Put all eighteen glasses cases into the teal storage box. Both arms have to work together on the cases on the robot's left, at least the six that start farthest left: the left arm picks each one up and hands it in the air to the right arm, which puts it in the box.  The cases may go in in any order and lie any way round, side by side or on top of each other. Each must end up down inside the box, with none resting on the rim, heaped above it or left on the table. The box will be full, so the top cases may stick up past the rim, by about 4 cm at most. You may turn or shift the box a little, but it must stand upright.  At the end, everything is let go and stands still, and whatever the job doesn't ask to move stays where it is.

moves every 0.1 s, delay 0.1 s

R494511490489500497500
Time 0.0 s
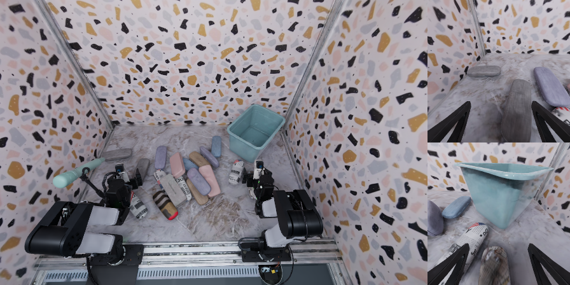C549 R559696377498528596600497503095 L402693368472526593596508527095

R487521480477499495500
R479512476474497493495
R474502477474496493495
R470498475473495492500
R468498470471495491500
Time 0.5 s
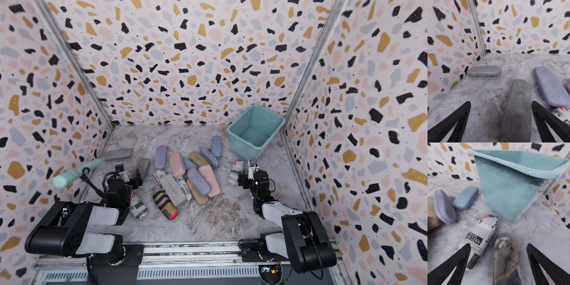C549 R549693372493546589599492512090 L402693368472526593596508527095

R463496464469493490500
R460491460468493489500
R453487454466489489500
R448484450465487488500
R445487447464485487500
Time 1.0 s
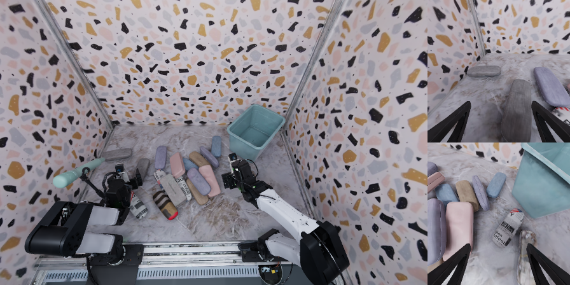C549 R524682362482572567593490535090 L402693368472526593596508527095

R445489445464484487500
R448494454468484488500
R451498463473485490500
R467508479482490493500
R480515491490495495500
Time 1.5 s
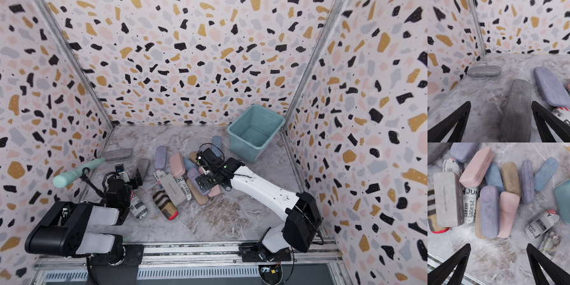C549 R498678350480591537581494559090 L402693368472526593596508527095

R494512496494498497500
R498504499497500499500
R498498499
R499496498
R499496499
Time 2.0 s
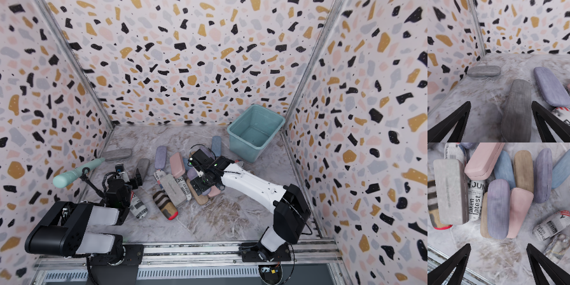C549 R497682349482593532580494560090 L402693368472526593596508527095

R499496499
R499496499
R499497499
hold
hold
hold
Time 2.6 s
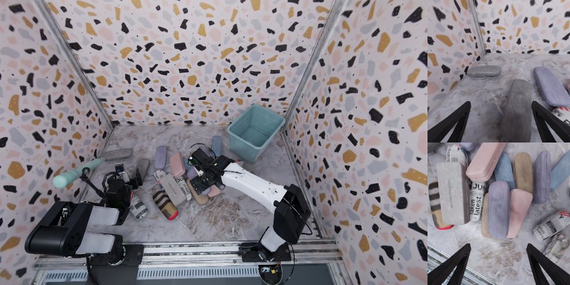C549 R497681349481593532580495560090 L402693368472526593596508527095

hold
hold
hold
R491510515509500496492
R481520529517501492492
R476533537520500491495
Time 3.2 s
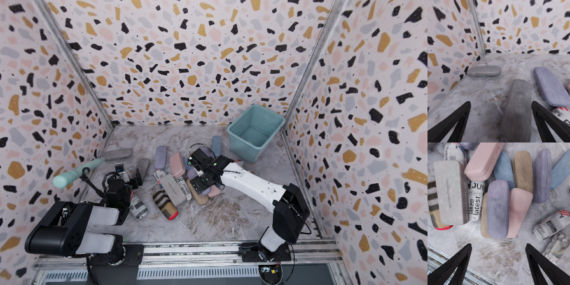C549 R495683351485592535580491560083 L402693368472526593596508527095

R475540538519498491500
R483537531513498496500
R489534522507497499500
R497531516503499499500
R503529514501501498500
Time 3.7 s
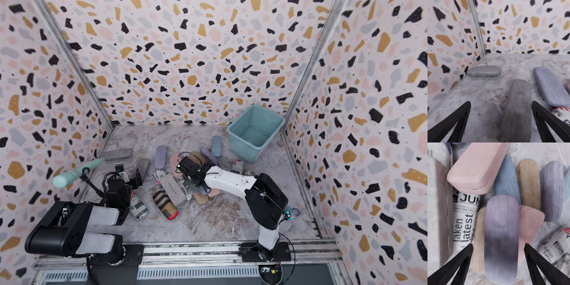C549 R488699359489589544577479561083 L402693368472526593596508527095

R506522511
R507515507
R505507503
R503505502
R504505501
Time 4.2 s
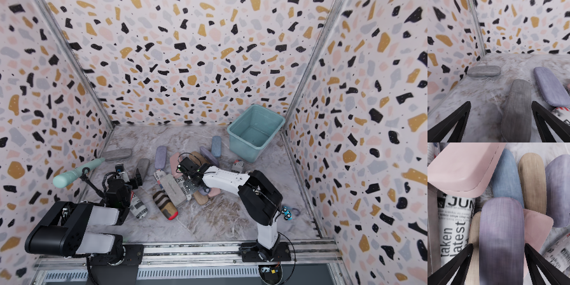C549 R488703361491589544578479559083 L402693368472526593596508527095

R504505501
R505505501501499499460
R504503501501500499460
R502501502501500499460
R502500501501500499460
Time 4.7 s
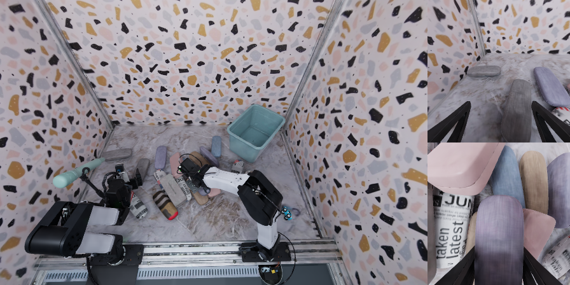C549 R488704362491589544577478560061 L402693368472526593596508527095

R502500501501500499460
R502500501501500499460
R503487499
R503475497
R503458494
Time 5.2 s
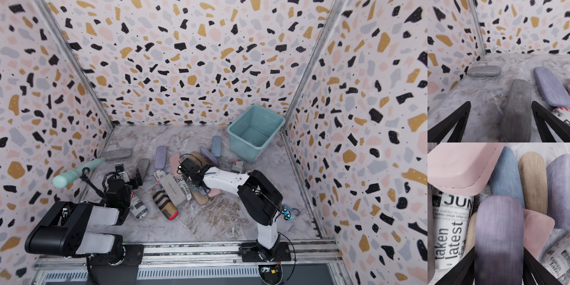C549 R489704362492589544577477560061 L402693368472526593596508527095

R501441493
R498433494502500503490
R498434494502500503490
R501454493
R502473493
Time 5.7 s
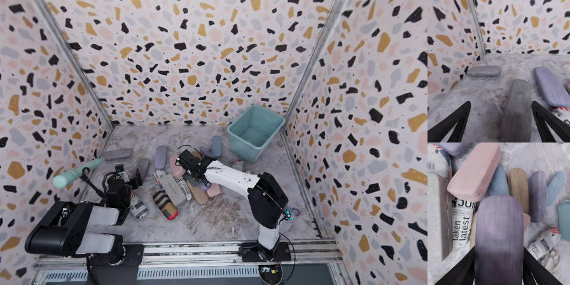C549 R489687362492589545577477560061 L402693368472526593596508527095

R502484493
R500485495
R497483497502501503490
R496483498502501504490
R495483498502501504490
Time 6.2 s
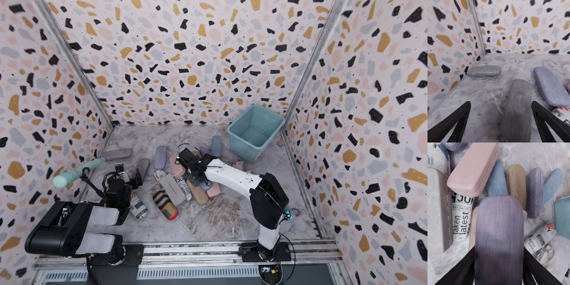C549 R491687360495590543576476560061 L402693368472526593596508527095

R495485499502500504490
R497491500502500503490
R499498500
R500502500
R500503500
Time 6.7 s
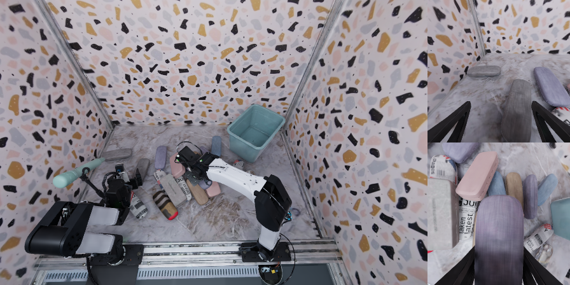C549 R490682360492589545577477559061 L402693368472526593596508527095

R500503500
R500503500
R500503500
R500503500
R500503500
R500503500
R500503500
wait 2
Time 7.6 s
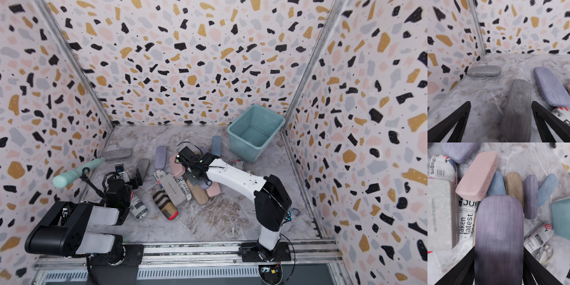C549 R490683360491589545577477559061 L402693368472526593596508527095

hold
R504489500498494498490
R508478500497489496490
R517462517502480497490
R525449536508475501490
R540450549511472501490
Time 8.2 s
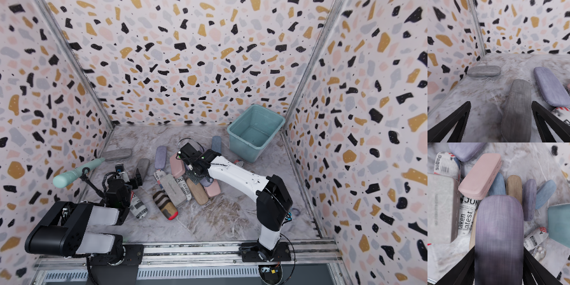C549 R494677364489589544569475568061 L402693368472526593596508527095

R545454554513469501490
R544463553512467501490
R543469550511466500490
R542472548510466501490
R541474547510466501490
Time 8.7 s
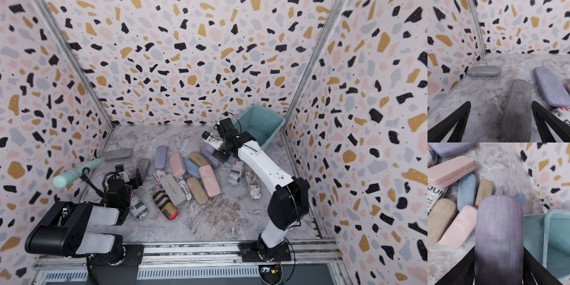C549 R520665386478584550549466580061 L402693368472526593596508527095

R540481548509466501490
R540490546507466500490
R540494546506466501490
R541495546506467502490
R540503546506472502490
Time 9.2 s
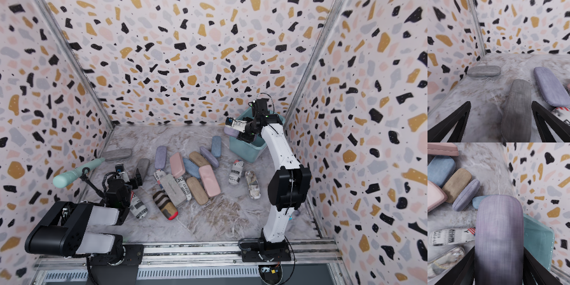C549 R543658410465578551524455586061 L402693368472526593596508527095

R539512545505478502490
R528526535499489503490
R519535529495498503490
R511543518490506504490
R509544515488510503490
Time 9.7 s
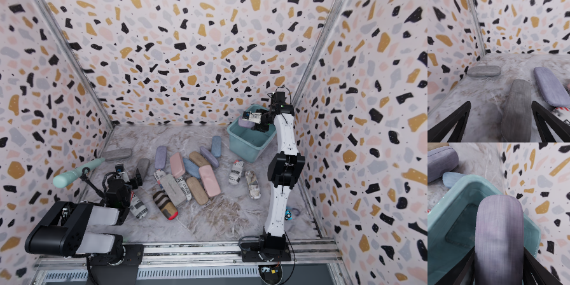C549 R559667427462578550516452586061 L402693368472526593596508527095

R511546514488515503490
R513548515488517502490
R513551514488518503490
R513555515488519503490
R513558515489520503490
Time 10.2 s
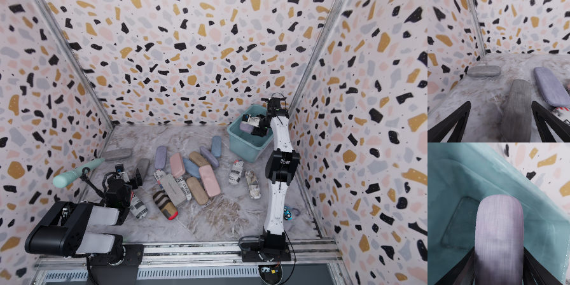C549 R564683432472584546533464587061 L402693368472526593596508527095

R512556514490520503490
R511553513491519504490
R509552512492517504490
R506547509493514504490
R505539508495512503490
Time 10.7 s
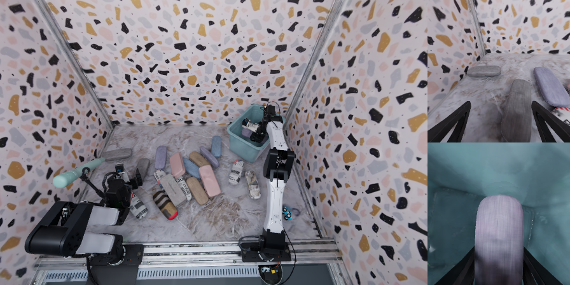C549 R569702436481589541551473581061 L402693368472526593596508527095

R503532508496511503490
R502532507496510503490
R500528504496507503490
R499519503498504503490
R497509503500502503490
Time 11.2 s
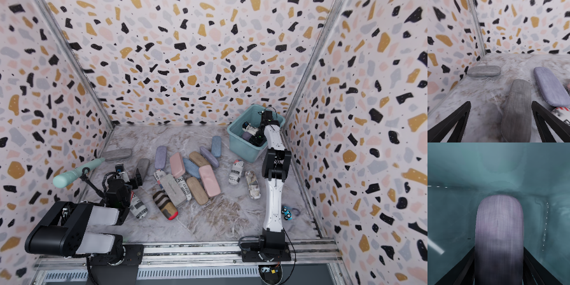C549 R571711437486591539560476576061 L402693368472526593596508527095

R497505503500501503490
R496506501499500503514
R496506500499500503514
R496506500499500503512
R496507499498499503500
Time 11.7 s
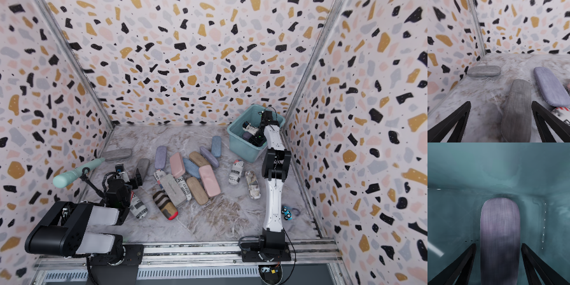C549 R571710438486590541561475575074 L402693368472526593596508527095

R496507498498499502500
R497507497
R495487492500494501500
R492468489502489500500
R488448485505483499500
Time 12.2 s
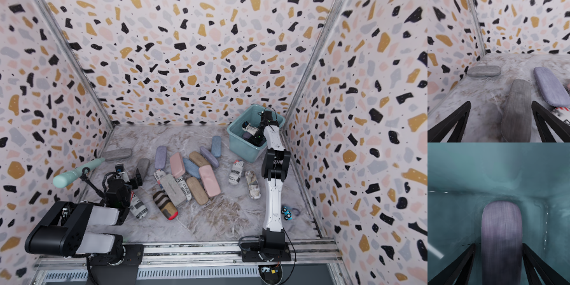C549 R569712438483590540560477577074 L402693368472526593596508527095

R486427484509478498500
R483411483513475498500
R481407482516473499500
R480410479517473499500
R479414477517473500500
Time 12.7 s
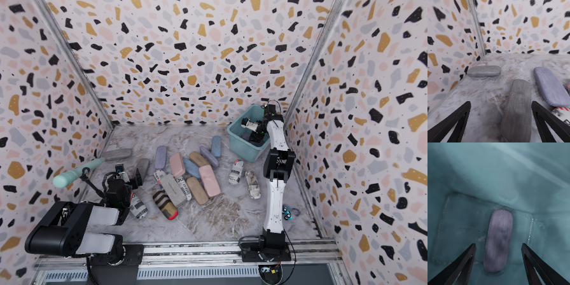C549 R564689433471585543538468587074 L402693368472526593596508527095

R477418474518473500500
R476423471518473501500
R475431470515485500500
R474439469511497500500
R462456461505508500513
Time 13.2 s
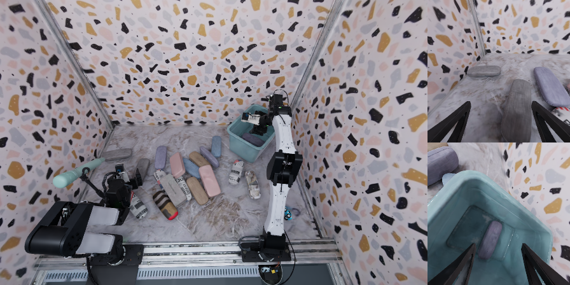C549 R556667424459578548518456588074 L402693368472526593596508527095

R451466457502516501513
R447479451498521501507
R448485451498524500500
R454491451497526500500
R457497450495528500500
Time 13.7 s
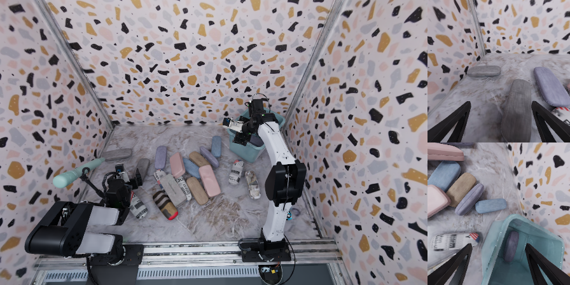C549 R529663401465582546530464588086 L402693368472526593596508527095

R458499449495528499500
R459500449495529499500
R459501448496528499500
R461502448495529499500
R462503448495529499500
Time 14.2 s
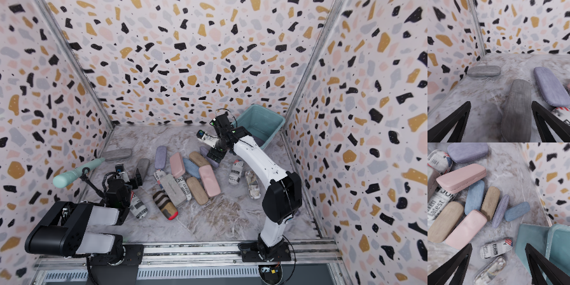C549 R504668378476588542548473583086 L402693368472526593596508527095

R462503449495529499500
R461505451495529499500
R459507454495528499500
R457511456495528499500
R456512456494527499500
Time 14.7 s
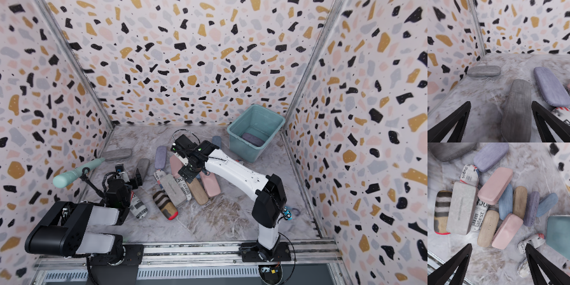C549 R480672354486592536566482573086 L402693368472526593596508527095

R455514463496524500500
R456517469496521500500
R472518485499515499500
R485517498502509499500
R500508506503505498500
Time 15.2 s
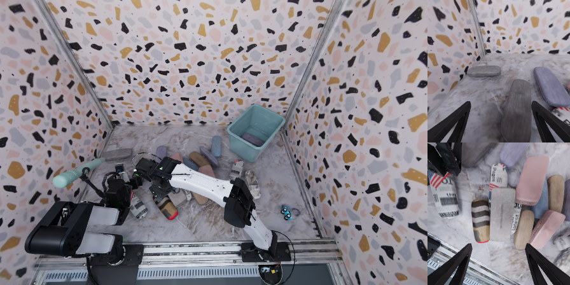C549 R459682340491595530578488562086 L402693368472526593596508527095

R504499510504504499500
R505498510505503499500
R505498510505502499500
R505498510505502499500
R506498510505502498500
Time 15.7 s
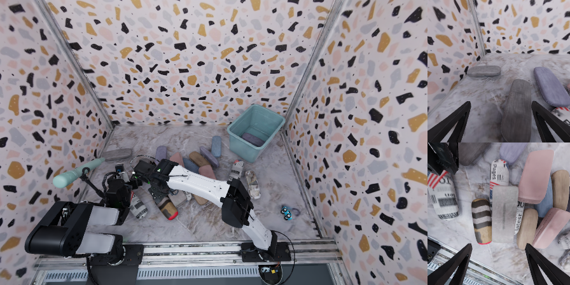C549 R459682340491595530579489561086 L402693368472526593596508527095

R506497508504502498500
R505497507503501499500
R503498504
R502498502
R500497500
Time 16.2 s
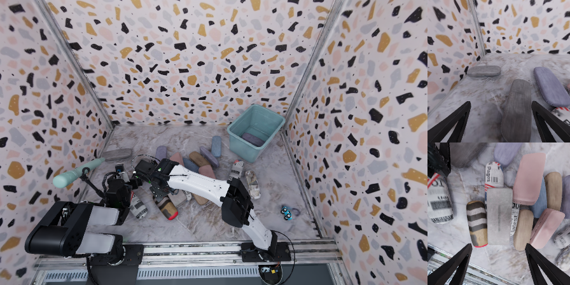C549 R460682342493594533580485559086 L402693368472526593596508527095

R500497499
R500497499
R500497499
R500497499
R500497499
R500497499
R499497499
R499497499
R495505507506498507492
R490513514512497513492
R490523519515496517495
R483524525518497521500
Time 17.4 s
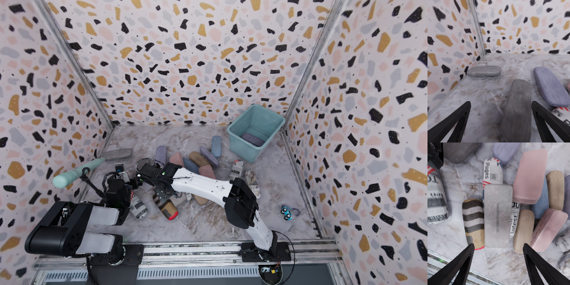C549 R463689342489592537578485560079 L402693368472526593596508527095

R475524528514497520500
R470523527510498517500
R470518525507499513500
R477523520503499508500
R487533514500500501500
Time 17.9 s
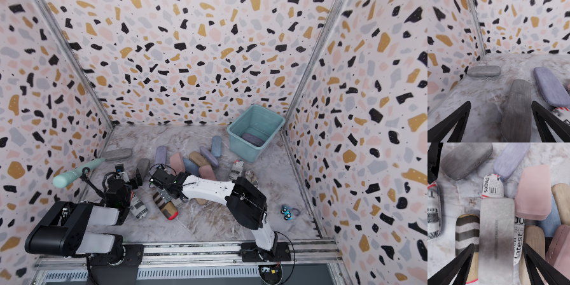C549 R458696350473584547579492560079 L402693368472526593596508527095

R494540511498501497500
R496532506498501497500
R497523504
R496514502
R496512502
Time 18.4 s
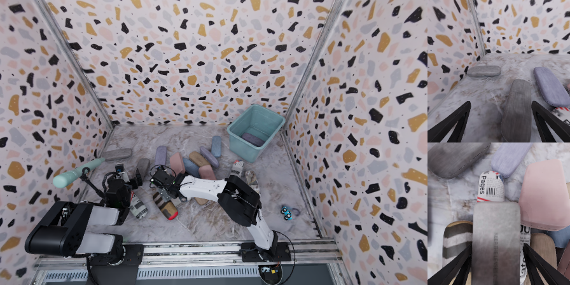C549 R457703353475585547580490560079 L402693368472526593596508527095

R497513501
R497513501
R498512501498500499460
R499509501499500500460
R499504501499500500460
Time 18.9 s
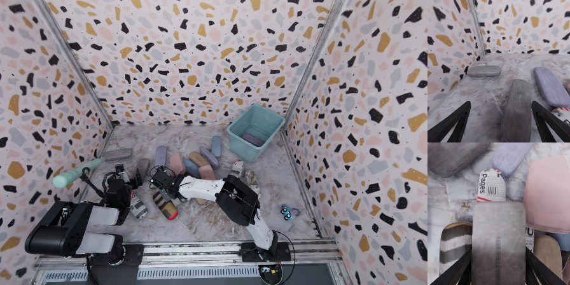C549 R457705353475585547580490560067 L402693368472526593596508527095

R499504501499500500460
R499504501499500500460
R500491499
R501478498
R502462495
R503446493
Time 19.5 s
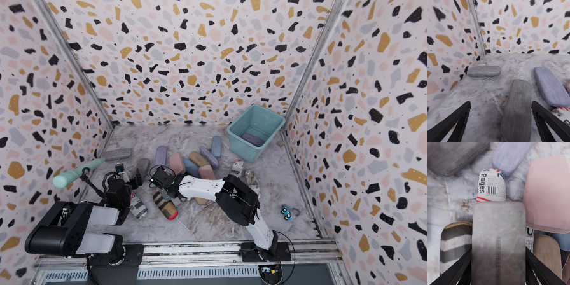C549 R457704353476586545579490560067 L402693368472526593596508527095

R503438492
R505435490
R506446490
R506457490502500503490
R506468491
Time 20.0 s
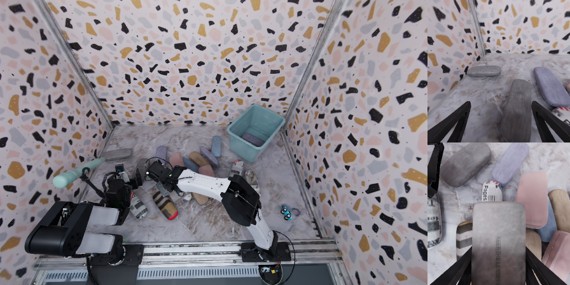C549 R457692353478587545579490560067 L402693368472526593596508527095

R504472492502500503490
R503472494502500503490
R502472494502500504490
R501473496502500504490
R499478497502500504490
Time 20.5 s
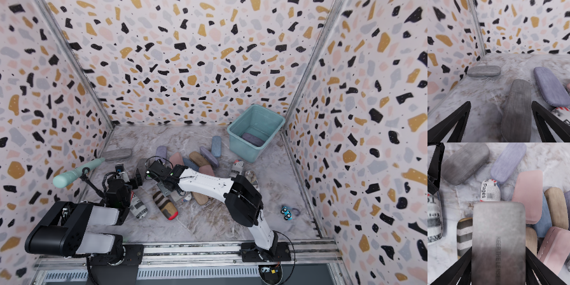C549 R459689352477587545580490560067 L402693368472526593596508527095

R498487498502500502490
R499497500
R500503501
R501503502
R500503502
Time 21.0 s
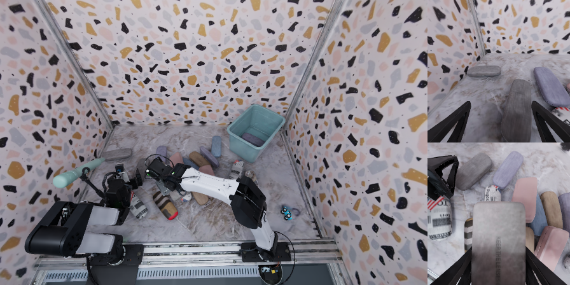C549 R458685351475585546580491560067 L402693368472526593596508527095

R500503502
R500503502
R499503501
R499503501
R499503501
R499503501
R506492501499497498490
R514481502498494496490
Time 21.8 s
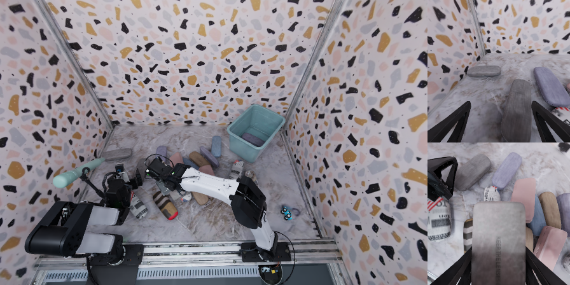C549 R458684351475585546580491560067 L402693368472526593596508527095

R529468515499491498490
R543460529501490502490
R560459540502490503490
R568464541503489503490
R567476537502487502490
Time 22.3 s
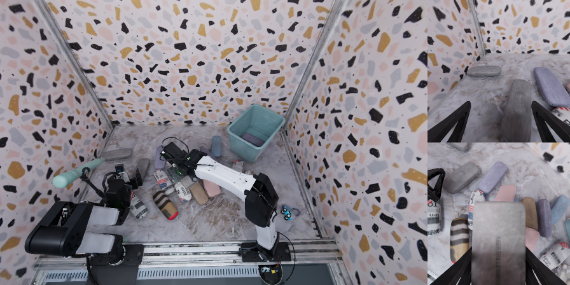C549 R476671365474584547578489562067 L402693368472526593596508527095

R564486533501486501490
R563491532500485501490
R562490531500485501490
R561488531501485502490
R560487530501485502490
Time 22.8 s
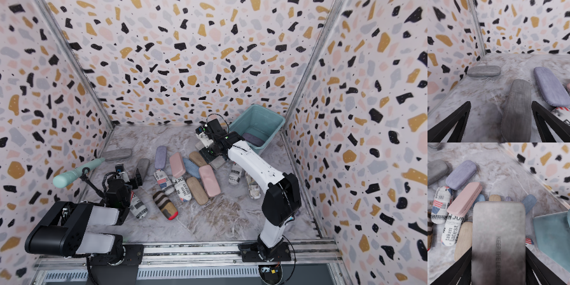C549 R507668384473584547575488565067 L402693368472526593596508527095

R558484530501485503490
R556482533501485504490
R554489535500485504490
R554498534497486503490
R553502535497487504490
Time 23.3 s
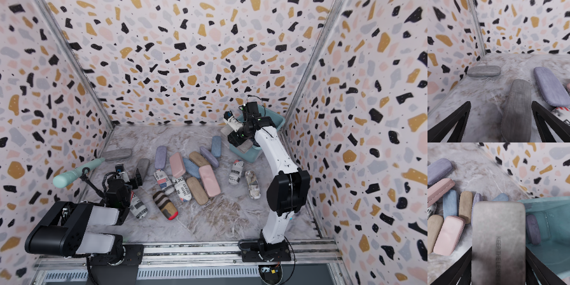C549 R537660402471582549572485568067 L402693368472526593596508527095

R552502537497487504490
R542508537498489504490
R532515537499491504490
R512531523495493505490
R498540515492494505490
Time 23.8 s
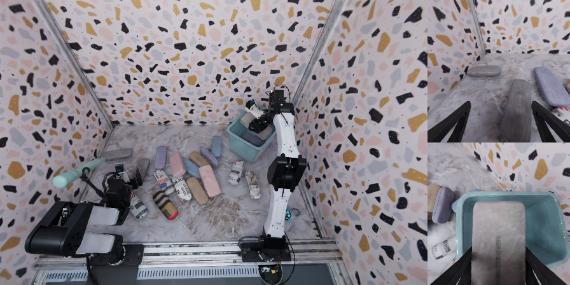C549 R560662423471581551570482569067 L402693368472526593596508527095

R487549504489493506490
R485551503489493506490
R485554500489493506490
R485558500488493506490
R485562499488493506490
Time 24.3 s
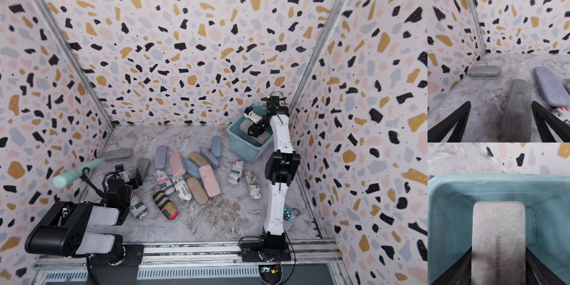C549 R560679425469587539569492572067 L402693368472526593596508527095

R486563499489493506490
R486560498491494506490
R486557498492494507490
R487549498493495507490
R488544498494495507490
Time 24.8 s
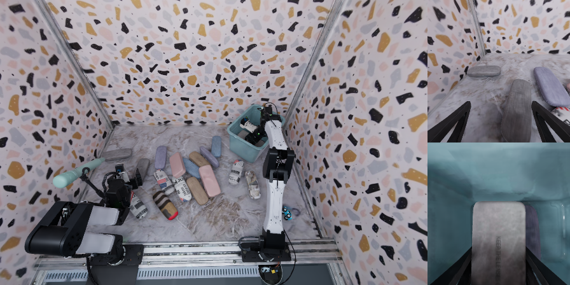C549 R559700425468590528566500575067 L402693368472526593596508527095

R488538496495495507490
R488535495495496507490
R488527495496496507490
R488520494496496507490
R488515493496496506490
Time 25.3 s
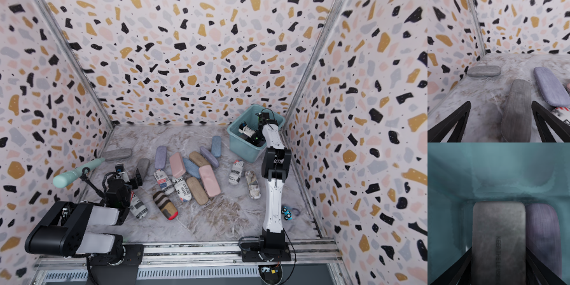C549 R558709426467591525566503575067 L402693368472526593596508527095

R488512493497496506490
R489511493497497506514
R489510493497497506512
R490509493497497506511
R492507495497498504500
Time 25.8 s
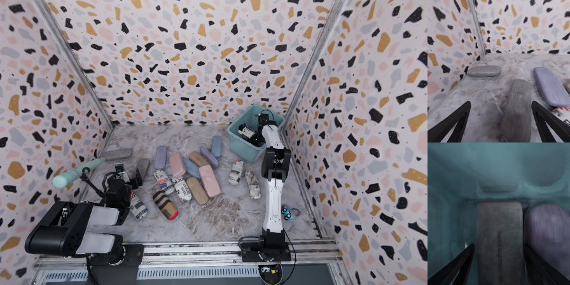C549 R557710426464590524564505576078 L402693368472526593596508527095

R495506495498499503500
R497506496
R499484496500500500500
R501459498503501499500
R502436499507502499500
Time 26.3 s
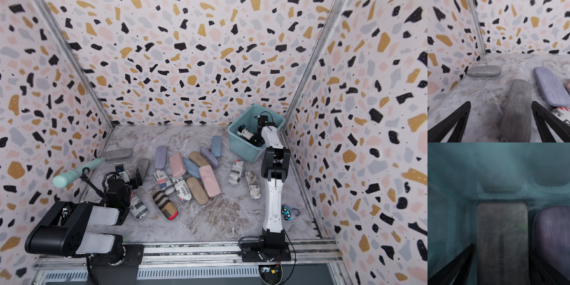C549 R556711424461590522563509577078 L402693368472526593596508527095

R503418501511502499500
R504404500515503498500
R505396499517504498500
R506396496518505499500
R508401494518506499500
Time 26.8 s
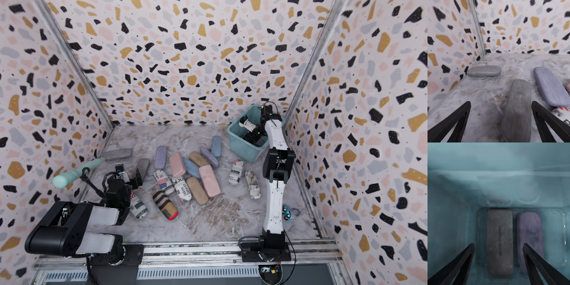C549 R556687425462586533564498577078 L402693368472526593596508527095

R510413493516509499500
R511421494515511498500
R495437484511514498500
R480450474507518498500
R459466463503520498512
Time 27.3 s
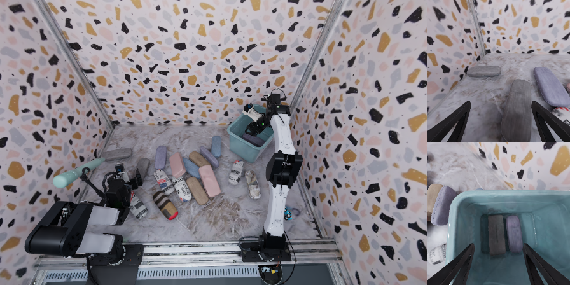C549 R554668419466583544571492570078 L402693368472526593596508527095

R442473464504521498512
R437484465503523498507
R440491467503525498500
R445494469502526498500
R448495469502526498500
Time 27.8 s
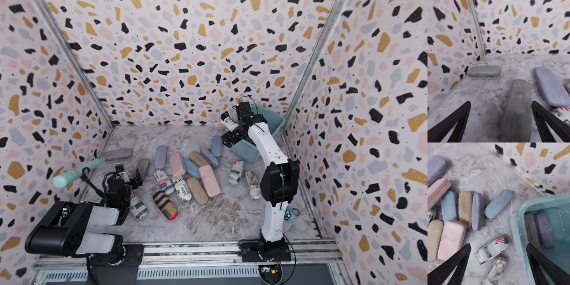C549 R521670399475588540579494562090 L402693368472526593596508527095

R448495469502526498500
R448495468502526498500
R448496468502526498500
R448501469500526497500
R446506474500525496500
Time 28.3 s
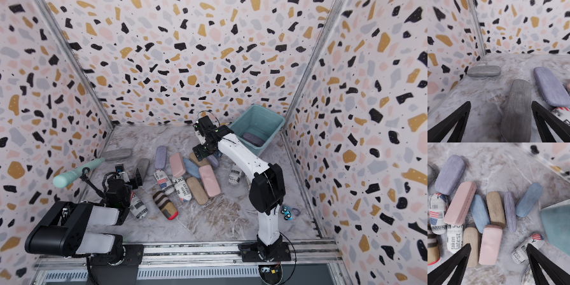C549 R492674381483591539587495549090 L402693368472526593596508527095

R446510475500525496500
R448513480500522496500
R450514486501520497500
R463511502503514499500
R476510512505509500500
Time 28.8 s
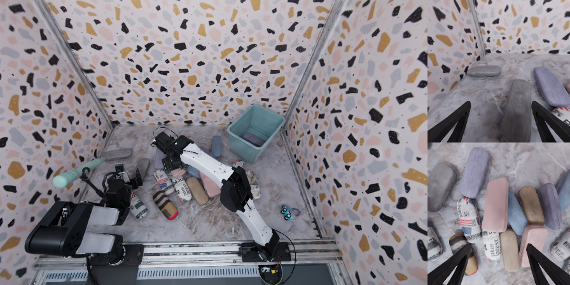C549 R461683369489593535593496537090 L402693368472526593596508527095

R498501516506508499500
R507492516507507499500
R509486514507506500500
R509485514507506500500
R509485514507506500500
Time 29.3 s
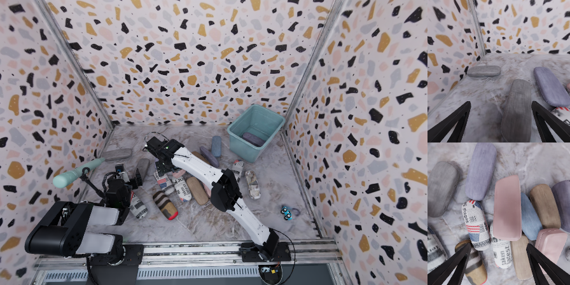C549 R458687370491594534593496535090 L402693368472526593596508527095

R509485514507505500500
R508486513507505500500
R506486510505503500500
R502487506504502501500
R500490502
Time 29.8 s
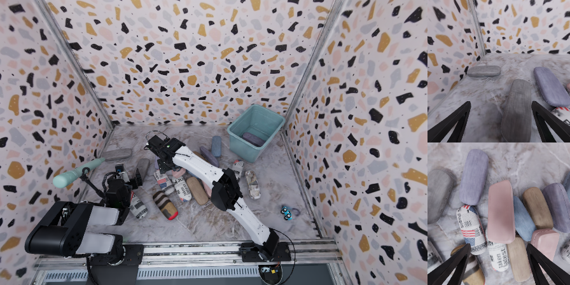C549 R460684374493591540595494531090 L402693368472526593596508527095

R501498499
R501500497
R501500497
R501501497
R500500497
R499498498
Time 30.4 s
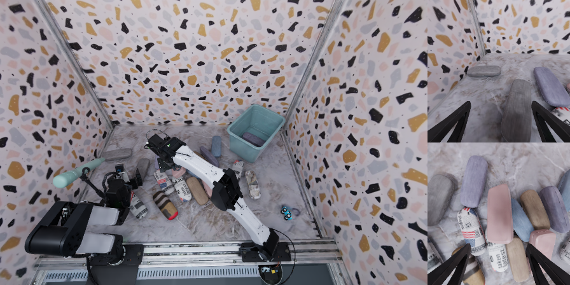C549 R461685374494591540595493530090 L402693368472526593596508527095

R498496499
R498497499
R498497499
R498498499
R499498500
R499498500
R499504503506496493500
R498510507512492486500
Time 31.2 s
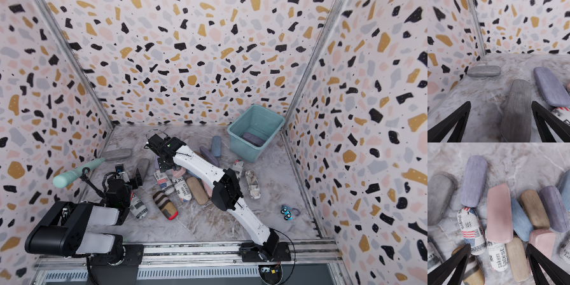C549 R461684374494591541595493530090 L402693368472526593596508527095

R498519511516489480500
R495529511517488476500
R496544516514489477500
R498556522511492480500
R500562522505495486500
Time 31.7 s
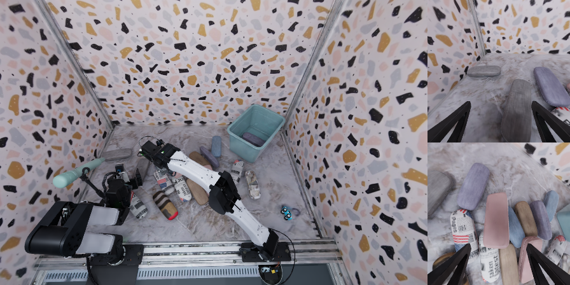C549 R458687375503583556587470540090 L402693368472526593596508527095

R501560521500497491500
R505552520499500494500
R510548520498502494500
R510542514498502494500
R507538508498501494500
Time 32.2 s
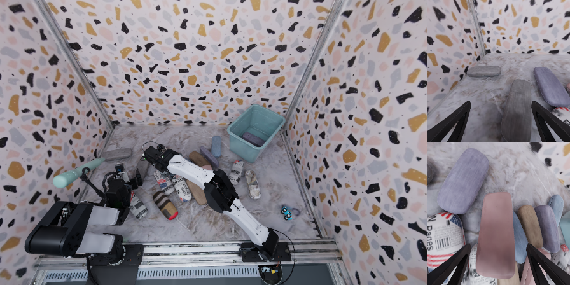C549 R460698381507582557585466540090 L402693368472526593596508527095

R505533504498500494500
R503530502498500495500
R504530502498500495500
R504530502498500494500
R504527501498500494460
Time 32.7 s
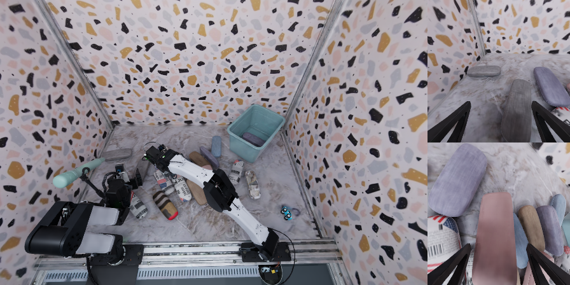C549 R460702382508582556585465540090 L402693368472526593596508527095

R504518501499500496460
R503505502500500498460
R503502500499500499460
R503501499499500499460
R503501499499500499460
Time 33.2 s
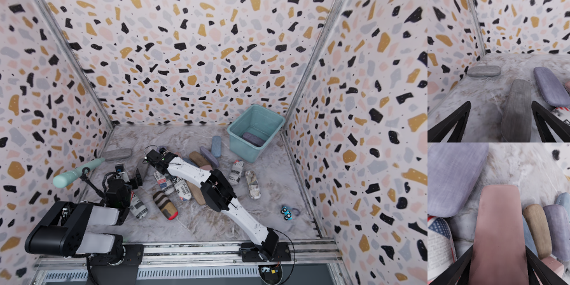C549 R460706382510582556583462540069 L402693368472526593596508527095

R504488496
R505475494
R507458490
R509443486
R508435486
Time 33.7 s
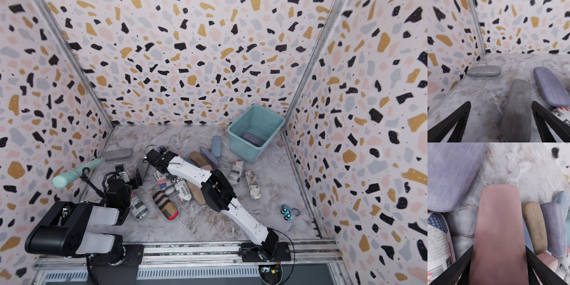C549 R463703380514583554581460542069 L402693368472526593596508527095

R507430486502500504490
R503438489504500506490
R500448492504501507490
R498460494504501507490
R497468496504501507490
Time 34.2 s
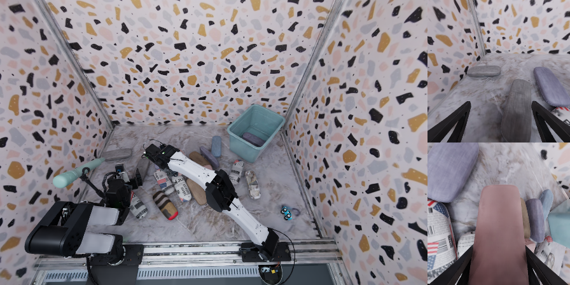C549 R466693378516584552581459542069 L402693368472526593596508527095

R495470497504501507490
R494470498505500508490
R494471498504500507490
R495477499504500506490
R496488500502500504490
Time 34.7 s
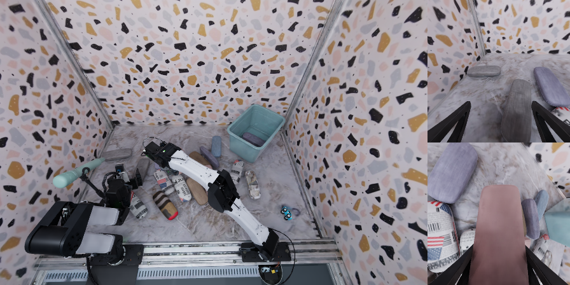C549 R466686377512583555583462540069 L402693368472526593596508527095

R498500500
R498506501
R498506502
R498506501
R499506501
R499506501
R500506501
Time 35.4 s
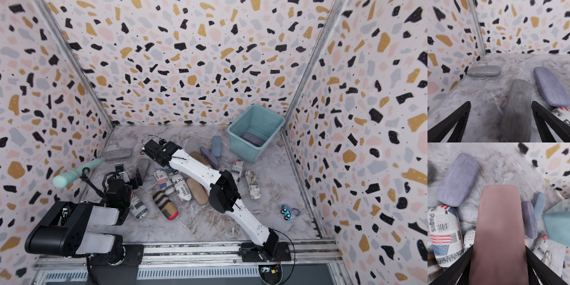C549 R465684377510582556584463540069 L402693368472526593596508527095

R500506500
R500506500
R500506499
R507494501500496498490
R514481503501493497490
R532464510502488496490
R545439519505485498490
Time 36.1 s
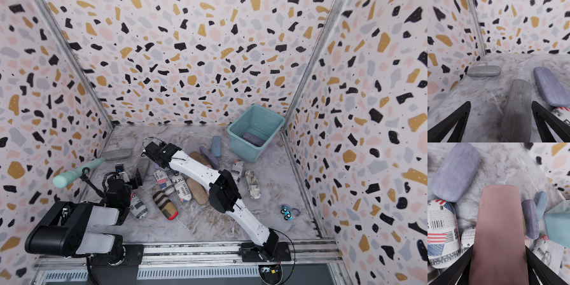C549 R468688376512584553579459546069 L402693368472526593596508527095

R560427529508484499490
R565428536509483499490
R565442535508481496490
R562454534506479493490
R561462532505479492490
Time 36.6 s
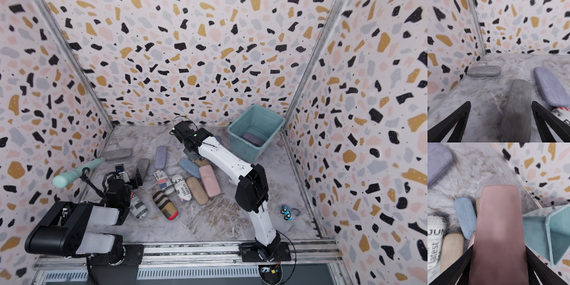C549 R496666389508581559569453555069 L402693368472526593596508527095

R561462532505478492490
R563462532505479493490
R563461532505479493490
R564465531505479492490
R563468530504478491490
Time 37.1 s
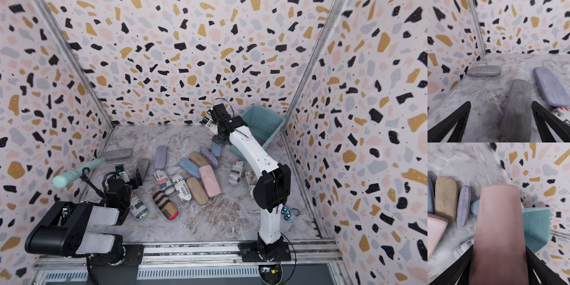C549 R526659402507581559553447566069 L402693368472526593596508527095

R562466531505478491490
R562466532505478491490
R561478535503479491490
R561494537500480490490
R555504542501484490490
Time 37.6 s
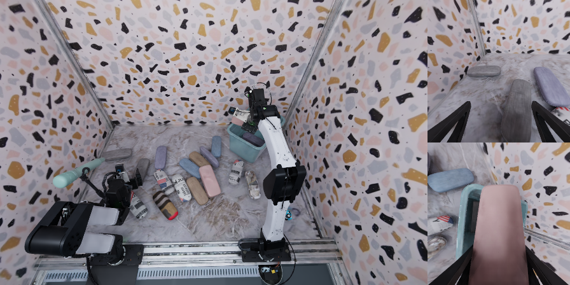C549 R557649417506577564536439570069 L402693368472526593596508527095

R549506546503487492490
R530516537502492496490
R516526526500498500490
R506536517498501502490
R504539519500502504490
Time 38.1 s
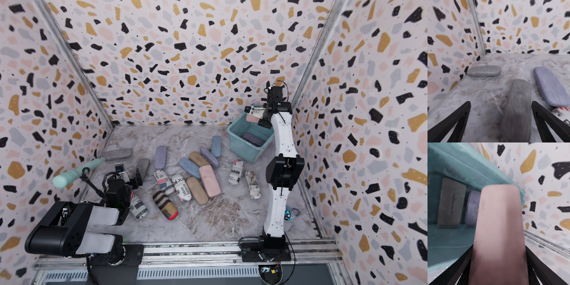C549 R573659429509578562530439573069 L402693368472526593596508527095

R507542524501504504490
R509543526501505505490
R511542528502505505490
R514541527502506505490
R516540525502506506490
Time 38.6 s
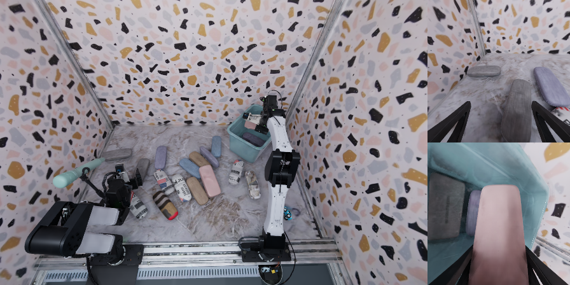C549 R575678436509581558535443575069 L402693368472526593596508527095

R516540526502505506490
R515537526503504506490
R514531527504503506490
R511521524505503505490
R510523519503502505490
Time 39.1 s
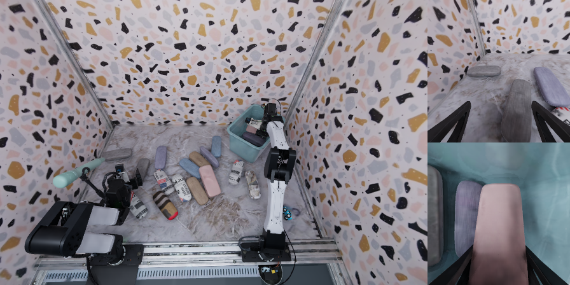C549 R581694443510582556542446572069 L402693368472526593596508527095

R508522515502501505490
R506519514502500505490
R503511511502500504490
R501504508502499503490
R498501505501499503490
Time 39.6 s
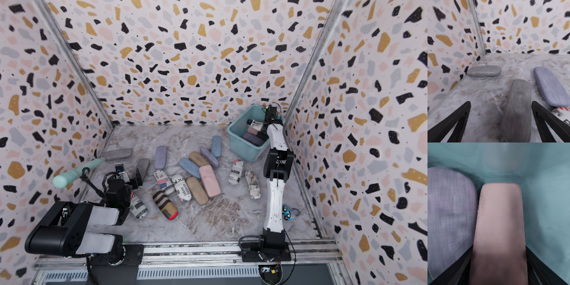C549 R584701447509582556545446571069 L402693368472526593596508527095

R498501503501499503490
R498501502501499503514
R497501501500499503514
R498501501500499502513
hold
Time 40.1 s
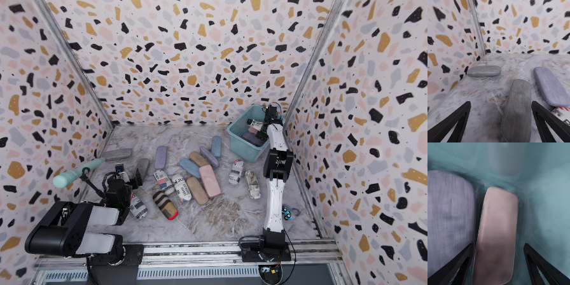C549 R584701448508582557545446571082 L402693368472526593596508527095

R500503500
R501504499
R496487492500499499500
R490469484500499498500
R484449477502497496500
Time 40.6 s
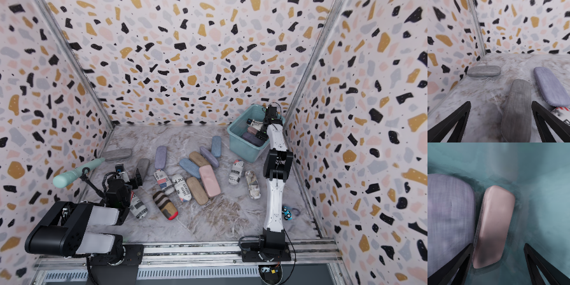C549 R583701447507582557545447572082 L402693368472526593596508527095

R479432473503496495500
R477418473506494493500
R476413475508493492500
R479418472507492492500
R482425471505492492500
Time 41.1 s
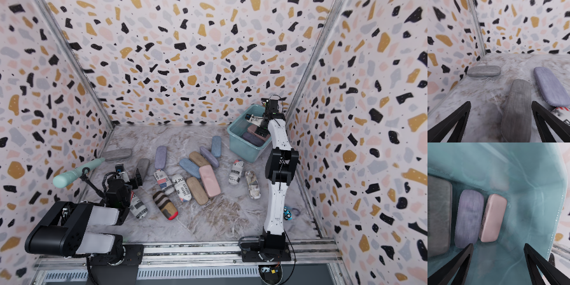C549 R576677439506579561539442571082 L402693368472526593596508527095

R486431470503492492500
R487431470503491492500
R488433468505500496500
R489437463508509501500
R483454452508521510500
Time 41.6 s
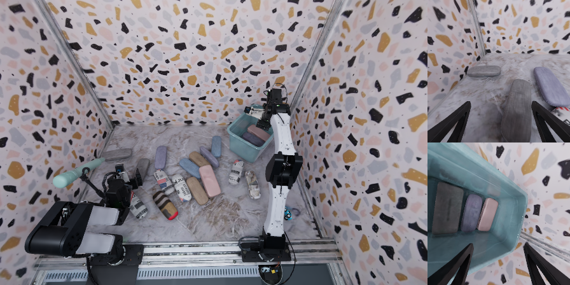C549 R572657430505576564534438571082 L402693368472526593596508527095

R478472444508530517500
R473489442509536522500
R472499444511540525500
R472507445512542526500
R472511445513544526500
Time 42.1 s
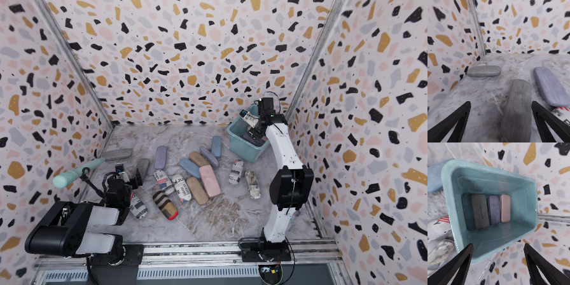C549 R559660405510579560571452552082 L402693368472526593596508527095

R472516444513545526500
R471520443513545526500
R474523443513544525500
R475526444513544524500
R476527449513543523500
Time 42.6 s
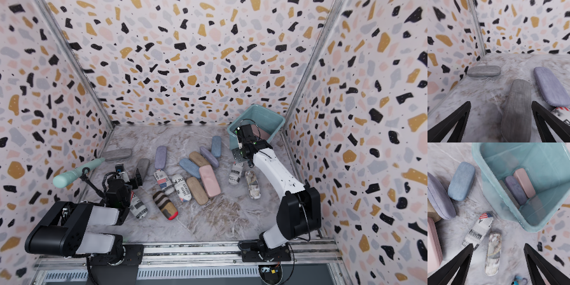C549 R543675379515581556596475511082 L402693368472526593596508527095

R476527454513541523500
R478530462513537522500
R479533468512533520500
R491529481509523512500
R500525491506514505500
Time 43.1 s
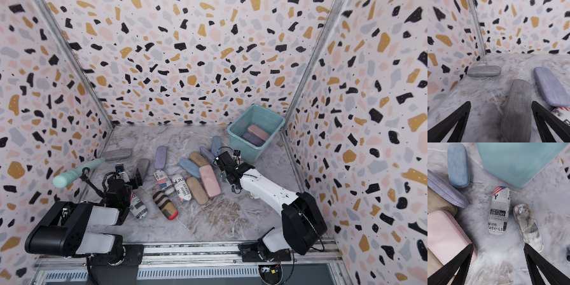C549 R531692361516583553597497475082 L402693368472526593596508527095

R506513500505508501500
R507506503504505498500
R507498504505503498500
R507497503505502497500
R507497502504502497500
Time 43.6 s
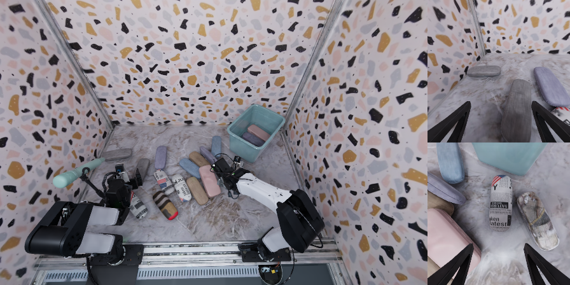C549 R530696360516584552595500470082 L402693368472526593596508527095

R508497502504502496500
R508497501503502497500
R506497500503501497500
R503497500
R501497500
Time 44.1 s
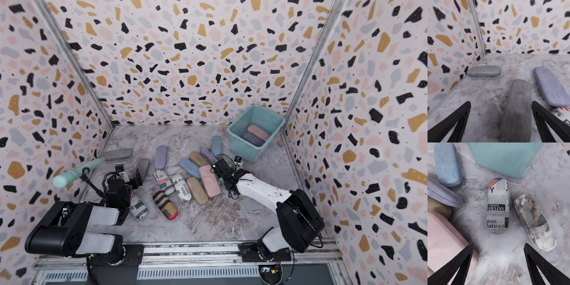C549 R532696361521582554595497468082 L402693368472526593596508527095

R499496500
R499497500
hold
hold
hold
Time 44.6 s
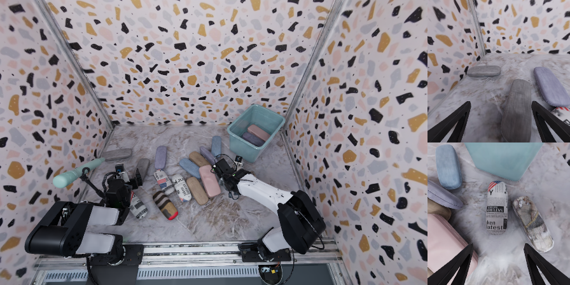C549 R533695361521581555595498467082 L402693368472526593596508527095

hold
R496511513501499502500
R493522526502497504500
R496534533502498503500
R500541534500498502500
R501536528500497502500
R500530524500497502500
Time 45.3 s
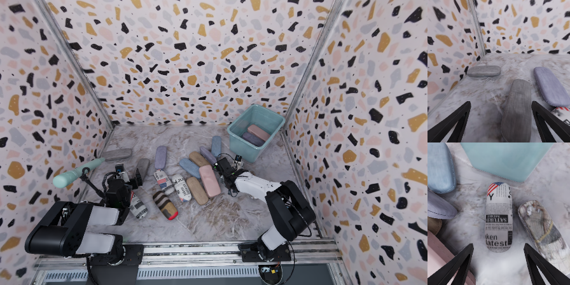C549 R534706370521580556594499466082 L402693368472526593596508527095

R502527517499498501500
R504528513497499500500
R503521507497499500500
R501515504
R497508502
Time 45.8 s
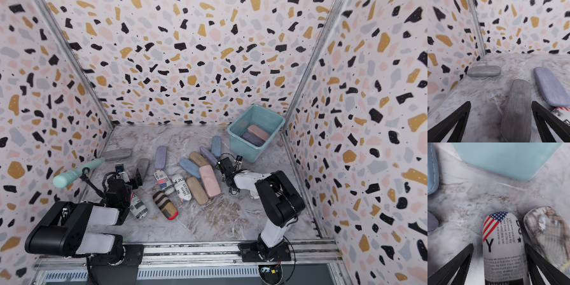C549 R537713375522580556594498465082 L402693368472526593596508527095

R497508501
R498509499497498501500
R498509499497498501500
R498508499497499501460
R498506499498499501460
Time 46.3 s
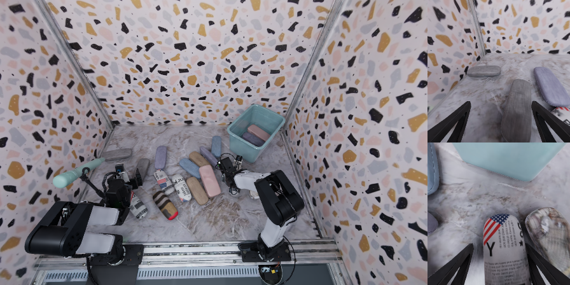C549 R537714375522580555594498466065 L402693368472526593596508527095

R497504499499499501460
R497503499499499501460
R497503499499500501460
R498503499499500501460
R498490498
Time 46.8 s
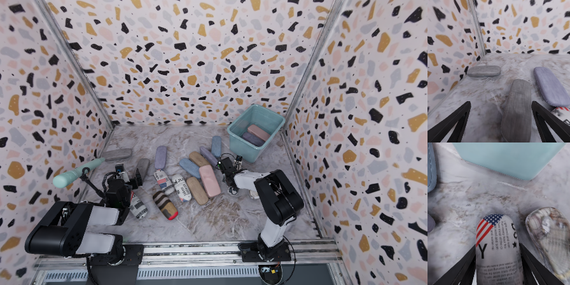C549 R537714375522580555594498466064 L402693368472526593596508527095

R497477496
R496460493
R497444492
R498436494
R500438494503502500490
R504458492502502498490
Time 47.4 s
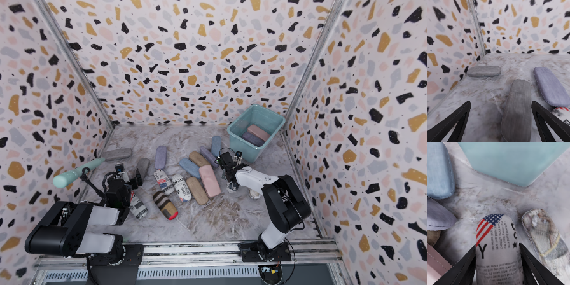C549 R534700374518582554595501467064 L402693368472526593596508527095

R506475492501502497490
R506483494501502497490
R505483498503502498490
R504482500504502499490
R504481501504502499490
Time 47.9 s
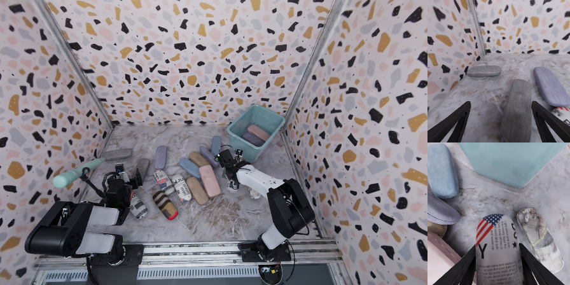C549 R535698371520584551595498467063 L402693368472526593596508527095

R503482502505502499490
R503485504504502499490
R503491503503501499490
R502497502
R502500500
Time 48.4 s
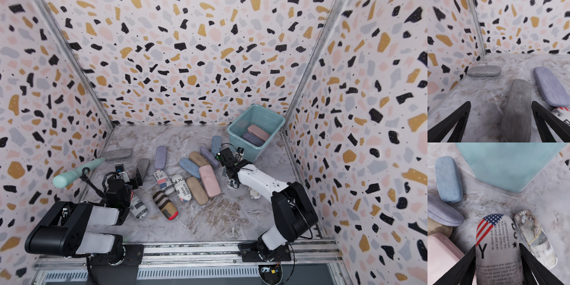C549 R535694372520581554594499466063 L402693368472526593596508527095

hold
hold
hold
R504487500498496495490
R508473499496491491490
R508449517500483487490
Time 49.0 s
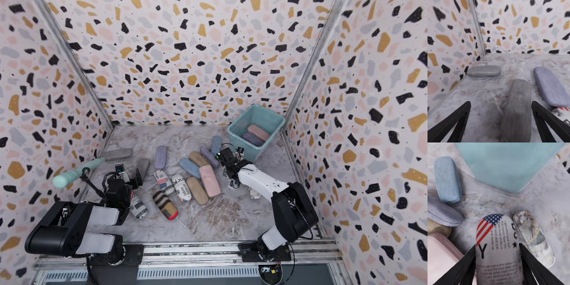C549 R535691372522581554595496469063 L402693368472526593596508527095

R509432533505477485490
R513427549510473483490
R515430557512470481490
R518440562511467479490
R517446569511465478490
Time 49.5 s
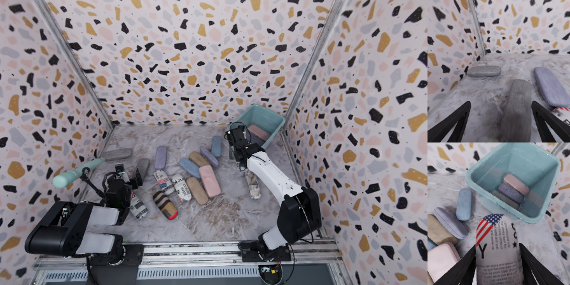C549 R542662389519569570598481492063 L402693368472526593596508527095

R518461577510465478490
R518473582509464478490
R519486584508464479490
R520491585508464480490
R520500582507465480490
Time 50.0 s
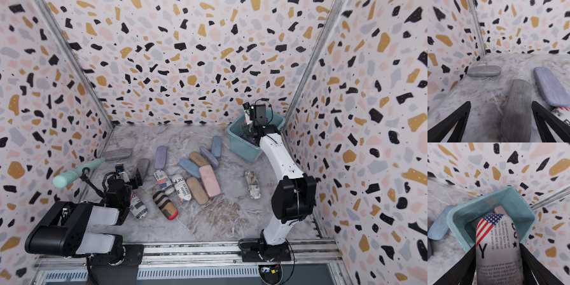C549 R558652417512560579588456520063 L402693368472526593596508527095

R520507580506465481490
R520515578505466483490
R520521577505468484490
R516527568504473488490
R510534558503478492490
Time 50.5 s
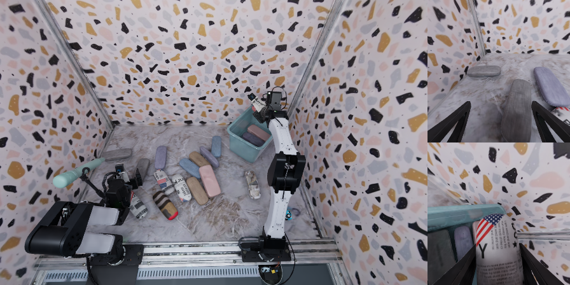C549 R573655448500553585567437540063 L402693368472526593596508527095

R501542537499485499490
R495547520496491505490
R492555506491494509490
R493558504490495511490
R496567504489496511490
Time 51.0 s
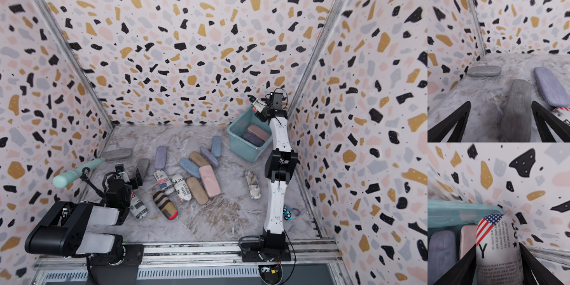C549 R575666456494556583563438547063 L402693368472526593596508527095

R499577504487497511490
R502580505487499509490
R503575507489500507490
R503563507492500505490
R503549507495500504490
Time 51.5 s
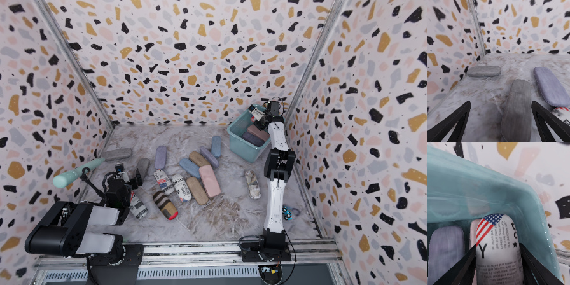C549 R576690457492568573567450554063 L402693368472526593596508527095

R506536509498500502490
R508530510500501501490
R506524509
R503521506
R501516506
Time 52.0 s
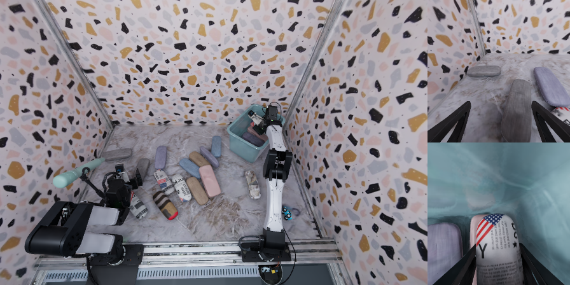C549 R579698458494570571568450554063 L402693368472526593596508527095

R500512506501498503490
R499512505501498503514
R499513505501498503511
R498515502499498503509
R497514501499498503500
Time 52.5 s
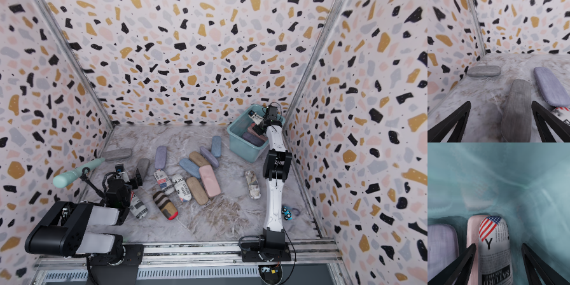C549 R579699459494569572568450553074 L402693368472526593596508527095

R497511500499498502500
R497504500
R492483496501498503500
R487467491502497504500
R485446490505496503500
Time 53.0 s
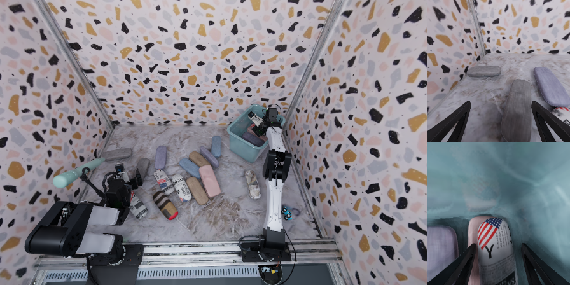C549 R578702459490570571568453556073 L402693368472526593596508527095

R483420491510495501500
R486398497517496497500
R489394497518496494500
R492406499518498491500
R494418501517498488500
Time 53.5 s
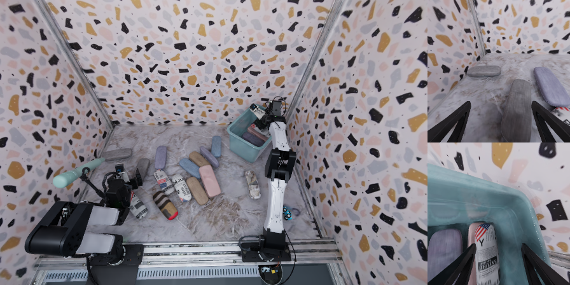C549 R576677458488559580566445550073 L402693368472526593596508527095

R495432485510503493500
R497437468505508499500
R495445440497514506506
R492449423493517510506
R489459413491519513500
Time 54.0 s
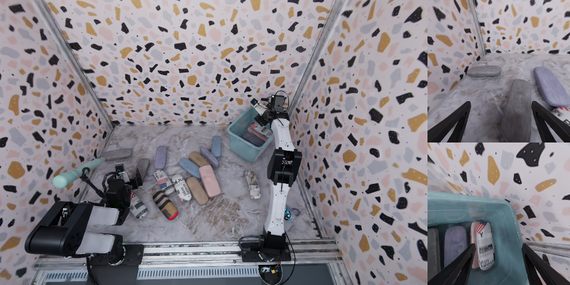C549 R574664445493561579571447547079 L402693368472526593596508527095

R486472410489519514500
R486488408487519514500
R487499408485519514500
R488508409485519514500
R489511409486519513500
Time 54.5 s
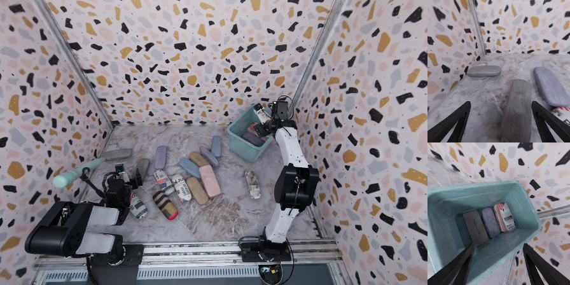C549 R568659411496571570587468538079 L402693368472526593596508527095

R490518410487519512500
R490522412488519511500
R491529416488519510500
R492534419488519510500
R493539425489518509500
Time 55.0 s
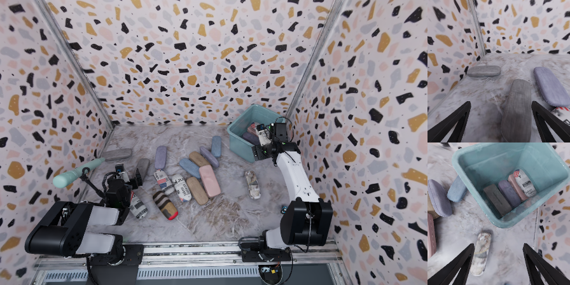C549 R562669379496581559597489522079 L402693368472526593596508527095

R494543429490518509500
R494545440492515507500
R495547449493513506500
R497541466494508502500
R500535479495504499500
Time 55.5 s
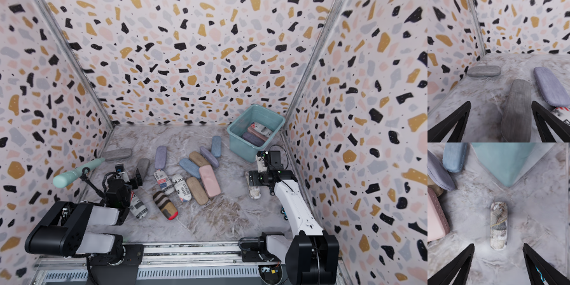C549 R559689355495588547600502507079 L402693368472526593596508527095

R502518491498502498500
R503508497501501497500
R503502498501501497500
R503502497501501497500
R503502495500501497500
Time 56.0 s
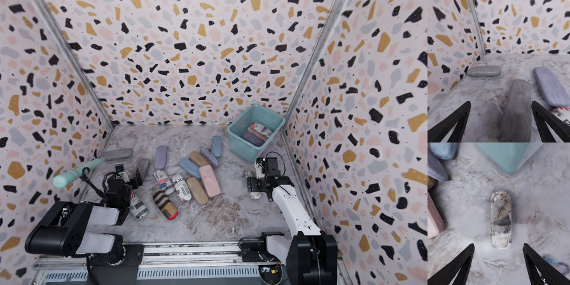C549 R558693354494589546600503506079 L402693368472526593596508527095

R503503494499501496500
R503501495499500497500
R503499496
R502499497
R501500497
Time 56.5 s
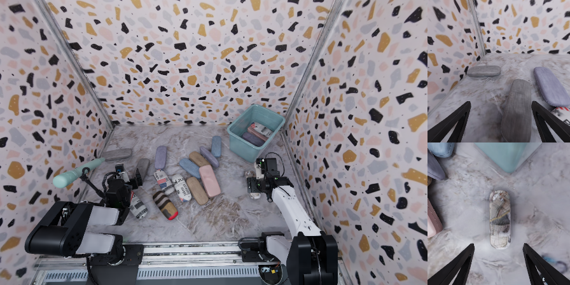C549 R559693354497588546600501506079 L402693368472526593596508527095

R501502497
R500502497
R500501498
hold
hold
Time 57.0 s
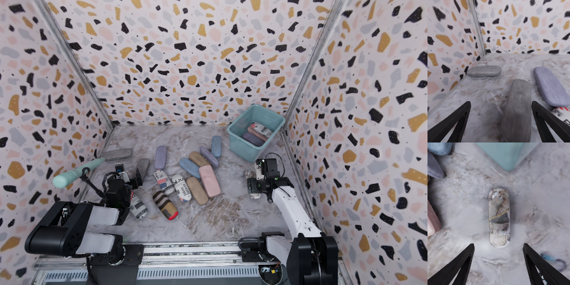C549 R559694353497589545600500505079 L402693368472526593596508527095

hold
hold
R498509515504497500500
R497520528507494501500
R498532534506495500500
R500536537506497500500
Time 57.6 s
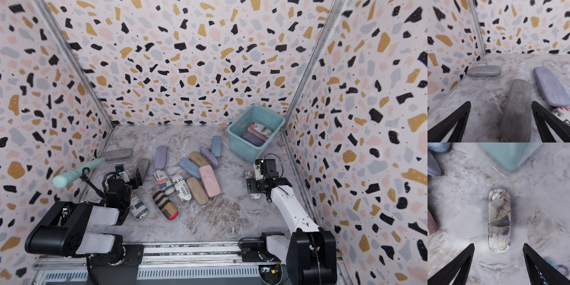C549 R559701355497590544600499509079 L402693368472526593596508527095

R500529534507500501500
R501523530507502501500
R500520523504501502500
R499522516501501501500
R499516511
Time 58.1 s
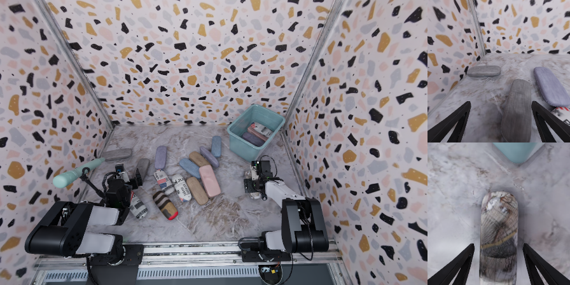C549 R559713362497590544600499510079 L402693368472526593596508527095

R499508508
R500501507503501501500
R500501506503501501500
R499501505
R499502504
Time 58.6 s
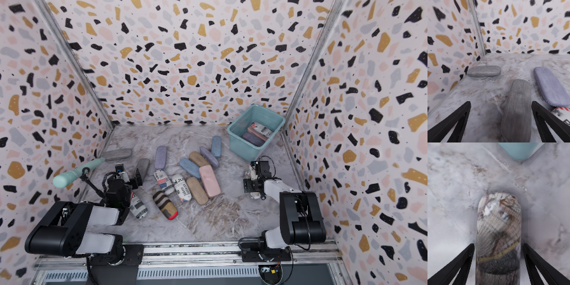C549 R559715363497589545600499510079 L402693368472526593596508527095

R499501503501501501460
R500502501500501501460
R499502500500500501460
R500501500500500501460
R500501500500500501460
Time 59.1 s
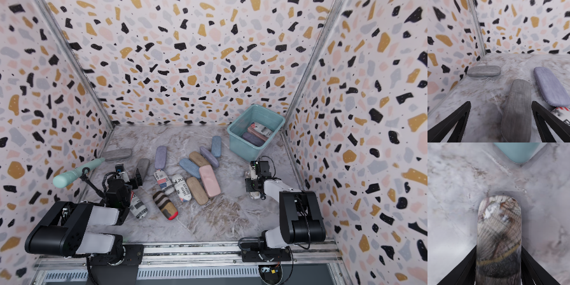C549 R559715364497589546600499509058 L402693368472526593596508527095

R500501500500500501460
R500489498
R500476497
R500459495
R500443495
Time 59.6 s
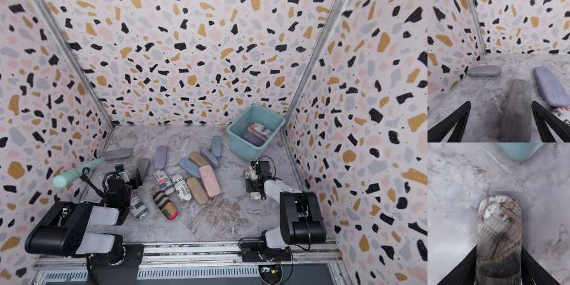C549 R559713362496590544600500509058 L402693368472526593596508527095

R500438498
R501445494
R501467490497500500490
R500483489496500500490
R500490492
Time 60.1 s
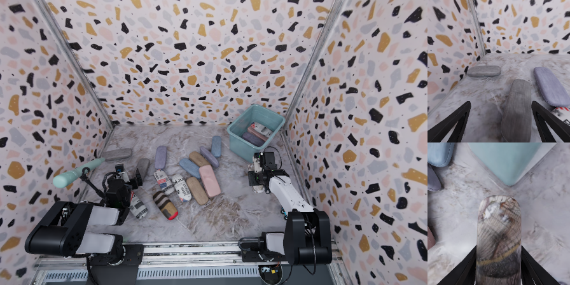C549 R559697363496589546600500509058 L402693368472526593596508527095

R500489496
R500487500
R500486501
R500486503
R500489503
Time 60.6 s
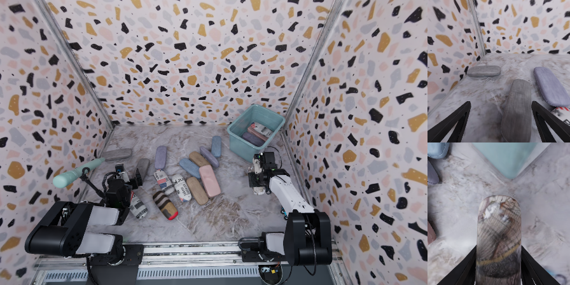C549 R559695361496590544600500509058 L402693368472526593596508527095

R500495502
hold
hold
hold
hold
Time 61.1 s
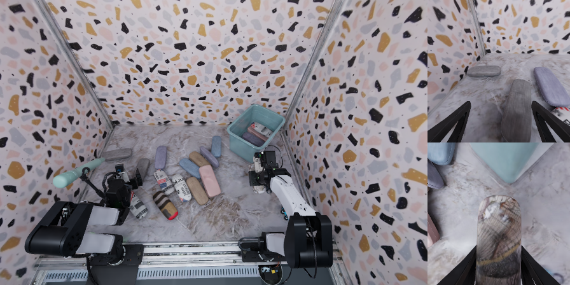C549 R559694362496589545600500509058 L402693368472526593596508527095

R495488494498495500490
R490475488495490501490
R481450498500479502490
R472433509506469503490
R473434529510464504490
R476444543510463504490
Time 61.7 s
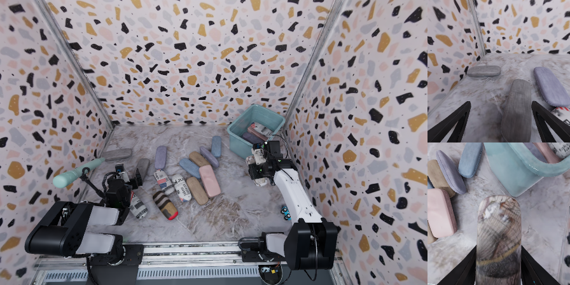C549 R554672367483585551595500531058 L402693368472526593596508527095

R488467558506467503490
R496481565504471503490
R503490569503475504490
R505493571503477504490
R506499568503480505490
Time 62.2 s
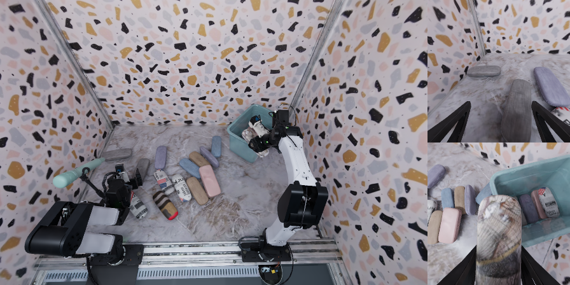C549 R555659396465579551582499558058 L402693368472526593596508527095

R506505564502482505490
R506516556500485503490
R507524551500489502490
R504537535496492501490
R501547522493495500490
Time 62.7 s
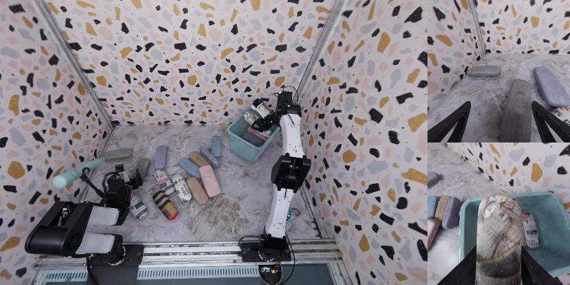C549 R561661424458575552573494568058 L402693368472526593596508527095

R498556510490495498490
R496560506489494496490
R496563505489494494490
R498567505489494493490
R497567504489494493490
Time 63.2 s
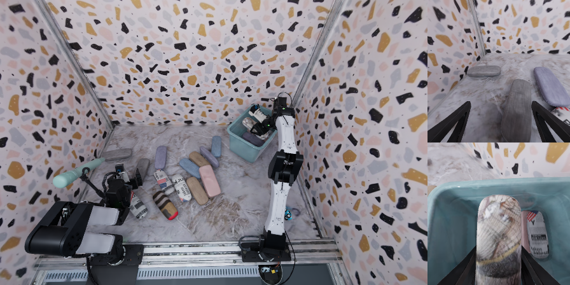C549 R563679427459581542570498572058 L402693368472526593596508527095

R495565504491493493490
R494558503492494494490
R495549503494495494490
R495545502494496495490
R495545501494496495490
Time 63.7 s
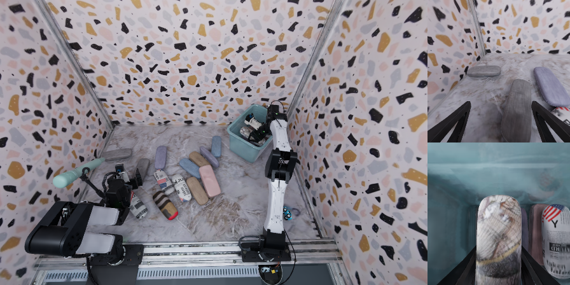C549 R563694429463586534566499575058 L402693368472526593596508527095

R495539500494497497490
R495531499495497498490
R495522498496498499490
R495517499497498499490
R495516499497498499514
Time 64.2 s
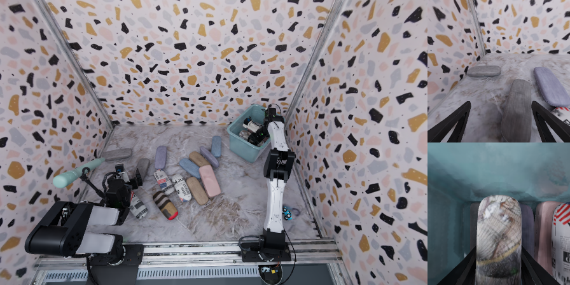C549 R563699429464588531565499576058 L402693368472526593596508527095

R495516499497498499514
R495515498497498499513
R497513497
R499509497
R501506498
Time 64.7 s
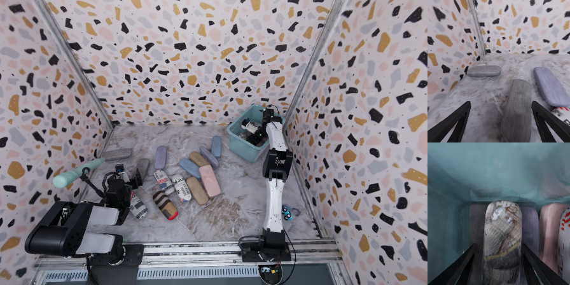C549 R561702429465589530563499577071 L402693368472526593596508527095

R502487496500502502500
R502468494502503504500
R501447492505505507500
R499427491509506510500
R499409491512507511500
R500400491514507512500
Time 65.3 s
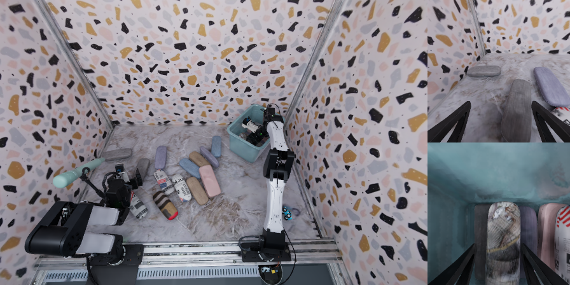C549 R561693428462586534566499575071 L402693368472526593596508527095

R498406490514507512500
R496414488512506513500
R493426482511508510500
R490435477510509508500
R482448465508511506511
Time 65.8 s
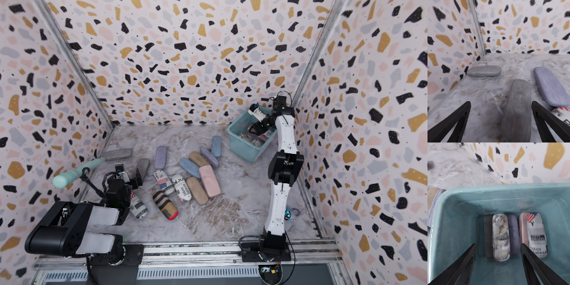C549 R561670423458579546572498569071 L402693368472526593596508527095

R476453462509512505511
R467466453508514505507
R461474450508515505500
R459484446507516505500
R461489447507517505500
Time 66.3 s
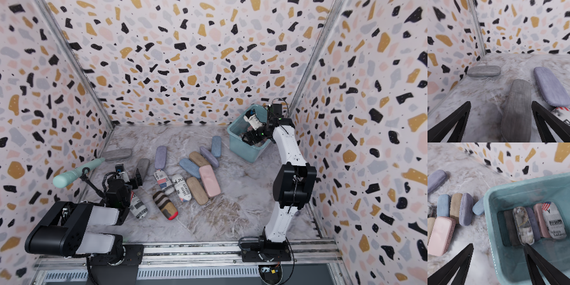C549 R546665399461578549580502560082 L402693368472526593596508527095

R462496449507518506500
R463502450506518507500
R465508453506519508500
R465512456506520509500
R464516458506520511500
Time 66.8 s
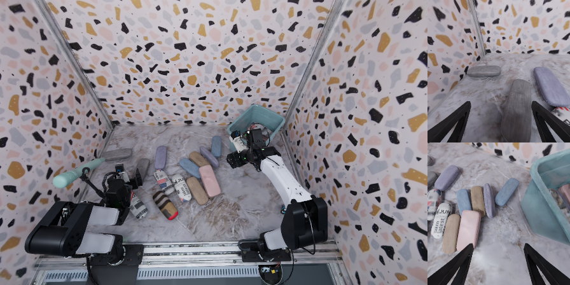C549 R528675373465578552587506549082 L402693368472526593596508527095

R463518461506519512500
R464520470506517512500
R464522478506515512500
R474520491504510508500
R482518499503506505500
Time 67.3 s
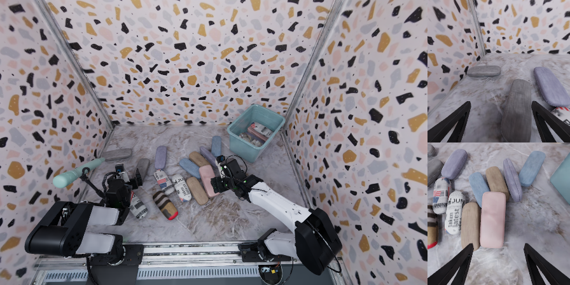C549 R511691353465578552590512543082 L402693368472526593596508527095

R492506508503505504500
R497498508504504504500
R499491508505504504500
R499490507505503504500
R500491506504503503500
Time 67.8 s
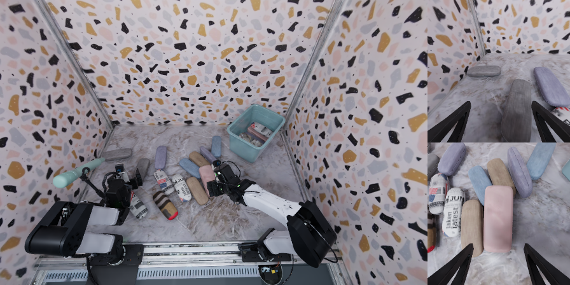C549 R510695355466578553591512540082 L402693368472526593596508527095

R500492505504503503500
R501493504503503503500
R501494503503502502500
R500494501
R500495501
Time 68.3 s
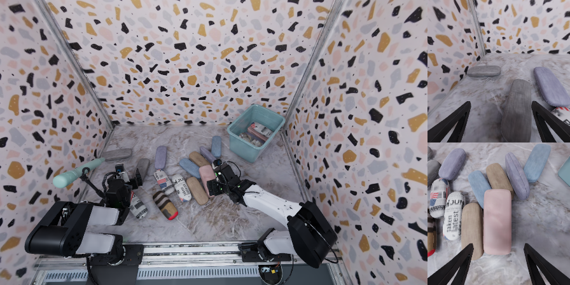C549 R510693356466576556591513538082 L402693368472526593596508527095

R500498500
hold
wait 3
R492507512503499500500
R483513525507499500500
R478524531506499500500
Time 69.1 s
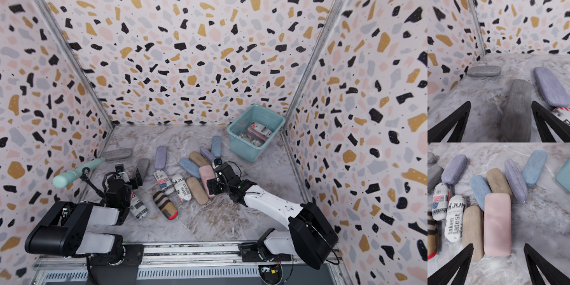C549 R508694358465574558591513538082 L402693368472526593596508527095

R476530530504498500500
R479524526503498501500
R481518524503498502500
R484514522502499501500
R486513521501499501500
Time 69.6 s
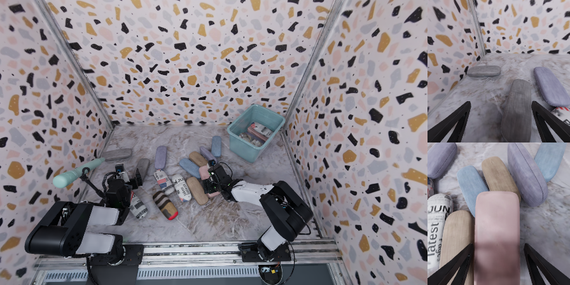C549 R503708365467575557592511538082 L402693368472526593596508527095

R489508515
R492503511
R494498508
R495498507
R495498507
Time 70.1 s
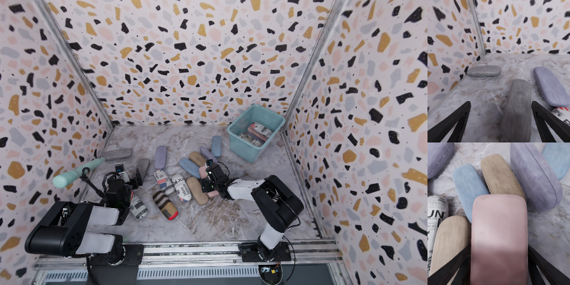C549 R501710367467575557592511538082 L402693368472526593596508527095

R496499506
R496499505500499500460
R498501503500499500460
R499501501499500500460
R500501500499500500460
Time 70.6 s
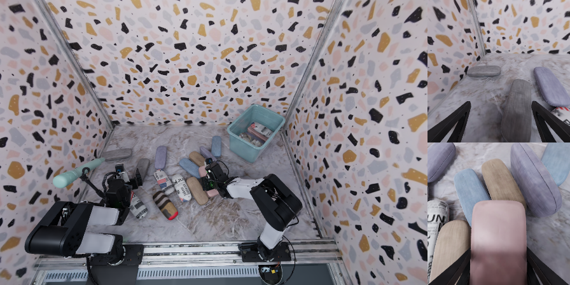C549 R500709369467574558591511539070 L402693368472526593596508527095

R500501499499500500460
R502489497
R503476495
R505460492
R505445490
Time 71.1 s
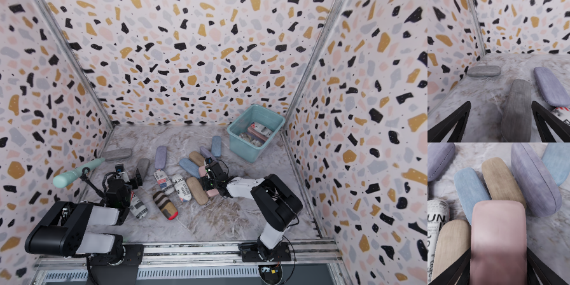C549 R501707368467576556591511539070 L402693368472526593596508527095

R505442491
R506449490
R507472489
R506488490498500498490
R505496492
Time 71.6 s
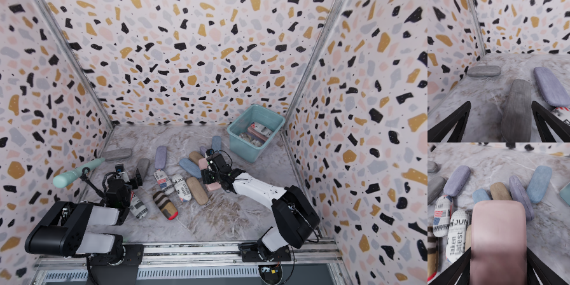C549 R501690367466574557591512539070 L402693368472526593596508527095

R503495494
R501493496
R500492497
R500492498
R500494499
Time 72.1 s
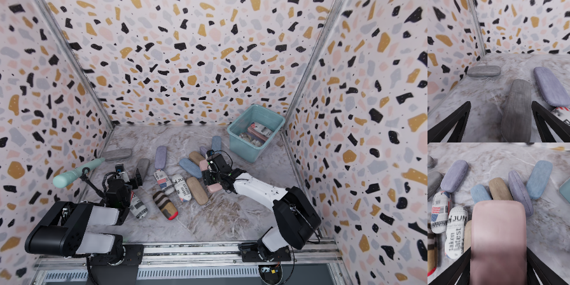C549 R502690366466575557591511539070 L402693368472526593596508527095

R501497500
hold
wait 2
R506492497497497495490 L506512501488500498500
R511484494495493491490 L511524502476499496500
R522466510497489489490 L521518511471500494487
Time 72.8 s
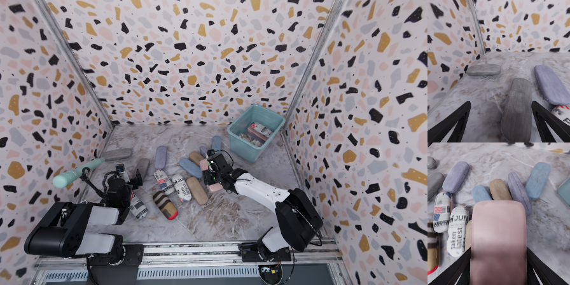C549 R503688365468577555591509541070 L403694369473532591596508526095

R531453527500487489490 L527514515468502493487
R542454542502487488490 L530513515465503493493
R545463545502485486490 L532514513462503493500
R545479546499484484490 L535516513459504492500
R545489547498483484490 L537516511457505492500
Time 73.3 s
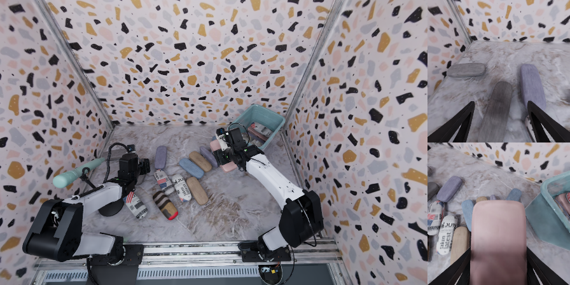C549 R520666384473576559588494547070 L416689384482559579598505518083

R545492548498483485490 L535513510457505492500
R546490550500483486490 L535511509458505492500
R545492552501483487490 L532514513462505493500
R545495553501484488490 L529517516466505494500
R546502554501484488490 L519524514476503497500
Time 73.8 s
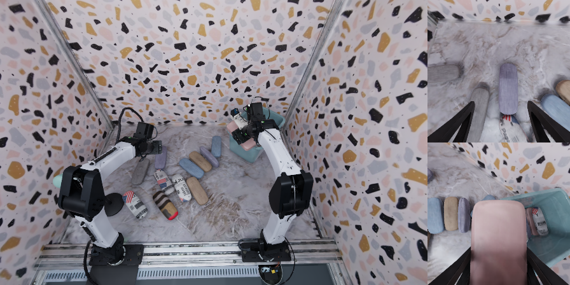C549 R542657408480577561580477556070 L430686402494585552600500510083

R546507556501485489490 L510526512485502499500
R542516554501487491490 L503522499490500500500
R538522553501489493490 L501513497494500500500
R525527540500492496490 L500505496496500500500
R515528531500495499490 L500503497497500500500
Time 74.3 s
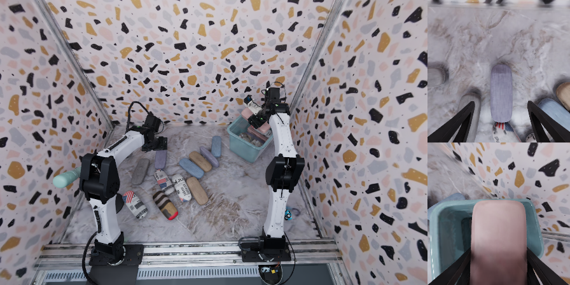C549 R562657433485574565571462559070 L432692405496590543600500508083

R503524514497496501490 L500503497497500500500
R498515508498497502490 L500503497497500500500
R495510505499497503490 L500503497
R495511502498497503490 L500504497
R495511502498497503490 L500504498
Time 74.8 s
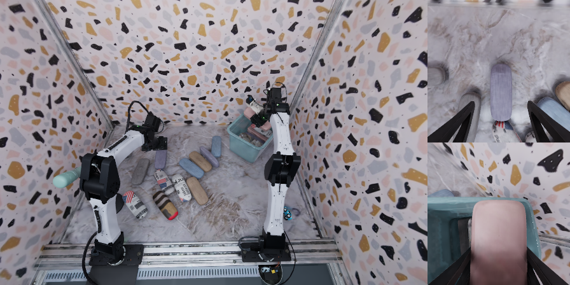C549 R564660435486575565570461560070 L432692405496591542600500508083

R495511502498497503490 L500502499
R496511502498498502490
R498511502
R500509502
R500506502
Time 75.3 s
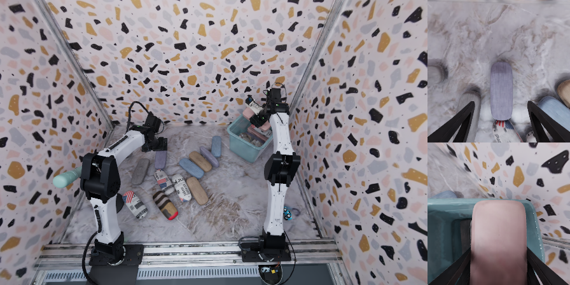C549 R563662436483575564570464562070 L432693404496591541600501508083

R501503501
hold
R501496500
R501496500
R501496500
R501496500
R501496500
R501496500
R501496500
R501496499
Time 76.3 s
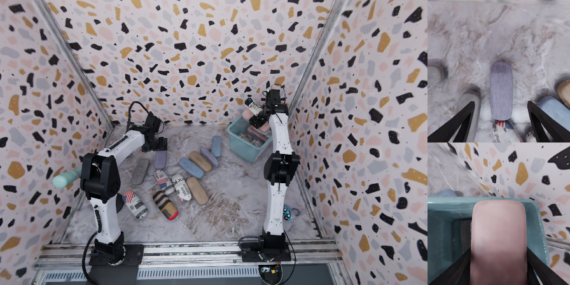C549 R563664436482576563570464562070 L432693404496591541600501508083

R501498499
R501498499
R508504505502496497490 L502512511502501500500
R514511510504491494490 L503524521504501499500
R518524516504490493490 L503538526504502499500
R518539522503491494490 L502546525
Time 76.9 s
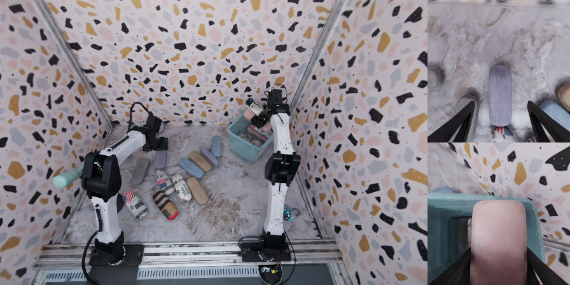C549 R567663437483574565565459564070 L433698409497590543600499508083

R513555524500492495490 L500542519501502500500
R508564524498493497490 L497537515
R506562523497495498490 L495533509498500501500
R506555522499496499490 L494531506497500502500
R506544519 L495522503
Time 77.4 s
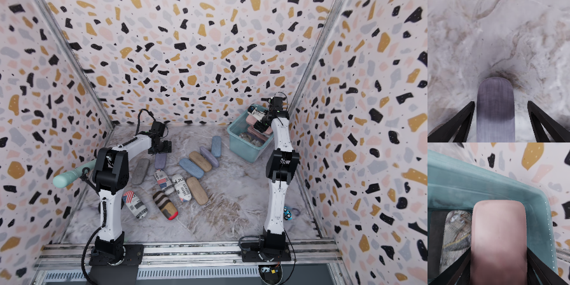C549 R572683445483577562559458569070 L434712414497591541600499508083

R506533517 L495512503
R505526516 L495503503
R503526515501498500490 L495501503
R501522512 L495501502
R499516507 L495502502
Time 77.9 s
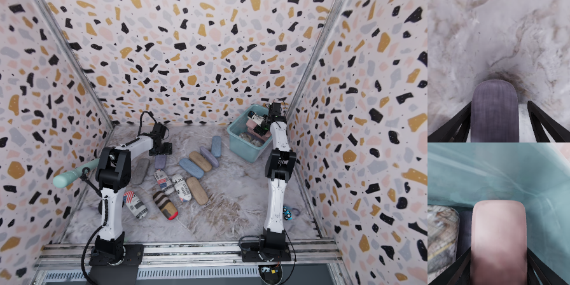C549 R575692450483575564558455568070 L434715414497591541600500508083

R497512500 L496502501500500501460
R497509498 L497502501500500501460
R497508499 L499502500500500500460
R497508499 L500503499500501500460
R498508499 L500502499500500500460
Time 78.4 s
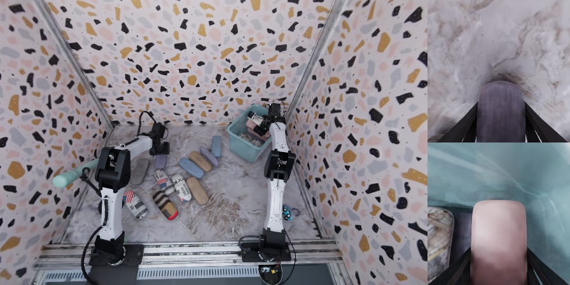C549 R575693451483575563558456569070 L433714414497591541600500508062

R498507498 L500503499500500500460
R499505499499500500514 L500503499
R499502499500500500513 L500503499
R499503499500500500512 L500503499
L500502499
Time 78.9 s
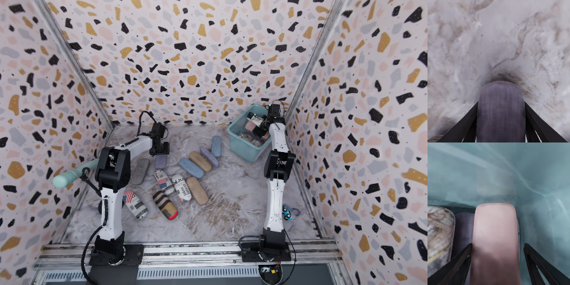C549 R575697450481577561558459570082 L433714415497591541600500508062

R500492502 L500503499
R500487503503501499500 L500502499
R500488501 L500502499
R500489501 L500502499
R497474494 L504488492497499497490
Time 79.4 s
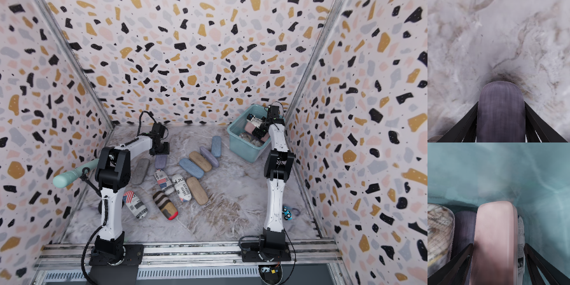C549 R575698450482577561558458570082 L433714415497591541600500508062

R493461487502500500500 L508474485495499493490
R490446480 L521444486501498481490
R488439476501501501500 L533415488507497470490
R485441474501501501500 L543400490515497459490
R484448471499501502500 L548398490519496453490
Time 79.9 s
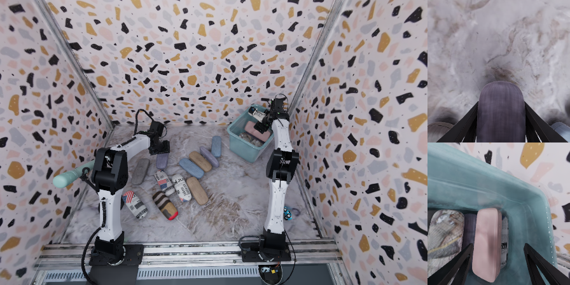C549 R573675445482572567557452567082 L439702412513589544598481509062

R481462465493503507500 L549415487518497450490
R479472460488505511500 L550428487517497449490
R466482452482508521506 L551433487517498449490
R452483445478510530506 L552427487519498448490
R441484445477511536500 L552420488522498449490
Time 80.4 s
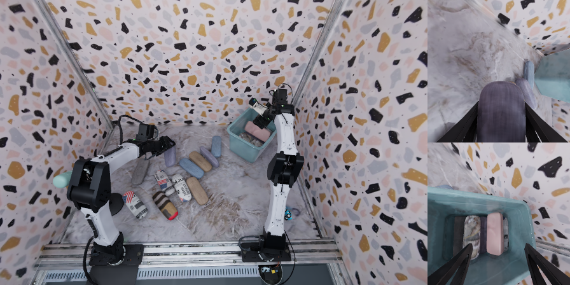C549 R564659432476574563567465566087 L452688404550564559573432512062

R436487449478512540500 L553414486524498449490
R437496453477512541500 L551414485524498451490
R440502455475512542500 L546416485524497452490
R441502458476510542500 L542421484522497454490
R442501459477509542500 L539426482521498456490
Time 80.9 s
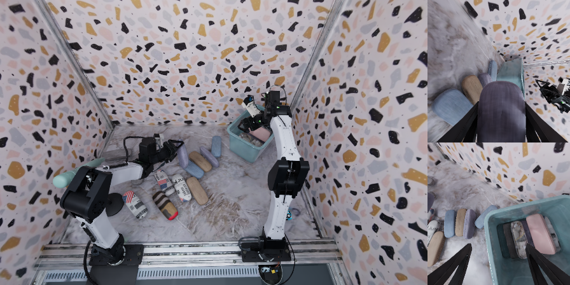C549 R541654412450571549580516558087 L470676396567523571530405502062

R443501458477506542500 L534445484516500467490
R445499459478503542500 L529468486510502477490
R451499462478499542500 L517475492507501486490
R455500463478495542500 L509475496506501490490
R461501467478492541500 L504474499506500493490
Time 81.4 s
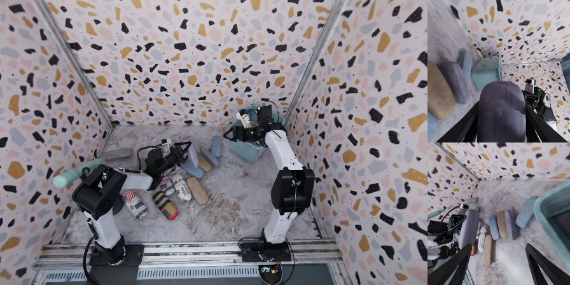C549 R523657394422552534562566541087 L480670392570500571506400494062

R464501468479489540500 L503476499506500494490
R468500471481487537500 L504479499505501496490
R471499472483486534500 L504481498504501496490
R475496477487488528500 L504483498504501497490
R478495481490489523500 L504484498504501497490
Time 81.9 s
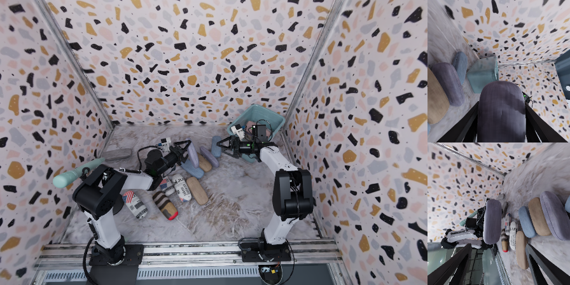C549 R512663382404521516524594522087 L480668392570496571503400492062

R481491487494492518500 L503486499503501498490
R483490491496494515500 L501488500503500499490
R482494493496496512500 L500490501
R481500495495497511500 L500493500
R477512496493497508500 L500495500
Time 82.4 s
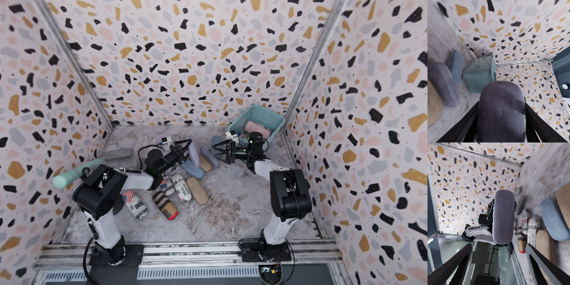C549 R505660377400503509505598517087 L481665392570494571501401490062

R475521497491496505500 L500498500
R482517500493498502500
R490512503496500501500
R497510506497502500500
R499511507497503500500
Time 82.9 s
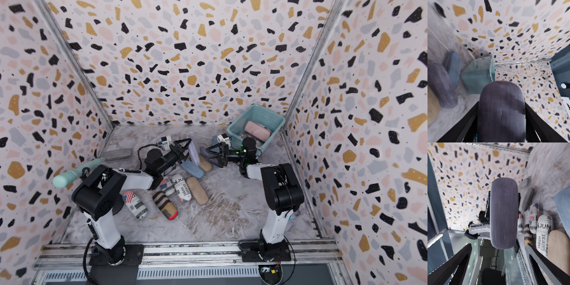C549 R499662374400499502499599512087 L481664392570493571501401489062

R499513507496503500500
R499513507497503500500
R499513506496502499500
R500510504497502499500
R500505502
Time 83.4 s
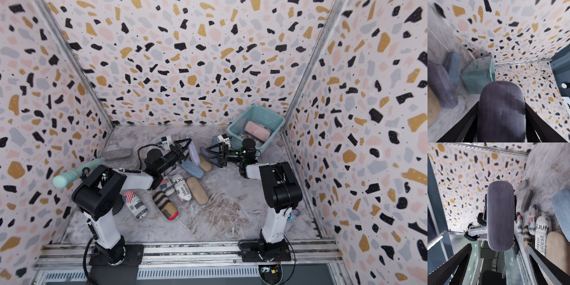C549 R499665375400499504500599510087 L481664391570493571501401488062

R500504500
R500503500
R500503500
hold
hold
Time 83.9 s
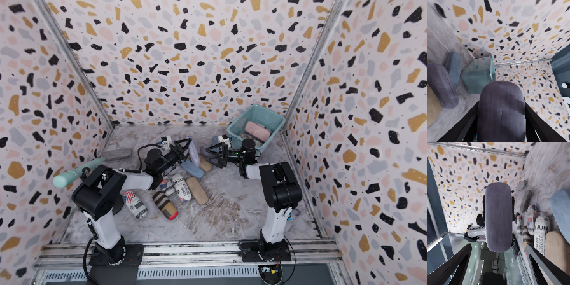C549 R499666376400500505500600509087 L481664392570493571502401489062

hold
hold
hold
R488499500
R476499501500498500500
R464499503
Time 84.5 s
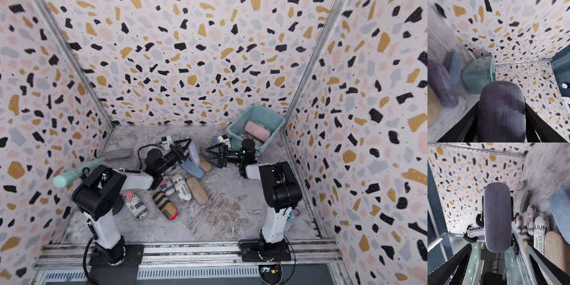C549 R497667375400500505501600508087 L481664392570493571502401489062

R459496505
R464493507
R469492508502502501500
R482492508502503501500
R491493507502502501500
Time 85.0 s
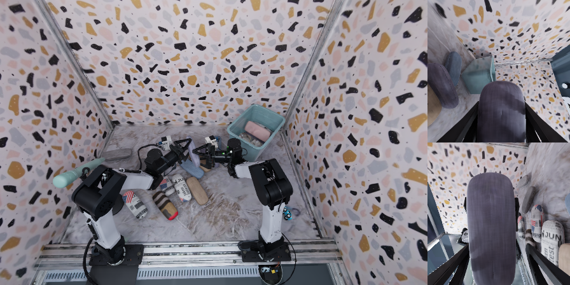C549 R482668375400501502501600508087 L481664392570493571502401489062

R497493506
R498493505
R498492504
R498492504
R499493503502501501460
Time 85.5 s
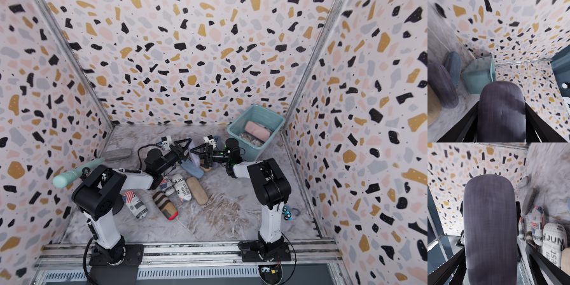C549 R482667376400501503501600508087 L481664392570493571502401489062

R500496502501501501460
R500498501500500500460
R500499500500500500460 L500498499
R500499500500500500460 L500498499
R500499500500500500460 L500498499
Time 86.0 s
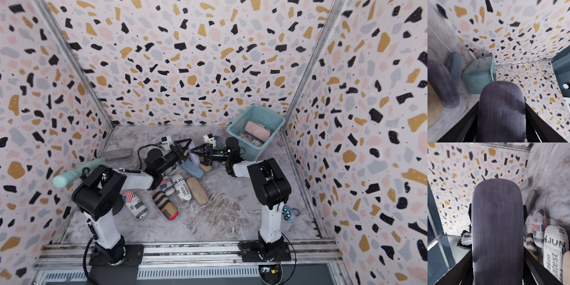C549 R482666377400500503500600510062 L481665392570494571502401489062

hold
hold
L500498499500501499525
L500498499500501499525
L500498499500500499522
R500498500
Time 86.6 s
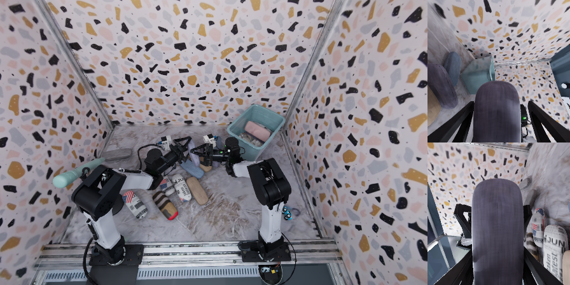C549 R482667377400501503501600508062 L481663391570492571501401488085

R500497499 L500505501
R500497499 L500506500
R500497499 L500506500
R515503496502498497490 L490516489495501505500
R531509493502495494490 L480526478493501510500
R540508495503496491490 L464537466486498519500
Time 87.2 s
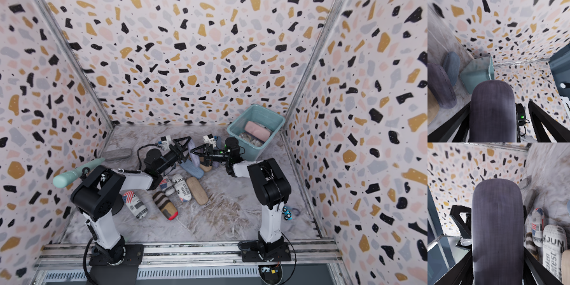C549 R484668377400503503503600508062 L480665388571495570502400490085

R545502495505496490490 L454542462482495526500
R537497493507496489490 L454540467480493531500
R529494493508495489490 L459544472478493534500
R526496492508495488490 L464552476474492537500
R526499490507495487490 L464555478472491539500
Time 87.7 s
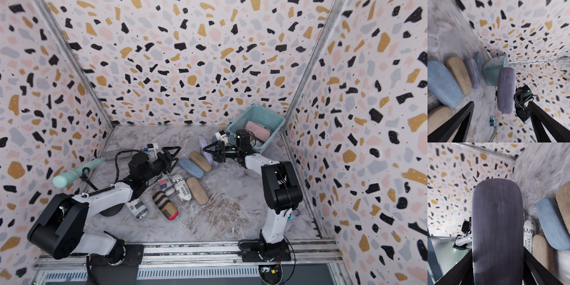C549 R498667382402517505518597518062 L466668375563525573530405506085

R528500489507495486490 L463548478472491541500
R529500490507495484490 L461543476472491542500
R534500493509495480490 L462540474472491543500
R539503497510494476490 L461539471471491544500
R549507504512494470490 L460538472471490544500
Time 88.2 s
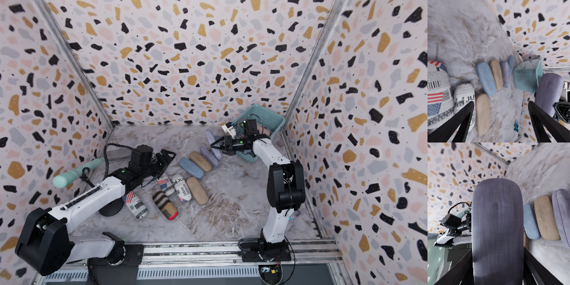C549 R509661386407536509537585537062 L457674371537564568562429533085

R556508508514493465490 L459540473470489545500
R561506512516494463490 L459540474471489545500
R562504515517494462490 L460536476472490544500
R563505518517494462490 L463535482475491540500
R563506523517494462490 L466535487478492537500
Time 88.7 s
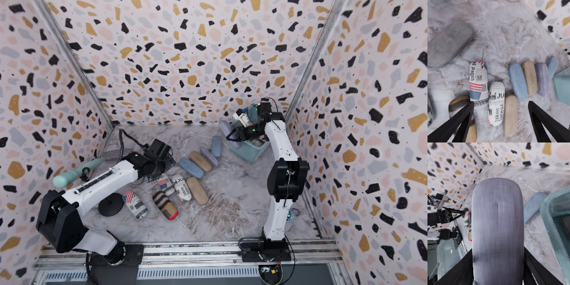C549 R531657398431568525566546559062 L450682367497588548580473554085

R564508530517494462490 L472537492483495527500
R565508535518494461490 L478537495487497519500
R565508541519494461490 L482525495491498512500
R564508544520495461490 L485517494493499509500
R559514544517496465490 L487512494495499508500
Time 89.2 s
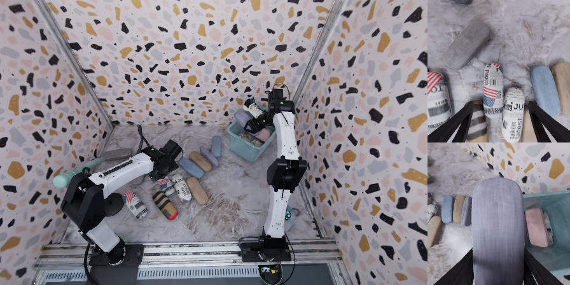C549 R555655416466581547572490568062 L447690367481591538581493558085

R554519546516496469490 L487511494495499508500
R536525536509497481490 L487511494495499508500
R521528526502498492490 L487511493495499507500
R508522514 L488511493495499507500
R502515506 L490509493495499505500
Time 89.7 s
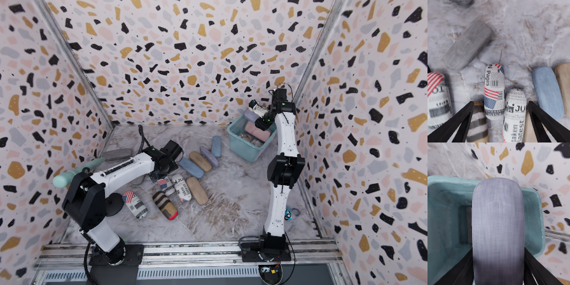C549 R568663429484581556565466568062 L446692367478590537581496558085

R501508500 L493506495496499504500
R500503498 L495503497
R500503498 L497501499
R500503498
R500503498
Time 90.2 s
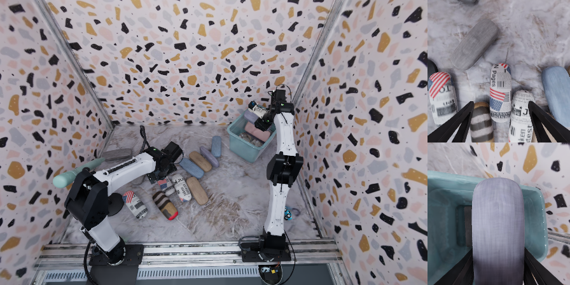C549 R568664429484582556565466568062 L444693366474591533581501559085

R500503499
R500503499
R499503499
R498502499
R498502499
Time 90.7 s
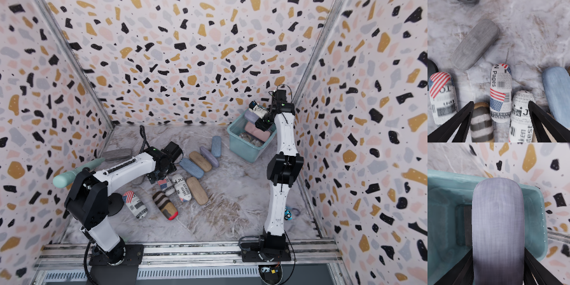C549 R569664429484582556565466568062 L444693366474591533581502559085

R498503499
R499502499
R499502499
R499502499
R500502500
R502515503 L502513509503502498500
R504527507497499500490 L503527517504504496500
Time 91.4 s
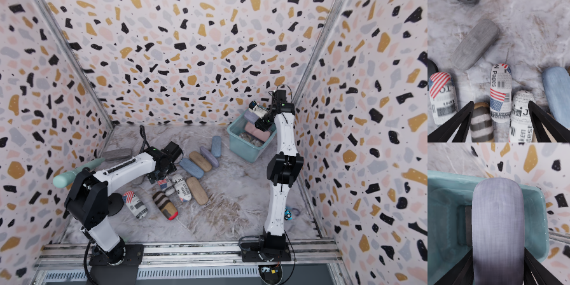C549 R568665429483582555565468569062 L444693366474591533581501559085

R507539511496499499490 L498540519503504497500
R509535516499499498490 L496545520502504498500
R509537518499499498490 L497538517502503498500
R509541518498500497490 L498531515502503498500
R507537517499500497490 L497526511501501498500
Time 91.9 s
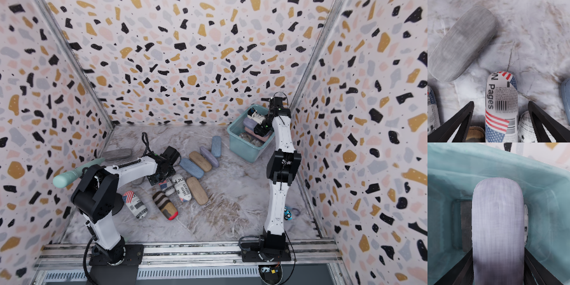C549 R570683431482587547564474572062 L440709371474590534582502558085

R507527516500500496490 L495525506500500499500
R508515516502501496490 L497518502
R508512516503501495490 L500511500
R507507511502501495490 L502504501
R506502506502501496490 L502503500
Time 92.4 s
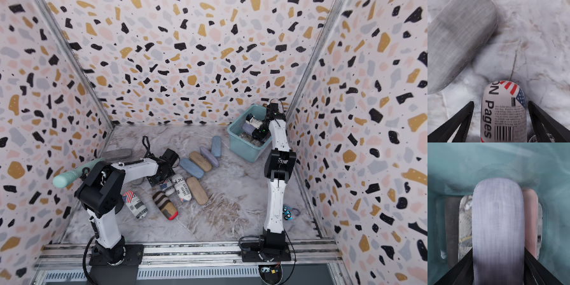C549 R571694435483589543563476574062 L438715373474590534581502559085

R505496506503501496490 L502503499
R504494504503501497490 L501502498
R504494504503501497514 L501501499499500499460
R504494503502501497513 L500501499499500499460
R503494502502501497512 L500501499499500500460
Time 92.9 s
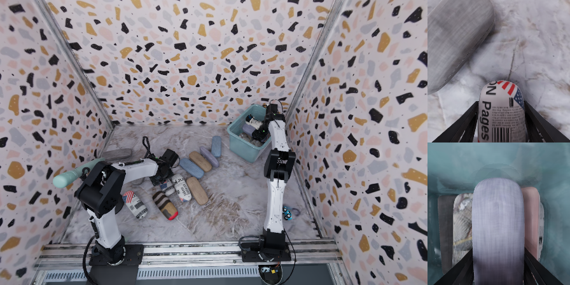C549 R572695436485588545563474573074 L438715373475591534582501558061

R502495501 L499500499499500500460
R501495500 L499500499500500500460
R501495500 L499500499500500500460
R501495499
R501496499
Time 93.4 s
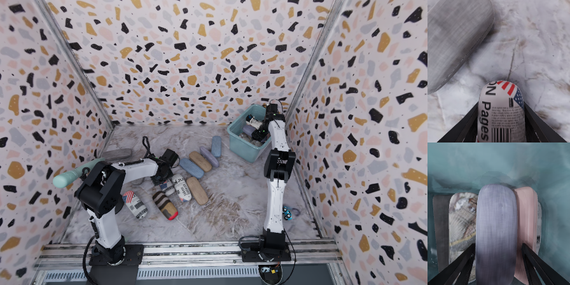C549 R572695437486588545563473573074 L438715373475591534582501558061

R498479494502500501500
R496462489504499503500
R493443485507499506500 L502487492497500498490
R490431482509498508500 L504473486495500496490
R485434476506499513500 L519448494502500483490
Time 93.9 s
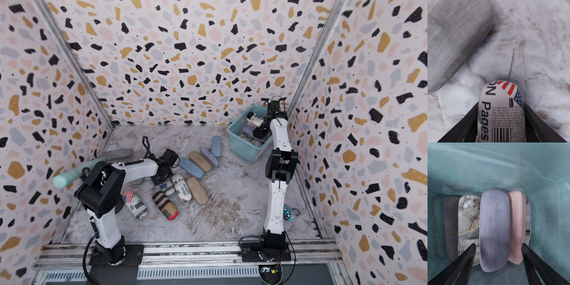C549 R572681434486585551563467571074 L438715371476592531582502558061

R481443472501499517500 L534424507511500471490
R472461460491503523500 L544418519520499460490
R464471451484507526500 L547424523523499454490
R452478441477511532513 L546441520522500452490
R443478438474514536513 L545453517520501451490
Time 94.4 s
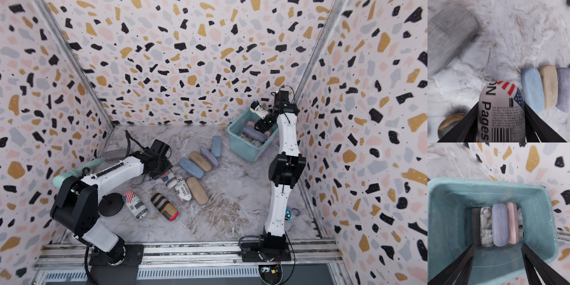C549 R566661422474582551572482567079 L449692373513588547574460555061

R436483441473514540508 L546454518521501451490
R434489446473514541500 L547446521524501449490
R435494449472514542500 L547438523527501448490
R436494450472515542500 L546432522528502448490
R436492453473515542500 L543431521528502450490
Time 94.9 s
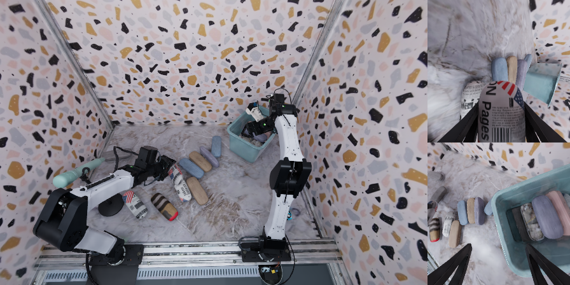C549 R544657400448579533580533550087 L460689375550563560541422547061

R435490454474514542500 L540429519528502451490
R436490457475514542500 L536432517528501453490
R437491459474514542500 L534437515526501456490
R439491463475513541500 L531442511525501458490
R442489467476512540500 L531442507524502460490
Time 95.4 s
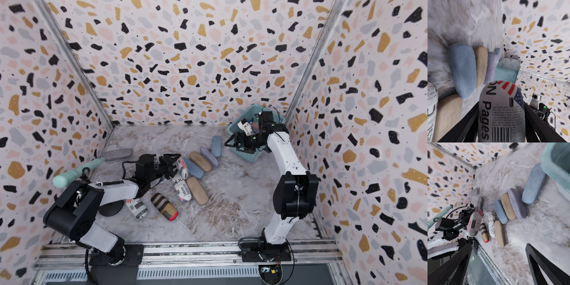C549 R522660379423559523563576516087 L469682380567524571500405532061

R446490475480511536500 L528454504520502468490
R450490481483511532500 L524466502515503477490
R451492487486510528500 L516467500513502484490
R450494489487509525500 L510466500512501488490
R456499492490504517500 L507464500511501490490
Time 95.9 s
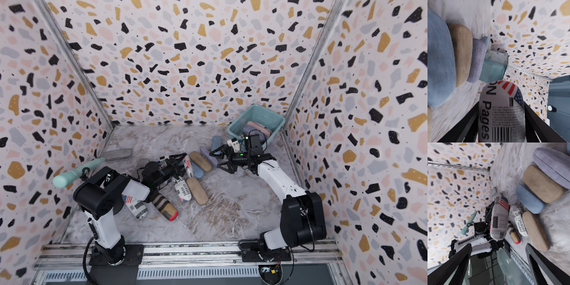C549 R503664366410537523535593487087 L476681381571505571481405525061

R463505494493500510500 L507468500510501491490
R478501501497499506500 L507472500509501492490
R489503505498500503500 L507473499508501493490
R496506506 L507477500507501494490
R497507505 L504481501506501496490
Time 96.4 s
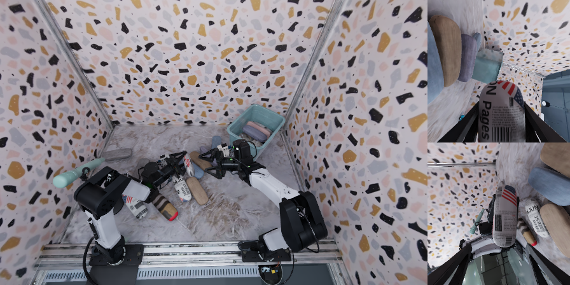C549 R494663363407531521527595483087 L478677381571498570477405521061

R497508504 L502486502505500497490
R497508503 L500493501
R498507502
R498504501
L500503500
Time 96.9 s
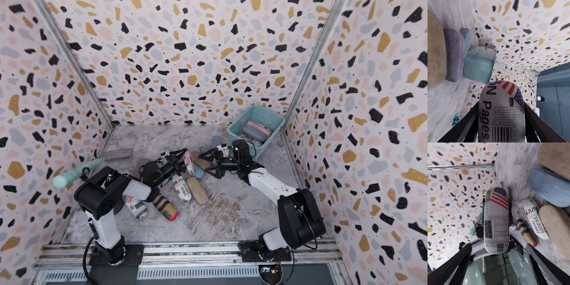C549 R494665364407531521527594481087 L478673381571492570474405516061

L500503500
L500503500
L500503500
L500503500
L500503500
L500502500
L500502500
hold
R488502500
R475505502
R464507505
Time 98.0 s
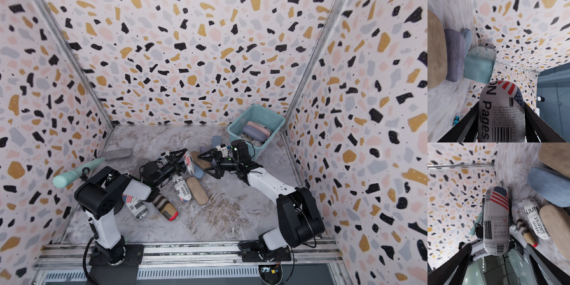C549 R491667363407531518528594481087 L478673382571492570474405516061

R462506511
R466499517504504501500
R470495520505505502500
R482493517504505502500
R491490515504505502500
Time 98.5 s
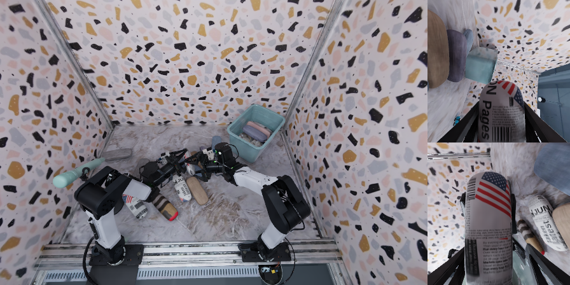C549 R477673364407533515529593479087 L478674382571493570474405517061

R498488513504505501500
R499487512505504501500
R499488511504504501500
R499489510504503501500
R499491508503503501460
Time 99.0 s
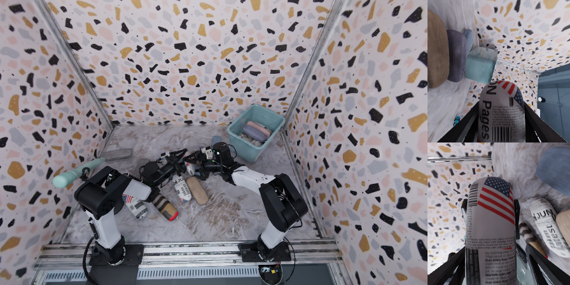C549 R476672366407532519528594480087 L478674382571493570474405517061

R500494505502502501460
R501498502501501500460
R501498501500501500460
R500498501500500500460
R500498501500500500460
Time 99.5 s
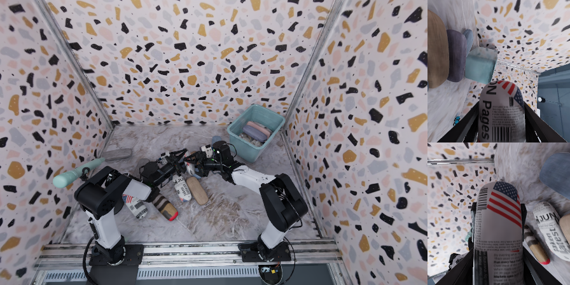C549 R476671366407531520528594481061 L478674382571493570474405517061

hold
hold
L500499500500500500525
L500499500500500500525
L500500500500500500522
hold
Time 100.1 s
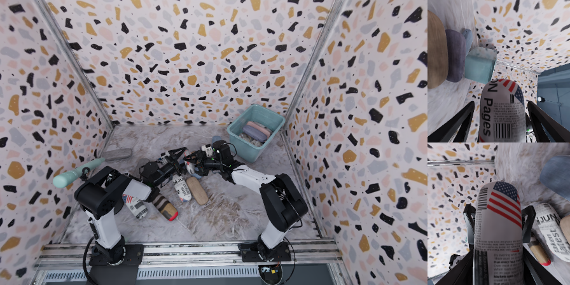C549 R476670367407531521527594481061 L478673382571492570474405516084

R500502498
R500502498
R500502498
R516504490500495497490 L490512488496501505500
R531507482501491494490 L481522475493502510500
R549501485506488489490 L468531462488500519500
R562493490512486486490 L461533457485499525500
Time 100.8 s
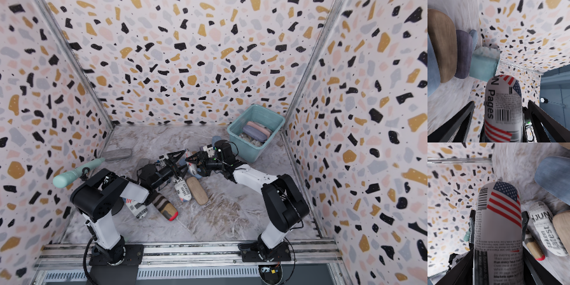C549 R483671366408536518533593483061 L474677375572501570481404521084

R561490500516485483490 L464529462484497528500
R556488507520484481490 L470532466482497529500
R552492509520482479490 L475540470479497532500
R551500510519481477490 L475546469476496534500
R553507515518480474490 L474543469476495537500
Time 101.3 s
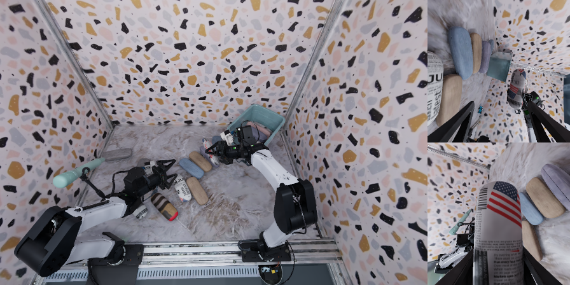C549 R506661377416550521553583513061 L463678362565528571508405531084

R557509518518479472490 L474535467477495538500
R560507524520478471490 L471532463477494541500
R563505527521478470490 L467531460476493544500
R563507529521479470490 L465528459475492546500
R562508531521479469490 L463525459475491546500
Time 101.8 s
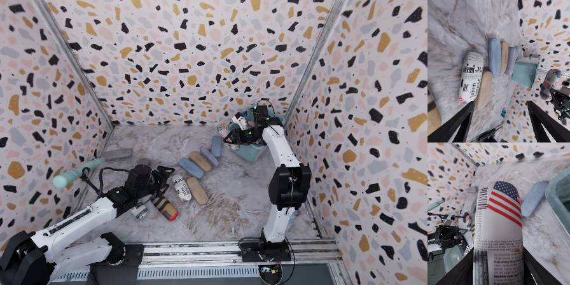C549 R529658395433569527572551548061 L460680351544564563542423549084

R561511534521480470490 L462523460476490547500
R560512538521480470490 L461523460477490548500
R554518540518483474490 L461521463478490548500
R547522541516486478490 L462516465480491547500
R530527529508491487490 L465518471483492543500
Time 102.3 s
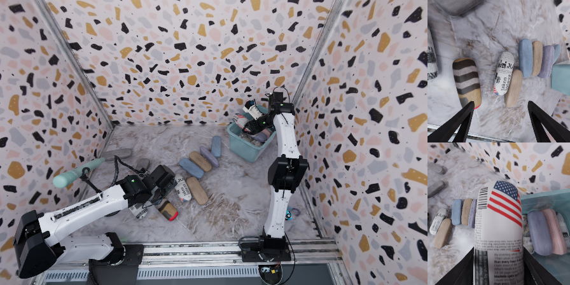C549 R551659415453578542570505571061 L457684340504589545569465564084

R516528518501495495490 L468520476485494539500
R506520508498498499490 L470524485488496530500
R502511503 L474524492491497522500
R501505500 L478515495495497514500
R501504499 L481508495497498511500
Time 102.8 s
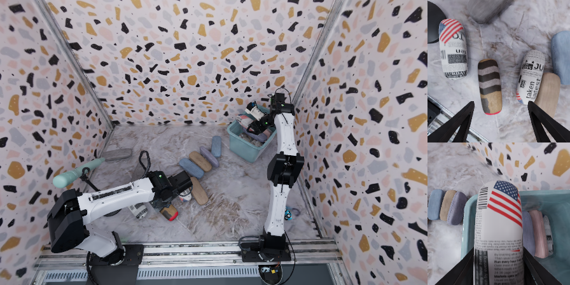C549 R555665420455579541568500573061 L455692336479592533574493567084

R501504499 L482505495498498509500
R501505499 L482504495498498509500
R501505499 L482504495498498509500
R501504499 L482504495498498509500
R500505499 L484503494497498508500
R499504499 L487502495497498507500
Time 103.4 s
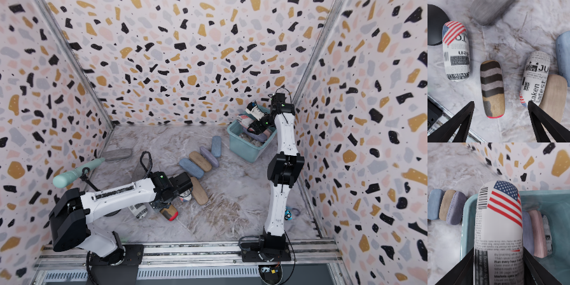C549 R556665420456579542568500573061 L452693335475591532574497567084

R498502499 L491501497498499504500
R498502498 L495500498
R498501498 L498500500
R498499498
R498499498
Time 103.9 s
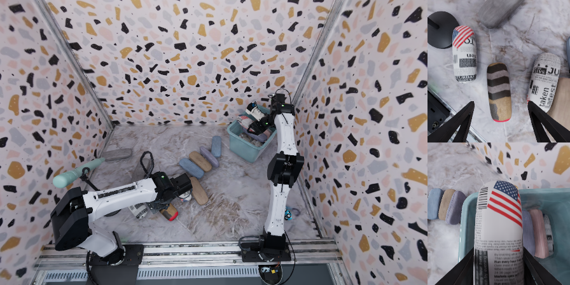C549 R556666420455580541568500573061 L450694334471591530573501568084

R498499498
R499499499
hold
hold
hold
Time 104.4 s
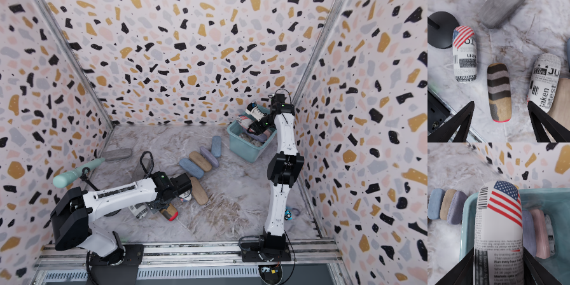C549 R556666420455580540568502573061 L450694334470591530573501568084

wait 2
R507503500501498497490 L500514505502495497500
R513507500502496493490 L498528511504490495500
R512524502498495493490 L494539515503492496500
R509540503494496494490 L494541518503497497500
R504554503489497496490 L497536517502501498500
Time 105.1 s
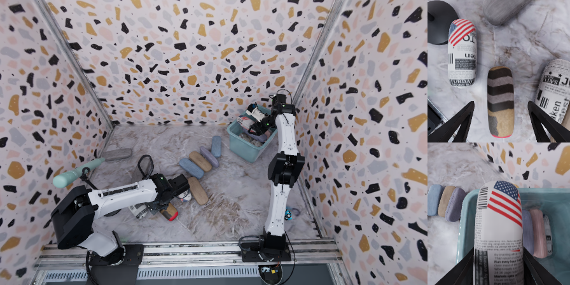C549 R557669420455581538564500576061 L446704336469591528567500574084

R501560501486497497490 L498530515502503498500
R500554499487498498490 L497526512501502499500
R500544497489498499490 L493524508500500501500
R500532496491499499490 L496517505
R499526495492499499490 L500509504
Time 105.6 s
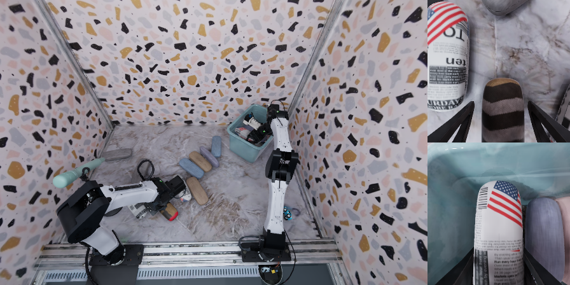C549 R558688421454585525563511577061 L442714339468591527566501575084

R499519496494499499490 L503503504
R500512496496500499490 L502502503
R500505496 L501502502
R500503497 L501502502
R500503497499500499514 L501502501500502501460
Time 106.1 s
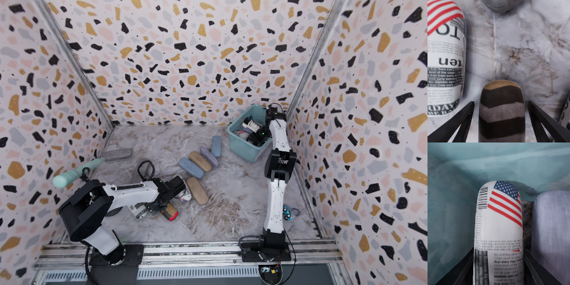C549 R558693420453586521562515577061 L442714339469591528566500575084

R500500497499500498513 L500502501500501501460
R500499498500500498512 L501500501500501500460
R501497499 L500500500500500500460
R502497499 L500500500500500500460
R501494500 L500500500500500500460
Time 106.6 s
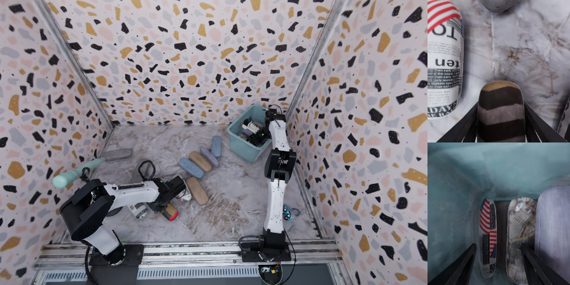C549 R558695419453586520562517576072 L442715340469591528567500574062

R501494500
R501495500
R501481500504500499500
R502466501508500498500
R504448502513501497500 L498486495498501501490
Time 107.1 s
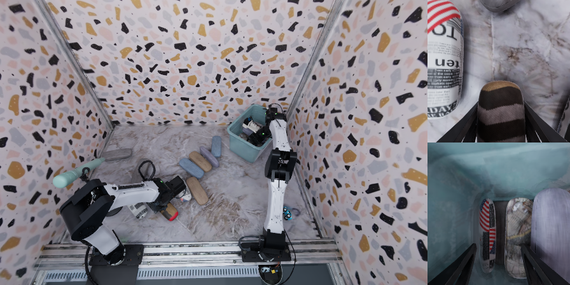C549 R558691420455586523563513577072 L442715340469591528567500574062

R507435502517501496500 L497471491496502502490
R510433499517502496500 L513448502503505492490
R513438497516502497500 L532428517512508480490
R506452492510505503500 L544425530521510469490
R502460488505507509500 L548432536525512463490
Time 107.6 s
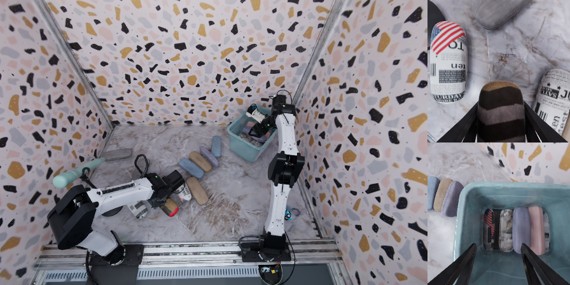C549 R559664418459581541564493577072 L448697344482590539570484570062

R484471479496512520516 L547445537525513462490
R465476474490516529516 L548450541527513461490
R450484470485518536509 L549451542529514460490
R443485473484519539500 L552446544531514458490
R436488474484518541500 L552439545533514456490
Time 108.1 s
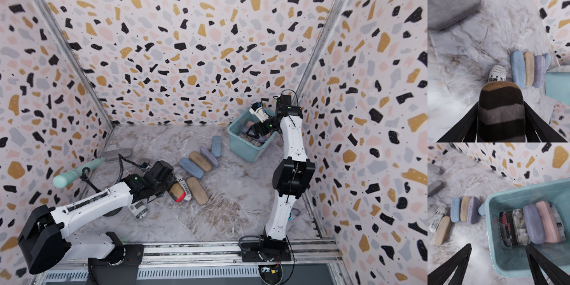C549 R550656404446574540576521561088 L459686356520576562562441552062

R436489475484518542500 L552432546535514454490
R439492472483515542500 L550429544535514455490
R442491471483512542500 L548428542535514456490
R448491470482505542500 L545431538534514458490
R453493469481500542500 L541430534533514459490
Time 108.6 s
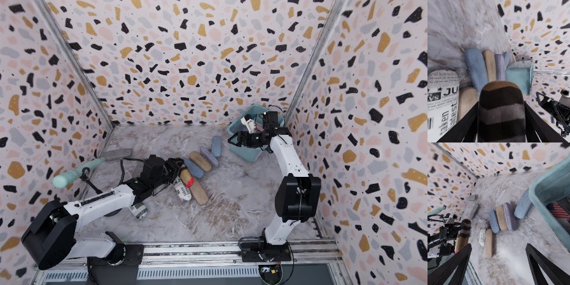C549 R527658386424554536565568535088 L472677372550541576535410526062

R462494471481493541500 L538432530532513461490
R467495471482488540500 L534434527531512463490
R473493476485486536500 L527445522526510471490
R475493477487485533500 L521452520521507478490
R478489483492486526500 L514450512518505483490
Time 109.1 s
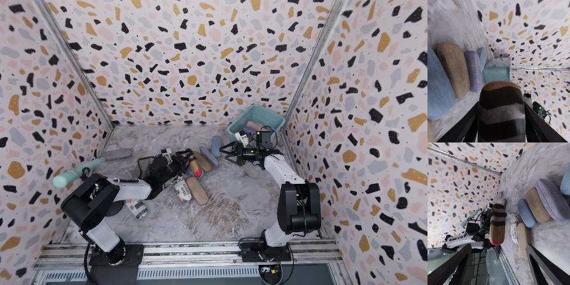C549 R515663374405524520527595513088 L482677384563513577511401509062

R480488487495488521500 L510450505516505486490
R481488494498492516500 L507455500514505488490
R481495497498494513500 L506459499512505490490
R478504498497495509500 L506463499511505491490
R476511498496495506500 L505465499510505492490
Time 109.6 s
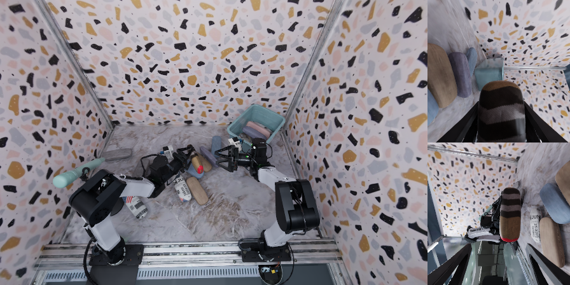C549 R508662369401506510506600505088 L483672386564505577505400503062

R483508500498496504500 L504468499509504492490
R491506504 L503475499507503494490
R498504507 L502482498505501496490
R499506507 L500488499503500498490
R500508507 L499493499
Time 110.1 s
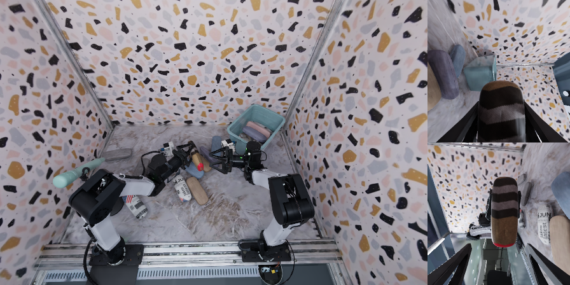C549 R503662367400502505502600504088 L484666386567496575499400496062

R500509507 L500495499
R500508505 L500496499
R500503503 L499496499
L500498499
hold
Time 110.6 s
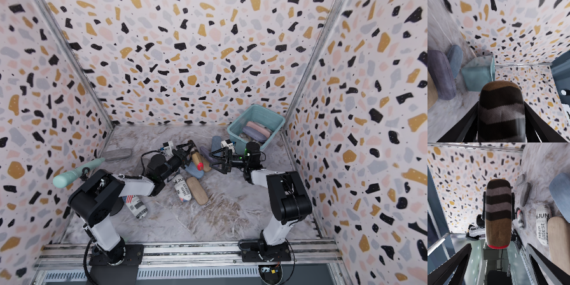C549 R503664368400502505502600504088 L484664386566495575498400494062

L500502500
L500503501
L500503500
L500503500
L500503501
L499503501
L500503500
L500503500
R488500501 L500503500
R476499502 L500502500
R465498503 L500502500
R458494504
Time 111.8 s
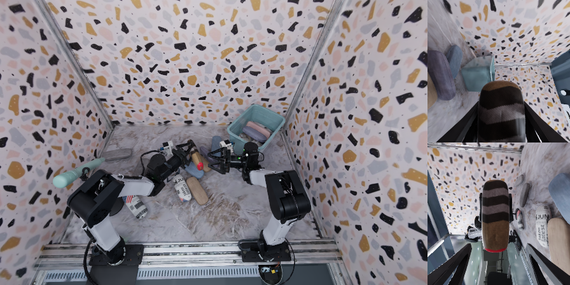C549 R498666368400503505503600502088 L484664386566495575499400495062

R463492506
R468492508502502501500
R481492507502502501500
R490492505502502501500
R496493504
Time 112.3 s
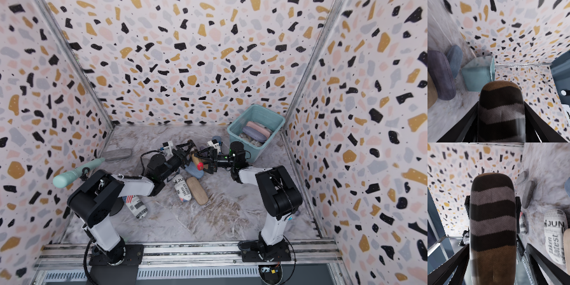C549 R486666368400504504504600502088 L484664386566495575499400495062

R497493502
R498493502
R498493502
R499493501502500501460
R499494500502500501460
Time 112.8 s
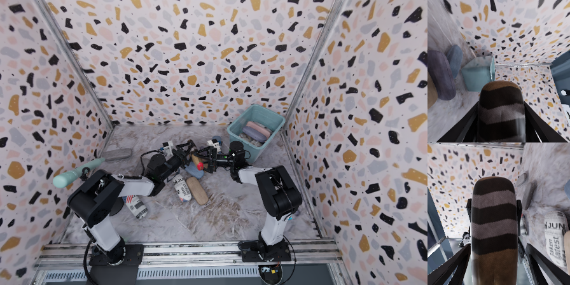C549 R486665369400503506504600503071 L484664386566495575499400495062

R499497499501499500460
R499498499501500500460
R499498499501500500460
R499498499501499500460
R499498499
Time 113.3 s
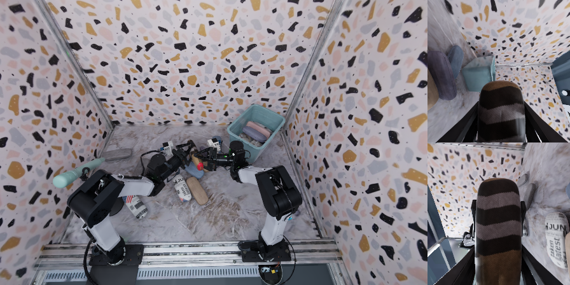C549 R486665370400503506503600503062 L484664386566496575499400495062

R499498499
R500498499 L500499500501501499525
R500498499 L500500500501501499525
L500500500500500499522
L501504500
L501507500
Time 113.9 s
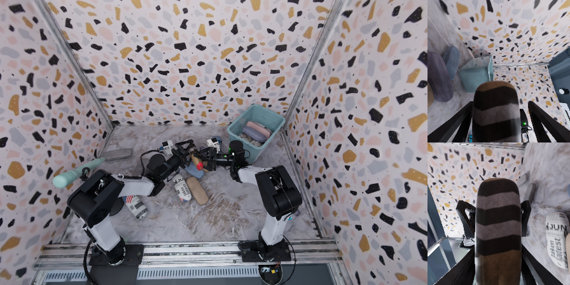C549 R486664370400503506503600503062 L484663386566493575497400493085

L500507501
L500507501
R515505497501498497490 L490516490495500505500
R528511494501496494490 L481525479492499509500
R536509495502495491490 L465533461487497517500
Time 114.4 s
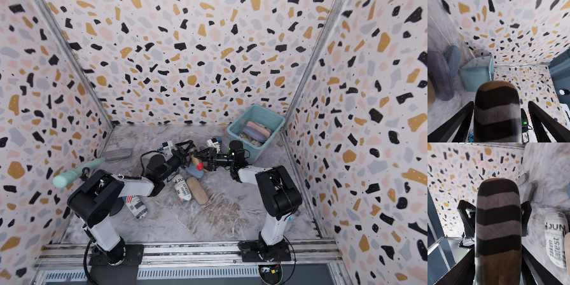C549 R488666369400506504506600504062 L482668383566499575500400498085

R539506497504496489490 L453527451486495521500
R532503498505496488490 L451520452485494524500
R527503497505496488490 L454523456484494526500
R526507496504496487490 L458532461480493529500
R526509495504496486490 L458541461477492532500
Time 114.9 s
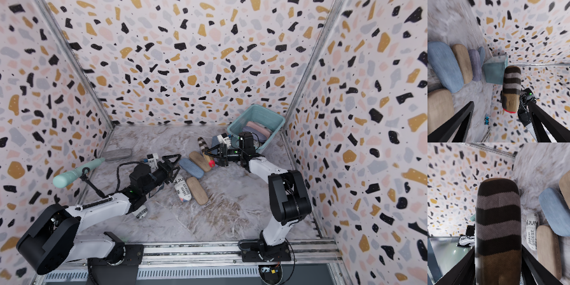C549 R500664374402519506520597515062 L467668365560522577520403511085

R528510496505496484490 L457543459475491533500
R530513498505496481490 L457537457475491534500
R536516504506495476490 L455529453476491534500
R542519508507494471490 L451526450475490535500
R549517515510494467490 L447526447474489537500
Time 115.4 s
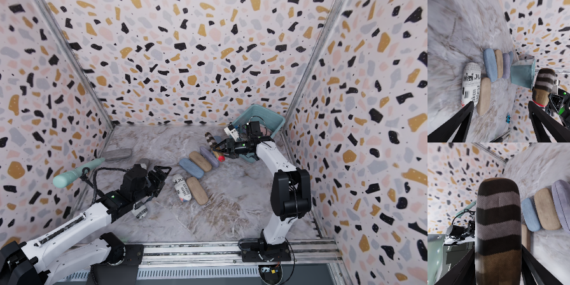C549 R512661381409541510542584534062 L454676350540558571547421538085

R553516517512494464490 L444525446474488539500
R554514521514494463490 L443523446474488539500
R554514523514495463490 L442521447475488539500
R555513527514495463490 L444520450476488539500
R556513531514496462490 L447517452477489538500
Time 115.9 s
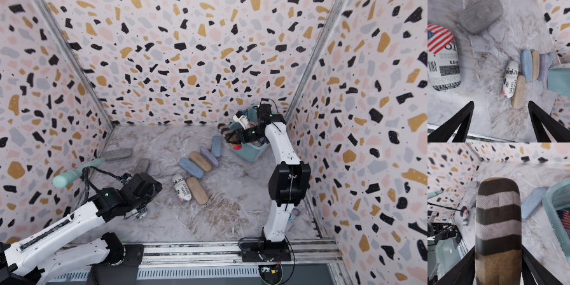C549 R530658394434571525569545557062 L442682333506585552567458561085

R558511537516497462490 L452520460479491535500
R558510540516497462490 L457522468482493531500
R559509544517498462490 L464522479488495523500
R559507547517498462490 L470522487492498516500
R559506550517499461490 L475515491495499512500
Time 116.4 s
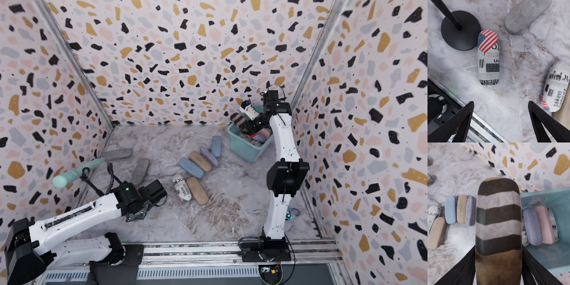C549 R550655411469583547575491566062 L433692324477592532571494571085

R560503554518499461490 L482506495497500508500
R559500557519499460490 L486500497499500507500
R559497559519499460490 L487499497499501507500
R558496561520500460490 L487499496499501507500
R558495563520500460490 L486499496499501507500
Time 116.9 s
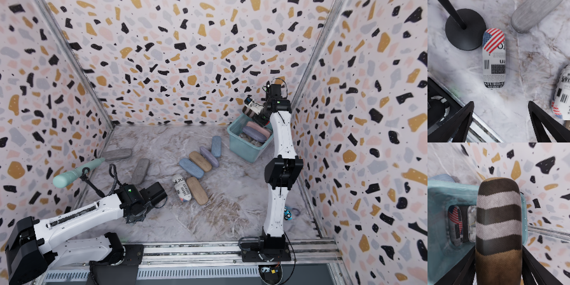C549 R569652432505574567555442560062 L432694323475592531570495571085

R553502559518501464490 L487499495498501507500
R549508558517501467490 L489499495498501505500
R534521543510502479490 L493499497499500503500
R521534531504502489490 L496499498
R511532519501502496490
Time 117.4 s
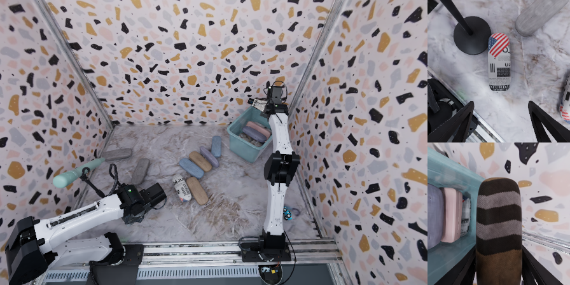C549 R583654448525556579529418549062 L428694322470591530571500571085

R507525512
R506517508
R506513507
R506515506
R506516505
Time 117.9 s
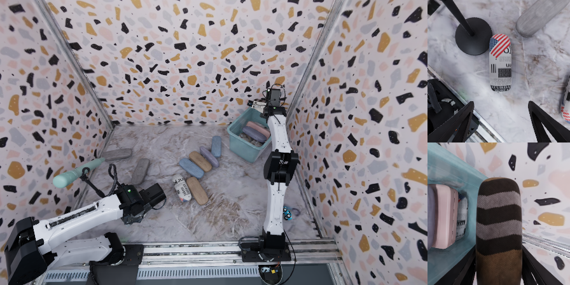C549 R583657450526555579528417549062 L428694322470591530571500571085

R505516504
R504513503
R503508502
R502502501
hold
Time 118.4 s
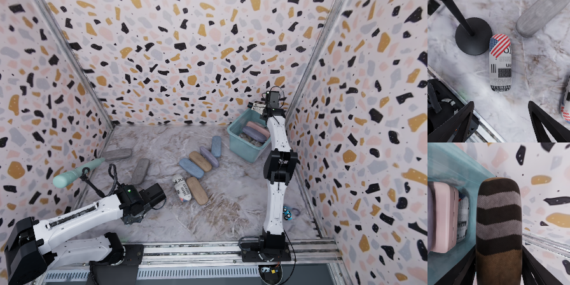C549 R584662451527557578529418550062 L428694322470591530571500571085

R500496500
R499496500
R499496500
R499496500
R499496500
R499497500
R500496500
R499496500
R499509499500499503490 L501514508501501498500
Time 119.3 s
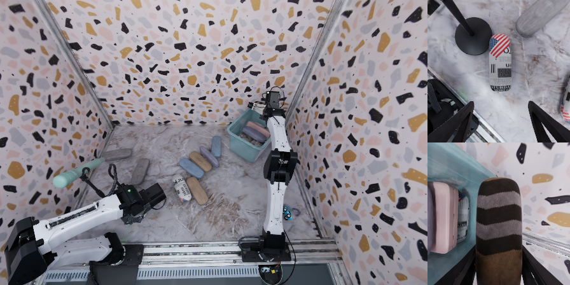C549 R585662451527556578530418549062 L428694322470591530571500571085

R499523498499499506490 L501528516502503497500
R501539497497499509490 L497538519502503498500
R502540495497498510490 L497540521502505498500
R503527500500498510490 L498534519502505498500
R503520504501498508490 L499529517502505498500
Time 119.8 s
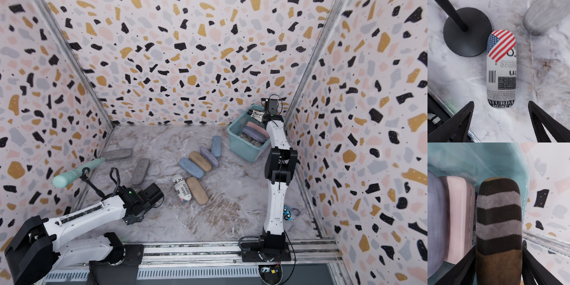C549 R586680450524565572536425555062 L423707326469591529569500573085

R503515508500498506490 L498524512501503499500
R502522509496497504490 L494523507499502501500
R503529509492497503490 L496516504
R504533506488497502490 L500509504
R502527499489497501490 L503503504
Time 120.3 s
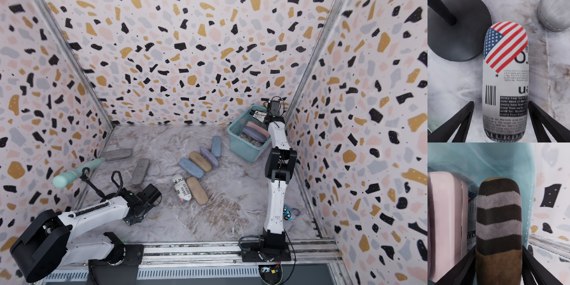C549 R589683456522564574539425554062 L421714328469591529568500573085

R499521493490497501490 L502502503
R498518489491498501490 L501502501
R499514491493498501490 L501502500
R499512493494498500514 L501502500499502501460
R499510494495498500513 L500501499499501500460
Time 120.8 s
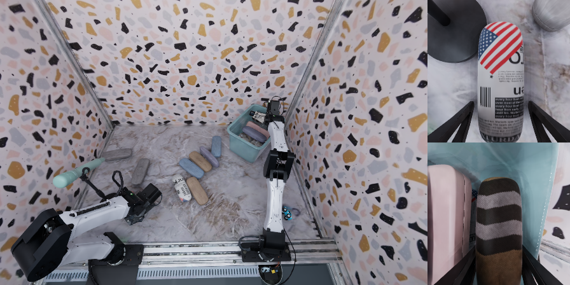C549 R590686455521568570539428558062 L421715329470591529570500572068

R499509496496498500512 L500501499500501500460
R499508497497499501500 L501500500500500500460
R499506498 L501500500500500500460
R499505499 L501500500500500500460
R499505499
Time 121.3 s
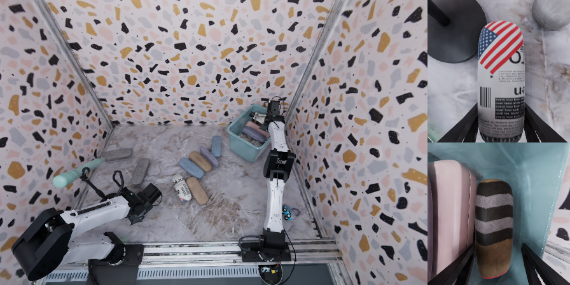C549 R589687454520570569538430560074 L421715329469591529570501572061

R499505499
R494492493504500502500
R488479487510500504500
R484455484516501506500 L499487493497500500490
R481429487522500507500 L498473486494501500490
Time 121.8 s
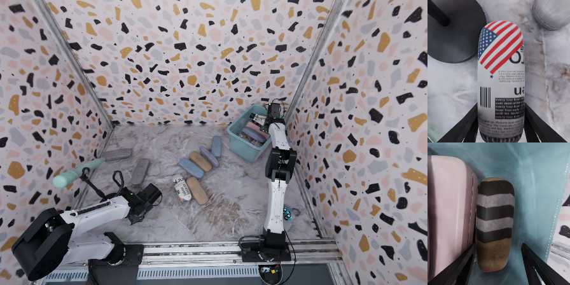C549 R589687450519568571540429557073 L421715328469591529570501572061

R482423493521501510500 L515450498500504491490
R482418496520501513500 L532433514509508482490
R474426487510502519500 L548430531518511472490
R465439475499502525500 L555436539523513466490
R451449462490503533514 L555446542524514464490
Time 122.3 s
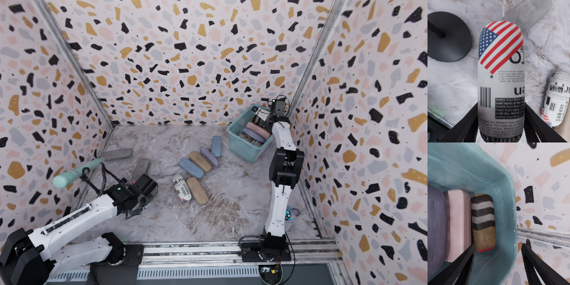C549 R585669447511562578553430548073 L433693335494590543573475564061

R439458451484503539514 L558448547526514461490
R432470445480502542508 L560444552529513459490
R430478443478502544500 L562441554531513457490
R432482444477501544500 L561441553531513458490
R432482446477501544500 L560438552532512458490
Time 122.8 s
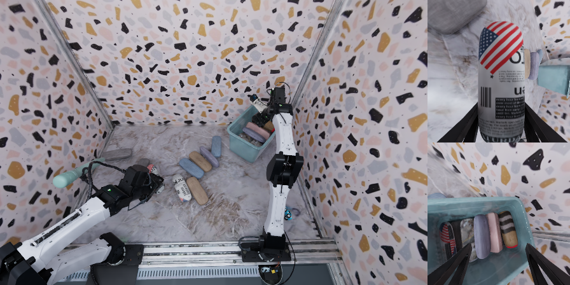C549 R564658433481574565578471556087 L450682350536570562558432544061

R432478449479501543500 L557437550532512459490
R431475452481500543500 L554435547532511459490
R431473452482499543500 L549434544532511460490
R432473453482499543500 L546431541532510461490
R435475457482499543500 L542433537530510464490
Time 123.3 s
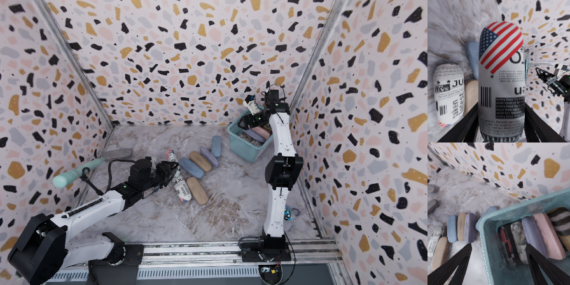C549 R541657417446571544580528553087 L468676367563537569530407523061

R437477461482499543500 L539435534529509466490
R439478463482498543500 L531447529524507473490
R441478465483498543500 L526455525520505480490
R444477467484497541500 L517453515518504485490
R447476468485497540500 L510454508516503488490
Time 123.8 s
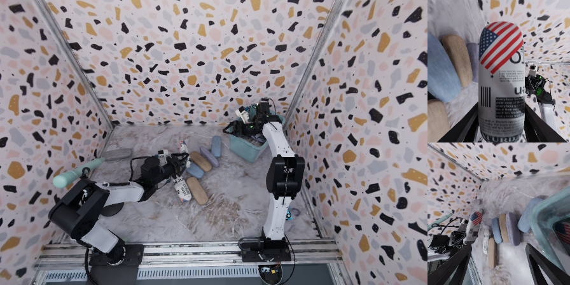C549 R521661403417549527555576533087 L478675378571516569511401511061

R454475472488497536500 L506456503514502490490
R460475475491497532500 L505461502513502492490
R466472480495498527500 L505465502512502493490
R469471483497498524500 L505466502511502493490
R471470485498500522500 L504469501510502494490
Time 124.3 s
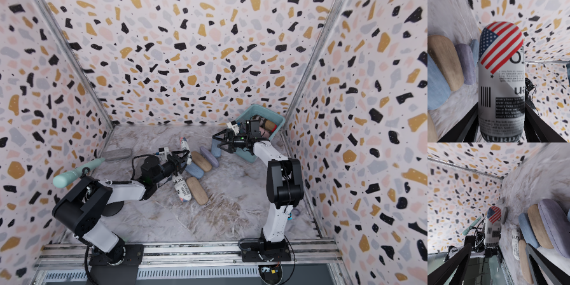C549 R507665395405522520524596511087 L479670379572508569507400505061

R472470487499501521500 L503477500508502495490
R468474486498501520500 L502485499505501497490
R465478487497501520500 L501491499503501498490
R464490489497500514500 L500496499
R465503491497499509500 L500498499
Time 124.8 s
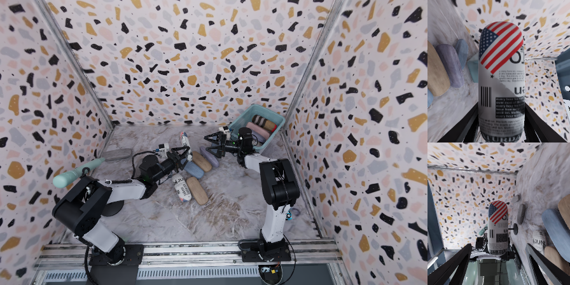C549 R494663389401503517503600501087 L480665379573500568502400498061

R479500495499501505500
R490496498502502503500
R498492500503503503500
R500493500503503502500
R500494500503503502500
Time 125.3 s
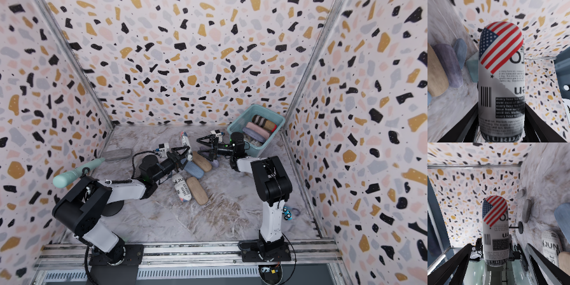C549 R488665388401500514500600498087 L480664379573500568502400498061

R500496500502503501500
R500497499502502501500
R500497499
R500496499
R500496499
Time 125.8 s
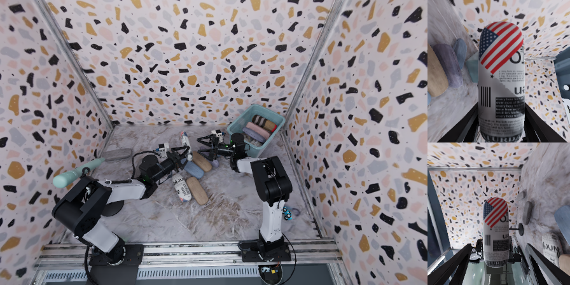C549 R488664388401499517499600499087 L480664379573500568502400498061

R500497499
R500497499 L500502500
R500498498 L500502500
R500497499
R500497499
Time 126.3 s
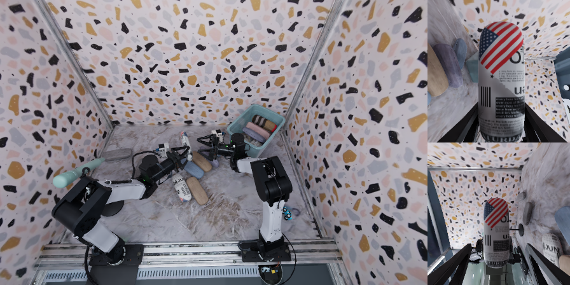C549 R488665388402499517499600499087 L480664379573500568502400498061

R500497499
R500497499
R488496501
R476496503
R465496506
R459497510
R463506514498502499500
R468515516496503498500
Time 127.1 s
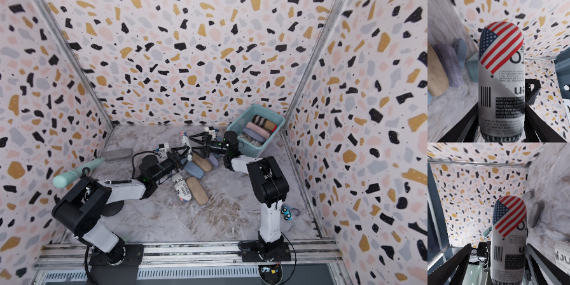C549 R478659389401497516497600504087 L479664380572500570502400498061

R476516511496502498500 L503502497
R484513507497501498500 L503502497
R495513509497502498500 L501502499
R498514510497502498500 L500502500
R498513509497502498500
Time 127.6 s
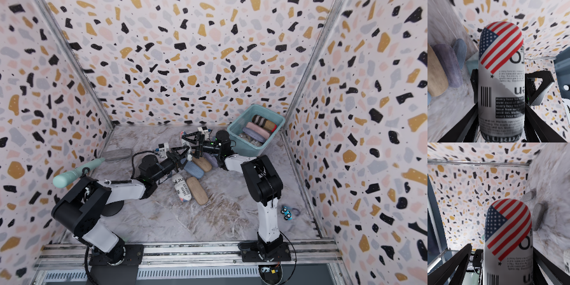C549 R471660388401498516498600502087 L480664379573500568502400498061

R498513509498501498500
R499512507498501498460
R499509505499501499460
R500504502500501500460
R501501502501500500460
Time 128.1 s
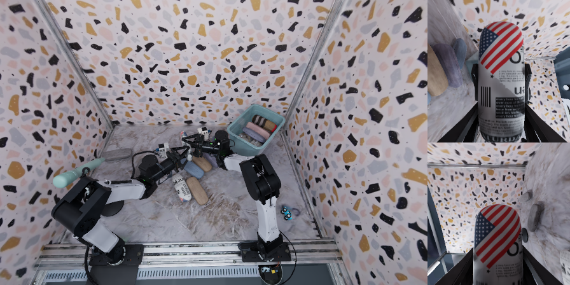C549 R471663390401499517499600500062 L480664379573500568502400498061

R501501502500500500460
R501501502501500500460
hold
hold
L500501500500500500525
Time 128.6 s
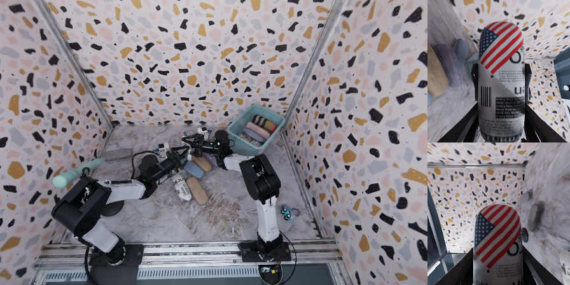C549 R471663390401499516499600499061 L480664379573500568502400498061

L500501500500500500525
L500501500500500500522
R500496498
R498492495
R498492495 L500502500
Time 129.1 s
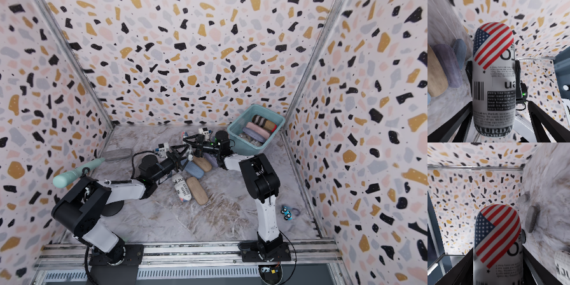C549 R472665392402500518500600500061 L480664379573500568502400497084

R497492495 L500502500
R513498490501496497490 L490513486497503506500
R530505485502494493490 L480524473496506512500
R548505486506493488490 L463535465494509523500
R561501490509493484490 L450537467494510531500
R557496495511493483490 L448539480494509537500
R547496494511493483490 L453547486492510542500
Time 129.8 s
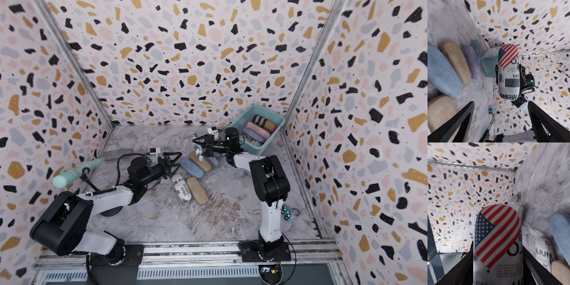C549 R489666393402513518514599507061 L465670371574519565525403499084

R537496494511492482490 L457553493490510546500
R534498493510492482490 L455548498490510548500
R534498492510492480490 L451543498491511549500
R538499493510492479490 L446543497490511550500
R543502495511492476490 L439540495488511550500
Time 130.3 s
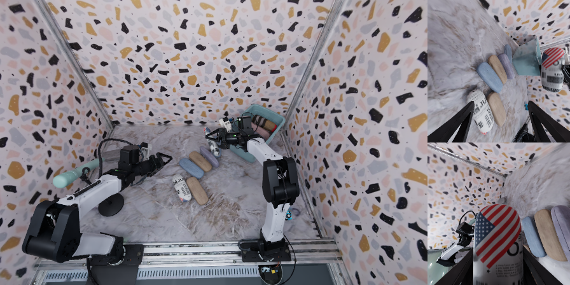C549 R503660397407531518535589528061 L449682375558559557571430500084

R548507497511491474490 L433533493488512550500
R556513503512490469490 L427523494489512550500
R563514506514490466490 L423516493489513549500
R567512511517490465490 L426513498490511545500
R568511512518491465490 L429512503492509541500
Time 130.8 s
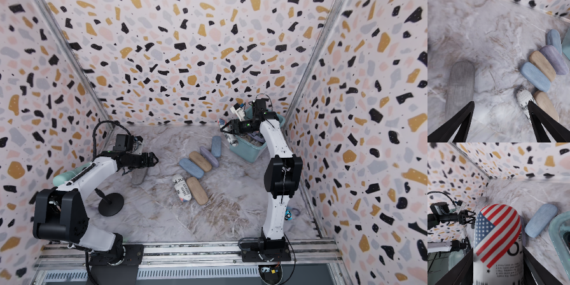C549 R525654406422556528561558554061 L424687379522585548597478494084

R567510518521492465490 L450518503492506528500
R565510525523492466490 L468522503493503517500
R559514530522494469490 L483517500494501509500
R555518534520495472490 L490508499496500505500
R536527525509497483490 L492501498498499503500
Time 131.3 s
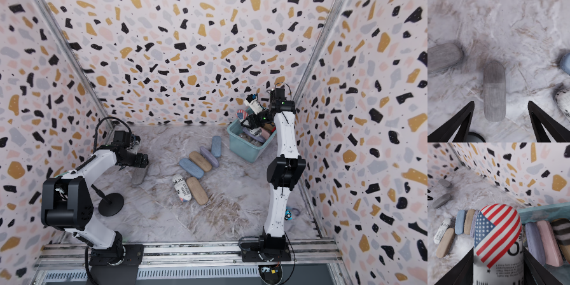C549 R550653418447571547572507569061 L414694381507591542599498489084

R520529520503498493490 L493499498
R506524510 L493499498
R500516504497498501490 L493499498
R499512501497499501490 L494499498
R499510500497499502490 L496499498
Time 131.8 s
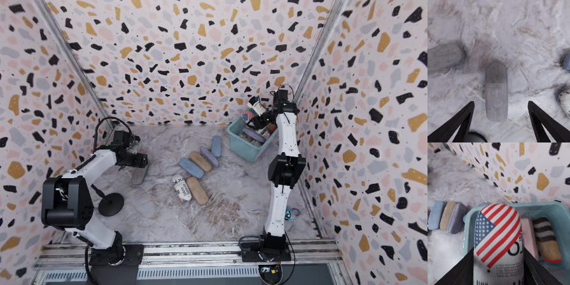C549 R555658424452572550571497571061 L412693382505591542599499490084

R499511498496500502490 L498501497
R498511498496500502490 L499502497
R499510498496500502490 L500502498
R499506499497500502490
R499505499
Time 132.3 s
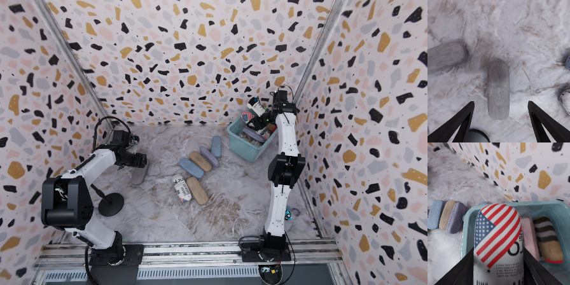C549 R555660424452573549571499571061 L412693381504591541600500490084

R499503499
R499500498
R499499498
R499498498
R499498499
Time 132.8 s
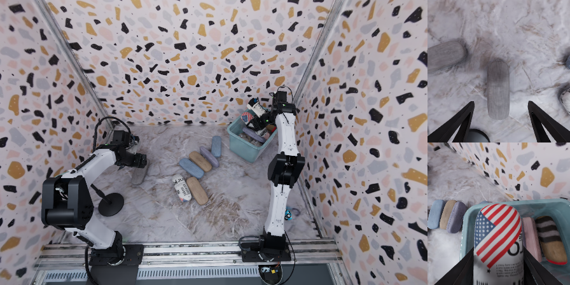C549 R555661424451573548570500571061 L412693381504591540600500490084

R499498499
hold
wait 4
R499513501499497497490 L500511512503499500500
R499527502497494495490 L500522524506499500500
R498543502494492493490 L501535529505499500500
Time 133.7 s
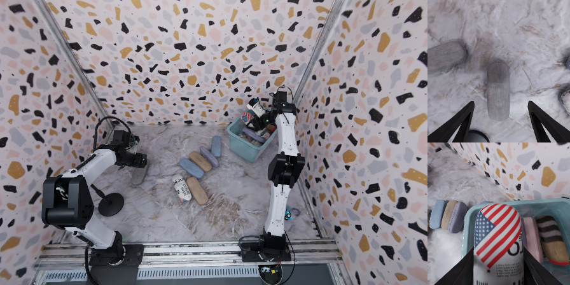C549 R555661423451573547570501572061 L412695383504591542600500490084

R497557502491491491490 L502542526504499500500
R496560501490491491490 L502539519
R496558500490492491490 L502532514502500500500
R495548499491494492490 L502527510500500500500
R496538499493495493490 L502527506499500500500
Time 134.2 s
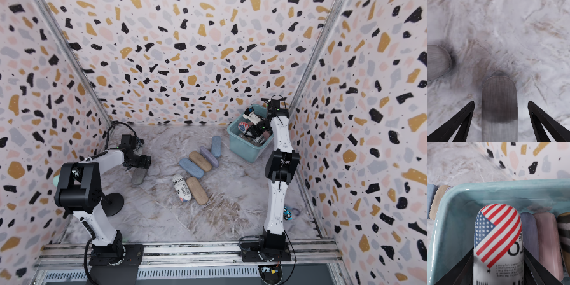C549 R554683425452581533564507577061 L412710391504591542600500490084

R497530498494497494490 L502519502
R498527498495497494490 L502509501
R498520498496498495490 L502503500
R499515498497498495490 L501502499
R499509498498498496490 L501503498
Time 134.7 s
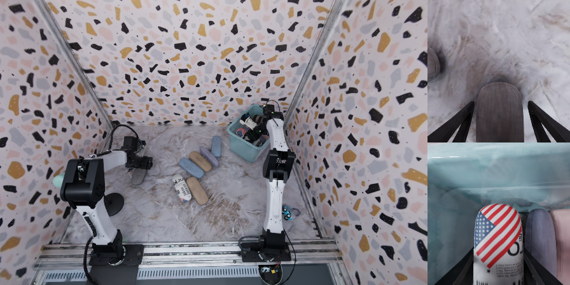C549 R553691425453584528563510577061 L412714392504591541600500490084

R499505498499498496490 L501503497
R499505497499498496514 L501503497499499500460
R499507496498498497513 L501503497499499500460
R499506497498498497511 L501501498499499500460
R499506497 L501501498499500500460
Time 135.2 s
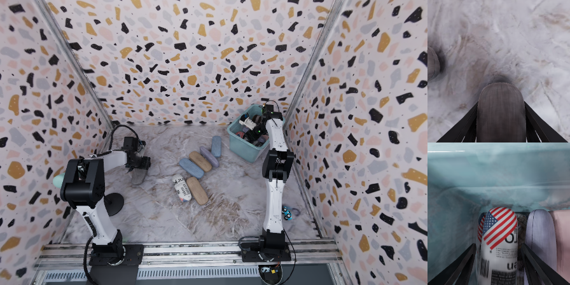C549 R553691425454584528562508578073 L412715392504591541600500491062

R500505498 L501501498499500500460
R501505498 L501501498499500500460
R501504498 L501501498
R501503499 L501501498
R502485499503501501500 L502501498
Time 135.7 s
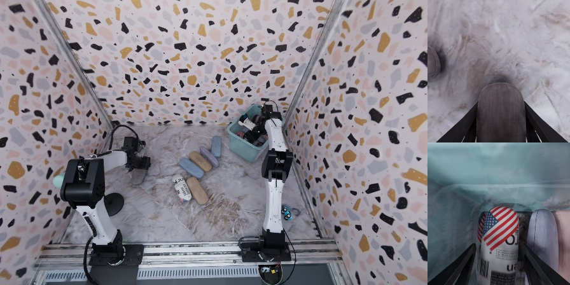C549 R553691425456586527561507579073 L412715392503591541600501491062

R504467498507501501500 L501501498
R506446497512501502500 L506489491497500496490
R507421498519501502500 L510477483494499493490
R509405499523501502500 L521452485497497484490
R510403499524502502500 L532427494503496476490
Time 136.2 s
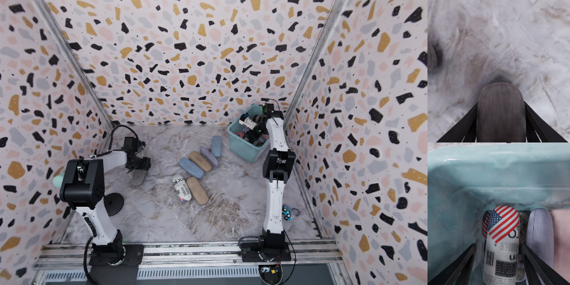C549 R554681423456584532562502579073 L413714387506594535600496493062

R496419481511504511500 L544412512514494466490
R480433463497506520500 L553410522521493460490
R463442455488507530515 L558426519520494456490
R452449454483508536515 L560437517518495455490
R446458456480508539509 L560444514517496454490
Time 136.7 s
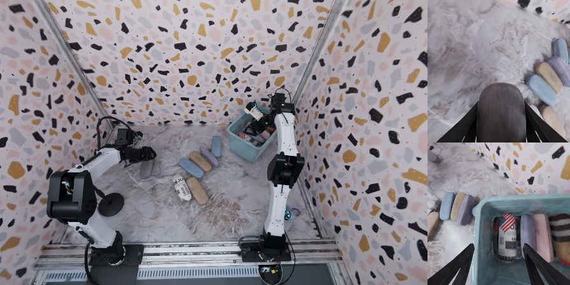C549 R550661414444575535567515573087 L431690390538577551590456499062

R442463459480508541500 L559441515518496454490
R440468461481506542500 L558436516521495455490
R442469463483505542500 L556431517523494455490
R447473467485504542500 L552429517523494457490
R451478469486502542500 L547428518524493458490
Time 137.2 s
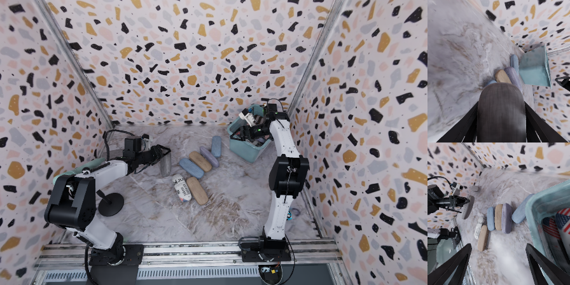C549 R529661396418554520555566551088 L453683391563546562559419501062

R458482473488500539500 L544428517524493458490
R464483477491499535500 L542436514522493458490
R471479483496499529500 L540446511519493460490
R476476486499498525500 L538449509518493462490
R481472490503498521500 L531458506516496472490
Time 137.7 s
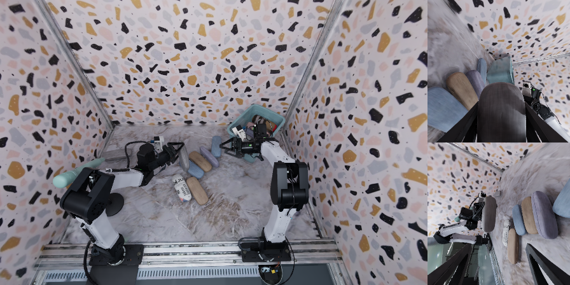C549 R516669385404525514529592527088 L473674393571510570520402493062

R484472492504498518500 L524467504513498480490
R485473492505499516500 L510467505512498487490
R485472492506499515500 L502466507512498491490
R485472492506500514500 L498465507512498493490
R485472493506501514500 L498467507512498494490
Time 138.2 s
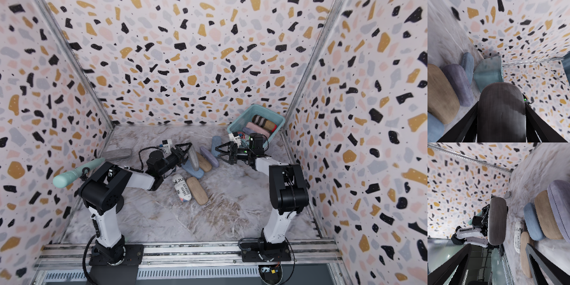C549 R510670382402510515513597519088 L480673393571499571508401491062

R481480493504501514500 L498471506511498495490
R477490493501501515500 L498473506510498496490
R473496493500500511500 L498476504509499496490
R471496493501499507500 L498484502506499498490
R482488496504500505500 L499491501504499499490
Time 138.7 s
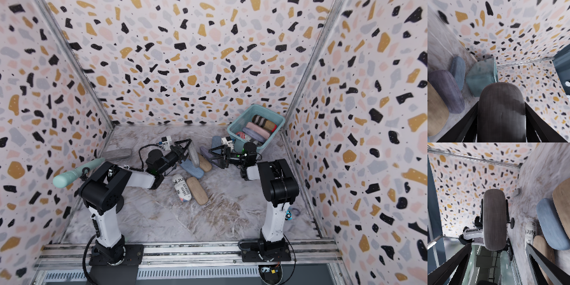C549 R499673379401499512500599512088 L480667394570491571504401483062

R493486499506501504500 L500496500
R501487503506503503500 L499498500
R503488504506503503500 L499500500
R503488503506503502500
R503489503506502502500
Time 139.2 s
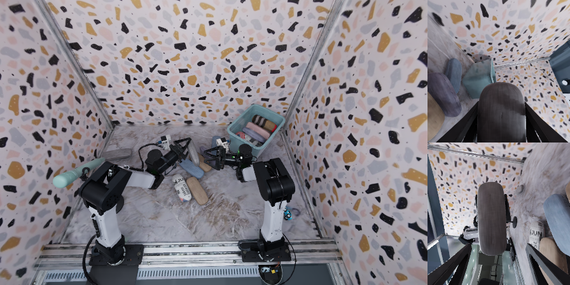C549 R496672378401497510499599512088 L480666395569489571503402482062

R502490502505502502500
R502491502504502501500
R502494501503501501500
R501496500
R501496500
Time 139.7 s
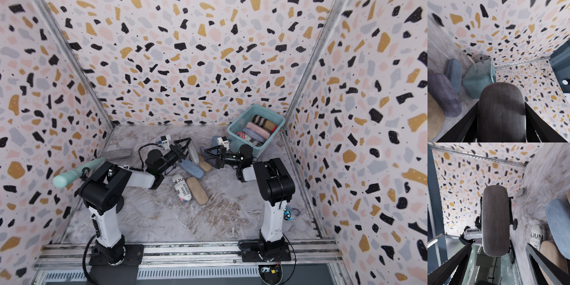C549 R497670378401495512497599516088 L480666395569489572504402481062

R500497499
R500498499
hold
hold
hold
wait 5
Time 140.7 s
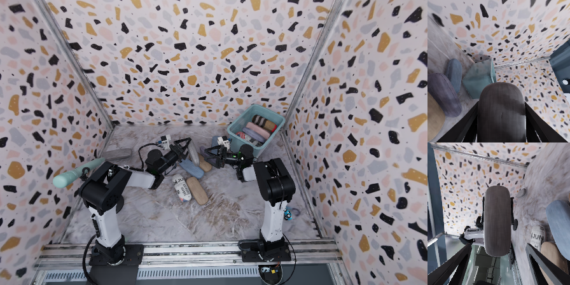C549 R497669378401495512497598517088 L480666395569489572504402481062

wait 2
R488500501
R476499502
R466498504
R459498505
R463502507
R469507510498503499500
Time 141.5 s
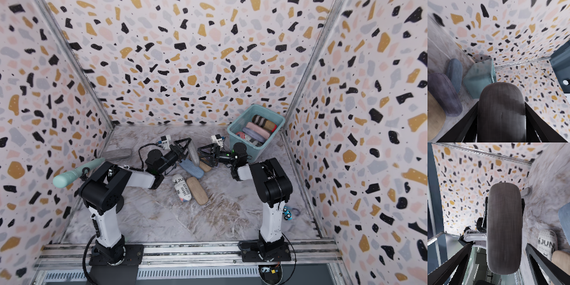C549 R486665378401494510496598519088 L480666395569489572504402482062

R480512511498503498500
R487512509498502498500
R494513507
R495513506
R495512505
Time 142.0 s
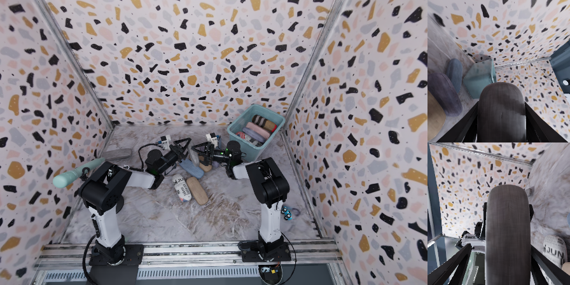C549 R482665379401495511497598517088 L480666395569490572504402482062

R495512505
R496511504499501499460
R497507501499500500460
R498503500500500500460
R499500500501500500460
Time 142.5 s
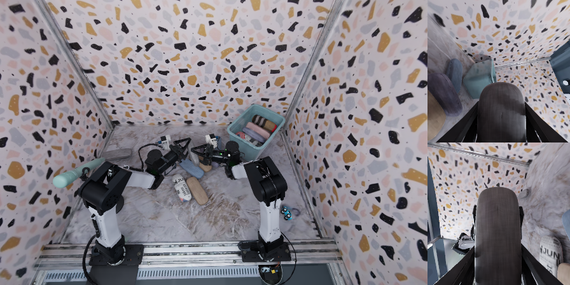C549 R482668380401496512498599516062 L480666395569490572504402482062

R499500500501500500460
R499500500501500500460
hold
hold
L500500501500500500524
L500500501500500500524
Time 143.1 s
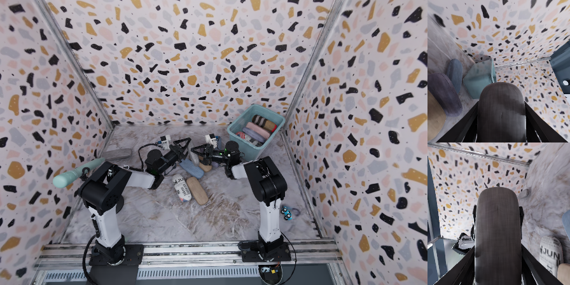C549 R481668380401496512498599516062 L479666395569490572504402482063

L501500501500500500522
R501498500
R503496500
R503496500
R502496500
R516502496501497497490 L487510494496498503500
R530508491501495494490 L473520486493495507500
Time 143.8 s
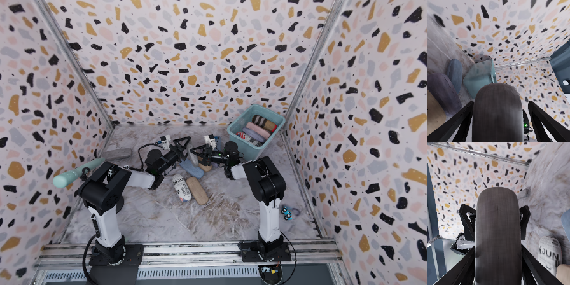C549 R481670380401497512499599517062 L479666394569490572504402482085

R544506494503495489490 L451535479484487515505
R551500495505496487490 L433544480477479522505
R545492497508497486490 L429544488473474526500
R536491497509496487490 L431546494471471528500
R529493499508496486490 L437551499468471528500
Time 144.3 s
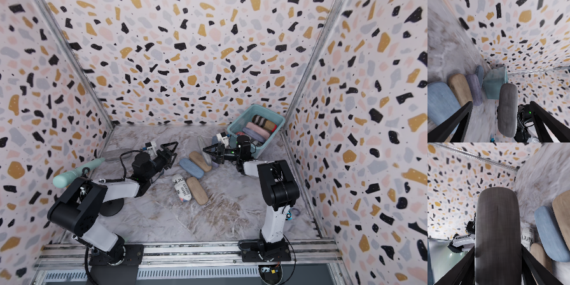C549 R498669384402511515514596524062 L459671388551515585525403502089

R527496498507496486490 L438554501466470529500
R528496497506496485490 L438546504468469528500
R529494496507497484490 L437539503469469528500
R532491498509496482490 L435537501470468527500
R535492499509496479490 L435539501469468528500
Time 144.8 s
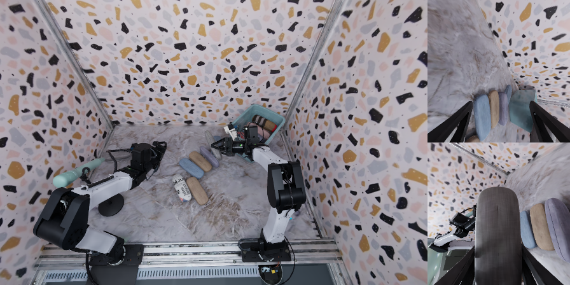C549 R509666389405528517532587537062 L440678392511550586542420542089

R543492505511496475490 L435544498467468528500
R550498509511496471490 L435544496467467528500
R559503517512496467490 L435539494467467528500
R564503521514496465490 L436534492468467529500
R566503526516497465490 L437531490468468530500
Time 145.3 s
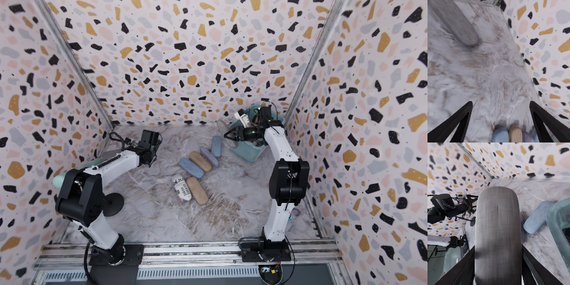C549 R529657402421553529559556558062 L422686400466571562540451578089

R566504529517497465490 L438529487467468530500
R565505535519498465490 L439527487467470530500
R565504542522498465490 L440525488468471529500
R565507545523499465490 L444525489471476526500
R566508549524499466490 L448525492474479523500
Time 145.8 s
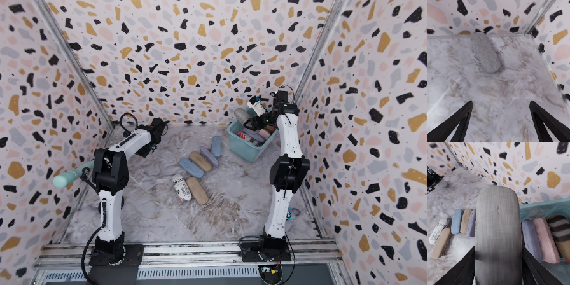C549 R554654421449569551573503568062 L404694408432569525518483597089

R559515547520500471490 L457525493479485517500
R553519548519500475490 L465525497485490511500
R534525534510500486490 L476519489487495508500
R518526523504500495490 L484512486489497507500
R507518512 L490509484490498507500
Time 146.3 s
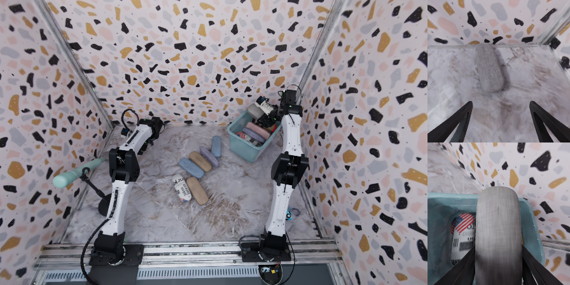C549 R572661435470570565570470565062 L394700412425565510507492599089

R502512506 L492509485490499506500
R501508503 L493509486491499506500
R500507502 L493509487491499506500
R500508501498499502490 L494510487491499505500
R500508500498499502490 L495510490493499504500
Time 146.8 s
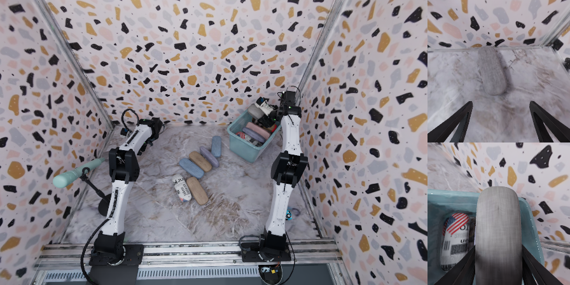C549 R572662437470569566569469565062 L393701410423563507507497600089

R500507500498499502490 L497506493495499502500
R500503499 L498501496
R499500498
R498498498 L500498501
R497498498 L500498502
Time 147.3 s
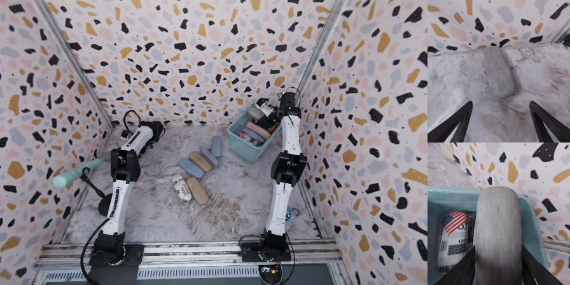C549 R573665437469570565570470565062 L392703408421561503506503600089

R497498498 L500499502
R498498499 L500499502
hold
hold
hold
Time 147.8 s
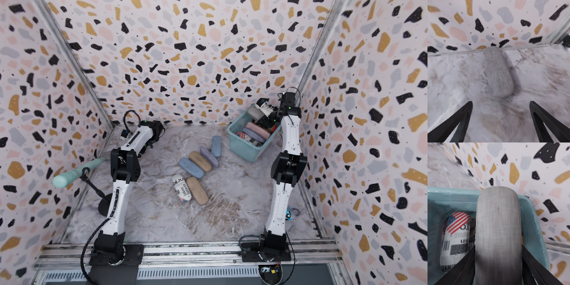C549 R573665437468570564569471566062 L392702408421561504506502600089

hold
hold
R503511504499502497490 L490508505503501505500
R507524509497503495490 L479515509505503510500
R510538514496503492490 L472521508503503509500
R514549519496503490490 L470512510505503504500
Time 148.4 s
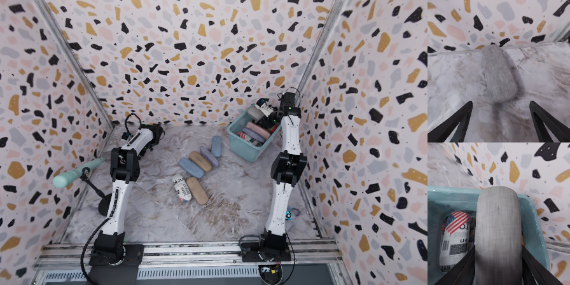C549 R574668438470571563570471566062 L388712407418557501507507600089

R513547520498501490490 L474497515508502501500
R511537519500500490490 L478493513508502500500
R509526518503498491490 L483492508506502500500
R507520518505496492490 L485495502503501500500
R505512515505497494490 L490494501
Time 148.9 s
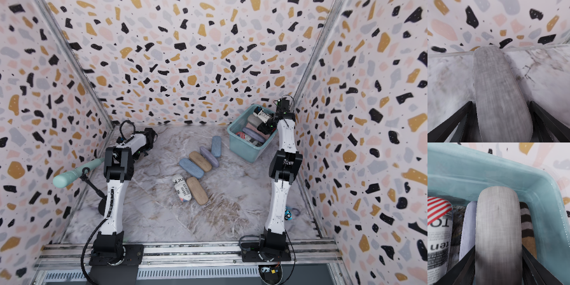C549 R577684442474576559566469568062 L378716408417555504506502600089

R504506511504498495490 L495494501
R503501508504500496490 L499494501
R503499507503500497490 L501494501
R503500506503501497514 L502494501
R502500505502501498513 L502494501
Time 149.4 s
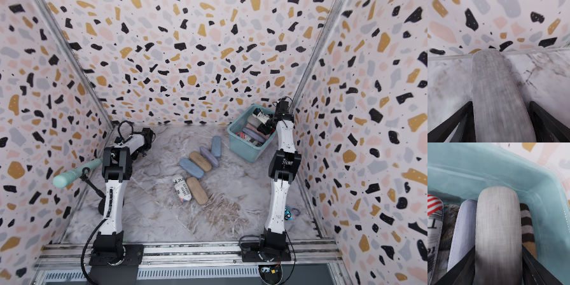C549 R577685444474575561564466569062 L376716409416555504506502600089

R502502504501501498512 L502494500
R502504501 L502494501
R501504500 L501494501
R501504500 L501495502
R502504500 L500495501501500500460
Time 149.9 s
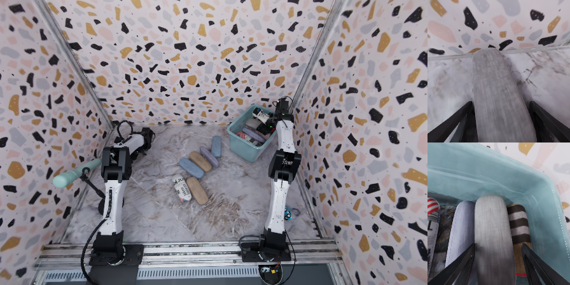C549 R577684445476574562564464568074 L377716408418556504507502600089

R501504500 L499496501501500500460
R501503500 L499497501501500500460
R501503500 L499498501501500501460
R501503499 L499498501501500501460
R501503499 L499498500501500501460
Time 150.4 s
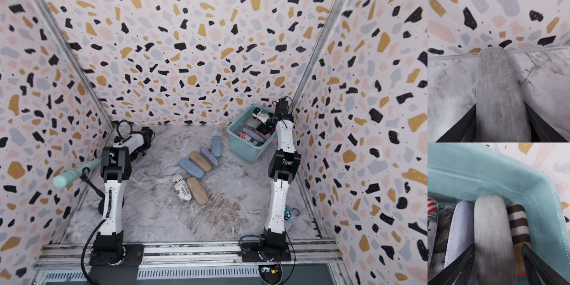C549 R578685445476574563564463568074 L377715409418557505507502600063

R498488491498504501500 L499498500
R495473483496508503500 L499498500
R488456474495512503500 L499498501
R481434468497513504500 L499498500
R469424459496513508500 L506487499500500499490
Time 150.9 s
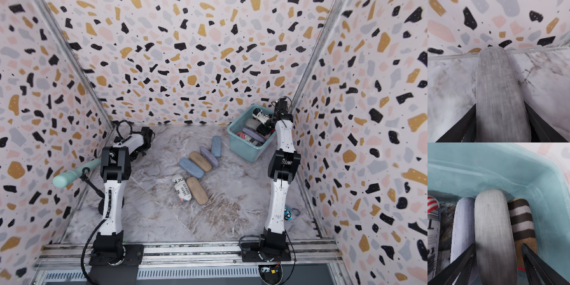C549 R576682442481578559569468564074 L377715409418557505507501600063

R461428452493513513500 L512475497500500496490
R446445448488512522514 L528456502508504491490
R433461447483511529514 L543441509518508485490
R421468452482510535508 L561439508526513479490
R414470455482509539500 L573446509531517475490
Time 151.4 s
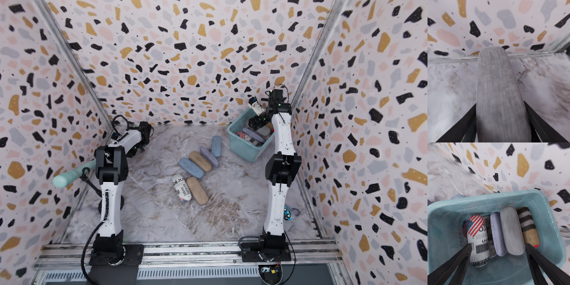C549 R557662429473579555582489557087 L384698408424563516511488599063

R412470458482508541500 L577464506531519472490
R413467459482508542500 L576476506531519471490
R415466462482508543500 L575482506531519471490
R416465464482507544500 L577480507533519470490
R422466468483507545500 L579474508534519469490
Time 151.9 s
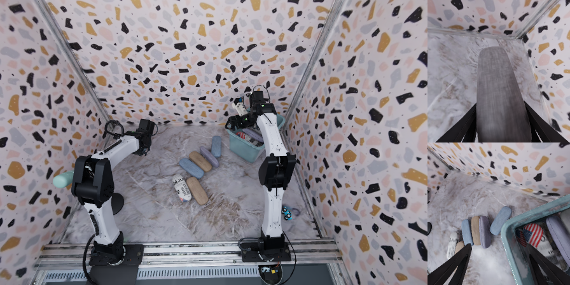C549 R524660415444573539581539544087 L409685402453570553523451584063

R429467472483506546500 L581469508536519468490
R440470476483507545500 L583465507536519468490
R449470480484506545500 L584463505537520468490
R457472482486506543500 L585460503537520467490
R462471484487506541500 L585456501538520467490
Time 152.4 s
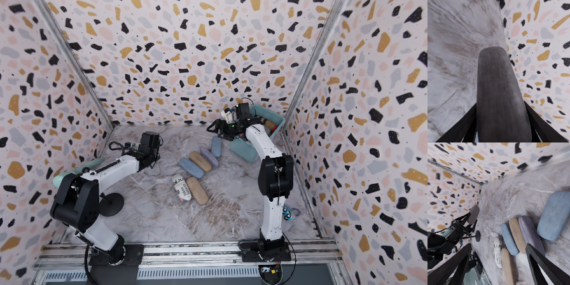C549 R503664406419551530557581515087 L436678398488554583518419555063

R467471488490506538500 L584453498538520466490
R470470492492507536500 L583450495538520466490
R468474494493507533500 L577454493535519469490
R466478495493507531500 L571458492532518471490
R466482495496502522500 L557477494522515479490
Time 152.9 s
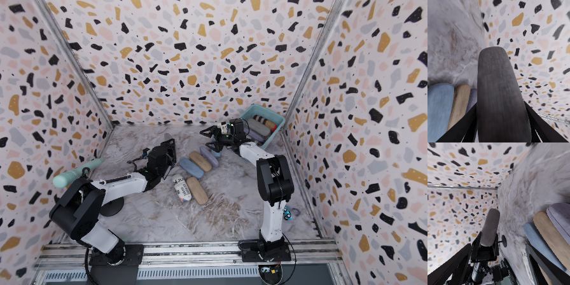C549 R491668403409526534524597491087 L463669394519520596499402521063

R468494497497499513500 L545494495513512487490
R481498500499499506500 L529495497509508491490
R492497500500500503500 L521494499507507493490
R498488501503501503500 L515494500506505494490
R499485501504500503500 L514496500504505495490
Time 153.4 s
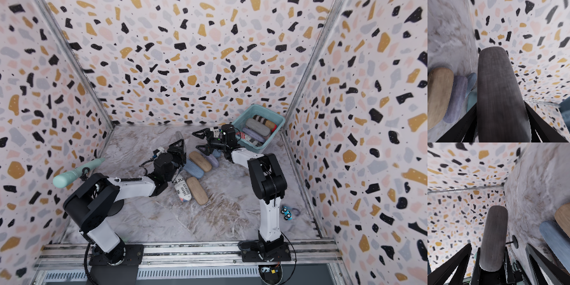C549 R483670402407519532515598485087 L471668393526510596492401512063

R499486500504500503500 L514499500503505496490
R500487499504500502500 L514500499503505496490
R499488499503500502500 L512499499503505496490
R500491499 L509495499503504496490
R500492499 L505493499503502497490
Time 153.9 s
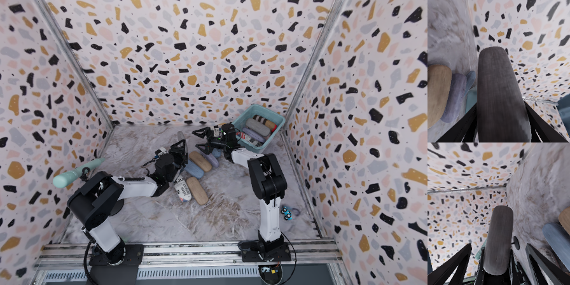C549 R483669403407517533513598487087 L474669393529508595490401511063

R501493498 L503495500
R501494498
R501495498
R500495498
R500496498
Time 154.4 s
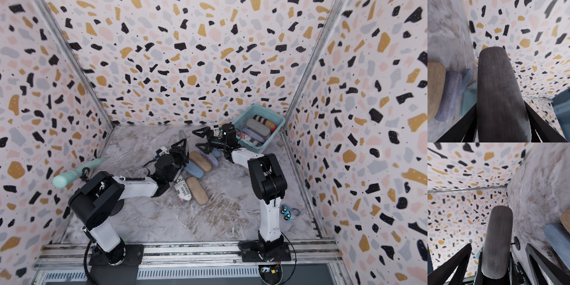C549 R483668403407516533513598488087 L474667393530505595489401509063

R500498499
hold
R500503500
R500503500
R500503500
R500503500
R500503500
R500503500
R500502500
R500502500
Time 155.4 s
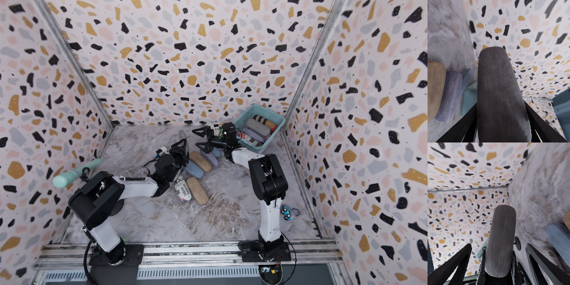C549 R483666403407516534512599489087 L475667393530505595489401509063

R488507505494499500500
R475512511489499500500
R463516516487499500500
R456524518485499499500
R460529516486500498500
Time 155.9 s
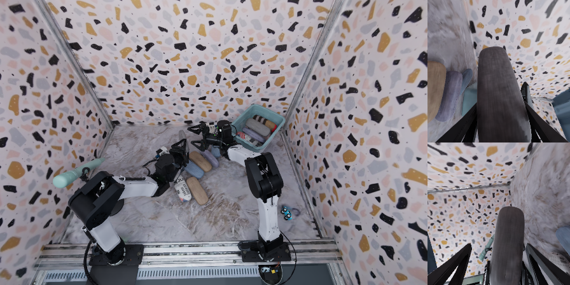C549 R473666405406516530511598483087 L475668393530506595489401509063

R466527516488501498500
R478521510492501498500 L502499499
R488515507494501498500 L502500499
R496513505496502498500
R498512505496501499500
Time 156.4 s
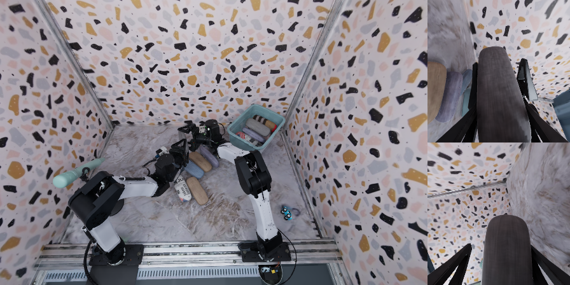C549 R464670407406519529512596476087 L474668393529506595489401509063

R499512506497501499500
R499512505497501499500
R498511504498500499460
R499509503498500499460
R499504501499500499460
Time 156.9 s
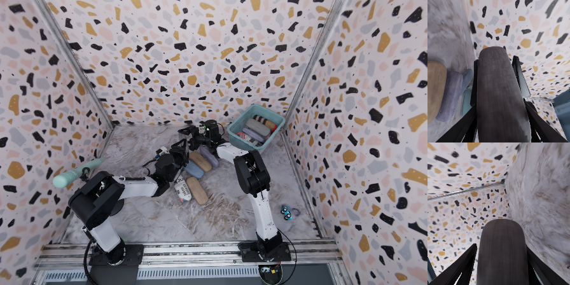C549 R464673408406521528513595473060 L474668393529506595489401509063

R500499501500500500460
R500499501500501500460
R500499501500501500460
hold
hold
L500499499500501501524
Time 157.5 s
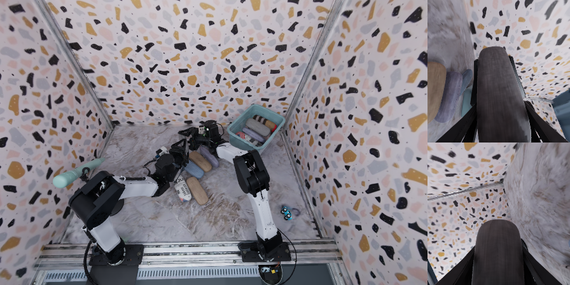C549 R464673408406521528513595473060 L474668393529506596488401509063

L500499499500501501524
L500499499500501501521
R500497499
R499497499 L497500500
R499497498 L497500500
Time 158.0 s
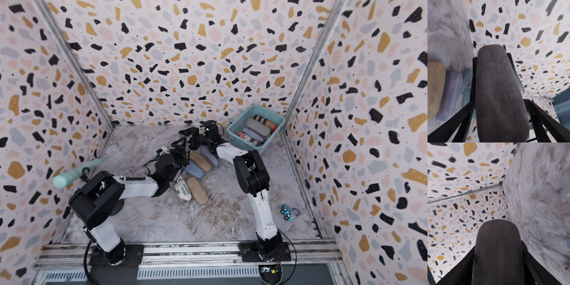C549 R464674409407522531513595472060 L475668393531505595489401509085

R513499490504494497490 L489507485497498506500
R528502482505491493490 L481514470495498512500
R551498479511487486490 L467522454492500525500
R569488478517486481490 L458528447490502536500
R572473484524485478490 L451530456489502544500
R567469486527484476490 L449533465488502549500
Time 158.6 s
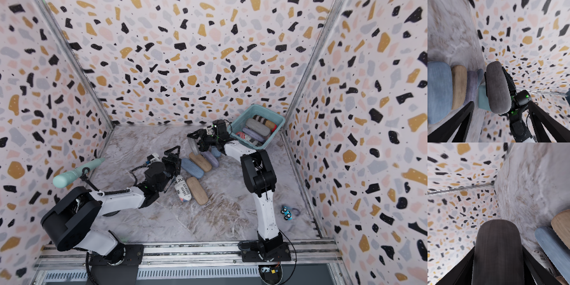C549 R482675408410535526532593483060 L465668376531517594514402513085

R557471487528481473490 L449537476486501551500
R553477487528480471490 L445543480485500553500
R554480487528479470490 L442543481485500553500
R558485490527480469490 L441540481486500553500
R561490494527480468490 L439536482486500553500
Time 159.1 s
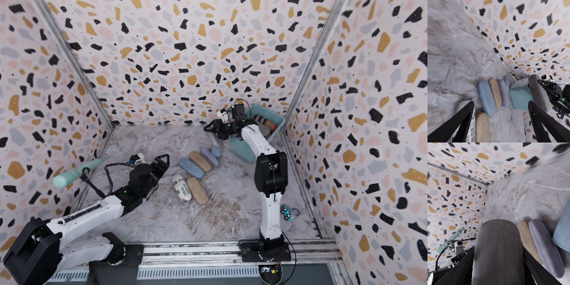C549 R503660411419552529559576528060 L446673369517537591563425519085

R561499498525481468490 L439534483486500553500
R560507500524480468490 L439532484487499552500
R558509502524480469490 L439529484488499551500
R556508506525479469490 L442525486489499547500
R555506509527479470490 L446520488491498543500
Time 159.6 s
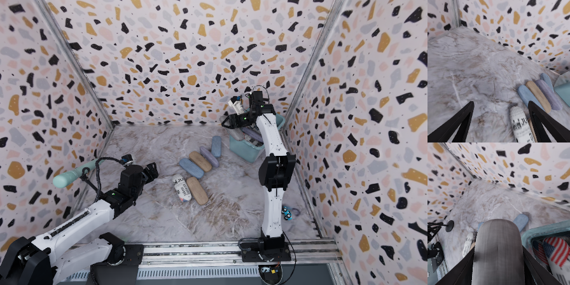C549 R526655417435566538571533562060 L426680364492549587593473524085

R554504515529479471490 L458518490492498531500
R553505520530479471490 L469517491493498521500
R549510524528481474490 L480512494495497512500
R545515525525483477490 L487508496497497507500
R530522520514488485490 L490506497498497505500
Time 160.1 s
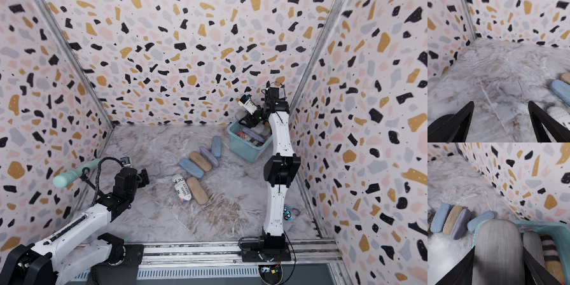C549 R547655426448568552559484579060 L417683362480550584597498524085

R518529515505493493490 L491506497498497503500
R506525508499496497490 L491506497498496503500
R502515502 L491506497498496502500
R499505499 L493506497498497502500
R499500498 L495505498498497501500
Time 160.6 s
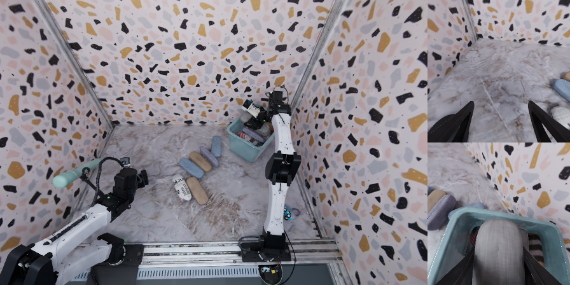C549 R552663431450569552553477581060 L415684362477550584597500526085

R499500498 L497504499
R499503497 L498503499
R499505497 L500502499
R498505497
R498505497
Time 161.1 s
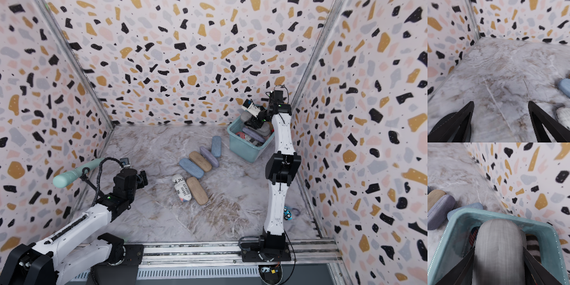C549 R552661431450568553553475581060 L414685361475551582596502527085

R499505497
R499504498
R499504498 L501499501
R499503499 L501498501
R499501499 L501498501
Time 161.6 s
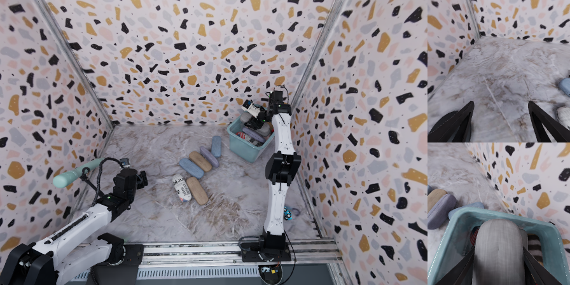C549 R552663430450570552553477582060 L414685361475552582596502528085

L501498501
L501498501
L501498501
L501498501
L501498501
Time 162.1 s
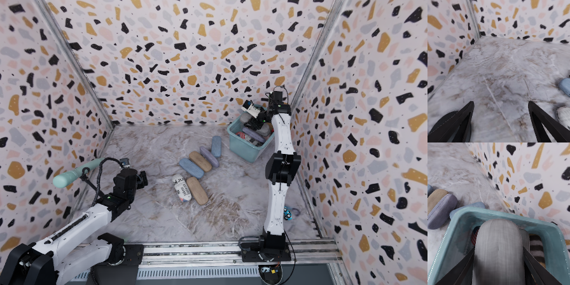C549 R552663430449569551552477582060 L414685361475552582596502528085

R503509500497504498490 L501498501
R507518500493508495490 L501498501
R506531502489510494490 L501498501
R505536504488511493490
R502538505488510495490
R500535505490508496490
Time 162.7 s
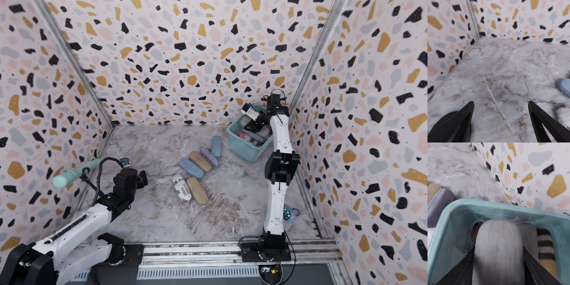C549 R553674430455577546558486580060 L414685361475551582596501528085

R501526505493507497490
R502519506495507497490
R503511505497506497490
R502506505499504497490
R502500504500503497490
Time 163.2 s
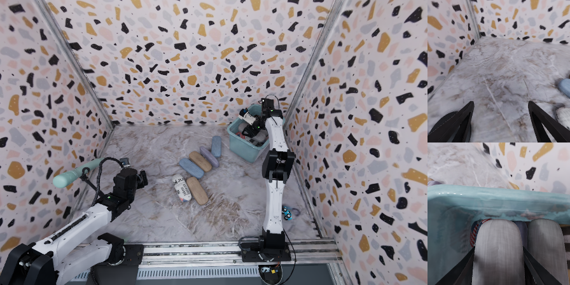C549 R552683431458581541561492579060 L414685361475551582596501528085

R502495503502503497490
R502495503501503497515
R501497502501502497514
R501494502502502498513
R501497501
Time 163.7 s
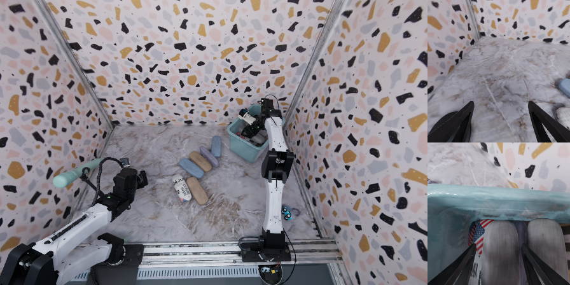C549 R552683432460581542562491578073 L414685361475551582596501528085

R502497500
R501495499
R503476496505498499500
R504456493509496499500
R507437494516494499500
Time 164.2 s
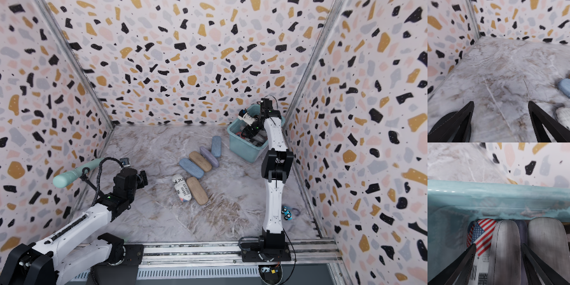C549 R553682432461581543563489577073 L415685361476551582596501528085

R509427496521492500500
R507439487516497501500
R506458477510502502500
R493481461503506503500
R482489454501508503500
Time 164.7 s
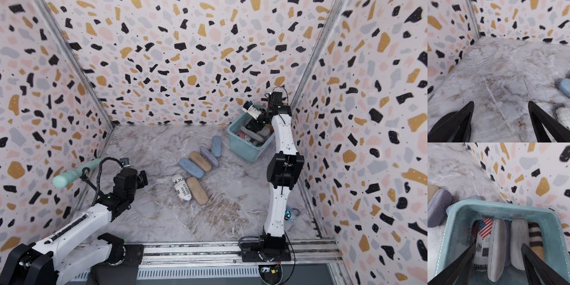C549 R555663423461575554562478575073 L415685361476551582596501528085

R473495446501510503500
R464496442502511504500
R461503438501512505500
R463506439500514505500
R464512442500515505500
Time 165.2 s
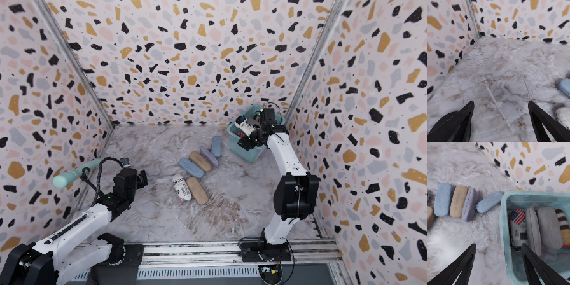C549 R540665393464576553570484570073 L415685361476551582596501528085

R464516442499515505500
R465521443498516506500
R466523444498517506500
R466525445498518507500
R466526445498519507500
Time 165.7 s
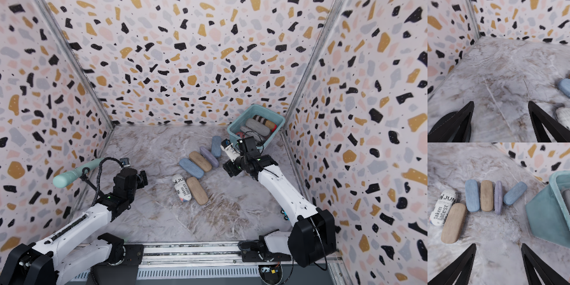C549 R522674363466577553577490563073 L415685361476551582596501528085

R464527448498519508500
R462528450498519509500
R461532457498517509500
R460535462498515508500
R472535479498510503500
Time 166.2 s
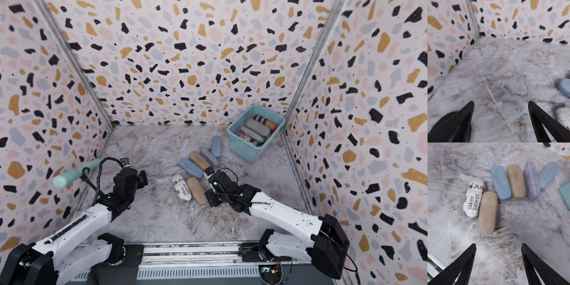C549 R503687337465578551582500557073 L415685361476551582596501528085

R482537491498505498500
R495524503500505498500
R498512506501503499500
R499504506502503500500
R499503505
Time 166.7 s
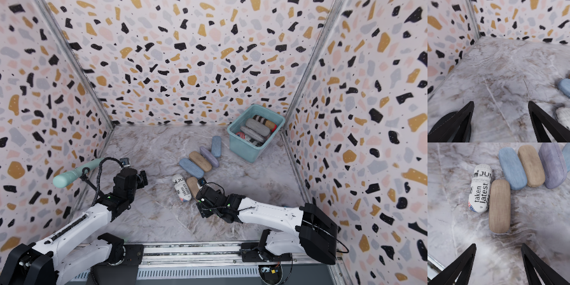C549 R499695334467580550584501554073 L415685361476551582596501528085

R500504505
R501504504
R501504503
R501503502
R501502501
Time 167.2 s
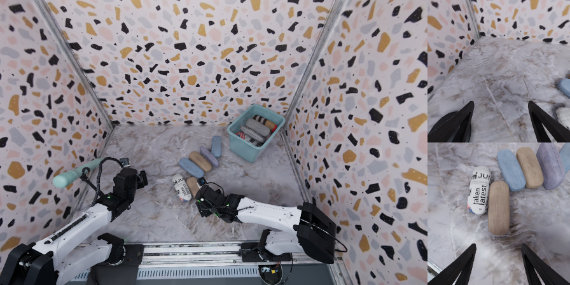C549 R499695335468580552585500553073 L415685361476551582596501528085

R501502500
hold
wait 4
R489509509501498502500
R478518518502496505500
R474527524502497504500
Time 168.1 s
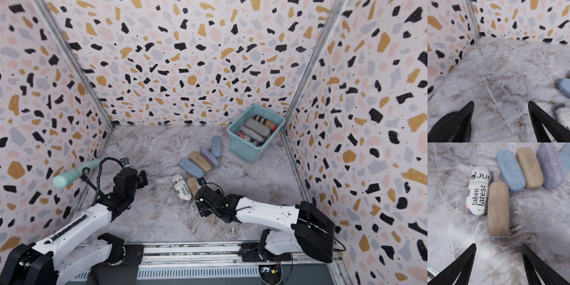C549 R497699336468579552585499553073 L415685361476551582596501528085

R475528527502497505500
R477522524502497505500
R481517521502497505500
R487516517501499503500
R491517515500500501500
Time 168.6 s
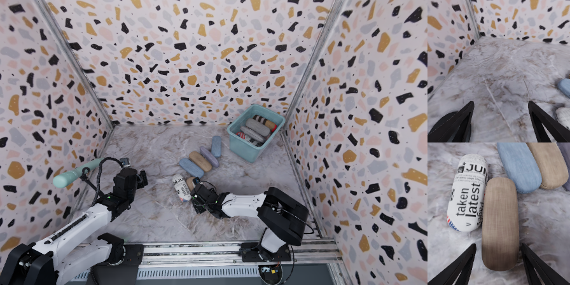C549 R492712344469580552585498553073 L415685361476551582596501528085

R494510510
R494502507
R493495505500498503500
R494496504
R495496504
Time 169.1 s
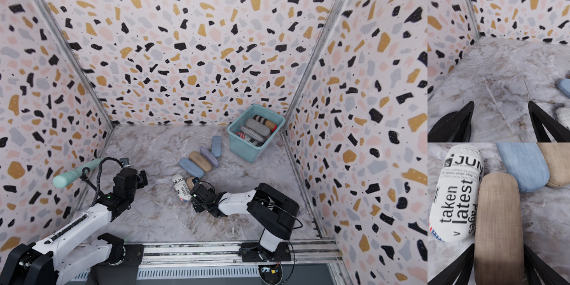C549 R492715346470580552585498552073 L415685361476551582596501528085

R495497503
R495497503500499501460
R495497502500499501460
R496497502500499501460
R497497501500500501460
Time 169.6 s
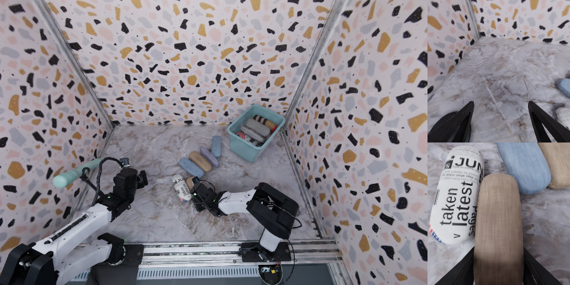C549 R491715346469580551585499553061 L415685361476551582596501528085

R497497501500500501460
R499485499
R501473497
R503457494
R504444492
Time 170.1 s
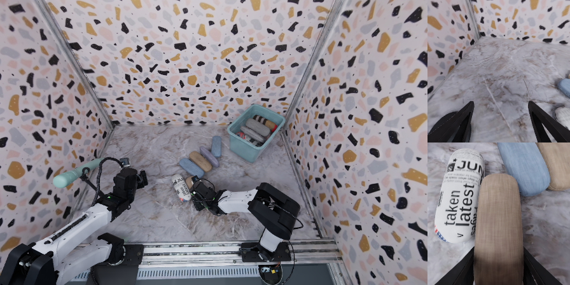C549 R491710346469581550585499553061 L415685361476551582596501528085

R506446492
R510456490
R512478489498501496490
R512492490498501496490
R510499493499501497490
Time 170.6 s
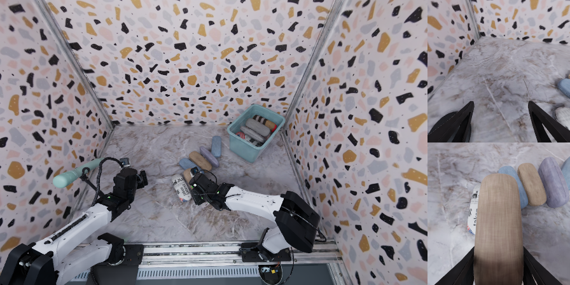C549 R491694345467579551584500554061 L415685361476551582596501528085

R507498496
R504496497
R504496497
R503496498
R503498499
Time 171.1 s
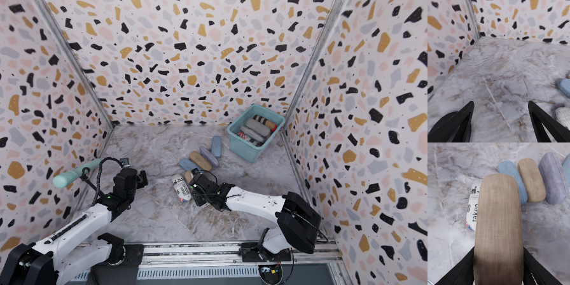C549 R492693344467580551584500554061 L415685361476551582596501528085

R504501500
R504503500
R503504500
R502503500
hold
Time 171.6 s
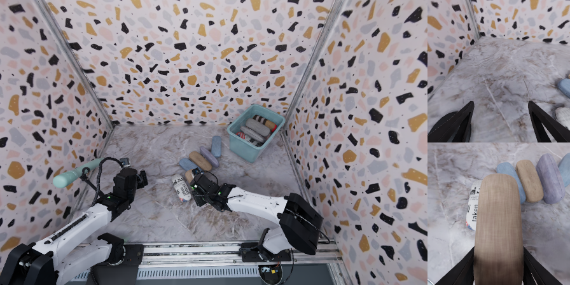C549 R493694344468580552585499553061 L415685361476551582596501528085

hold
hold
R509491500499497495490
R518481500498494490490
R531465513500491487490
R538451529503490487490
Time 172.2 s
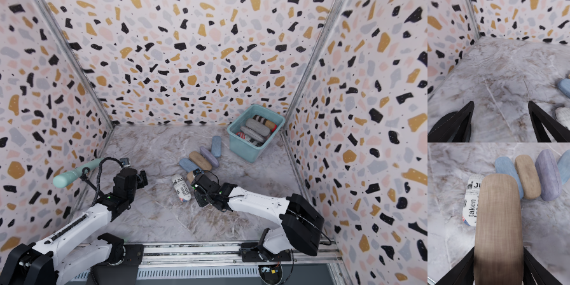C549 R497691344473582550583494555061 L415685361476551582596501528085

R546450541506489487490
R550457542506488486490
R552465543505487484490
R551467544506486485490
R550466548507486486490
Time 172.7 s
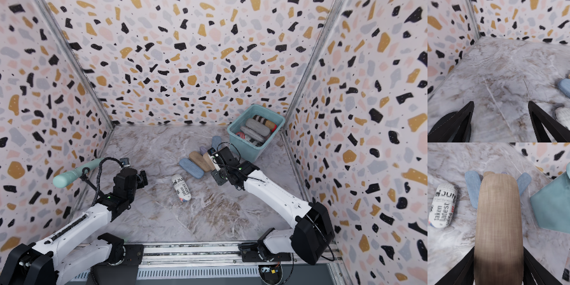C549 R520673365484580557580476555061 L415685361476551582596501528085

R548468551507486486490
R548472554507487485490
R548475556508487485490
R550477557508487485490
R551477560509487485490
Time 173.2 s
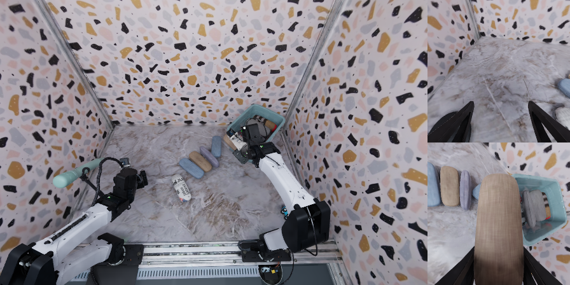C549 R545662385497577564571456556061 L415685361476551582596501528085

R551476563511488485490
R552477565512488485490
R553480566513488484490
R554482568513488483490
R554485569513489482490
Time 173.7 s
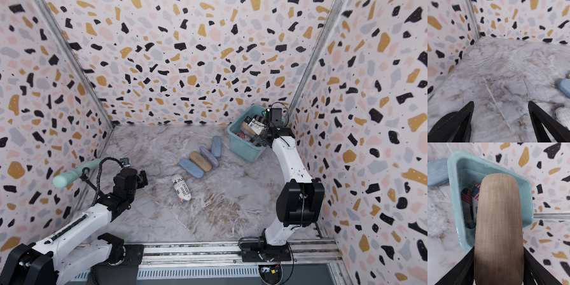C549 R571658407509570571557438554061 L415685361476551582596501528085

R553487571513490482490
R546496568511492484490
R539505565508494486490
R515513558504494492490
R496517553501494496490
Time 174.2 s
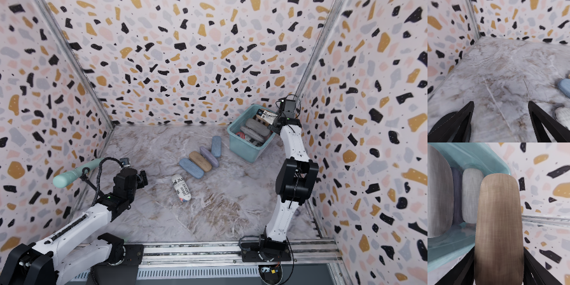C549 R590661431518563576542426552061 L415685361476551582596501528085

R489521545498495499490
R487526539495494500490
R491529530493494501490
R496532523493494502490
R501531517493495503490
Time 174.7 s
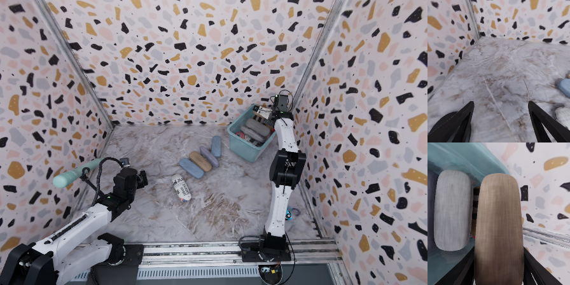C549 R588668446517565574539427556061 L415685361476551582596501528085

R501529516494494504490
R499521512496494504490
R498516505497495503490
R498512500497496503490
R498509502499496503490
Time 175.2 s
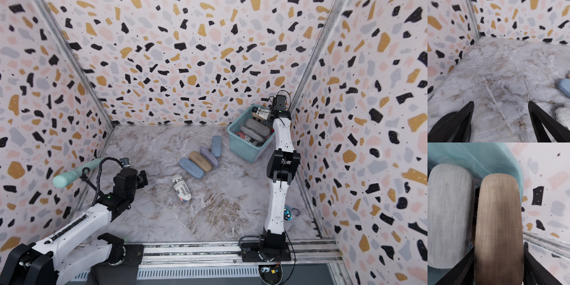C549 R588673449514568572538429560061 L415685361476551582596501528085

R497508502499496503514
R497507503500496503514
R498507503500497502513
R500507503
R500507502
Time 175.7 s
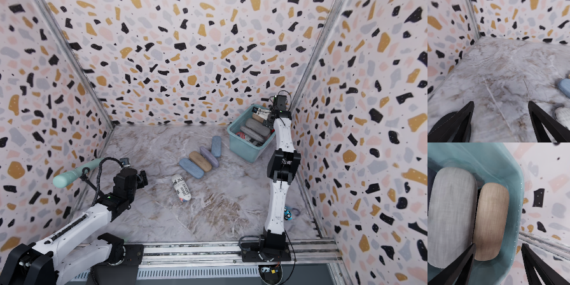C549 R588673449511568572538430561074 L415685361476551582596501528085

R500507502
R496493491501501499500
R493479480503504498500
R498461465508505498500
R505438456514506499500
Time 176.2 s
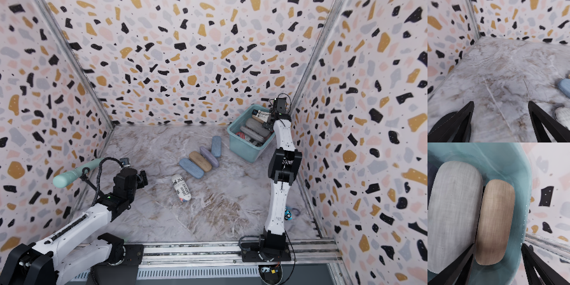C549 R588676445512569572539430560074 L415685361476551582596501528085

R502441452512506503500
R506447451508509506500
R491459446503511510500
R470472438498511513500
R453481433495511515508
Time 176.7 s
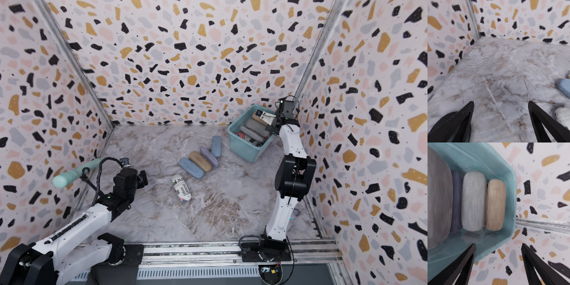C549 R586663426512566574548431554074 L415685361476551582596501528085

R441484431494510515508
R439489433494510515500
R442494433493511515500
R445499434493512515500
R446502435493513515500
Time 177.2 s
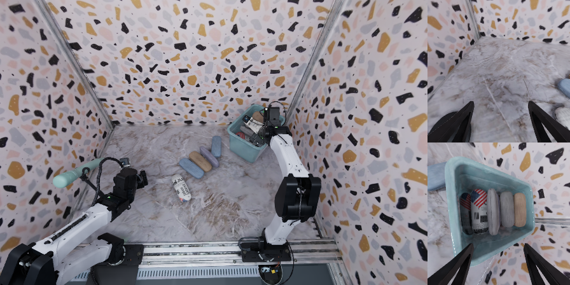C549 R558660403502573568562446557081 L415685361476551582596501528085

R446505436494513515500
R447506438495514515500
R447508441496514515500
R448510444497514515500
R448512446498514515500
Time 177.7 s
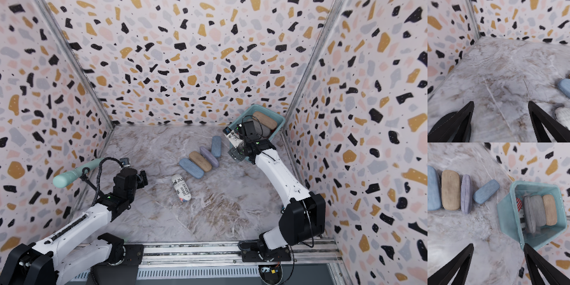C549 R531665381491578563573463557081 L415685361476551582596501528085

R449514448498514515500
R448515451499514516500
R448516454500515517500
R448517456500515518500
R447517458500515519500
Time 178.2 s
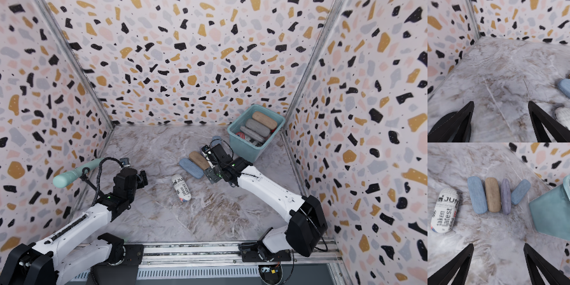C549 R505675358481580557581480555081 L415685361476551582596501528085

R445521461499514519500
R443527463498513518500
R447532469497511515500
R450533475497509514500
R468529488499507508500
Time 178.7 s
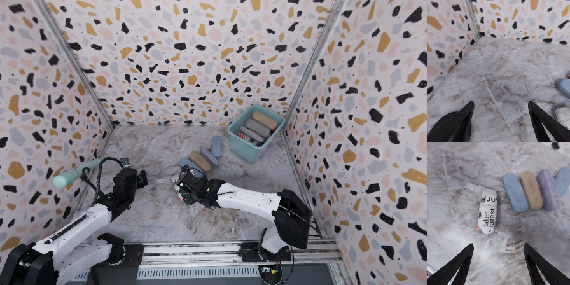C549 R480689340470580551585498553081 L415685361476551582596501528085

R484526496501505502500
R497513503502504500500
R502503503503503500500
R504496503504503500500
R504496502504503500500
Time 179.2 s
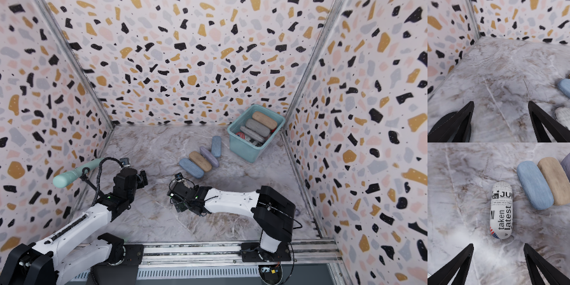C549 R475696339469581550586501551081 L415685361476551582596501528085

R506497502503503499500
R506497502503503499500
R506497502503503499500
R505497501502502499500
R503496501
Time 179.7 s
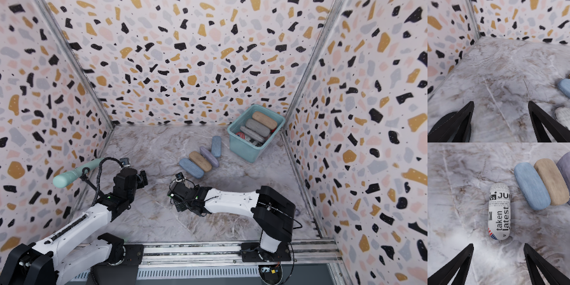C549 R476697340471580553587499549081 L415685361476551582596501528085

R502496500
R501496499
R501497498
R501497498
hold
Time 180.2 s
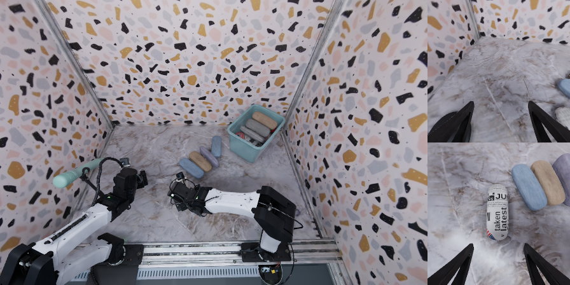C549 R476696340471579554587499549081 L415685361476551582596501528085

hold
hold
hold
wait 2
R489510508501498503500
R479520516501496504500
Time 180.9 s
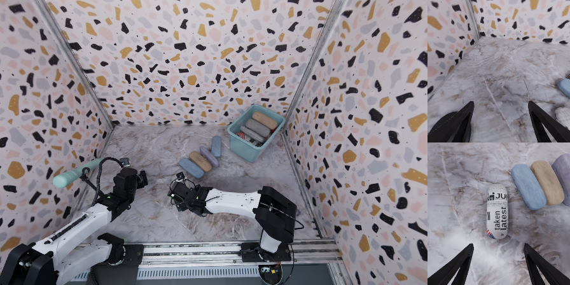C549 R476695340471579553587499549081 L415685361476551582596501528085

R475532523501496504500
R476543527500496502500
R480539526500497501500
R482530523501498502500
R485524519500499502500
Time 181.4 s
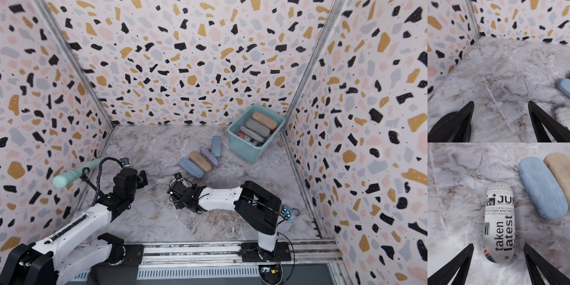C549 R472709347471580553587498550081 L415685361476551582596501528085

R487522518500500501500
R489515515
R490508511
R491503508
R490502507501499503500
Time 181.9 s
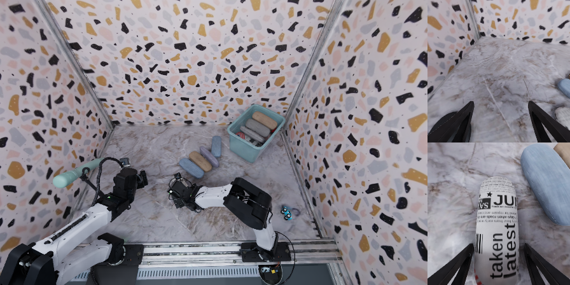C549 R471714350473580553587497549081 L415685361476551582596501528085

R491502507
R491502506
R493503505500499501460
R496503503499499501460
R498502501499499500460
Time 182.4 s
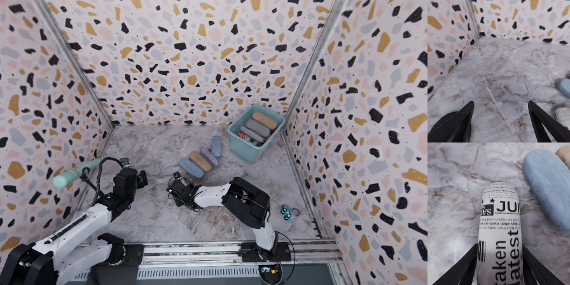C549 R469714352471579553587499550060 L415685361476551582596501528085

R500502500499500500460
R500502500500500500460
R501502500500500500460
R502489497
R503476495
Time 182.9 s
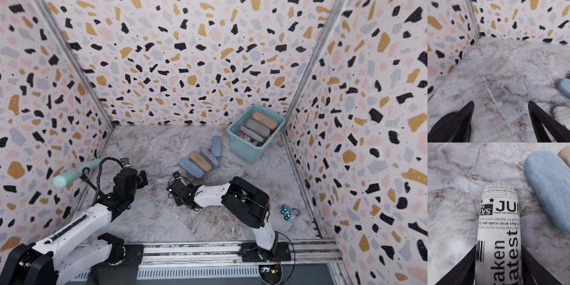C549 R468714352470579553587499550061 L415685361476551582596501528085

R505460493
R506444491
R504435491
R504437491
R506458492
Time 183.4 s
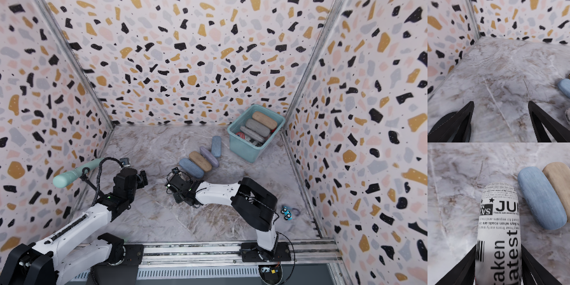C549 R469700351469579553587500550061 L415685361476551582596501528085

R508477492
R507488493
R505488494
R502486496
R500485497
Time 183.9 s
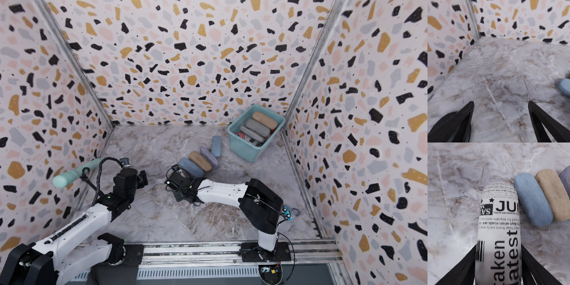C549 R471697349472581551586498550061 L415685361476551582596501528085

R500487500502501502490
R500491502
R500496503
R500499502
hold
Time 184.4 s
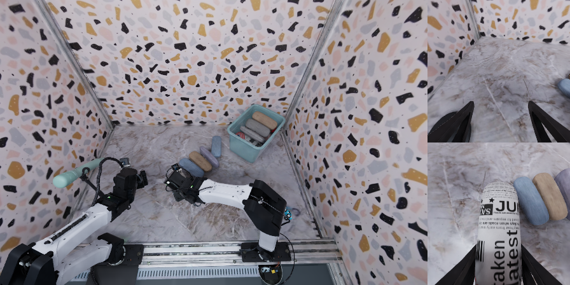C549 R471694349471580553587499550061 L415685361476551582596501528085

hold
hold
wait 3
R507491500499496497490
R515480500497492494490
R530466513499489495490
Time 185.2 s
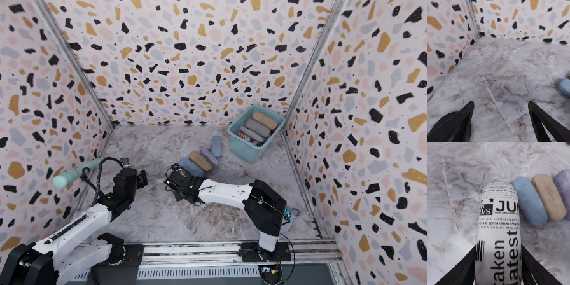C549 R472692349472581552586497551061 L415685361476551582596501528085

R542455526500486497490
R555458537501486498490
R558466540502485497490
R557476537501483497490
R555481535500481497490
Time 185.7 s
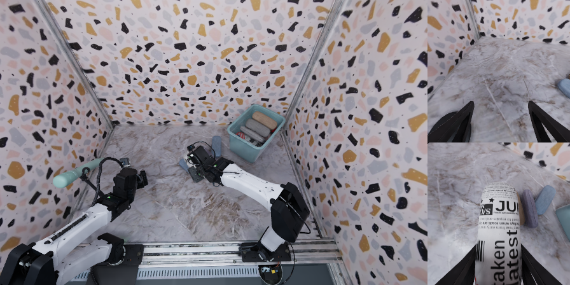C549 R494675367470579554583494556061 L415685361476551582596501528085

R554481536501481498490
R552479536502481499490
R551479536502481500490
R550482537502481500490
R550490540501481500490
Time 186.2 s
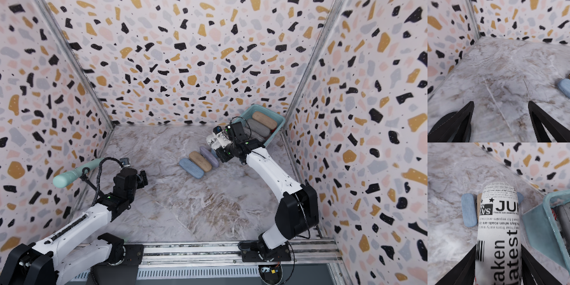C549 R522663386468577556578488562061 L415685361476551582596501528085

R550499540499481499490
R550504539498481500490
R550503539499481501490
R550505540499482502490
R549507540499483503490
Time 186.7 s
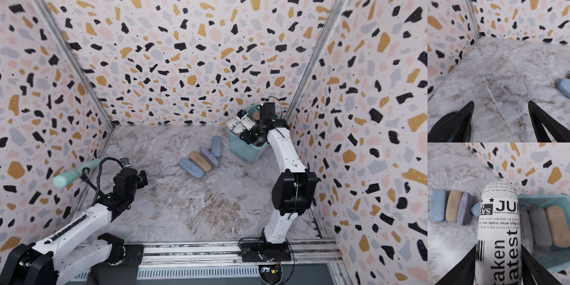C549 R550659408467576556571481568061 L415685361476551582596501528085

R546515542499484503490
R543522542499486503490
R529533535498490504490
R518542528497493505490
R503546513494494506490
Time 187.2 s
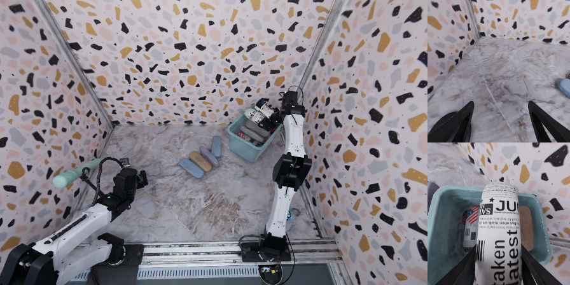C549 R573663428467575557566475571061 L415685361476551582596501528085

R496541508494493506490
R492537505495493506490
R492536505495493506490
R492529504496494507490
R492524503497495507490
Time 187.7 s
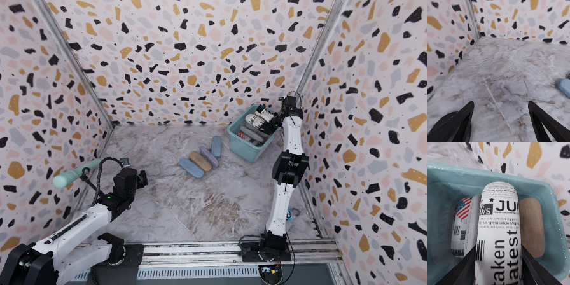C549 R574673430466578552565479573061 L415685361476551582596501528085

R491517502498495507490
R490512501499495507490
R490512501499495507514
R490512501499495507513
R491512501499495506512
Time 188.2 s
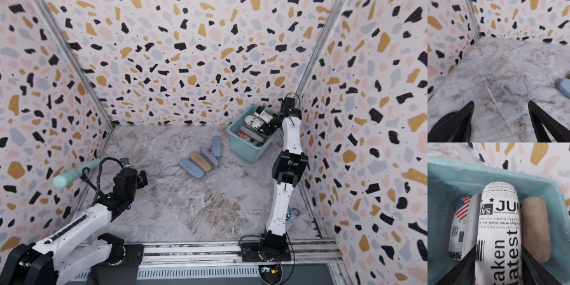C549 R573674430463577552564480574072 L415685361476551582596501528085

R493514500498497504500
R496513498497498503500
R498509498497499501500
R498484495501501501500
R496462491503502500500
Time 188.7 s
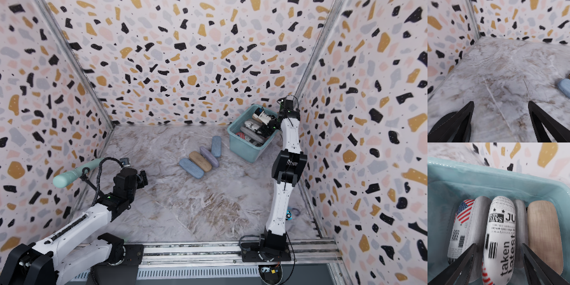C549 R571678431458576550562484577072 L415685361476551582596501528085

R494447487505509499500
R491434485507515499500
R475437474505524499500
R458440470505530499500
R443456464503535499500
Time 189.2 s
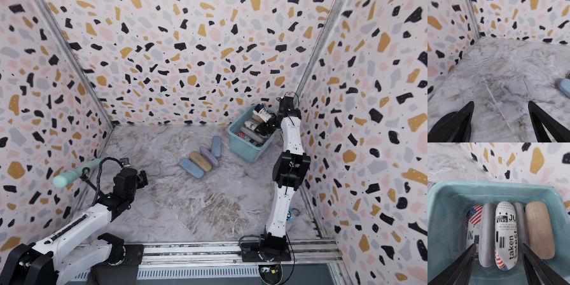C549 R563666422465577553572486568072 L415685361476551582596501528085

R439467466502539500500
R441482468501542501500
R445492471500545502500
R450506482499546504500
R452515492500545506500
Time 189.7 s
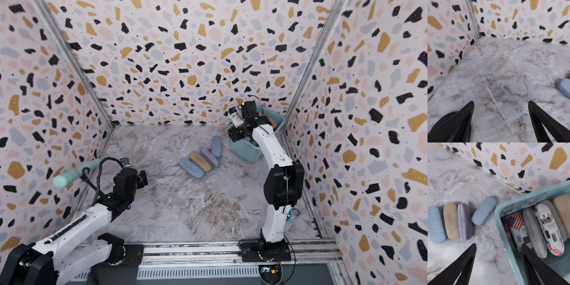C549 R528665406483582555590490542072 L415685361476551582596501528085

R464532511500542507500
R472552527497539508500
R486558538498533507500
R491550541500527507500
R498529533504518503500
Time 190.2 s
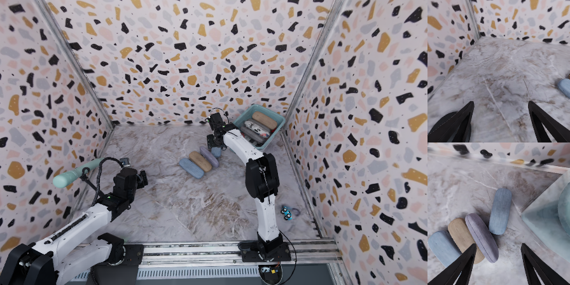C549 R511691410497588547600499508072 L415685361476551582596501528085

R501513529506511500500
R505496520507507499500
R507487516507506498500
R508484513507506498500
R508484512507505498500
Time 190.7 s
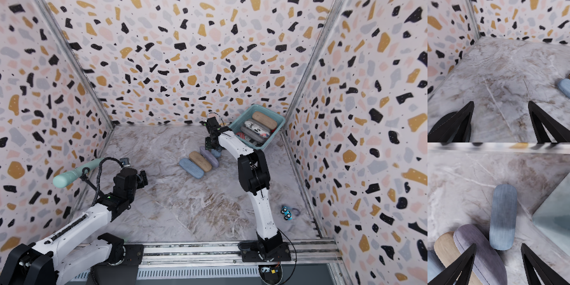C549 R509697415497588547600501503072 L415685361476551582596501528085

R509487510506505497500
R509488509506505497500
R509489509505505498500
R506490507504504499500
R504492505503502499500
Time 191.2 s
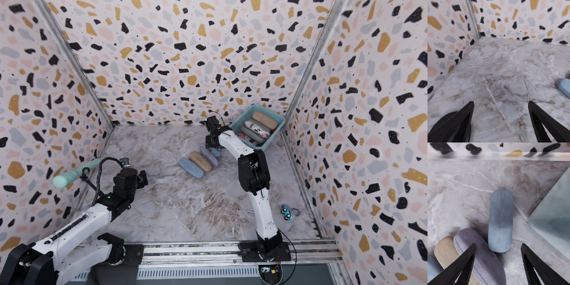C549 R511695417501586550600500499072 L415685361476551582596501528085

R502495502
hold
hold
R499499499
R499499499
R499499499
R499499499
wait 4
R497511510501501502500
R496522520503502503500
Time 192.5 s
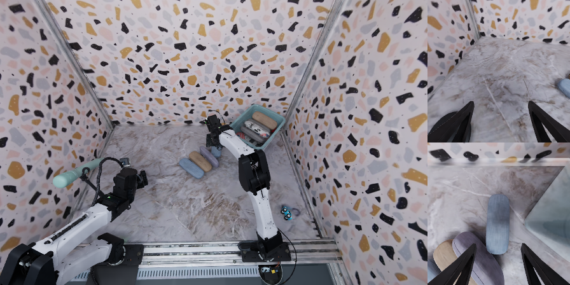C549 R512694418502585552600499498072 L415685361476551582596501528085

R496535528502502502500
R499548530
R501548525498500500500
R502542519
R501532516498500500500
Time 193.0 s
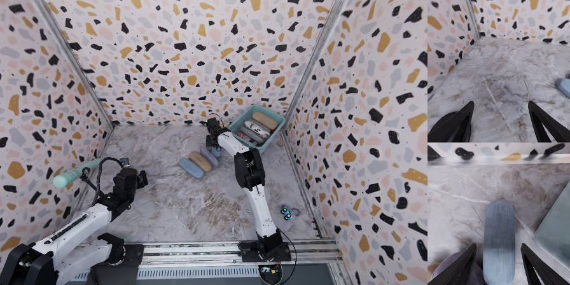C549 R512708426503585553600499496072 L415685361476551582596501528085

R500528515
R500522510
R501520503
R501515501
R500513501
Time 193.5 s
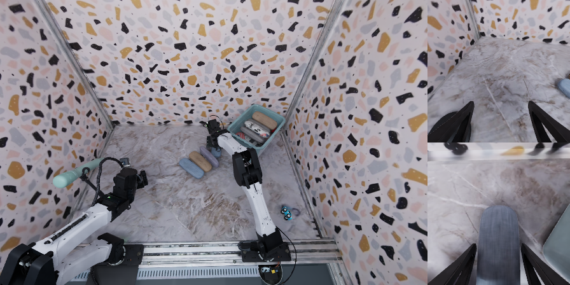C549 R512712430503584553600500496072 L415685361476551582596501528085

R500513500
R500513500
R500513500497500499460
R500509500498500499460
R501505499498500500460
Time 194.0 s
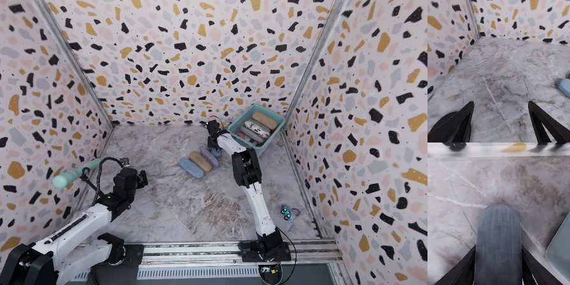C549 R512714431502585553600500496062 L415685361476551582596501528085

R501505496498500500460
R501505496498500499460
R498492494
R495478491
R489462487
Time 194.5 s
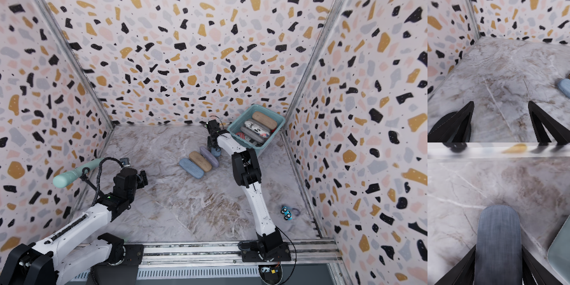C549 R512713430503586551600499496062 L415685361476551582596501528085

R483446487
R479439488
R477439487503501501490
R486456488
R496474490
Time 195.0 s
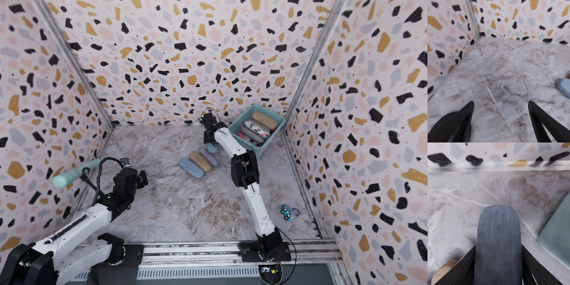C549 R504697427500586552600501498062 L415685361476551582596501528085

R503487493500503498490
R504487497501503498490
R503486500503503499490
R502484502504503499490
R501487502504502500490
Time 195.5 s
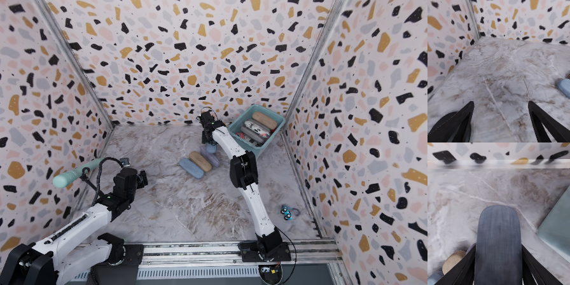C549 R505697425503587549600499497062 L415685361476551582596501528085

R500487502503501500490
R499488502
R499488501
R499492501
R500494500
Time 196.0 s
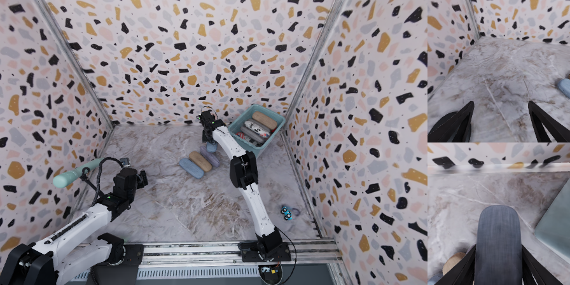C549 R505696425504586551600498495062 L415685361476551582596501528085

R499494500
R499494500
R499495500
R500495500
R500495500
R499497500
hold
R500503499
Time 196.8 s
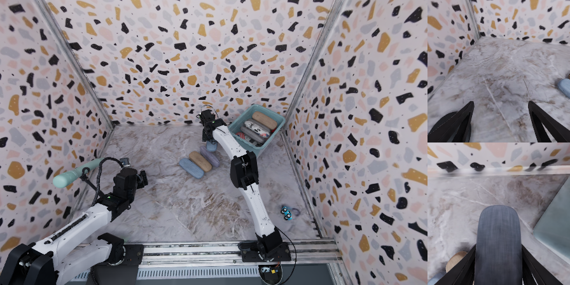C549 R505694426503586552600499495062 L415685361476551582596501528085

R500503500
R500503500
R500503499
R499503499
R499503499
R500503500
R500503500
R501490490497495497490
R502478480495490494490
R498452474498477491490
R492426473502466491490
R497414479508459495490
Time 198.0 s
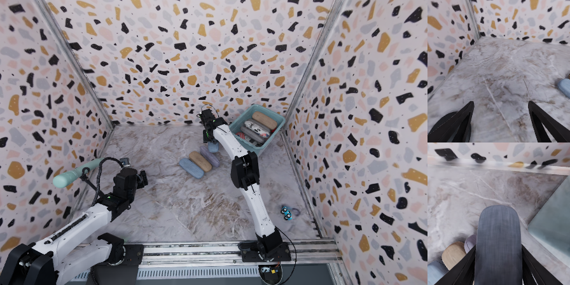C549 R506686420502587549599492510062 L415685361476551582596501528085

R507417484511456498490
R535443483507458499490
R559465489503460500490
R575487493500464502490
R576496492498466504490
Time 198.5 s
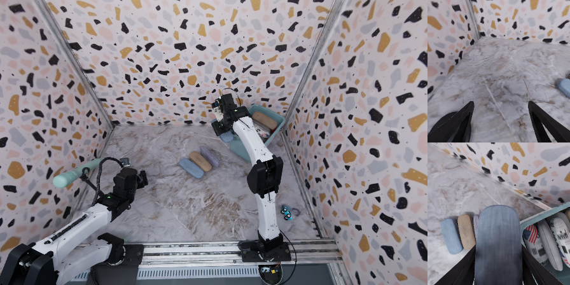C549 R524660414480583552585489551062 L415685361476551582596501528085

R569502490498467505490
R561500491499467507490
R546503500501472507490
R534509512502478507490
R508531516497485505490
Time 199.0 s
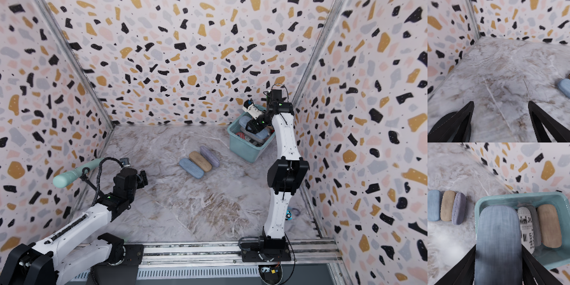C549 R557655416466580549571488569062 L415685361476551582596501528085

R488545517492490504490
R477547512490493504490
R477540510492494503490
R481535508493495503490
R487535509494497503490
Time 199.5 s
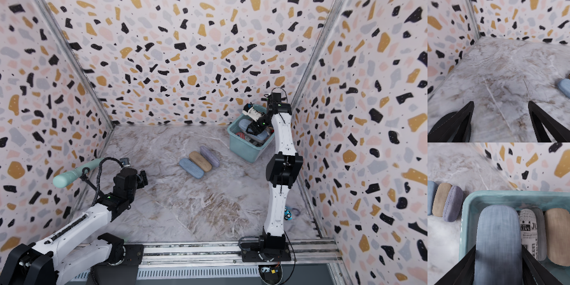C549 R553667420462583541565493575062 L415685361476551582596501528085

R491531508495498503490
R494526507496498502490
R494521504496498502490
R494519504496498502490
R495519503496498503514
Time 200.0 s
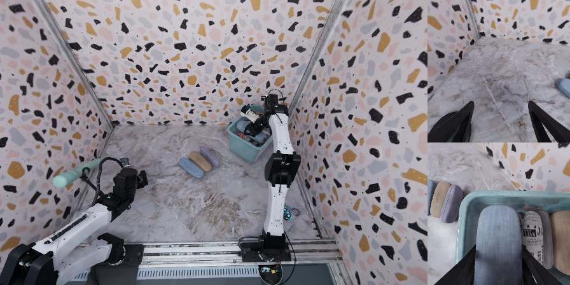C549 R553670421461583540565494576062 L415685361476551582596501528085

R495519503496499503513
R495516503496499502512
R495510501497499502500
R496506499498499502500
R497501497
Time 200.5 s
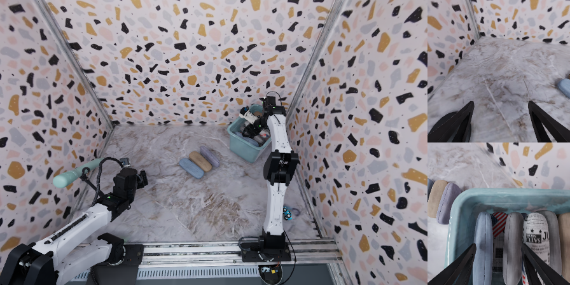C549 R552675422460584537564497577073 L415685361476551582596501528085

R505481492501501502500
R512464488504502502500
R518453487507503501500
R522444487511505500500
R508447479511506499500
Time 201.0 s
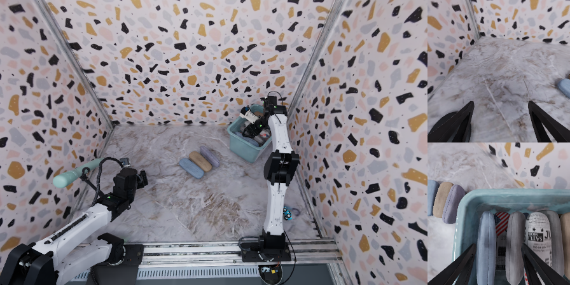C549 R554670420459582539565497576073 L415685361476551582596501528085

R489456471508506497500
R461473466505505497500
R441485469504505496500
R431499469503505497500
R433504472503506497500
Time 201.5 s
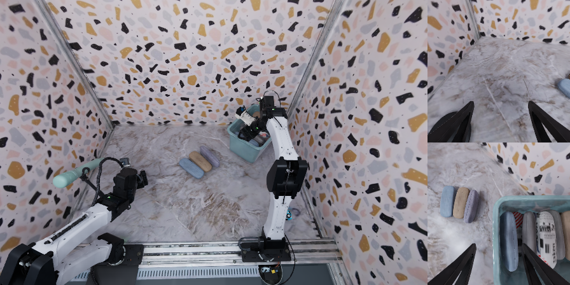C549 R536664404459583538565497576073 L415685361476551582596501528085

R439509476504508498500
R441511480504509499500
R441515481504509500500
R440517482504508500500
R441520483504508501500
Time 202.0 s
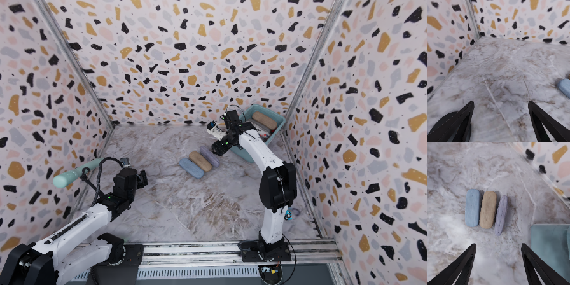C549 R506676389461586532563500578073 L415685361476551582596501528085

R441522484504508502500
R446527490503507502500
R449535495502506501500
R466538501500504499500
R482538503499503497500
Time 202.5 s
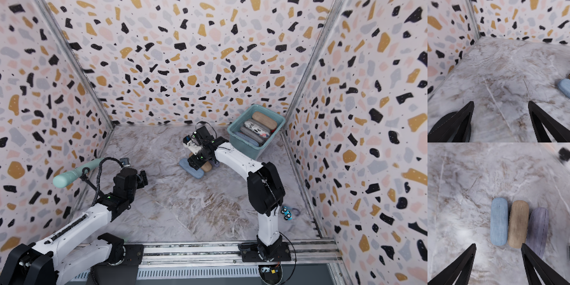C549 R481689378459587529561502579073 L415685361476551582596501528085

R496521507501503497500
R502507510503504498500
R503500509504504499500
R504499509504504499500
R504499509504504499500
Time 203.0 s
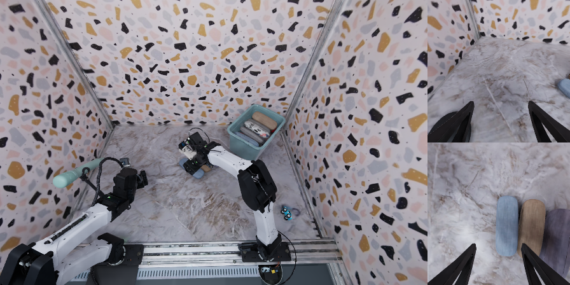C549 R479694378460588527561504579073 L415685361476551582596501528085

R504500509504503499500
R504500507503503499500
R503501504
R503500502
hold
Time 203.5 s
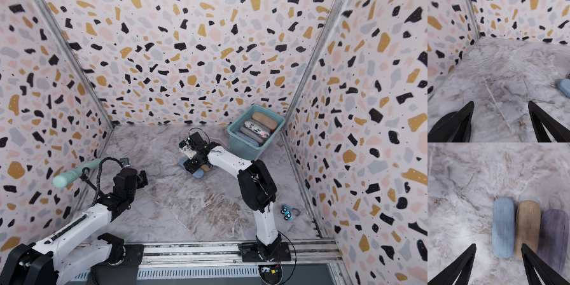C549 R480694380462587531564500577073 L415685361476551582596501528085

hold
hold
hold
R492510507502499501500
R485520515503498502500
R481532519502498502500
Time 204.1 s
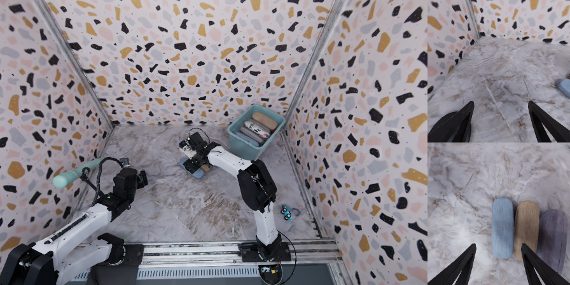C549 R479695382461586532564500577073 L415685361476551582596501528085

R480541519501499501500
R482531515
R483515513502499502500
R483504512503499503500
R483502511503500503500
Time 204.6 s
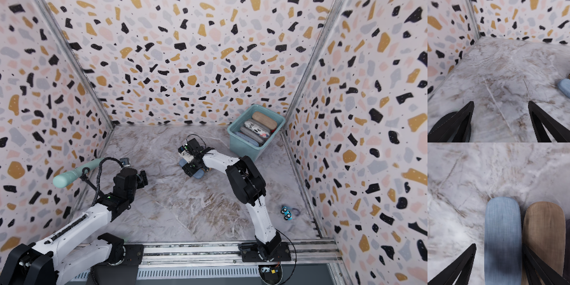C549 R476710385463588530564500577073 L415685361476551582596501528085

R484507508502500502500
R486511506
R487512504
R487512502500498500500
R489508502
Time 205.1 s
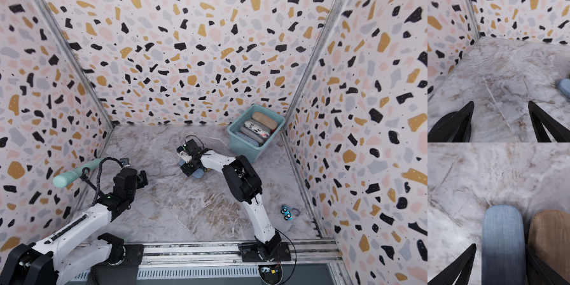C549 R473714387462587531564501577073 L415685361476551582596501528085

R490504502
R492501501
R492499502
R492499502
R492499501
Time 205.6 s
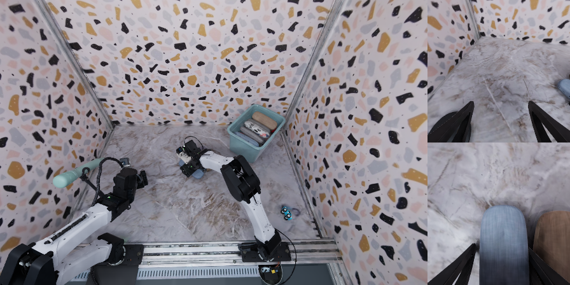C549 R472715387463588531564501577073 L415685361476551582596501528085

R494499500501499500460
R496500499500499500460
R497500499500499500460
R499500500500500500460
R500500500500500500460
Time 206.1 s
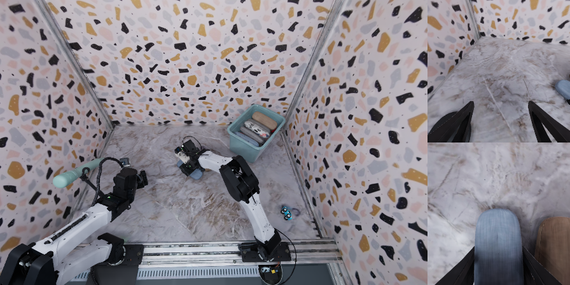C549 R471715388462587531563500577060 L415685361476551582596501528085

R502488499
R503475497
R505458496
R506442496
R506433496
R506429497503500502490
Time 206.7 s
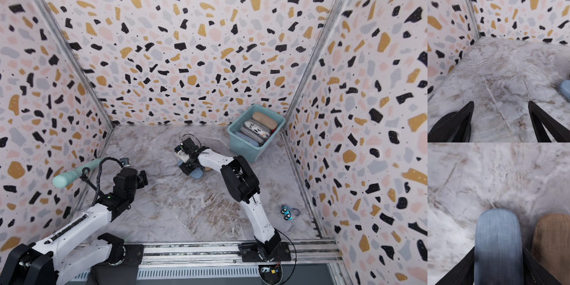C549 R472708387464589529563501577061 L415685361476551582596501528085

R506445497502500502490
R506464496
R507480494
R506484495
R504482498
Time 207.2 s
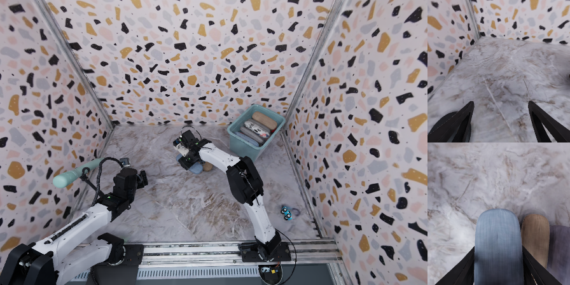C549 R472699386464589529563501577061 L415685361476551582596501528085

R503482499502500502490
R501481499503500502490
R500483500503499503490
R500490500
hold
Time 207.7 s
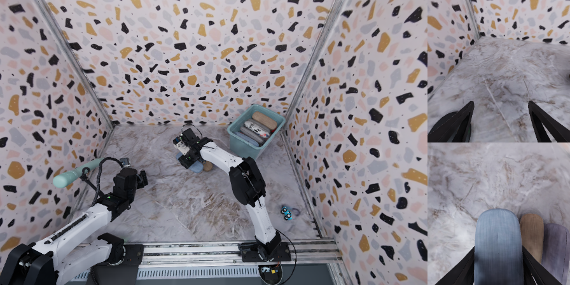C549 R472693386462587531563500578061 L415685361476551582596501528085

R500507499
R500508499
R500508499
R500506500
R499505501
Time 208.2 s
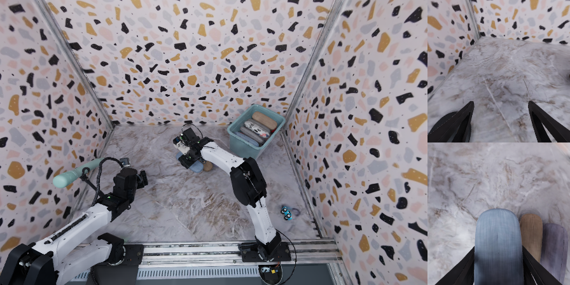C549 R472693385462587530563500578061 L415685361476551582596501528085

R499503501
R500503501
R500504501
R501504500
R510492500499499495490
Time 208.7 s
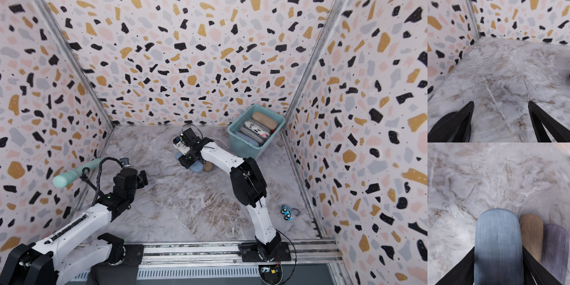C549 R472693385461587531563500578061 L415685361476551582596501528085

R520481500500497492490
R538463512504497490490
R552449526509497489490
R565443536514498489490
R571439539517498490490
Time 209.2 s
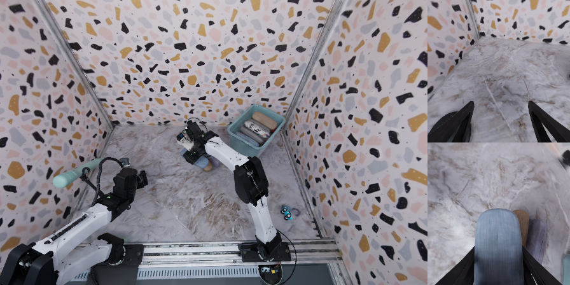C549 R484685392467589533560492580061 L415685361476551582596501528085

R572441537518497490490
R570443537518496491490
R568447538518496491490
R568450539518496490490
R569451539518496490490
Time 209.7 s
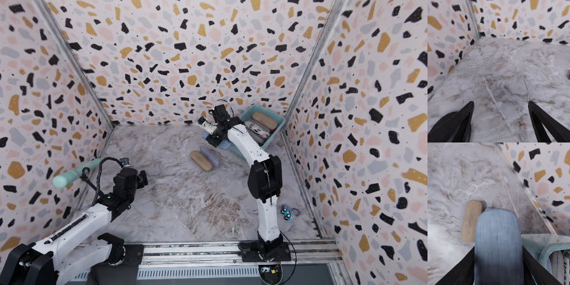C549 R512670410475583549558472577061 L415685361476551582596501528085

R569452540519496490490
R569458541518496490490
R568466543518496490490
R566474546518496489490
R566482548517496489490
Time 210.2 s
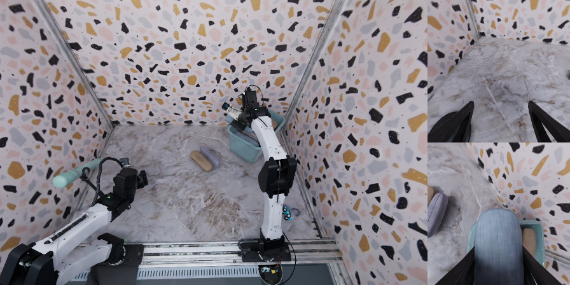C549 R542655427484572567554449567061 L415685361476551582596501528085

R565488550516496489490
R566489552517496489490
R559497551516497491490
R552505550514498493490
R534521540509500496490
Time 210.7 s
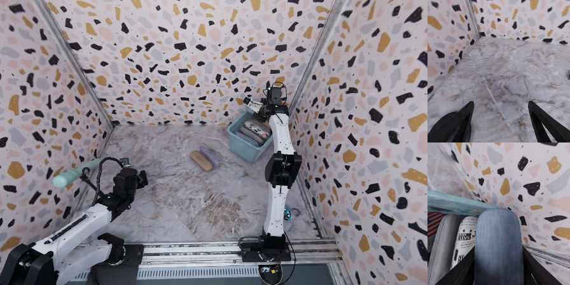C549 R571657446492562578547433558061 L415685361476551582596501528085

R520532532504501499490
R510530522502501500490
R507523522504500500490
R507514521506500500490
R507508521508500500490
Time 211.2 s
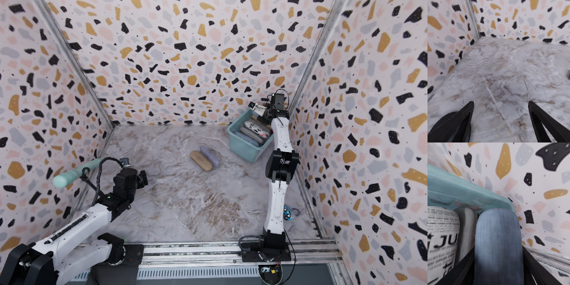C549 R577671454494562578547432557061 L415685361476551582596501528085

R506501516507500500490
R506498512506501500490
R504496508505501500490
R503494506504500500490
R502496505503500500514
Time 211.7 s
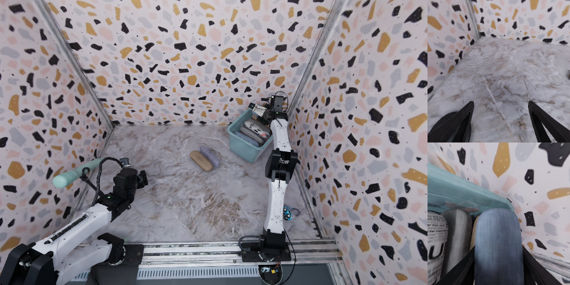C549 R578672457494558581547430554061 L415685361476551582596501528085

R502497504502500501514
R502497504502500500513
R502499503
R502503501
R501505500
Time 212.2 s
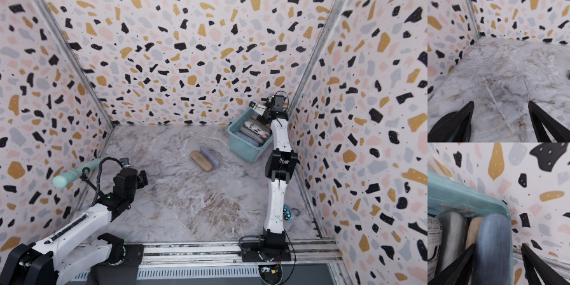C549 R578670458494556583546428552073 L415685361476551582596501528085

R495490490497500500500
R488475480496500500500
R483466465492502502500
R479455452490504503500
R464449441488507505500
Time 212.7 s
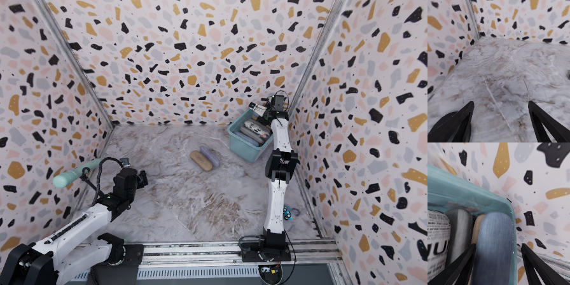C549 R577669453494562578548433557073 L415685361476551582596501528085

R449452435487508506500
R434473434483508508500
R429493434480509509500
R431508436479510509500
R436515437479511509500
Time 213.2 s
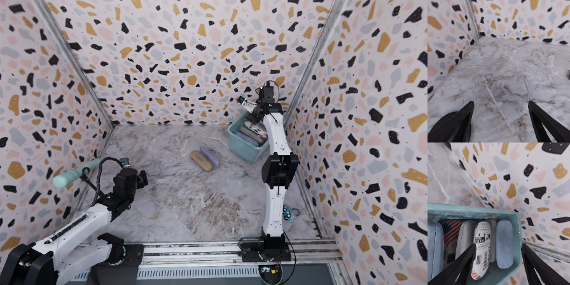C549 R551656434491572569556446563073 L415685361476551582596501528085

R439514439481511508500
R439511441484511508500
R439514443486510508500
R439517444487510509500
R440522446487510509500
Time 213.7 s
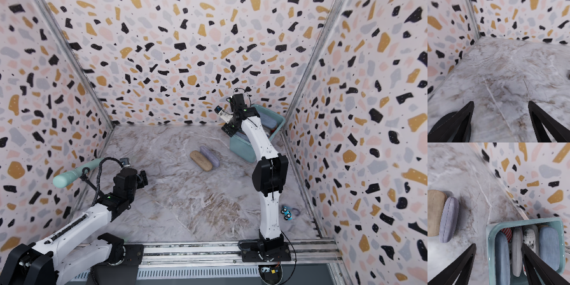C549 R522666415486584553564467569073 L415685361476551582596501528085

R441524449487510509500
R441526453488509509500
R442528456489508509500
R448533463490507507500
R454539470490506505500
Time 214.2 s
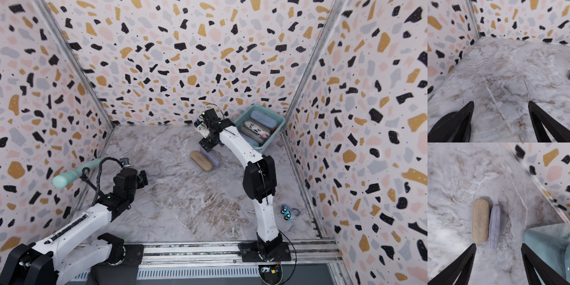C549 R497679399480589540570484569073 L415685361476551582596501528085

R470540479491504501500
R484543484492502497500
R497531487493501496500
R502517491496501497500
R502506492
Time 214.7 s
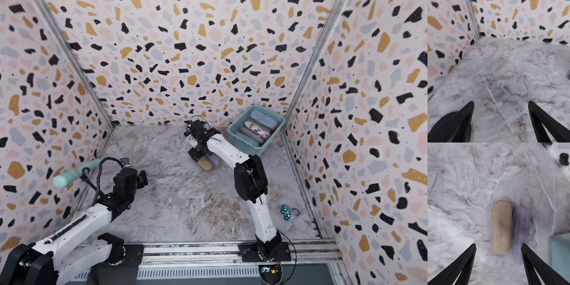C549 R488691394480592535571489569073 L415685361476551582596501528085

R503504492
R504505491497500498500
R504505490497500497500
R503504491497500498500
R503501493
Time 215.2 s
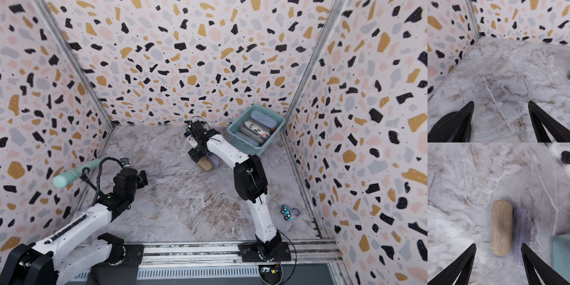C549 R488692394480592534572490569073 L415685361476551582596501528085

R504500495
R503498496
R502497497
R501496499
R500495500
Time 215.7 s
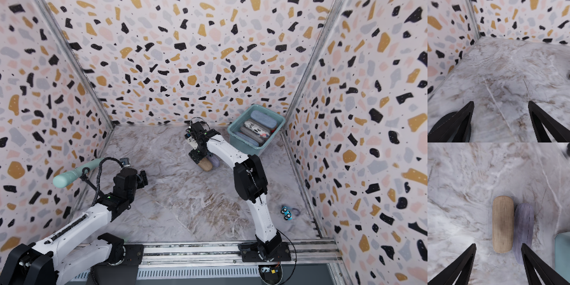C549 R489693393482593532572490569073 L415685361476551582596501528085

R500495501
R499495501
R499495501
R499495501
R500495501
R500496501
R499497501
hold
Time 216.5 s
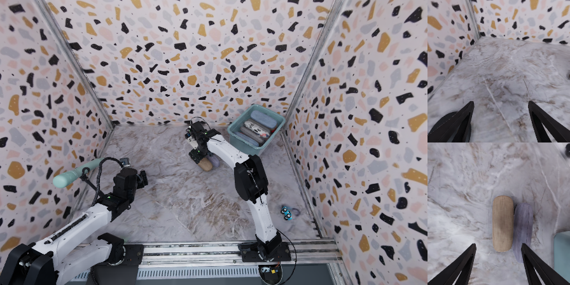C549 R489692392481593532572490569073 L415685361476551582596501528085

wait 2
R492510512502499500500
R484519523503498501500
R478532531503498501500
R476548533
R483552524
R488545517
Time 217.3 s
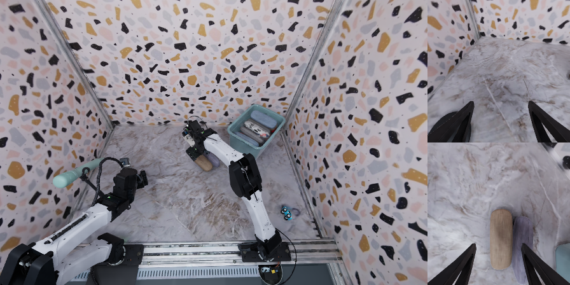C549 R483700401480592535572490569073 L415685361476551582596501528085

R491532512500499500500
R491525512
R491525511
R492528510500500500500
R493532507498500498500
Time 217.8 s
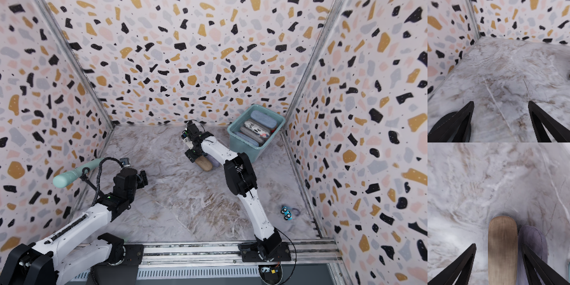C549 R481706403479591535572490569073 L415685361476551582596501528085

R494533504497499498500
R495528502498499498500
R496524500498499498500
R496520500
R497519500
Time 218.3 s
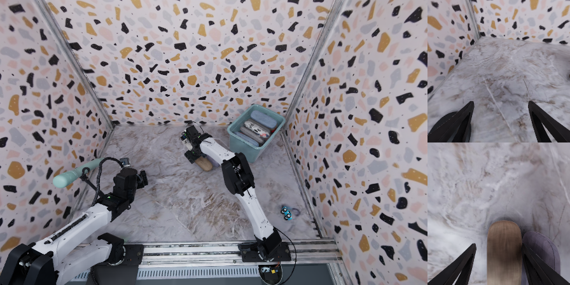C549 R481709404480592534571490569073 L415685361476551582596501528085

R497519501
R497519501
R498518500498499499460
R498516498497499499460
R500514494496499499460
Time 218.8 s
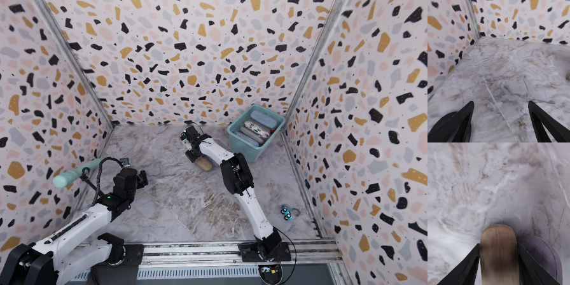C549 R480710406480591536572488569058 L415685361476551582596501528085

R500513494496499499460
R501513494496499499460
R502500492496499499490
R502487491497499499490
R503470490496500499490
R504453489497500499490
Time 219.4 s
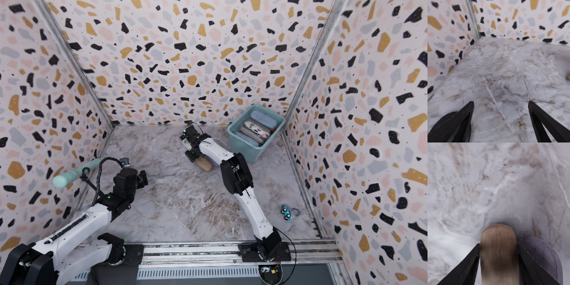C549 R480710405481592534571489569058 L415685361476551582596501528085

R504443491
R506437494
R506450496
R507465497
R507478497
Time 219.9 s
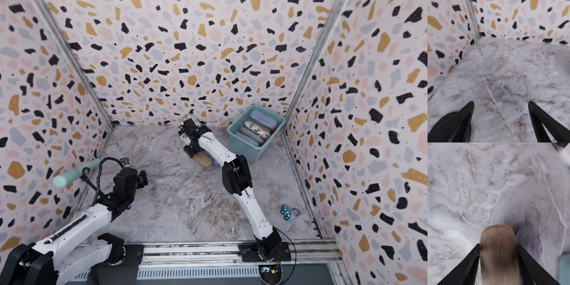C549 R480698403481593531570490570058 L415685361476551582596501528085

R505480499
R503479502503501501490
R503478503504501502490
R502479504504501502490
R502481504504501502490
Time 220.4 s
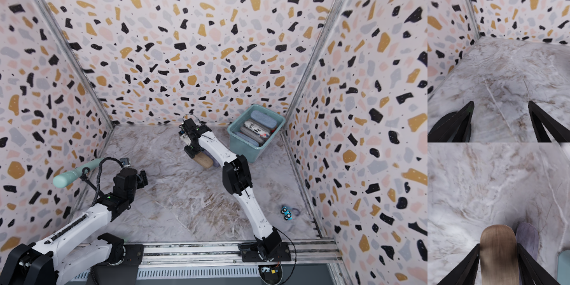C549 R480698402483594530570491571058 L415685361476551582596501528085

R501482503504501502490
R500482502504501502490
R500483502504500502490
R500487502503500502490
R500495502
R500503501
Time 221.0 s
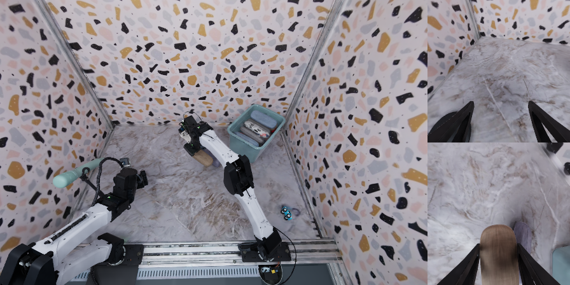C549 R480691402480592533571490570058 L415685361476551582596501528085

R500508500
R500508500
R500507500
R499505500
R499505500
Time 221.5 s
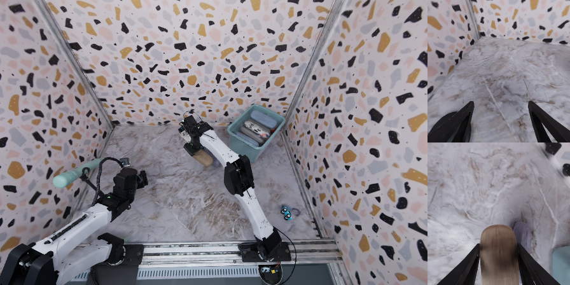C549 R480692402480592533571490570058 L415685361476551582596501528085

R500505500
R501505500
R500505500
R509494494498498497490
R517482489497497495490
R535465490500495494490
R550446494503494494490
R565434500507494495490
R572431503509494496490
R575441501507494495490
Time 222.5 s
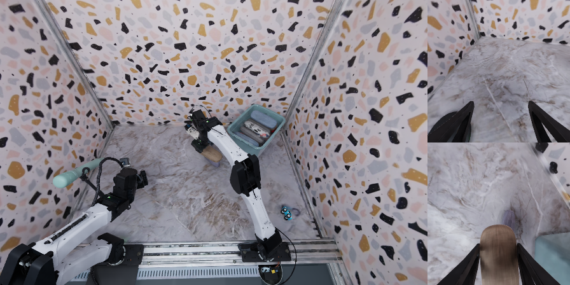C549 R497678402483592535566484573058 L415685361476551582596501528085

R574453499505493494490
R572462499504492494490
R572466498503491494490
R572466500504491495490
R571465502505491495490
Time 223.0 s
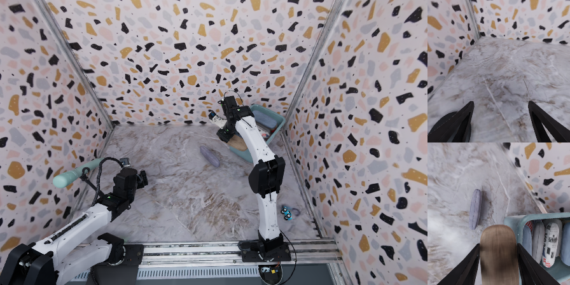C549 R528664406488591541563475574058 L415685361476551582596501528085

R568465506507491496490
R564464510509492496490
R547472517510494497490
R532482524509496499490
R505507524503497501490
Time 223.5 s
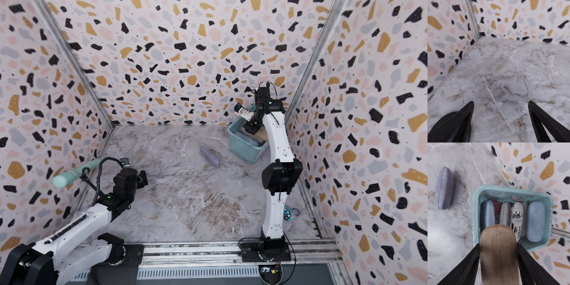C549 R555652413493585552560462570058 L415685361476551582596501528085

R486530522497497503490
R477541519494498506490
R474539520496498508490
R477531521498499508490
R481526520499500508490
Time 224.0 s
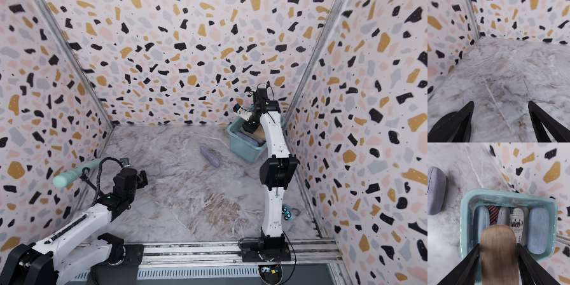C549 R550664420489587547559468574058 L415685361476551582596501528085

R484521520500501508490
R485518519501501508490
R488509514502500506490
R490503510502500505490
R492501506501499504490
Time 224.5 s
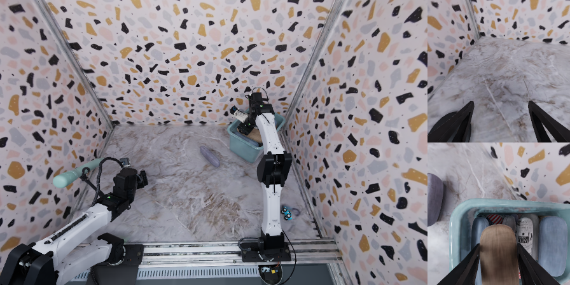C549 R547670425485587547562471573058 L415685361476551582596501528085

R493501504501500503490
R494501504500500503517
R494501504501500503517
R495501503500499502516
R496503501
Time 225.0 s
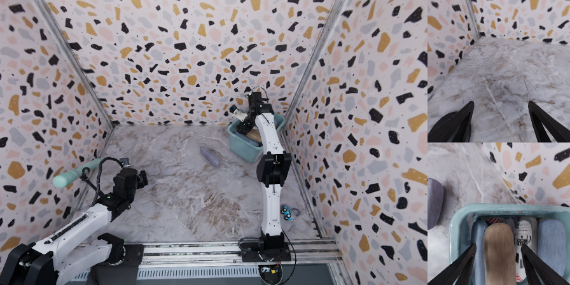C549 R546670426483586549562471573074 L415685361476551582596501528085

R498504499
R499505497
R500503497
R508489487499500497500
R515475478500500494500
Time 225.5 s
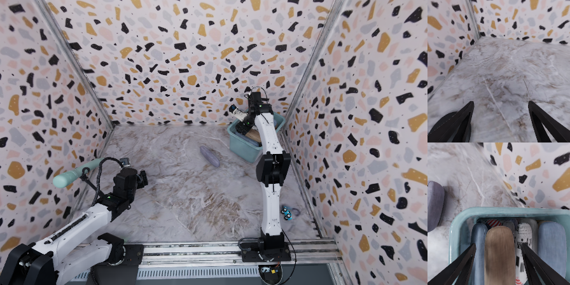C549 R545670426482586548562472573074 L415685361476551582596501528085

R525460470501500491500
R534443465504500488500
R530444459502503491500
R526452455499507494500
R498471455493510498485
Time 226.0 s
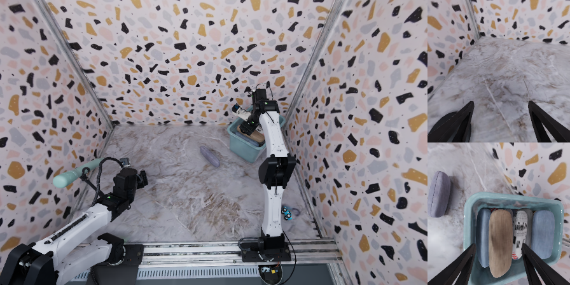C549 R551659416488588547561469573074 L415685361476551582596501528085

R473488457490512501485
R448504465488512503491
R430510470489511505500
R428517479491511507500
R432527490492512509500
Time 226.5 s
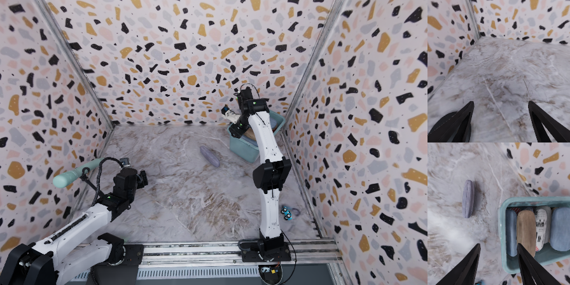C549 R528659403486592536567482572059 L415685361476551582596501528085

R439543501491512509500
R443556509490512509500
R453561515491510508500
R461560517493508506500
R477548513495505503500
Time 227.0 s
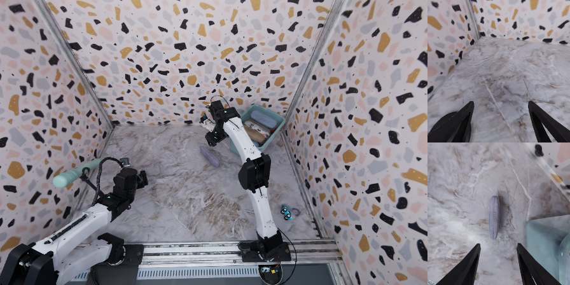C549 R505680403481595524575499566059 L415685361476551582596501528085

R489537509497502500500
R497519505
R500508504
R501503504
R501503502
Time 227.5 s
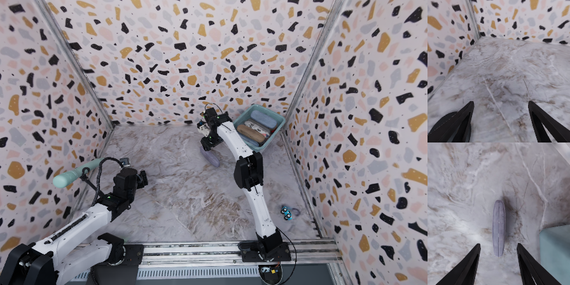C549 R502688405480596521576501565059 L415685361476551582596501528085

R502503502
R502503501
R502501501
R502501501
R502500501
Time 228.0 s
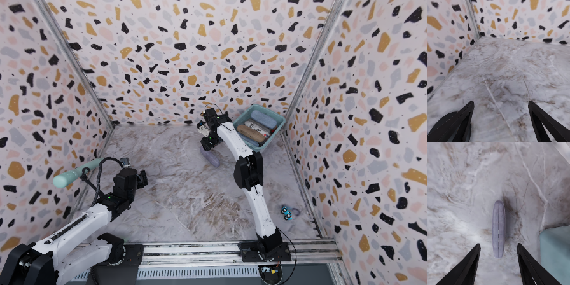C549 R501689405480596521576501565059 L415685361476551582596501528085

R502499501
R502499501
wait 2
R497512508503500499500
R492526516505500500500
R488538518504500501500
R485542518503500502500
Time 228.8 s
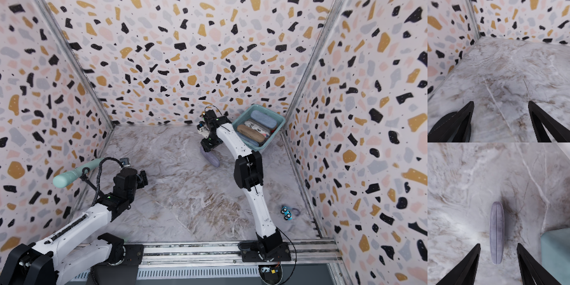C549 R501695407481596523576499565059 L415685361476551582596501528085

R485541515
R488538510
R491532506499500500500
R493528504498500500500
R495519503
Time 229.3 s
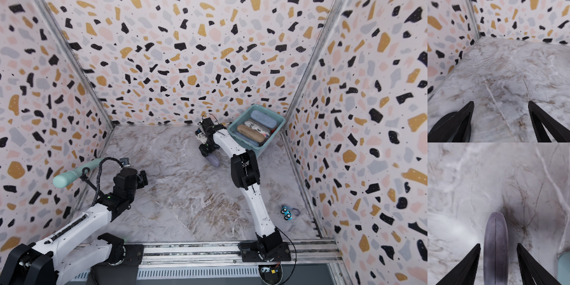C549 R498710410482596521576500566059 L415685361476551582596501528085

R496509502
R495499503
R495497503
R496498502
R496498502
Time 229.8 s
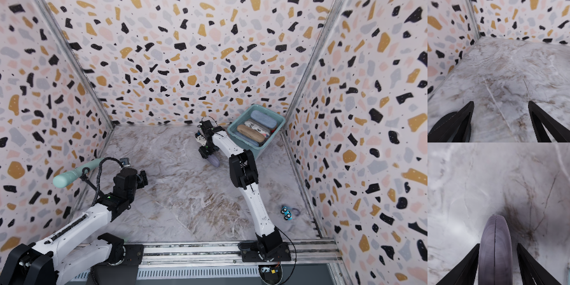C549 R498713410482596520576500566059 L415685361476551582596501528085

R496497502501500501460
R496498502501500501460
R497499501501500501460
R499500501500500501463
R500500501500500500463
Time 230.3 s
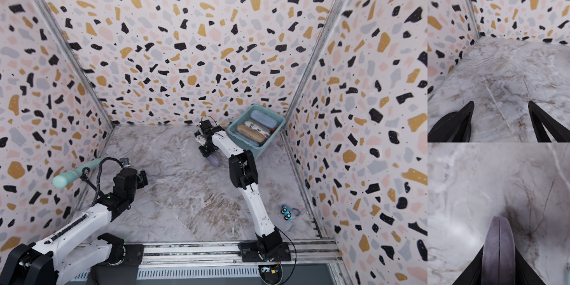C549 R497712410482596522576500565037 L415685361476551582596501528085

R500501500500500500463
R501487498
R502474497
R504457493
R506445490
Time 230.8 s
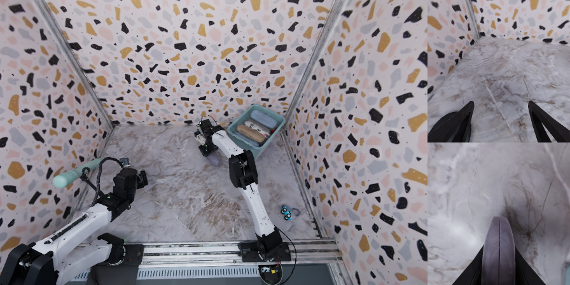C549 R497708411481596522576500565037 L415685361476551582596501528085

R509445485
R511445482
R510457484
R508467486
R506474490
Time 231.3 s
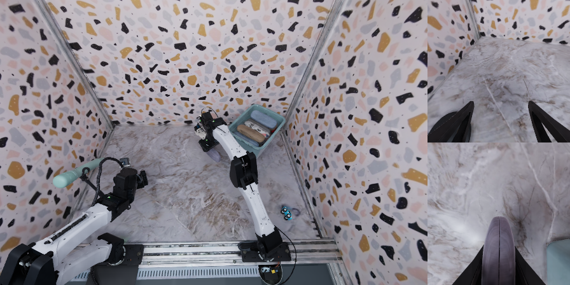C549 R498697408482596521576500565037 L415685361476551582596501528085

R505476493
R504476495
R503475496
R502477497503500502490
R501483498
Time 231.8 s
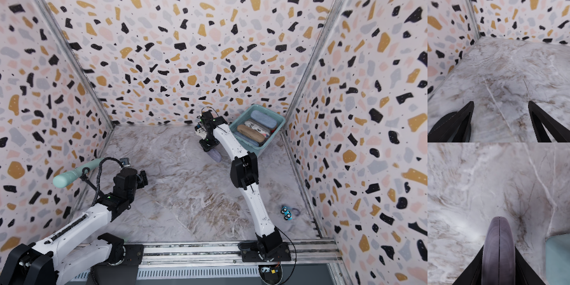C549 R499693407482596521576500565037 L415685361476551582596501528085

R500494499
R500506498
R500512499497499499490
R500511499
R499508501
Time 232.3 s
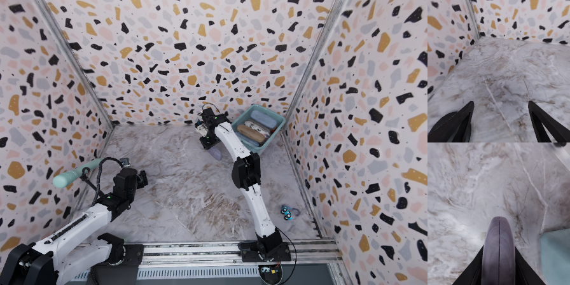C549 R499689406481596522576500566037 L415685361476551582596501528085

R499508501
R500508501
R500508501
R500507501
R500505501
R500502501
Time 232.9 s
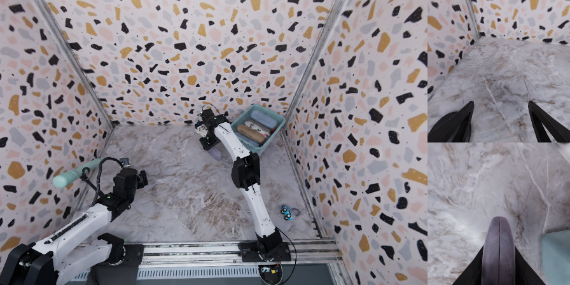C549 R499691406481596521575501566037 L415685361476551582596501528085

hold
R499497501
R499498501
R499498501
R500498501
R500498501
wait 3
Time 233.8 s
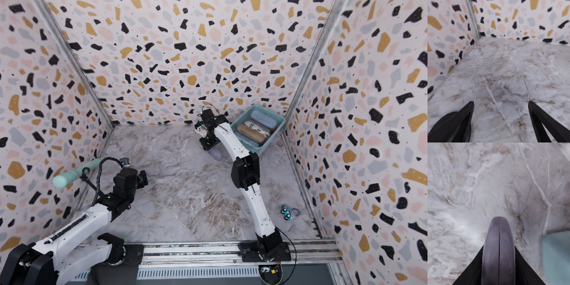C549 R499691406481596521575500566037 L415685361476551582596501528085

hold
R510488494501499496490
R519475488502497493490
R536454488507496489490
R551433491512495486490
R564419501519494485490
R571417511523494484490
R575427520523494484490
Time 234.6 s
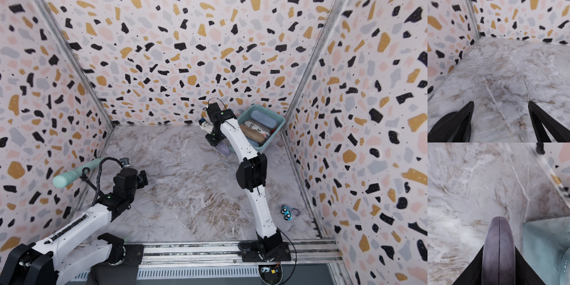C549 R513672406489594533569483570037 L415685361476551582596501528085

R575439525522494483490
R575450532521493484490
R574452536522492484490
R574453542524492485490
R573452545526493485490
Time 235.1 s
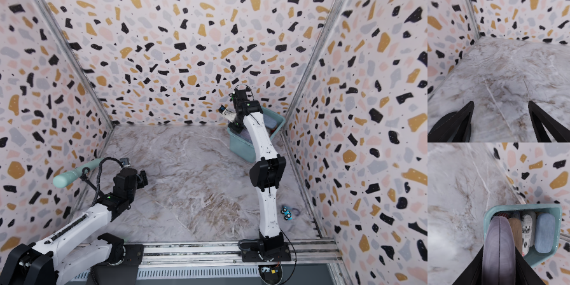C549 R542660419501586551560459569037 L415685361476551582596501528085

R565461546525494486490
R557471547523496487490
R536488537515498491490
R519506528507500495490
R506513519502501497490
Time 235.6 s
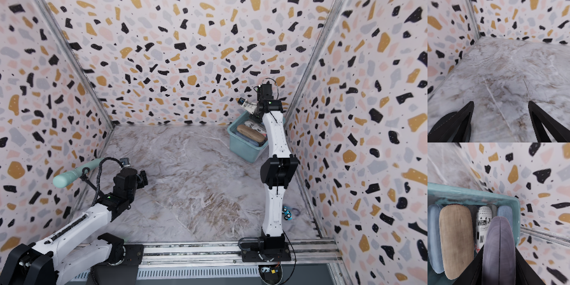C549 R564653433509573567552439560037 L415685361476551582596501528085

R502510512
R502500506503501498490
R501491504504501499490
R501491504504501499490
R501490503504501499490
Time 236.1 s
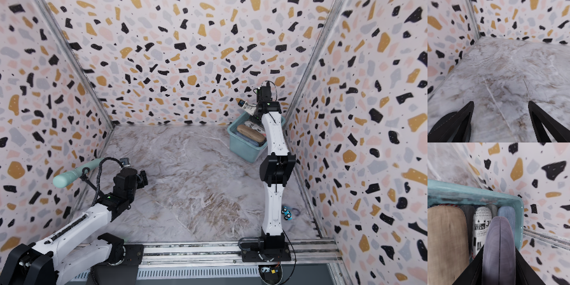C549 R564658435509575566552440561037 L415685361476551582596501528085

R501491502504501499490
R501492502503501499490
R500494500
R500493499
R500493499
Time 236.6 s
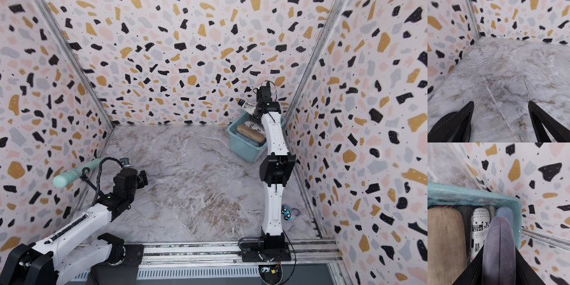C549 R564658436510574567552439560037 L415685361476551582596501528085

R501493499
R501494499
R501495498
R501497498
R501497498
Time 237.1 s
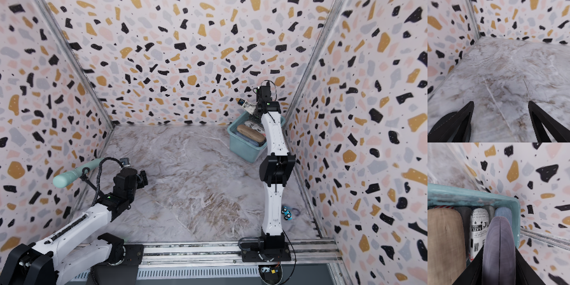C549 R564657436510573568552438559037 L415685361476551582596501528085

R500497498
R501498498
hold
hold
R500503500
R500506500
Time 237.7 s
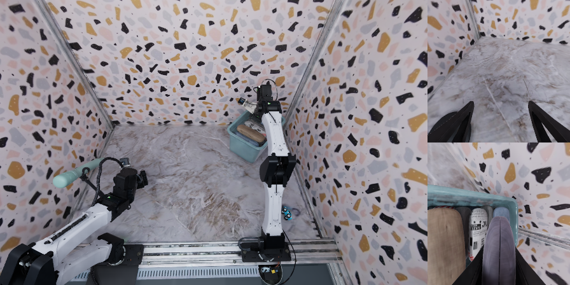C549 R564655436510572569552437558037 L415685361476551582596501528085

R500506500
R500506500
R501517505498501503490
R503528510497502505490
R503536516497502506490
R503539521498502507490
R504544524497501506490
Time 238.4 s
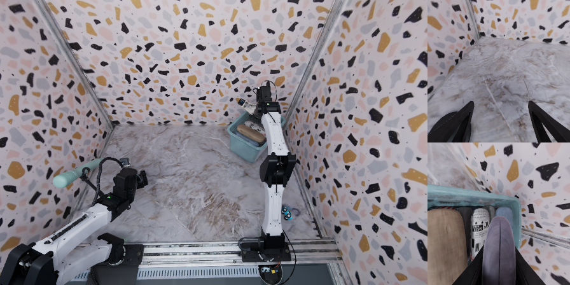C549 R564658437509573568555439558037 L415685361476551582596501528085

R504547523497500506490
R502541522498499504490
R501531521500498503490
R500524518501498502490
R499520514
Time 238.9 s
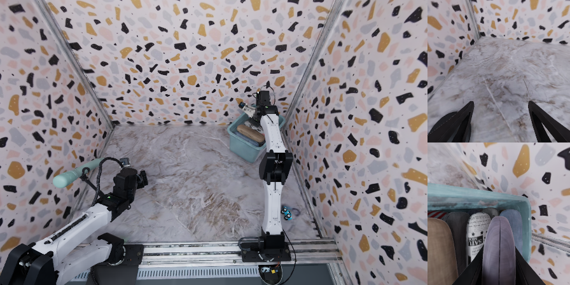C549 R565669442507575566557443559037 L415685361476551582596501528085

R500515510
R500514508
R500515507499499501514
R500516507499499502514
R501516506498499501513
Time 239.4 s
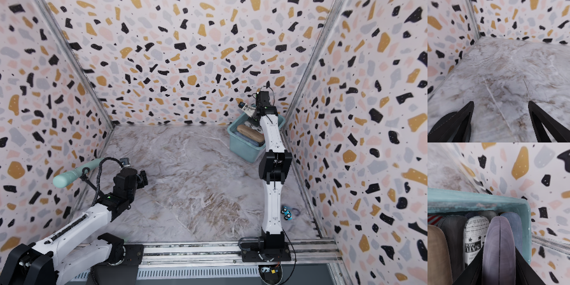C549 R565669444506574568557442558049 L415685361476551582596501528085

R501515504
R500510501
R499502499
R498484488499501501500
R497469477499503501500
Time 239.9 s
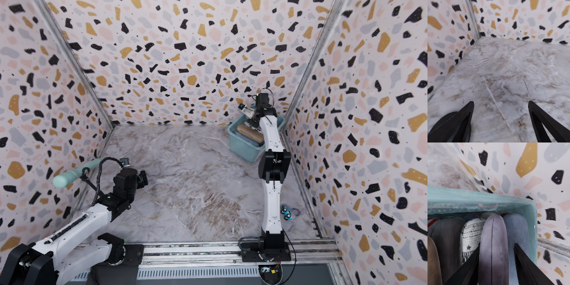C549 R565673445506574567557443559050 L415685361476551582596501528085

R494457461497505503500
R490442446496506506500
R491436437495510517540
R490440433493513527540
R492457435490515536522
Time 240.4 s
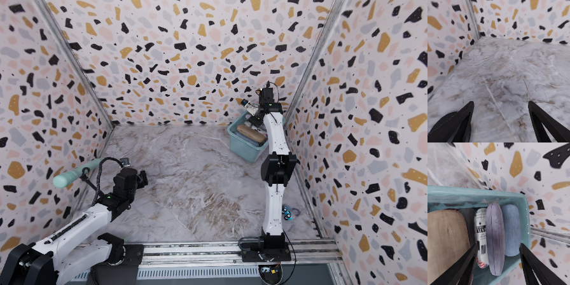C549 R563656431501577564567452556088 L415685361476551582596501528085

R496470438488517541500
R502475442489517540500
R502476445490516538500
R500478456494512528500
R500480467497508519500
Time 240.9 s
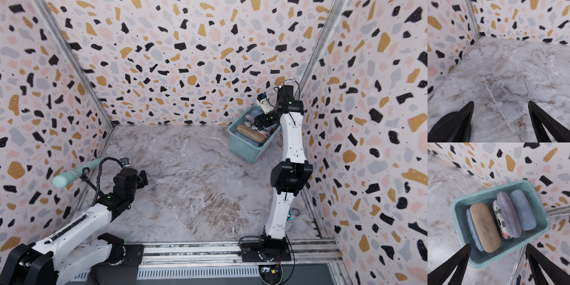C549 R567647414480579558590492542089 L415685361476551582596501528085

R497487478498504511500
R495492485498502506500
R494494487498501504500
R494495488498501503500
R495495488
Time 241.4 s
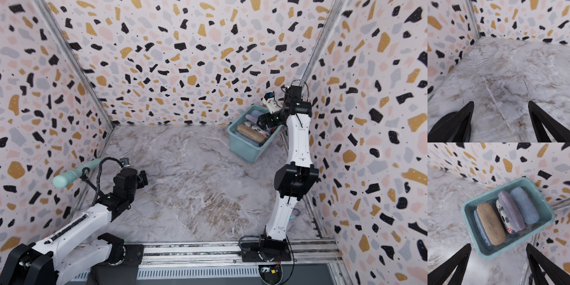C549 R568645411476577559592499539089 L415685361476551582596501528085

R495495488
R496494489
R497493492
R498496496
hold
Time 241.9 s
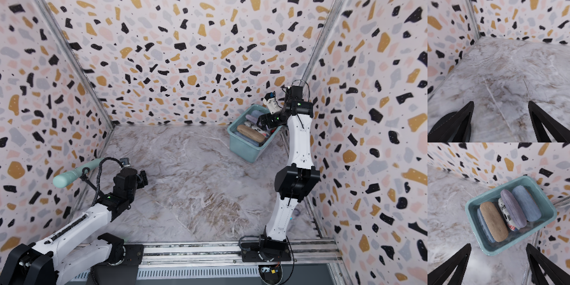C549 R567643408475577558592501538089 L415685361476551582596501528085

R500503501
R500503501
R501502501
hold
hold
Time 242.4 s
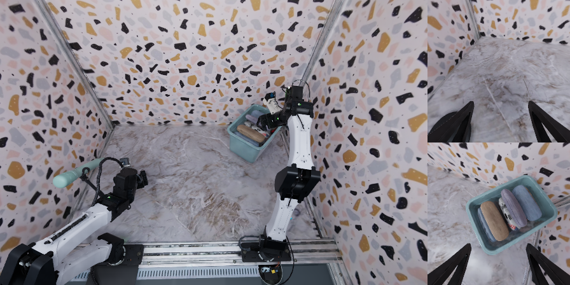C549 R567644408475578558592501538089 L415685361476551582596501528085

hold
hold
hold
hold
hold
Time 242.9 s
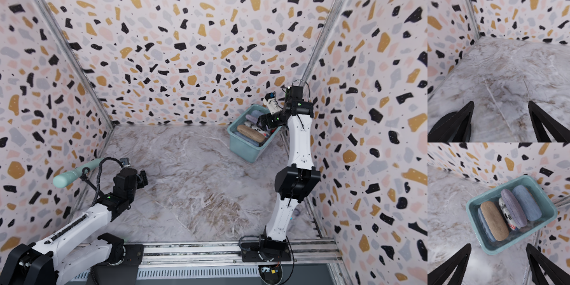C549 R567644408475578558592501538089 L415685361476551582596501528085

hold
hold
hold
hold
hold
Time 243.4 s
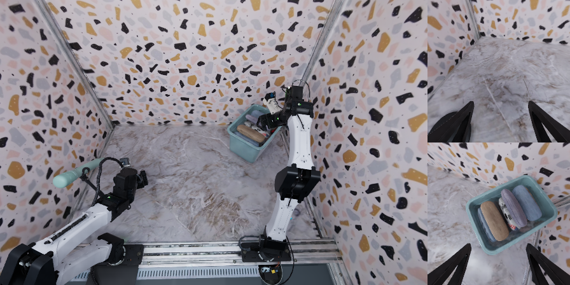C549 R567644408475578558592501538089 L415685361476551582596501528085

done
